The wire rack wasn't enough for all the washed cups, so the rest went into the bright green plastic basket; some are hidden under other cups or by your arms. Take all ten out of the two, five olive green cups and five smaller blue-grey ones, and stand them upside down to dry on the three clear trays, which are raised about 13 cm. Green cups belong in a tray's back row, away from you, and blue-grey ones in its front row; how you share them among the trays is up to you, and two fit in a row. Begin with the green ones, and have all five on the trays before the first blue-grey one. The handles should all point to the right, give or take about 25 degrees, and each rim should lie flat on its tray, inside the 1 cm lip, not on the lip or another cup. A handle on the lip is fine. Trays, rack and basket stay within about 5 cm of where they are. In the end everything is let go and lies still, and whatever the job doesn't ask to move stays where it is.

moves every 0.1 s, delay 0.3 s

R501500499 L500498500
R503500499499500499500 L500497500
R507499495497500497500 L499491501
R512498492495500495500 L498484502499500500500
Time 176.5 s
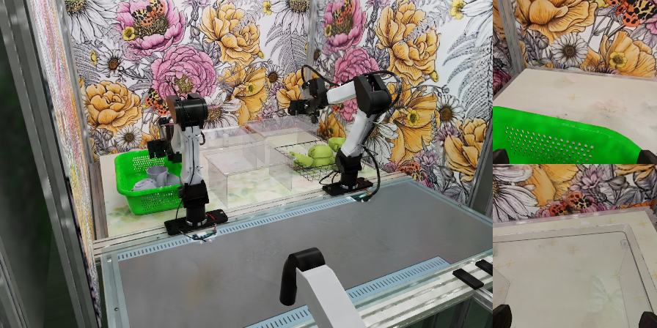C524 R554607647466543583594512532092 L409620584446516583583495555092

R519493485492501492500 L495475502497500500500
R524486480491500491500 L491469504496499499500
R529481470488499489500 L487473500490499497500
R534485461485499487500 L485483495483499495500
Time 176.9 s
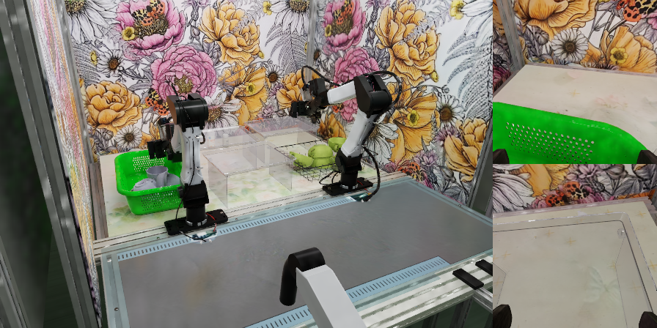C524 R556610645468549581595510531092 L410620583446519582583496555092

R535491449481498487500 L486494487477500493500
R535496440478497487500 L488501482473500491500
R534499432477497487500 L493506474471501488500
R532499427476496488500 L498506467471501486500
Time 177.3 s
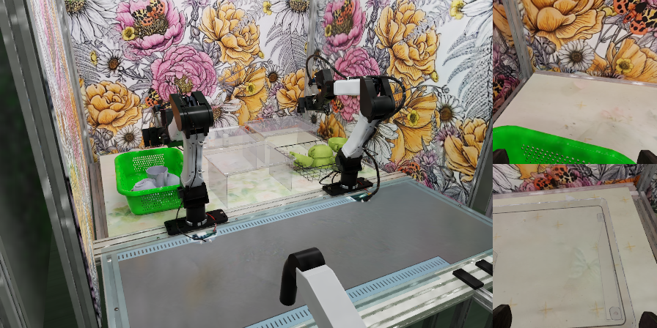C524 R565604638474559576596504529092 L405609584444524579582498558092

R528499424477496490500 L505503458472502484500
R526499423477496491500 L511500452472502484500
R521500428479496493500 L519496445473503482500
R518501433481496494500 L526495440474503481500
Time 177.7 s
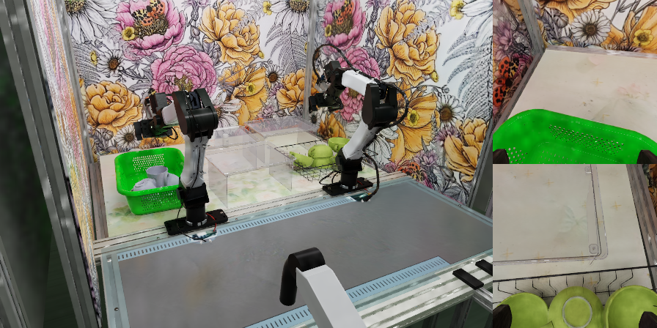C524 R576600621482575564596499529092 L400607578446547570580503560092

R512502447484497496500 L534493436476503480500
R508501457488497497500 L540492434477503479500
R504499471492498499500 L542492438480503480500
R502499481494498500500 L543492442482502481500
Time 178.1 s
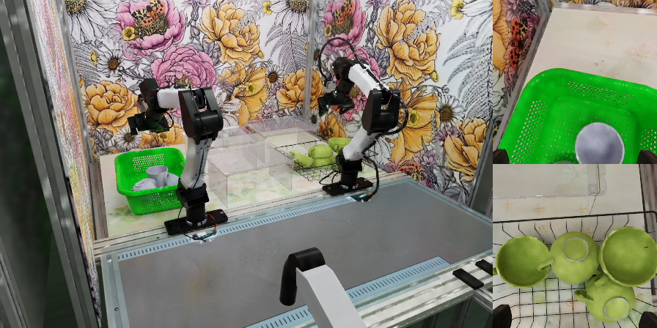C524 R583598602486585551595497531092 L401602564454569556580505559092

R501498488497499500500 L539495454486502484500
R500496492 L533496463489502487500
R499495494 L524498475493502491500
R500495495 L517497483496502494500
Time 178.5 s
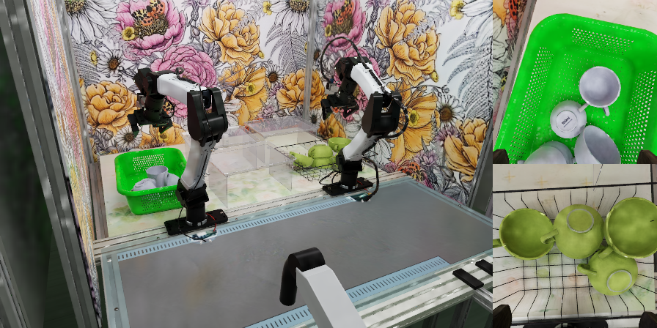C524 R584599594487589544595498532092 L410598548467584543581502559092

R500495496 L512496490498502497500
R500495496 L508494494
R499495496 L505493496
R499495496 L504492497
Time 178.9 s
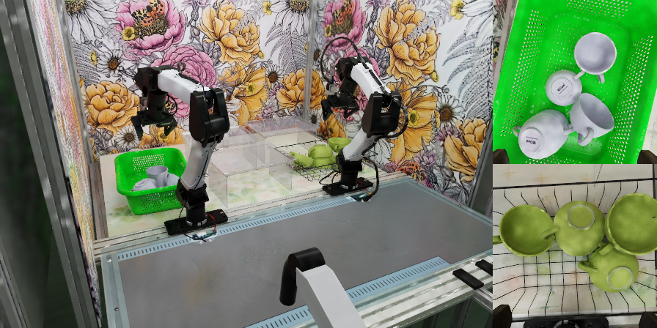C524 R585599594487589543595498532092 L415598541475590536581499558092

R500495496 L504492498
R500495496 L504492498
R500495496 L504493498
R499495496 L504493498
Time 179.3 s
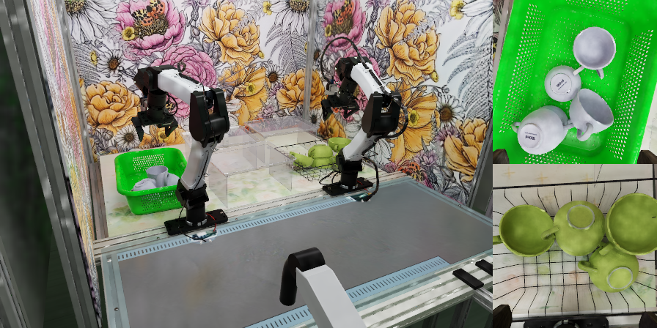C524 R585599594487589543595498532092 L416598540476591535582499558092

R500495496 L504493498
R499495496 L504493498
R499495496 L504493498
R499495496 L503493498
R500495496 L502495499
R500495496
R500495496
R500495496
R500495496
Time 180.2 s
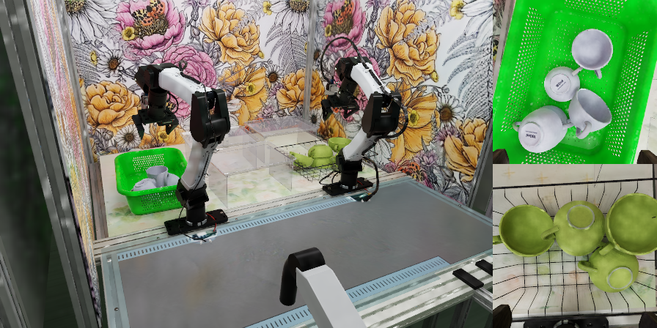C524 R585599594487589543595498532092 L417596540476590536582499557092

R500495496
R499495496
R499495496
R499495496
R500495496
R500495496
R500495496
R499496496
R499496497
R499497497
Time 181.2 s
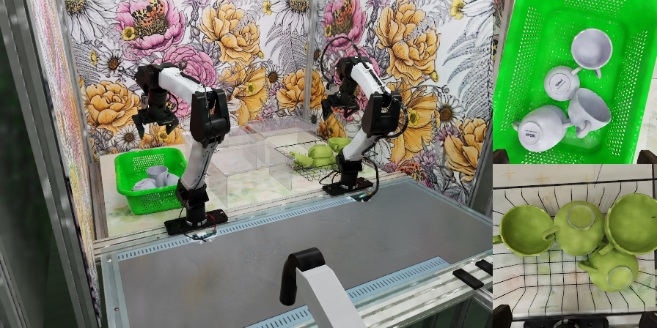C524 R585598594487589543595498532092 L417596540476590537582499557092

R500497497
R500497497
R500496499499500501460
R499496500498501501460
R500496506496505502460
R500497511493509502466
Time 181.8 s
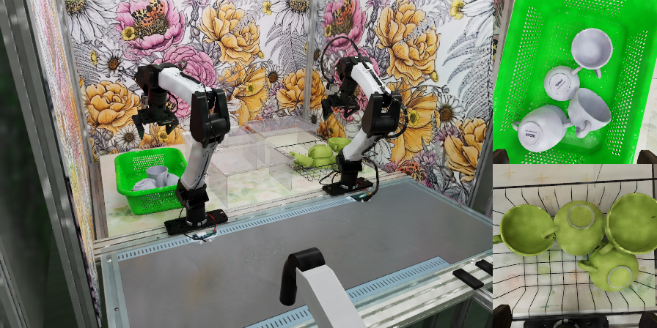C524 R585598593487589543595498532083 L417596540476590536582499557092

R502498520488516503475
R503499527485522504491
R506503535483529503500
R507506538481533502500
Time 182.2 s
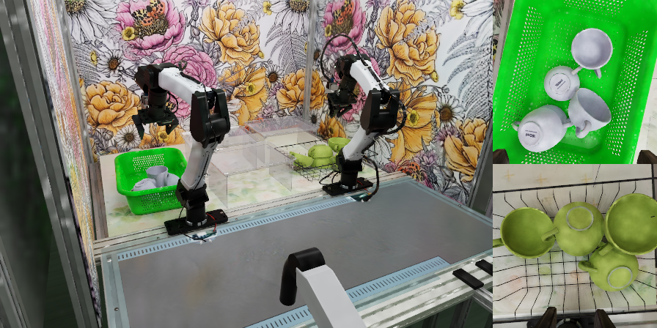C524 R584597596488591540596500529024 L417596540476590536582499557092

R509511540481536501500
R511514541481537499500
R514519539482538497500
R514524538481538496500
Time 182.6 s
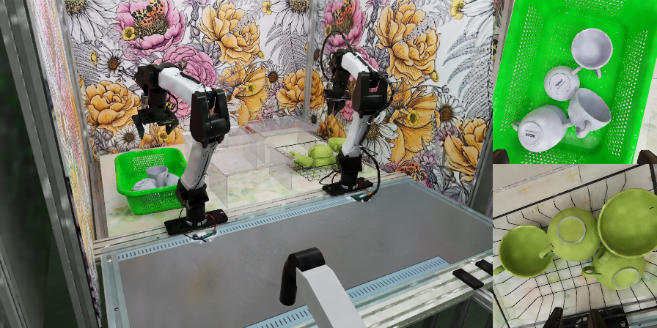C524 R584599610493597523600507504020 L417596540476590536582499557092

R515531532482535495500
R515534527483533494500
R513532516486526494500
R512528512489521494500
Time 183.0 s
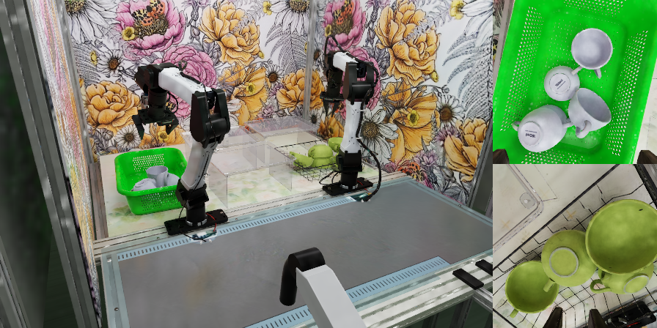C524 R585606626499600506595503469020 L417596540476590536582499557092

R510520505492515495500
R509515502495510495500
R507509500497506496500
R506506497497504496500
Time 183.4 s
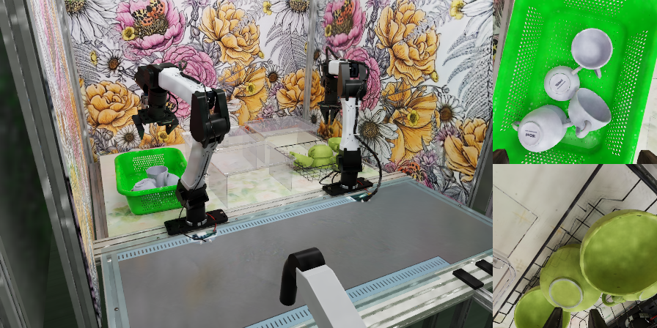C524 R587617634502600491585494447020 L417596540476590536582499557092

R506506495496503497500
R506505494495502497500
R506505493495502497500
R506505493495502497500
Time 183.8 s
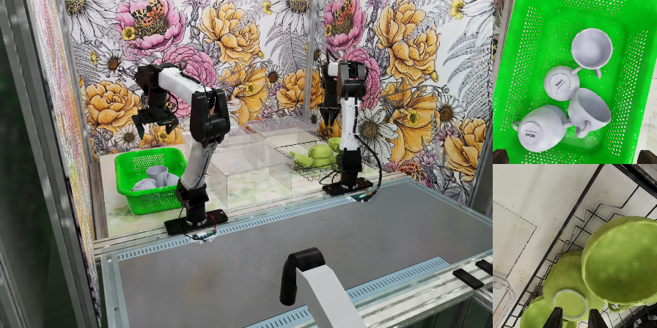C524 R588619636503600492581493442020 L417596540476590536582499557092

R506505493495502497500
R506505493495501497500
R506505493495501497500
R505505493495501498500
R505505493495501498500
R505505493495501498500
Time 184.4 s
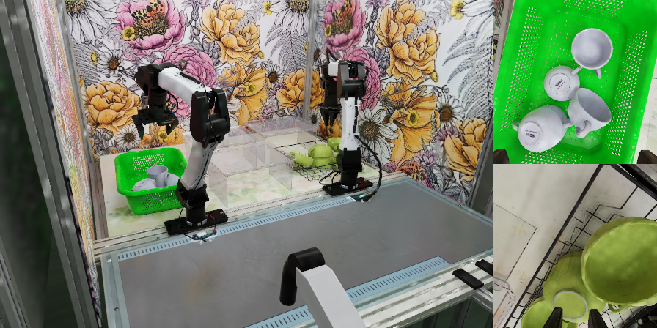C524 R588619636503600492581493442020 L417596540476590536582499557092

R504505493495501498500
R504505493495501498500
R504505493495501498500
R504504493495501498500
R504504493495501498500
R504503493496501498500
R503502493496501499500
R503502493497501499500
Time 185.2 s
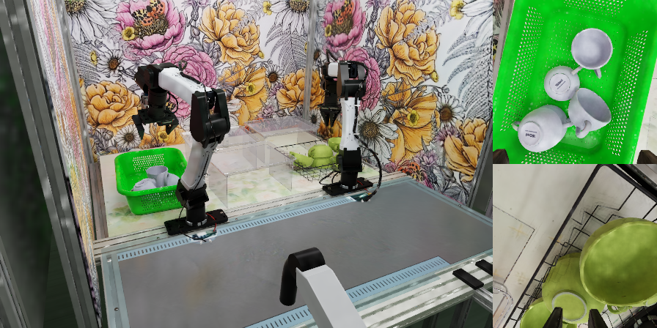C524 R588619636504600491581492442020 L417596540476590536582499557092

R503502493497500499500
R503502493497500499500
R502501494497500499500
R502501495
R502500495
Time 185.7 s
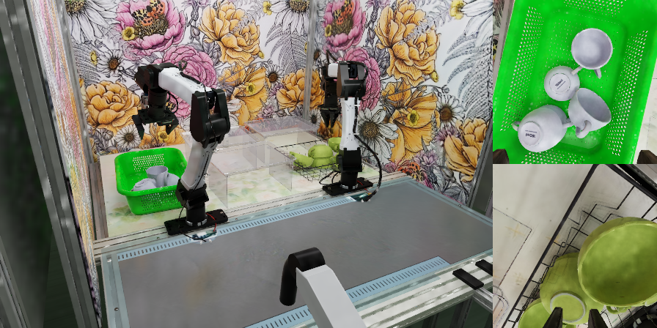C524 R589620635504599490580491441020 L417596540476590536582499557092

R502500495
R502500495
R502500495
R502500495
R502500495
R502500497
R502501498
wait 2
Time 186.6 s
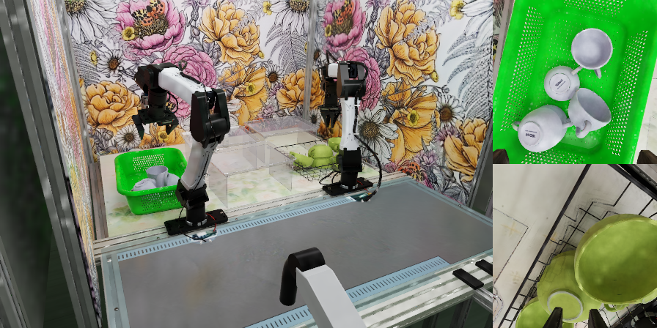C524 R589620634505599488580489442020 L417596540476590536582499557092

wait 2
R500502499
R500503499
R500507499499501500500
R500511500498501500500
R501517501498502500500
R501522503499503500500
R501524502
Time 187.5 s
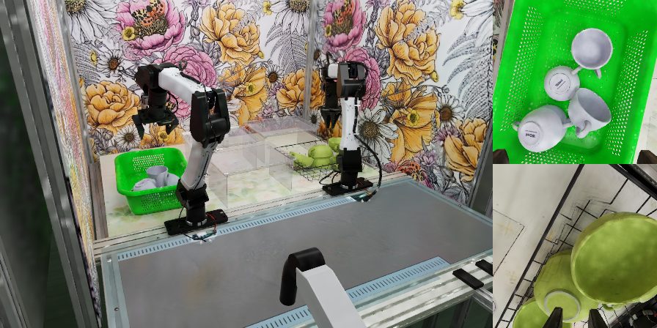C524 R589621634505599486580488442020 L417596540476590536582499557092

R500523504501502500500
R500517505
R499514506
R500512506
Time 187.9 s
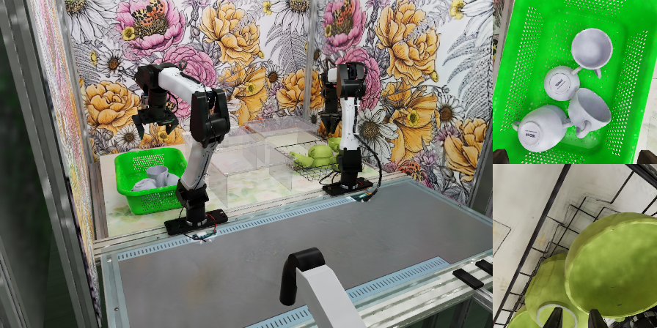C524 R590627632505598482579485441020 L417596540476590536582499557092

R500511505
R500510504
R500510503
R500510503
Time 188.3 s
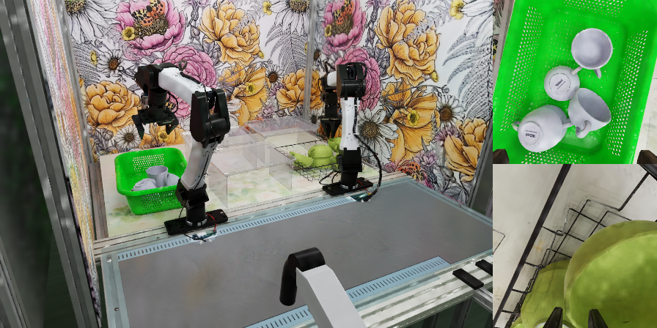C524 R590631632505598482579485441020 L417596540476590536582499557092

R499507504
R499505505
R499503504
R499502503
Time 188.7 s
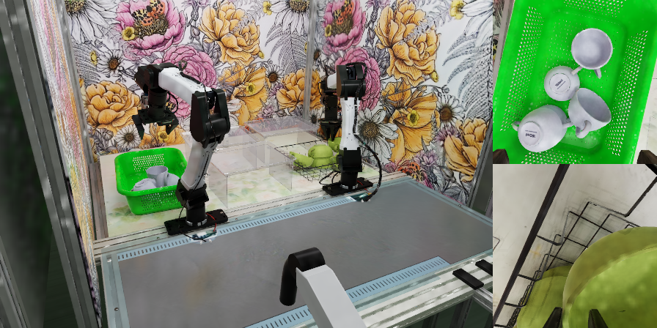C524 R590635631505598482579485441020 L417596540476590536582499557092

R499501503
R499501503
R499500503
R499500503
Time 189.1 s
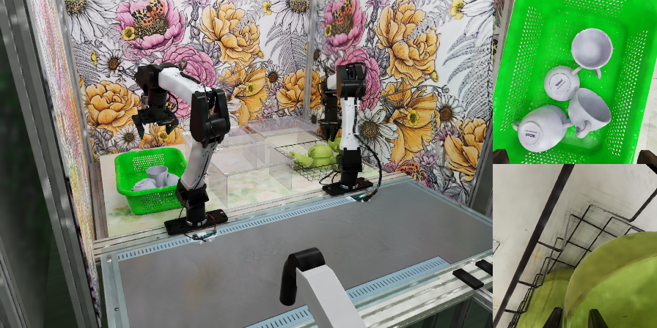C524 R590636632505598482579485440020 L417596540476590536582499557092

R500500503
R499500503
R499500503
R499500502
R499500502
R499500503
R499500503
R499500502
R499500503
R499500503
R499500503
R499500503
R499500502
R499500502
hold
R499500501500501501480
R500500500500501501480
R500500500500500500493
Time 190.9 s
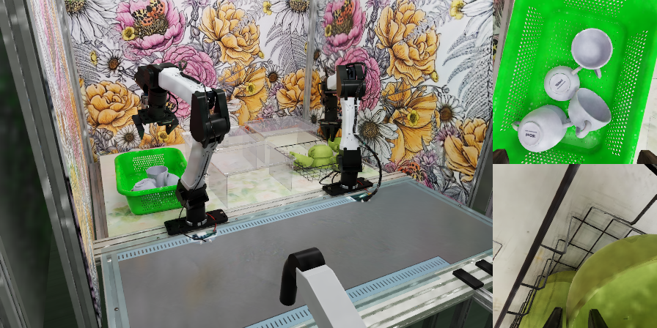C524 R590636632505598483579486440020 L417596540476590536582499557092

R500499498499500500494
R500499498499500500494
R500499497499500500494
R500499497
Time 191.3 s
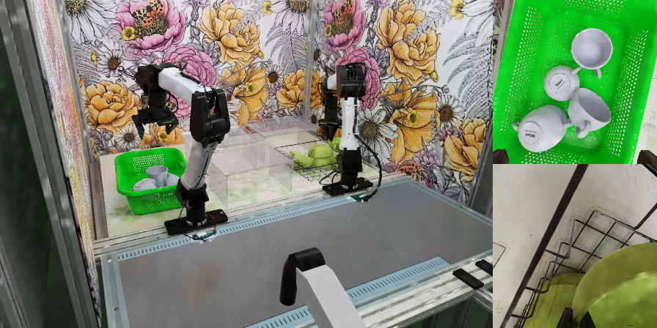C524 R590636633505599484578487439006 L417596540476590536582499557092

R500499497
R500498497
R500498497
R500498497
R500498497
R500498497
R500498497
R500498498
R500498498
R500498498
R500498498
R500498498
R500498498
R500498499
hold
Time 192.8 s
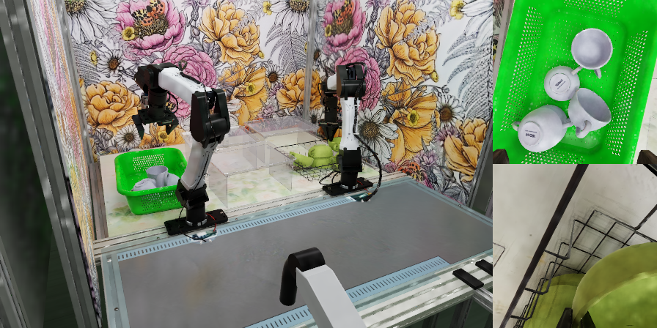C524 R590636633505599484578487439006 L417596540476590536582499557092

hold
hold
hold
hold
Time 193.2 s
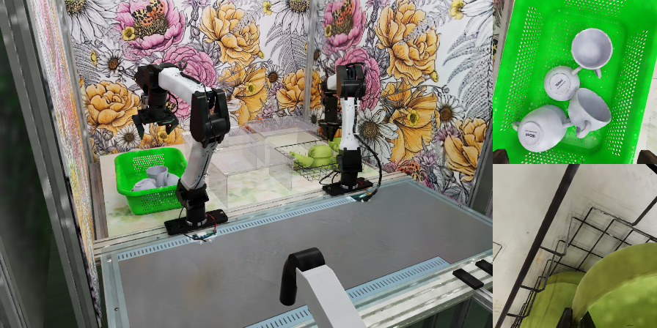C524 R590636632505598483578486439006 L417596540476590536582499557092

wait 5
R500497501 L500500503501500500460
R499495501 L499499505502500500460
R499487502 L497497516506499499461
R498480503501499501494 L496494527511499499481
R495467509503496502494 L495489544518499497490
R491459512505494503494 L495484557524499497500
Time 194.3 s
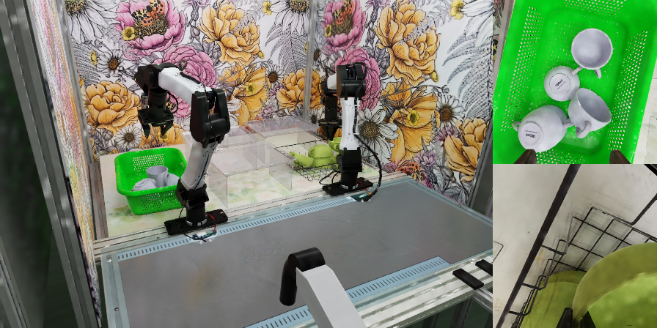C524 R590635633505598483578486439006 L417596540476590537582499557048

R483449519510488506494 L498477571529501494500
R477445524513483508494 L501472579533501492500
R466441530517475510494 L507467583535503489500
R458440535521469511494 L512461584537505488500
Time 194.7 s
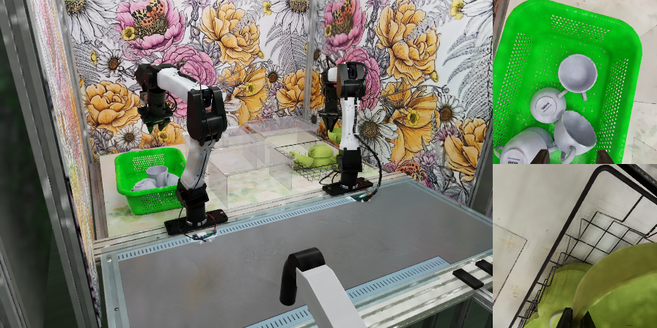C524 R589624638504599491579491440006 L415594551478584549581489557034

R452444536524464511494 L520456582537508485500
R449447535527462511494 L526453580537510483500
R445455535528460510494 L535450574536514481500
R442459537531458509494 L542447569536516480500
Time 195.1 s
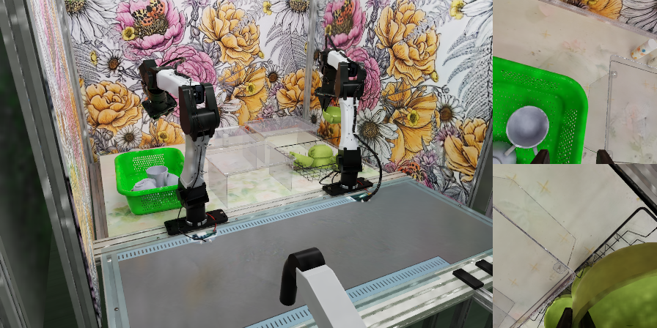C524 R581602647495599513590510458006 L417588574487568572581465548034

R437470541533457507494 L551445560534520479500
R433478546536455507494 L558446553532524478500
R429484546539455507494 L565449542528528478500
R427487545541454507494 L569452534526531478500
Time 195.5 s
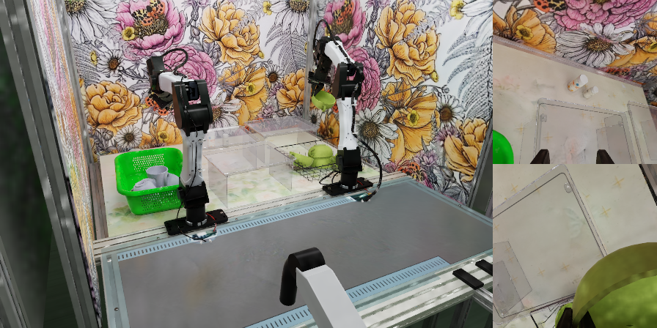C524 R569588652479593531597523495006 L426576596507542590576439523034

R426482538545454508494 L574455521523534479500
R425470533550454510494 L577457511521536481500
R426463526554455511494 L576464502518535484500
R427456519556456512494 L573470496515534487500
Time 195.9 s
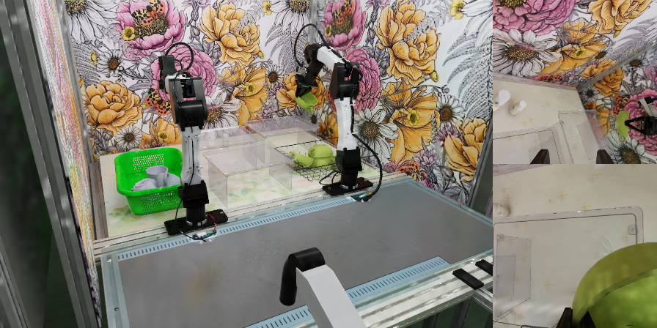C524 R552592660462585537589524538006 L445564610537513592561422487034

R429451513559457513494 L561477494511528490500
R430447508561458513494 L551481494509523493500
R434444501563460514494 L536483495507515496500
R436442494564461515494 L526483497507510498500
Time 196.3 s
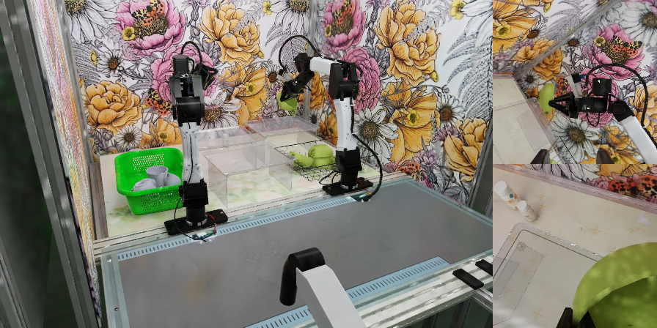C524 R536598664443571540566511575006 L467556614566492575538417458034

R441439486565463516494 L516485497506505499500
R445435479567464517494 L510489499505503499500
R450433470568465518494 L506494500503501499500
R455432462569466519494 L505495500
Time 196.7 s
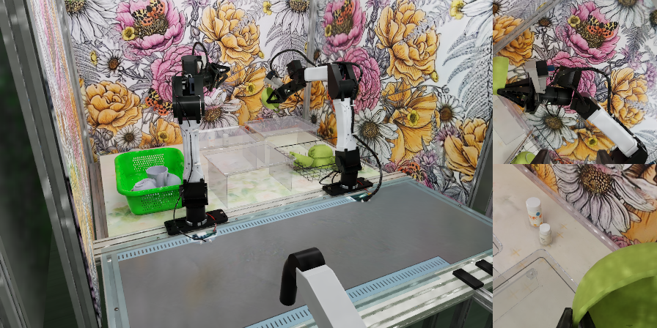C524 R520600663425553540536482592006 L478554614576486563526417450034

R461432454570467520494 L505496500
R466432448571469521494 L505496500
R472431442571470522494 L504496500
R477430437571472523494 L504496500
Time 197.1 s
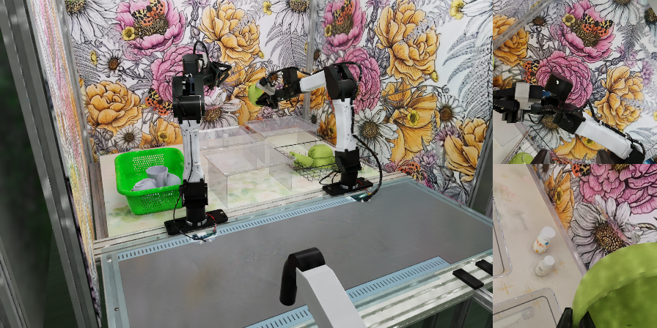C524 R507599658411532532511447584006 L479553613577485562525418449034

R484430433572474525494 L504496500
R489431430571475526494 L504496500
R494435429569477527494 L504496500
R499439428567479527494 L503496501
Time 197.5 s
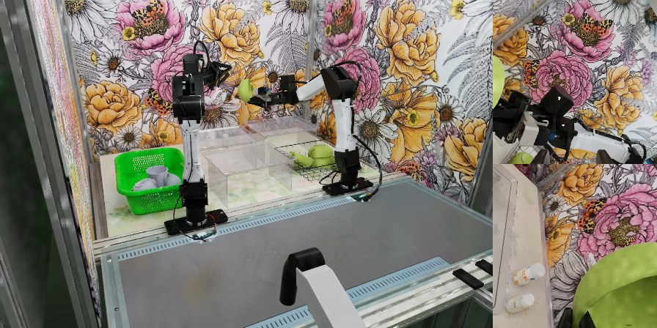C524 R498595646402510516500415553006 L479553613577485562525418449034

R504447432562483526494 L501497501
R508453437556485525494 L500498502
R510459448547489522494 L499499502
R510465458538492520494 L499499502
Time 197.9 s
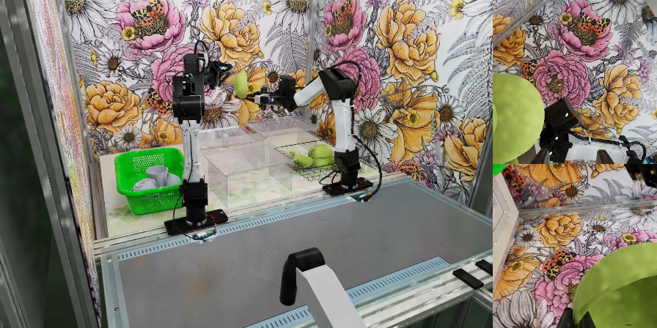C524 R492586631401492493508401507006 L480552613578484561525419447034

R510471468529495516494 L499499502
R509475475522496514494 L499499502
R509478480517497512494 L499499502
R508480483514498510494 L499500502
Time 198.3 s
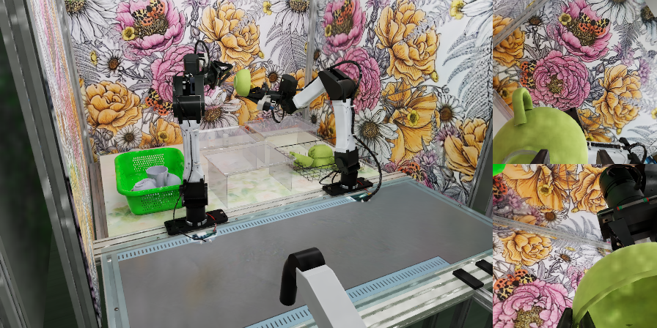C524 R492579621404484478521405476006 L480552613578484561524419447034

R508482484512499509494
R507483485511499509494
R507483486511499508494
R507482486511499509494
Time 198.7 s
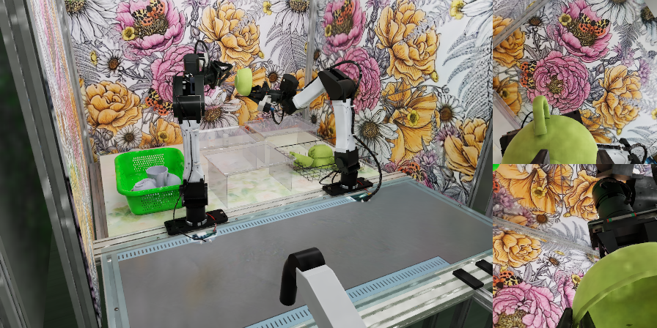C524 R492577619405483475525408469006 L480552613577483561525419447034

R507482486511499509494
R507482486510499508494
R507482486510499508494
R507483486510499508494
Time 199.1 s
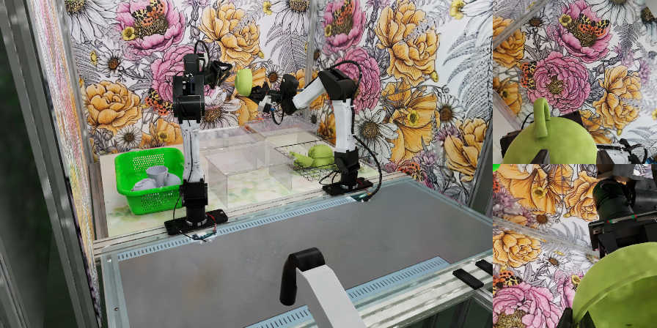C524 R492578619405483475525408469006 L480552613577483561525419447034

R507482486510499508494
R507482486510499508494
R507483486510499508494
R507483487510499508494
R506482486510499508494
R506482487510499508494
R506482487509499508494
R506482487509499508494
R506482487509499508494
R506482487509499508494
R507482487509499508494
R506483487509499508494
R506485489508500507494
R505489492507500506494
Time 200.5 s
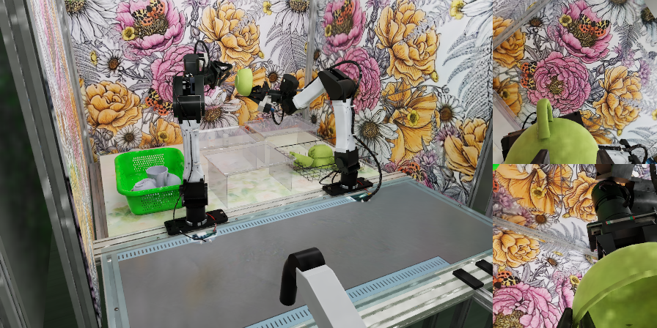C524 R492577618405482474526409468006 L480552613577483561525419447034

R504491494506500505494
R503491494506500505494
R503491494506500505494
R503491494506500505494
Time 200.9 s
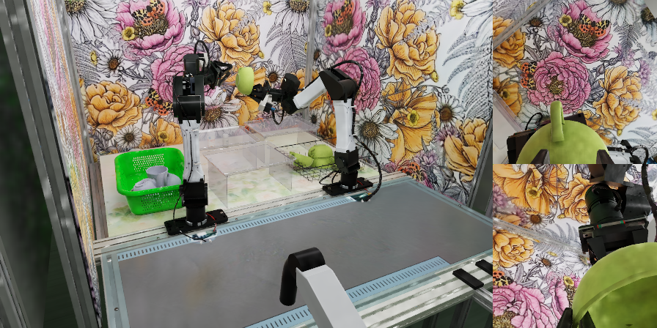C524 R493575617406481473528410465006 L480552613577483561525419447034

R503491494506500505494
R503491495506500505494 L501499501
R504491495506500505494 L502499502
R503492495505500504494 L505499504499498499500
R503493496504500504494 L509500507498497499500
R503493496504500504494 L513501510497495498500
R503493496504500504494 L514501514496494498500
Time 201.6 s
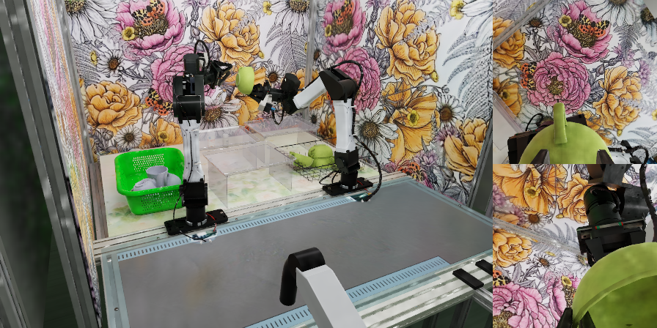C524 R493575617406480473529411464006 L480551614577483561525419447034

R503494496504500503494 L514503516495494498500
R502495496503500503494 L512504518496494499500
R502495496503500503494 L508505514496495500500
R502495496503500503494 L506505513497496501500
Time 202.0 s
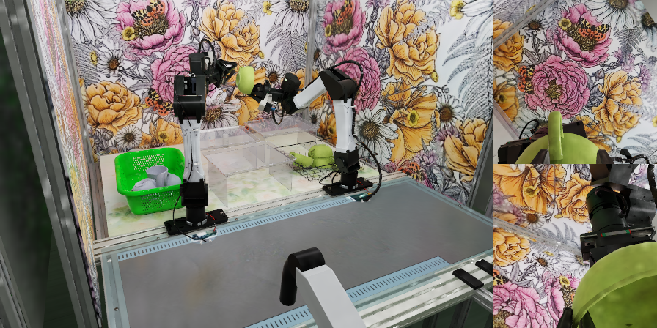C524 R493574616406480473530412464006 L485550616575482564524418448034

R502495496503500503494 L506504510498497501500
R503495497503500503494 L506503509
R502495497503500502494 L506503508
R502496498 L506503508
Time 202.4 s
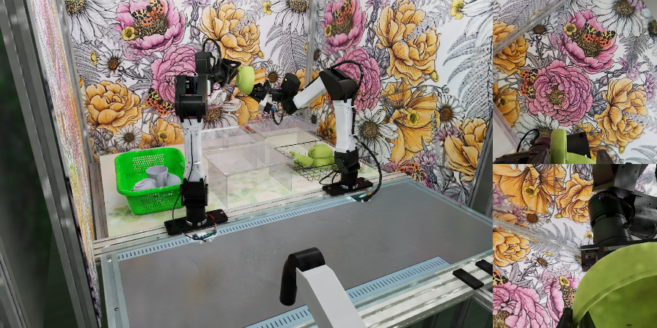C524 R493574616406480472530412463006 L488550620572482567525416451034

R502496499 L507502507
R501497499 L505503506
R501498499 L503504504
L502505503
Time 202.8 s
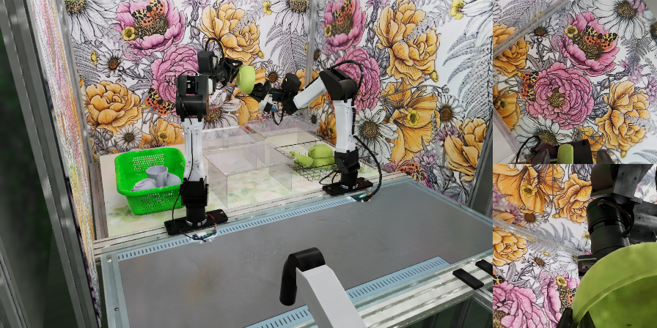C524 R493573616406479472531413462006 L490549622572482568525416452034

L501504502
R501498500 L501504501
L501504501
L501504501
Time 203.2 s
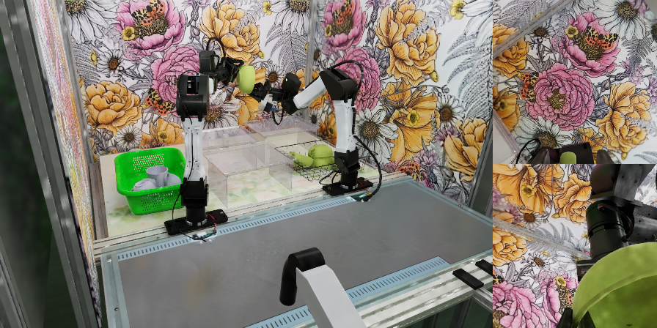C524 R493573616406479472531413462006 L491549623571483568525416452034

L501504501
L502504501
L501504501
L501504501
L501504501
L501504501
L502504501
L501503500
L501502500
hold
L501501500500500501466
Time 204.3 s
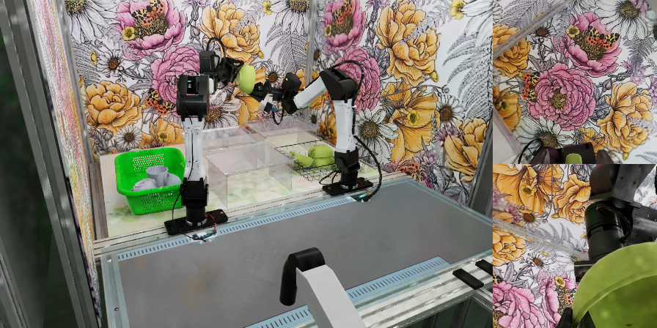C524 R494573615406479472531413461006 L491550624571483568526416452034

L501501499500501501466
L501501499500501500486
L500502500499500500490
L500502500499500500490
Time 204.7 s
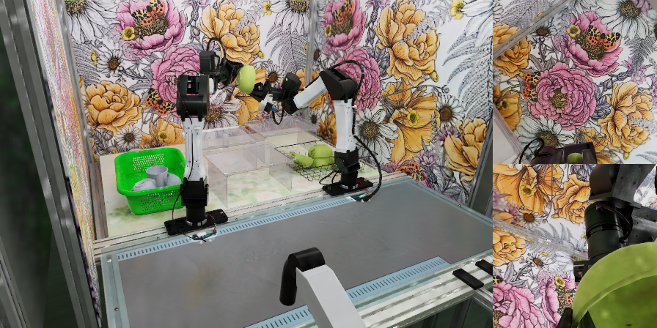C524 R494573615406479472531413461006 L491550624571484568526416452012

L500502500499500500490
hold
hold
L500502500
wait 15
R500499499500500501536
R500499499500500501536
R499501500500500500526
R497508503497501497500 L500493498504501500490
R497509503498501497500 L500493498504501500490
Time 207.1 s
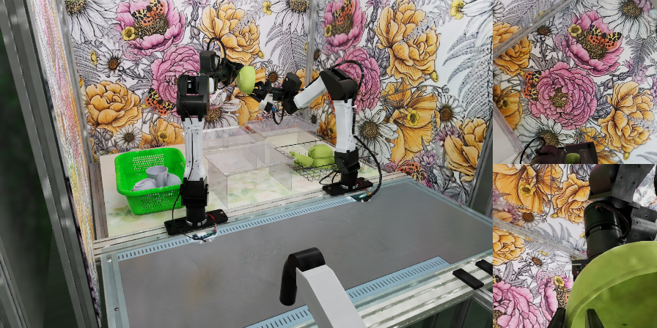C524 R494572615407478471533414460028 L491551624571485569526415455011

R497509503498501497500 L500493498504500500490
R497509503498501497500 L500493498504500500490
R497509503498501497500 L500493498504500500490
R496509503498501497500 L500493498504500500490
R497509503498501497500 L500493498504501500490
R497508503498501497500 L500493498504501500490
R499509504497501497500 L500493498503500500490
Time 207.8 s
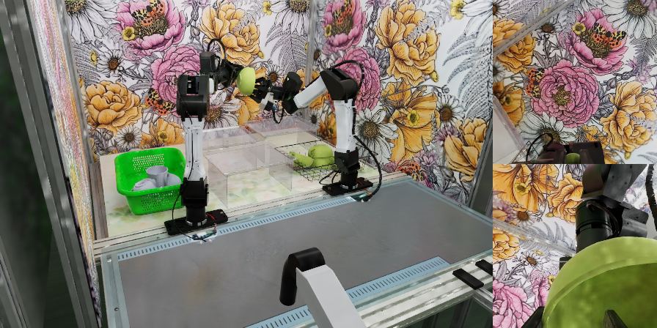C524 R494571615407477471534415459041 L491552624571487569527414456011

R502509505497501498500 L500493499503500500490
R508511509495501497500 L500493499503500500490
R515513512493501496500 L500493498503500500490
R519516516485500494500 L500493498503500500490
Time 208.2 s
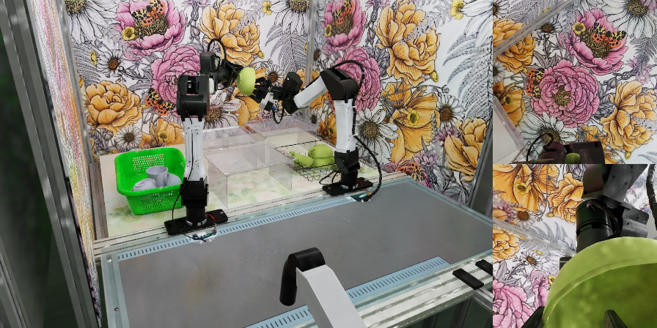C524 R494571615407477471534415459041 L491552624571487569527414456011

R521518522477501492500 L498492499503500500490
R513521524464500489500 L496491500504500500490
R504524525453500486500 L495490501504499501490
R491529528441500483500 L489486505505497505490
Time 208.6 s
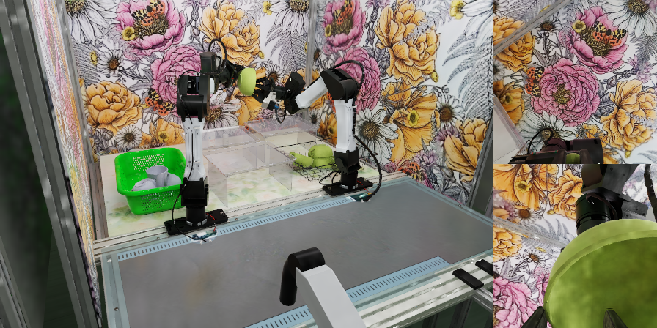C524 R498571618407476473533413464042 L492553624572487568527414456011

R482533534432503480500 L482483509506495509490
R476537538426506479500 L470476514508493515490
R473536539423508478500 L462472516510492520490
R472534535423510479500 L457473516511491526490
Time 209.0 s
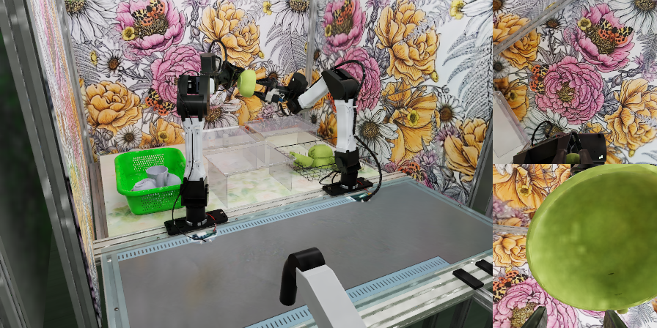C524 R500573623405476482525403498042 L492555625572491569530414458011

R473535533422512478500 L456479515511491531490
R479536530422515477500 L459487512512493536490
R483539525422517476500 L461494510512494539490
R491542517423520476500 L464500506513495542490
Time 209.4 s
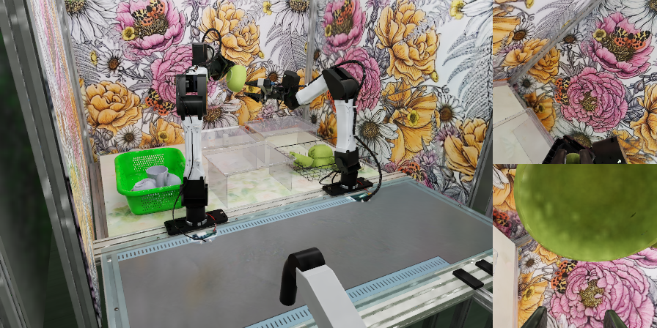C524 R493577631401485501513419557042 L480548632566499575550425456011

R497545509424522475500 L467504502514496544490
R507547499425526474500 L471506497516498545490
R516547491427529473500 L474505494517499545490
R527549483429534473500 L478507493516501544490
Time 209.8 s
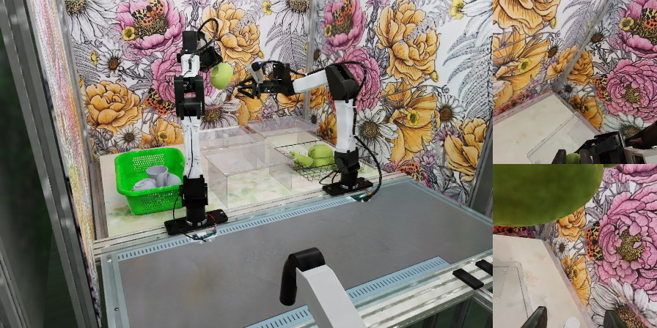C524 R487578636402507519516469594042 L468545636558514580575454453011

R537549476432537472500 L480507493515502543490
R548548469436543472500 L484517496510504539490
R557544464440547472500 L486527499505505535490
R568544460446552471500 L490543502497506529490
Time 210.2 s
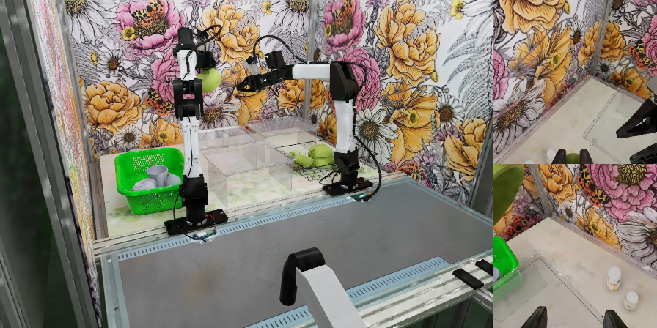C524 R489579634413539530541524588042 L462550634550528582586494450011

R577541457451555470500 L493556503491507524490
R585549457458558466500 L498567500485508520490
R590554457463559463500 L501572496481509517490
R593571460471559457500 L506572490479510515490
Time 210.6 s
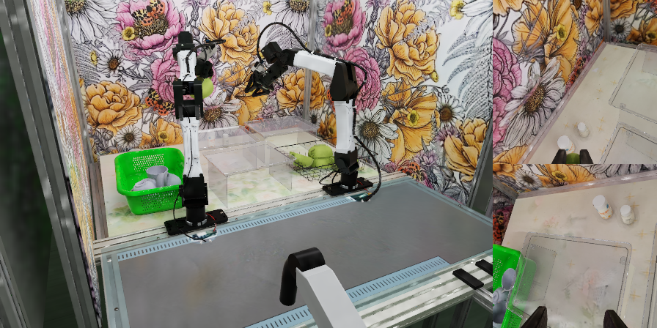C524 R500581624437570533577548542042 L459562634543544579581520444011

R594580463478557453500 L509571485478512513490
R594590467486551450500 L508562482480511511490
R594590469492546448500 L506555480481511509490
R587575475499535454500 L504543483485509507490
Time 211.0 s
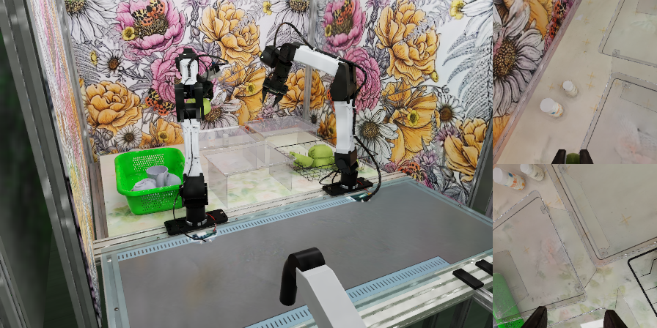C524 R520592614478593530594528480042 L459587633540568561572517433011

R578559480503527459500 L503537486487507504490
R562540486503518468500 L503525491491504502490
R547527491503511476500 L502516494494503501490
R533516494501506482500 L502509497497502500490
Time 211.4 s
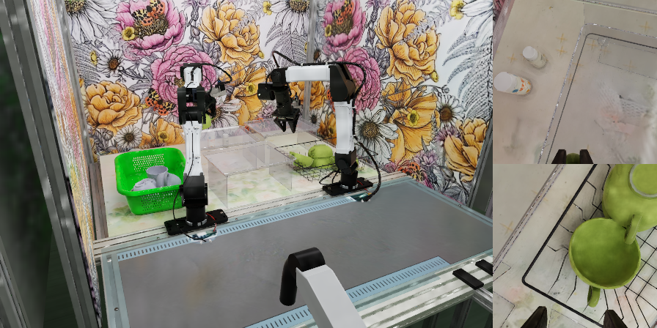C524 R542619606530593520580487441042 L461605628539582541564508424011

R526510494499503485500 L502505498
R522506493497501487500 L503502499
R521505492495500487500 L503501499
R522505491494500487500 L503499500
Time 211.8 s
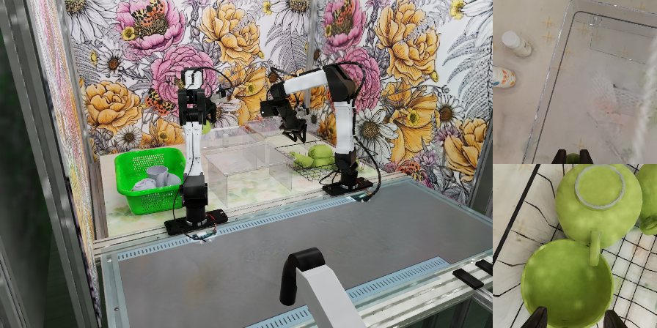C524 R552627605545587521569481431042 L461610626538586535562504422011

R522504491494500487500 L502496501
R522504490494500486500 L502495501
R522504490493499486500 L502494501
R522504490493499486500 L502495501
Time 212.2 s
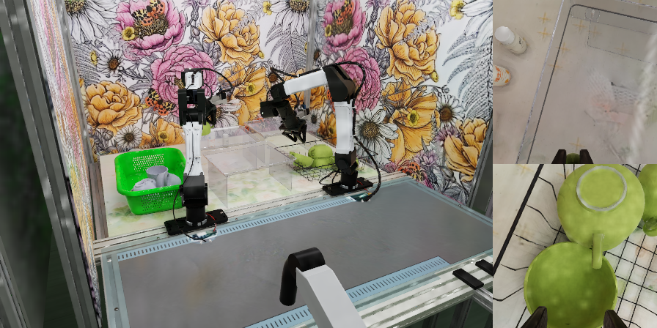C524 R551628606545587522569482430042 L461612625538586533562503421011

R522504490493499486500 L502494501
R522504490493499486500 L502494501
R522504490493499486500 L502494501
R522504490493499486500 L502494501
R521503490493499487500 L502494501
R517502491494500489500 L502494501
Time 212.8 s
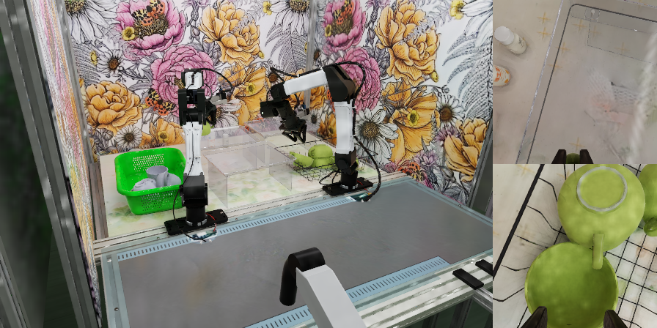C524 R552628606545586522569483429042 L461612625538586533562503421011

R513500493495500492500 L503494501
R510499494496500494500 L503494501
R509499495496500494500 L502494501
R509499495496499494500 L502494501
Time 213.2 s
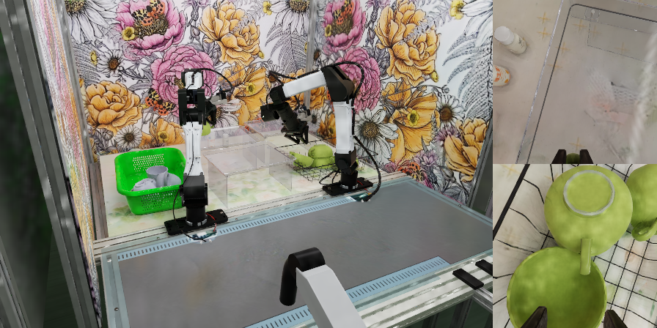C524 R555629605550584520567476430042 L461612625538586533562503421011

R508499495496499495500 L502494501
R508499495496499495500 L502494501
R508499495497500495500 L502494501
R508499495497500495500 L502494501
R508499495497500495500 L502494501
R508499495496500495500 L502494501
R508499495496500495500 L502494501
R508499495496500495500 L502494501
R508499495496499495500 L502494501
R508499495496499495500 L502494501
R507499495497500496500 L502494501
R506500496497500496500 L502494501
R505500496497500496500 L502494501
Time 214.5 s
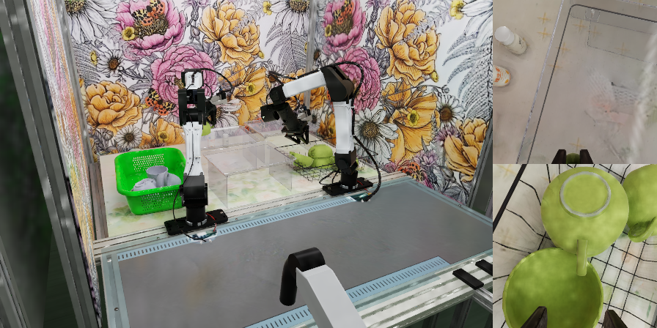C524 R555629604552583520567475430042 L461612625538586533562503421011

R505500496497500496500 L502494501
R505499496498499497500 L502494501
R505499497498500497500 L502494501
R505499497498500497500 L502494501
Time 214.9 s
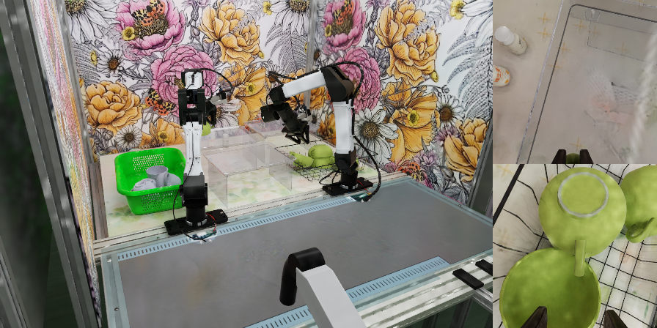C524 R556629604552583519567474431042 L461612625538586533562503421011

R506500497498500497492 L502495501
R506501497498500497492 L502495501
R507504498498500497495 L503498501500500499490
R509507498499500497500 L503501501
R510511500 L503505501498500499490
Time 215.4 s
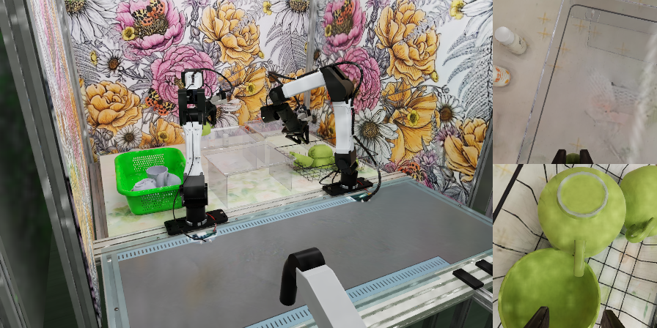C524 R556629604553583519567473431037 L461612626538586533562503421011

R510515502 L503510500497500498490
R510516505 L501513501496500498490
R509517506501499500500 L501517500495500498490
R509516507 L499519501495500498490
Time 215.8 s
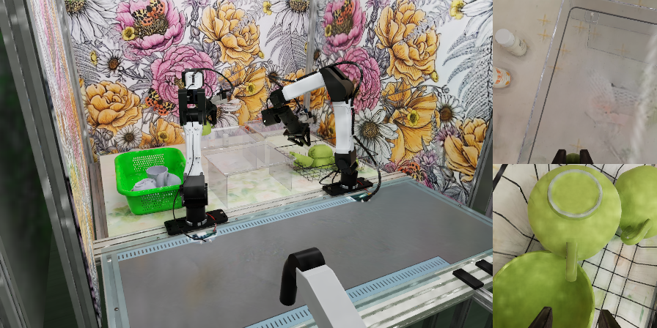C524 R558632603556581518566470431034 L461612626538586533561503421011

R507514507 L498517501496500498490
R505510506 L498513501497500498490
R504508506 L498512501497500498490
R504506505 L498513501497500498490
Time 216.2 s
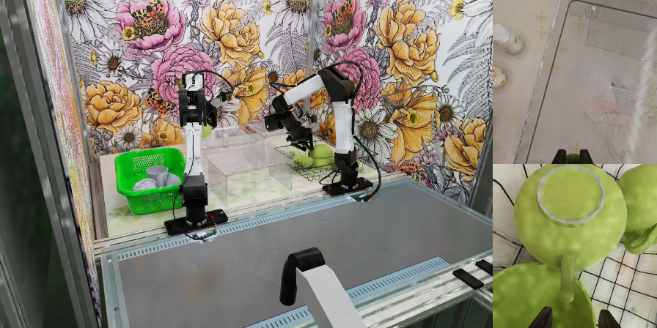C524 R562638604557580517565468431034 L461615626539587531561501421011

R505506504 L498514501497500498490
R505504504 L498512501497500498490
R504504504 L497511501497500498490
R504504504 L497512501497500498490
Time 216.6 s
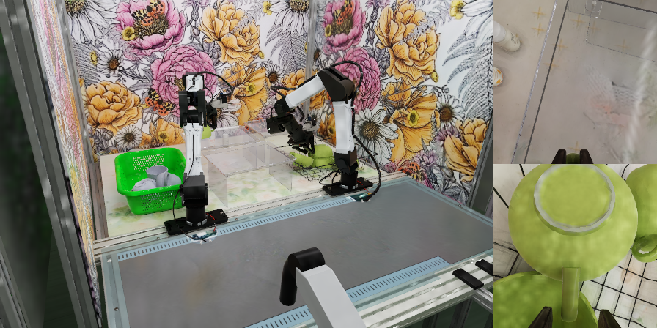C524 R564641605557580518566469431034 L461617626539587530561500421011

R503502503 L497510501497500498490
R503501502 L497506499498499498490
R501499502 L497506499498499498490
R501498502 L497506498497499498490
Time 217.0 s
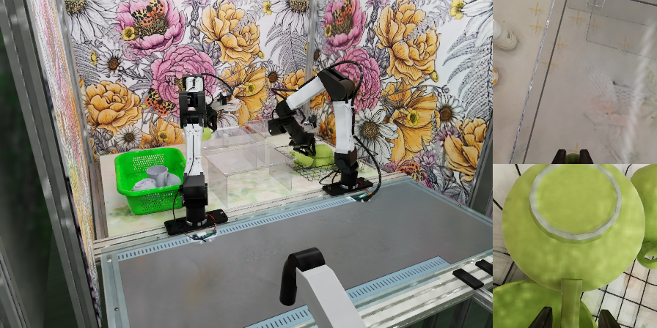C524 R565643606557580518566469431034 L461619627539587529561499421011

R501497502 L497506498497499498490
R501497501 L497506498497499498490
R502497501 L497506498497499498490
R502497501 L497506498497499498490
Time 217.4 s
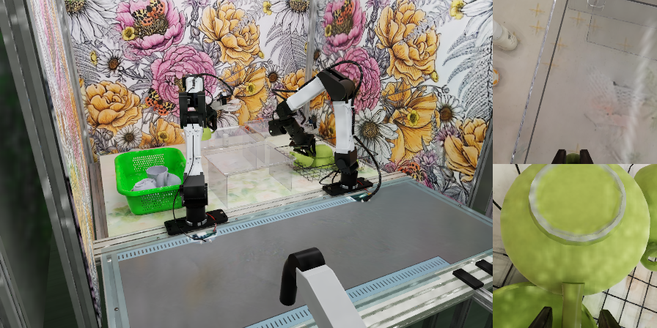C524 R565644606556581518566469432034 L461619627539587529561499421011

R502496501 L497506498497499498490
R501496501 L498506498
R501496501 L498506498
R502496501 L498506498
R502496501 L498506498
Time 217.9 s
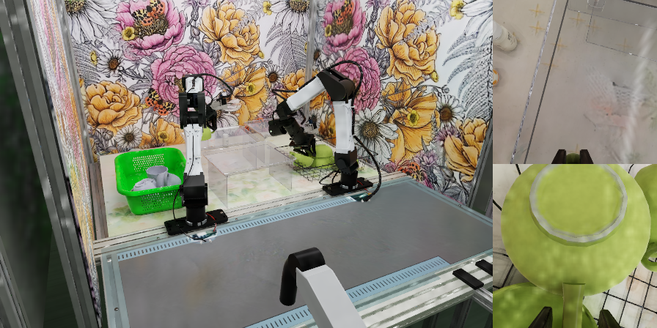C524 R565644606556581518566469432034 L461619627540587529561498421011

R502496501 L498506498
R501496501 L498506498
R501496501 L498506498
R501497501 L498506498
R501498500 L498506498
R501498500 L498506498
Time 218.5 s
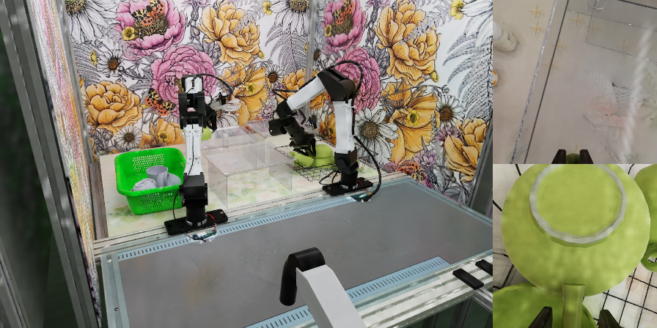C524 R565644606556581518566469431034 L461619627541587529561498421011

R501498500 L498506499
R501498500 L498505499
R501498500 L498505499
R501498500 L498506499
L498506499
L498505499
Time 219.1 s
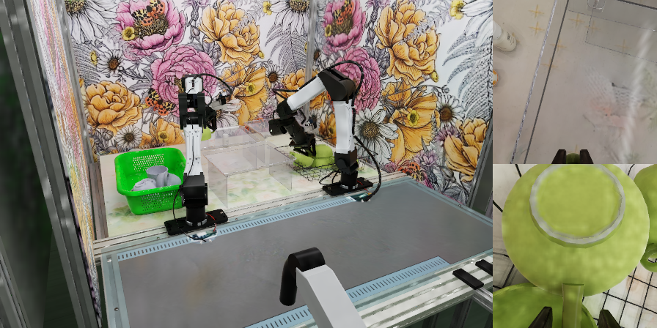C524 R565644606556581518566470431034 L461619627541587529561498421011

L498505499
L498505499
R501500500500500500465 L498505499499500501522
R501500500500500500465 L498505499499500501522
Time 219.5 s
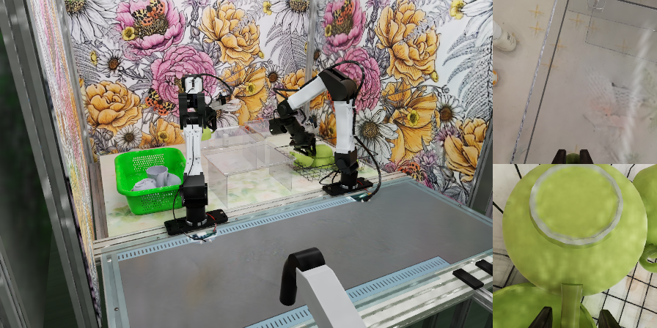C524 R565643606555581519566470431034 L461619627541587529561498421011

R500500500500500500486 L498505499499500501518
R501499499500501499489 L499505499
R501499499500501499489 L500505499
R501499499500501499489 L500504500
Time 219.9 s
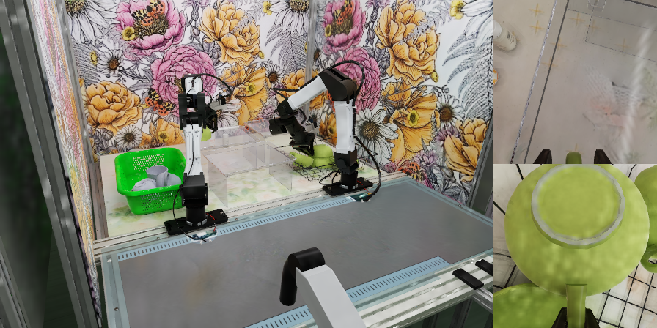C524 R565643606555581519567471431011 L461619627541587528561497421031

L500502500
L500502499
L500502499
L500502499
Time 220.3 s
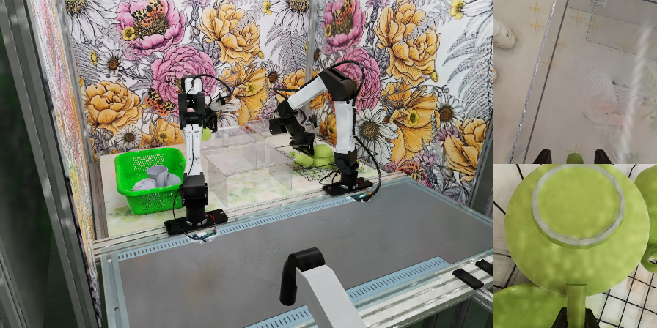C524 R565643606555581519567471431011 L461620627541587528561497421031

hold
L499501498
L499501498
L499501498
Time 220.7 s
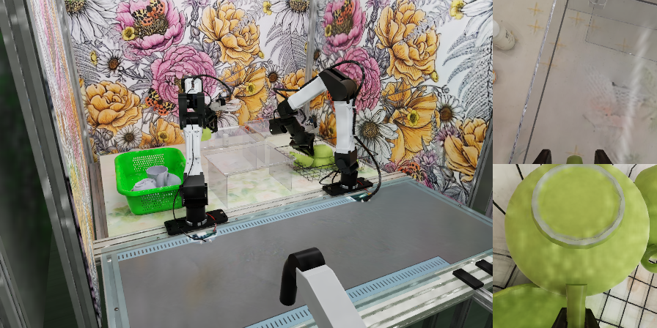C524 R565643606555581519567471431011 L461620627542587528561497421032

L499501498
L499501498
R501498500 L499499498
R501496500 L498497498
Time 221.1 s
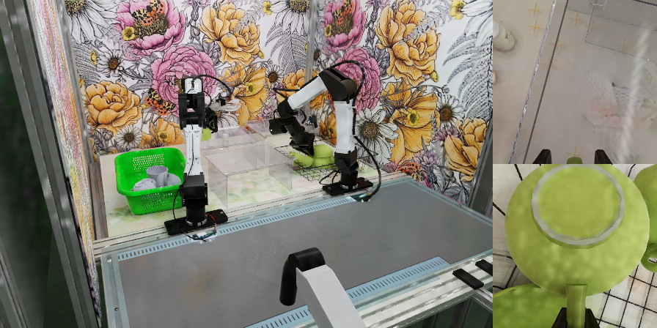C524 R565643606555581519566471431011 L461620627542586528561496421032

R500489500 L498491498502499502500
R500483500 L498484499504499502500
R498469502500499501490 L496473498506498502500
R496458503501499503490 L493461496509497503500
R492444504502497507490 L483448490511493503500
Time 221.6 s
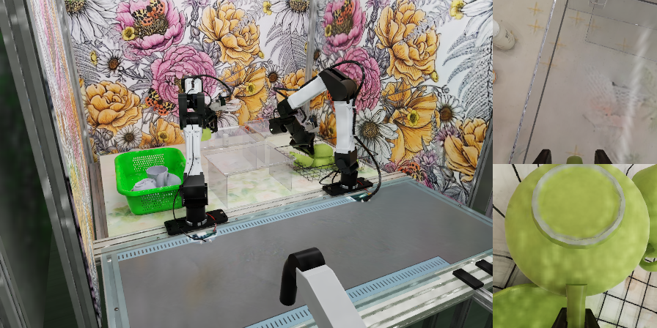C524 R565642606556581518566470431011 L461620627542587528561497421032

R491435504502495509490 L475436485512489503500
R487430504501490514490 L464432478512484503500
R484430504501486517490 L458436473509480503500
R479430505501480520490 L454449463504476502500
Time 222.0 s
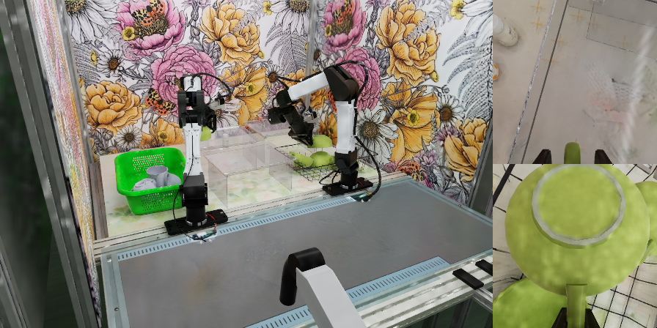C524 R563630608553582520567474430011 L459617625539587530563499422032

R477429504501475521490 L452456458502473501500
R477430501502470520490 L454464450500471500500
R477431499503466519490 L456464447501470500500
R476438498504462515490 L460465444501470500500
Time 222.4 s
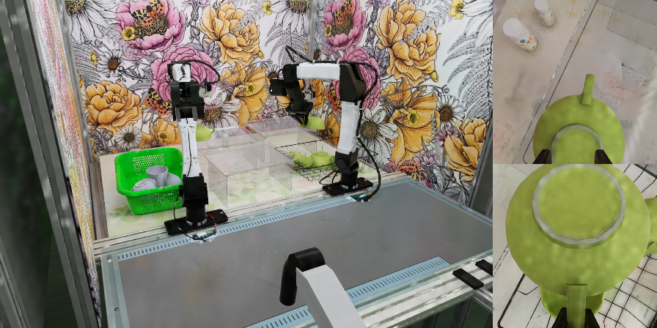C524 R555607612532590530578493437011 L445602616530586541577504436032

R473444498505459513490 L463467442502469501500
R468455501505456509490 L468473438501468500500
R462463504505454506490 L472478434500468500500
R455472510506452504490 L477483432501467500500
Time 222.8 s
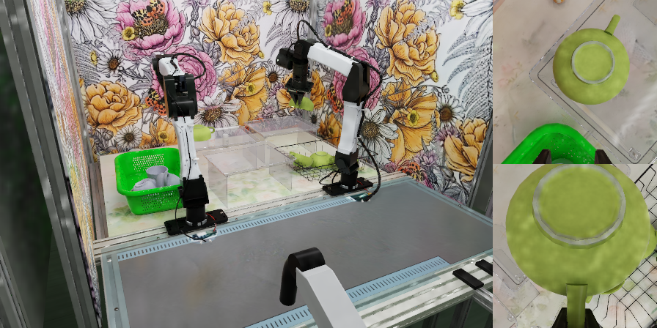C524 R547586612504592540592513462011 L430595598518588544592501462032

R449479513507450503490 L480487430501467500500
R448482513509449503490 L486493428501466500500
R447480513511449505490 L488495429501465501500
R448481513513449506490 L494501431501465501500
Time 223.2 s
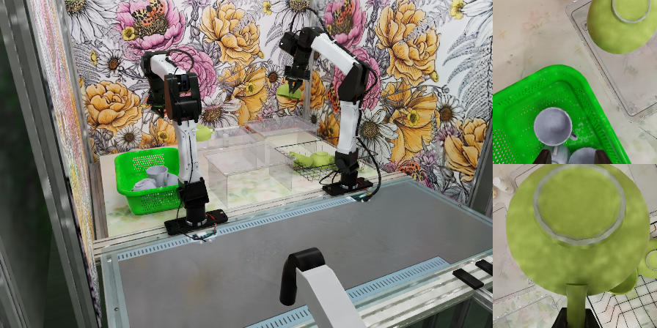C524 R539576613484591539598518500011 L421591576504589545600499493032

R448483514514449507490 L497505434501465501500
R448488514515449508490 L500508442501469501500
R446491515516448509490 L501509449501471501500
R445492516518448511490 L501507463501478501500
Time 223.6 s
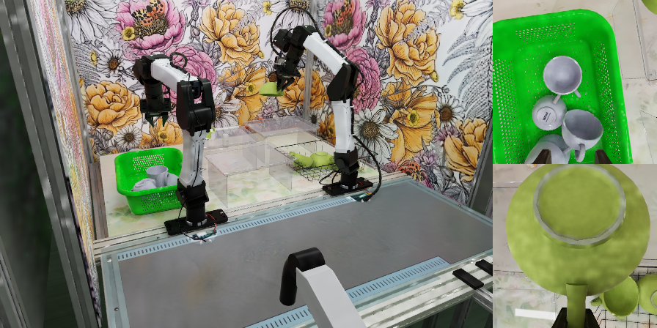C524 R529575616470590531590515542011 L417593553489590542596498528032

R442491518520448515490 L502505473501483501500
R441493519521448517490 L501501484502489502500
R438493522522448520490 L500499491502492502500
R436501524521448522490 L499496495502495502500
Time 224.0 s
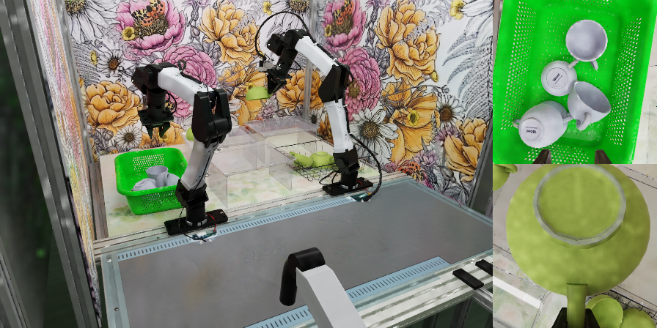C524 R521580619463591519564510576011 L418597537480591536585498552032

R436508525519447523490 L499495497502496503500
R439518523517449524490 L499495497502497503500
R442526520514450524490 L499495498502498503500
R447529516511455524490 L499495498502498503500
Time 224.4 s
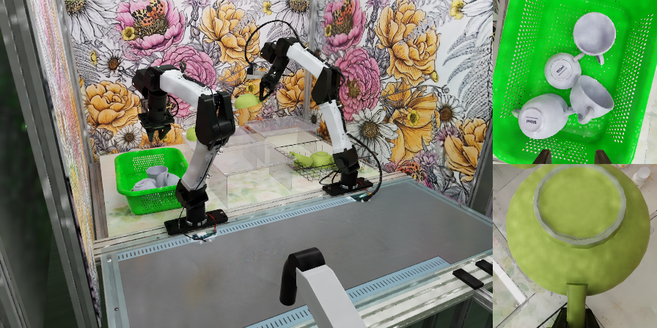C524 R512589623456589506526507596011 L419598534478591535582498558032

R452531513507459524490 L499495498502498503500
R458523510505467523490 L499495498502498503500
R464513508504474523490 L499495498502498503500
R469498505504481523490 L499495498502498503500
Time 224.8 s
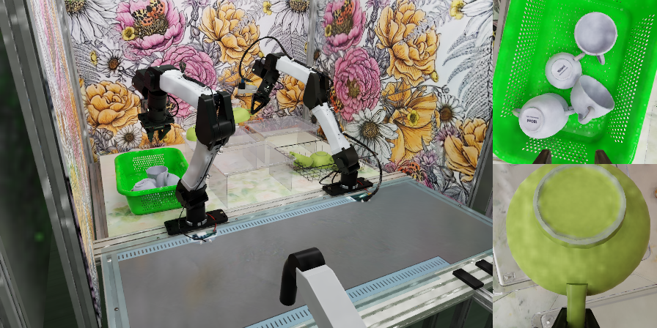C524 R504606629453588488487507599011 L419598534478591535581498558032

R471488504503486522490 L499495499502498503500
R474486503502490520490 L499496500
R475486504501492519490 L499498501
R477485503501493518490 L499499501
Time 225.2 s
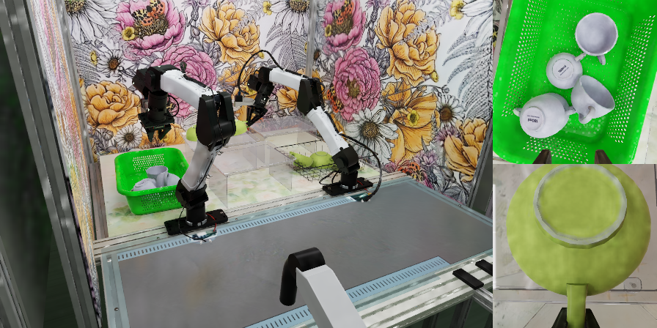C524 R501617630454586477467508594011 L419598534477591535581498559032

R477484503501494518490 L499499502
R477484503501495518490 L499498502
R477484503501495518490 L499498502
R477484503501495517490 L499498502
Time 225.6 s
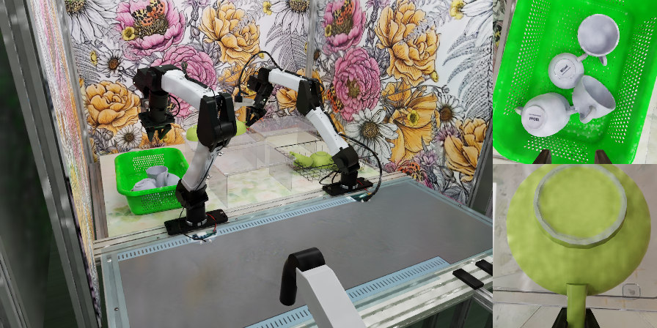C524 R500618631454585476464507593011 L419597533476590535580499560032

R478483503501495517490 L499498502
R478483503501495517490 L499498502
R478483503501495517490 L499498502
R478483504501495517490 L499498502
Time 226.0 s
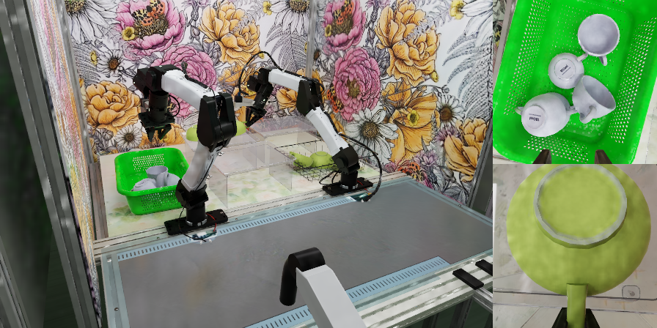C524 R500618631453585476464507593011 L419597533475590535580499560032

R478483504501495517490 L499499501
R477483504502495517490
R478483503501495517490
R478483503501495517490
R478483503501495517490
R478483503501495517490
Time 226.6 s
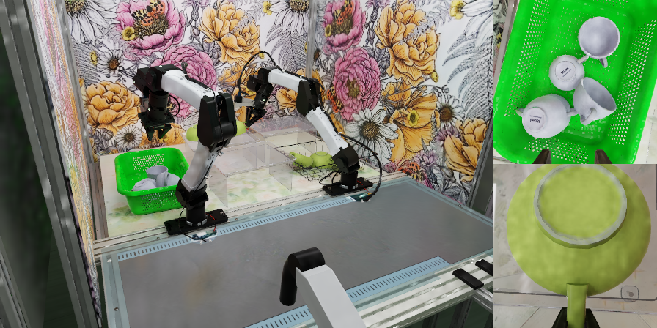C524 R499618631453585476464507593011 L418597534475590536580499560032

R478483503501495517490
R478483503502495517490
R478483503502495517490
R478483503501495517490
R479483502501495517490
R479483502501495517490
R478483503501495517490
R479483502501495517490
R479483502501495517490
R479483502501495517490
R479483502501495517490
R479483502501495517490
R480483502501495516490
R482484502501496514490
R485485500500497512490
R486487500500498511490
R487487500500498510490
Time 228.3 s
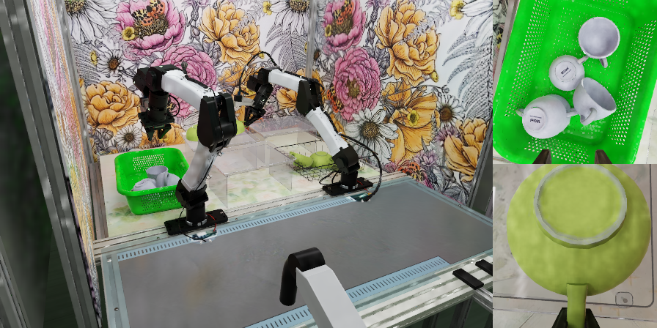C524 R498618631450583475462504592011 L418597534475590536580499560032

R488488500500498509490
R488486499500498509490
R489486500500498509490
R488487500500498509490
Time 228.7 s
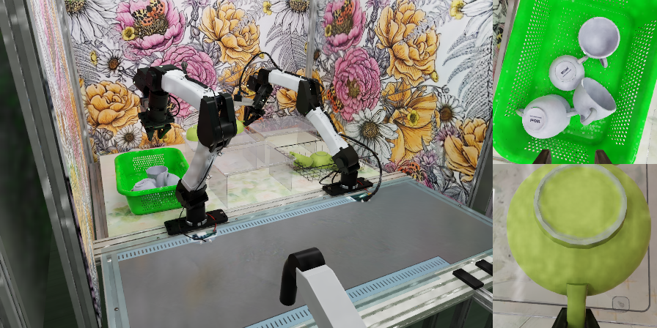C524 R497618632448582475461503592011 L418597534475590536580499560032

R488487500500498509490
R488490500500499509490
R487492501500499508490
R487497501500499508490
R487497502501499508490
R487500502500499508490
R488497503501499507490
R490497502502499506490
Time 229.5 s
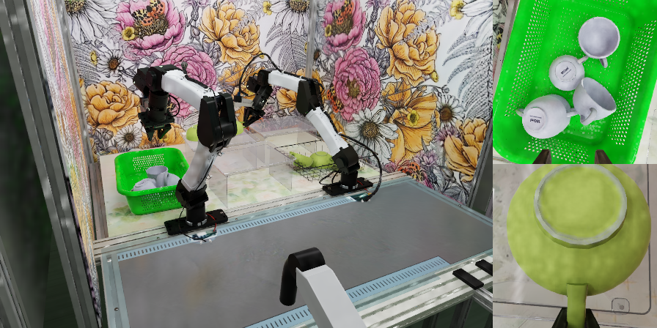C524 R497620632448582475461504592011 L418597534475590536580499560032

R492499502501499505490
R492501503501500505490
R493500503501500503490
R494502503
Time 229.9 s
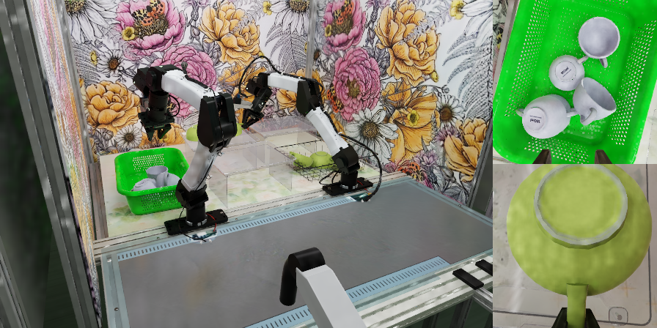C524 R495621633446580474460502591011 L418597534475590536580499560032

R495502503
R495502503
R495503503
R495503503
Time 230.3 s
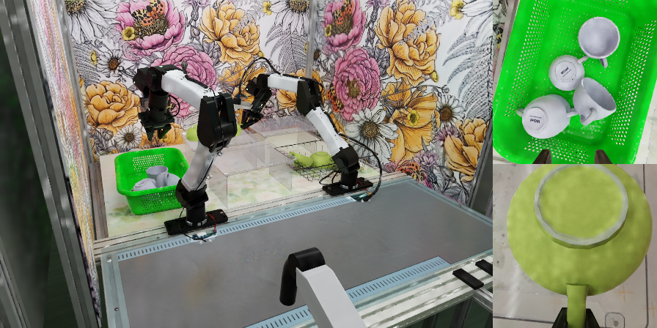C524 R494622633444579474459501591011 L418597534475590536580499560032

R495503503
R495503503
R495503503
R496503503
R496503502
R496503502
R496503502
R496502502
R496502501
R496502501
R496502501
R496502501
R496502501
R496502501
R496502501
R497502501
R496502501
R496502501
R497502501
R497502501
R497502501
R496502501
R497502501
R497502501
R497502501
R497502500
R497502500500500501521
R497502500500500501521
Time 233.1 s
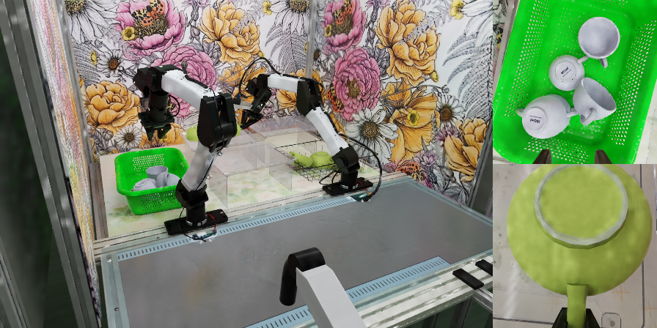C524 R494622633444579475459500591011 L418597534475590536580499560032

R497502500500500501518
R498501499
R499500499
R499500498
R499499498
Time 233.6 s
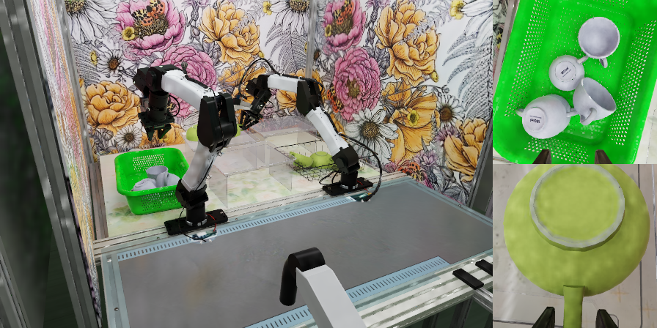C524 R493623634443579475459499591031 L418597534475590536580499560032

R499499498
R499499498
R499499498
R499499498
R500498498
R500497499
R502491500
R505485501500500501500
R512476504502500502500
R519474506503500502500
R532472506504500501500
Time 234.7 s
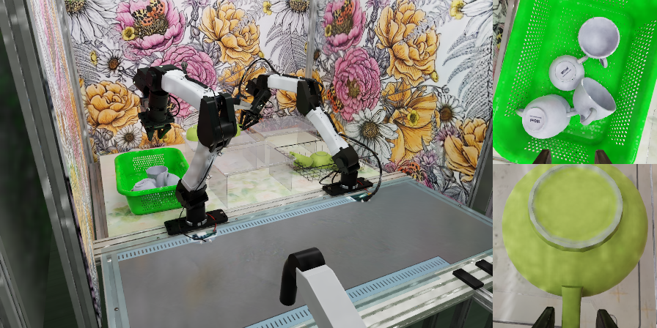C524 R493621634443578476459498591031 L418597534475590536580499560032

R541465506507499502500
R554466501508498500500
R563472497508498498500
R569486491507497494500
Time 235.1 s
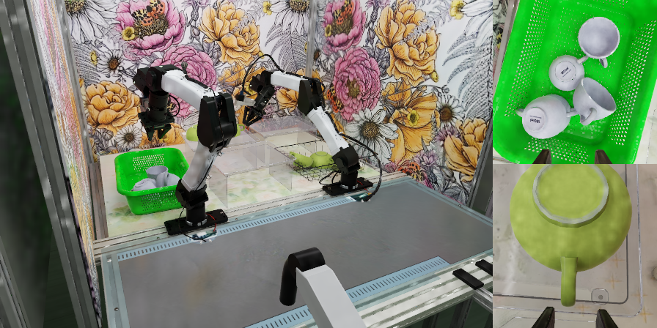C524 R499618637442579478461497592031 L418597534475590536580499560032

R572497487506496492500
R571504481504495490500
R571507476504494490500
R568508469503494491500
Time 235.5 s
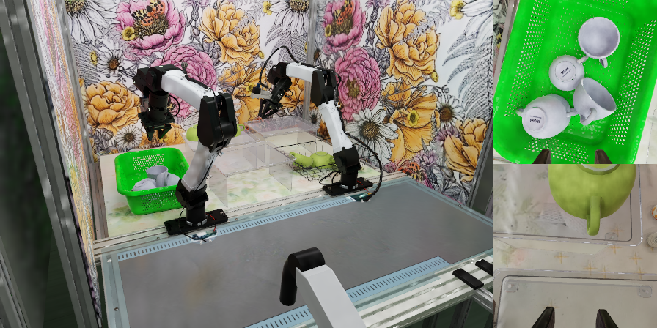C524 R518610637443580482462493592031 L418597534475590536580499560032

R567509464503493491500
R564510460502493492500
R561512457501492492500
R557516453499492492500
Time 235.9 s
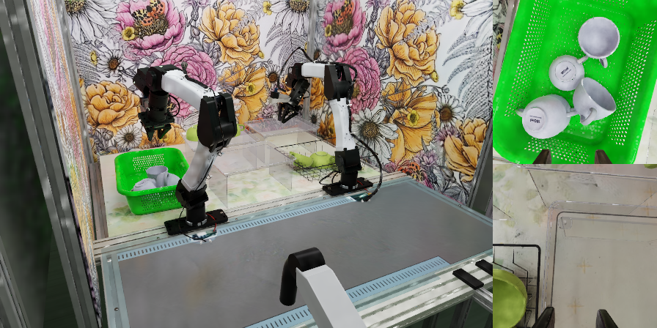C524 R540614630450585482460496592031 L418597534475590536580499560032

R553518449498491492500
R544521449497492493500
R537522451497492494500
R526521459497493495500
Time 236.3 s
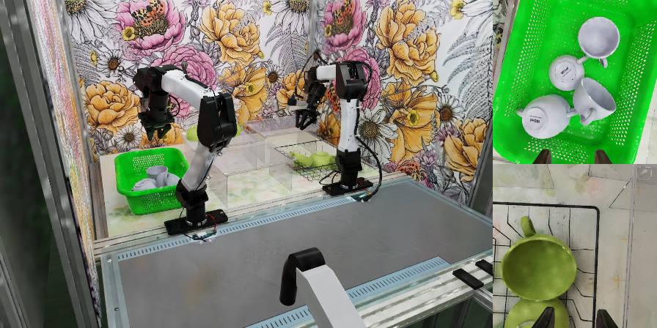C524 R558618617456588480457499590031 L418597534475590536580499560032

R519521468498493496500
R511517479500495497500
R507513486500496498500
R505507493501497498500
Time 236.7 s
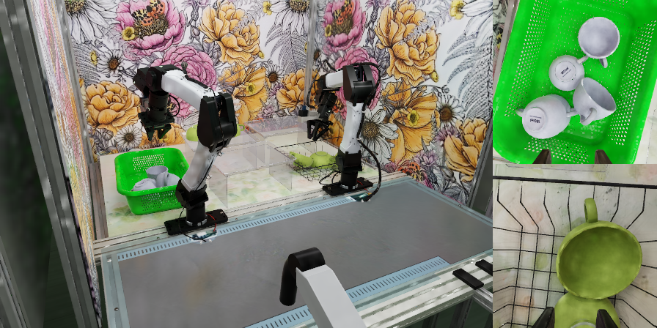C524 R568625603461588475453504588031 L418597534475590536580499560032

R504503495
R504502495
R504501494
R505500494
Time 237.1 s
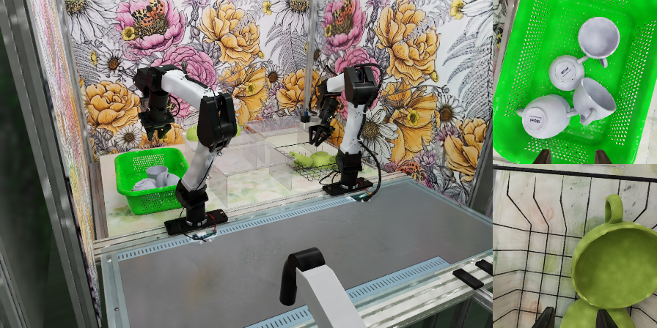C524 R570629599462589474451505587031 L418597534475590536580499560032

R505500494
R505500493
R504500493
R504500493
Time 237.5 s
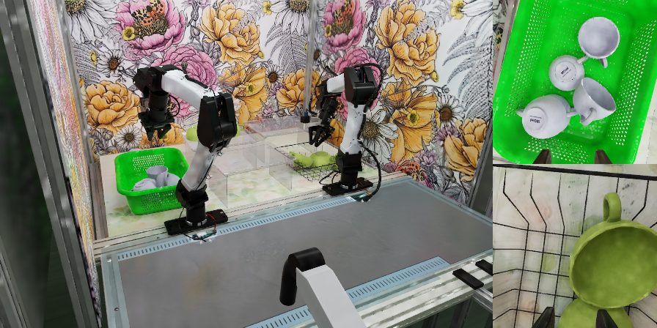C524 R570629600462589475451504587031 L418597534475590536580499560032

R504500493
R505500493
R505500493
R504499494
R503499494
R503499494
R503499494
R503499494
R503499494
R503499494
R503499495
R502500496
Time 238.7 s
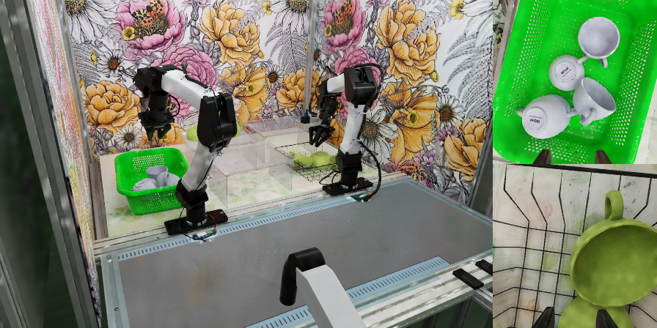C524 R570630600463589475450504587031 L418597534475590536580499560032

R501500497
R500500498
hold
hold
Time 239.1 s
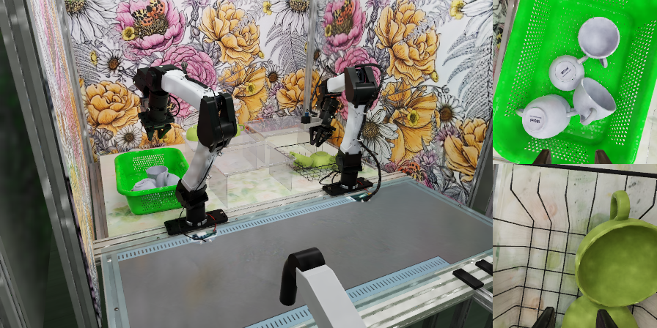C524 R571629599464590474450505586031 L418597534475590536580499560032

R500501499
R500502498
R499506498500501500500
R497509497
R495513499502502499500
R493515501504502499500
R491518502505502499500
R491519503505503499500
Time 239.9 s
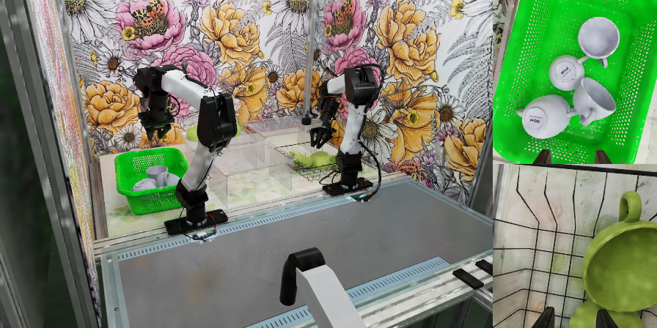C524 R571631596464589472450507586031 L418597534475590536580499560032

R491519505505503499500
R491518506504503500500
R492513507504502500500
R492511507504502500500
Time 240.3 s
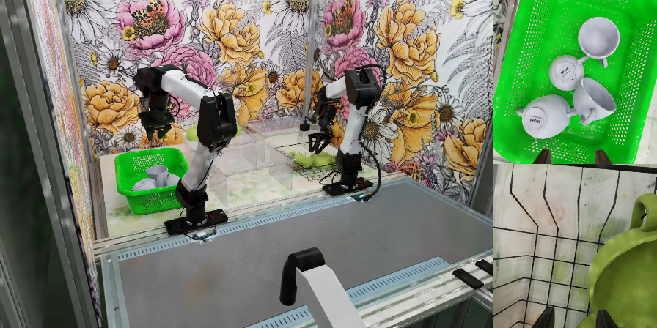C524 R569636594466590473450507586031 L418597534475590536580499560032

R493510507503502501500
R493511505503502501500
R494509505502502501500
R493509505
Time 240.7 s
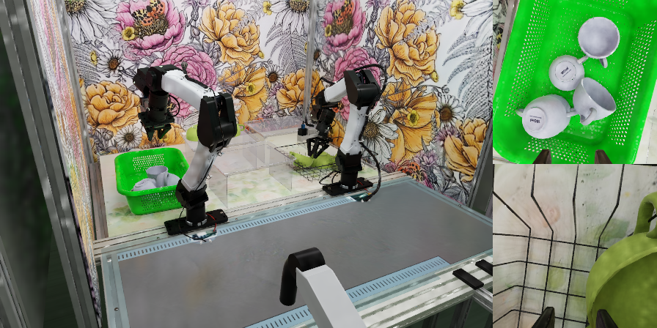C524 R568640593467591475450506586031 L418597534475590536580499560032

R493508505
R493507504
R494506504
R495504505
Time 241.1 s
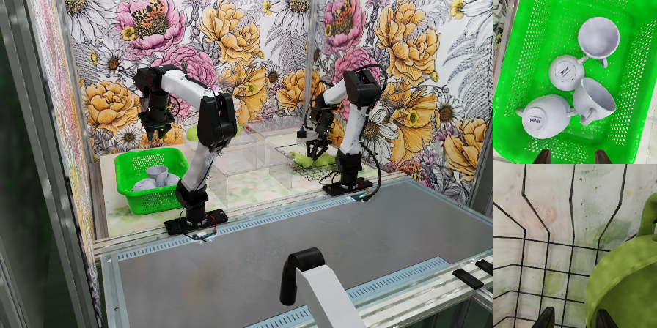C524 R567643593466591476451505587031 L418597534475590536580499560032

R496503505
R496503504
R496503504
R496503504
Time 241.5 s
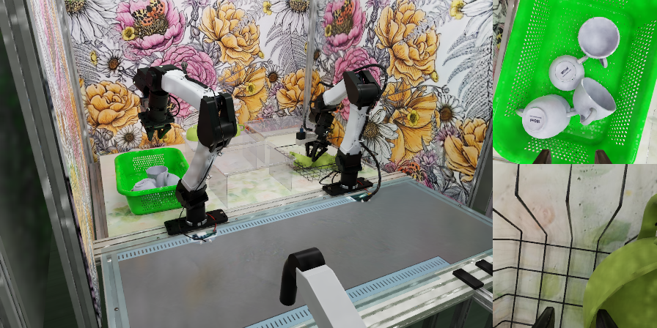C524 R567644593466591476451504587031 L418597534475590536580499560032

R496503504
R496503503
R496503503
R496503502
R497502502
R497502502
R497502502
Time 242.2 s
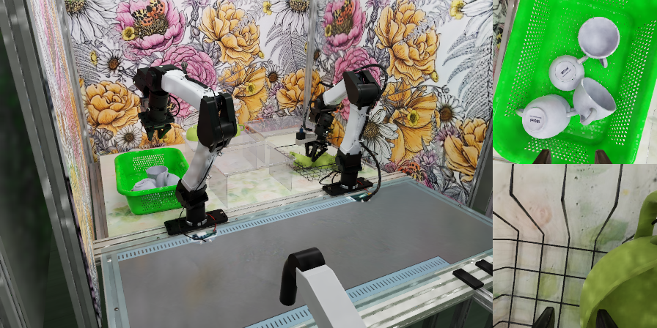C524 R566644594466591477451504587031 L418597534475590536580499560032

R497502502
R497502502
R497502502
R497501502
R498501501
R498500500
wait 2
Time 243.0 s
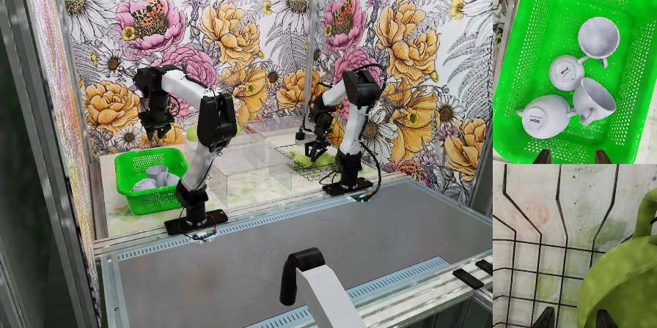C524 R566644594466591477451504587031 L418597534475590536580499560032

hold
R499500499500500501469
R499499500500500501469
R499499500500500500486
R500499500500500500492
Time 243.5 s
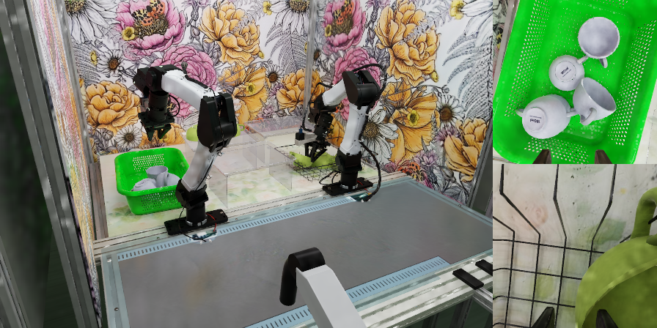C524 R566644594466591477452504587022 L418597534475590536580499560032

R500499500500500500492
R500499500500500500492
hold
hold
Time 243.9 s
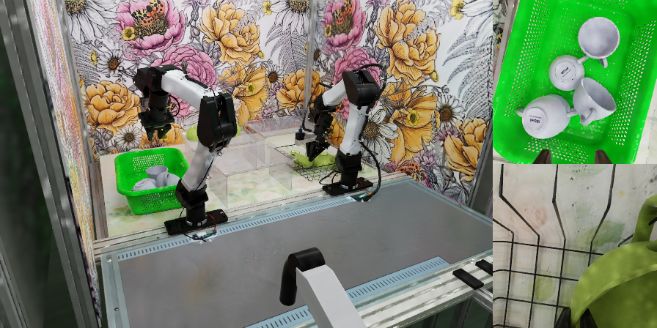C524 R566644594465591477451503587008 L418597534475590536580499560032

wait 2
R500498500 L501499502501501500500
R500496500 L502498504501503500500
R500489500 L505494512504507500500
R500481501 L508490519506511500500
R499466502 L515483531511518500500
R498453505 L519476540515522501500
R495438507503501501492 L527468547519528501500
R494430506503502502492 L533464551522532501500
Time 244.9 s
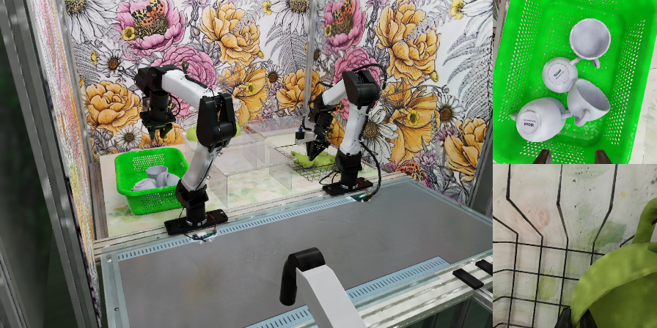C524 R566643594466591476452505587008 L420597536478589539584496555032

R490426506503504503492 L539459550523534501500
R486425507503506504492 L543458547524535500500
R478427510504509507492 L548454542524536500500
R471429513504511509492 L551453538525537500500
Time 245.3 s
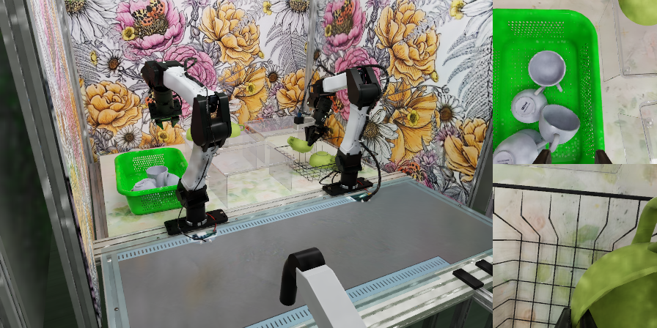C524 R564626599465591480453501588008 L429590549492582557595489529032

R464435515503513513492 L555452531525537500500
R459437517503514516492 L557451526526537500500
R454446517504514519492 L558450518526537499500
R450452518504514522492 L558449513526537499500
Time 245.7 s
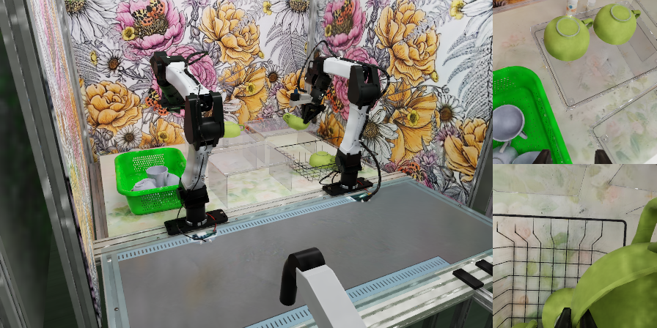C524 R557604604460591491459491591008 L443579561516568572599486491032

R445464517504513526492 L558450507526537498500
R439470522505513529492 L559451502525536498500
R434475521505511533492 L556455498524533498500
R433476517505510536492 L553459496522531497500
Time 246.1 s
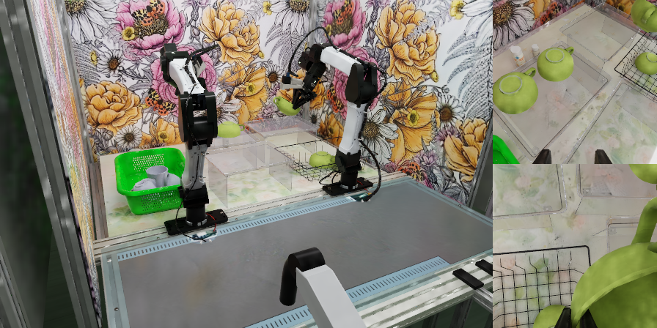C524 R545591607448586498473486595008 L460567566544551574588490454032

R434469510505507540492 L544467497519524497500
R435461506506505542492 L537473500516519498500
R437453500505502544492 L527480502512513498500
R439448494504500545492 L519487504508508498500
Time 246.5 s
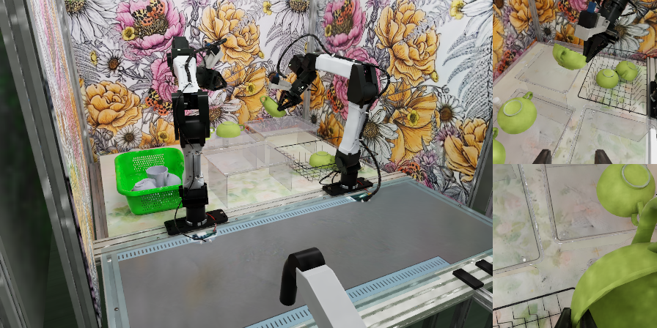C524 R529595608434575501487488598008 L477556566568536564568500427032

R445444487503497545492 L510492505504504498500
R450440481502494545492 L506496505502502498500
R459435473501491545492 L503498505
R466431466500489545492 L502500504
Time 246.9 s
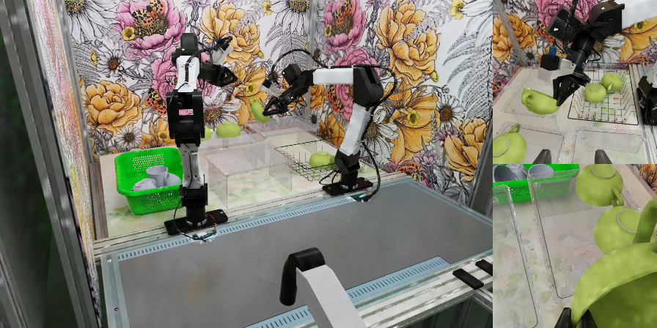C524 R513599604417556499496494600008 L486551565577529557558509419032

R477427457499486545492 L502500503
R485423450498483545492 L502501503
R496419445498481544492 L502501503
R504417441498479543492 L502501503
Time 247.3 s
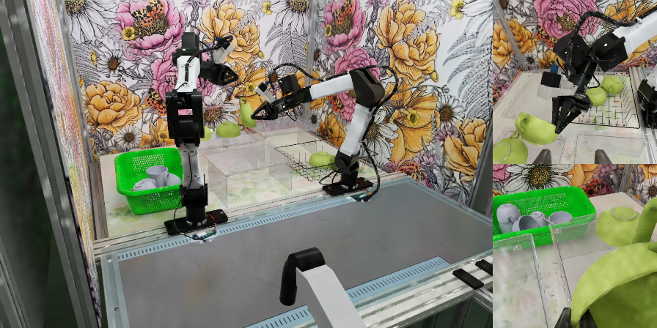C524 R501599594406532489491508599008 L486550566577527557557510419032

R513419443499479540492 L502501503
R519423447500480537492 L502501503
R521432459502485532492 L501501502
R521442469504489528492
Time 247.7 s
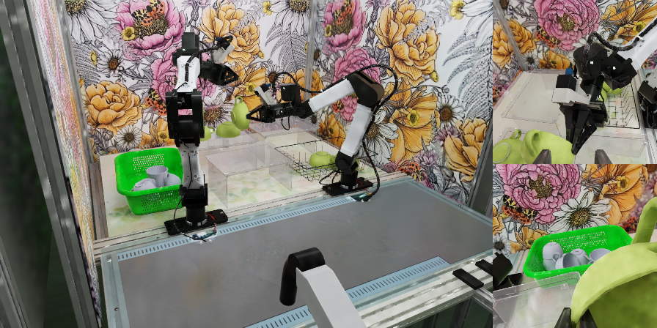C524 R497592577405506470471520594008 L487550566577527557557510418032

R518451481505494524492
R515458489506498521492
R512463494507501519492
R510467497507502517492
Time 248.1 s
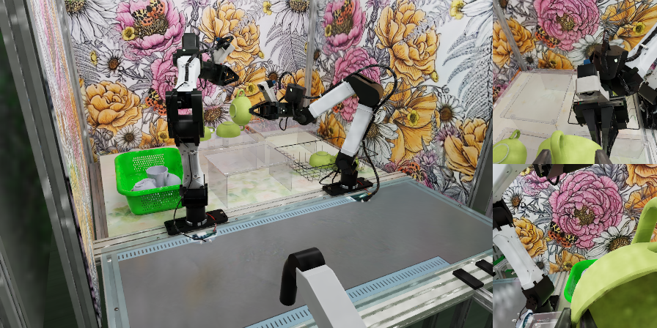C524 R500583564412489454452521585008 L487551567578527557557509418032

R509469498507502516492
R509470499507503516492
R509470499507503516492
R508470499507503516492
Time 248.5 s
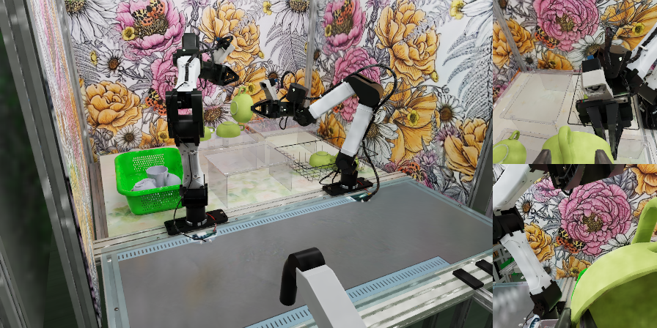C524 R501581562414485451449520584008 L487551566578527557557509418032

R508470500507504516492
R508471500507504516492
R508471500507504515492
R508471500507504515492
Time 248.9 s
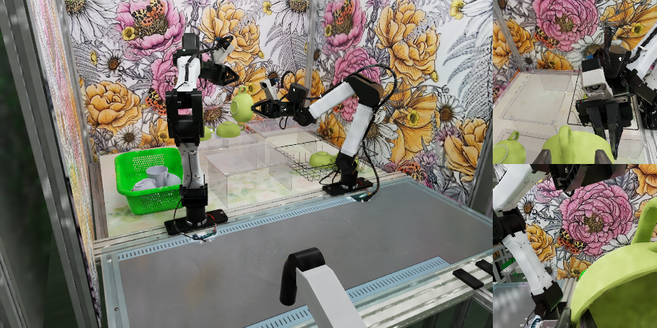C524 R501581562414485451448520583008 L487551566578527557557509418032

R507471500507504515492
R507471500507504515492
R507471500507504515492
R507471500507504515492
R508471500507504515492
R507471500507504515492
R507473500507503514492
R506477501506503513492
R505479501505503512492
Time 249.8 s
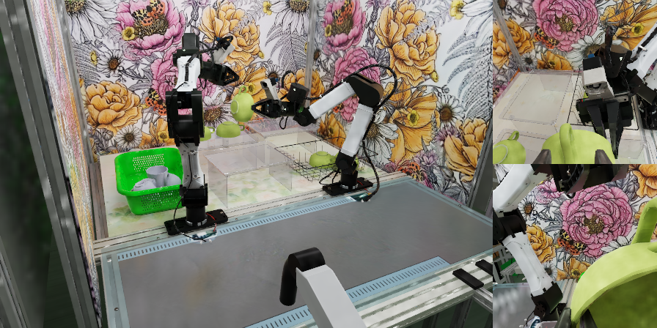C524 R502580562415484451448519584008 L487551566578527557557509418032

R505480501505503511492
R504481501505503510492
R504482502504503510492
R504482502504503510492
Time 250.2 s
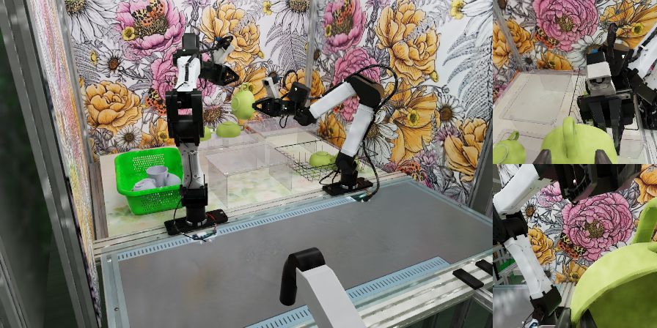C524 R502578562415482451448516584008 L487551566578527557557509418032

R504482501504503510492
R504482502504503509492
R503483502504503509492
R503483502504503509492
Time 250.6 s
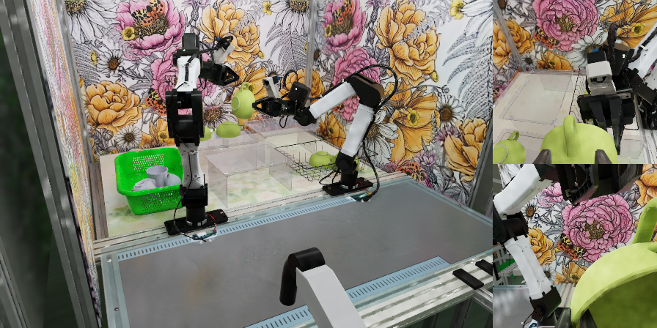C524 R502578562415481451448515584008 L487551566578527557557509418032

R503483502504503509492
R503483502504503509492
R503483502504503509492
R503484502504503509492
R503486501503502507492
R502489501502502505492
R502491501502501504492
R502492501502501503492
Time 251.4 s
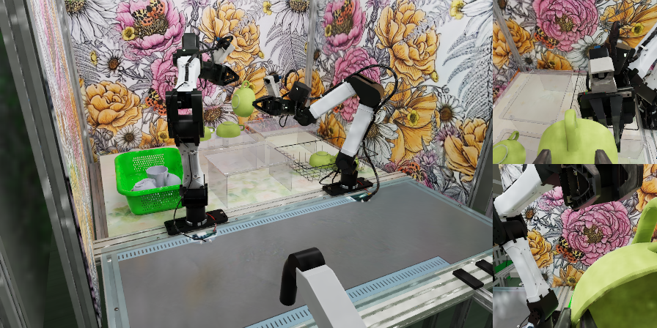C524 R502576562415479451448511585008 L487551566578527557557509418032

R502492500502501503492
R502492500501501503492
R501493501501501503492 L501500501
R501494501 L502501502
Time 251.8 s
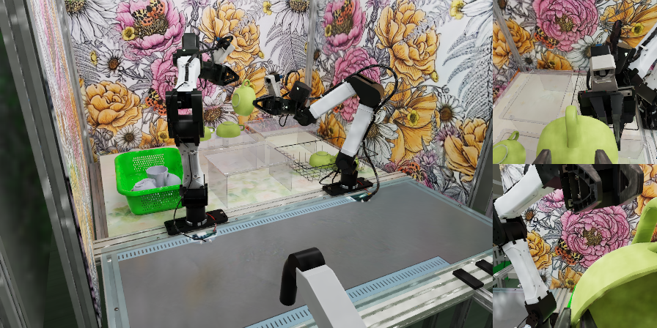C524 R502576562415478452449510585008 L487551566578527557557509418032

R501494501 L504502505498500500500
R501494501 L507504508496500499500
R500495501 L511507513495500499500
R500495501 L512508517494500498500
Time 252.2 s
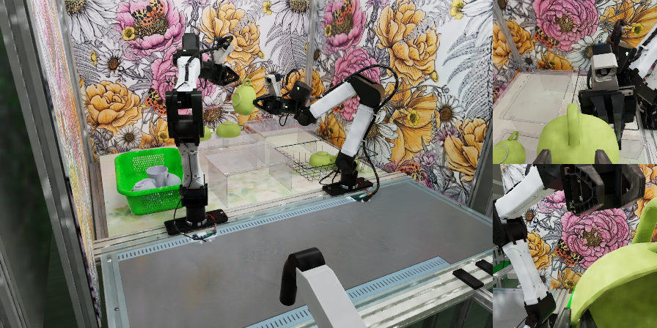C524 R503575562415477452449509585008 L487551566578527556556508418032

R500495501 L514508519495499499500
R500495501 L513508518495498499500
R500495501 L510507515497497499500
R500495501 L507505514498497500500
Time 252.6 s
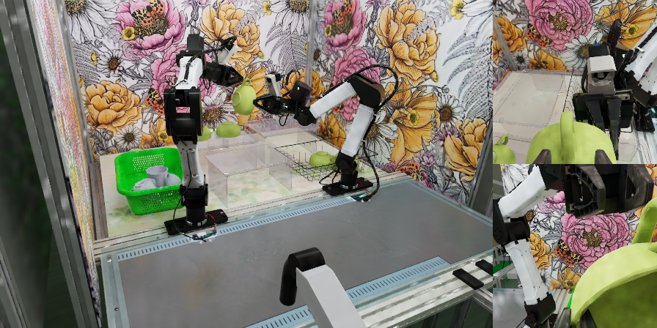C524 R503575562415477452449509585008 L491553569580528553554503416032

R500496501 L506504513499497500500
R500496500 L506503512
R500497500 L506503512
R500497500 L506503511
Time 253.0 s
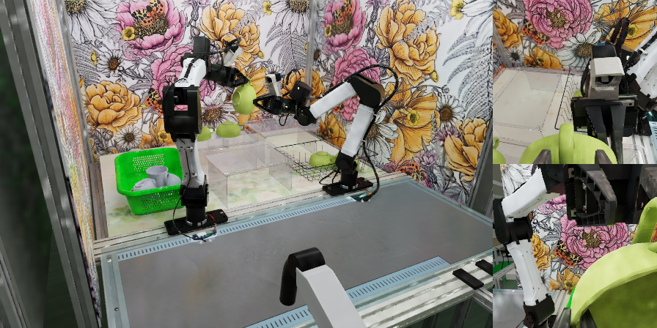C524 R503575562415477452449508586008 L495555572581529551554499416032

R500497500 L506504511
R500497500 L505504510
R500497500 L503503509
R500497500 L501503508
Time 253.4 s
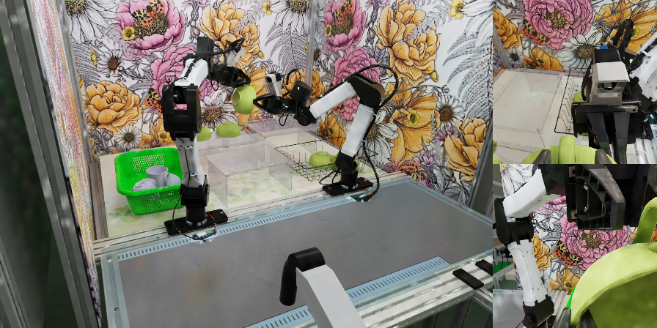C524 R503575562415477452449508586008 L498555574581529552554499416032

R500497500 L500502507
R500497500 L500503506
L500503506
L500503505
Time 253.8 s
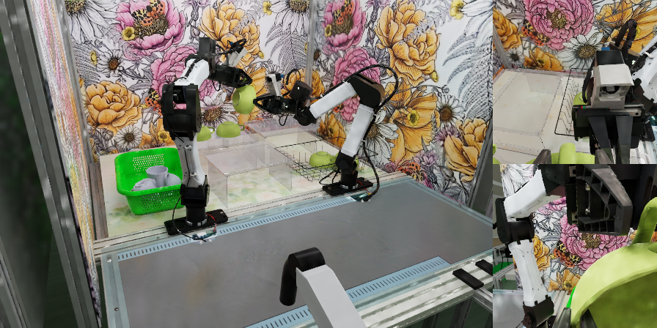C524 R503574562415476452449508586008 L499555575580529552554499416032

L500503505
L500503505
L500502505
L500502505
L500502505
L500501504
L501501503
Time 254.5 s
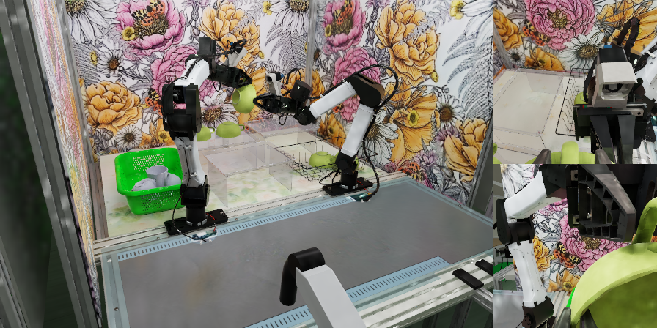C524 R503574562416476452449508586008 L499556575580529552555499416032

L501501503
L500501503
L500501503
L500501503
L500501503
L500501503
L500501503
L500501503
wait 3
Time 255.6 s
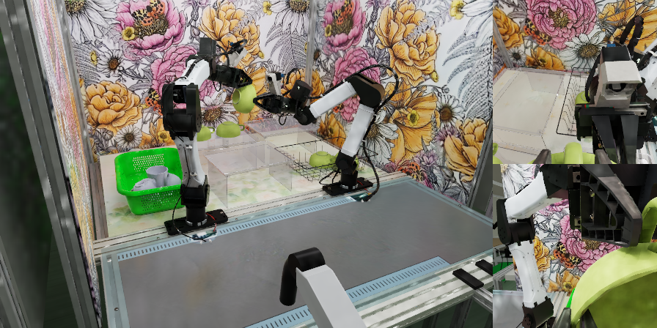C524 R503574562416476452449507586008 L499556576580529553555499417032

hold
hold
L500499499501500500468
L500499499501500500468
L499499499500500500487
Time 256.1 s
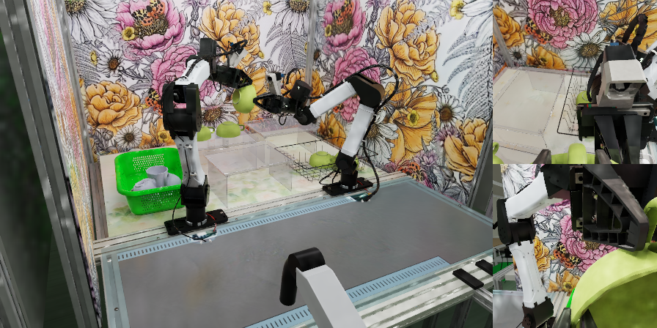C524 R503574562416476452449507586008 L499557576579530553556499417032

L499500500500500500489
L499500499500500500489
L499500499500500500489
hold
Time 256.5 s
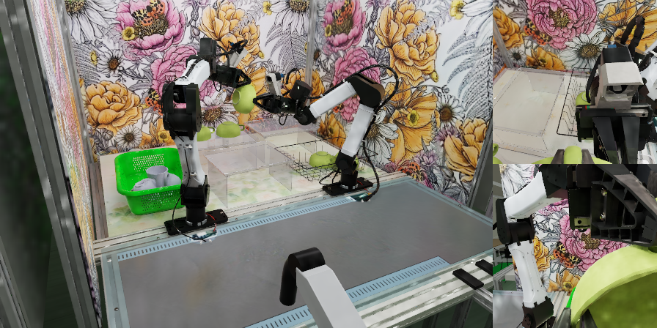C524 R503574562415476452449508586008 L499556576580529553555499417012

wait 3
R501500499500500500534
R501500500500500500534
R500502500500499499526
R497511501498499495500 L500496500
R495514502497499494500 L500496500
R495514502497499494500 L500496500
R495515502497499494500 L500496500
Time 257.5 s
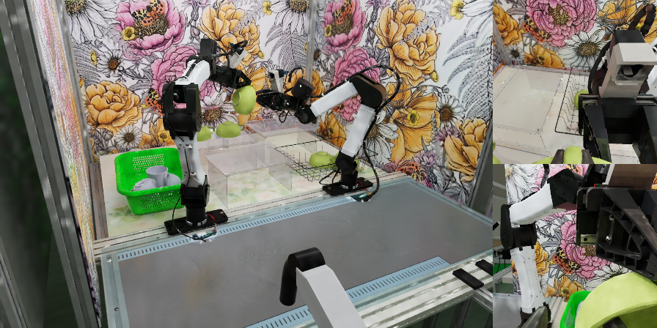C524 R504570562417473452449503586041 L499557576580530552555498417012

R495515502497499494500 L500496500
R495515502497499494500 L500496500
R495514502497499494500 L500496500
R495514502497499494500 L501496500
R497515503497499494500 L501496500
R498515504497499494500 L500496500
R503516508497500494500 L500496500
R508518510497499494500 L501496500
R513521519496501494500 L500496500
R517525524495503492500 L500496500
R513528531493508490500 L501499501501500501490
R509528537492512488500 L501501501500499502490
R500531546491519485500 L502510504496498505490
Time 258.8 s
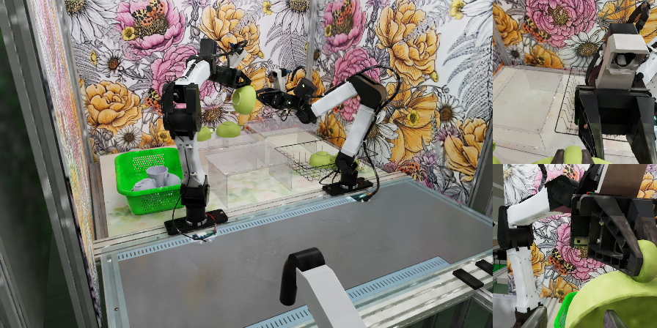C524 R506570566416471454452500588042 L499557576580530552555498417012

R492538555489525482500 L502518507493497508490
R489549561490531477500 L504532509488496513490
R489557566491535473500 L504542509485496517490
R497563565494536469500 L502552504482496523490
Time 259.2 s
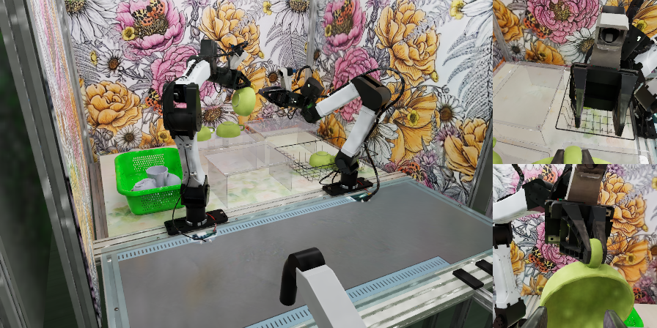C524 R511570577410472468466501594042 L499560577578534552556497417012

R505568561496535466500 L500559499480497528490
R516576554498533461500 L495560491479499532490
R524581547498530458500 L491560484479500534490
R535583537499526455500 L485556478480503536490
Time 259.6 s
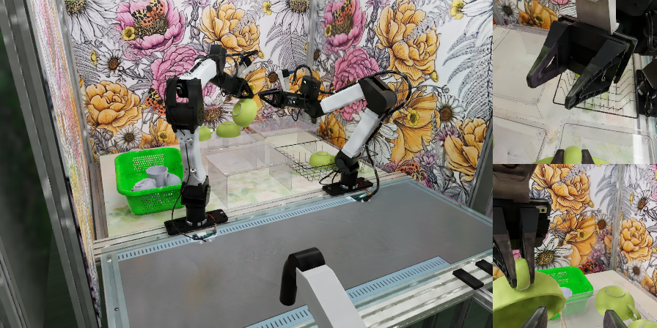C524 R509577593401486500499505600042 L502573580570554546559493420012

R543583528499523453500 L481552473480505537490
R553582517499519451500 L477545470481507537490
R559580509499516450500 L474540468481509537490
R566576499497511449500 L473535467482510535490
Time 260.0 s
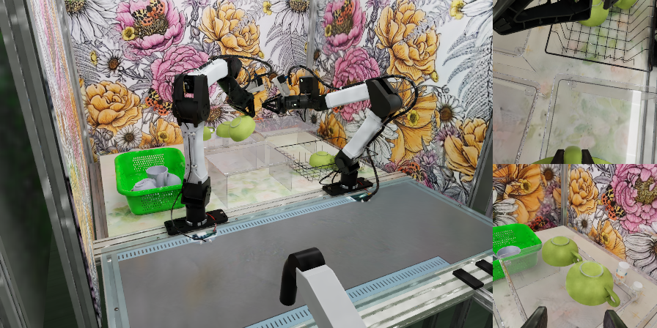C524 R515590607406516530530495595042 L503591578549582531559495419012

R571572492496508448500 L472531468483510532490
R576565484494505448500 L474527472485509527490
R580560476493502448500 L476523476487508523490
R583554469491499448500 L480519481490505517490
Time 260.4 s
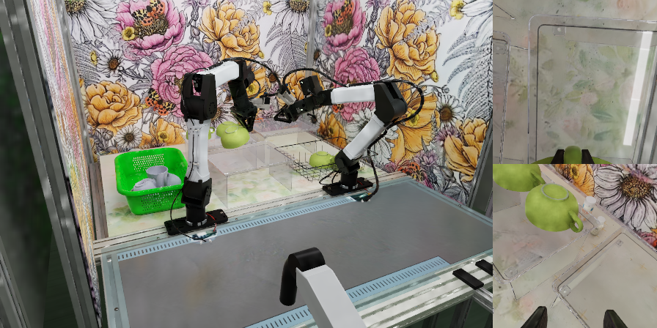C524 R531605612427548548541474588042 L500604572522597513552499415012

R585548463489496448500 L483516482492504513490
R586542458486494449500 L485513483492502511490
R586536454484492450500 L487510485493502509490
R581533453483491453500 L489506486494501507490
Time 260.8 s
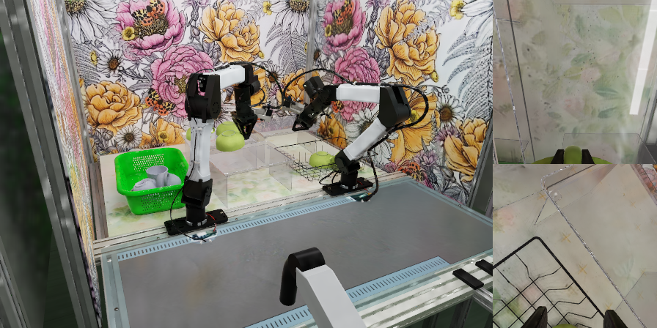C524 R552614609456573553529456585042 L497610569507600505546501411012

R576530454482491457500 L490506486494501507490
R563529459482492464500 L490506486494501506490
R553528465482493470500 L490505487494501506490
R539528471483495478500 L490505487494501506490
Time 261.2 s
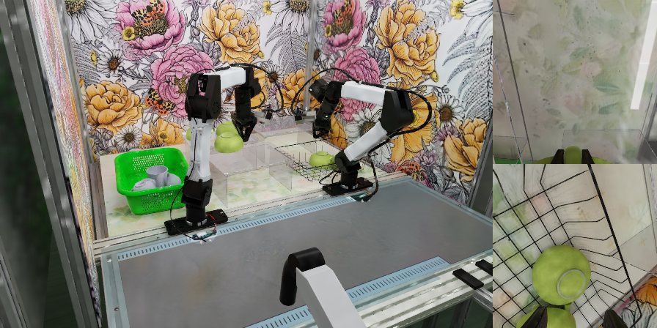C524 R573619601487587548505452588042 L496611568505600504545501411012

R530529475484497483500 L490504487494501506490
R521527477485498488500 L490504487494501506490
R516523478487498491500 L490504487494500506490
R514521479487499493500 L490504487494500506490
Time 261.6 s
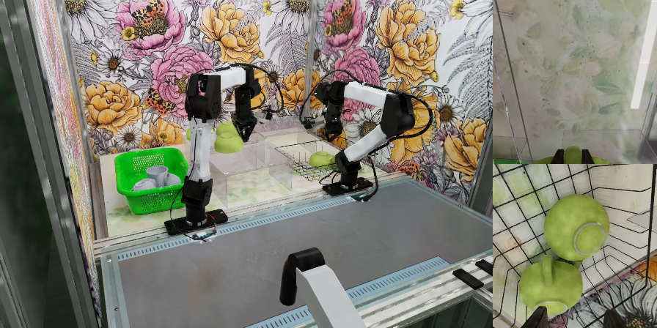C524 R585620597504589545491455589042 L496611568505600504545501411012

R513520480487500493500 L490504487494500506490
R512520480487501493500 L490504487494500506490
R511520480487501494500 L490504487494500506490
R511520480487501494500 L491504487494500506490
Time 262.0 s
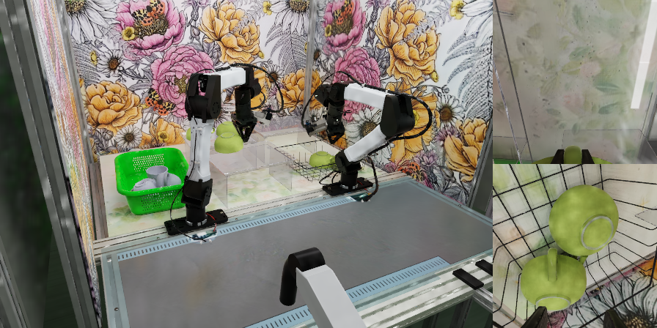C524 R587621597507589544487457589042 L496611568505600504545501410012

R511520480487501494500 L493504488495500505490
R510520479487501494500 L495503491496500503490
R510520479487501494500 L497503494497500502490
R511520479487501494500 L497502496497500502490
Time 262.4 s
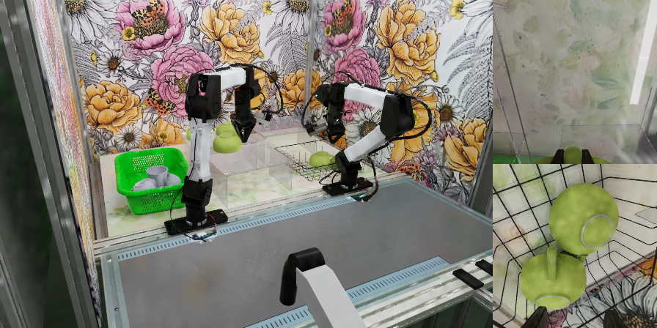C524 R587621597507589544487457589042 L494612566502600502544501410012

R511520480487501494500 L497502496
R511520480487501494500 L497502496
R511520479487501494500 L497501496
R510520479487501494500 L498501497
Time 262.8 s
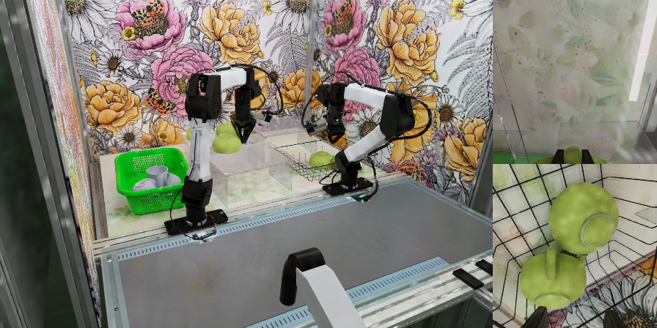C524 R587621597507589544487457589042 L494612566501600500544500410012

R510520479487501494500 L498501497
R511520480487501494500 L498501497
R511520479487501494500 L498500497
R511520479487501494500 L498500497
R511520479487501494500 L498500497
R511520479487501494500 L498499498
R511520479487501494500 L499499498
R511520479487501494500 L499499498
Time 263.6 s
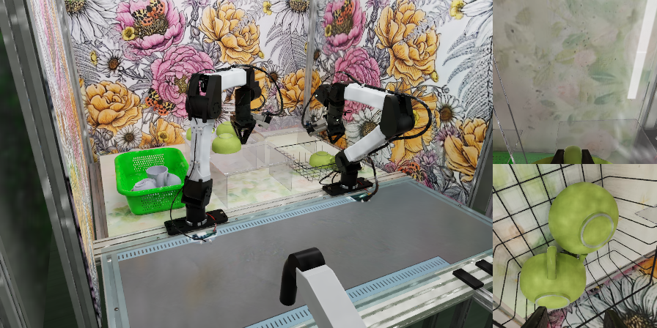C524 R587621597507589545487457589042 L494613565500600499544499410012

R511520479487501494500 L499499498
R511520479487501494500 L499499498
R510518481488501495500 L499499498
R507512486491501497500
R503507491494501498500
R501504493496500499500
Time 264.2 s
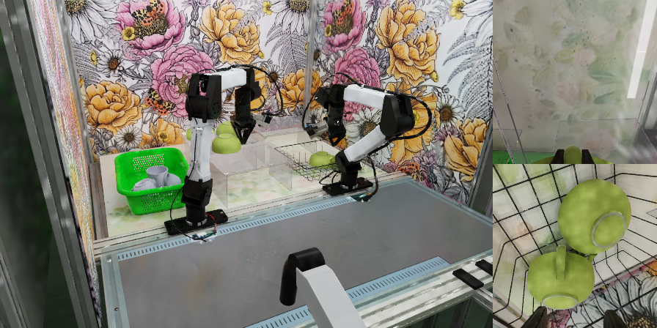C524 R589624595510591540486461591042 L494613565500600499544499410012

R501504494496501499500
R502503494496501500500
R501503495497501500500
R501503495497500500500
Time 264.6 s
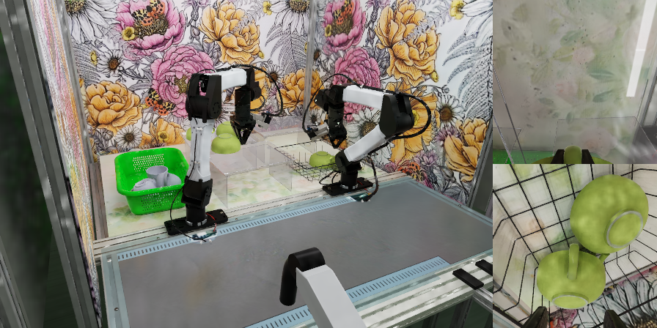C524 R590625593512592537486465592042 L493613564499600498544498410012

R501503495497500500500
R501504495497500500492 L500500501
R501505496497500500492 L500501501
R502508497497500500495 L500503500
R502511499 L499505500
R502515502 L499510499
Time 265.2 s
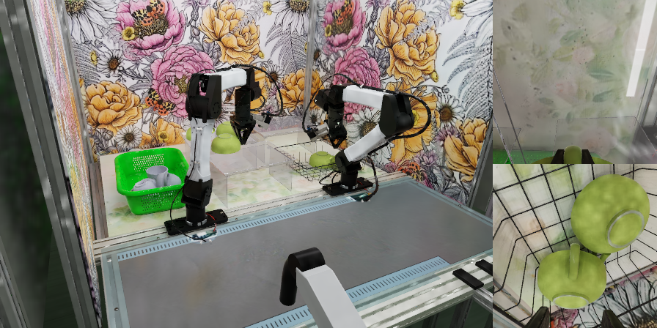C524 R590626593512592537486465593037 L493613564499600498544498410012

R500517505 L498513498
R500519507 L497515498
R499520508 L498512500503500498490
R499520509 L497510502504500498490
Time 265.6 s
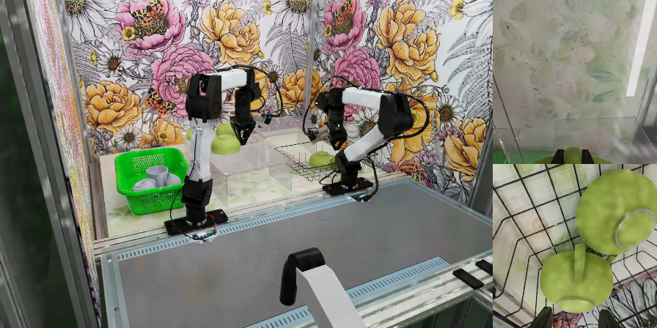C524 R591629593514593535487467593034 L493614564498600497544498410012

R498520509 L496507503504500497490
R498519510 L495505504504500497490
R498518509 L494504504504500498490
R498514507 L494502503504500498490
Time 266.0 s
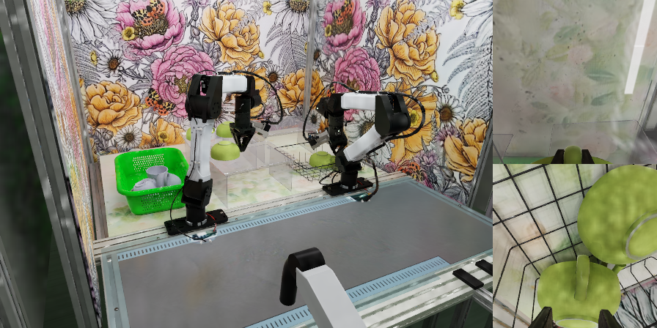C524 R592635595515593534488468594034 L493620563497600495544496410012

R497511506 L495500502504500498490
R497510505 L496500502503500498490
R498510504 L496501502502500498490
R498510503 L496502502
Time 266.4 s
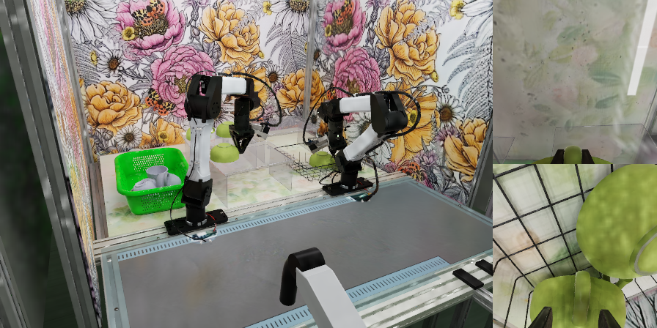C524 R593640597514593534487467594034 L492622564497600496544498410012

R498510503 L496502501
R498510502 L496502501
R499508501 L496502501
R499506500 L496502501
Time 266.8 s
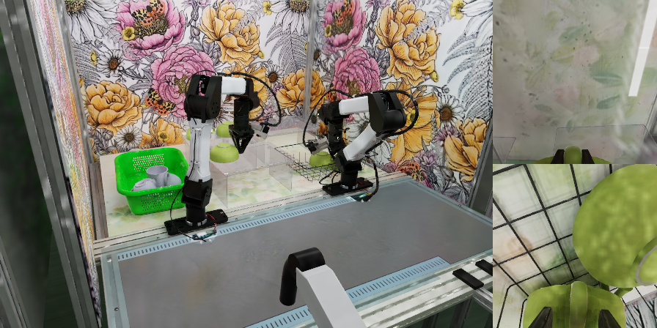C524 R593643599514593535487467593034 L492622564497600497544499410012

R498504500 L497502500
R498503499 L497502500
R498503498 L498502500
R498503497 L499502500
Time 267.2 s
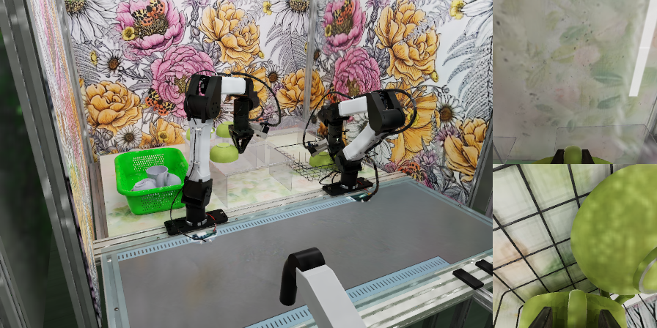C524 R593644600514592535487466593034 L491622564498600498544499410012

R498503497
R498503497
R498503497
R498503497
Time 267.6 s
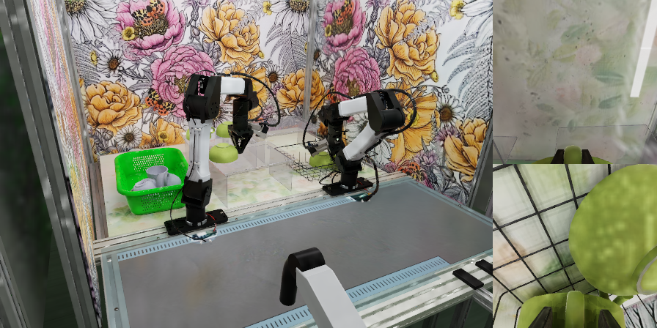C524 R593644600514592536487466593034 L491622564498600498544500410012

R499503498
R499502498
hold
hold
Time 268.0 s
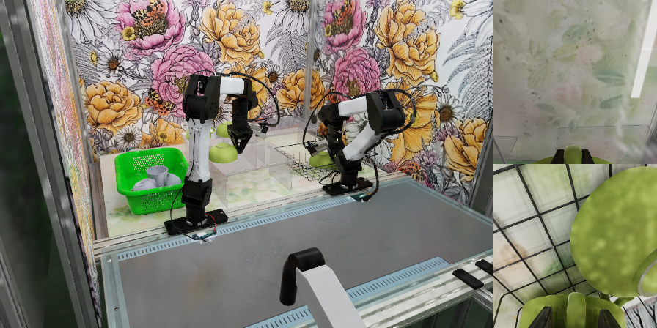C524 R593645600513593535486467593034 L490622564498600499544500410012

hold
hold
R501501499500501500465 L501501500500500499521
R501501499500501500465 L501501500500500499521
R501500500500501500486 L501501500500500500517
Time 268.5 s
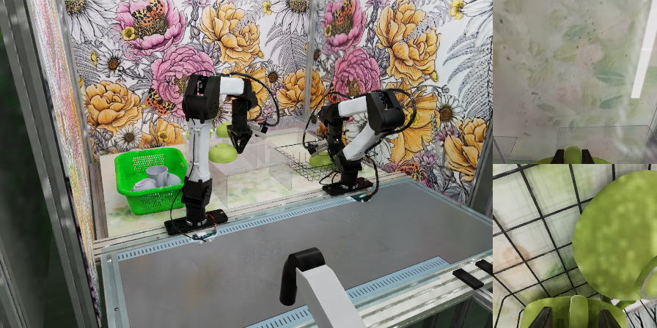C524 R592645599512593534486467593034 L490622564498600499544500410012

R501500500500500500489 L501497501
R501500500500500500489 L501496501
R500500500500500500489 L500496501
L500497501
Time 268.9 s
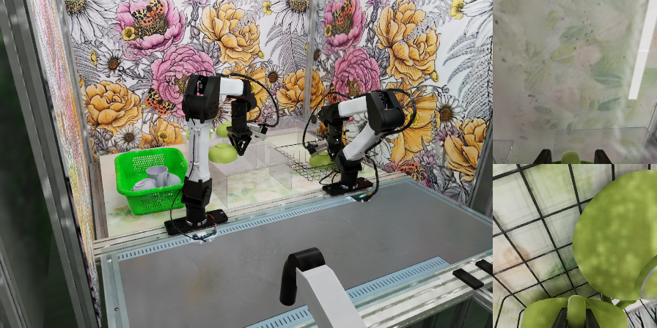C524 R592645599512593534487467594011 L490623564500600498544498410031

L500496501
L500497501
L500497501
L500496501
L500496501
L500497501
L500496501
L500497501
L500497501
L500496501
L500497501
L500497501
L500497501
L500496501
L500496501
L500497501
L500497501
L500497501
L500496501
L500497501
L499497501
L499497501
L499497501
L499496501
R501499500 L500495501
R500497500 L499494502
R500490500 L500487503
R500482501 L501480504
R499466502 L498472505502497501500
R499452504 L494469504501495501500
R499438506501503501490 L482469503501489501500
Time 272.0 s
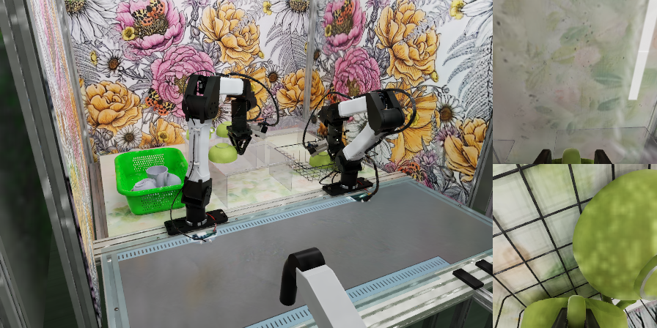C524 R592645599512593534487468594011 L491621565501600499544499410031

R499432505501505502490 L471469503501484500500
R497430505501510504490 L454473502502476499500
R496432504500516506490 L445473500504471497500
R491439507499523510490 L438474495507466496500
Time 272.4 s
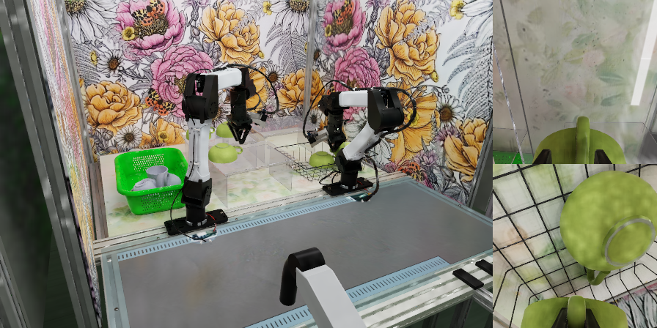C524 R591632600510594534487468594011 L490611567503600503548502412031

R488443510499529514490 L437477491508464495500
R484451515499535517490 L438484485508463495500
R481455517499538519490 L441489483508463495500
R479463519498541520490 L445491480509463495500
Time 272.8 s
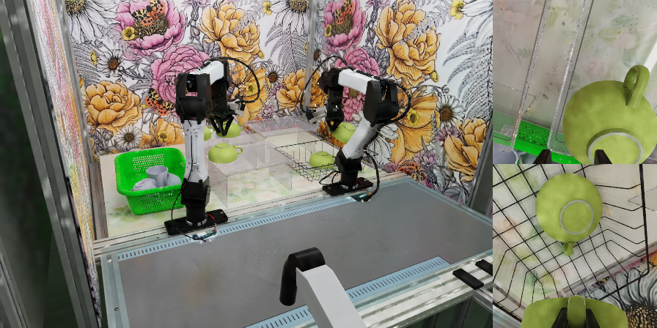C524 R588611605509594533503467594011 L471604569504599510573504431031

R477469520498542520490 L447491480510463496500
R476476521497543520490 L450491478511463497500
R475479522497543520490 L452492476512462497500
R474484523496543520490 L456494472512462498500
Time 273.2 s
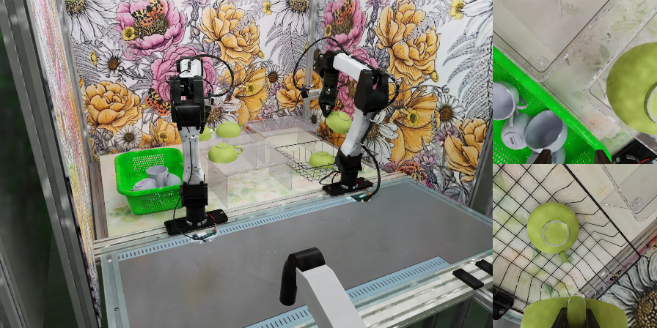C524 R581599612503596529541472587011 L449600561502598518594505466031

R472486523496543520490 L458494470513463498500
R471488523495544520490 L463494469513464499500
R470489524495544520490 L466495469513465500500
R470491524494544520490 L473496473511469501500
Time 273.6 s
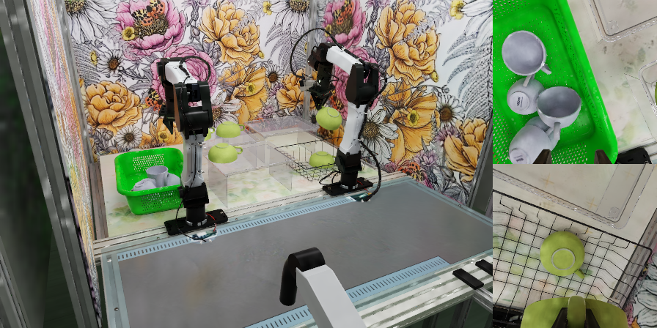C524 R573595620498597524576485564011 L433598550494596527600504507031

R470492524493544520490 L477497477510472501500
R470493524493543520490 L483497485509479501500
R469494524492543520490 L486498490507484501500
R468495523491543520490 L491498497506490501500
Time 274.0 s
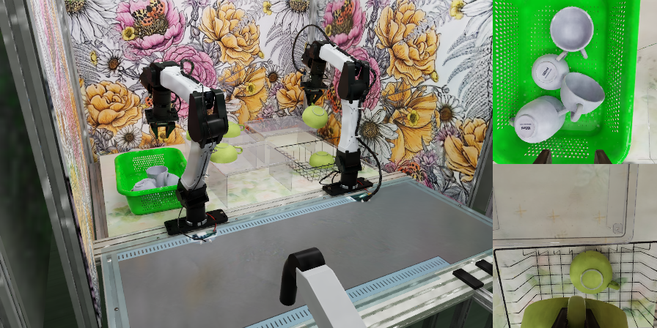C524 R564594629492598520596502528011 L423597538483593533590502543031

R467495523490543520490 L493498501504494501500
R467497522489543519490 L495498503503496501500
R467498522488543519490 L495498503503497502500
R468501520487543519490 L495498503503498502500
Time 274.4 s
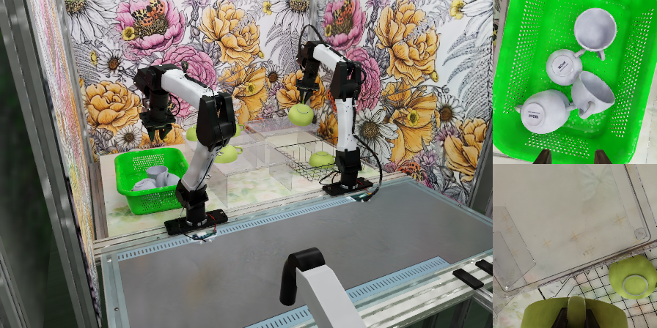C524 R556594638485597517597518486011 L420597533477591534582499557031

R468503520486542519490 L495498503503498502500
R468506519484542518490 L495497503503498502500
R466507520484541517490 L495497504502498502500
R467510518483540516490 L495497504
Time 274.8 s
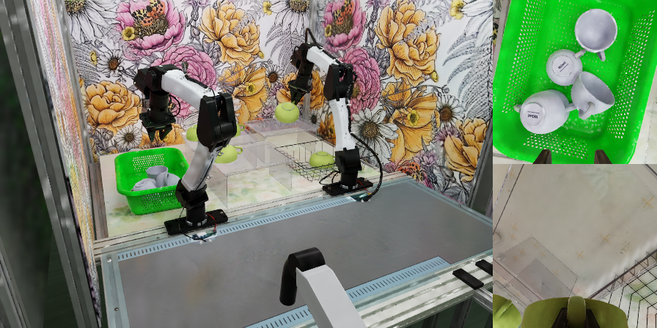C524 R547597646478597513580526446011 L420598533477591534581499558031

R468512515482539515490 L495497503
R471513513483534512490 L495497503
R474513512484530511490 L495497503
R478512508487523508490 L495497503
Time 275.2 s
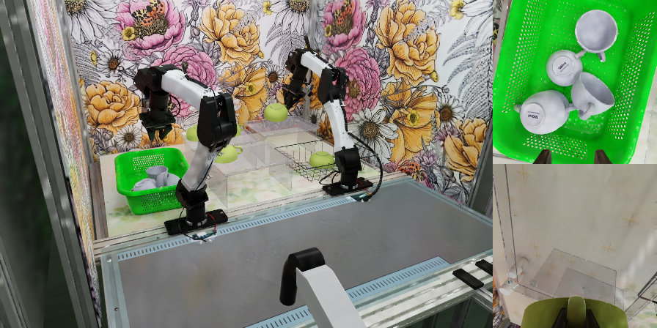C524 R540603654472596507550521416011 L420598533477591534581499558031

R483511503488518506490 L495497503
R486506501492511505490 L495497504
R488501500495507505490 L495497504
R490497499497504504490 L495497503
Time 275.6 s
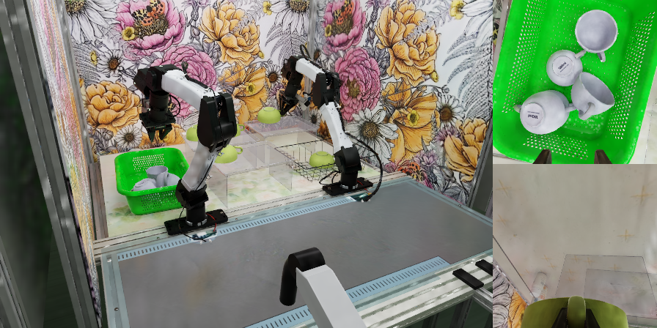C524 R535611658469595501523508403011 L420598533477591534581499559031

R490495499498502504490 L495497503
R490494498499501504490 L495497503
R491494497499500504490 L495497503
R491493497499500504490 L495497503
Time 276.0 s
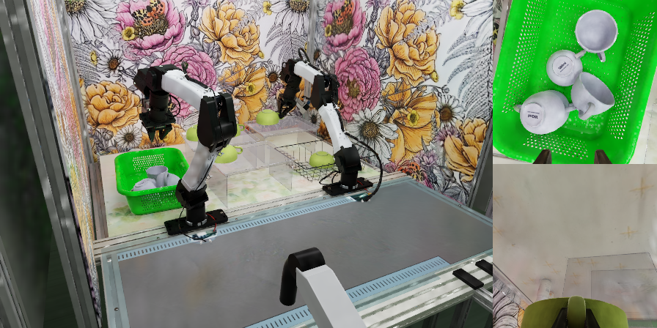C524 R534614659469595499516504401011 L420598533477591534581498559031

R492493497499500504490 L495497504
R491493497499500504490 L495497503
R491493497500500504490 L495497503
R491493497500500504490 L495497503
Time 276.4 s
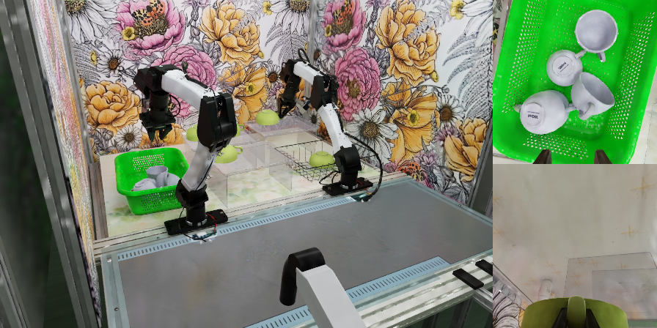C524 R534614660469595498515503401011 L420598533477591534581498559031

R491493498500500505490 L495497504
R491494498500500504490 L495497503
R492494498500500504490 L496498503
R492494498500500504490 L496498503
R492493498500500504490 L496498503
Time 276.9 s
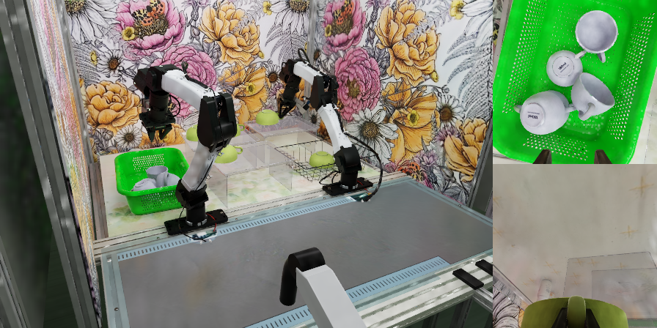C524 R534614660469595498515503401011 L420597533477591535581498559031

R492494498500500504490 L496498502
R492494498500500504490 L496498502
R492493498500500504490 L496498502
R492494498500500504490 L497498502
R492493498500500504490 L497498502
R492493498500500504490 L497498502
R492493498500500504490 L496498502
R492494498500500504490 L496498502
R492494498500500504490 L496498501
R492494498500500504490 L497499501
R493494498500500504490 L497499501
R493494499500500504490 L497499502
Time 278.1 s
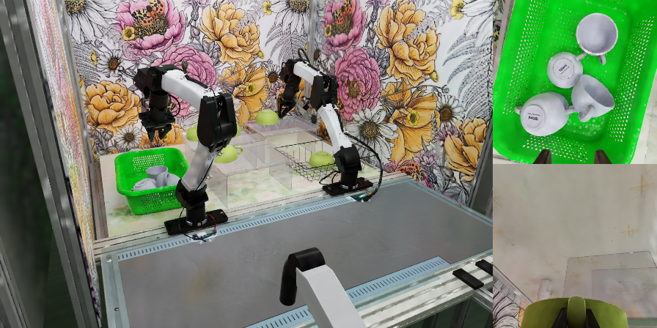C524 R534614659468595498515503401011 L419597533476590535581498559031

R494494499500500503490 L497499501
R494494499501500503490 L498499501
R494494499501500503490 L498499501
R494495499 L498499501
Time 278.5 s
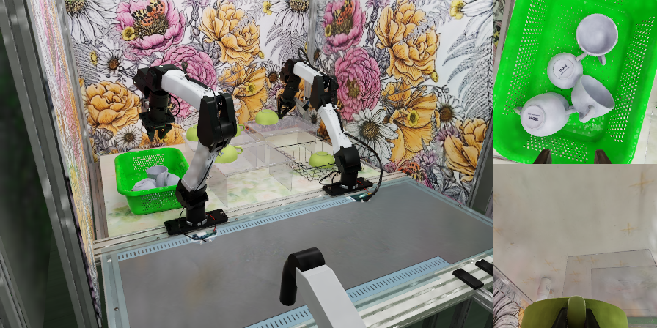C524 R534614659468595497515502401011 L419597533476590535581498559031

R495495498 L497499501
R495494498 L497499501
R494493498501500503490 L497499501
R494491499501500503490 L498499500
R494491499501500503490 L498499500
R494492499501500503490 L498499500
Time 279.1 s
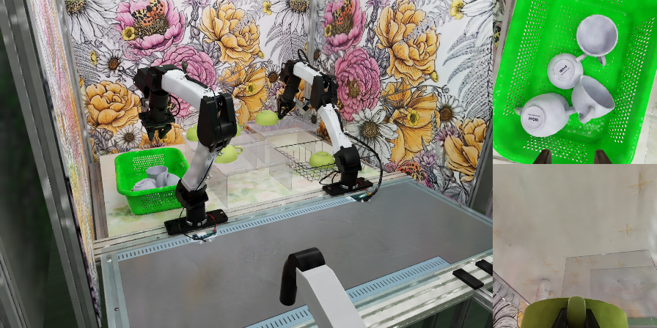C524 R534615659468595496515501401011 L419597533476590536580498559031

R494494500501500503490
R493497500
R492500500499500502490
R492504500
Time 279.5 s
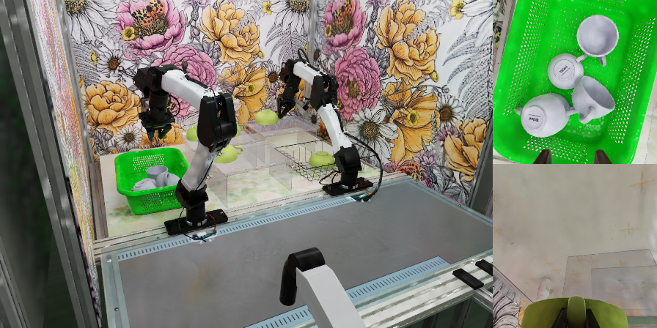C524 R534614659468595497515502401011 L419597533475590535580498560031

R491507501498500502490
R491509501498500501490
R491510502
R491509502498500501490
R491507503
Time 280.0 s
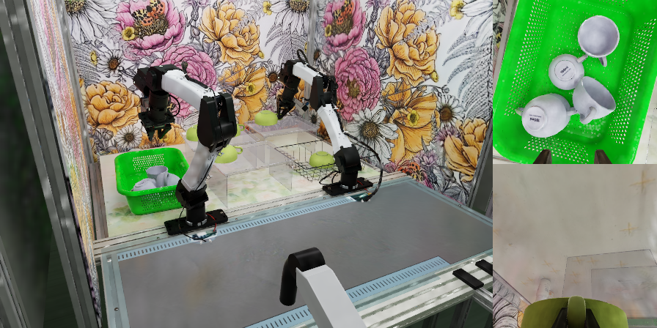C524 R533615659468595496515501401011 L419597533475590535580499560031

R491505503499500502490
R491501503
R492501503
R493502501499500501490
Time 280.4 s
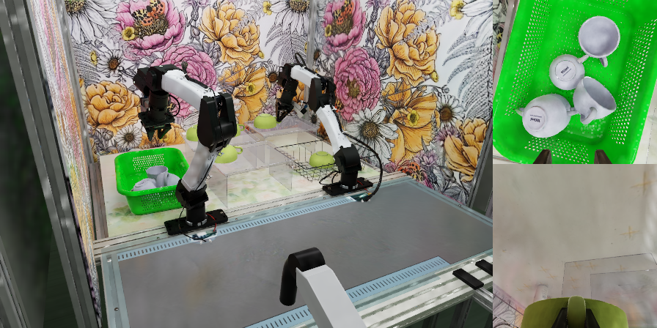C524 R532619660469595494515498401011 L418597533475590535580499560031

R494502500
R494502499
R496502498
R497502498
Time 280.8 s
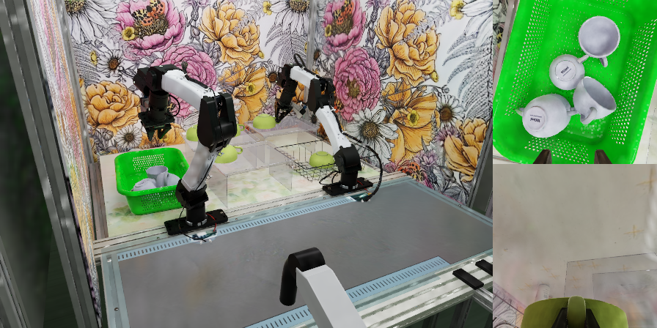C524 R531620661468595494515499401011 L418597533475590535580499560031

R497502498
R497502498
R497502498
R497502498
R497502498
R497502498
R497502498
R498502498
R498502498
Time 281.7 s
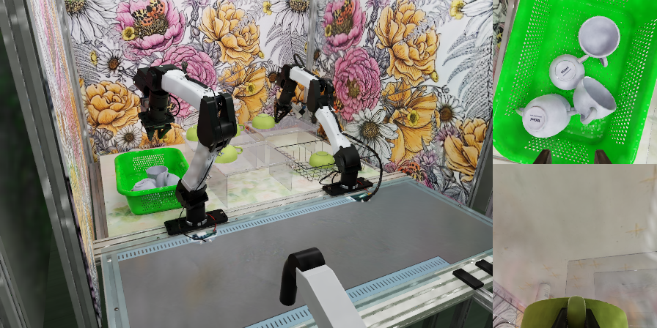C524 R530620661468594494515499401011 L418597533475590535580499560031

R498502498
R498502498
R498502498
R498502499
R498502499
R498502499
R498501499
R498501499
R498501498
R499501498
R499501498
R499501498
R499501498
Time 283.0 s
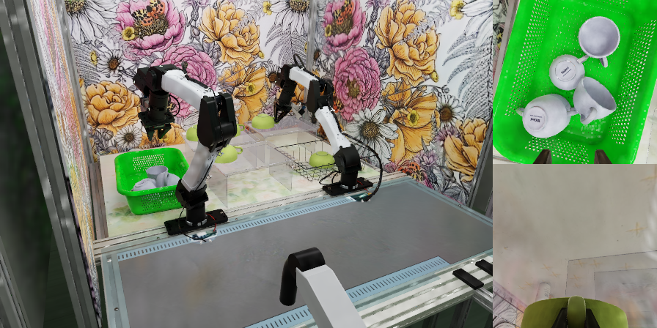C524 R530620661467594494515499401011 L418597533475590535580499560031

R499501498
R499501498498500500521
R499501498498500500521
R499501498498500500518
R502504496497501498500
R503506495497501498500
R503506495497501497500
R503505496497500498500
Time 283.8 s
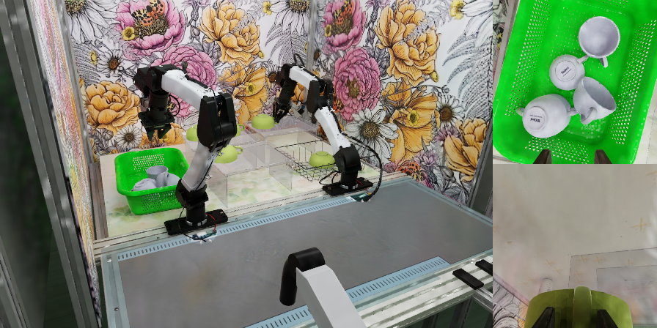C524 R529619662465594495515501401031 L418597533475590535580499560031

R502499498
R502499498
R503501498
R503501498
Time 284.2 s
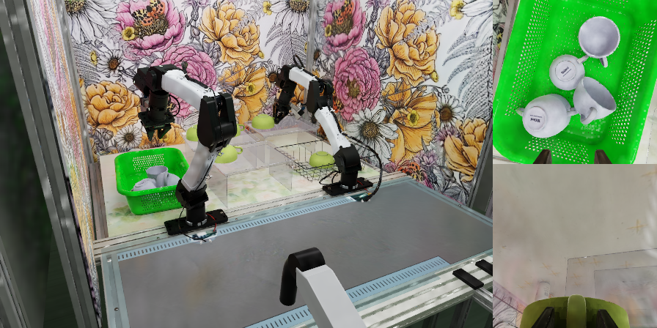C524 R529620661466594493515498401031 L418597533475590535580499560031

R503499498
R504498498500500498500
R506492498501500499500
R509488498503500500500
R513477497507497501500
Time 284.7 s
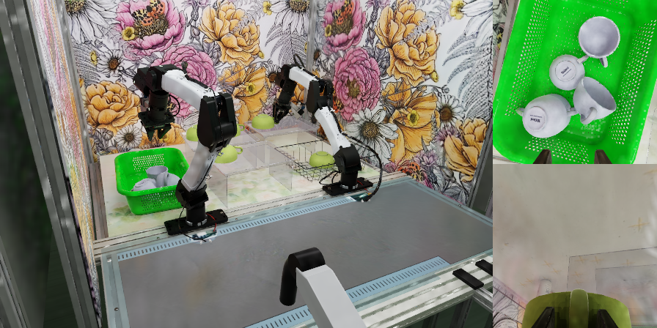C524 R528619661465594494515500401031 L418597533475590535580499560031

R517464498511494502500
R519453499518486503500
R525451499521481503500
R531460495522472500500
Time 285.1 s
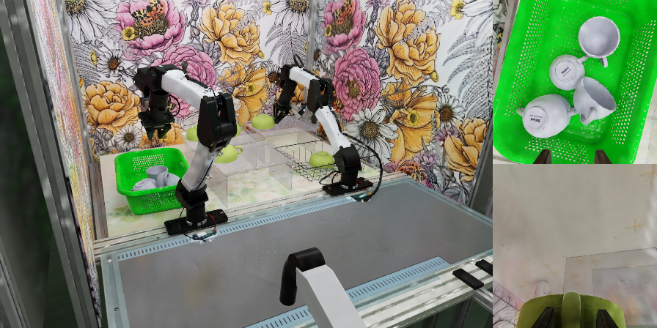C524 R529619660466594493516499401031 L418597533475590535580499560031

R533469492522466497500
R535478490523459495500
R538484488523455493500
R542486487523453492500
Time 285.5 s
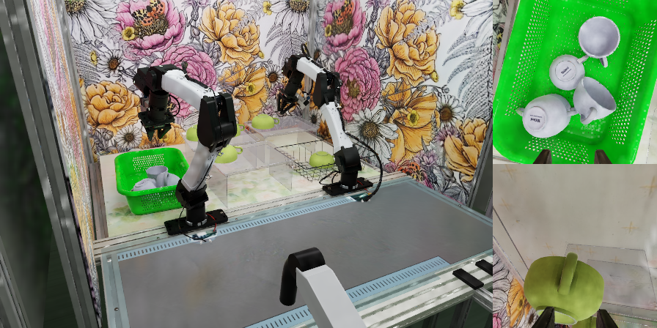C524 R535606657463593502534515407031 L418597533475590535580499560031

R544485487524451492500
R546486484524450493500
R547489481524449492500
R547491478523449492500
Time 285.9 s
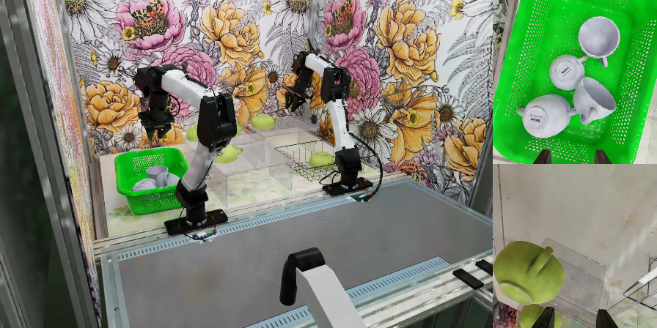C524 R545603651465594502567527431031 L418597533475590535580499560031

R546491478523448492500
R546493477523448493500
R546495475522448493500
R545496471521448493500
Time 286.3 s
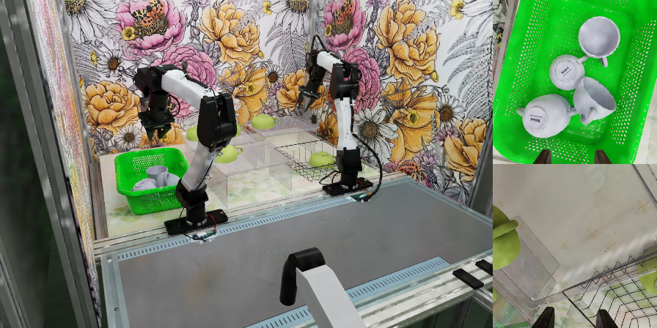C524 R559602643467595503591532474031 L418597533475590535580499560031

R543496470521447493500
R541499468520447493500
R540502467519447493500
R539508467517448494500
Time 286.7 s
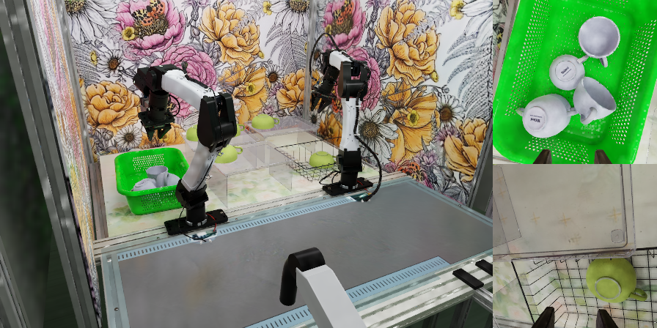C524 R574602634469595505593529523031 L418597533475590535580499560031

R539512467516449494500
R538519468515451494500
R537523470515452495500
R533530474515455496500
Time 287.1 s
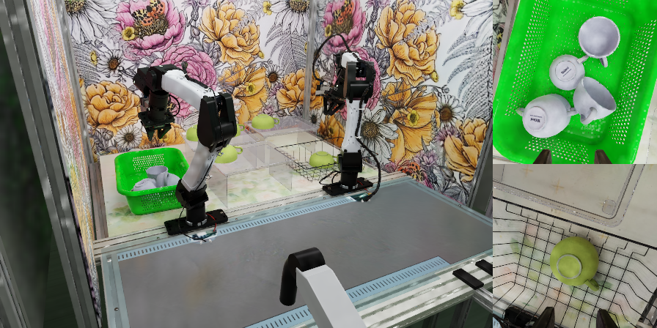C524 R587604625469595507573519566031 L418597533475590535580499560031

R530536478515458496500
R522544483514465496500
R516548488512470496500
R509547494511478496500
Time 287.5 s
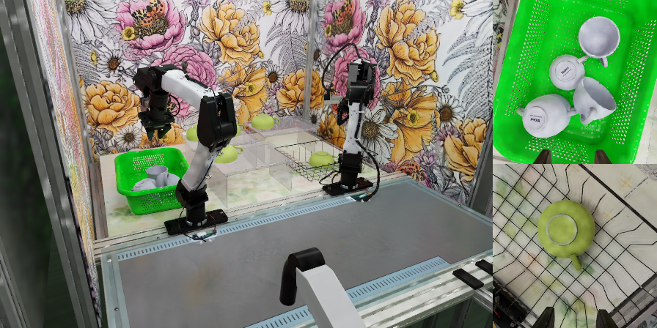C524 R600613615468595505541509591031 L418597533475590535580499560031

R506544499509485497500
R504532502508491497500
R504522504507495497500
R504512504505498497500
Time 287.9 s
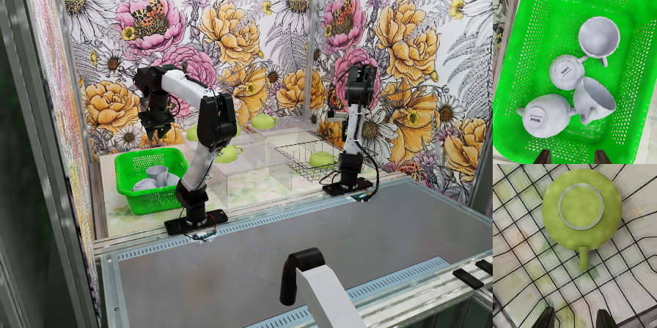C524 R603629610467594503517503599031 L418597533475590535580499560031

R503506502503499498500
R502502500
R502501497
R501501495
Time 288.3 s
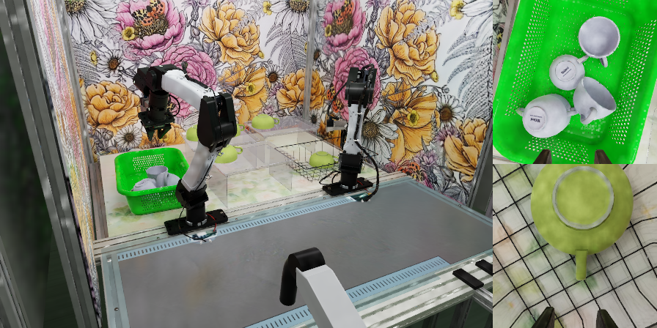C524 R604637611468595506512498599031 L418597533475590535580499560031

R501501494
R500501494
R500501494
R500501494
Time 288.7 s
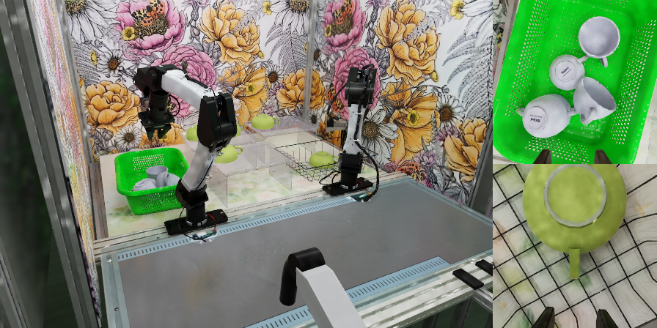C524 R604637612469595508512496599031 L418597533475590535580499560031

R501501494
R501501493
R500500494
R500500495
R500499495
R501499495
R500499495
R500499495
R500499495
R501500495
R501499495
R500500495
R500500495
R500500495
R500499495
R500499495
R500499496
R500500496
R500500496
R500500496
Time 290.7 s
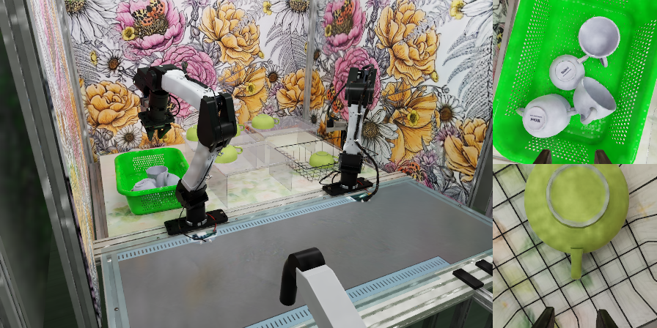C524 R604637612469595508511495599031 L418597533475590535580499560031

R500500496
R500500496
R499501496
R499502497
R498506499
R498508501499499501500
R497513503
R497517506499499502500
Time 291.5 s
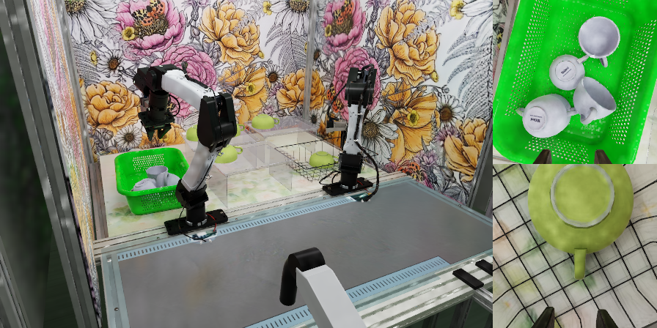C524 R604638611469595507511497599031 L418597533475590535580499560031

R495522507499498502500
R494524508499498502500
R492522509
R493520509
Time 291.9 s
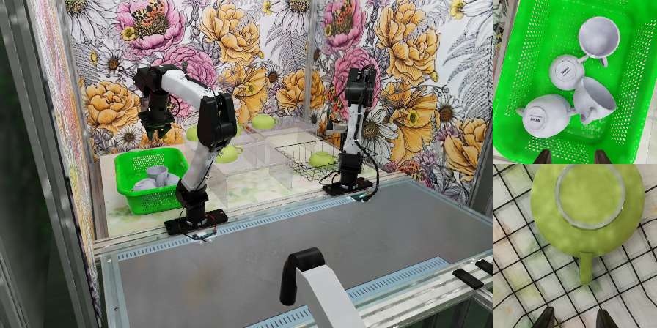C524 R603641610468595505511499599031 L418597533475590535580499560031

R494516509
R495514508
R495512508
R494512507
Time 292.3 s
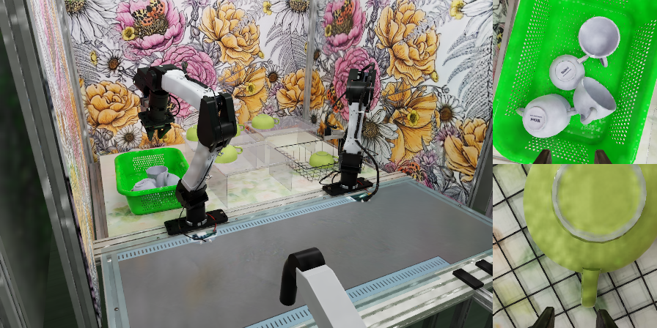C524 R602647610468595502508500600031 L418597533475590535580499560031

R494511506
R494511506
R494511506
R494509506
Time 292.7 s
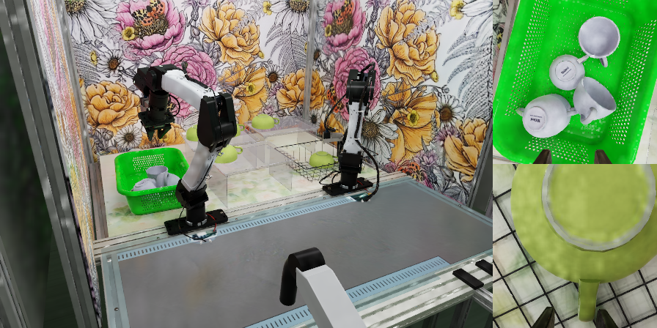C524 R601650611468595503508499600031 L418597533475590535580499560031

R495507505
R495505505
R496504504
R496504504500501503500
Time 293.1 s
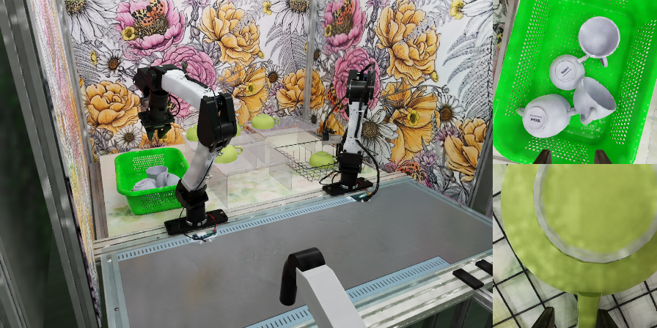C524 R600652611468595503508499600031 L418597533475590535580499560031

R496504503499501503500
R496504503499501503500
R496503504
R496502504
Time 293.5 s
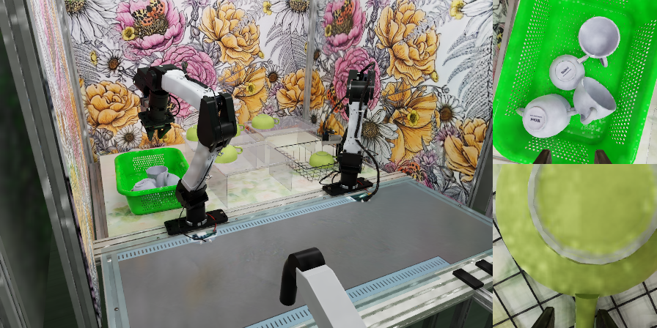C524 R600653611468595504508499600031 L418597533475590535580499560031

R496502504
R496502504
R496502504
R496502504
R496502504
R496501504
R497500504
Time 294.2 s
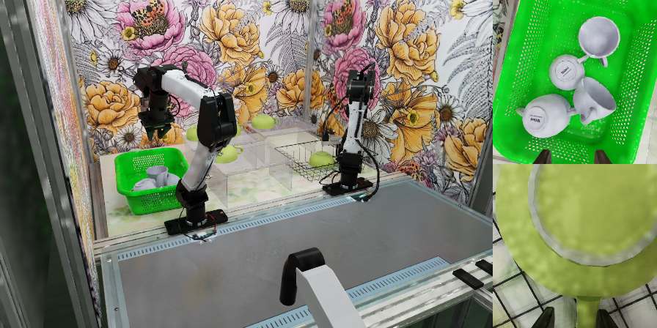C524 R600653611468595503508500600031 L418597533475590535580499560031

R498499503
R499499503
R499499503
R499499502
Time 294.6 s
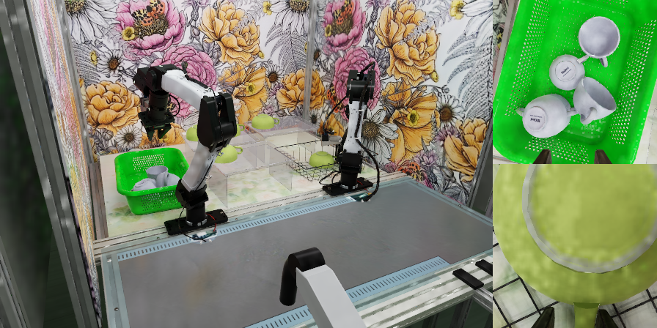C524 R600654611466594503509500600031 L418597533475590535580499560031

R499499503
R499500502
R499499503
R499499502
R499499502
R499499502
R499499502
R499499502501500500468
R499499502501500500468
R500500502501500500487
R500500501500500500489
R500500501500499500489
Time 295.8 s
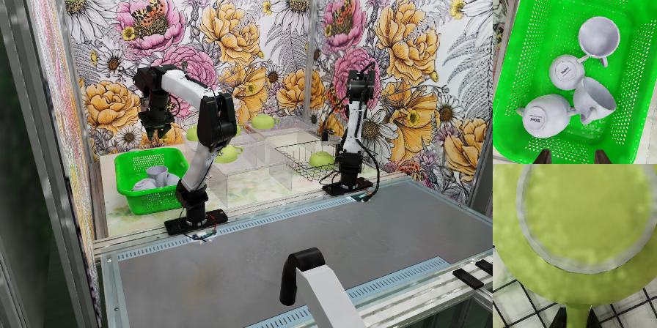C524 R599654612466594503509500600012 L418597533475590535580499560031

R500500501500499500489
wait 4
R500498501
R500497501
R500490501
R500483502
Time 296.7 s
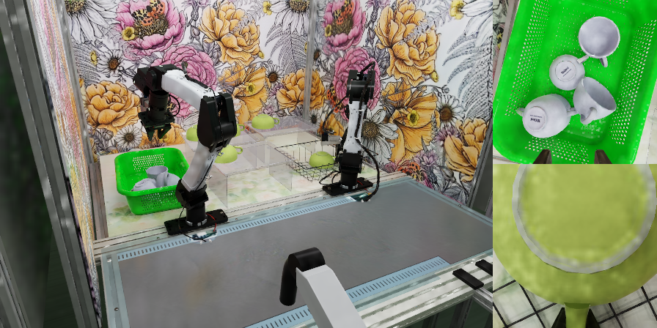C524 R599654612466594503509500600011 L418597533475590535580499560031

R501468503
R501456502
R500442500
R498432496
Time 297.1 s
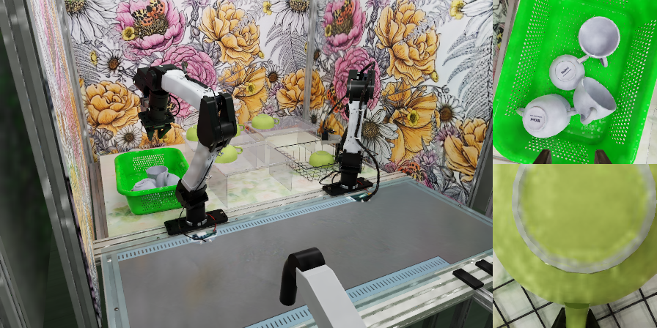C524 R599652613466594502509501600011 L418597533475590535580499560031

R492427493
R486426490497498501490
R474433487496496500490
R465438486495496500490
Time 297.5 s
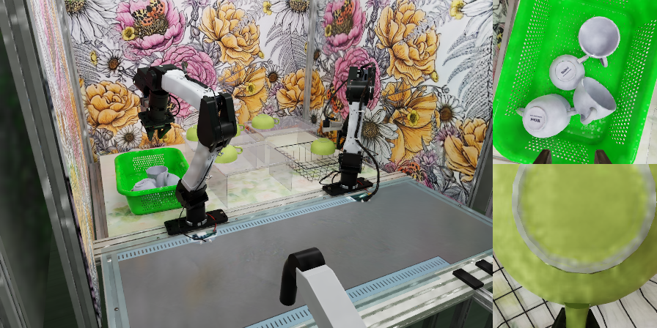C524 R601636617467594506508497600011 L418597533475590535580499560031

R453450485495495499490
R446459486495494499490
R440471485496494498490
R438480485496495498490
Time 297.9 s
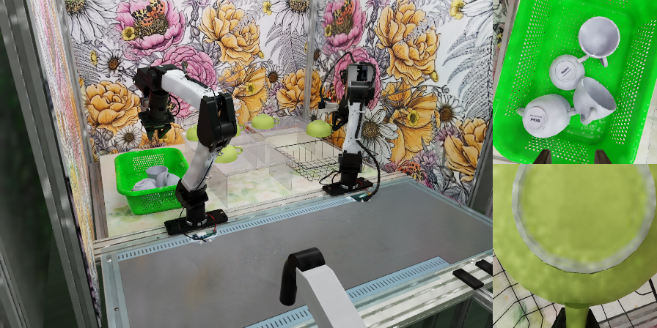C524 R592617619468595504500496600011 L418597533475590535580499560031

R437488482497496498490
R438492480499496499490
R439493475501497500490
R439492475503497501490
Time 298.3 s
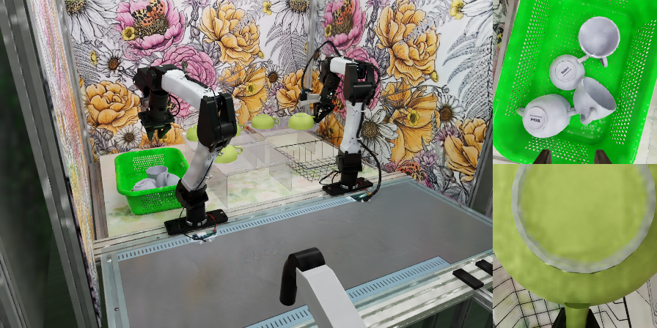C524 R571609616469595496485499599011 L418597533475590535580499560031

R441492471504497502490
R443492468504497504490
R447492463504498505490
R450493460503498506490
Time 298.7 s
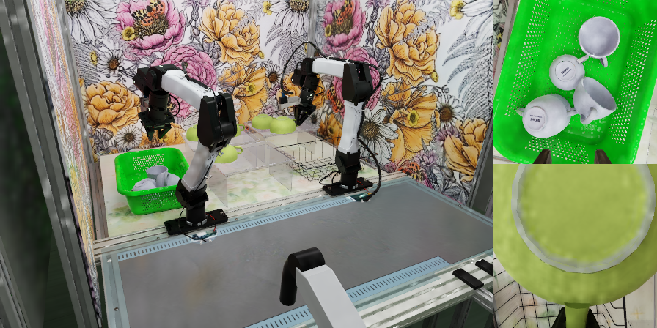C524 R550609605473596489472503596011 L418597533475590535580499560031

R458496461503499506490
R465500462502499506490
R474504472502501506490
R480505480503502507490
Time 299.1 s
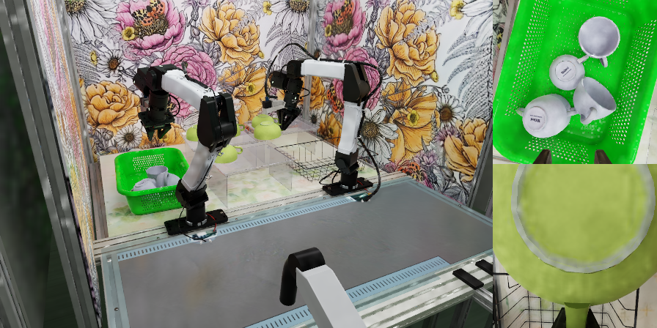C524 R534609590475596485461504592011 L418597533475590535580499560031

R485503491504504508490
R488500498504504508490
R490493504505503509490
R491490506505503509490
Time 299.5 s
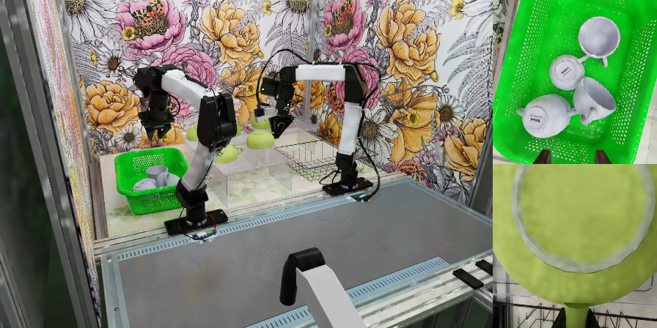C524 R527614578478596482457507590011 L418597533475590535580499560031

R492489506505502509490
R494489505504502508490
R494488504504501508490
R495488504504501508490
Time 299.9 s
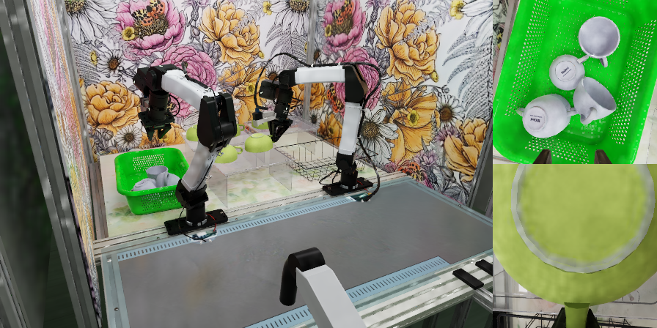C524 R526616577477596483458506591011 L418597533475590535580499560031

R495488504504501508490
R495488504504501508490
R495488504504501508490
R495488504504501508490
R495489504504501507490
R496493503502501505490
R497498503
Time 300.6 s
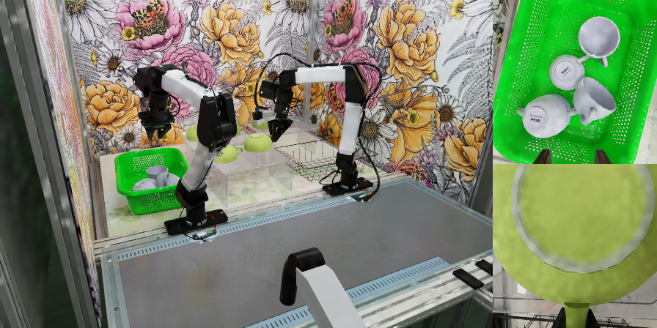C524 R526615577475595484459505591011 L418597533475590535580499560031

R498501502
R498501502
R498501502
R498501502
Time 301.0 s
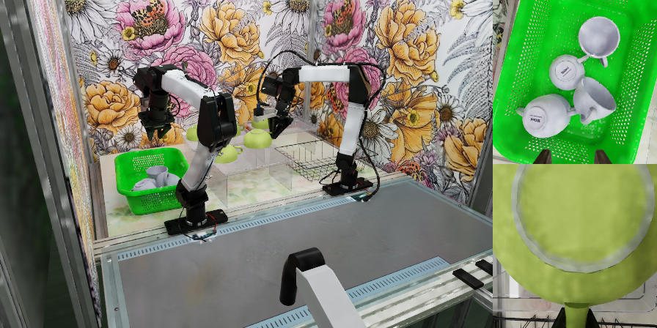C524 R525613577470595486459500591011 L418597533475590535580499560031

R498501502
R498501502
R498501502
R498501502
R498501501
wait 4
R500502501
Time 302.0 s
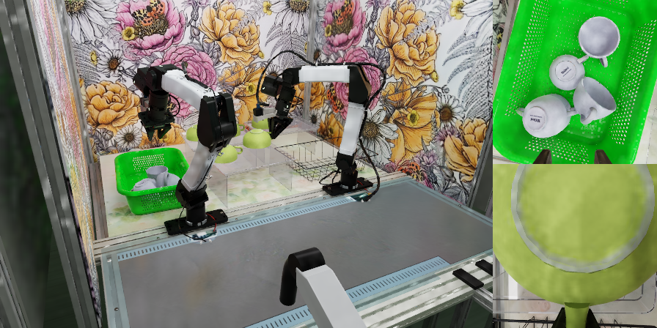C524 R524613578470594486459500591011 L418597533475590535580499560031

R500502500
R500505500
R499507500500500499490
R498510501
R498512502
R497514504
R497513504
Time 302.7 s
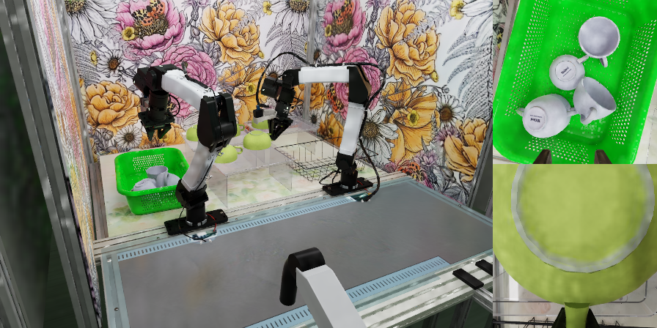C524 R525615577470594486459500591011 L418597533475590535580499560031

R496509504501500500490
R496509504
R496510505
R497511505
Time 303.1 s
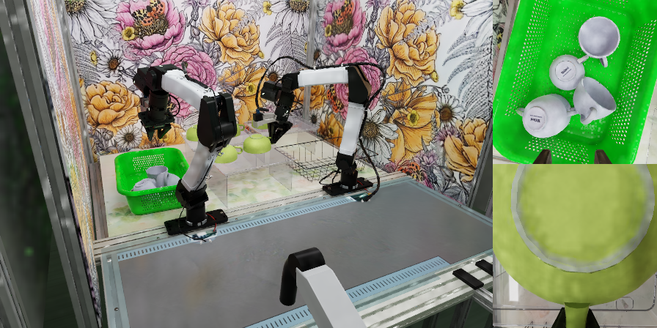C524 R525618577471595486459501591011 L418597533475590535580499560031

R498510505
R498510505
R499508505
R499507504
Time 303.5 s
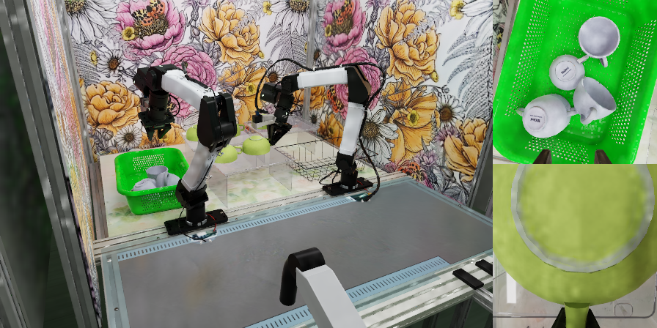C524 R524620578470594486459500591011 L418597533475590535580499560031

R499505504
R499505503
R500505503
R500505503
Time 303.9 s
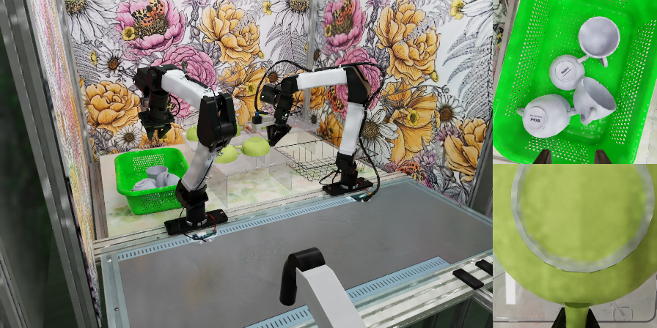C524 R523621578470594487459500591011 L418597533475590535580499560031

R500505503
R500505503
R500505503
R500504503
R501502502
R501502501
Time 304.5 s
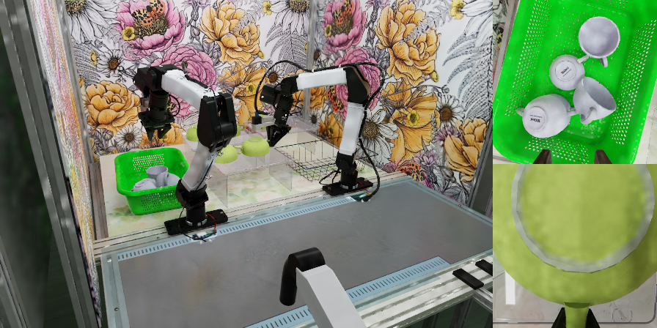C524 R523622579470594487460500591011 L418597533475590535580499560031

R502502501
R502502501
R502502501
R502502501
R502502500
R502502500
R502501500
R502501500
R502501500
R502502500
R502502500
R502501500
R502501500
R502502500
R502502500
R502501500500500498521 L499501502500501499500
R502501500500500498521 L497502504500502499500
R502501500500500498518 L493505511498506498500
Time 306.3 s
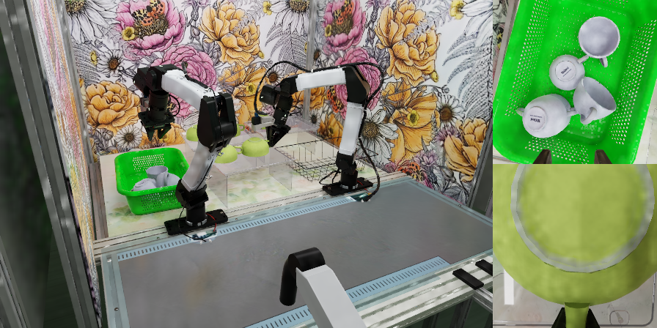C524 R523622579469594487459500591011 L418597533475590535580499560031

L488506517498509497500
L480510527498515496500
L474513535498519496500
R502498500 L468522541498523495500
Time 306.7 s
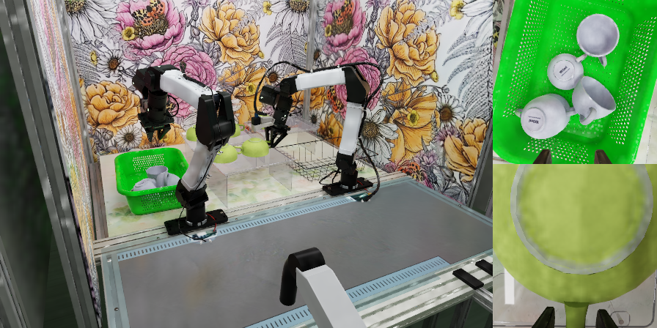C524 R523622579470594486459500591031 L418598535478591534581498558031

R502496501 L466527545500526495500
R503489502 L466532544502527494500
R505484503 L468536543504527494500
R510476507501503500500 L473538539505524495500
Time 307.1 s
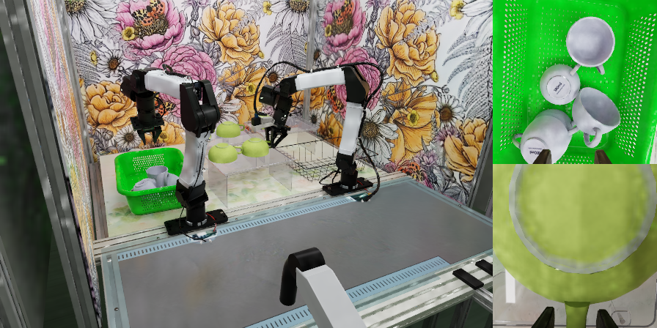C524 R523622579471595486459500591031 L410606545492595531590494544031

R516470509500505499500 L478539536506522495500
R526467514500511499500 L485534529506518497500
R534463518501516500500 L489529524506514498500
R545467521501524500500 L494520517505510499500
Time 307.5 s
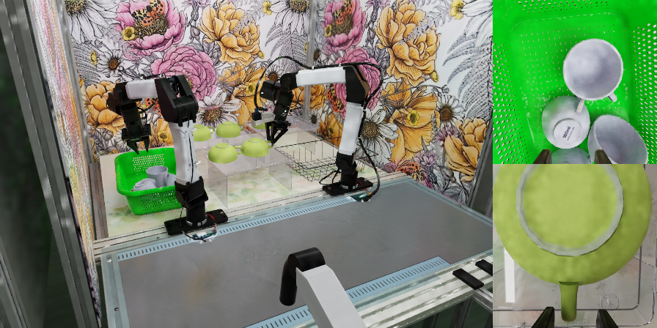C524 R524617581470595488461500592031 L400620557508595529596485522031

R551470522501530500500 L498514513505507499500
R556476522500536501500 L502510508503504498500
R557481521500539501500 L504508505502503498500
R557487516500540501500 L506507502501502497500
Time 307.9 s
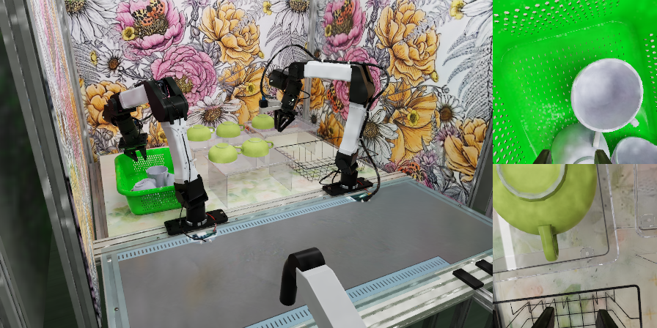C524 R533607589467594495478498598031 L396629563513594531598483510031

R558493511499541501500 L506508500500502496500
R557498506498541501500 L507508499500502496500
R556498504498542502500 L508508499500502496500
R554499499499541502500 L508508499499502496500
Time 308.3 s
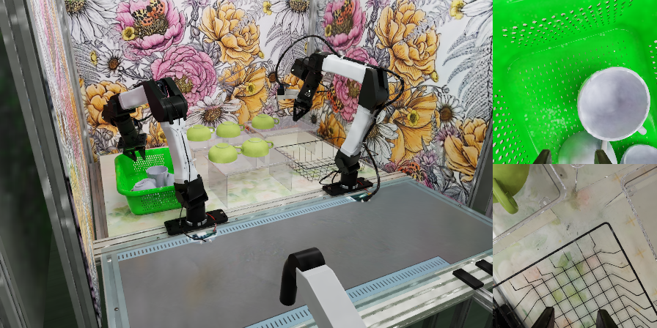C524 R549600596465593511518495598031 L394629565512593533598485508031

R552500496500541503500 L508507499499501495500
R549502491500540503500 L507507499499501496500
R546503489500540504500 L508507499499501496500
R539504488500536504500 L508507499499501496500
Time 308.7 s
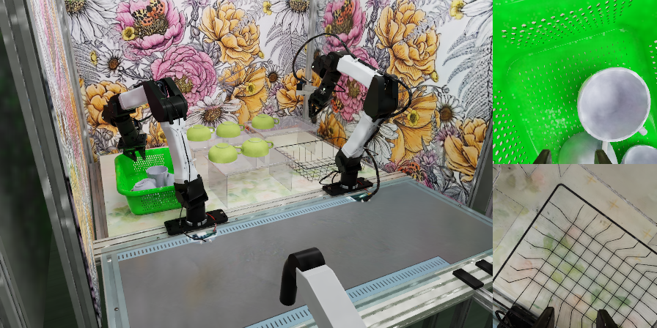C524 R566597598470592526558495581031 L394630565512593534599485508031

R534506489500532503500 L507507499499501496500
R524506490500524503500 L507507499499501496500
R518506492500518502500 L507507499499501496500
R510506495499512501500 L507507499499501496500
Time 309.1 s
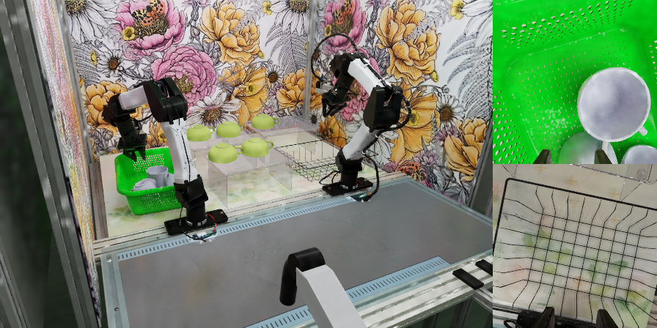C524 R579597595480590539585497552031 L394630565512593534599485508031

R506505497499508501500 L507507499499501496500
R503504498500505501500 L507506499499501496500
R502504499500503500500 L507505499500501496500
R502504499 L505503499
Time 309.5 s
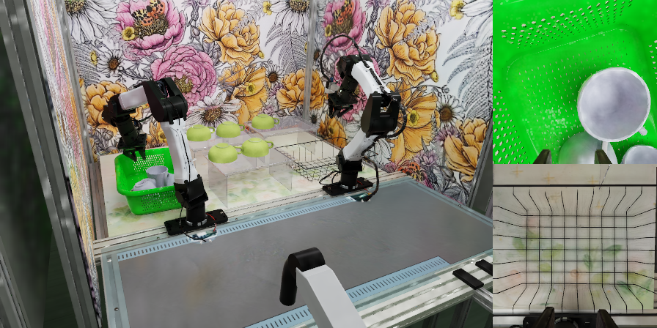C524 R584597593485589543593498537031 L394630565512593534598484508031

R502504499 L504501500
R501504499 L502501500
R501504499
R501504499
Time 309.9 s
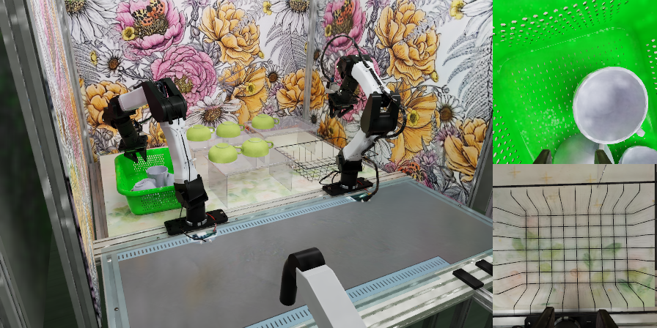C524 R584597593486589543594499535031 L395631565515593534598482507031

R502504499
R501504499
R501504499
R501504499
R502504499
R501504499
R501504499
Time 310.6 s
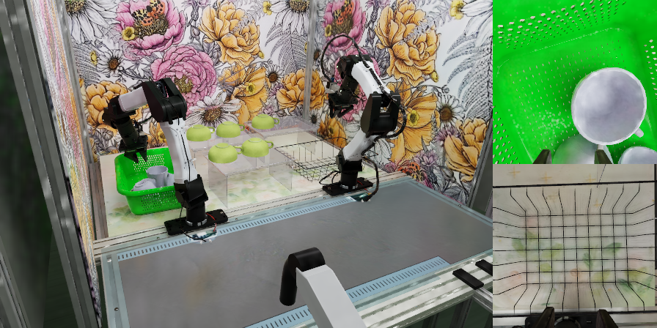C524 R584597593486589543594499534031 L396631565515593534598481507031

R501504499
R501504499
R501504499
R501504499
R502504499
R501504499
R501504499
R501504499
R501504499
R501504499
R501504499
R502504499
R501504499
R501504499
R501504499
R502504499
R501504499 L500501500
R501504499 L501505501
R501504499 L501508503
R501504499 L500513505
R501504499 L500515509
R501504499 L500516511
R501504499 L499516512
R501504499 L498516512
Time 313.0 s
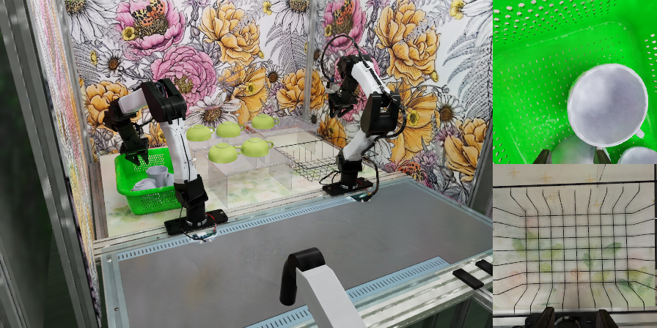C524 R584597593486589543594499534031 L397635565517593532598479507031

R502504499 L497515511
R502504499 L497511510
R501504499 L497508509
R501504499 L497506509
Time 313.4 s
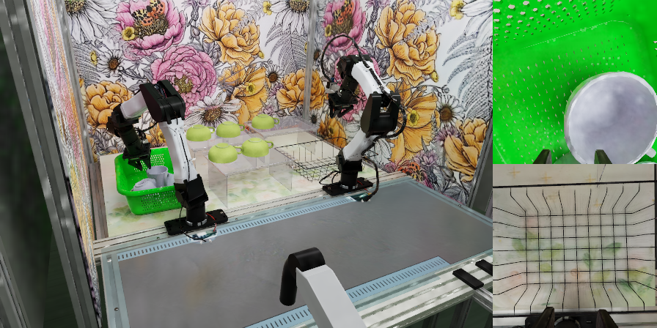C524 R584597593486589543594499534031 L398640566518593532598479506031

R501504499 L498507508
R501504499 L498507507
R501504499 L498507506
R501504499 L498507506
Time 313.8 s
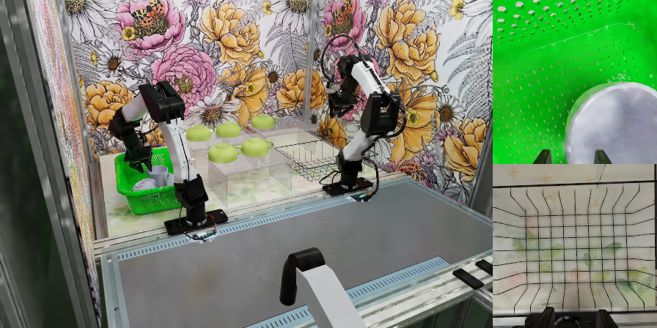C524 R584597593486589543594499534031 L398644568518593533598480506031

R501504499 L498505506
R501504499 L498503505
R502504499 L498501505
R502504499 L498500504
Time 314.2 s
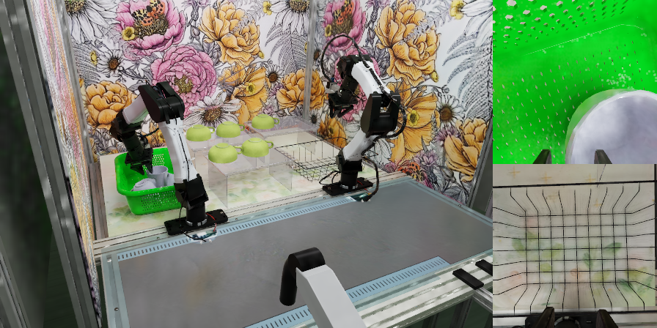C524 R585597593486589543594499534031 L399646569518593533598480506031

R501502500 L498500503
L498500503
L498500503
L498500503
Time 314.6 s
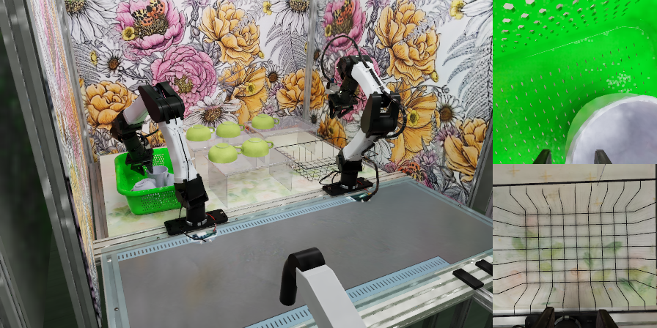C524 R585598592486590542594499534031 L399647569517593533598480506031

L498500503
L498500503
L498500502
L498500501
hold
L499500500499500501468
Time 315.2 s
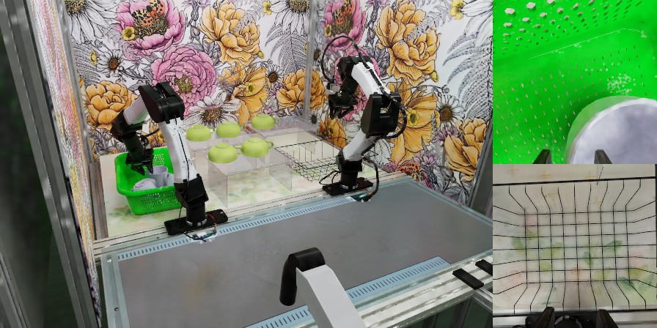C524 R585598592486590542594499533031 L398647570517593533598480506031

L499500499499501501468
L499500499499501501488
L500499499499501500493
L500499499499501500493
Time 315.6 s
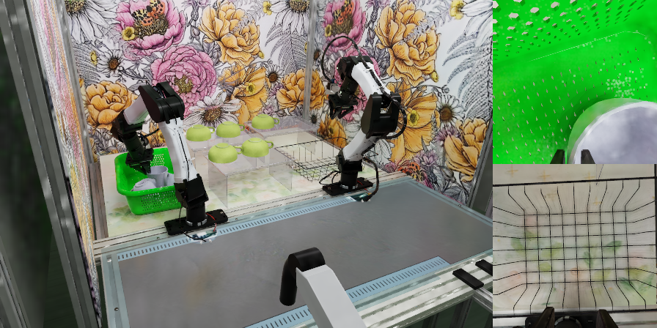C524 R585598592486589542594499533031 L398647570516593534598481507010

L500499499499501500493
hold
hold
hold
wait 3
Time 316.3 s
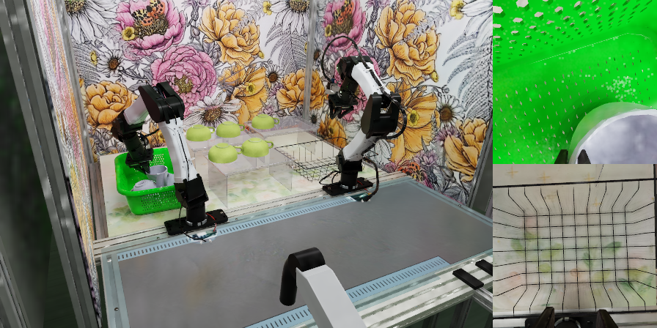C524 R585598592486589543594499533031 L398647571516593534598481507008

hold
hold
hold
hold
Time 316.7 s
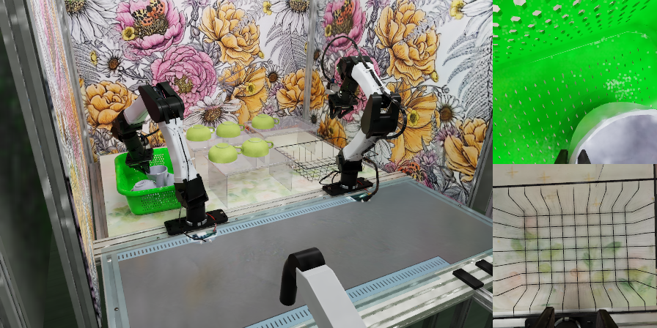C524 R585598592486589543594499533031 L398647571516593533598481506008

R498500502501499501500 L499497500
R497499504 L499495501
R491497513504496503500 L499488501
R485495521507493504500 L498481503
R473492535511488507500 L497467507504499501493
R462489545513483509500 L497455509505498501493
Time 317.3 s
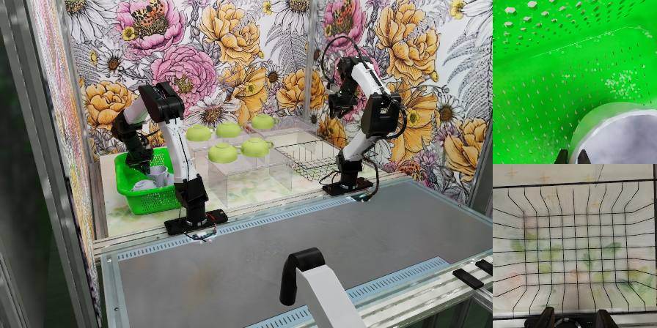C524 R585598593486589544594499533031 L398647570516594531598481506008

R450483554518479512500 L499440513507496502493
R442478558521476514500 L502428516509494501493
R434472556525473516500 L507417519512491501493
R430467553528471517500 L510411520515490500493
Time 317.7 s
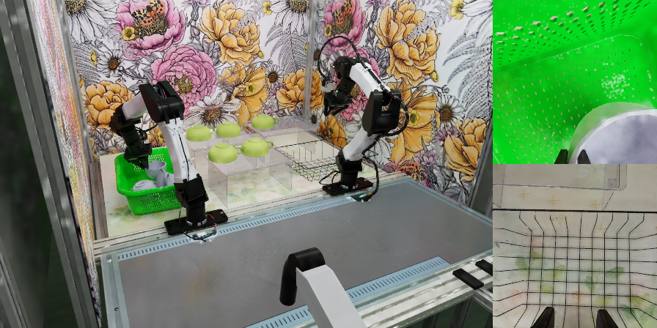C524 R579597602477584549591500542031 L397640571516594531598481506008

R425463546530469517500 L517411520517488498493
R423460541530468518500 L521413519518488496493
R421456531532467519500 L526421519520487494493
R422455523533467519500 L528428519522487493493
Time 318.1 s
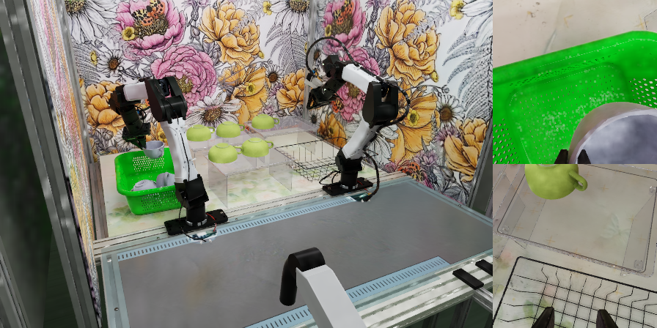C524 R562594618455571555578501562031 L396619577510592539598484511008

R423457511533466519500 L531441521526487491493
R426455503534466519500 L532449525529488491493
R430456493534466519500 L534462527533489489493
R433457485535467519500 L535470529535490487493
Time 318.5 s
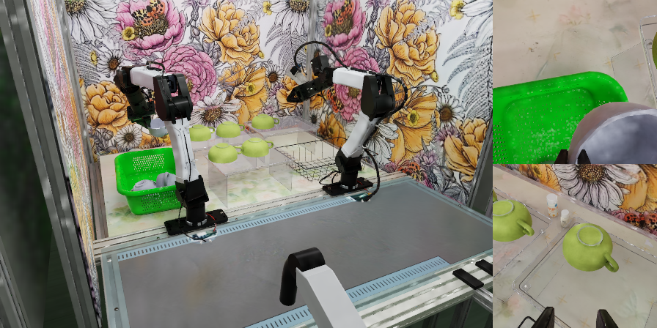C524 R540587628429548552556494582031 L402600581508585552596479520008

R439461475535467519500 L537472527538492485493
R444463468535467519500 L539466527541494485493
R451468461536468519500 L544458521543498484493
R456471455536468520500 L548450516545501482493
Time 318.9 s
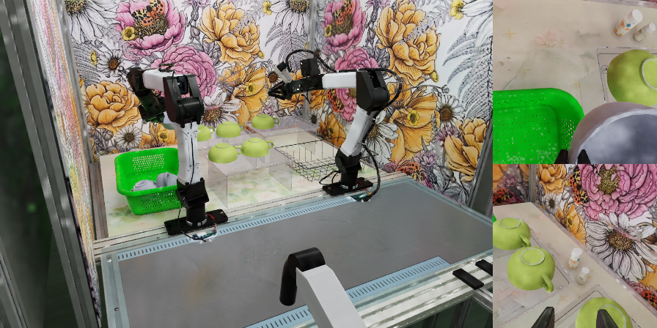C524 R519580628409523536531477592031 L414598584511573568590463525008

R463477448536469520500 L553443506545505480493
R469481444536470521500 L557439498544509479493
R477486439536471521500 L559435487541513479493
R483491437536471521500 L560434479539516480493
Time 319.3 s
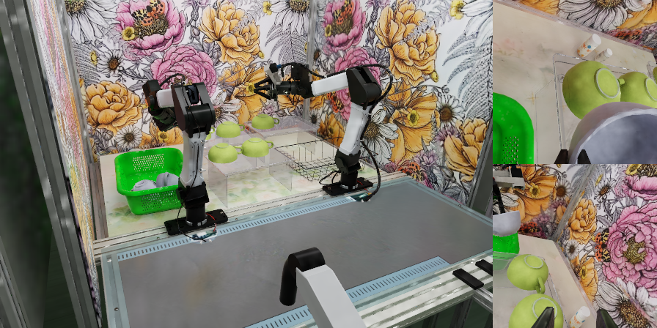C524 R503575618400500509508453588031 L429600586518550585579441518008

R490497435535472521500 L555436473534517483493
R494502435535474522500 L550440469530518485493
R497507436532476520500 L538447472525515490493
R498509439529479519500 L529456475521512493493
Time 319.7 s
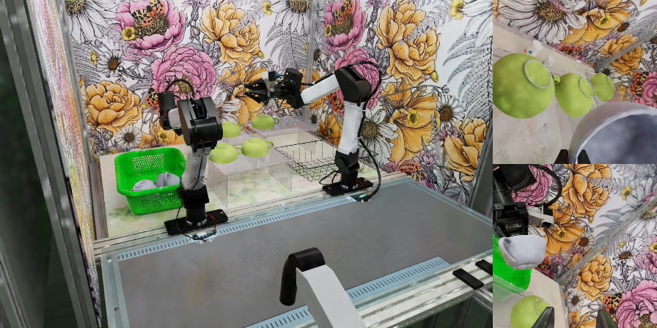C524 R493573602404484476494428570031 L446594582533520592562422495008

R498508449524484516500 L520465482517508496493
R496508459519488513500 L513471486514506499493
R494507472513492509500 L508475490512504501493
R492507482508495505500 L506478491511502502493
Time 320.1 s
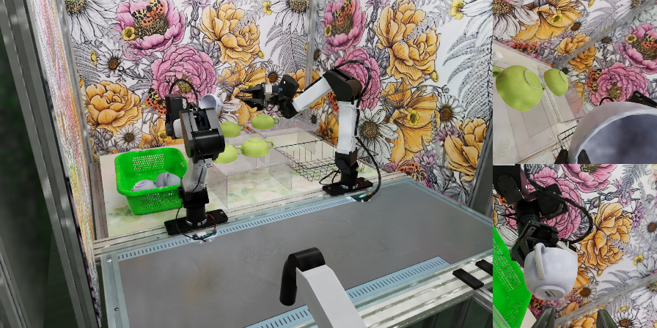C524 R491574583418479448495411544031 L457586576545500589549416476008

R493506491504498502500 L505479492511501502493
R493504496 L504480492511501503493
R494504499 L504480492511501503493
R494504500 L504481492511501503493
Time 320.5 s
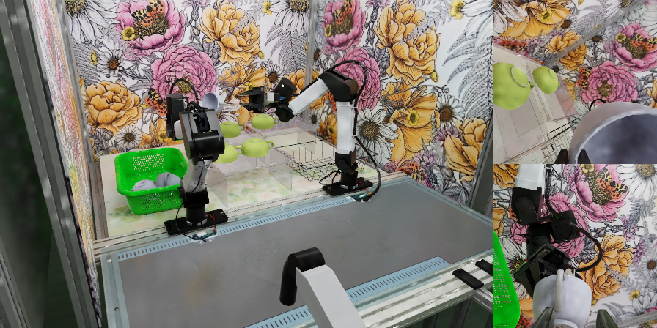C524 R490575574425479437501405532031 L459584575548497588546415473008

R494504501 L504481492511501503493
R494504501 L503481492511501503493
R494504501 L504482492510501503493
R494504501 L503482492510500503493
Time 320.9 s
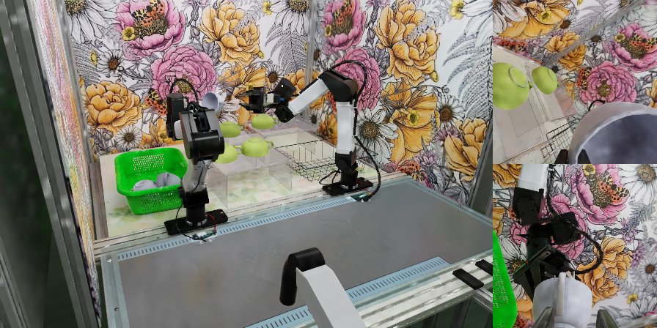C524 R489575573425479437502405530031 L459584575548497588545415472008

R494504501 L503483492510500503493
R495503501 L503483493510500503493
R496501501 L503483493510500503493
R498498500 L503483493510500503493
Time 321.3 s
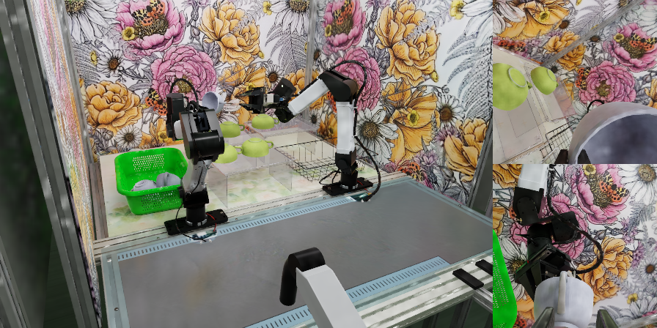C524 R489575573425479437502405530031 L459583575549496587545415471008

R498497500 L503483493510500503493
R498497500 L503483493510500503493
R499497500 L503483493510500503493
R499497501 L503483494509500503493
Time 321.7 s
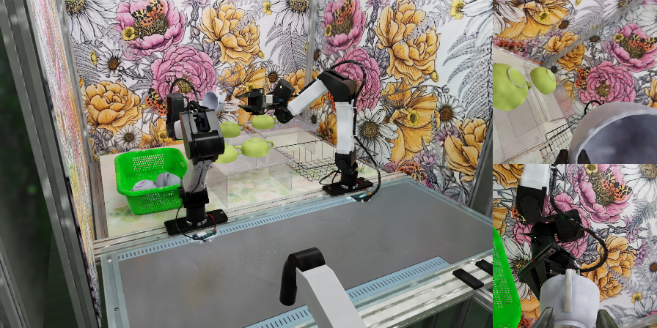C524 R489577573425479437500405531031 L459583575549496587545416471008

R499497501 L502485496508500503493
R499497501 L501489497506500502493
R499497501 L500492498505500501493
R499497501 L500493499504500501493
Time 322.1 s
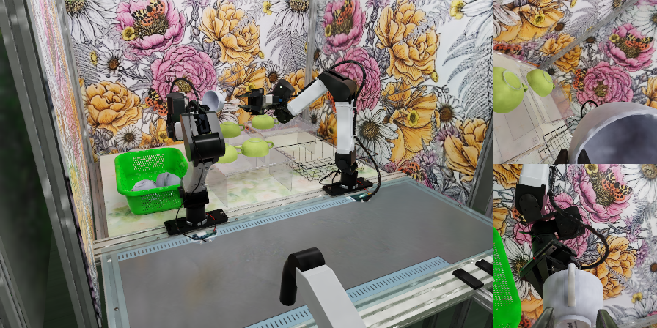C524 R488577573425480437500405531031 L460581574549494587546417468008

R499498501 L500494499504500501493
L500494499504500502493
L500494499504500502493
L500494499503500501493
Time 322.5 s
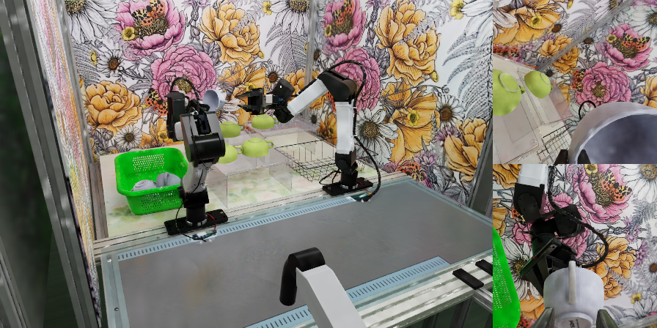C524 R488576573425479437501405530031 L460581574549492587546418467008

L500494499503500501493
L500494499503500501493
L500494499503500502493
L500494499503500502493
L500495499503500501493
L500495499503500501493
L500494499503500501493
L500495499503500501493
L500495499503500501493
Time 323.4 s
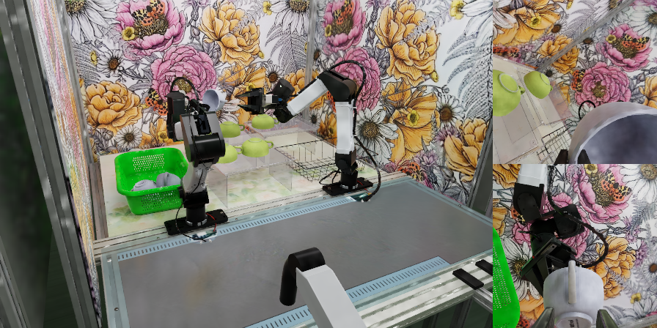C524 R488576573425479437501405530031 L460580574549492587546418466008

R499499500 L500495499503500501493
R498499499500501500500 L500496499
R495498496501504500500 L500496499
R492497493503506501500 L499497500
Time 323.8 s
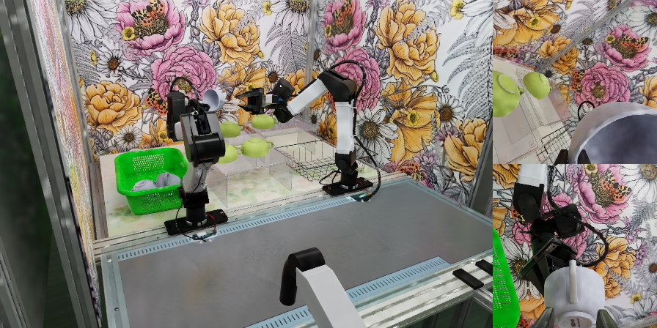C524 R488576573425479437501405530031 L460580574549492587546418466008

R490495489505509501500 L499497500
R490491487507511502500 L499497500
R489491487509513502500 L499498500
R487494488509513501500 L499498500
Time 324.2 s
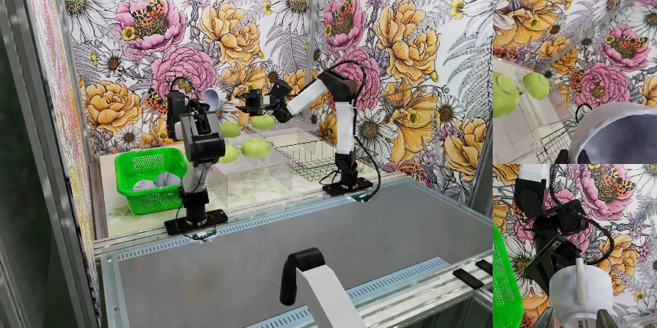C524 R486577572424481438499405530031 L460580574549491587546418465008

R485496491508512500500 L499498500
R486495493507510501500 L499498500
R490494496505507502500 L500498500
R493491496504505503500
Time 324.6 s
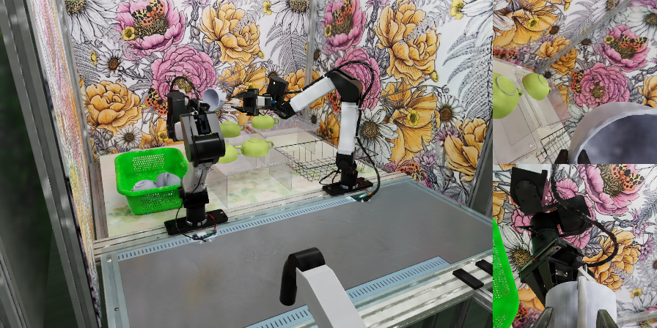C524 R482576567418485445502403524031 L460579574549491587547419465008

R495490496503503503500
R495490495503501503500
R496491495503500503500
R495494495502500502500
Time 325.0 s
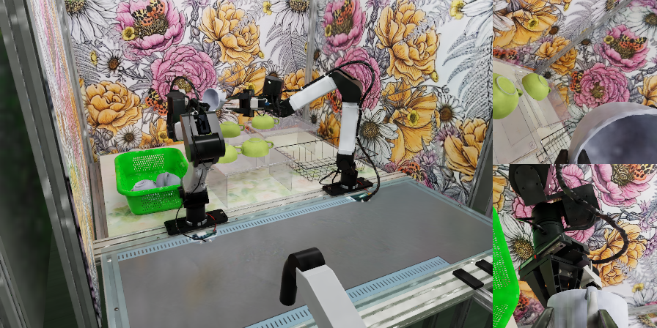C524 R477577565414488450502402521031 L460579573549491587547419465008

R494496494
R495498495
R497497497
R499496498
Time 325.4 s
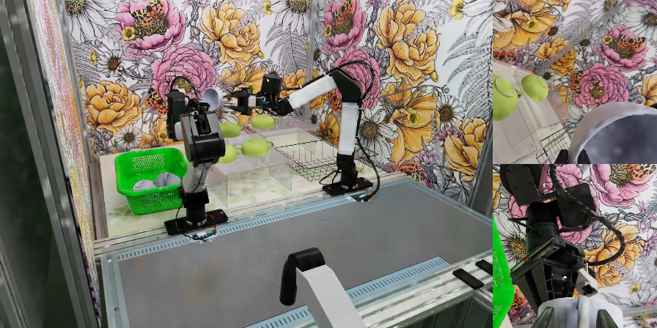C524 R475575564414488450503402520031 L460579573549490587547419464008

R500496498
R501496498
R501496498
R501496498
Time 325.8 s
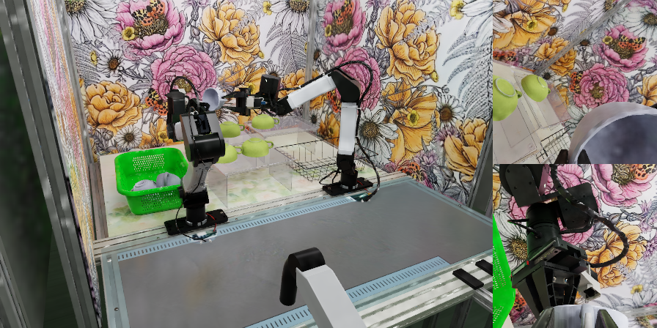C524 R474575564414488451502402520031 L460579574549490587547419464008

R501496498
R501497498
R501496498
R501497498
R501496498
R501497499
R501497499
R501496499
R501497499
R501497499
R501497498
R501497499
R501497499
R501497498
R501497498
R501497499
R501497499
R501497499
R501497498
R501497499
R501497499
R501497499501499502468
R501497498501499502468
R501499498501499501486
R501502498501499500493 L500498499
R501502498500499500492 L500498499
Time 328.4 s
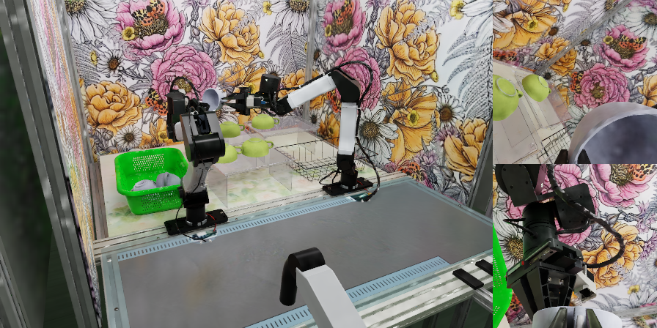C524 R474574564414487451504402519011 L460579574549490587547419464008

R501502498501499500492 L500498499
R501502498 L501498499
R501502498 L501498499
R501502498 L501498499
R501502498 L501498499
R501502498 L501498499
R501502498 L501498499
R501502498 L501498499
R501502498 L501498499
R501502498 L501498499
R501502499
R501501499 L501498499
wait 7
L500499500500500500535
L500499500500500500535
L500499500500500500525
R501495501 L499501502
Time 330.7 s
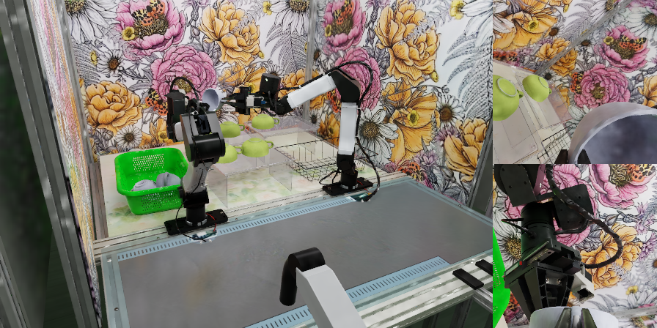C524 R474574563414487450504402518008 L460579573549490587547419464012

R501493501500501503492 L498502503
R501493501500501503492 L497502503
R501493501500501503492 L498502503
R501493501500501503492 L497503503
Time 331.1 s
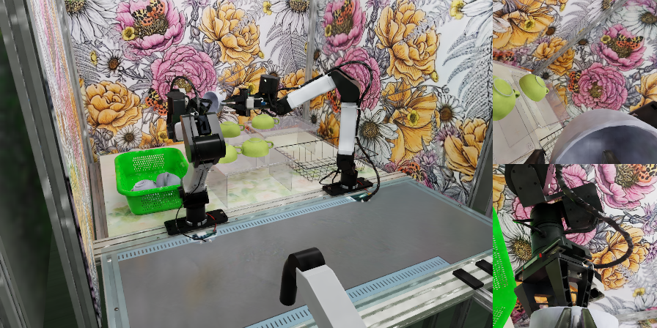C524 R474576563414490449501402518008 L460578573550489586547420463041

R501493501500501503492 L497502503
R501493501500501503492 L497503503
R501494501499501503492 L497503502
R501494501 L496503501
R500496501 L491504495
R500496501 L487505491
R500497501 L478507489498495501500
R499498501 L474512490496494501500
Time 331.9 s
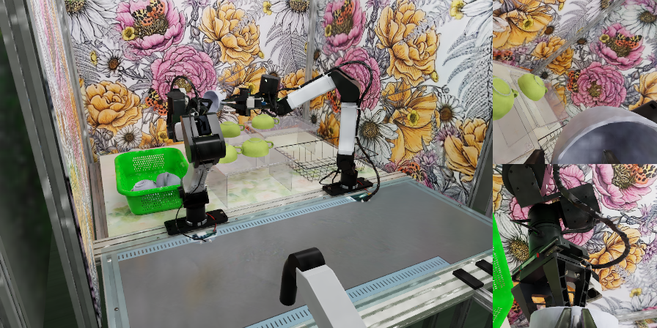C524 R474575563415488449503402518008 L461578572550489586547420462041

R498498504498502499492 L464517499493490502500
R497498506496502497492 L457522509490487503500
R492498517490505491492 L449528522485483507500
R488498527484507486492 L442530532483479512500
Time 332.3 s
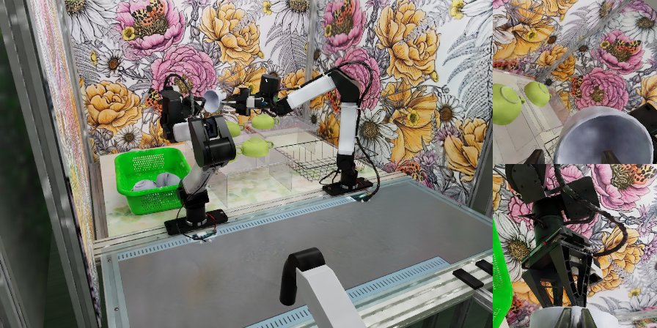C524 R474575563415488449503402518008 L454576568546488588552423462041

R483496544474512478492 L439541536477478518500
R480495559465516472492 L437554534472477522500
R482497574455521466492 L442565524466480525500
R484502580447524461492 L447571515462484528500
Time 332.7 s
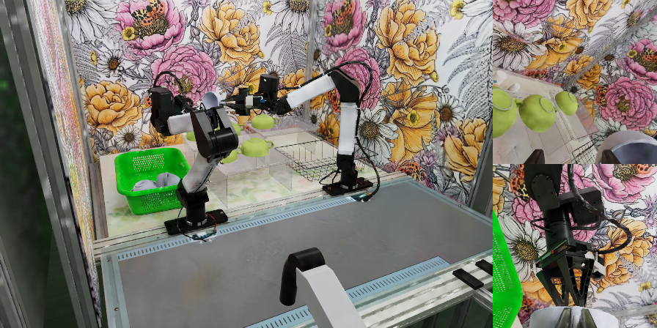C524 R473576565413490452496404527008 L440578574533499594562425478041

R492507582441527460492 L456574503459491529500
R498511582437529461492 L462576494456496528500
R510515578435532463492 L471574484455503527500
R518517576434534465492 L477571478454508525500
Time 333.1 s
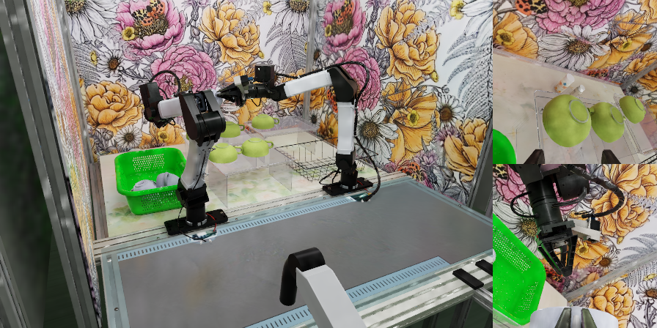C524 R468572585404502472480425563008 L423590583511529595579440509041

R530518570433537468492 L483566470454514523500
R538518564434539471492 L488562464453518520500
R549519557434543476492 L492556458454522517500
R556519551435546479492 L496551454454524515500
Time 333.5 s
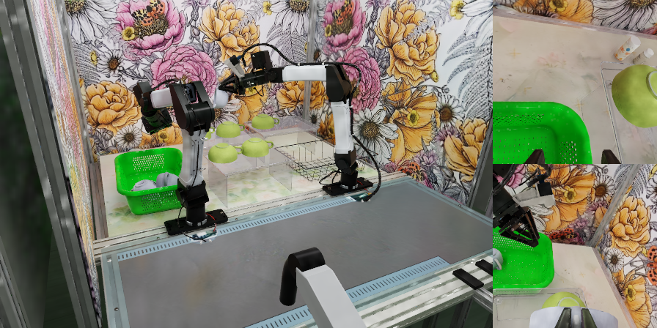C524 R470571610403524497492478597008 L413605583500563578591469526041

R565519545437549483493 L499545451454527512500
R570517541439552486493 L501540449455529509500
R575520534441555490493 L503536450458529505500
R578522529443557492493 L504534450460528502500
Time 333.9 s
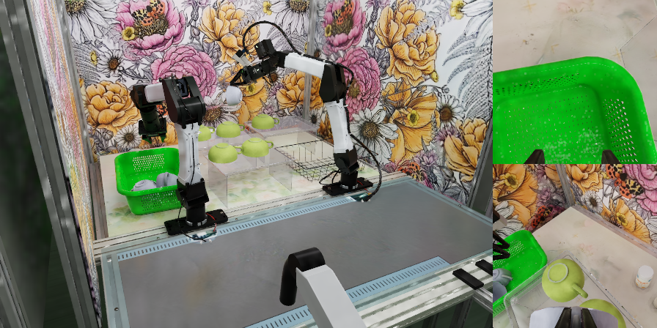C524 R482571628413547516534532588008 L408617577497586550599495516041

R579533521444558493493 L506532455466524500500
R578540516445559493493 L507529461471521499500
R577556508446559490493 L507525468477515498500
R575564502447558488493 L508522474482511497500
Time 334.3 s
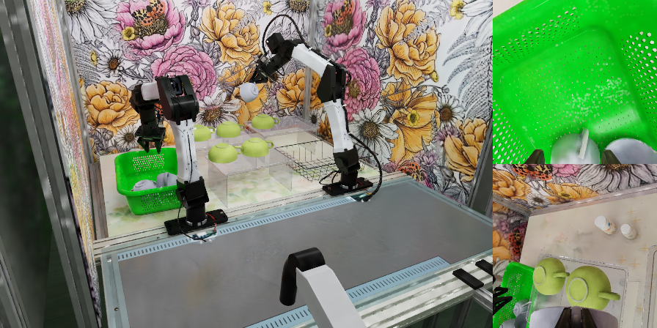C524 R502572642431565530572561533008 L407624568497598521600505491041

R571572493449555485493 L508519478485507496500
R568578486451553483493 L509517480487505496500
R558573480456545482493 L510517481487504495500
R550563478462538483493 L510517481488503495500
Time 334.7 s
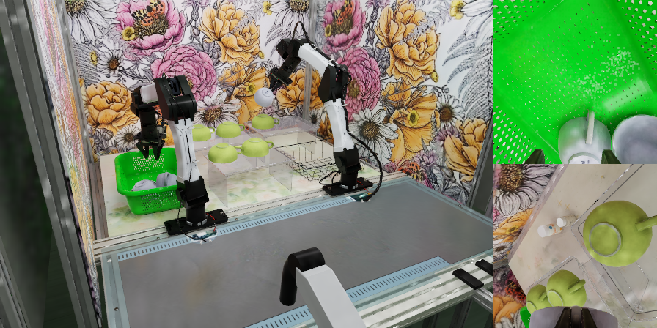C524 R523585649454584528574554460008 L406628565496599510597506478041

R536544480472528487493 L511517481488503494500
R528532480478520490493 L511516481488503494500
R519519483484512493493 L511516481488503494500
R513512485488508495493 L511516481488502494500
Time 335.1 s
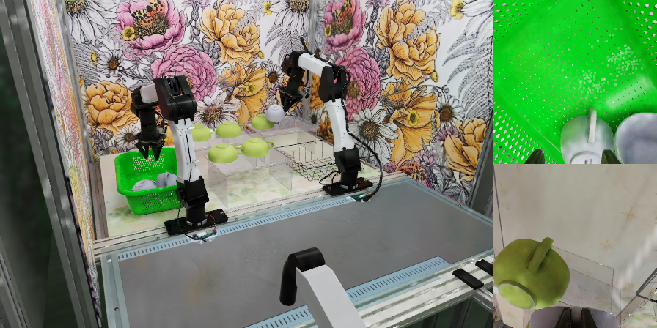C524 R538606648476597507553519418008 L406629564495600509597506477041

R511508486490505496493 L511516481488502494500
R511506486490504496493 L511516481488502494500
R511506486491503496493 L511516481488502494500
R510505486491503496493 L511516481488502494500
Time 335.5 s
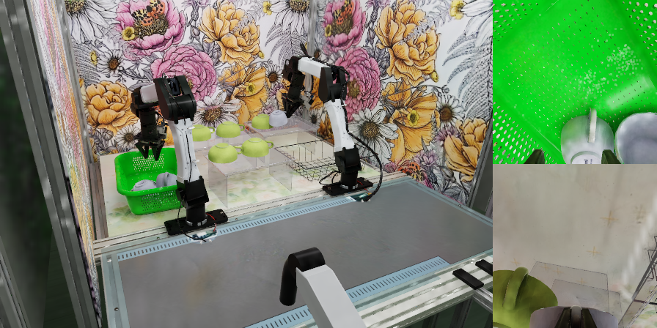C524 R541611648480598502544510411008 L406629564495600509597506476041

R510505487491502496493 L511516482488502494500
R510505487491502496493 L510514483489502495500
R510505487491502497493 L508509487492502497500
R510504487492502497493 L506504490495502498500
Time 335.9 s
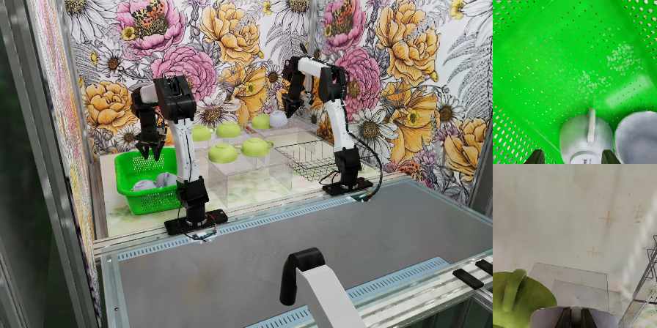C524 R542611648481598501543510410008 L406630563497600506597505476041

R509503488492502497493 L506503491496501498500
R509503488492502497493 L506503491496501498500
R509503488492502497493 L505503492496501498500
R509503488492502497493 L505502492496501498500
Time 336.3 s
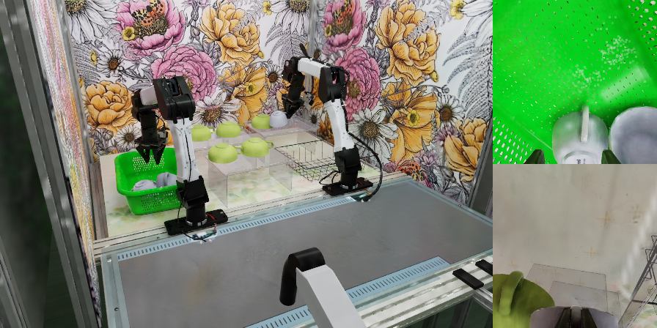C524 R542612647481598500543508410008 L407632562499600502597502475041

R509503488492502497493 L505502492496501498500
R509502489493502497493 L505502492496501498500
R507499490495502498493 L505502492496501498500
R504498492497501499493 L505502492496501498500
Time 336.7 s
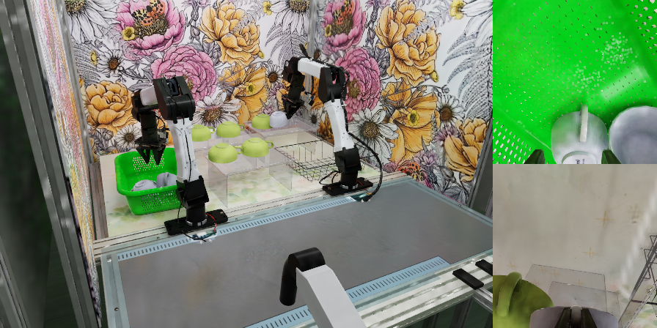C524 R542612647482598499543507410008 L407632562499600502597502475041

R503497494 L504502493497501498500
R502497494 L503502495
R502497495 L502501497
R502497495 L501501498
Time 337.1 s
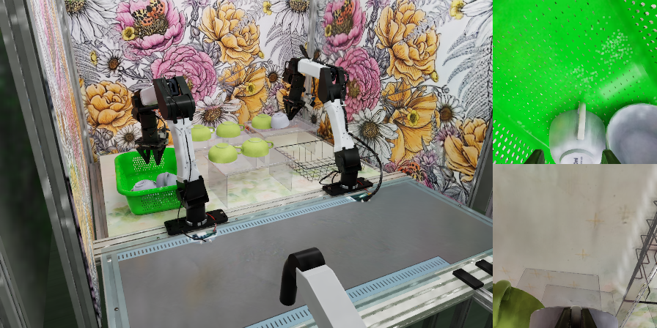C524 R543613646483599495542503409008 L408632561500600500597500474041

R502497495
R502497495
R502497495
R502498496
R502498496
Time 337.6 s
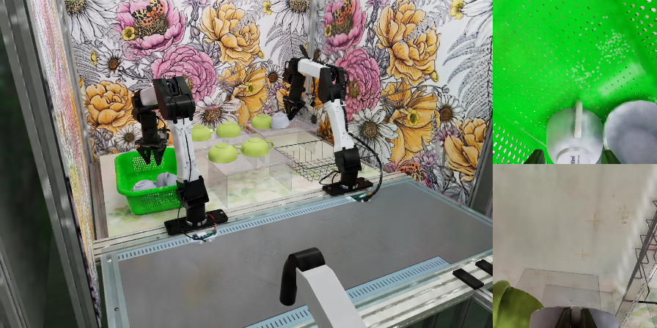C524 R544613646484599495542502409008 L408632560500600499596499474041

R501497496
R501498496
R501497497
R501497496
R501498496 L500501500500500500492
R501499496 L500502500500500500492
R501502496498500500493 L500506498500501500495
R500505496497500500493 L499509498
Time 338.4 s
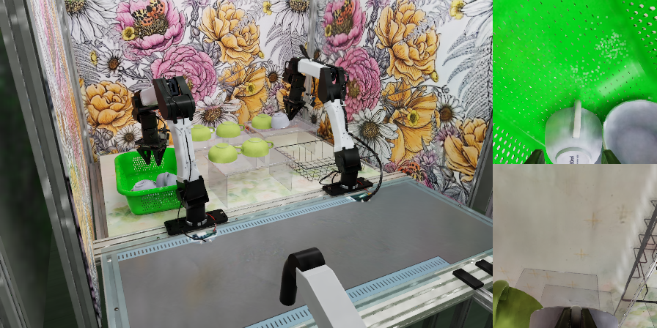C524 R544613645484599495542502409008 L408633560501600499596499474040

R499509496496500500493 L498513497501503501500
R499513496495500500493 L497515499502504502500
R499517496495500499493 L495516499503505502500
R499520496495500500493 L493516499504505503500
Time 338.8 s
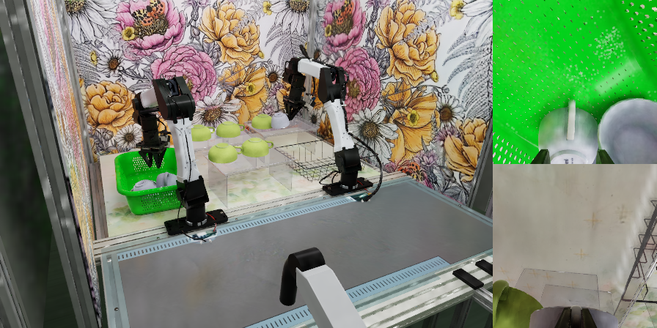C524 R544613645484599495542502409008 L410635558502600496596497473034

R499520496496500500493 L492515500504505503500
R499519497 L492515501504505504500
R498514497 L492515504505504504500
R500513497 L492514505505503504500
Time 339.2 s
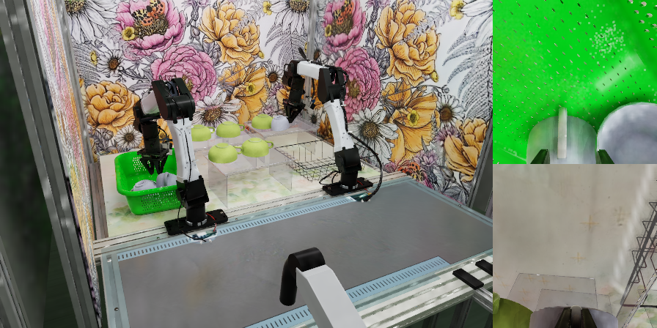C524 R544617645485599492542499409008 L411642555504600494595495468034

R502512498 L491510505504501503500
R502511499501499497493 L491508506504500503500
R502511498500499497493 L492508505503500503500
R503511498500499496493 L494511504502500502500
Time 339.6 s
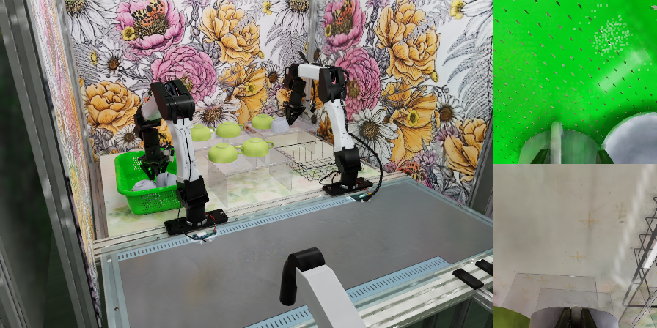C524 R543619645481598490540498409008 L411648554503600495593495464034

R503511498500499496493 L495510504
R503511498500499496493 L495510503
R503510498500499496493 L496510502
R503510498500499496493 L496508502
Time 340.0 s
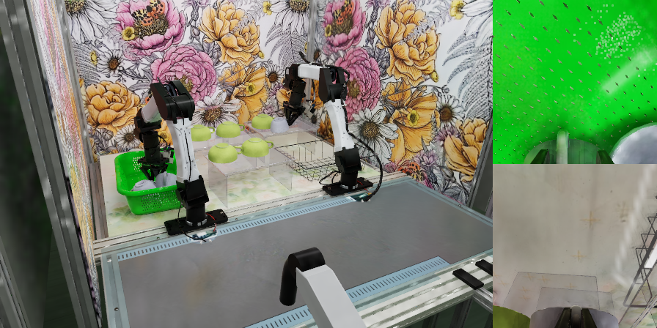C524 R543619645480597490540499409008 L410650555502600497593498463034

R503510498500499496493 L496506502
R503510498500499496493 L497504501
R503510498500499496493 L497503501
R503510498500499496493 L497502501
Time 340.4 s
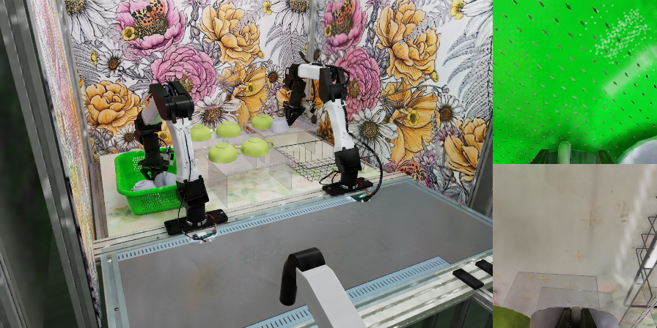C524 R543619645480597490540499409008 L410652555501600498593498463034

R503510498500499496493 L497502500
R503510498500499496493 L497502500
R503510498500499496493 L497502500
R503510498500499496493 L497502501
R503510498500499496493 L497502501
R503510498500499496493 L497502500
R503510498500499496493 L498501500
R503510498500499496493 L498501500
R503510498500499496493 L498501500
R503510498500499496493 L498501500
R503510498500499496493 L498501500
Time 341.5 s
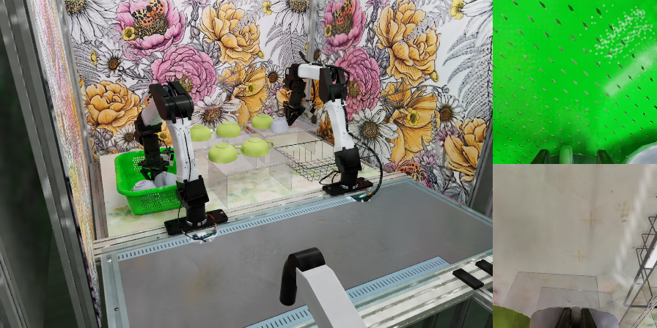C524 R543619645480597490540499409008 L410653555501600498593499463034

R503510498500499496493 L498501500
R503510498500499495493 L498501500
R503510498500499495493
R503510498500499496493
R503510498500499496493
R503510498500499496493
R503510498500499495493
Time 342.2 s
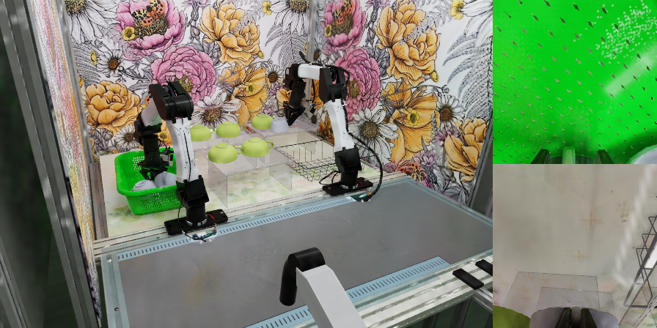C524 R543619645480597490540499409008 L409653555500600498593499464034

R503510498500499495493
R504510498500499496493
R503510498500499496493
R503510498500499495493
R503510498500499495493
R504510498500499495493
R504510498500499495493
R503509498500499495493
R503507498500499495493
R504505498500499495493
R504502498500499495493
R503499498500499495493
R503496499500499495493
R502494498499499496493
R501494497498499498493
R499494496498499498493
R499497496497499498493
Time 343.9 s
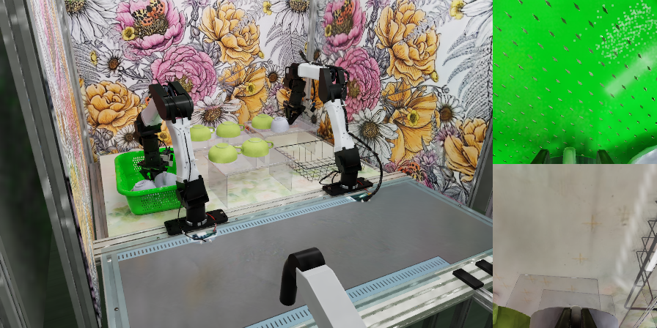C524 R544618646482598492540500409008 L409653555500600498593499464034

R498499498497499499493
R498504497497499499493
R498506496497499499493
R499508496
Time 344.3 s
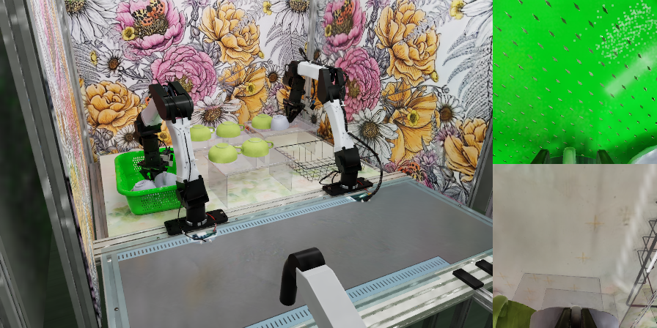C524 R544617647483598492540500409008 L409653555500600498593499464034

R499510496
R499510496
R498512496
R498511496
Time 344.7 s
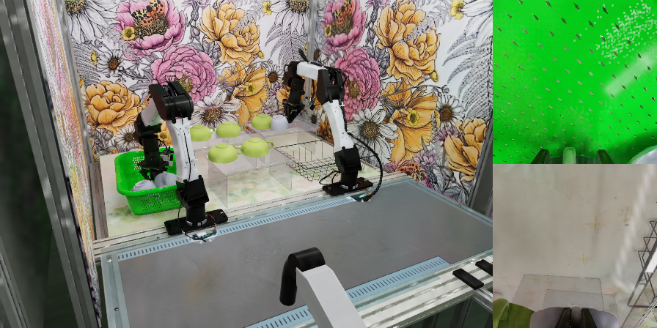C524 R543617648483598491540499409008 L409653555500600498593499464034

R499512496
R500512497
R500512497
R500511497500498497493
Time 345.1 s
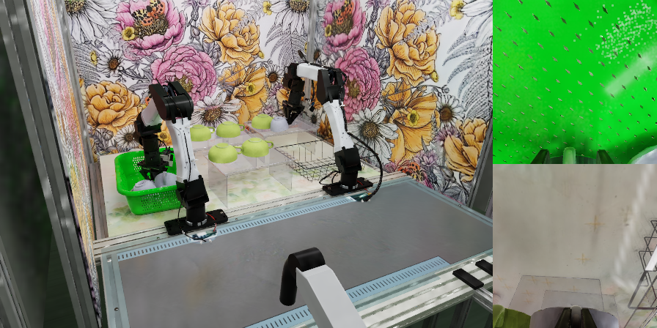C524 R543619647482598490540498408008 L409653555500600498593499464034

R501511497500498497493
R501511497500498496493
R501511497500498496493
R501511497499498496493
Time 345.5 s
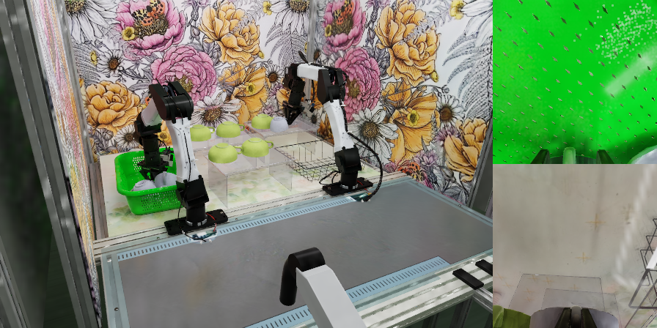C524 R543619647480598490540499408008 L409653555500600498593499464034

R501511497499498496493
R501511497499498496493
R501511497499498496493
R501511497499498496493
R501510497499498496493 L500499500500500500466
R501509498499498497493 L500499500500500500466
R501507498500499497493 L500499500501500500487
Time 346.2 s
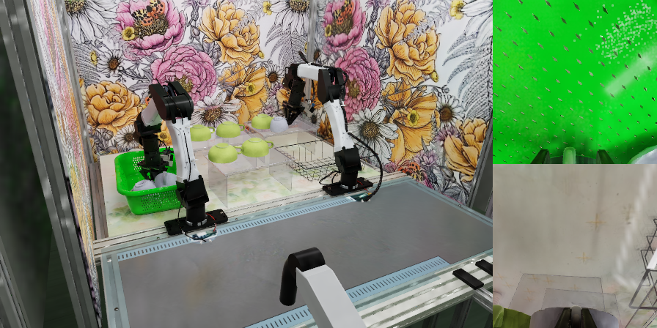C524 R543619647480598491540499408008 L409653555500600498593499464034

R501505498 L500500501501500500493
R501503498499499499493 L500499501501500500493
R501501497499500500493 L500499501501500500493
R501501496498500503493
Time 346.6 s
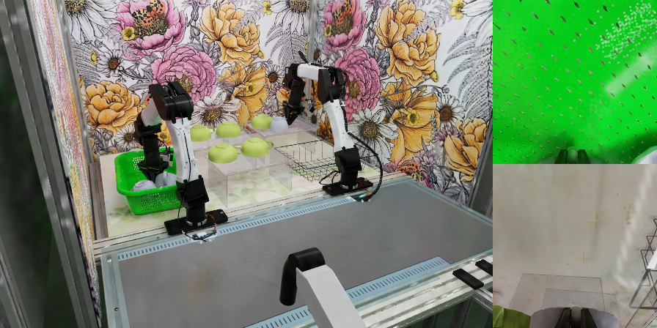C524 R543619647480598491540499408008 L409653555500600498593499464008

R501501494497500506493
R500504492496500509493
R500504491496499511493
R499502491497498508493
R499502491498498507493
R500502491498497506493
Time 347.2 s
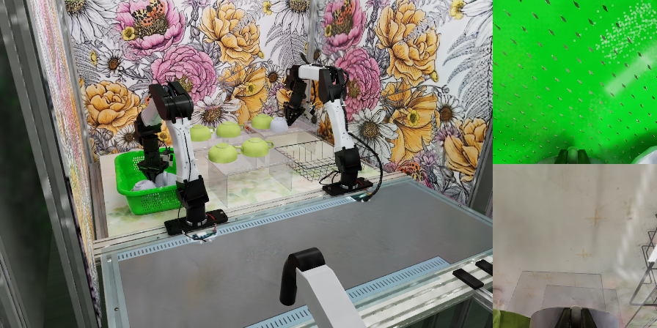C524 R543621647475596488538499408008 L409653555500600498593499464008

R501502492499498504493
R501502493499497502493
R501502493
R502502493
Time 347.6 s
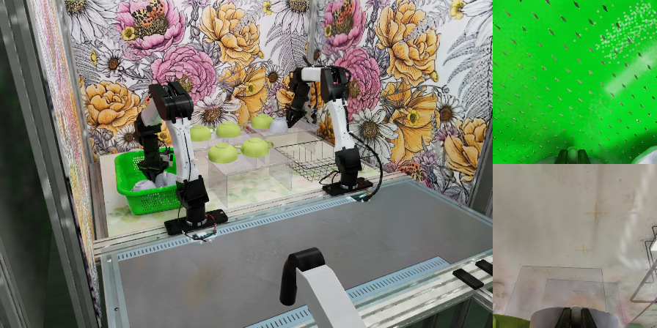C524 R543622646467593486537499407008 L409653555500600498593499464008

R502502493
R502502493
R502502493
R502502493
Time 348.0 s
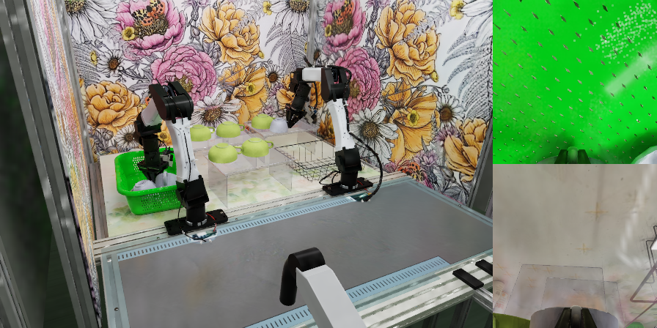C524 R543622646466593486538500407008 L409653555500600498593499464008

R502502493
R502502493
R502502493
R502502493
R502502493
R502502494
R502502494
R502502494498499500525 L500498500
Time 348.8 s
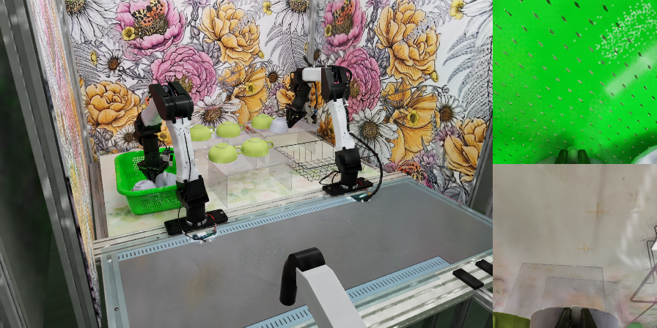C524 R543622646466593487538501408008 L409653555500600498593499464008

R502502494498499500525 L500497501
R502501494499499500519 L498490502
R500498496 L496483503
R500497497 L493469507
R501497497 L490455512500501501493
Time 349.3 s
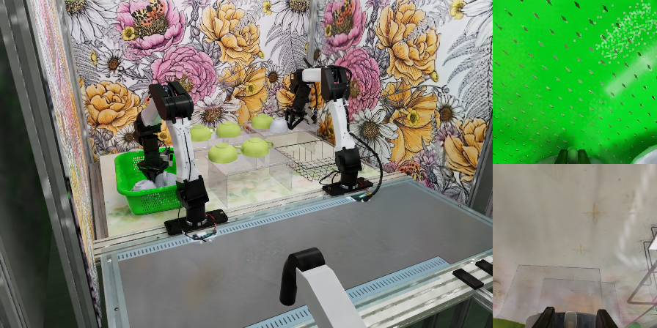C524 R543623645466593485539499408031 L409653555500600499593499464008

R501496497 L490441518501503502493
R501494498 L495435518500505502493
R503488498 L505432518499507501493
R505481499 L513431518498509501493
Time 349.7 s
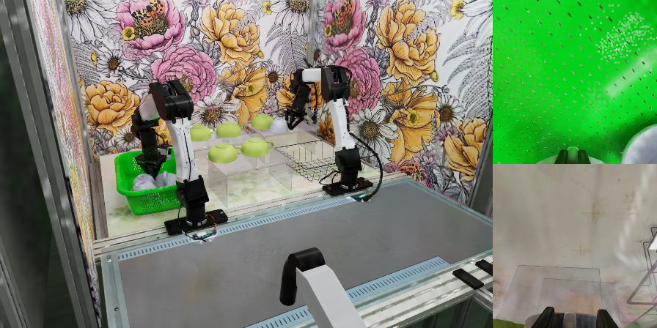C524 R543623645466593485539499408031 L406645558500600500593500464008

R509468498504497501500 L524437520497511500493
R512459498507495501500 L530445521496512499493
R521453490510490501500 L538461524495515499493
R527446483515485501500 L543472527495516499493
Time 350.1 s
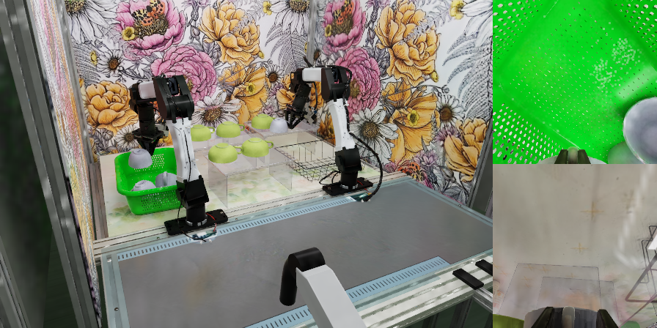C524 R543621645466593485540500408031 L405622567496600508591507458008

R532443473520478500500 L551484531495518499493
R533444466524473499500 L554491536496519500493
R535455459524469496500 L560498537498520501493
R535467456524466494500 L563501536499520501493
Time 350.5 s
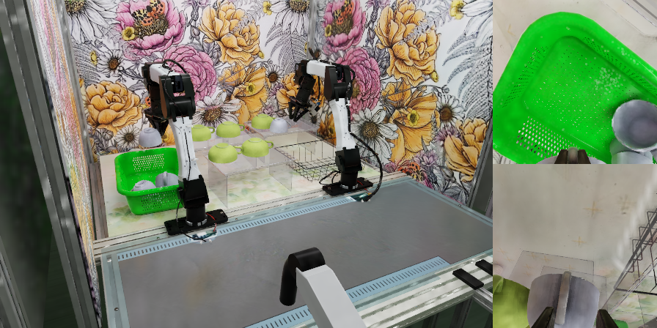C524 R548611644466594491548509413031 L416608578496599510582509444008

R535476456524464491500 L565502531500520501493
R535480457525463490500 L565502529501519502493
R533484458526463488500 L561505522500517502493
R533487459526463487500 L557508517499515502493
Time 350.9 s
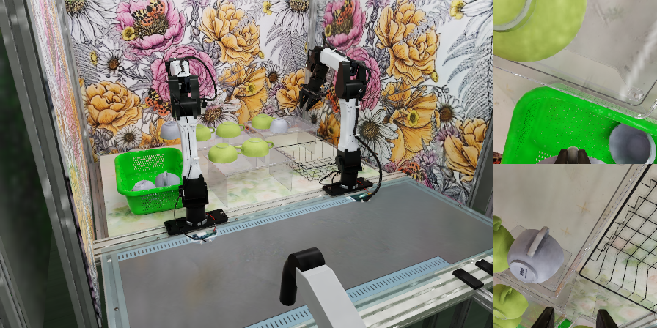C524 R559597630469595505570527434031 L437606590499600510566508426008

R531492460526463485500 L543512512498511502493
R530496462526463484500 L532514508497508502493
R528501465525464483500 L519513506497504502493
R526504468524465482500 L510512506498501502493
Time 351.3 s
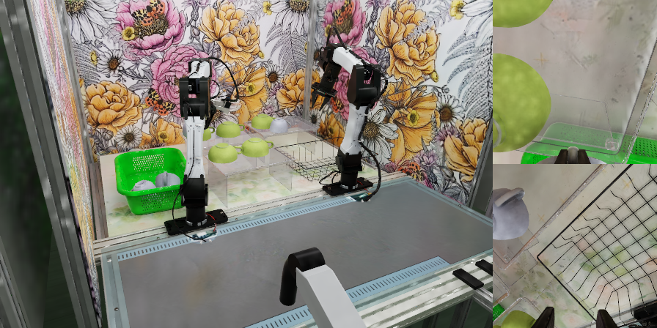C524 R569593613475595517590530469031 L457608596501599510549508413008

R522506474521468483500 L505510506
R518507480519471483500 L503508505
R513505488515478486500 L502508505
R509502494512483489500 L502507504
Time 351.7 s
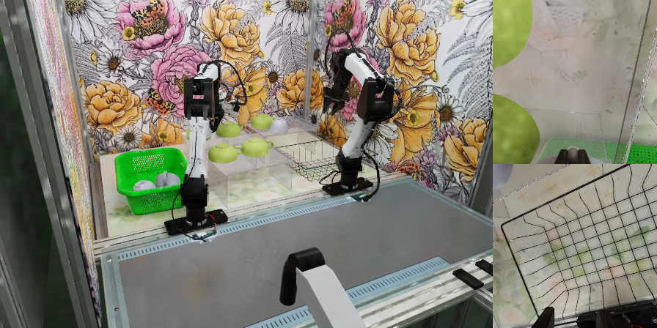C524 R579595598481593531598518506031 L464611597501600507543506410008

R505500501509489493500 L502506504
R502498503507493496500 L502506504
R501496505506496499500 L502505504
R500495505505497500500 L502505504
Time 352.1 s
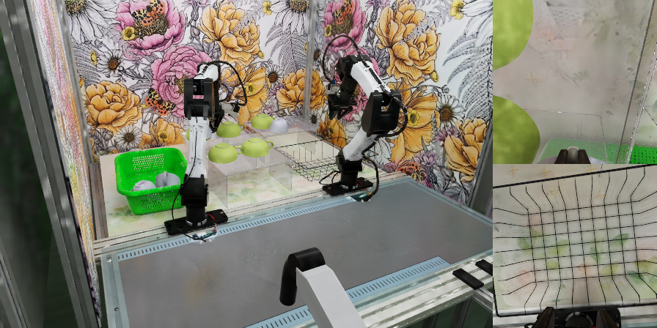C524 R584598591486591539596503528031 L464611597501600507544506410008

R499495505505498501500 L502505504
R498496505505499501500 L502505504
R498496505505499501500 L502505504
R498496505504499501500 L502505504
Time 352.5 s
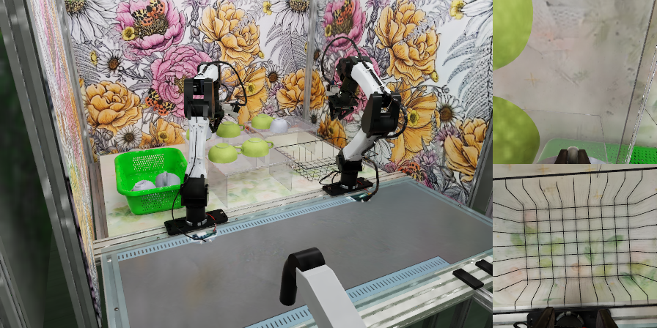C524 R585599591487591539595499532031 L464612597501600507544506410008

R498495505504500501500 L501504504
R498495504504500502500 L500503503
R498495505504500502500 L499500503
R498495505504500502500 L498497502
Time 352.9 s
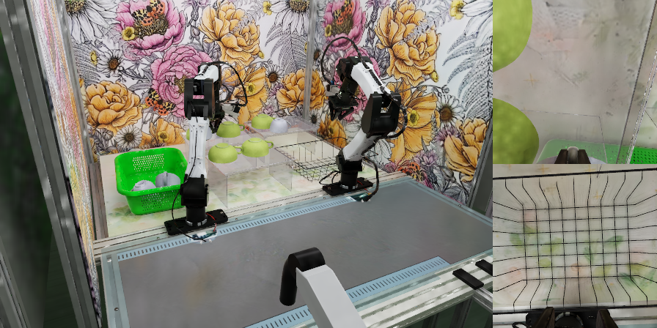C524 R585599591487591540595499533031 L464612597501600507544505410008

R498495504504499501500 L498497502
R498495504504499501500 L499497502
R498495505504499501500 L499497502
R498495504504500502500 L499497502
R498495504504500502500 L499497502
R498495504504499501500 L499497502
R498495505504500501500 L499497502
R498495505504500501500 L499497501
R498495505504500502500
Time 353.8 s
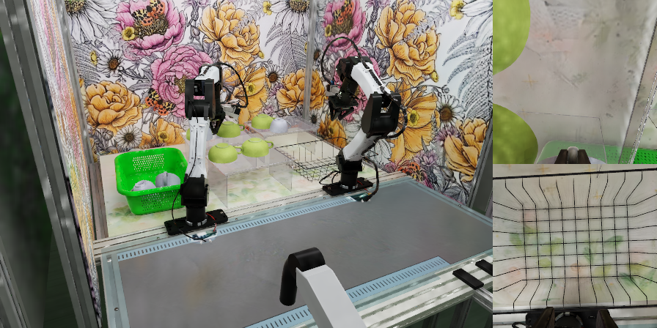C524 R585599591487591540595499533031 L464614598500600506544505411008

R498495504504500502500
R498495504504500502500
R498495504504499502500
R498495504504500501500
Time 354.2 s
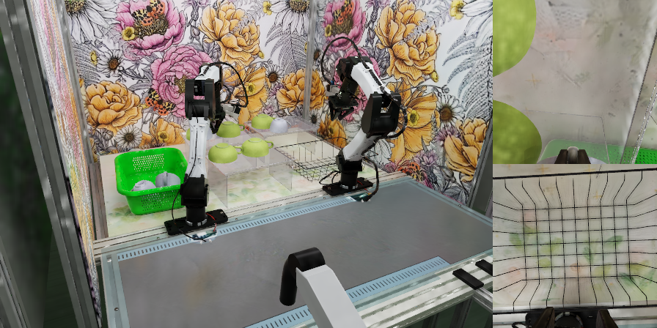C524 R585599591488591540595499533031 L464613598500600507544507411008

R498495504504500501500
R498495504504500502500
R498495504504500502500
R497495504504500502500
R497495504504499502500
R498495504504500502500
R498495504504500502500 L500501500499500500493
R497495504504500502500 L500502500
R497495504504500502500 L501505499497500500493
R498495504504500502500 L501508498496500500493
R498495505504500502500 L501511498495500500493
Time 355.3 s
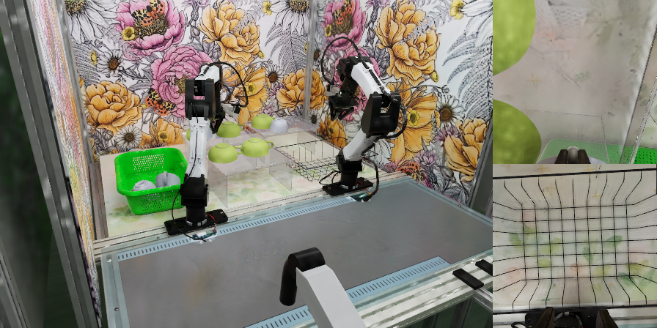C524 R585599591488591540595498533031 L464613598500600507544506411008

R498495504504500502500 L502513497494500500493
R497495504504500502500 L502514496495500500493
R497495504504499502500 L501514497496500500493
R497495504504500502500 L501511497
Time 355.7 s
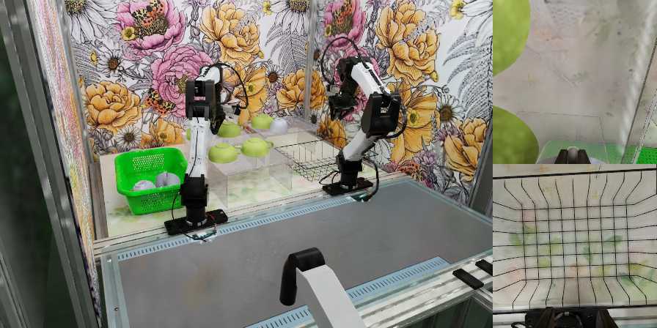C524 R585599591488591540595498533031 L464615598499600503544503410008

R498495504504500502500 L500512497
R497495504504500502500 L499513497
R498495504504500502500 L499511498499500500493
R497495504504499502500 L499508498
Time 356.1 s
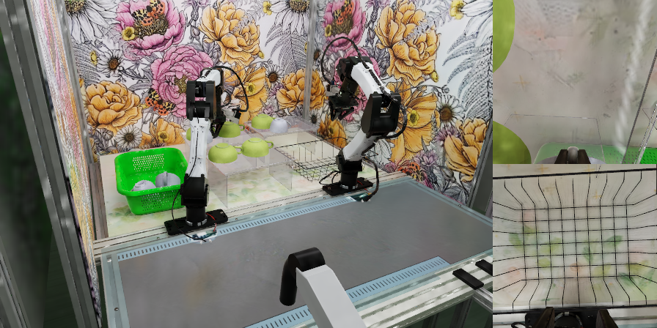C524 R585599591488591540595498533031 L465618597499600500544500410008

R498495504504500502500 L499504499
R497495504504500502500 L499503498
R497495504504500502500 L499502498
R497495504504500502500 L499502498
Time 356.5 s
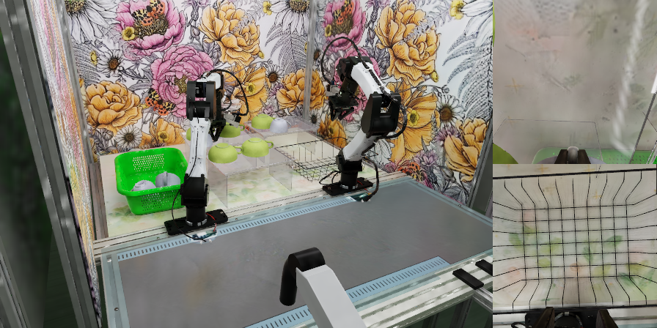C524 R585599591488591540595498533031 L464622597499600498544499410008

R498495505504500502500 L499502498
R498495505504500502500 L499502498
R498495504504500502500 L499502498
R498496503504499502500 L499502498
R498496503504499501500 L500502498
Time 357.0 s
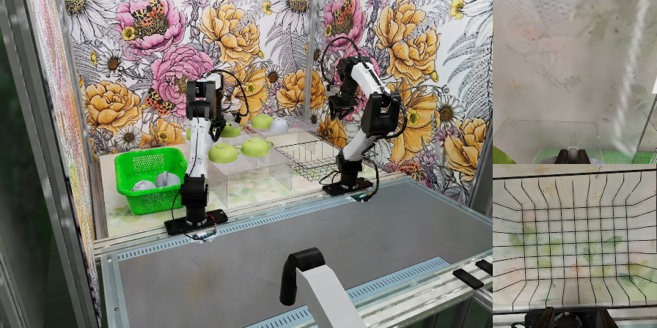C524 R585599591488591540595498533031 L464622597499600498544499410008

R498496503503499501500 L500502498
R497497503503499501500 L500502498
R498497503503500502500 L500502498
R498497503503500501500 L500502498
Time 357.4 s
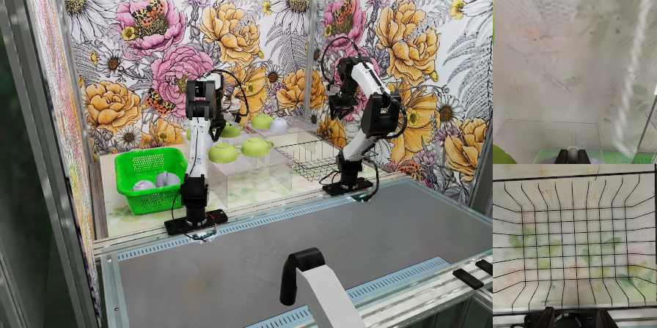C524 R585599592488590541595498532031 L464622597499600500544500410008

R498497503 L500502498
R498497503 L501502498
R498497503 L501502498
R498497503502500502500 L501502498
R498497503502500502500 L500502498
R498497503503500502500 L500502498
R497497503 L500502498
R497497503 L501502498
R498497503 L501502498
R498497503 L501502498
R498497503 L500502498
R498497502 L500502498
R498497502 L501502498
R498497502 L501502498
R498497502 L501502498
R498497503 L500502498498500500525
R497497503 L500502498498500500525
R497497503 L500501498498500500519
R498497503
R498497503
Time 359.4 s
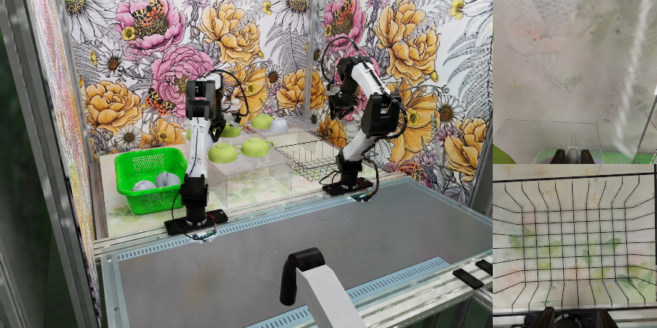C524 R585599592488590541595498533031 L464622597499600500544500410022

R498497503
R498497503
R498497503
R498497502
R497497502 L501501502
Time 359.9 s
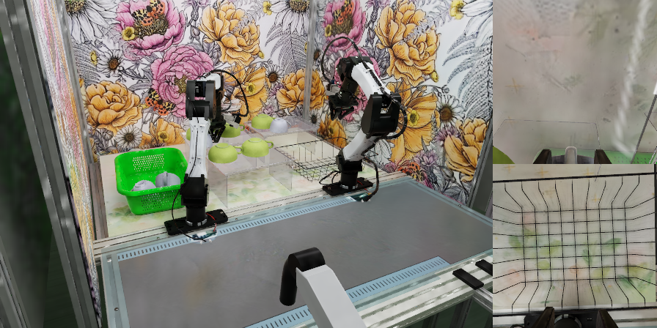C524 R585599592488590541595498533031 L464622596499600499544500410031

R498497503 L501499503
R498497503 L501496503
R498497503 L501489503503500499500
R497497503 L502483503504500499500
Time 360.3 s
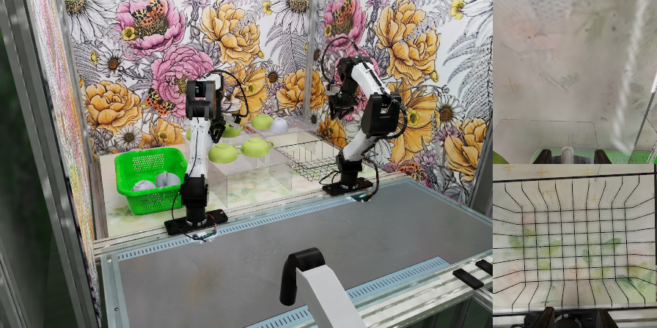C524 R585599592488590541595498533031 L464623596498600497544498410031

R498497503 L499474500507498499500
R498497503 L496465498509497499500
R498497503 L486459490510492499500
R497497503 L476450484512488498500
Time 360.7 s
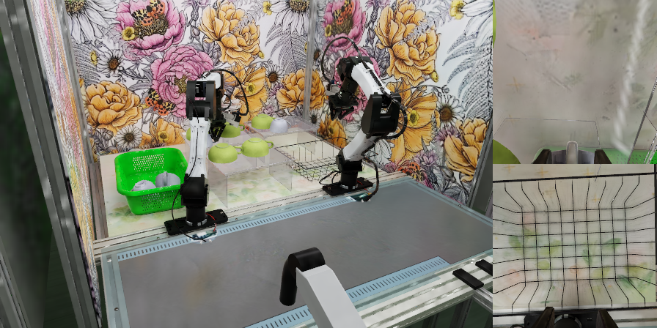C524 R585599592488590541595498533031 L464620597499600499544500410031

R498497503 L461450473512482498500
R498497503 L452458463510478499500
R498497503 L450472452506475498500
R498497503 L451481448504473498500
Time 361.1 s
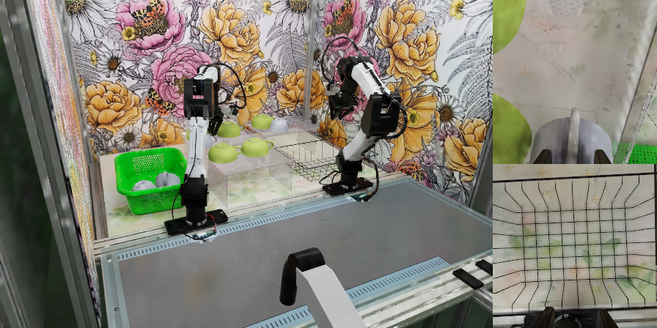C524 R585599592488590541595498533031 L460612595499600506550506414031

R498497503 L455488444504472498500
R497497503 L459490442505471498500
R497497502 L466494439506470499500
R498497502 L471497438507470499500
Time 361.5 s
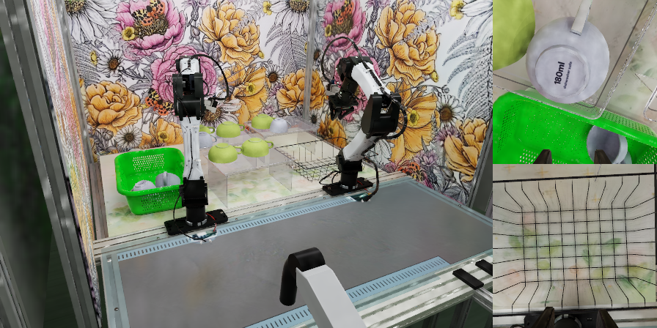C524 R585599592488590541595498533031 L443603579497600509571508430031

R498497503 L478504438507469499500
R498497503 L483509438507469500500
R498497503 L490516446507471500500
R498497503 L494520453507473500500
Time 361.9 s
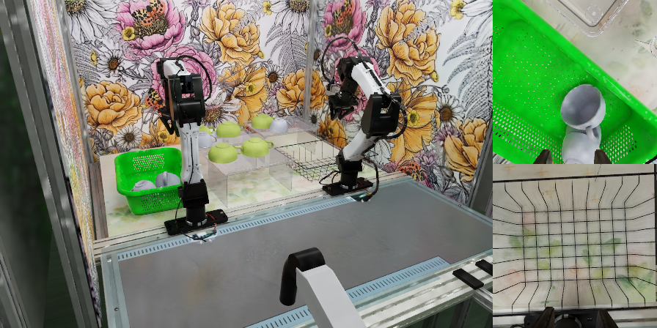C524 R585599592488590541595498533031 L431603557496600508589507456031

R497497502 L496522467506478501500
R497497503 L497523478506483501500
R498497503 L497519491506489502500
R498497503 L496515498506492502500
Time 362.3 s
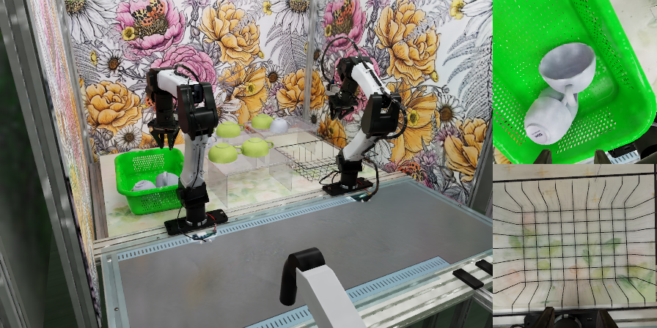C524 R585599592488590541595498533031 L427609536494600507599507485031

R498497503 L496507504506495502500
R498497503 L496503505505497502500
R498497503 L497501505505498502500
R497497502 L498501504504498502500
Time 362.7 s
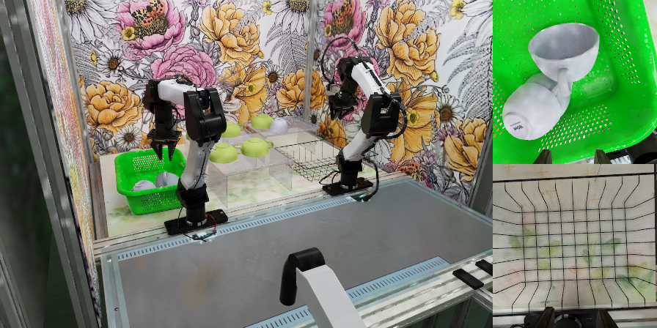C524 R585599592488590541595498533031 L428615530494600507600506496031

R497497503 L498501504504498502500
R498497503 L498500503504498502500
R498497503 L499500503504498502500
R498497503 L499500503504499501500
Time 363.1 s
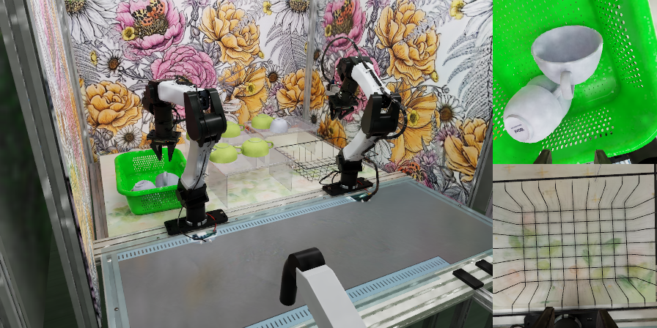C524 R585599592488590541595498533031 L427615530494599508600507497031

R498497503 L499500503504499501500
R498497503 L499500503504499502500
R497497502 L499500503504499502500
R497497503 L499500502504499502500
R498497503 L499500502503499502500
R498497503 L499500502503499502500
R498497503 L499500502503499502500
R498497503 L499501502503499502500
R498497503 L499501502503499502500
R497497503 L499500502503499501500
R498497502 L498500503503499501500
R498497503 L499500503503499501500
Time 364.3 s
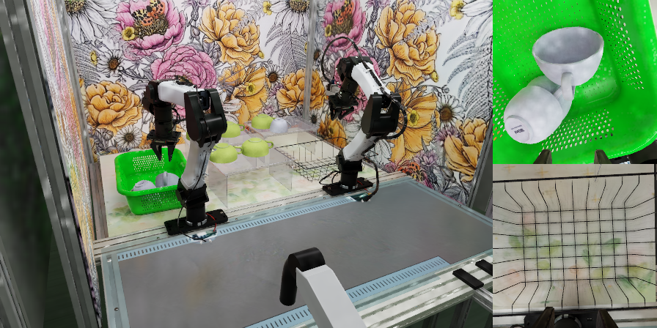C524 R585599592488590541595498533031 L427616531493599509600507498031

R498497503 L499500503503499501500
R497497502 L499500502
R498497503 L499500502
R498497503 L499500502
R498497503 L499500502
R498497503 L499500502
R498497503
R497497502
R497497503
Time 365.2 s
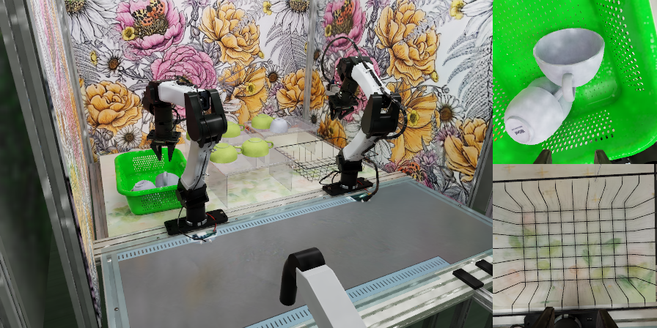C524 R585599592488590541595498533031 L427616531493599510600508499031

R498497503
R498497503
R498497503
R498497502
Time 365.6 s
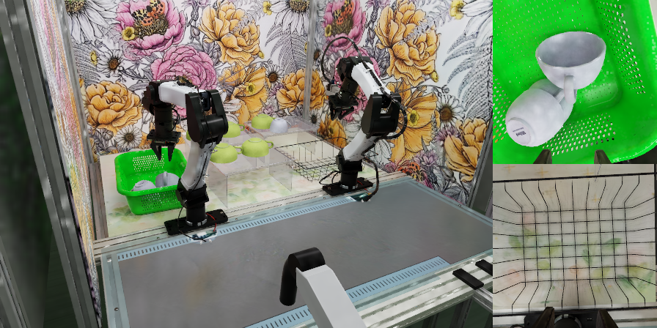C524 R585599592488590541595498533031 L427616531492599512600508499031

R498497503 L500501500
R497497503 L500502500
R497497502 L499506501500499499500
R498497503 L498509502
R498497503 L497513503500497499500
R498497503 L497516504500497498500
R498497502 L496519505500496498500
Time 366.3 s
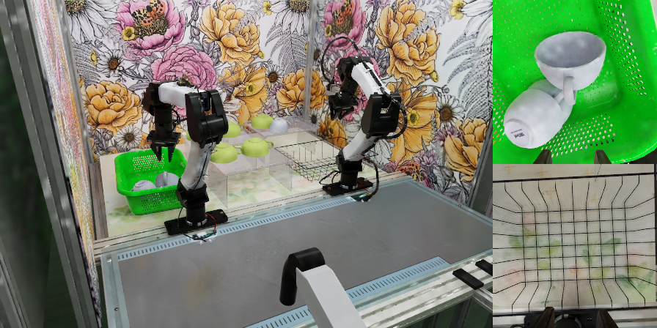C524 R585599592488590541595498533031 L427617531493599512600508500031

R498497503 L495520506500496498500
R498497503 L494521507500496498500
R497497503 L494521508500496498500
R497497502 L495521507501497499500
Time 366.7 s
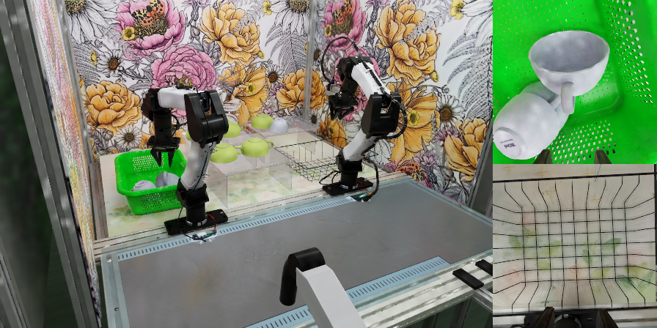C524 R585599592488590541595498533031 L426622531494599511600505503031

R498497502 L496519507
R498497503 L496514506
R498497503 L496511506
R498497503 L496510505
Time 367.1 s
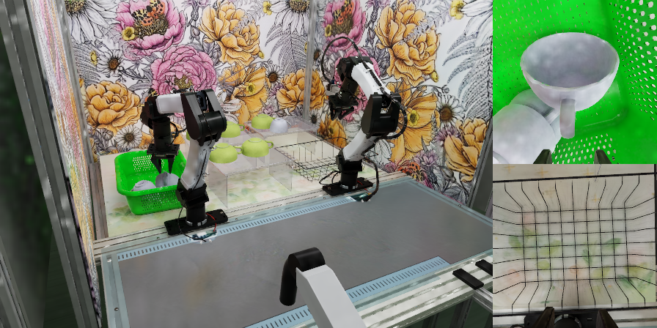C524 R585599592488590541595498533031 L426629532496599510600503507031

R498497503 L498511504
R498497502 L498510503
R498497503 L498509503
R497497503 L499510503
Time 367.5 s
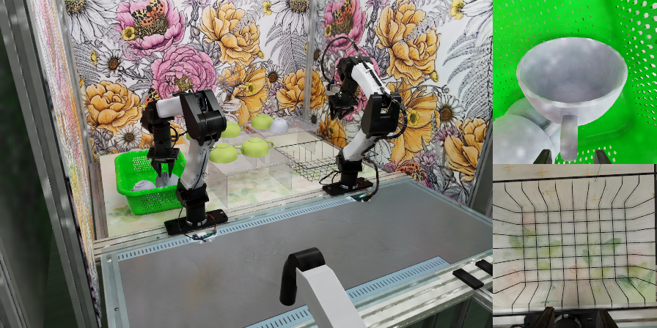C524 R585599592488590541595498533031 L425633533495599511600504508031

R497497502 L499507502
R498497502 L499505502
R498497503 L499503502
R498497503 L500503501
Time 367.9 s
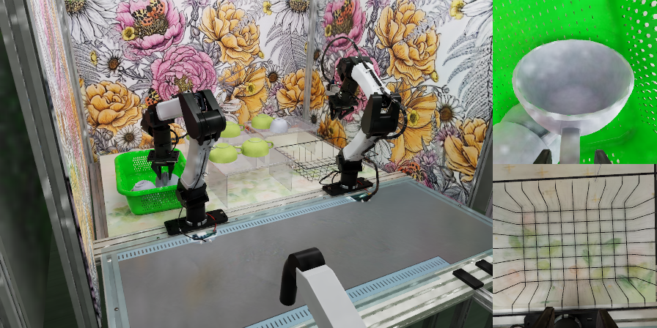C524 R585599592488590541595498533031 L425635534495599511600504508031

R498497503 L501503501
R498497503 L501503500
R497497502 L501502500
R497497502 L501502500
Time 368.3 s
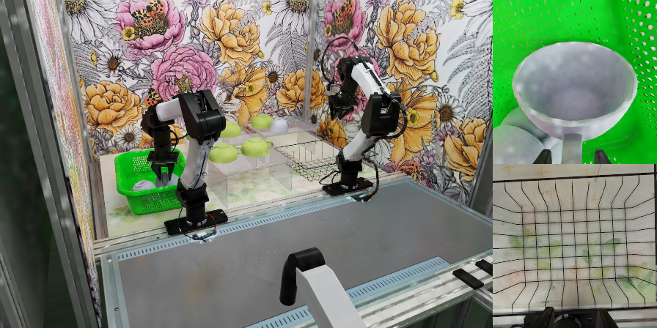C524 R585599592488590541595498533031 L424636534495599512600504508031

R498497503 L501502500
R498497503 L501502500
R498497503 L501502500
R498497502 L501502500
R498497503
R497497503
R497497502
R498497503
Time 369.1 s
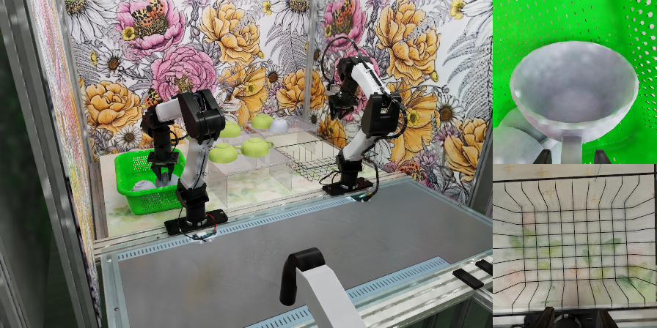C524 R585599592488590541595498533031 L424636534495599511600504508031

R498497503
R498497503
R497497503
R498497503
R498497503
R498497503
R497497502
R498497502
R498497503
R498497503
R497497502
R498497502
R498497503 L500500500499500499469
R498497503 L500500500499500499469
R497497502 L500499500500500499487
R497497502 L499499501500500500491
R498497503 L499499501500500500491
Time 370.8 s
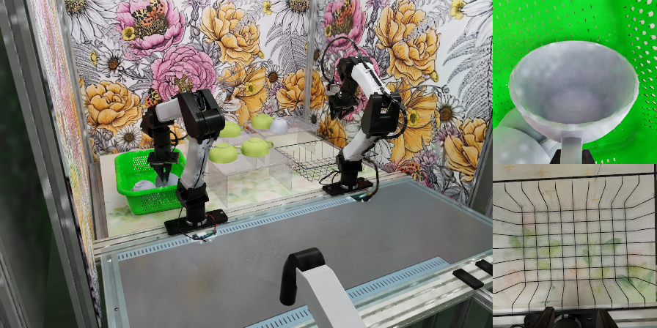C524 R585599592488590541595498533031 L424636534496599511600503508011

R498497503 L499499501500500500491
R498497503
R498497502
R498497503
R498497503
R498497503 L499499502
R497497502
R497497502
R498497503
R498497503
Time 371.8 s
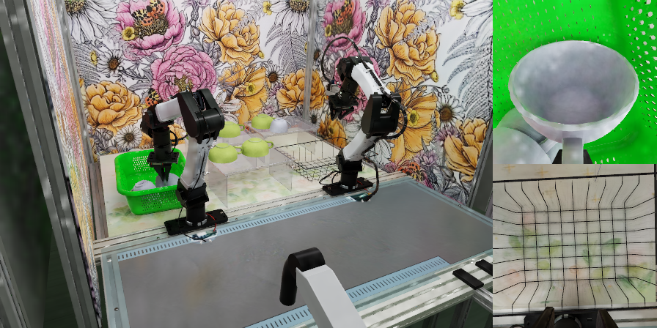C524 R585599592488590541595498533031 L424636534496599510600503508010

R498497503
R498497503
R498497503
R497497502
R498497502
R498497503
R498497503
R498497502
R498497502
R497497503
R497497502
R498497502
R498497503
R498497503
R497497503
R498497503
R496497504503500502540 L500498500
R494497506504500503540 L500496500
R486495513507500507540 L499489501
R479494519510500511521 L498481502
R465490526514500518512 L497467505502500502491
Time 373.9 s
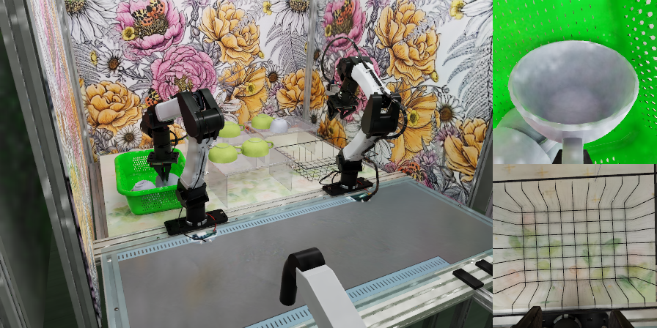C524 R585599592487590542595498533059 L424636534496599510600503508010

R453485531517500524500 L496457508503499503491
R439478531518498532500 L497446513504499504491
R431471530518498538500 L499440516504499504491
R426463521515497543500 L501435520505498505491
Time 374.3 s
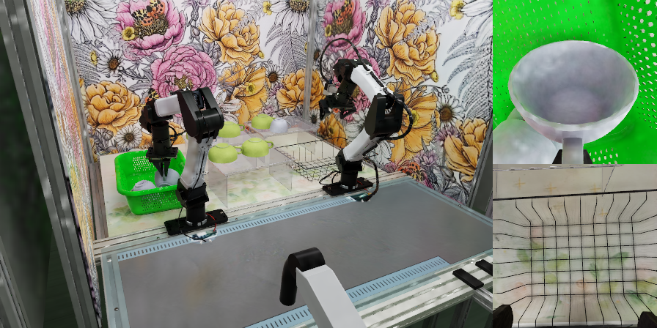C524 R580599596480586547594503534090 L423630535496599511600503508010

R423457513513495546500 L502433523507497506491
R425451501509492548500 L506433525509497507491
R429448493506490548500 L508433526511496507491
R435444482502487548500 L512439528514495507491
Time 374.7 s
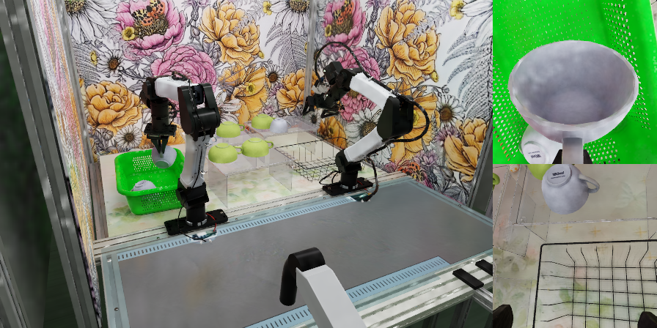C524 R561597601454570554588526540090 L422610543490598519599509508010

R440442473499485547500 L515443529517494506491
R448441463496482545500 L521456535521493505491
R454441456493480544500 L524464541526493504491
R464441452491478542500 L530475549532493500491
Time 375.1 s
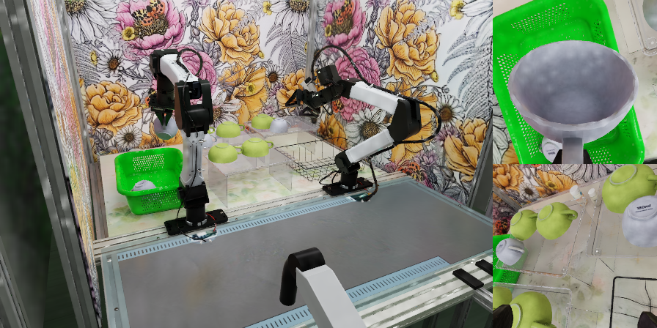C524 R540590597425545548566557549090 L425588554482593532598515509010

R471442448490477540500 L534477554540492498491
R478444449490477536500 L542478554545492493491
R482447450490478533500 L548475555549492488491
R486452460492482527500 L552469550551493482491
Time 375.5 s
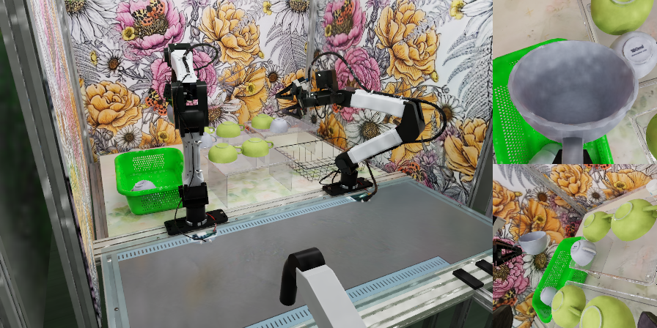C524 R527580584406519528531579552090 L437582565482586548598514512010

R488458468493485522500 L554463545552494477491
R490466480496490517500 L556456534551495471491
R492474486498494513500 L557451526550497467491
R496479491499496510500 L554447514547499462491
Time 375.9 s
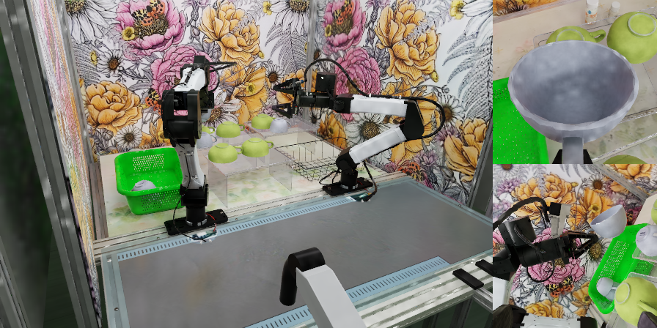C524 R520571570400497507500589545090 L455587575491569572599499514010

R499482494500498508500 L552444505544500459491
R502484498501499507500 L547442494540502455491
R502485498501499507500 L544440486538503453491
R502486498502499506500 L537438478534505451491
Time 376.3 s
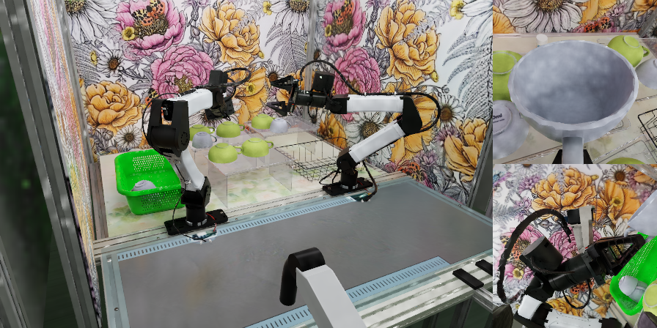C524 R517567566401489500490591541090 L476588579509544589595469506010

R502487498502499506500 L532437472531507450491
R502489498501499505500 L525436468527508449491
R503488497502499505500 L520437464524509449491
R503489497501499505500 L511441465520509452491
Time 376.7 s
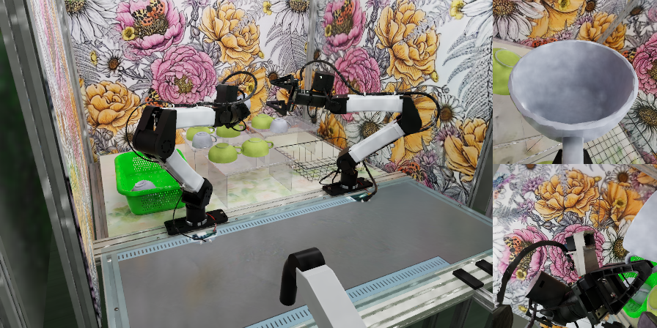C524 R517566566401488500489590541090 L493585574528517595577437489010

R503489498502499505500 L504445467517508456491
R503489498502499505500 L496452473514506463491
R503489498502500505500 L493457477512504469491
R503489497502499505500 L490464484510502477491
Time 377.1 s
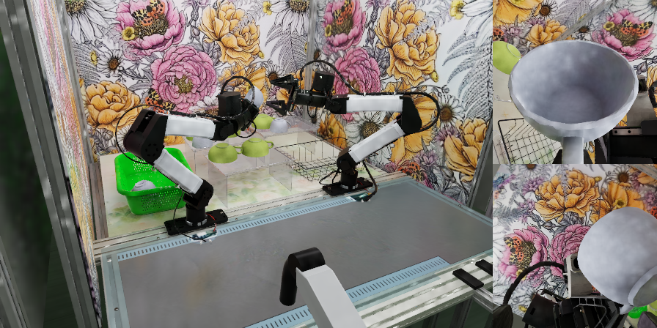C524 R517566566401488500489590541090 L504578565541492591546416472010

R503489497502499505500 L489469488509501482491
R503489498502499505500 L488474491508500487491
R503489498502499505500 L489477492508500489491
R503489498502499505500 L490479492508499491491
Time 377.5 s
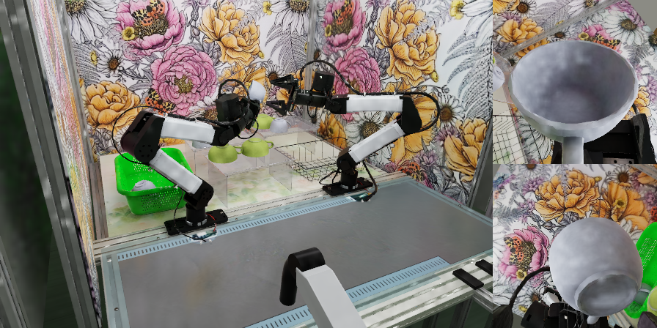C524 R517566566401488500489591541090 L505572560542479588526409466010

R503489497502499505500 L491480492507499491491
R502489497502499505500 L491481493507499492491
R502490497501500504500 L491481493507499492491
R502492498501500504500 L491481493507500492491
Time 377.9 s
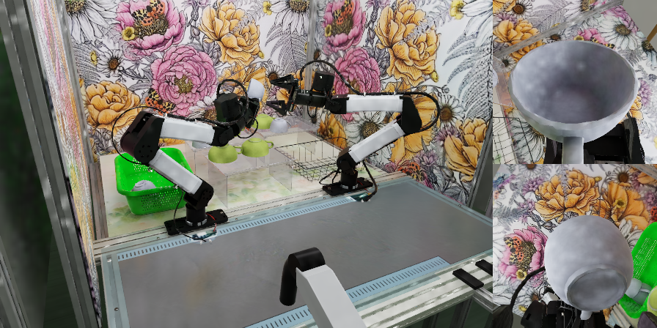C524 R517565566401487500489590541090 L505571560541477588523409466010

R502492498501500503500 L491481493507500493491
R502493499501500503500 L492482493507500493491
R502493499501500503500 L492482493507500493491
R502493498501500503500 L492482493507500493491
R502493499501500503500 L492482493507500493491
R502493499501500503500 L492482493507500493491
R502493499501500503500 L492482492507500493491
R502493499501500503500 L492482493507500493491
R502493498501500503500 L492482493507500493491
R502494499 L492481493507500493491
R501495499 L492481493507500493491
R501496499 L492481493507500493491
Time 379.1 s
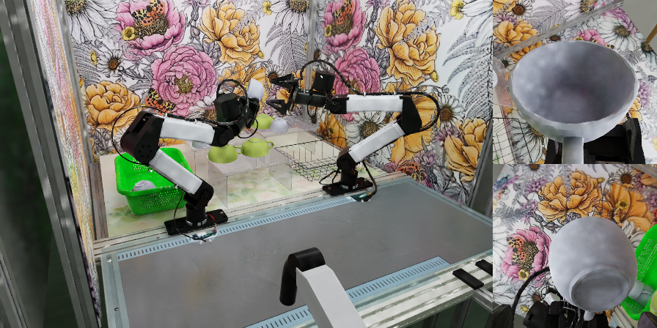C524 R517565566401486500487590542090 L505571560541477588522409466010

R500497499 L492481493507500493491
R501497499 L493482492507500493491
R501497499 L493482492507500493491
R501497499 L493482493507500493491
R500497500 L493484494506500494491
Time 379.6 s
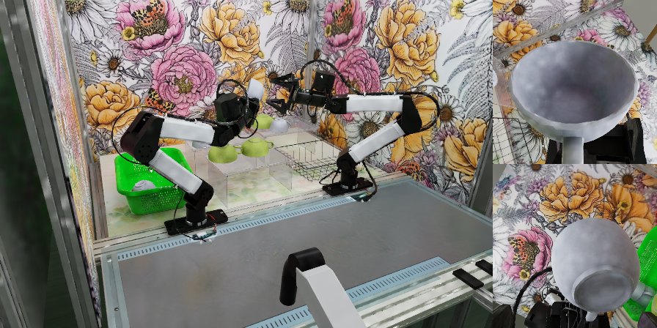C524 R517564566401485500486590542090 L505571560541476588522409465010

R500497500 L493485495506500494491
R501497499 L494486495505500495491
R501496499 L494486495505500495491
R501497499 L495486494505500495491
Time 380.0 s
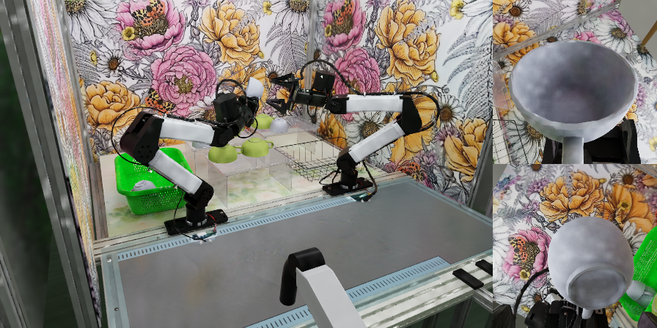C524 R517564566401485500486590542090 L504570559540475588520409464010

R500497500 L494486495505500495491
R501497499 L494486495505500495491
R501497499 L494486495505500495491
R501497499 L495486494505500495491
R500497500 L495486495505500495491
R500498500 L494486495505500495491
R501497499 L494486495505500495491
R501496499 L494486495505500495491
R501497499 L494486495505500495491
R500497500 L494486495505500495491
R501497499 L495487495505500495491
R501497499 L495487494505500495491
R501497499 L495488495505500496491
R500498500 L495490496504500496491
R500498500 L496491497504500497491
R501497499 L497491497504500497491
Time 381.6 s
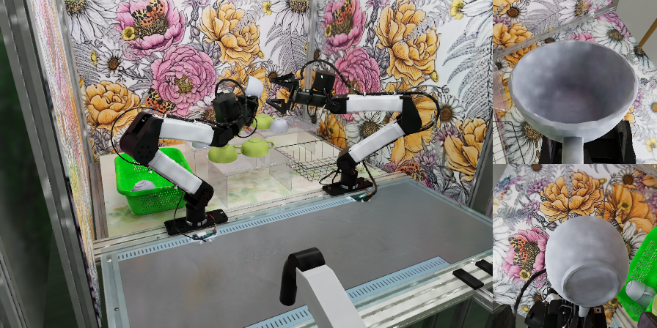C524 R517564566401485500486590542090 L504569559540473588519409463010

R501497499 L497491496504500497491
R501497499 L497492496504500497491
R500498500 L497492497503500497491
R500498499 L496492497503500497491
R500497499 L497492497503500497491
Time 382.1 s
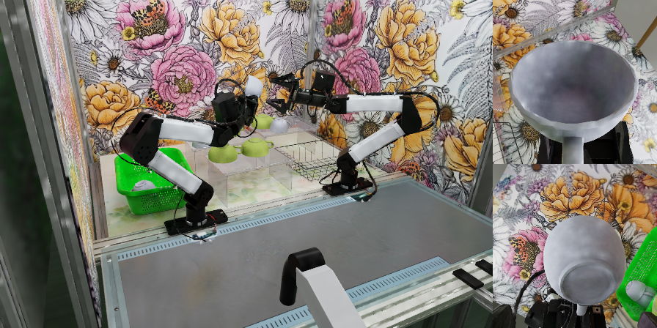C524 R517564566401485500486590542090 L504568559540472587519409463010

R501497499 L497492497503500497491
R501497500 L497492497503500497491
R501497500 L496492497503499497491
R501497500 L497492497503500497491
R501497500 L497493498503500498491
R501497500 L497493498503500498491
R500498500 L497494497503500498491
R499497500 L498494497503500498491
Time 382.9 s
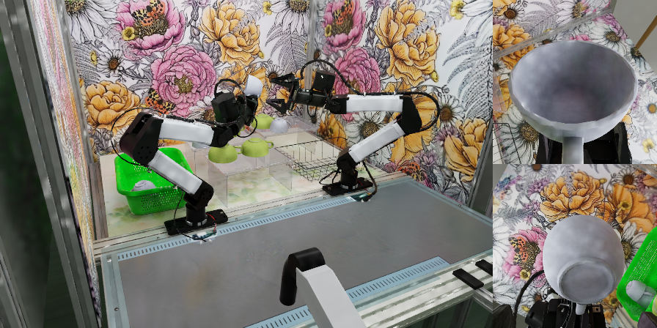C524 R517564566401485500486590542090 L503568559540472587518409462010

R499497500 L498494497503500498491
R496496499 L498494498
R492495499501501502500 L498495498
R487494499502502503500 L498495498
R484492500502502504500 L498496498
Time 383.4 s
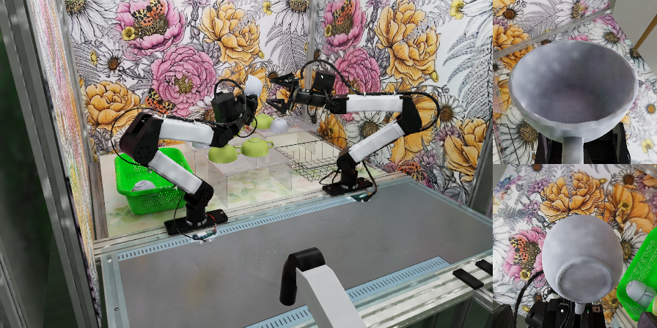C524 R517564566401485500486590542090 L503568559539471587517409462010

R483488501503503505500 L498496498
R483485501503503506500 L498496498
R484481501504503506500 L498496498
R486477501504503507500 L498496498
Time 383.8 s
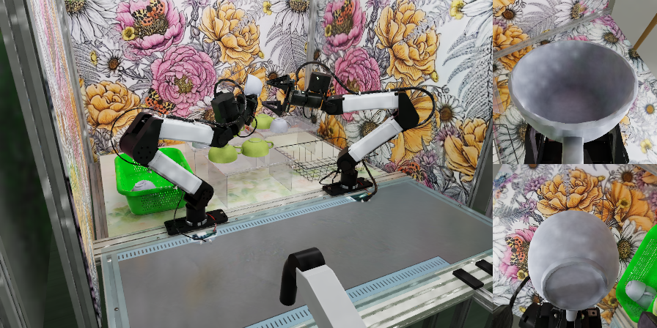C524 R512566565401486500487590541090 L503567559539470587517409461010

R490476501503503506500 L500496498
R491480502503502505500 L501498498
R492483502502502504500 L502499498
R492484502502502503500 L502499498
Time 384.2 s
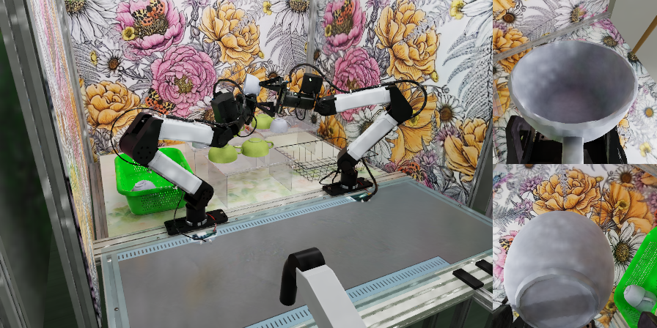C524 R506566565401486501487590542090 L502567559537470588516409461010

R492486501502502503500 L502498498
R492487501502502503500 L502498498
R492488502502501502500 L502498497
R494488502 L503498497
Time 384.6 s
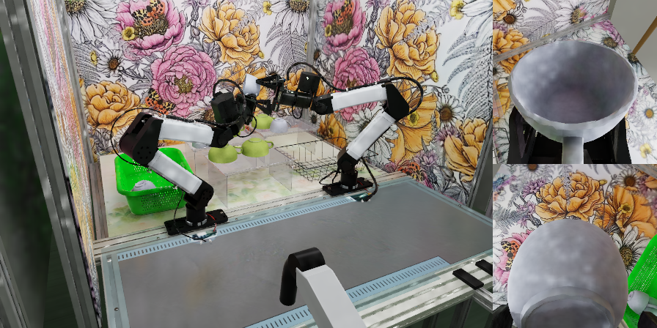C524 R503564565401484501486589543090 L502567559537470588517409462010

R495489501 L503497497
R497491501 L502497498
R498491501 L502497498
R499492501 L502497497
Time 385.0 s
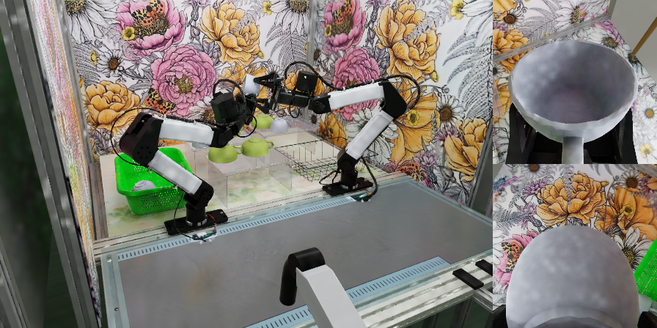C524 R501563565401483501485589543091 L502567559537470588517409462010

R499492501 L503497497
R499492501 L502497497
R499492501 L502497498
R499492501 L502497498
R499492501 L502497498
R499494501 L502497498
R500498500 L501498498
L501498498
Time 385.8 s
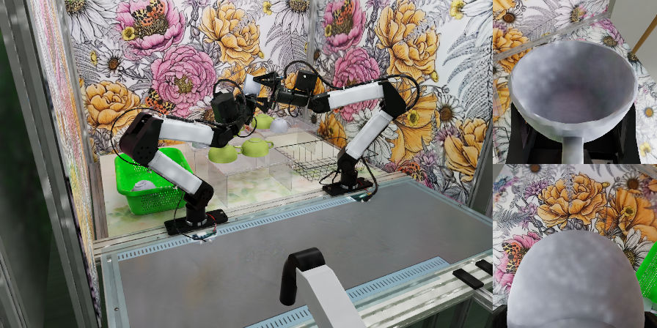C524 R501562566402483502485589544091 L502567559538470587516409461010

L501498498
L501498498
L501498498
L501498498
L501498498
L501498499
L501498499
hold
R500499500500500500494
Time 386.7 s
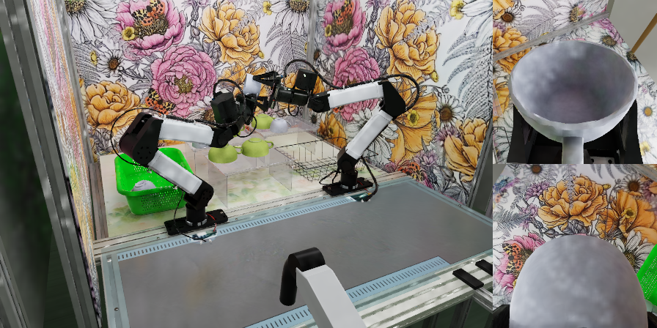C524 R501562566402482502485588545091 L502567558538469587516410461010

R500499500500500501494
R500499500500500501488
R500499500500500501494
R500499500500500501494
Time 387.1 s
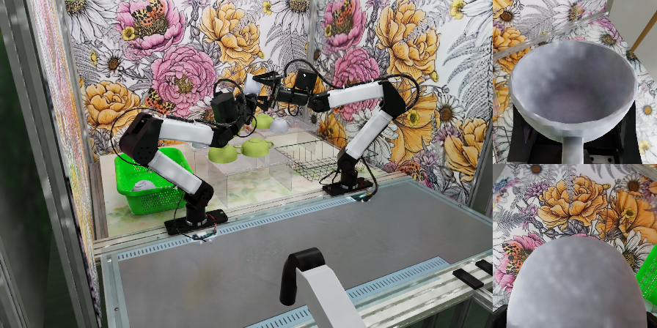C524 R501561566402482502485588545089 L503567558539469587517410460010

R500499500500500501494
R500499500500500501504
hold
hold
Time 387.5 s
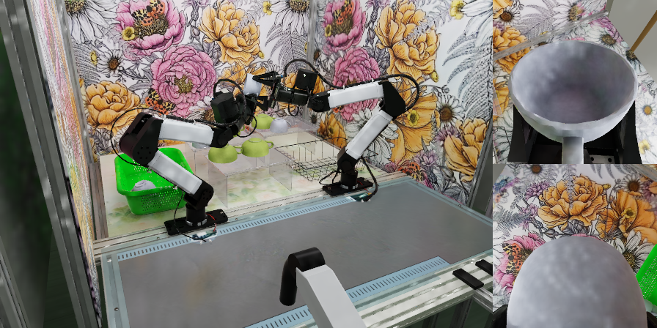C524 R501561566402482502485588545088 L503567558539469587517410460010

L500499500500500500540
L500500500500500500540
L500501500499500500540
R501498500 L501507502497500502540
R502498499 L502510504496499503537
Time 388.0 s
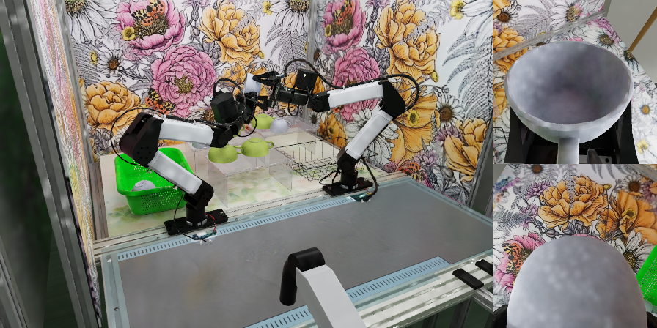C524 R500561566402482502485588545088 L502565558539467586515410458034

R502498499 L503512504495499504518
R502498500 L503513505495499504500
R502498499 L504514505495499504500
R502498499 L504513505495499504500
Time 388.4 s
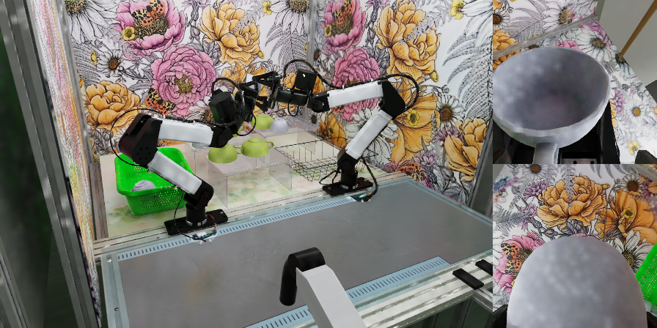C524 R500562566402483502485588545088 L502563557538463585513411456090

R502498499 L504514505495499504500
R502498499 L503514505495499505500
R502498499 L503514505495499505500
R502498499 L504515506495499505500
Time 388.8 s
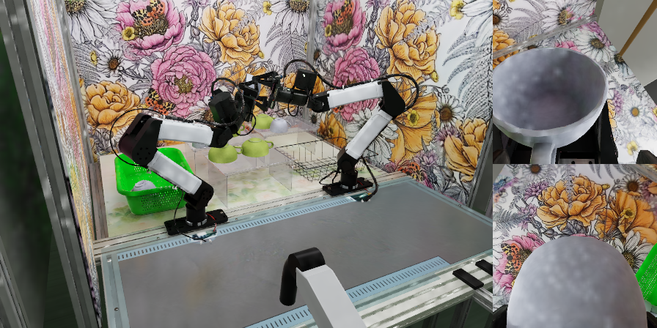C524 R500562566402483502486588545088 L502563557538463585512411456091

R501498499 L504515506494499505500
R501498499 L503516504494499505500
R502498499 L502516502495499505500
R502498500 L499518496494499505500
R502498500 L497520492493498506500
R502497500 L491522494491496509500
R502497500 L487524499489493512500
R501497502501501500500 L480521511485489516500
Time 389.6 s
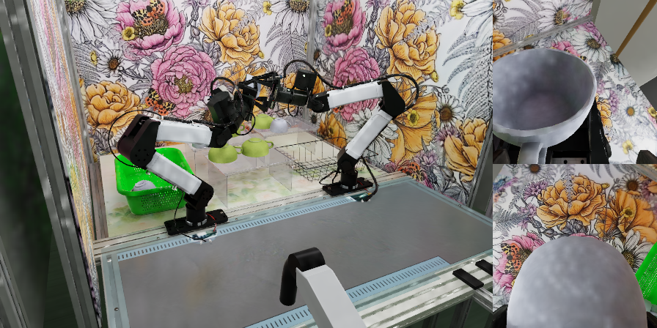C524 R500562566401483502486588544088 L501561554538461584510412454091

R499498504502502499500 L476516520481486519500
R495500512507505496500 L466505531476483521500
R492502520511508493500 L456501536472481522500
R486506533519512487500 L449507538465480520500
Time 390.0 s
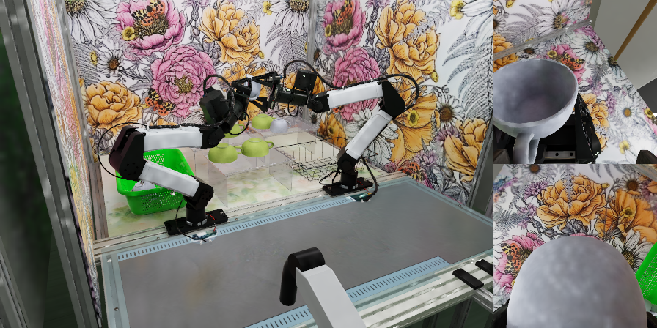C524 R500562566401483502486588544088 L495559551536463586513411456091

R482509545524516482500 L449519538458481519500
R483513556530518476500 L445531537451480515500
R485518562533518471500 L439536533447478511500
R491520567535516465500 L430542524446476504500
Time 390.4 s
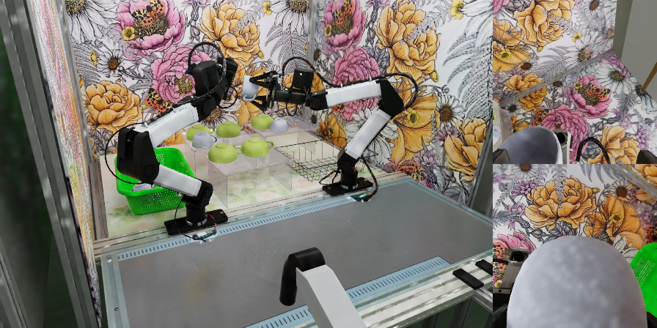C524 R498564571401489507495584554088 L477544559516478596532409474091

R495521570536514461500 L424545514446474499500
R504521570535510457500 L419552497449471492500
R512521568533507455500 L418553482452469486500
R523522565531503452500 L421558465459466480500
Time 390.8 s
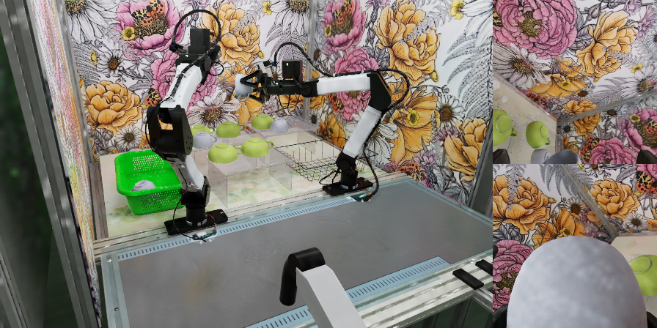C524 R492567591404508525525562574088 L455538572489514598541410517091

R530523563528500450500 L425552451466463477500
R540523560526497448500 L435553441472461474500
R548522557523494447500 L442551439477460473500
R559522551520490445500 L454562442477461471500
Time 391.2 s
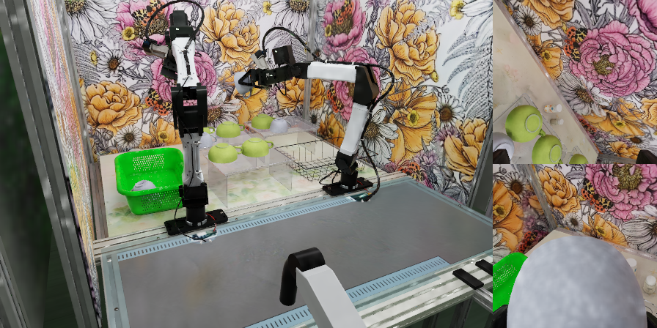C524 R495568614415532542550521584088 L427544573462548579518420557091

R566520546518487445500 L463568446478462471500
R573526537513483445500 L477580453475465470500
R576533530508480445500 L486590457473467469500
R576548520499477447500 L497600457469469469500
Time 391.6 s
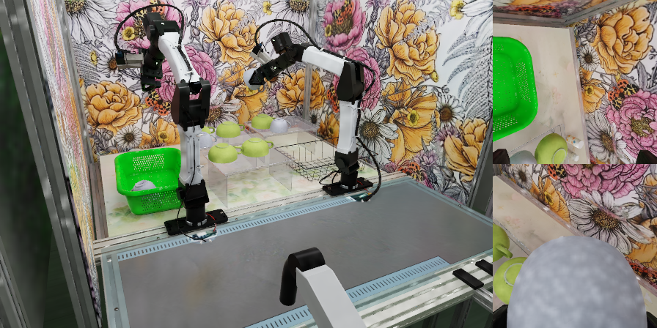C524 R508568636435554553549475584088 L405554559449568553477430567091

R574559513493476448500 L503603454466470471500
R571573502485474452500 L511598449464472474500
R567579496479474456500 L516592444462473476500
R561580489475474463500 L519582441462475479500
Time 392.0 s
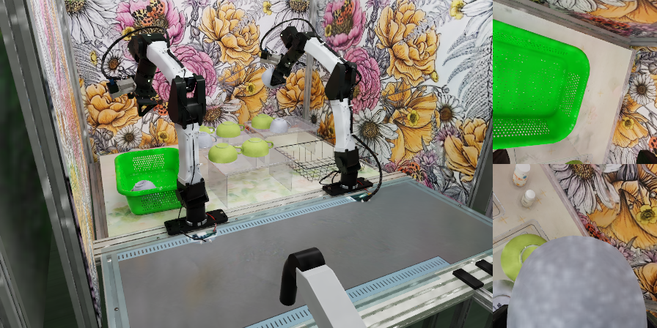C524 R531571651458572556519447582088 L400579551461589525442455568091

R556582485471476468500 L520575440463478482500
R546575480470479475500 L518560445467483486500
R537565479472482480500 L516548449471487488500
R526548478476486486500 L512531458476491492500
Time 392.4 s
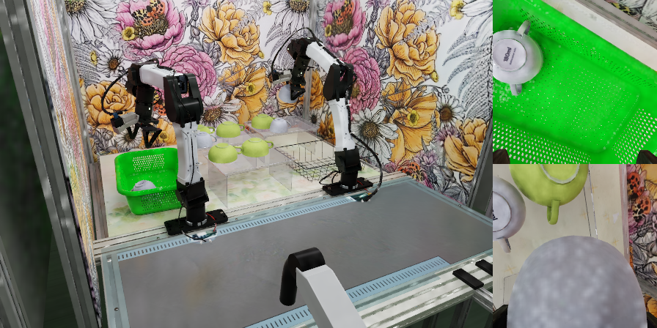C524 R551590655481590539482458589088 L403608541482598491421491561091

R520536478480490490500 L510522463480493494500
R514524479483494494500 L509511469483495495500
R512519479485497495500 L509505470484496496500
R511515481486498496500 L510501471484497496500
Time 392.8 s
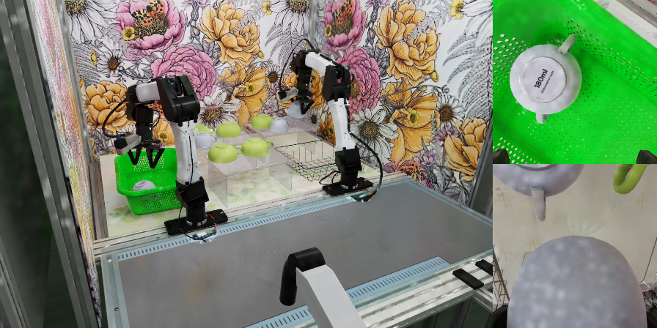C524 R560606655493598520463478590088 L406624534494596474416509553091

R510515481487499496500 L511500471484497495500
R510514481487499496500 L511499471484497495500
R510514481487500496500 L512498471484497494500
R510514481487500496500 L512498471484497494500
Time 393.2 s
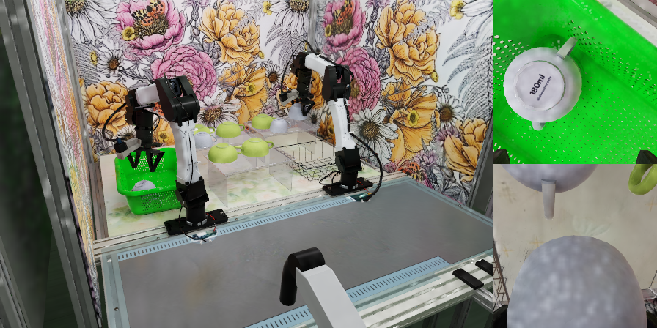C524 R561607655494598518459481589088 L405626533493596473415508552091

R510513482487500497500 L512498471484497494500
R509514482487500497500 L512498471484497494500
R509513482487500497500 L512498471484497494500
R509513482487500497500 L513498472485498494500
R509513482487500497500 L513496475487499494500
R509513482487500497500 L513496480490499494500
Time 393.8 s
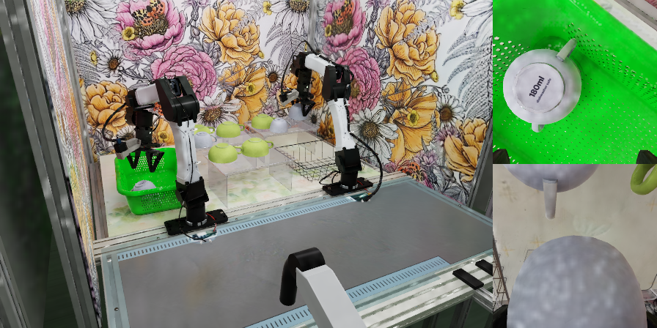C524 R561608655494598518459481589088 L405627533493596472414509551091

R509513481488500497500 L512496483492500494500
R508511482488500497500 L513496485493500494500
R506507483490500498500 L513496485493500494500
R505505484491500498500 L513496485493500494500
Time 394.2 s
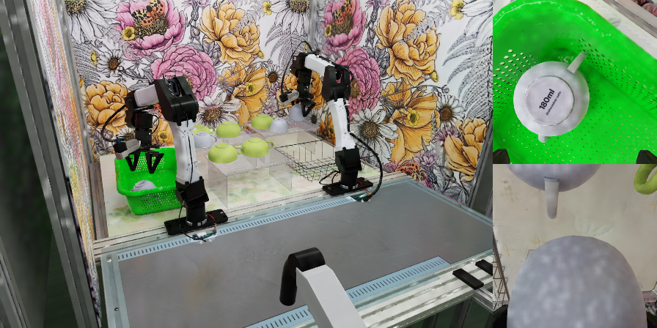C524 R562609655495599516459483590088 L405627530494594466414512549091

R504503485492500499500 L513496485493500494500
R504502486493500499500 L513496485493500494500
R504502486493500499500 L513496485493500494500
R504502486493500499500 L512496487493500495500
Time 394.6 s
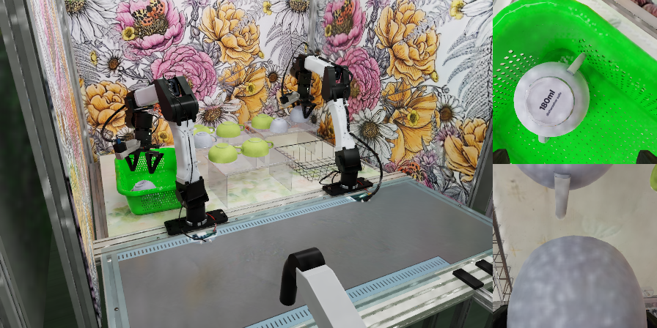C524 R562610654496599513459486590088 L405627530494594466413512549091

R504502486493500499500 L509497490495500496500
R504502486493500499500 L506498493496500497500
R504502486493500499500 L505498495498500498500
R503502487494500499500 L504499496
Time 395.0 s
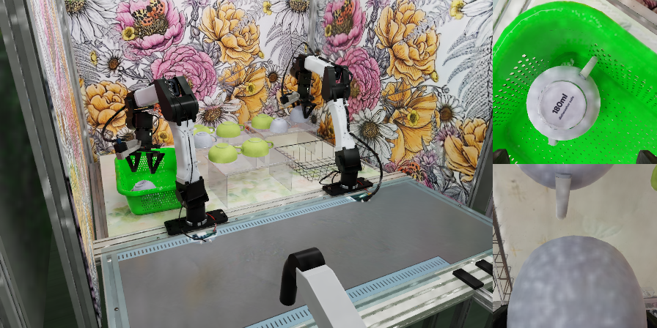C524 R562610654496599513459486590088 L407626528497593463414516548091

R502502490495500499500 L504499496
R501501494497500500500 L503498497
R500501496 L503498497
R500501497 L503498497
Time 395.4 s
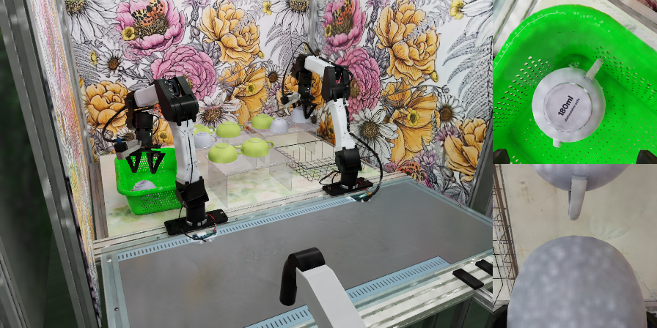C524 R563610652497599510459490591088 L407626527498592462414517548091

R500501497 L503498497
R500501497 L503498497
R501502497 L503499497
R501502498 L502500497
R501504499498499499500 L501503496
R502506500497499499500 L501507495
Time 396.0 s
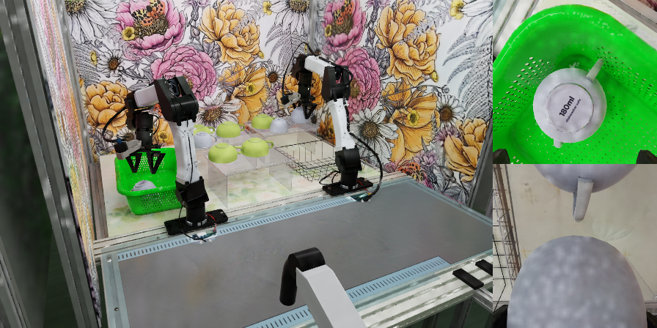C524 R563610651497600509459491591088 L408626527498592461414518548091

R502510501496499499500 L500511493
R502511502496499499500 L498514494500500501500
R502511501496500499500 L495515495
R501510500496500499500 L494515497502501503500
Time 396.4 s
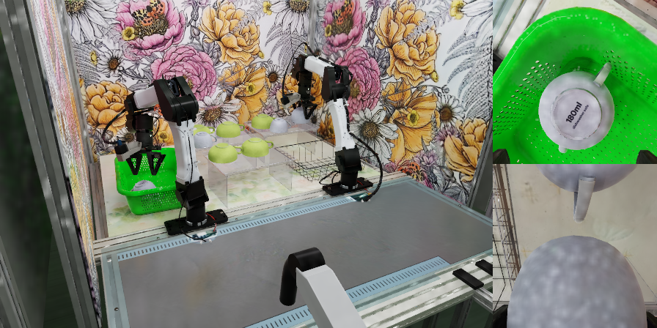C524 R563612651497600507458492591088 L409628525500591459414521546091

R500510498496500499500 L494516497503502503500
R500510498496500499500 L494515498504502503500
R500508497496500499500 L493510500504502504500
R501507497497500499500 L493507502504502504500
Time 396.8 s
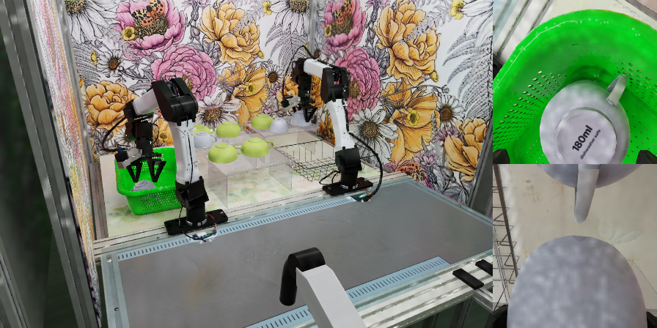C524 R564615652499600504458496591088 L409633521502590457413523544091

R501506496 L494506502503503503500
R501506496 L495507501503502503500
R501506496 L495506501503502503500
R500504497 L495505501503502503500
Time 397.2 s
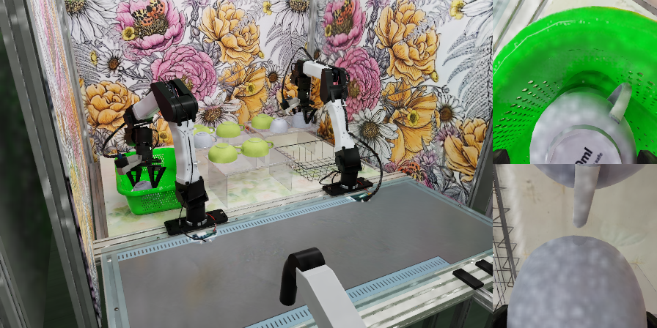C524 R564617652499600502458498591088 L409637520502590457413523544091

R500502498 L495505500503502502500
R500501498 L496503501503502502500
R500501497 L496501502503502502500
R500501497 L496499503503502502500
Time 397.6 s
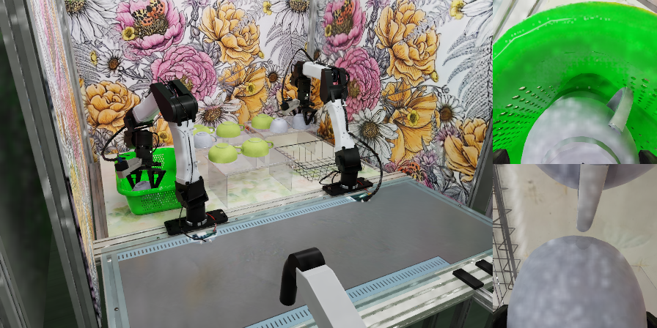C524 R564619652500600501458499591088 L409640519501590457413522544091

R500501497 L496499503503502502500
R501501497 L497498503503502502500
R500501497 L497498503503502502500
R500501497 L497498504503502502500
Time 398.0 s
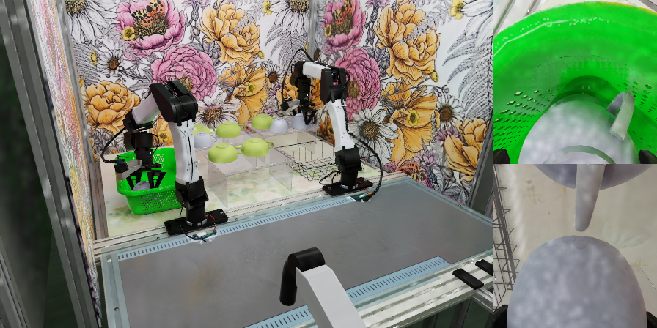C524 R564619652500600501458499591088 L409641518501591458413522544091

R501501497 L497498504503502502500
R501501497 L497498504502502502500
R501501497 L497498504502502502500
R500501497 L497498504502502502500
R500501497 L497498504502502502500
R500500497 L497498504502502502500
R500500497 L497498503502502502500
R500500497 L497498503502502502500
R500500497 L498499502
R500500497
R500500497
R500500497
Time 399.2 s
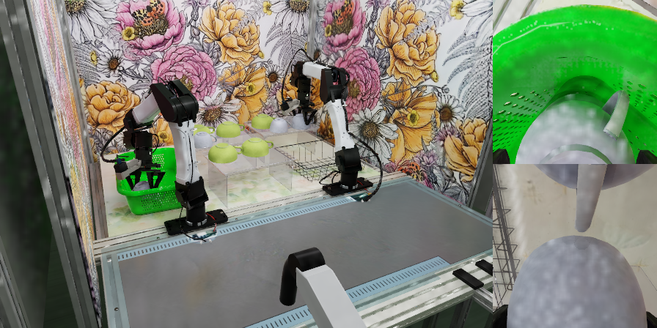C524 R564619652500600501458499591088 L408641519499591459413520545091

R500500498
R500500498
R500500498
R500500498
R500500498
R500500498
R500500498
R500500498
R500500498499500500514 L500500500500500500494
R500500498 L500500500500500500494
R500500498 L500500500500499500488
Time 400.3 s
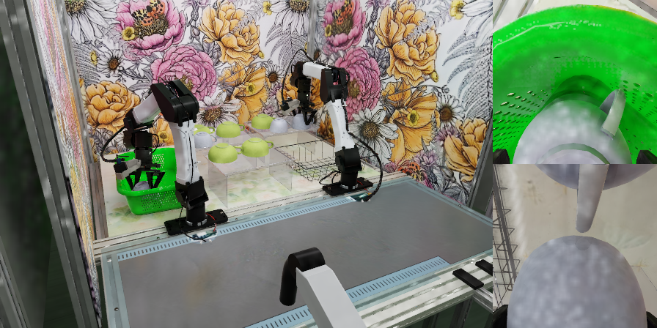C524 R564619652500600501458499591088 L408641519499591460413519546091

L500500500500500500488
L500500500500499500488
L500500500500500500494
L500500500500500500494
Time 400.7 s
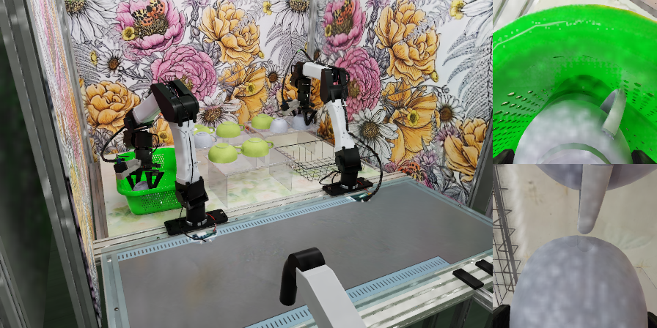C524 R564619652500600500458500591091 L408641519499591459413519546082

L500500500500499500494
L500500500500499500504
hold
hold
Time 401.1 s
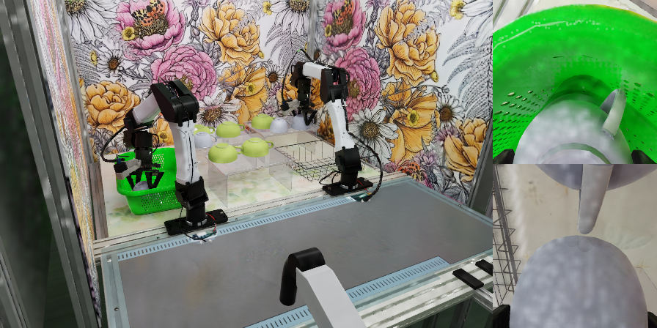C524 R564619651500600500458500591091 L408641519499591459414519546081

hold
hold
hold
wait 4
R500499502
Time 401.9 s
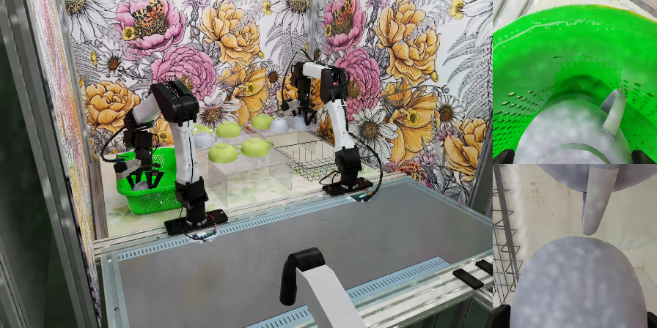C524 R564619651500600499458501591091 L408641519499591459414519546081

R500499502
R500500502
R500500502
R500501502
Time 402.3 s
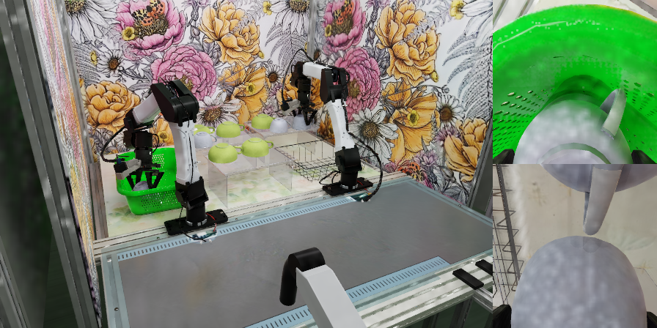C524 R564619651500600499458501591091 L408641519499591459413519546081

R500500502
R500500502
R500501502
R500500502
R500501502
R500501502
R500500502
R500501502
R500501502
R500499502 L500498500
R500497502 L499497500
R500490503503500501500 L499490501
R500484503505500502500 L499482501
R501474500508503503500 L499469502501501500500
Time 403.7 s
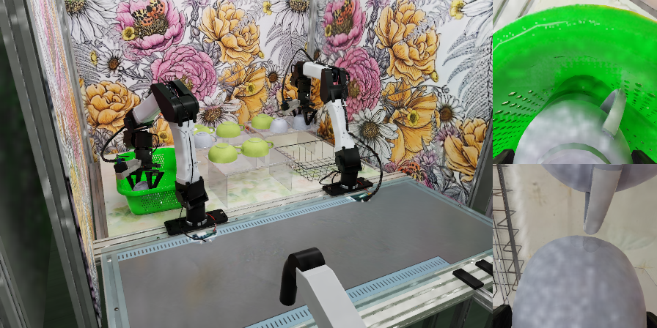C524 R564619651500600499458501591091 L408641519499591459413519546081

R504464496510505504500 L500458501501501501500
R508453488513512506500 L501446503503504502500
R513447482514518507500 L503438504505506503500
R519452472511527509500 L505435509508512504500
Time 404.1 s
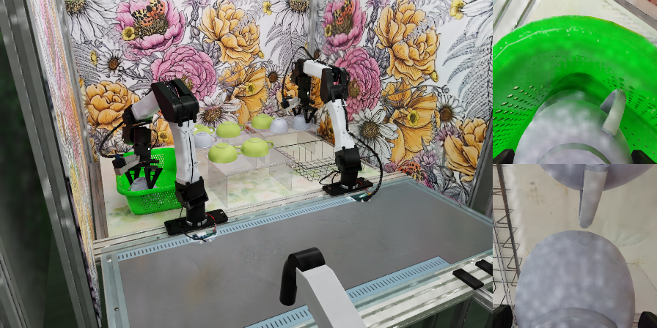C524 R564615651499600502459497591091 L406636520498592461413518546081

R522461466508533510500 L507436514510518504500
R523474461504538511500 L509439521513525505500
R522481460503541512500 L508441527515529506500
R521487459503543514500 L511444530515534507500
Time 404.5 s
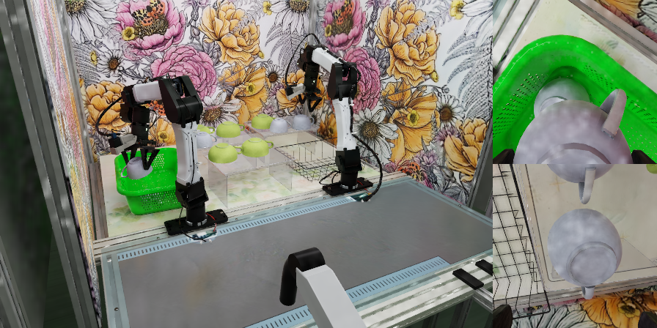C524 R568599644493598517475482595091 L404618525489594469414507551081

R520489459504544515500 L513446532514536508500
R518493460505544516500 L516452534511539508500
R516496462505544516500 L517456535510540507500
R515502464505544517500 L517465538507542506500
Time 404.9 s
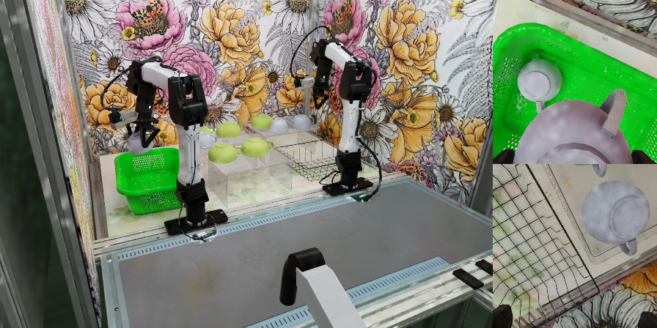C524 R576592627491597522514479597091 L405599534474596490431489572081

R514506467505544518500 L517472540504543505500
R512511469505543519500 L519480544501545505500
R510513472505542519500 L519486549500545504500
R507514480505538518500 L521490549499546504500
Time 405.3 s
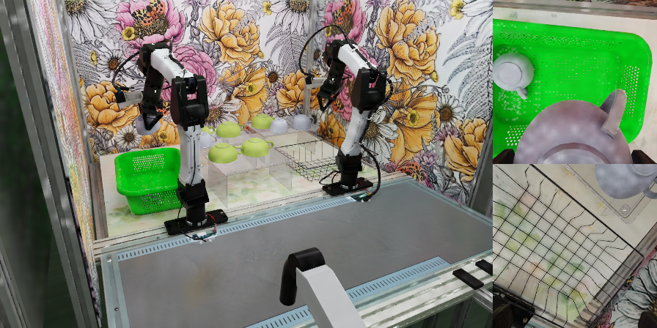C524 R581591608489595529555481582091 L410586545468594511463477590081

R505514486505534516500 L523489549500546505500
R503511496505526513500 L526490547501546505500
R501508502505521510500 L529491547501546506500
R500504509505514507500 L531494545501546506500
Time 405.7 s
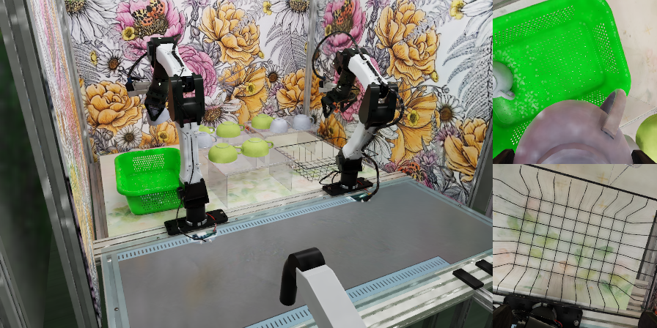C524 R585595593487593536584491554091 L416583559474594522505478598081

R499502512505510505500 L533497545501546506500
R499500514505506503500 L536499544501546505500
R499500515505504502500 L538500544502546505500
R499499515506502502500 L541502542503546505500
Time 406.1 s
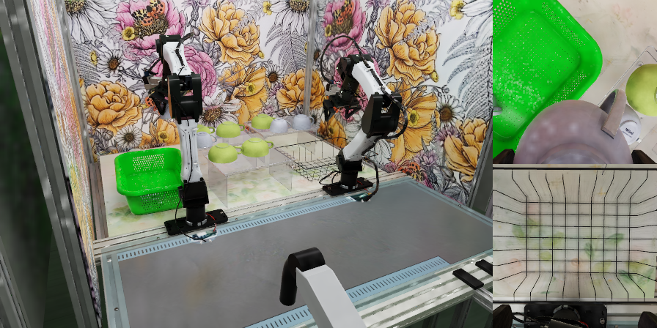C524 R585598589487591538593498537091 L425582572483594529546481587081

R499499515506502501500 L543504540503546505500
R499499515506502501500 L545505539505546505500
R499499514506501501500 L546506541507546505500
R499499514505501501500 L549511541510546504500
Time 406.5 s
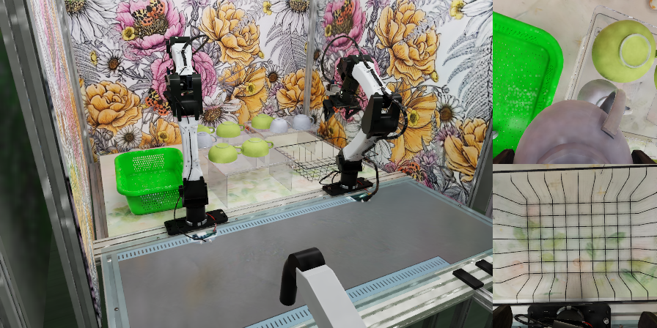C524 R585598589487591538594499534091 L437584584493595531579486560081

R499499514505501501500 L550513544514546504500
R499499514505501500500 L552520542517545503500
R499499514505501500500 L553525541518545503500
R500499514505501500500 L551524537521541502500
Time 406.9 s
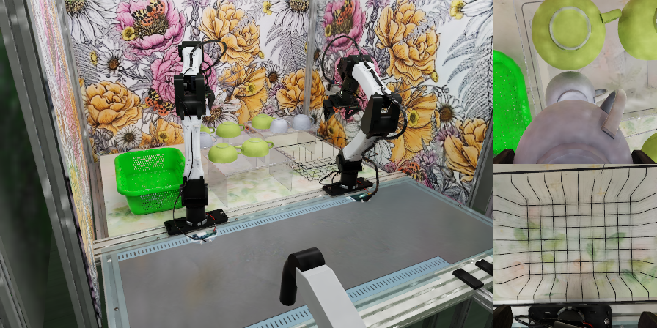C524 R585598589486591539594500534091 L452590591504596529597490521081

R500499515505502500500 L548516534525538501500
R500499515505501500500 L540509529525531500500
R500499514505501500500 L533503527525526499500
R500499515505501500500 L523501522520518498500
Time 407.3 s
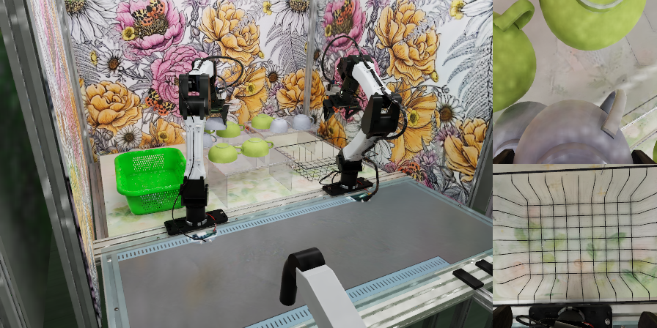C524 R585598589486591539594500534091 L466606597513596526598491481081

R499499514505501500500 L516499520517513498500
R499499514505501500500 L510493517514508498500
R500499514506501500500 L508487516513506498500
R500499515505501500500 L506482516513505497500
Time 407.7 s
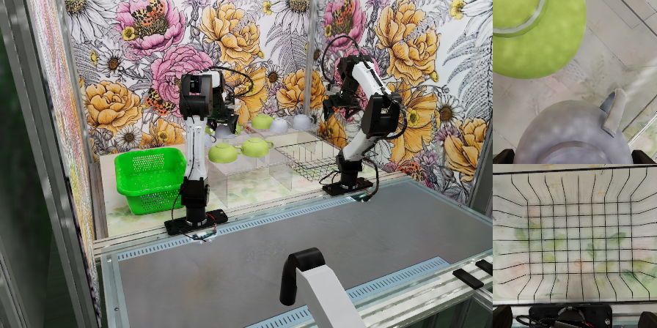C524 R585598589486591539594500534091 L475614599520593532591495459081

R500499515505501500500 L506482515513504497500
R500499514505501500500 L506482513512504497500
R500499514506501500500 L507482512512504497500
R499499514505501500500 L506481512511504497500
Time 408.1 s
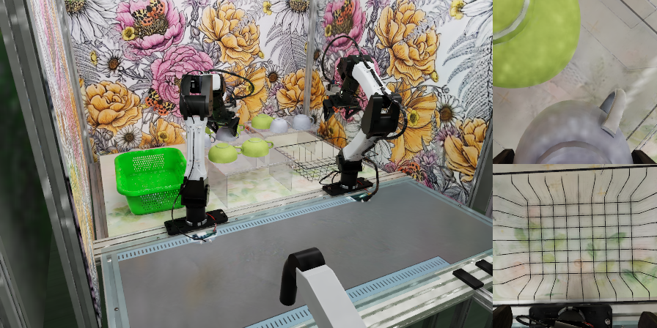C524 R585598589486591539594500534091 L476615600520592533590496457081

R499499514505501500500 L506481512511504497500
R500499514505501500500 L506481512511504497500
R500499515505501500500 L507481512511504497500
R500499515505501500500 L507481512511504497500
R499499514506501500500 L506482512511503497500
R499499514506501500500 L505483511510503497500
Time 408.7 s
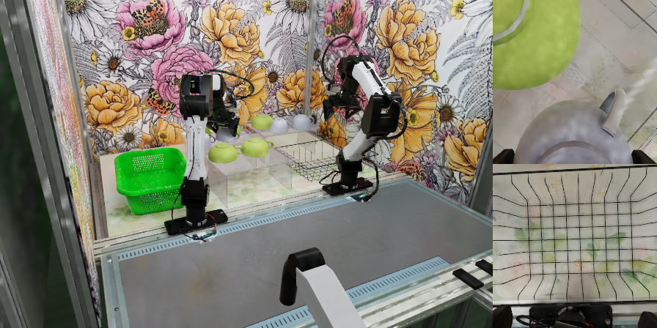C524 R585598589486591539594500534091 L476616600520592533590496456081

R500499515505501500500 L505484510509503497500
R500499515505501500500 L506485509509503497500
R500499515506501500500 L506486509509503497500
R499499514505500500500 L505486509509502497500
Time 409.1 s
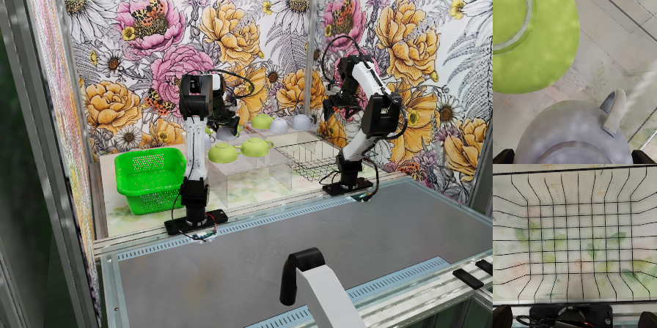C524 R585598589486591539594500534091 L476615601521591535589497455081

R500499514505501500500 L505486509508502497500
R500499514505501500500 L505486509508502498500
R499499514505501500500 L505486509508502498500
R499499514506500500500 L505486509508502498500
R500499515506501500500 L504486510508502497500
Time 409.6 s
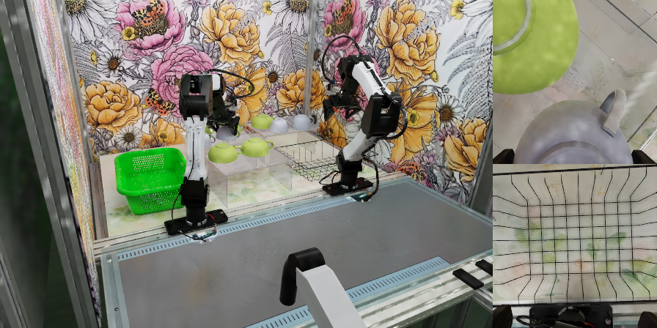C524 R585598589486591539594500534091 L476615601521591535589497455081

R500499515506501500500 L504486510508502498500
R500499514505501500500 L504487509508502498500
R500499514505500500500 L504488508507502498500
R500499514505500500500 L503488507507502498500
R499499514505501500500 L503489506506502498500
R499499514505500500500 L504489506506502498500
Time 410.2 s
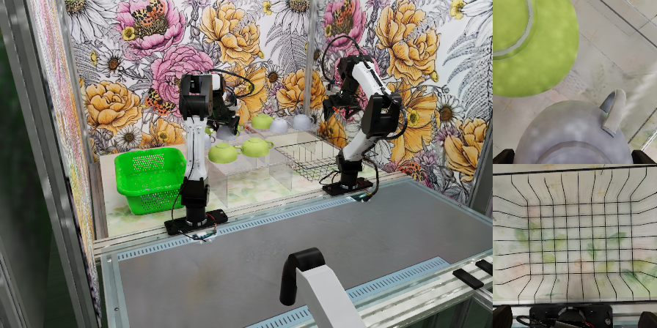C524 R585598589486591539594500534091 L476614602522590537589497455081

R499499514505500500500 L504490506506502498500
R500499514505501500500 L504490506506502498500
R499499514505501500500 L504490506506502498500
R499499514505501500500 L504491506506502498500
R500499514505501500500 L504492506506502498500
R500499514505501500500 L504496506505502498500
R500499514505501500500 L504500505504503498500
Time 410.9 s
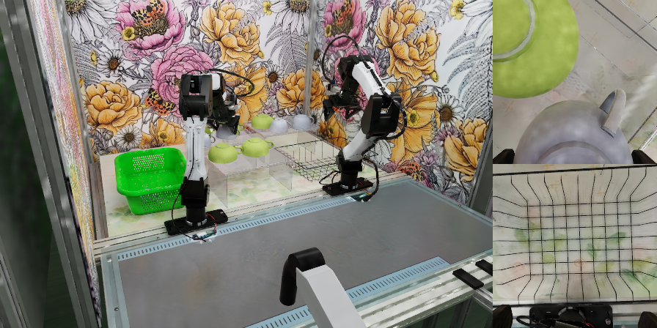C524 R585598589486591539594500533091 L476613602522590538589498454081

R499499514505500500500 L504505504504503498500
R499499514505500500500 L504507504504503498500
R499499514505500500500 L504508504504503498500
R500499514505501500500 L504505505505502498500
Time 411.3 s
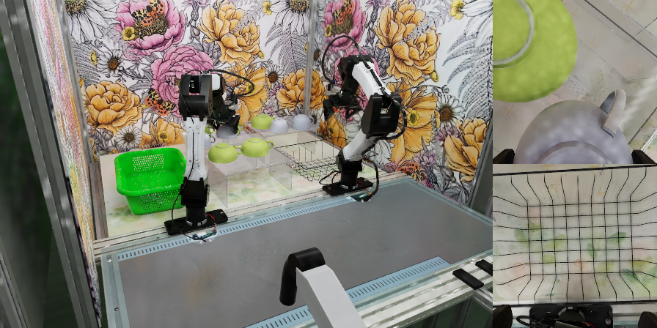C524 R585598589486591539594500533091 L477614602523589539588498453081

R500499514505501500500 L504501506505502498500
R499500513505500500500 L503500506505502499500
R499500512505500500500 L503502506505502499500
R500500512504500500500 L503504504504501499500
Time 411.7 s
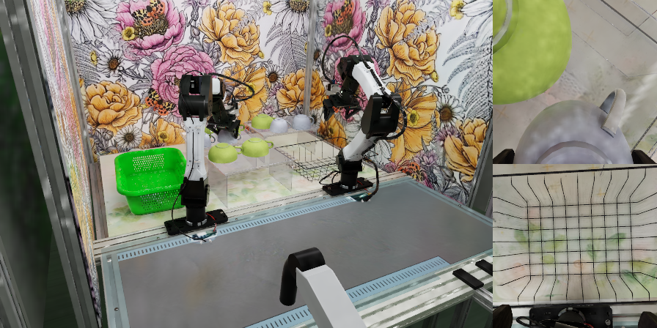C524 R585598589486591539594500533091 L477618601524589538588497452081

R500499511504501500500 L502505503503501499500
R500499511504500500500 L502507503
R499499511504500500500 L501507503
R499499511504500500500 L501507502
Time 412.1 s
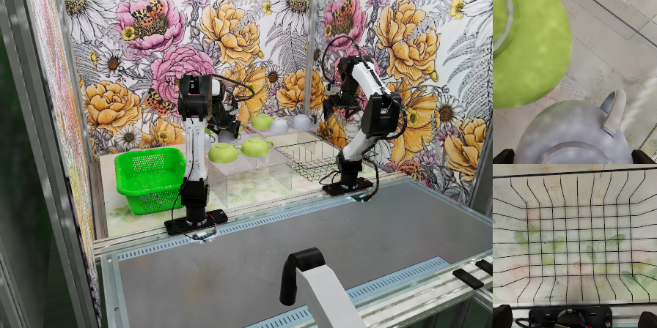C524 R585598590486591540594500533091 L478618602525588541587498451081

R499499511504500500500 L500507501
R500499511504501500500 L501507500
R500499511504501500500 L500507500
R500499510504500500500 L500507500
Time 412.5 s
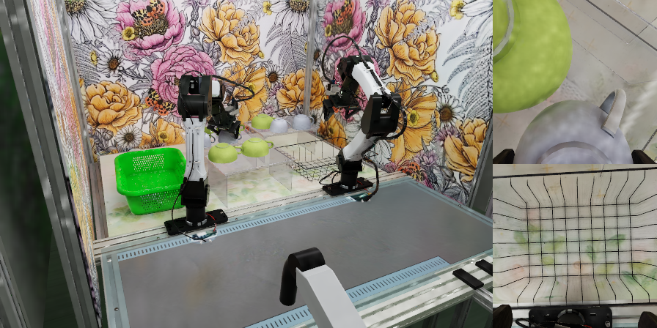C524 R585598590486591540594500533091 L478618603526587543587498451081

R500500508503500500500 L500507500
R500500508 L500507500
R500500507 L500507500
R500500507 L500507500
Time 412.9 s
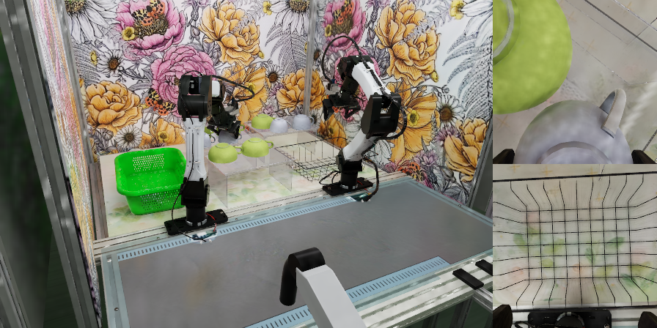C524 R585598590486590541594500533091 L478619603526587543587498451081

R500500507 L501507500
R500500507 L500507499
R500500507 L500507499
R500500507 L499507499
R500500507 L500506499
R500499506 L500506499
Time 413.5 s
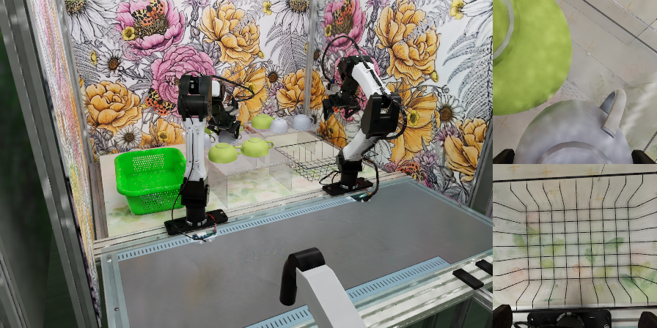C524 R585598591486590541594500533091 L478619603526586543587498451081

R499499505 L500506499
R499499505 L499507499
R499500505 L499506499
R500500505 L499506499
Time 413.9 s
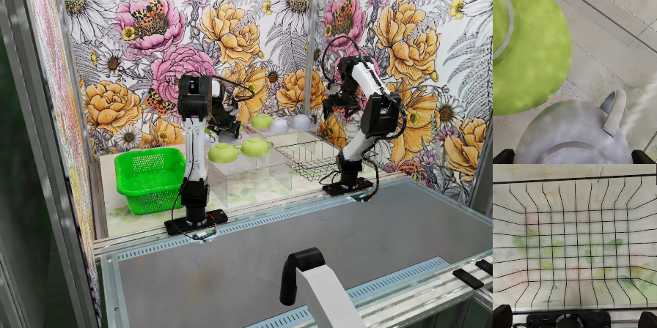C524 R585598591486590542594499533091 L478619603526586544587499451081

R500500504 L500506499
R500500504 L500506499
R499500504 L500506499
R499500504 L500506499
R500500504 L500506499
R500500504 L499506499
R500500504 L499506499
R499500504 L499506499498500500514
R499500504 L500506498498500501511
R500500504 L500505499498500501508
R500500504 L500504499
R500500504 L498504500
R500500504 L499503500
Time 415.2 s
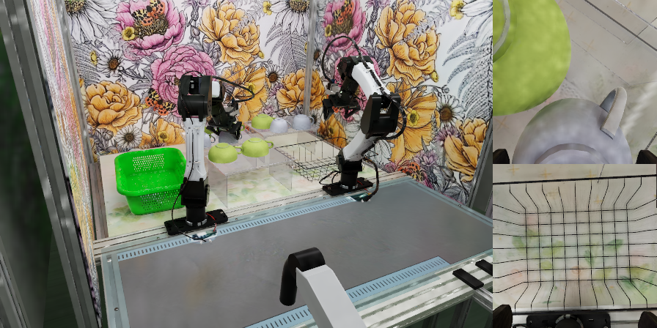C524 R585598591486590542594499533091 L478619603526586543587498451091

R499500504 L499504500
R499500504 L499503500
R499500504 L498503500
R500500504 L498504500
R500500504 L498502499
R500500504 L498500499
R500500503 L497494497
R500500503 L495488495
R500500502 L488477491
R500500502 L482466490500500501500
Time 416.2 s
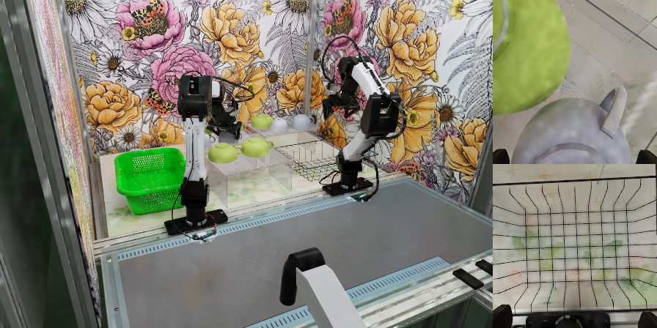C524 R585598592486590542594499533091 L478619603526587543587498450091

R500500502 L468460486501500503500
R500500502 L459459480501501504500
R500500502 L448469472499503506500
R500500502 L442478467496504507500
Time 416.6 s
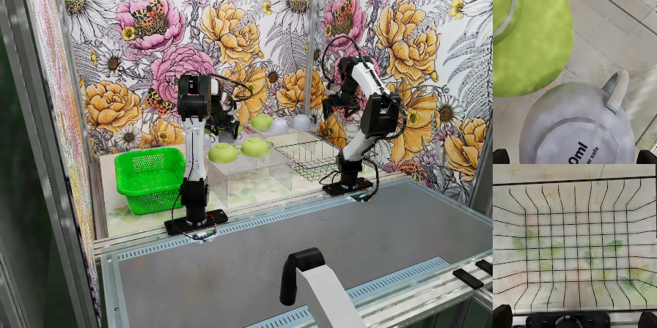C524 R585598592486590542594499533091 L475617600525588540587498451091

R500500502 L439486462494506508500
R500500502 L439490458494507507500
R500499502 L443491452494509506500
L446490447494510505500
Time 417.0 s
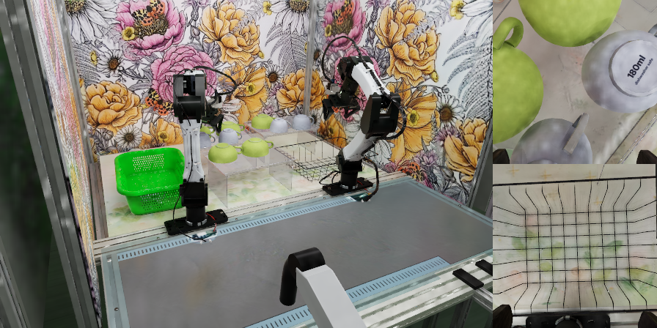C524 R585598592486589542594499533091 L457609594519590539588503452091

L452491441494511504500
L457493437493511503500
L465496432493512501500
L472499428493513499500
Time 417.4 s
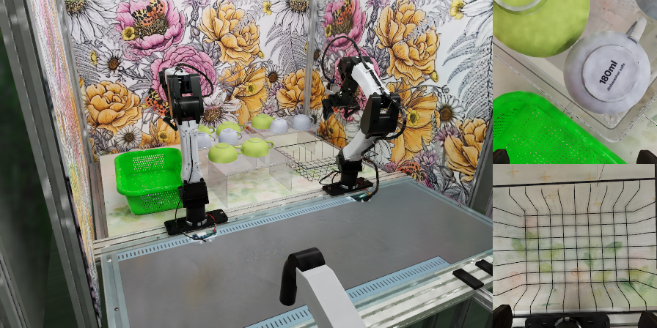C524 R585598592486589543594499533091 L435608580513593533586506450091

L481504427494513496500
L487508427495513495500
L497517433497513493500
L503524438499513493500
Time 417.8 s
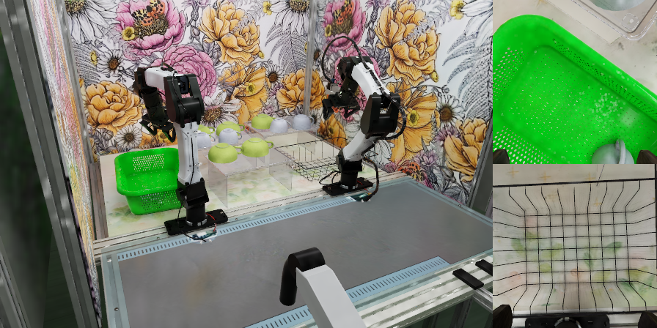C524 R585598592486589543594499533091 L418607561511596528584507445091

L510533450501513493500
L513537459502511494500
L514536474504510496500
L511532484505508497500
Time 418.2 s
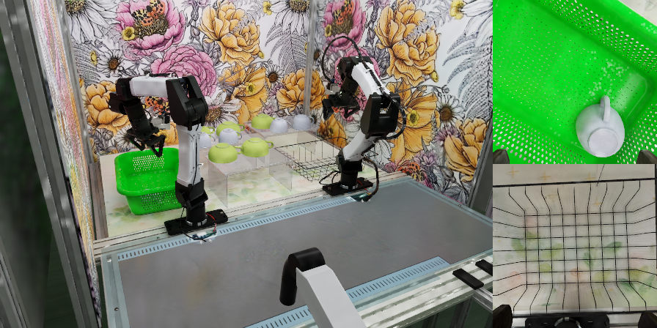C524 R585598592486589543594499533091 L413614539517596522580500440091

L508522494505506499500
L505514499504503499500
L504505502504502500500
L504500503503500499500
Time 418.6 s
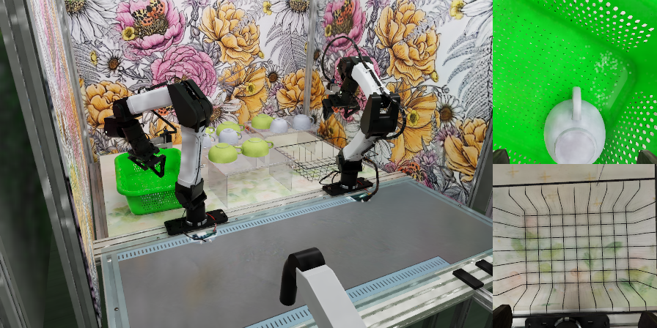C524 R585598592486589543594499533091 L417628528524595521575496434091

L505498502502500498500
L506497501502499497500
L507497500501499497500
L508497500501499496500
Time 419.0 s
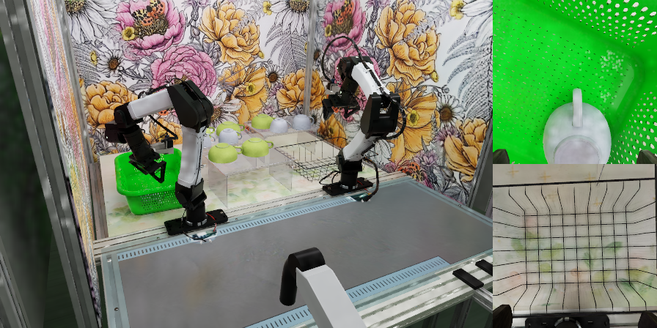C524 R585598592486589543594499533091 L417631528522595522573499432091

L507497500501499496500
L508497500501499496500
L508497500501499496500
L508497500501499496500
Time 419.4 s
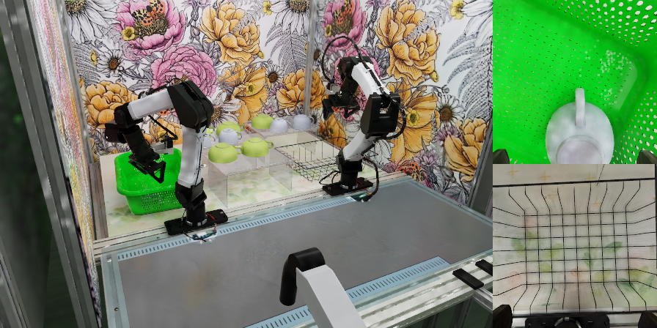C524 R585598592486589543594499533091 L416631528521595522573500432091

L508496500501499496500
L508496500501499496500
L508497499501499496500
L507497499500499496500
L507497498500499496500
L507497498500499496500
L507497498500499496500
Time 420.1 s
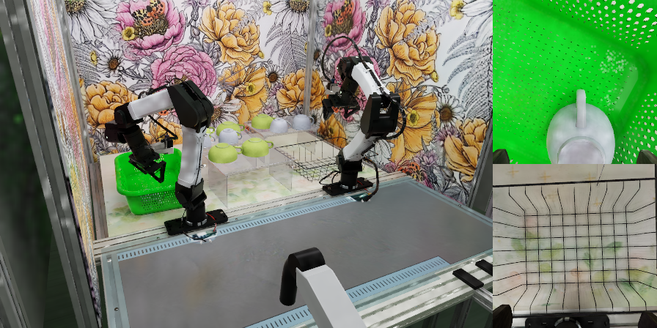C524 R585598592486589543594499533091 L417631529521595523573500432091

L507497498500499496500
L507497498500499496500
L507497499500500497500
L505498499
L503498500
L502499500
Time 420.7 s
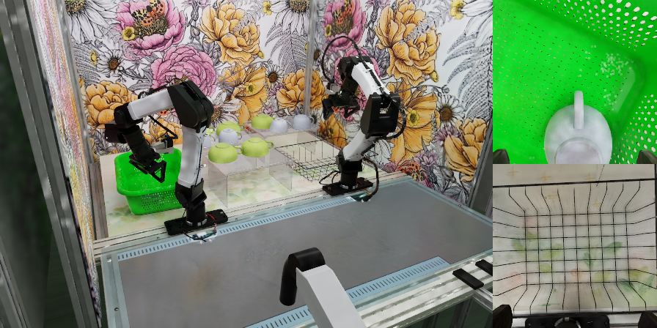C524 R585598592486589543594499533091 L417631528523594524574499433091

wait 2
L501499500500500500494
L501499500500500500494
L501499500500500500488
L501499500500500500488
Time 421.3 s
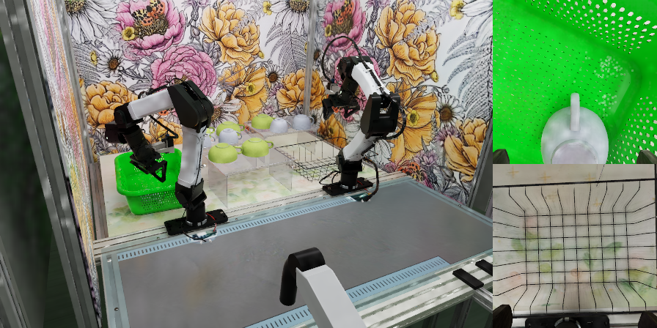C524 R585598592486589543594499533091 L418630528524594524574498433090

L501499500500500500488
L500500500500500500488
L500500500500500499488
L500500500500500499488
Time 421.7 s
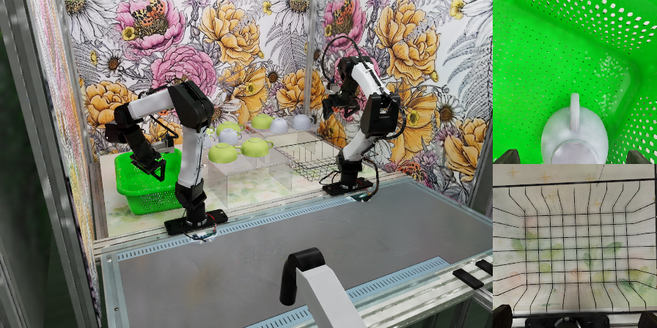C524 R585598592486589543594499533091 L418630528524594524574498433074

L500500500500500499488
L499500500500500500488
L499500500500500500488
L499500500500500500488
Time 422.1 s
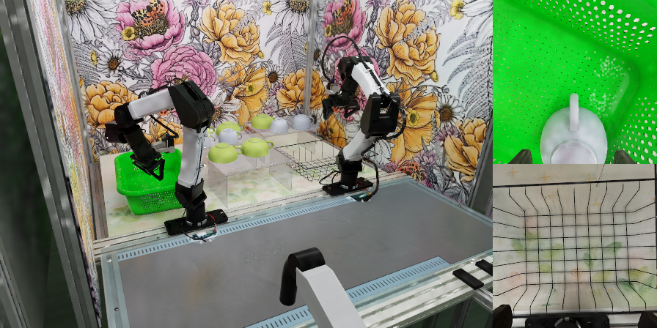C524 R585598592486589543594499533091 L419630528524594524574498433056

L499500500500500500489
L499500500500500500494
hold
hold
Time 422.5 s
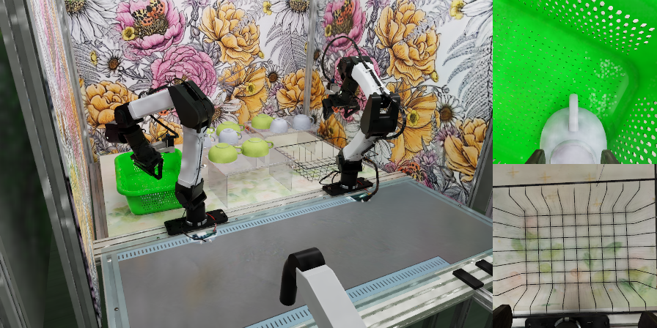C524 R585598592486589543594499533091 L419630528524594524574498433038

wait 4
L499502501
L499503501
L500507502
L501512503
L502519504
L502524505
L502526506
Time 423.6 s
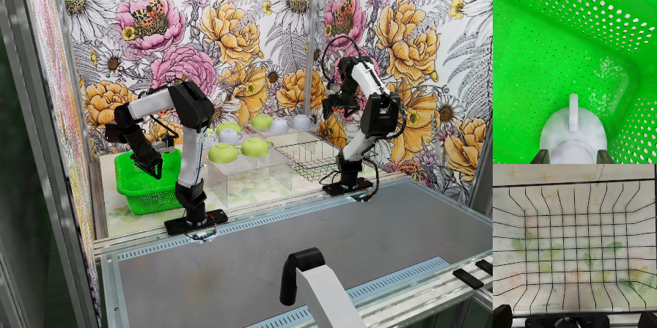C524 R585598592486589543594499533091 L419630528524594524574498433035

L501527508
L500527509
L500525509
L498520508
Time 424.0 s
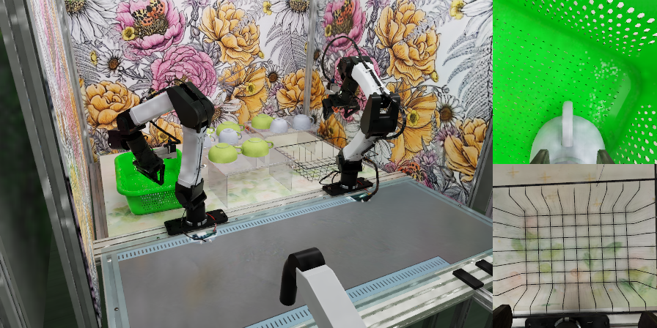C524 R585598592486589543594499533091 L421636528526594523573497432035

L498517508
L498515508
L501515507
L501514506
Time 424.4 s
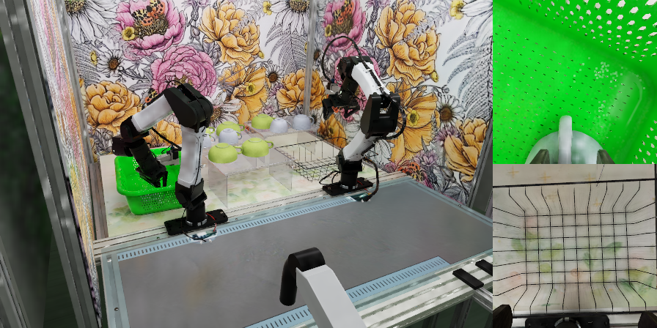C524 R585598592486589543594499533091 L422643529525594523573497432035

L501514506
L501513506
L501512505
L501509504
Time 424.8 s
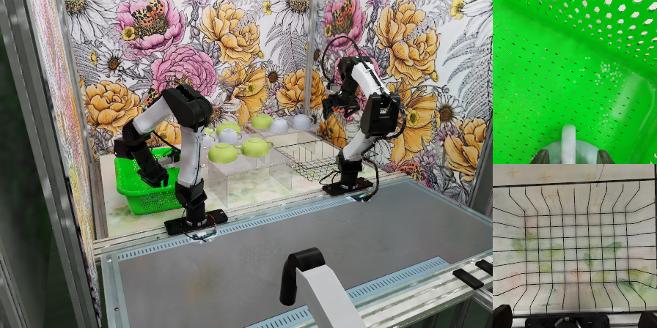C524 R585598592486589543594499533091 L422646530525594524573498432035

L500507503
L501506503
L501506503
L502506502
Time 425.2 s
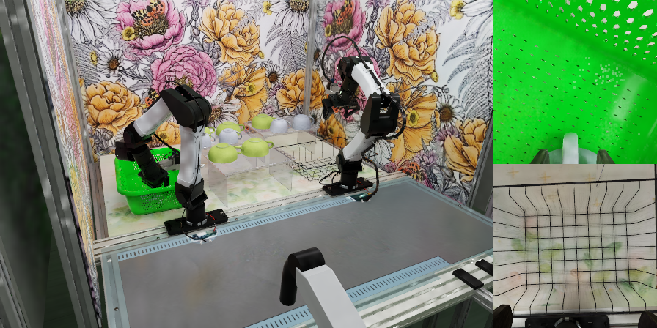C524 R585598592486589543594499533091 L422648531524594524574498432035

L502505502
L502505502
L502505502
L502505502
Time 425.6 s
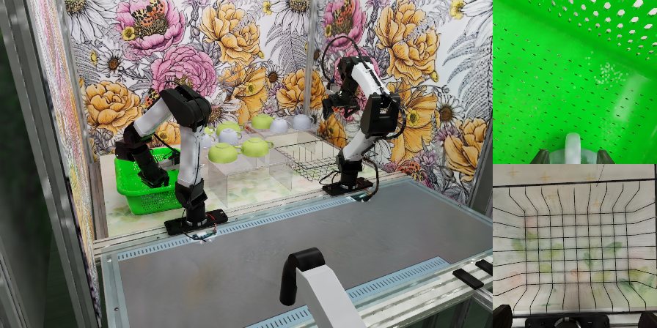C524 R585598592486589543594499533091 L422648531524594524574499432035

L502505502
L502505502
L502505502
L501504502
L500502501
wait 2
L500500500500500500465
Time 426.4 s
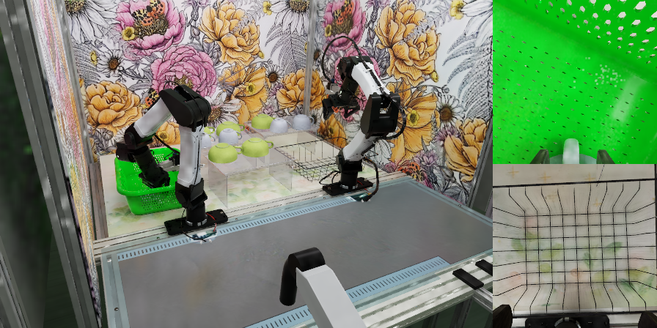C524 R585598592486589543594499533091 L422649532524594524574498433035

L500500500500500500465
L500501499499500500486
L500501499499500500490
L500501499499501500490
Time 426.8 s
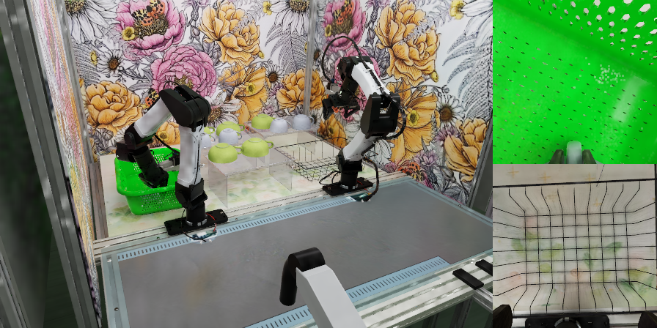C524 R585598592486589543594499533091 L422649532524594525574498433012

L500501499499501500490
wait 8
L500500498
L500498498
L499491497
L498484495
L496469494
L494456493
L492441493
L496432492500501503490
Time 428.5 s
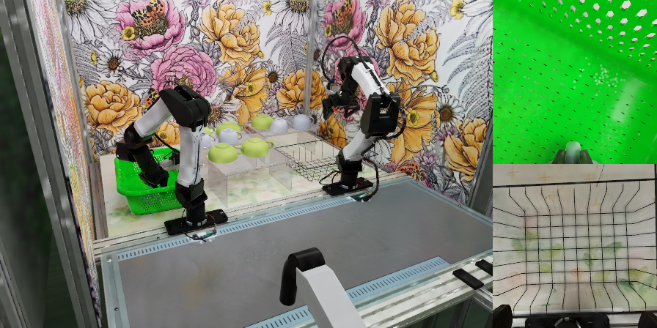C524 R585598592486589543594499533091 L422648532525594524574497433010

L502426496499502503490
L508424499499503504490
L515426506500504506490
L520429512500504508490
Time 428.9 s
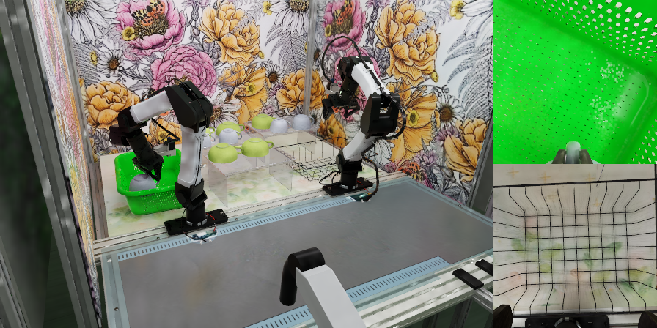C524 R585598592486589543594499533091 L418632533522594526575501433010

L527434519502504508490
L529438524503503509490
L535448527504502507490
L538455529504501506490
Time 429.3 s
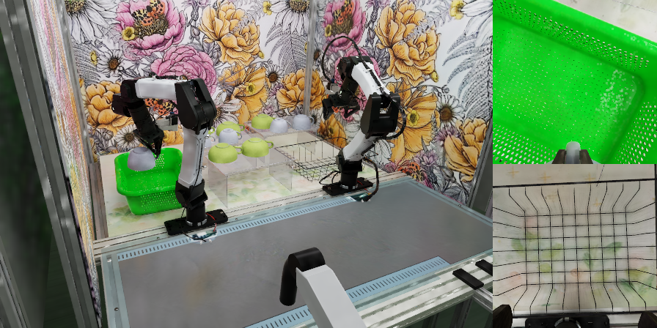C524 R585598592486589543594499533091 L420609539517594529570509429010

L544465530502501503490
L547472532501500501490
L552482532498499499490
L554489530496499498490
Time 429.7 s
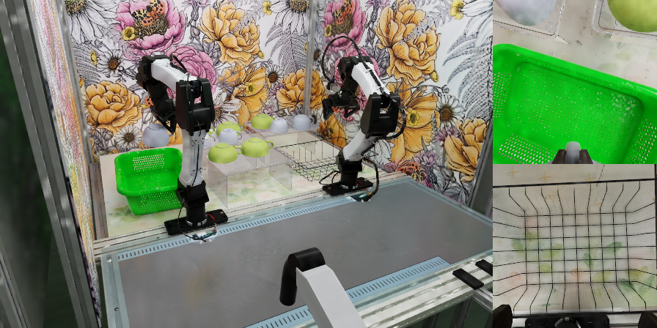C524 R585598592486589543594499533091 L434594550515594532561517423010

L557493524495498498490
L559494520496498498490
L561497512496497499490
L562498509496497500490
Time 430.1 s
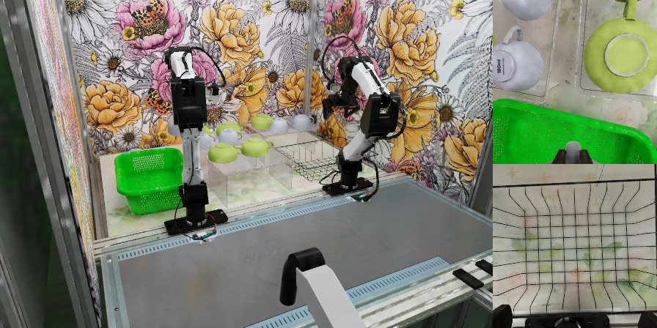C524 R585598592486589543594499533091 L455590560522594525553510416010

L561502504498497501490
L561504501500497501490
L559509495502497500490
L558514492503497499490
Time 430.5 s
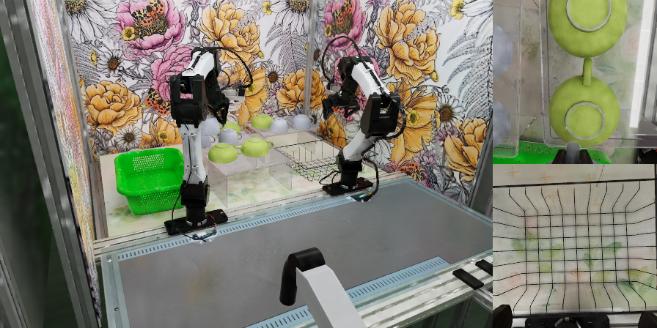C524 R585598592486589543594499533091 L479592561526596513547499412010

L550522491504497498490
L545522492506497497490
L534519496508496496490
L527512499510496495490
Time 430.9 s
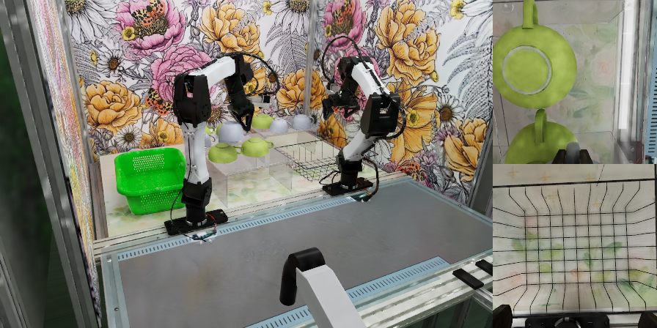C524 R585598592486589543594499533091 L500598555526596506542494409010

L517503506511495494490
L510499510511496495490
L506494513511496495490
L503491512510497496490
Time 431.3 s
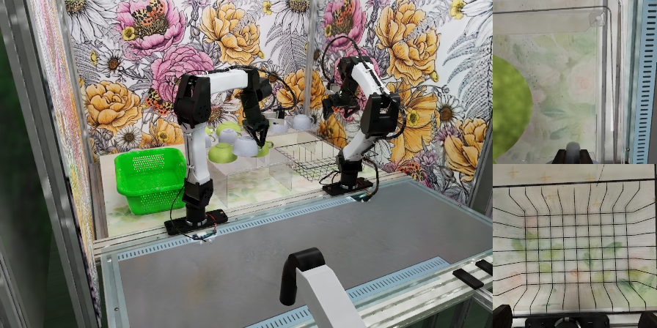C524 R585598592486589543594499533091 L511609549526597503541492409010

L502488511510498497490
L501487510509498497490
L500488509509499498490
L500488509508499498490
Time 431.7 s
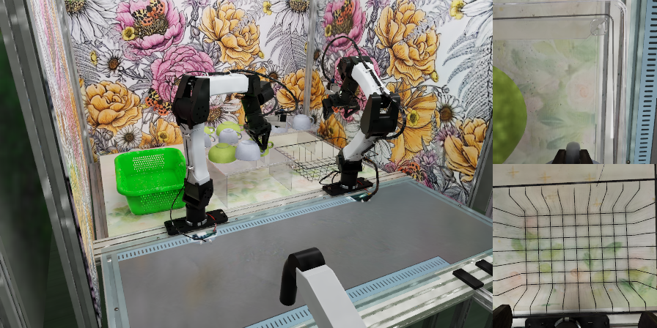C524 R585598592486589543594499533091 L513612549528596505543493410010

L500488509508499498490
L500488509508499498490
L500488509508499498490
L500488509508499498490
L500488509508499498490
L500489507507499498490
L500491506505499499490
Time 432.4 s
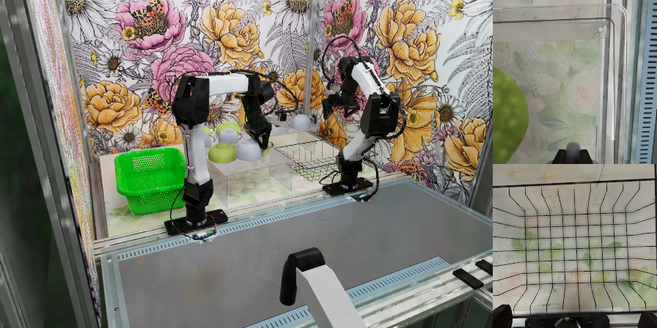C524 R585598592486589543594499533091 L513612549528596507543493410010

L501495504503500499490
L501497503
L501497503
L501497503
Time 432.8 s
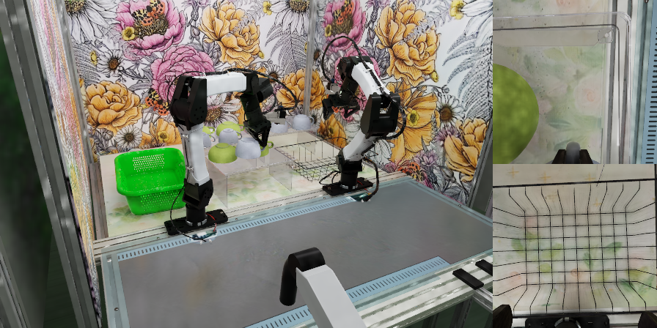C524 R585598592486589543594499533091 L513609551529595511544497410010

L501497503
L501497503
L501497503
L501497503
L501498502
L501498502
L501498502
L501498502
L501498501
L501498501
L501498501
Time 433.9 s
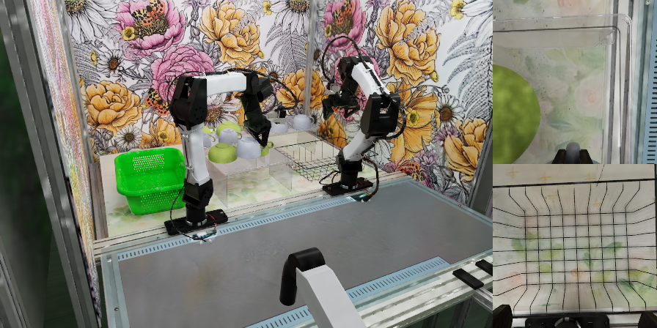C524 R585598592486589543594499533091 L513609551529595512544498410010

L500498502
L500498501
L501498501
L501499501
hold
L501502501
L500505501
L500509500
L499514498
L499517498
L500516499
L501512499
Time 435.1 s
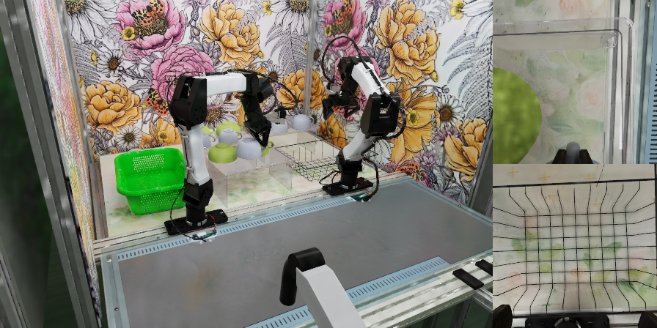C524 R585598592486589543594499533091 L513610551530595513544498410010

L501510499
L501509499
L500510498
L500510498
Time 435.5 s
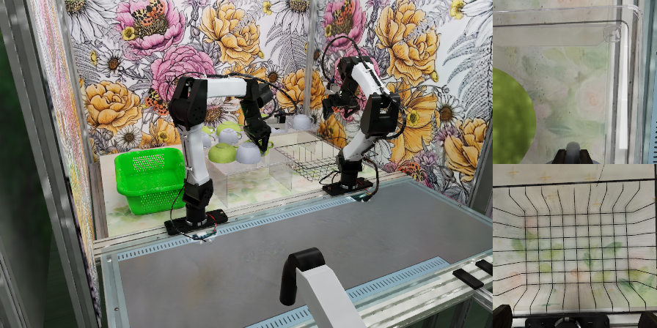C524 R585598592486589543594499533091 L513615551529595512544498410010

L500510498
L500507498
L500505498
L500504498
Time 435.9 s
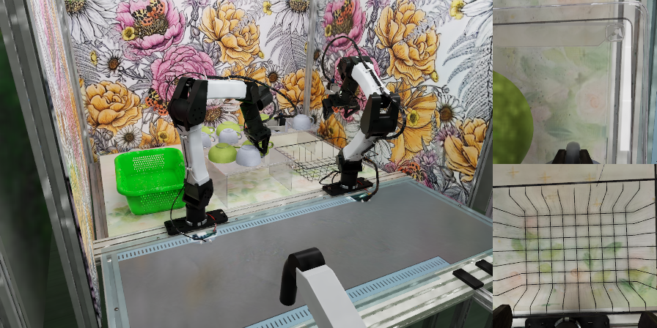C524 R585598592486589543594499533091 L513617551530595513544498410010

L499504497
L499503497
L499502498
L499502498
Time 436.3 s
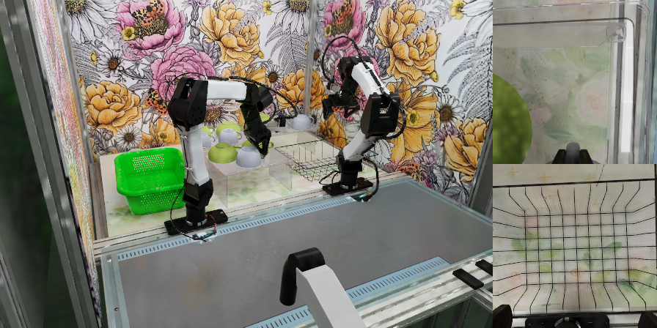C524 R585598592486589543594499533091 L513618551530594513544499410010

L499502498
L499502498
L499502498
L499502498
L499502499
L500502499
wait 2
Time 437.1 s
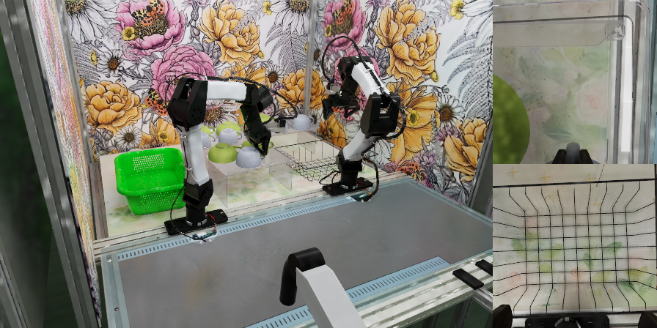C524 R585598592486589543594499533091 L513618551530594513544499410010

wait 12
L499501499500499500522
L499501499500499500522
L499501500500499500518
L500498502
L500498502
L500498501
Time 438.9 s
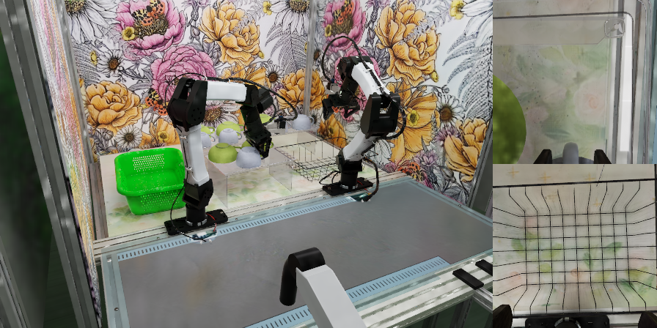C524 R585598592486589543594499533091 L513619550530595513544498410031

L500498502
L500498501
L500498501
L500498501
L500496501
L500494502
L500488502
L500481503
L496470506501498500500
L493463510501496500500
L480464515500490500500
L468469519499485501500
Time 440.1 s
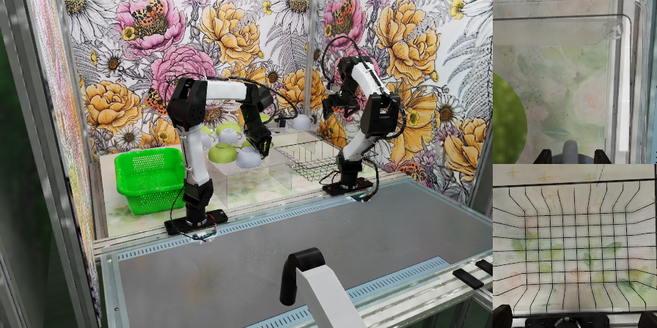C524 R585598592486589543594499533091 L513616550530594513545498410031

L451478523497478502500
L442482524498474501500
L432486523499470500500
L427486520501469500500
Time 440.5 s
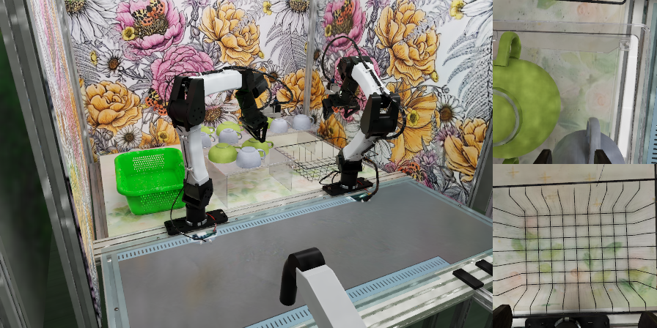C524 R585598592486589543594499533091 L508605556531593519553500415031

L424486513502467499500
L424490508502467499500
L424494499501466500500
L424497494500466500500
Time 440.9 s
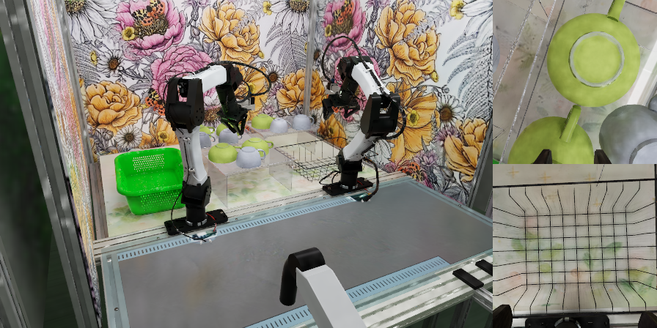C524 R585598592486589543594499533091 L486601564523593528578499438031

L425497487500465500500
L425497482501464499500
L429497473501463499500
L431497467501463499500
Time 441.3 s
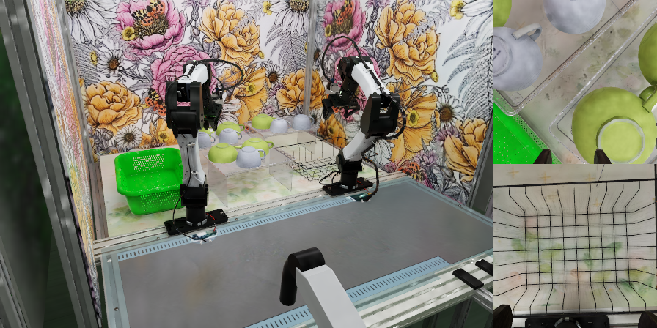C524 R585598592486589543594499533091 L461599565511592538596500472031

L438497462501464500500
L442498458501464500500
L454500459500468500500
L461500461500471500500
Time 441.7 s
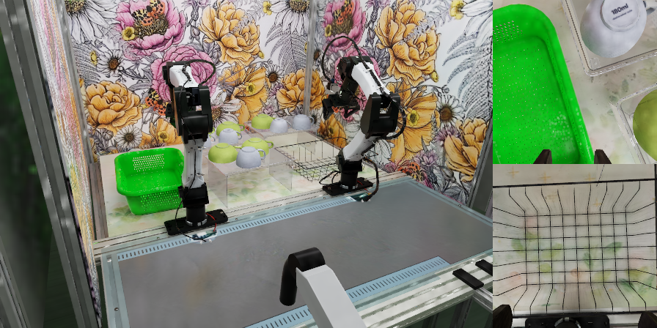C524 R585598592486589543594499533091 L437597557495591542599499514031

L474500470500479500500
L481501477500484499500
L490501486500491499500
L494501491499494499500
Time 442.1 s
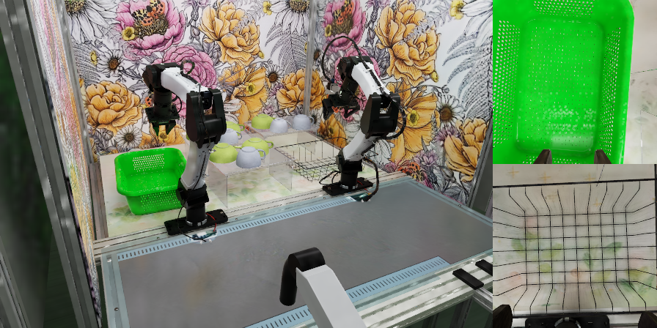C524 R585598592486589543594499533091 L421597544480590539588499547031

L498501495
L499500496
L498500497
L498500497
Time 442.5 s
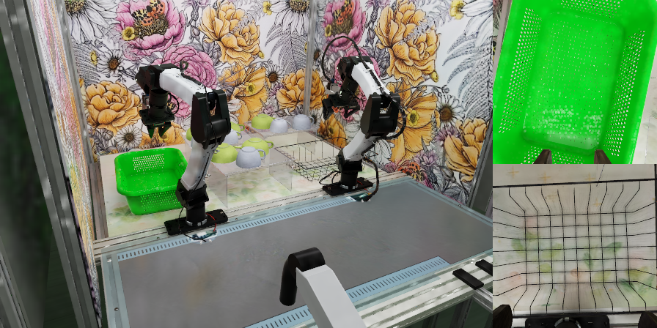C524 R585598592486589543594499533091 L418597540476590537583499556031

L498500497
L498500497
L498500497
L498500497
L499500498
L499499500
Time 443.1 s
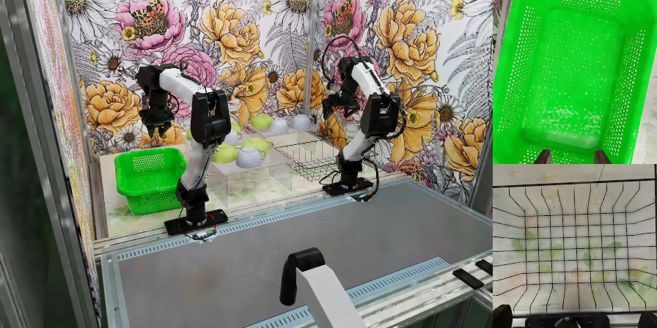C524 R585598592486589543594499533091 L418597540476590537582499557031

hold
hold
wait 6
L499498501
hold
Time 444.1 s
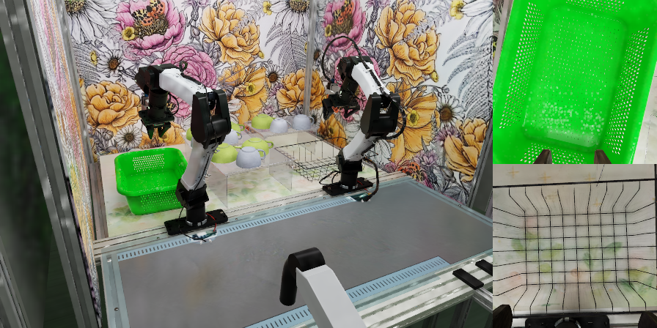C524 R585598592486589543594499533091 L417597539476590536582499558031

hold
hold
hold
hold
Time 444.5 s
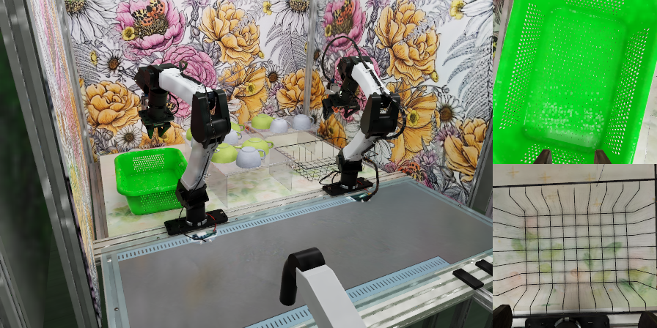C524 R585598592486589543594499533091 L417597539476590536582499558031

done
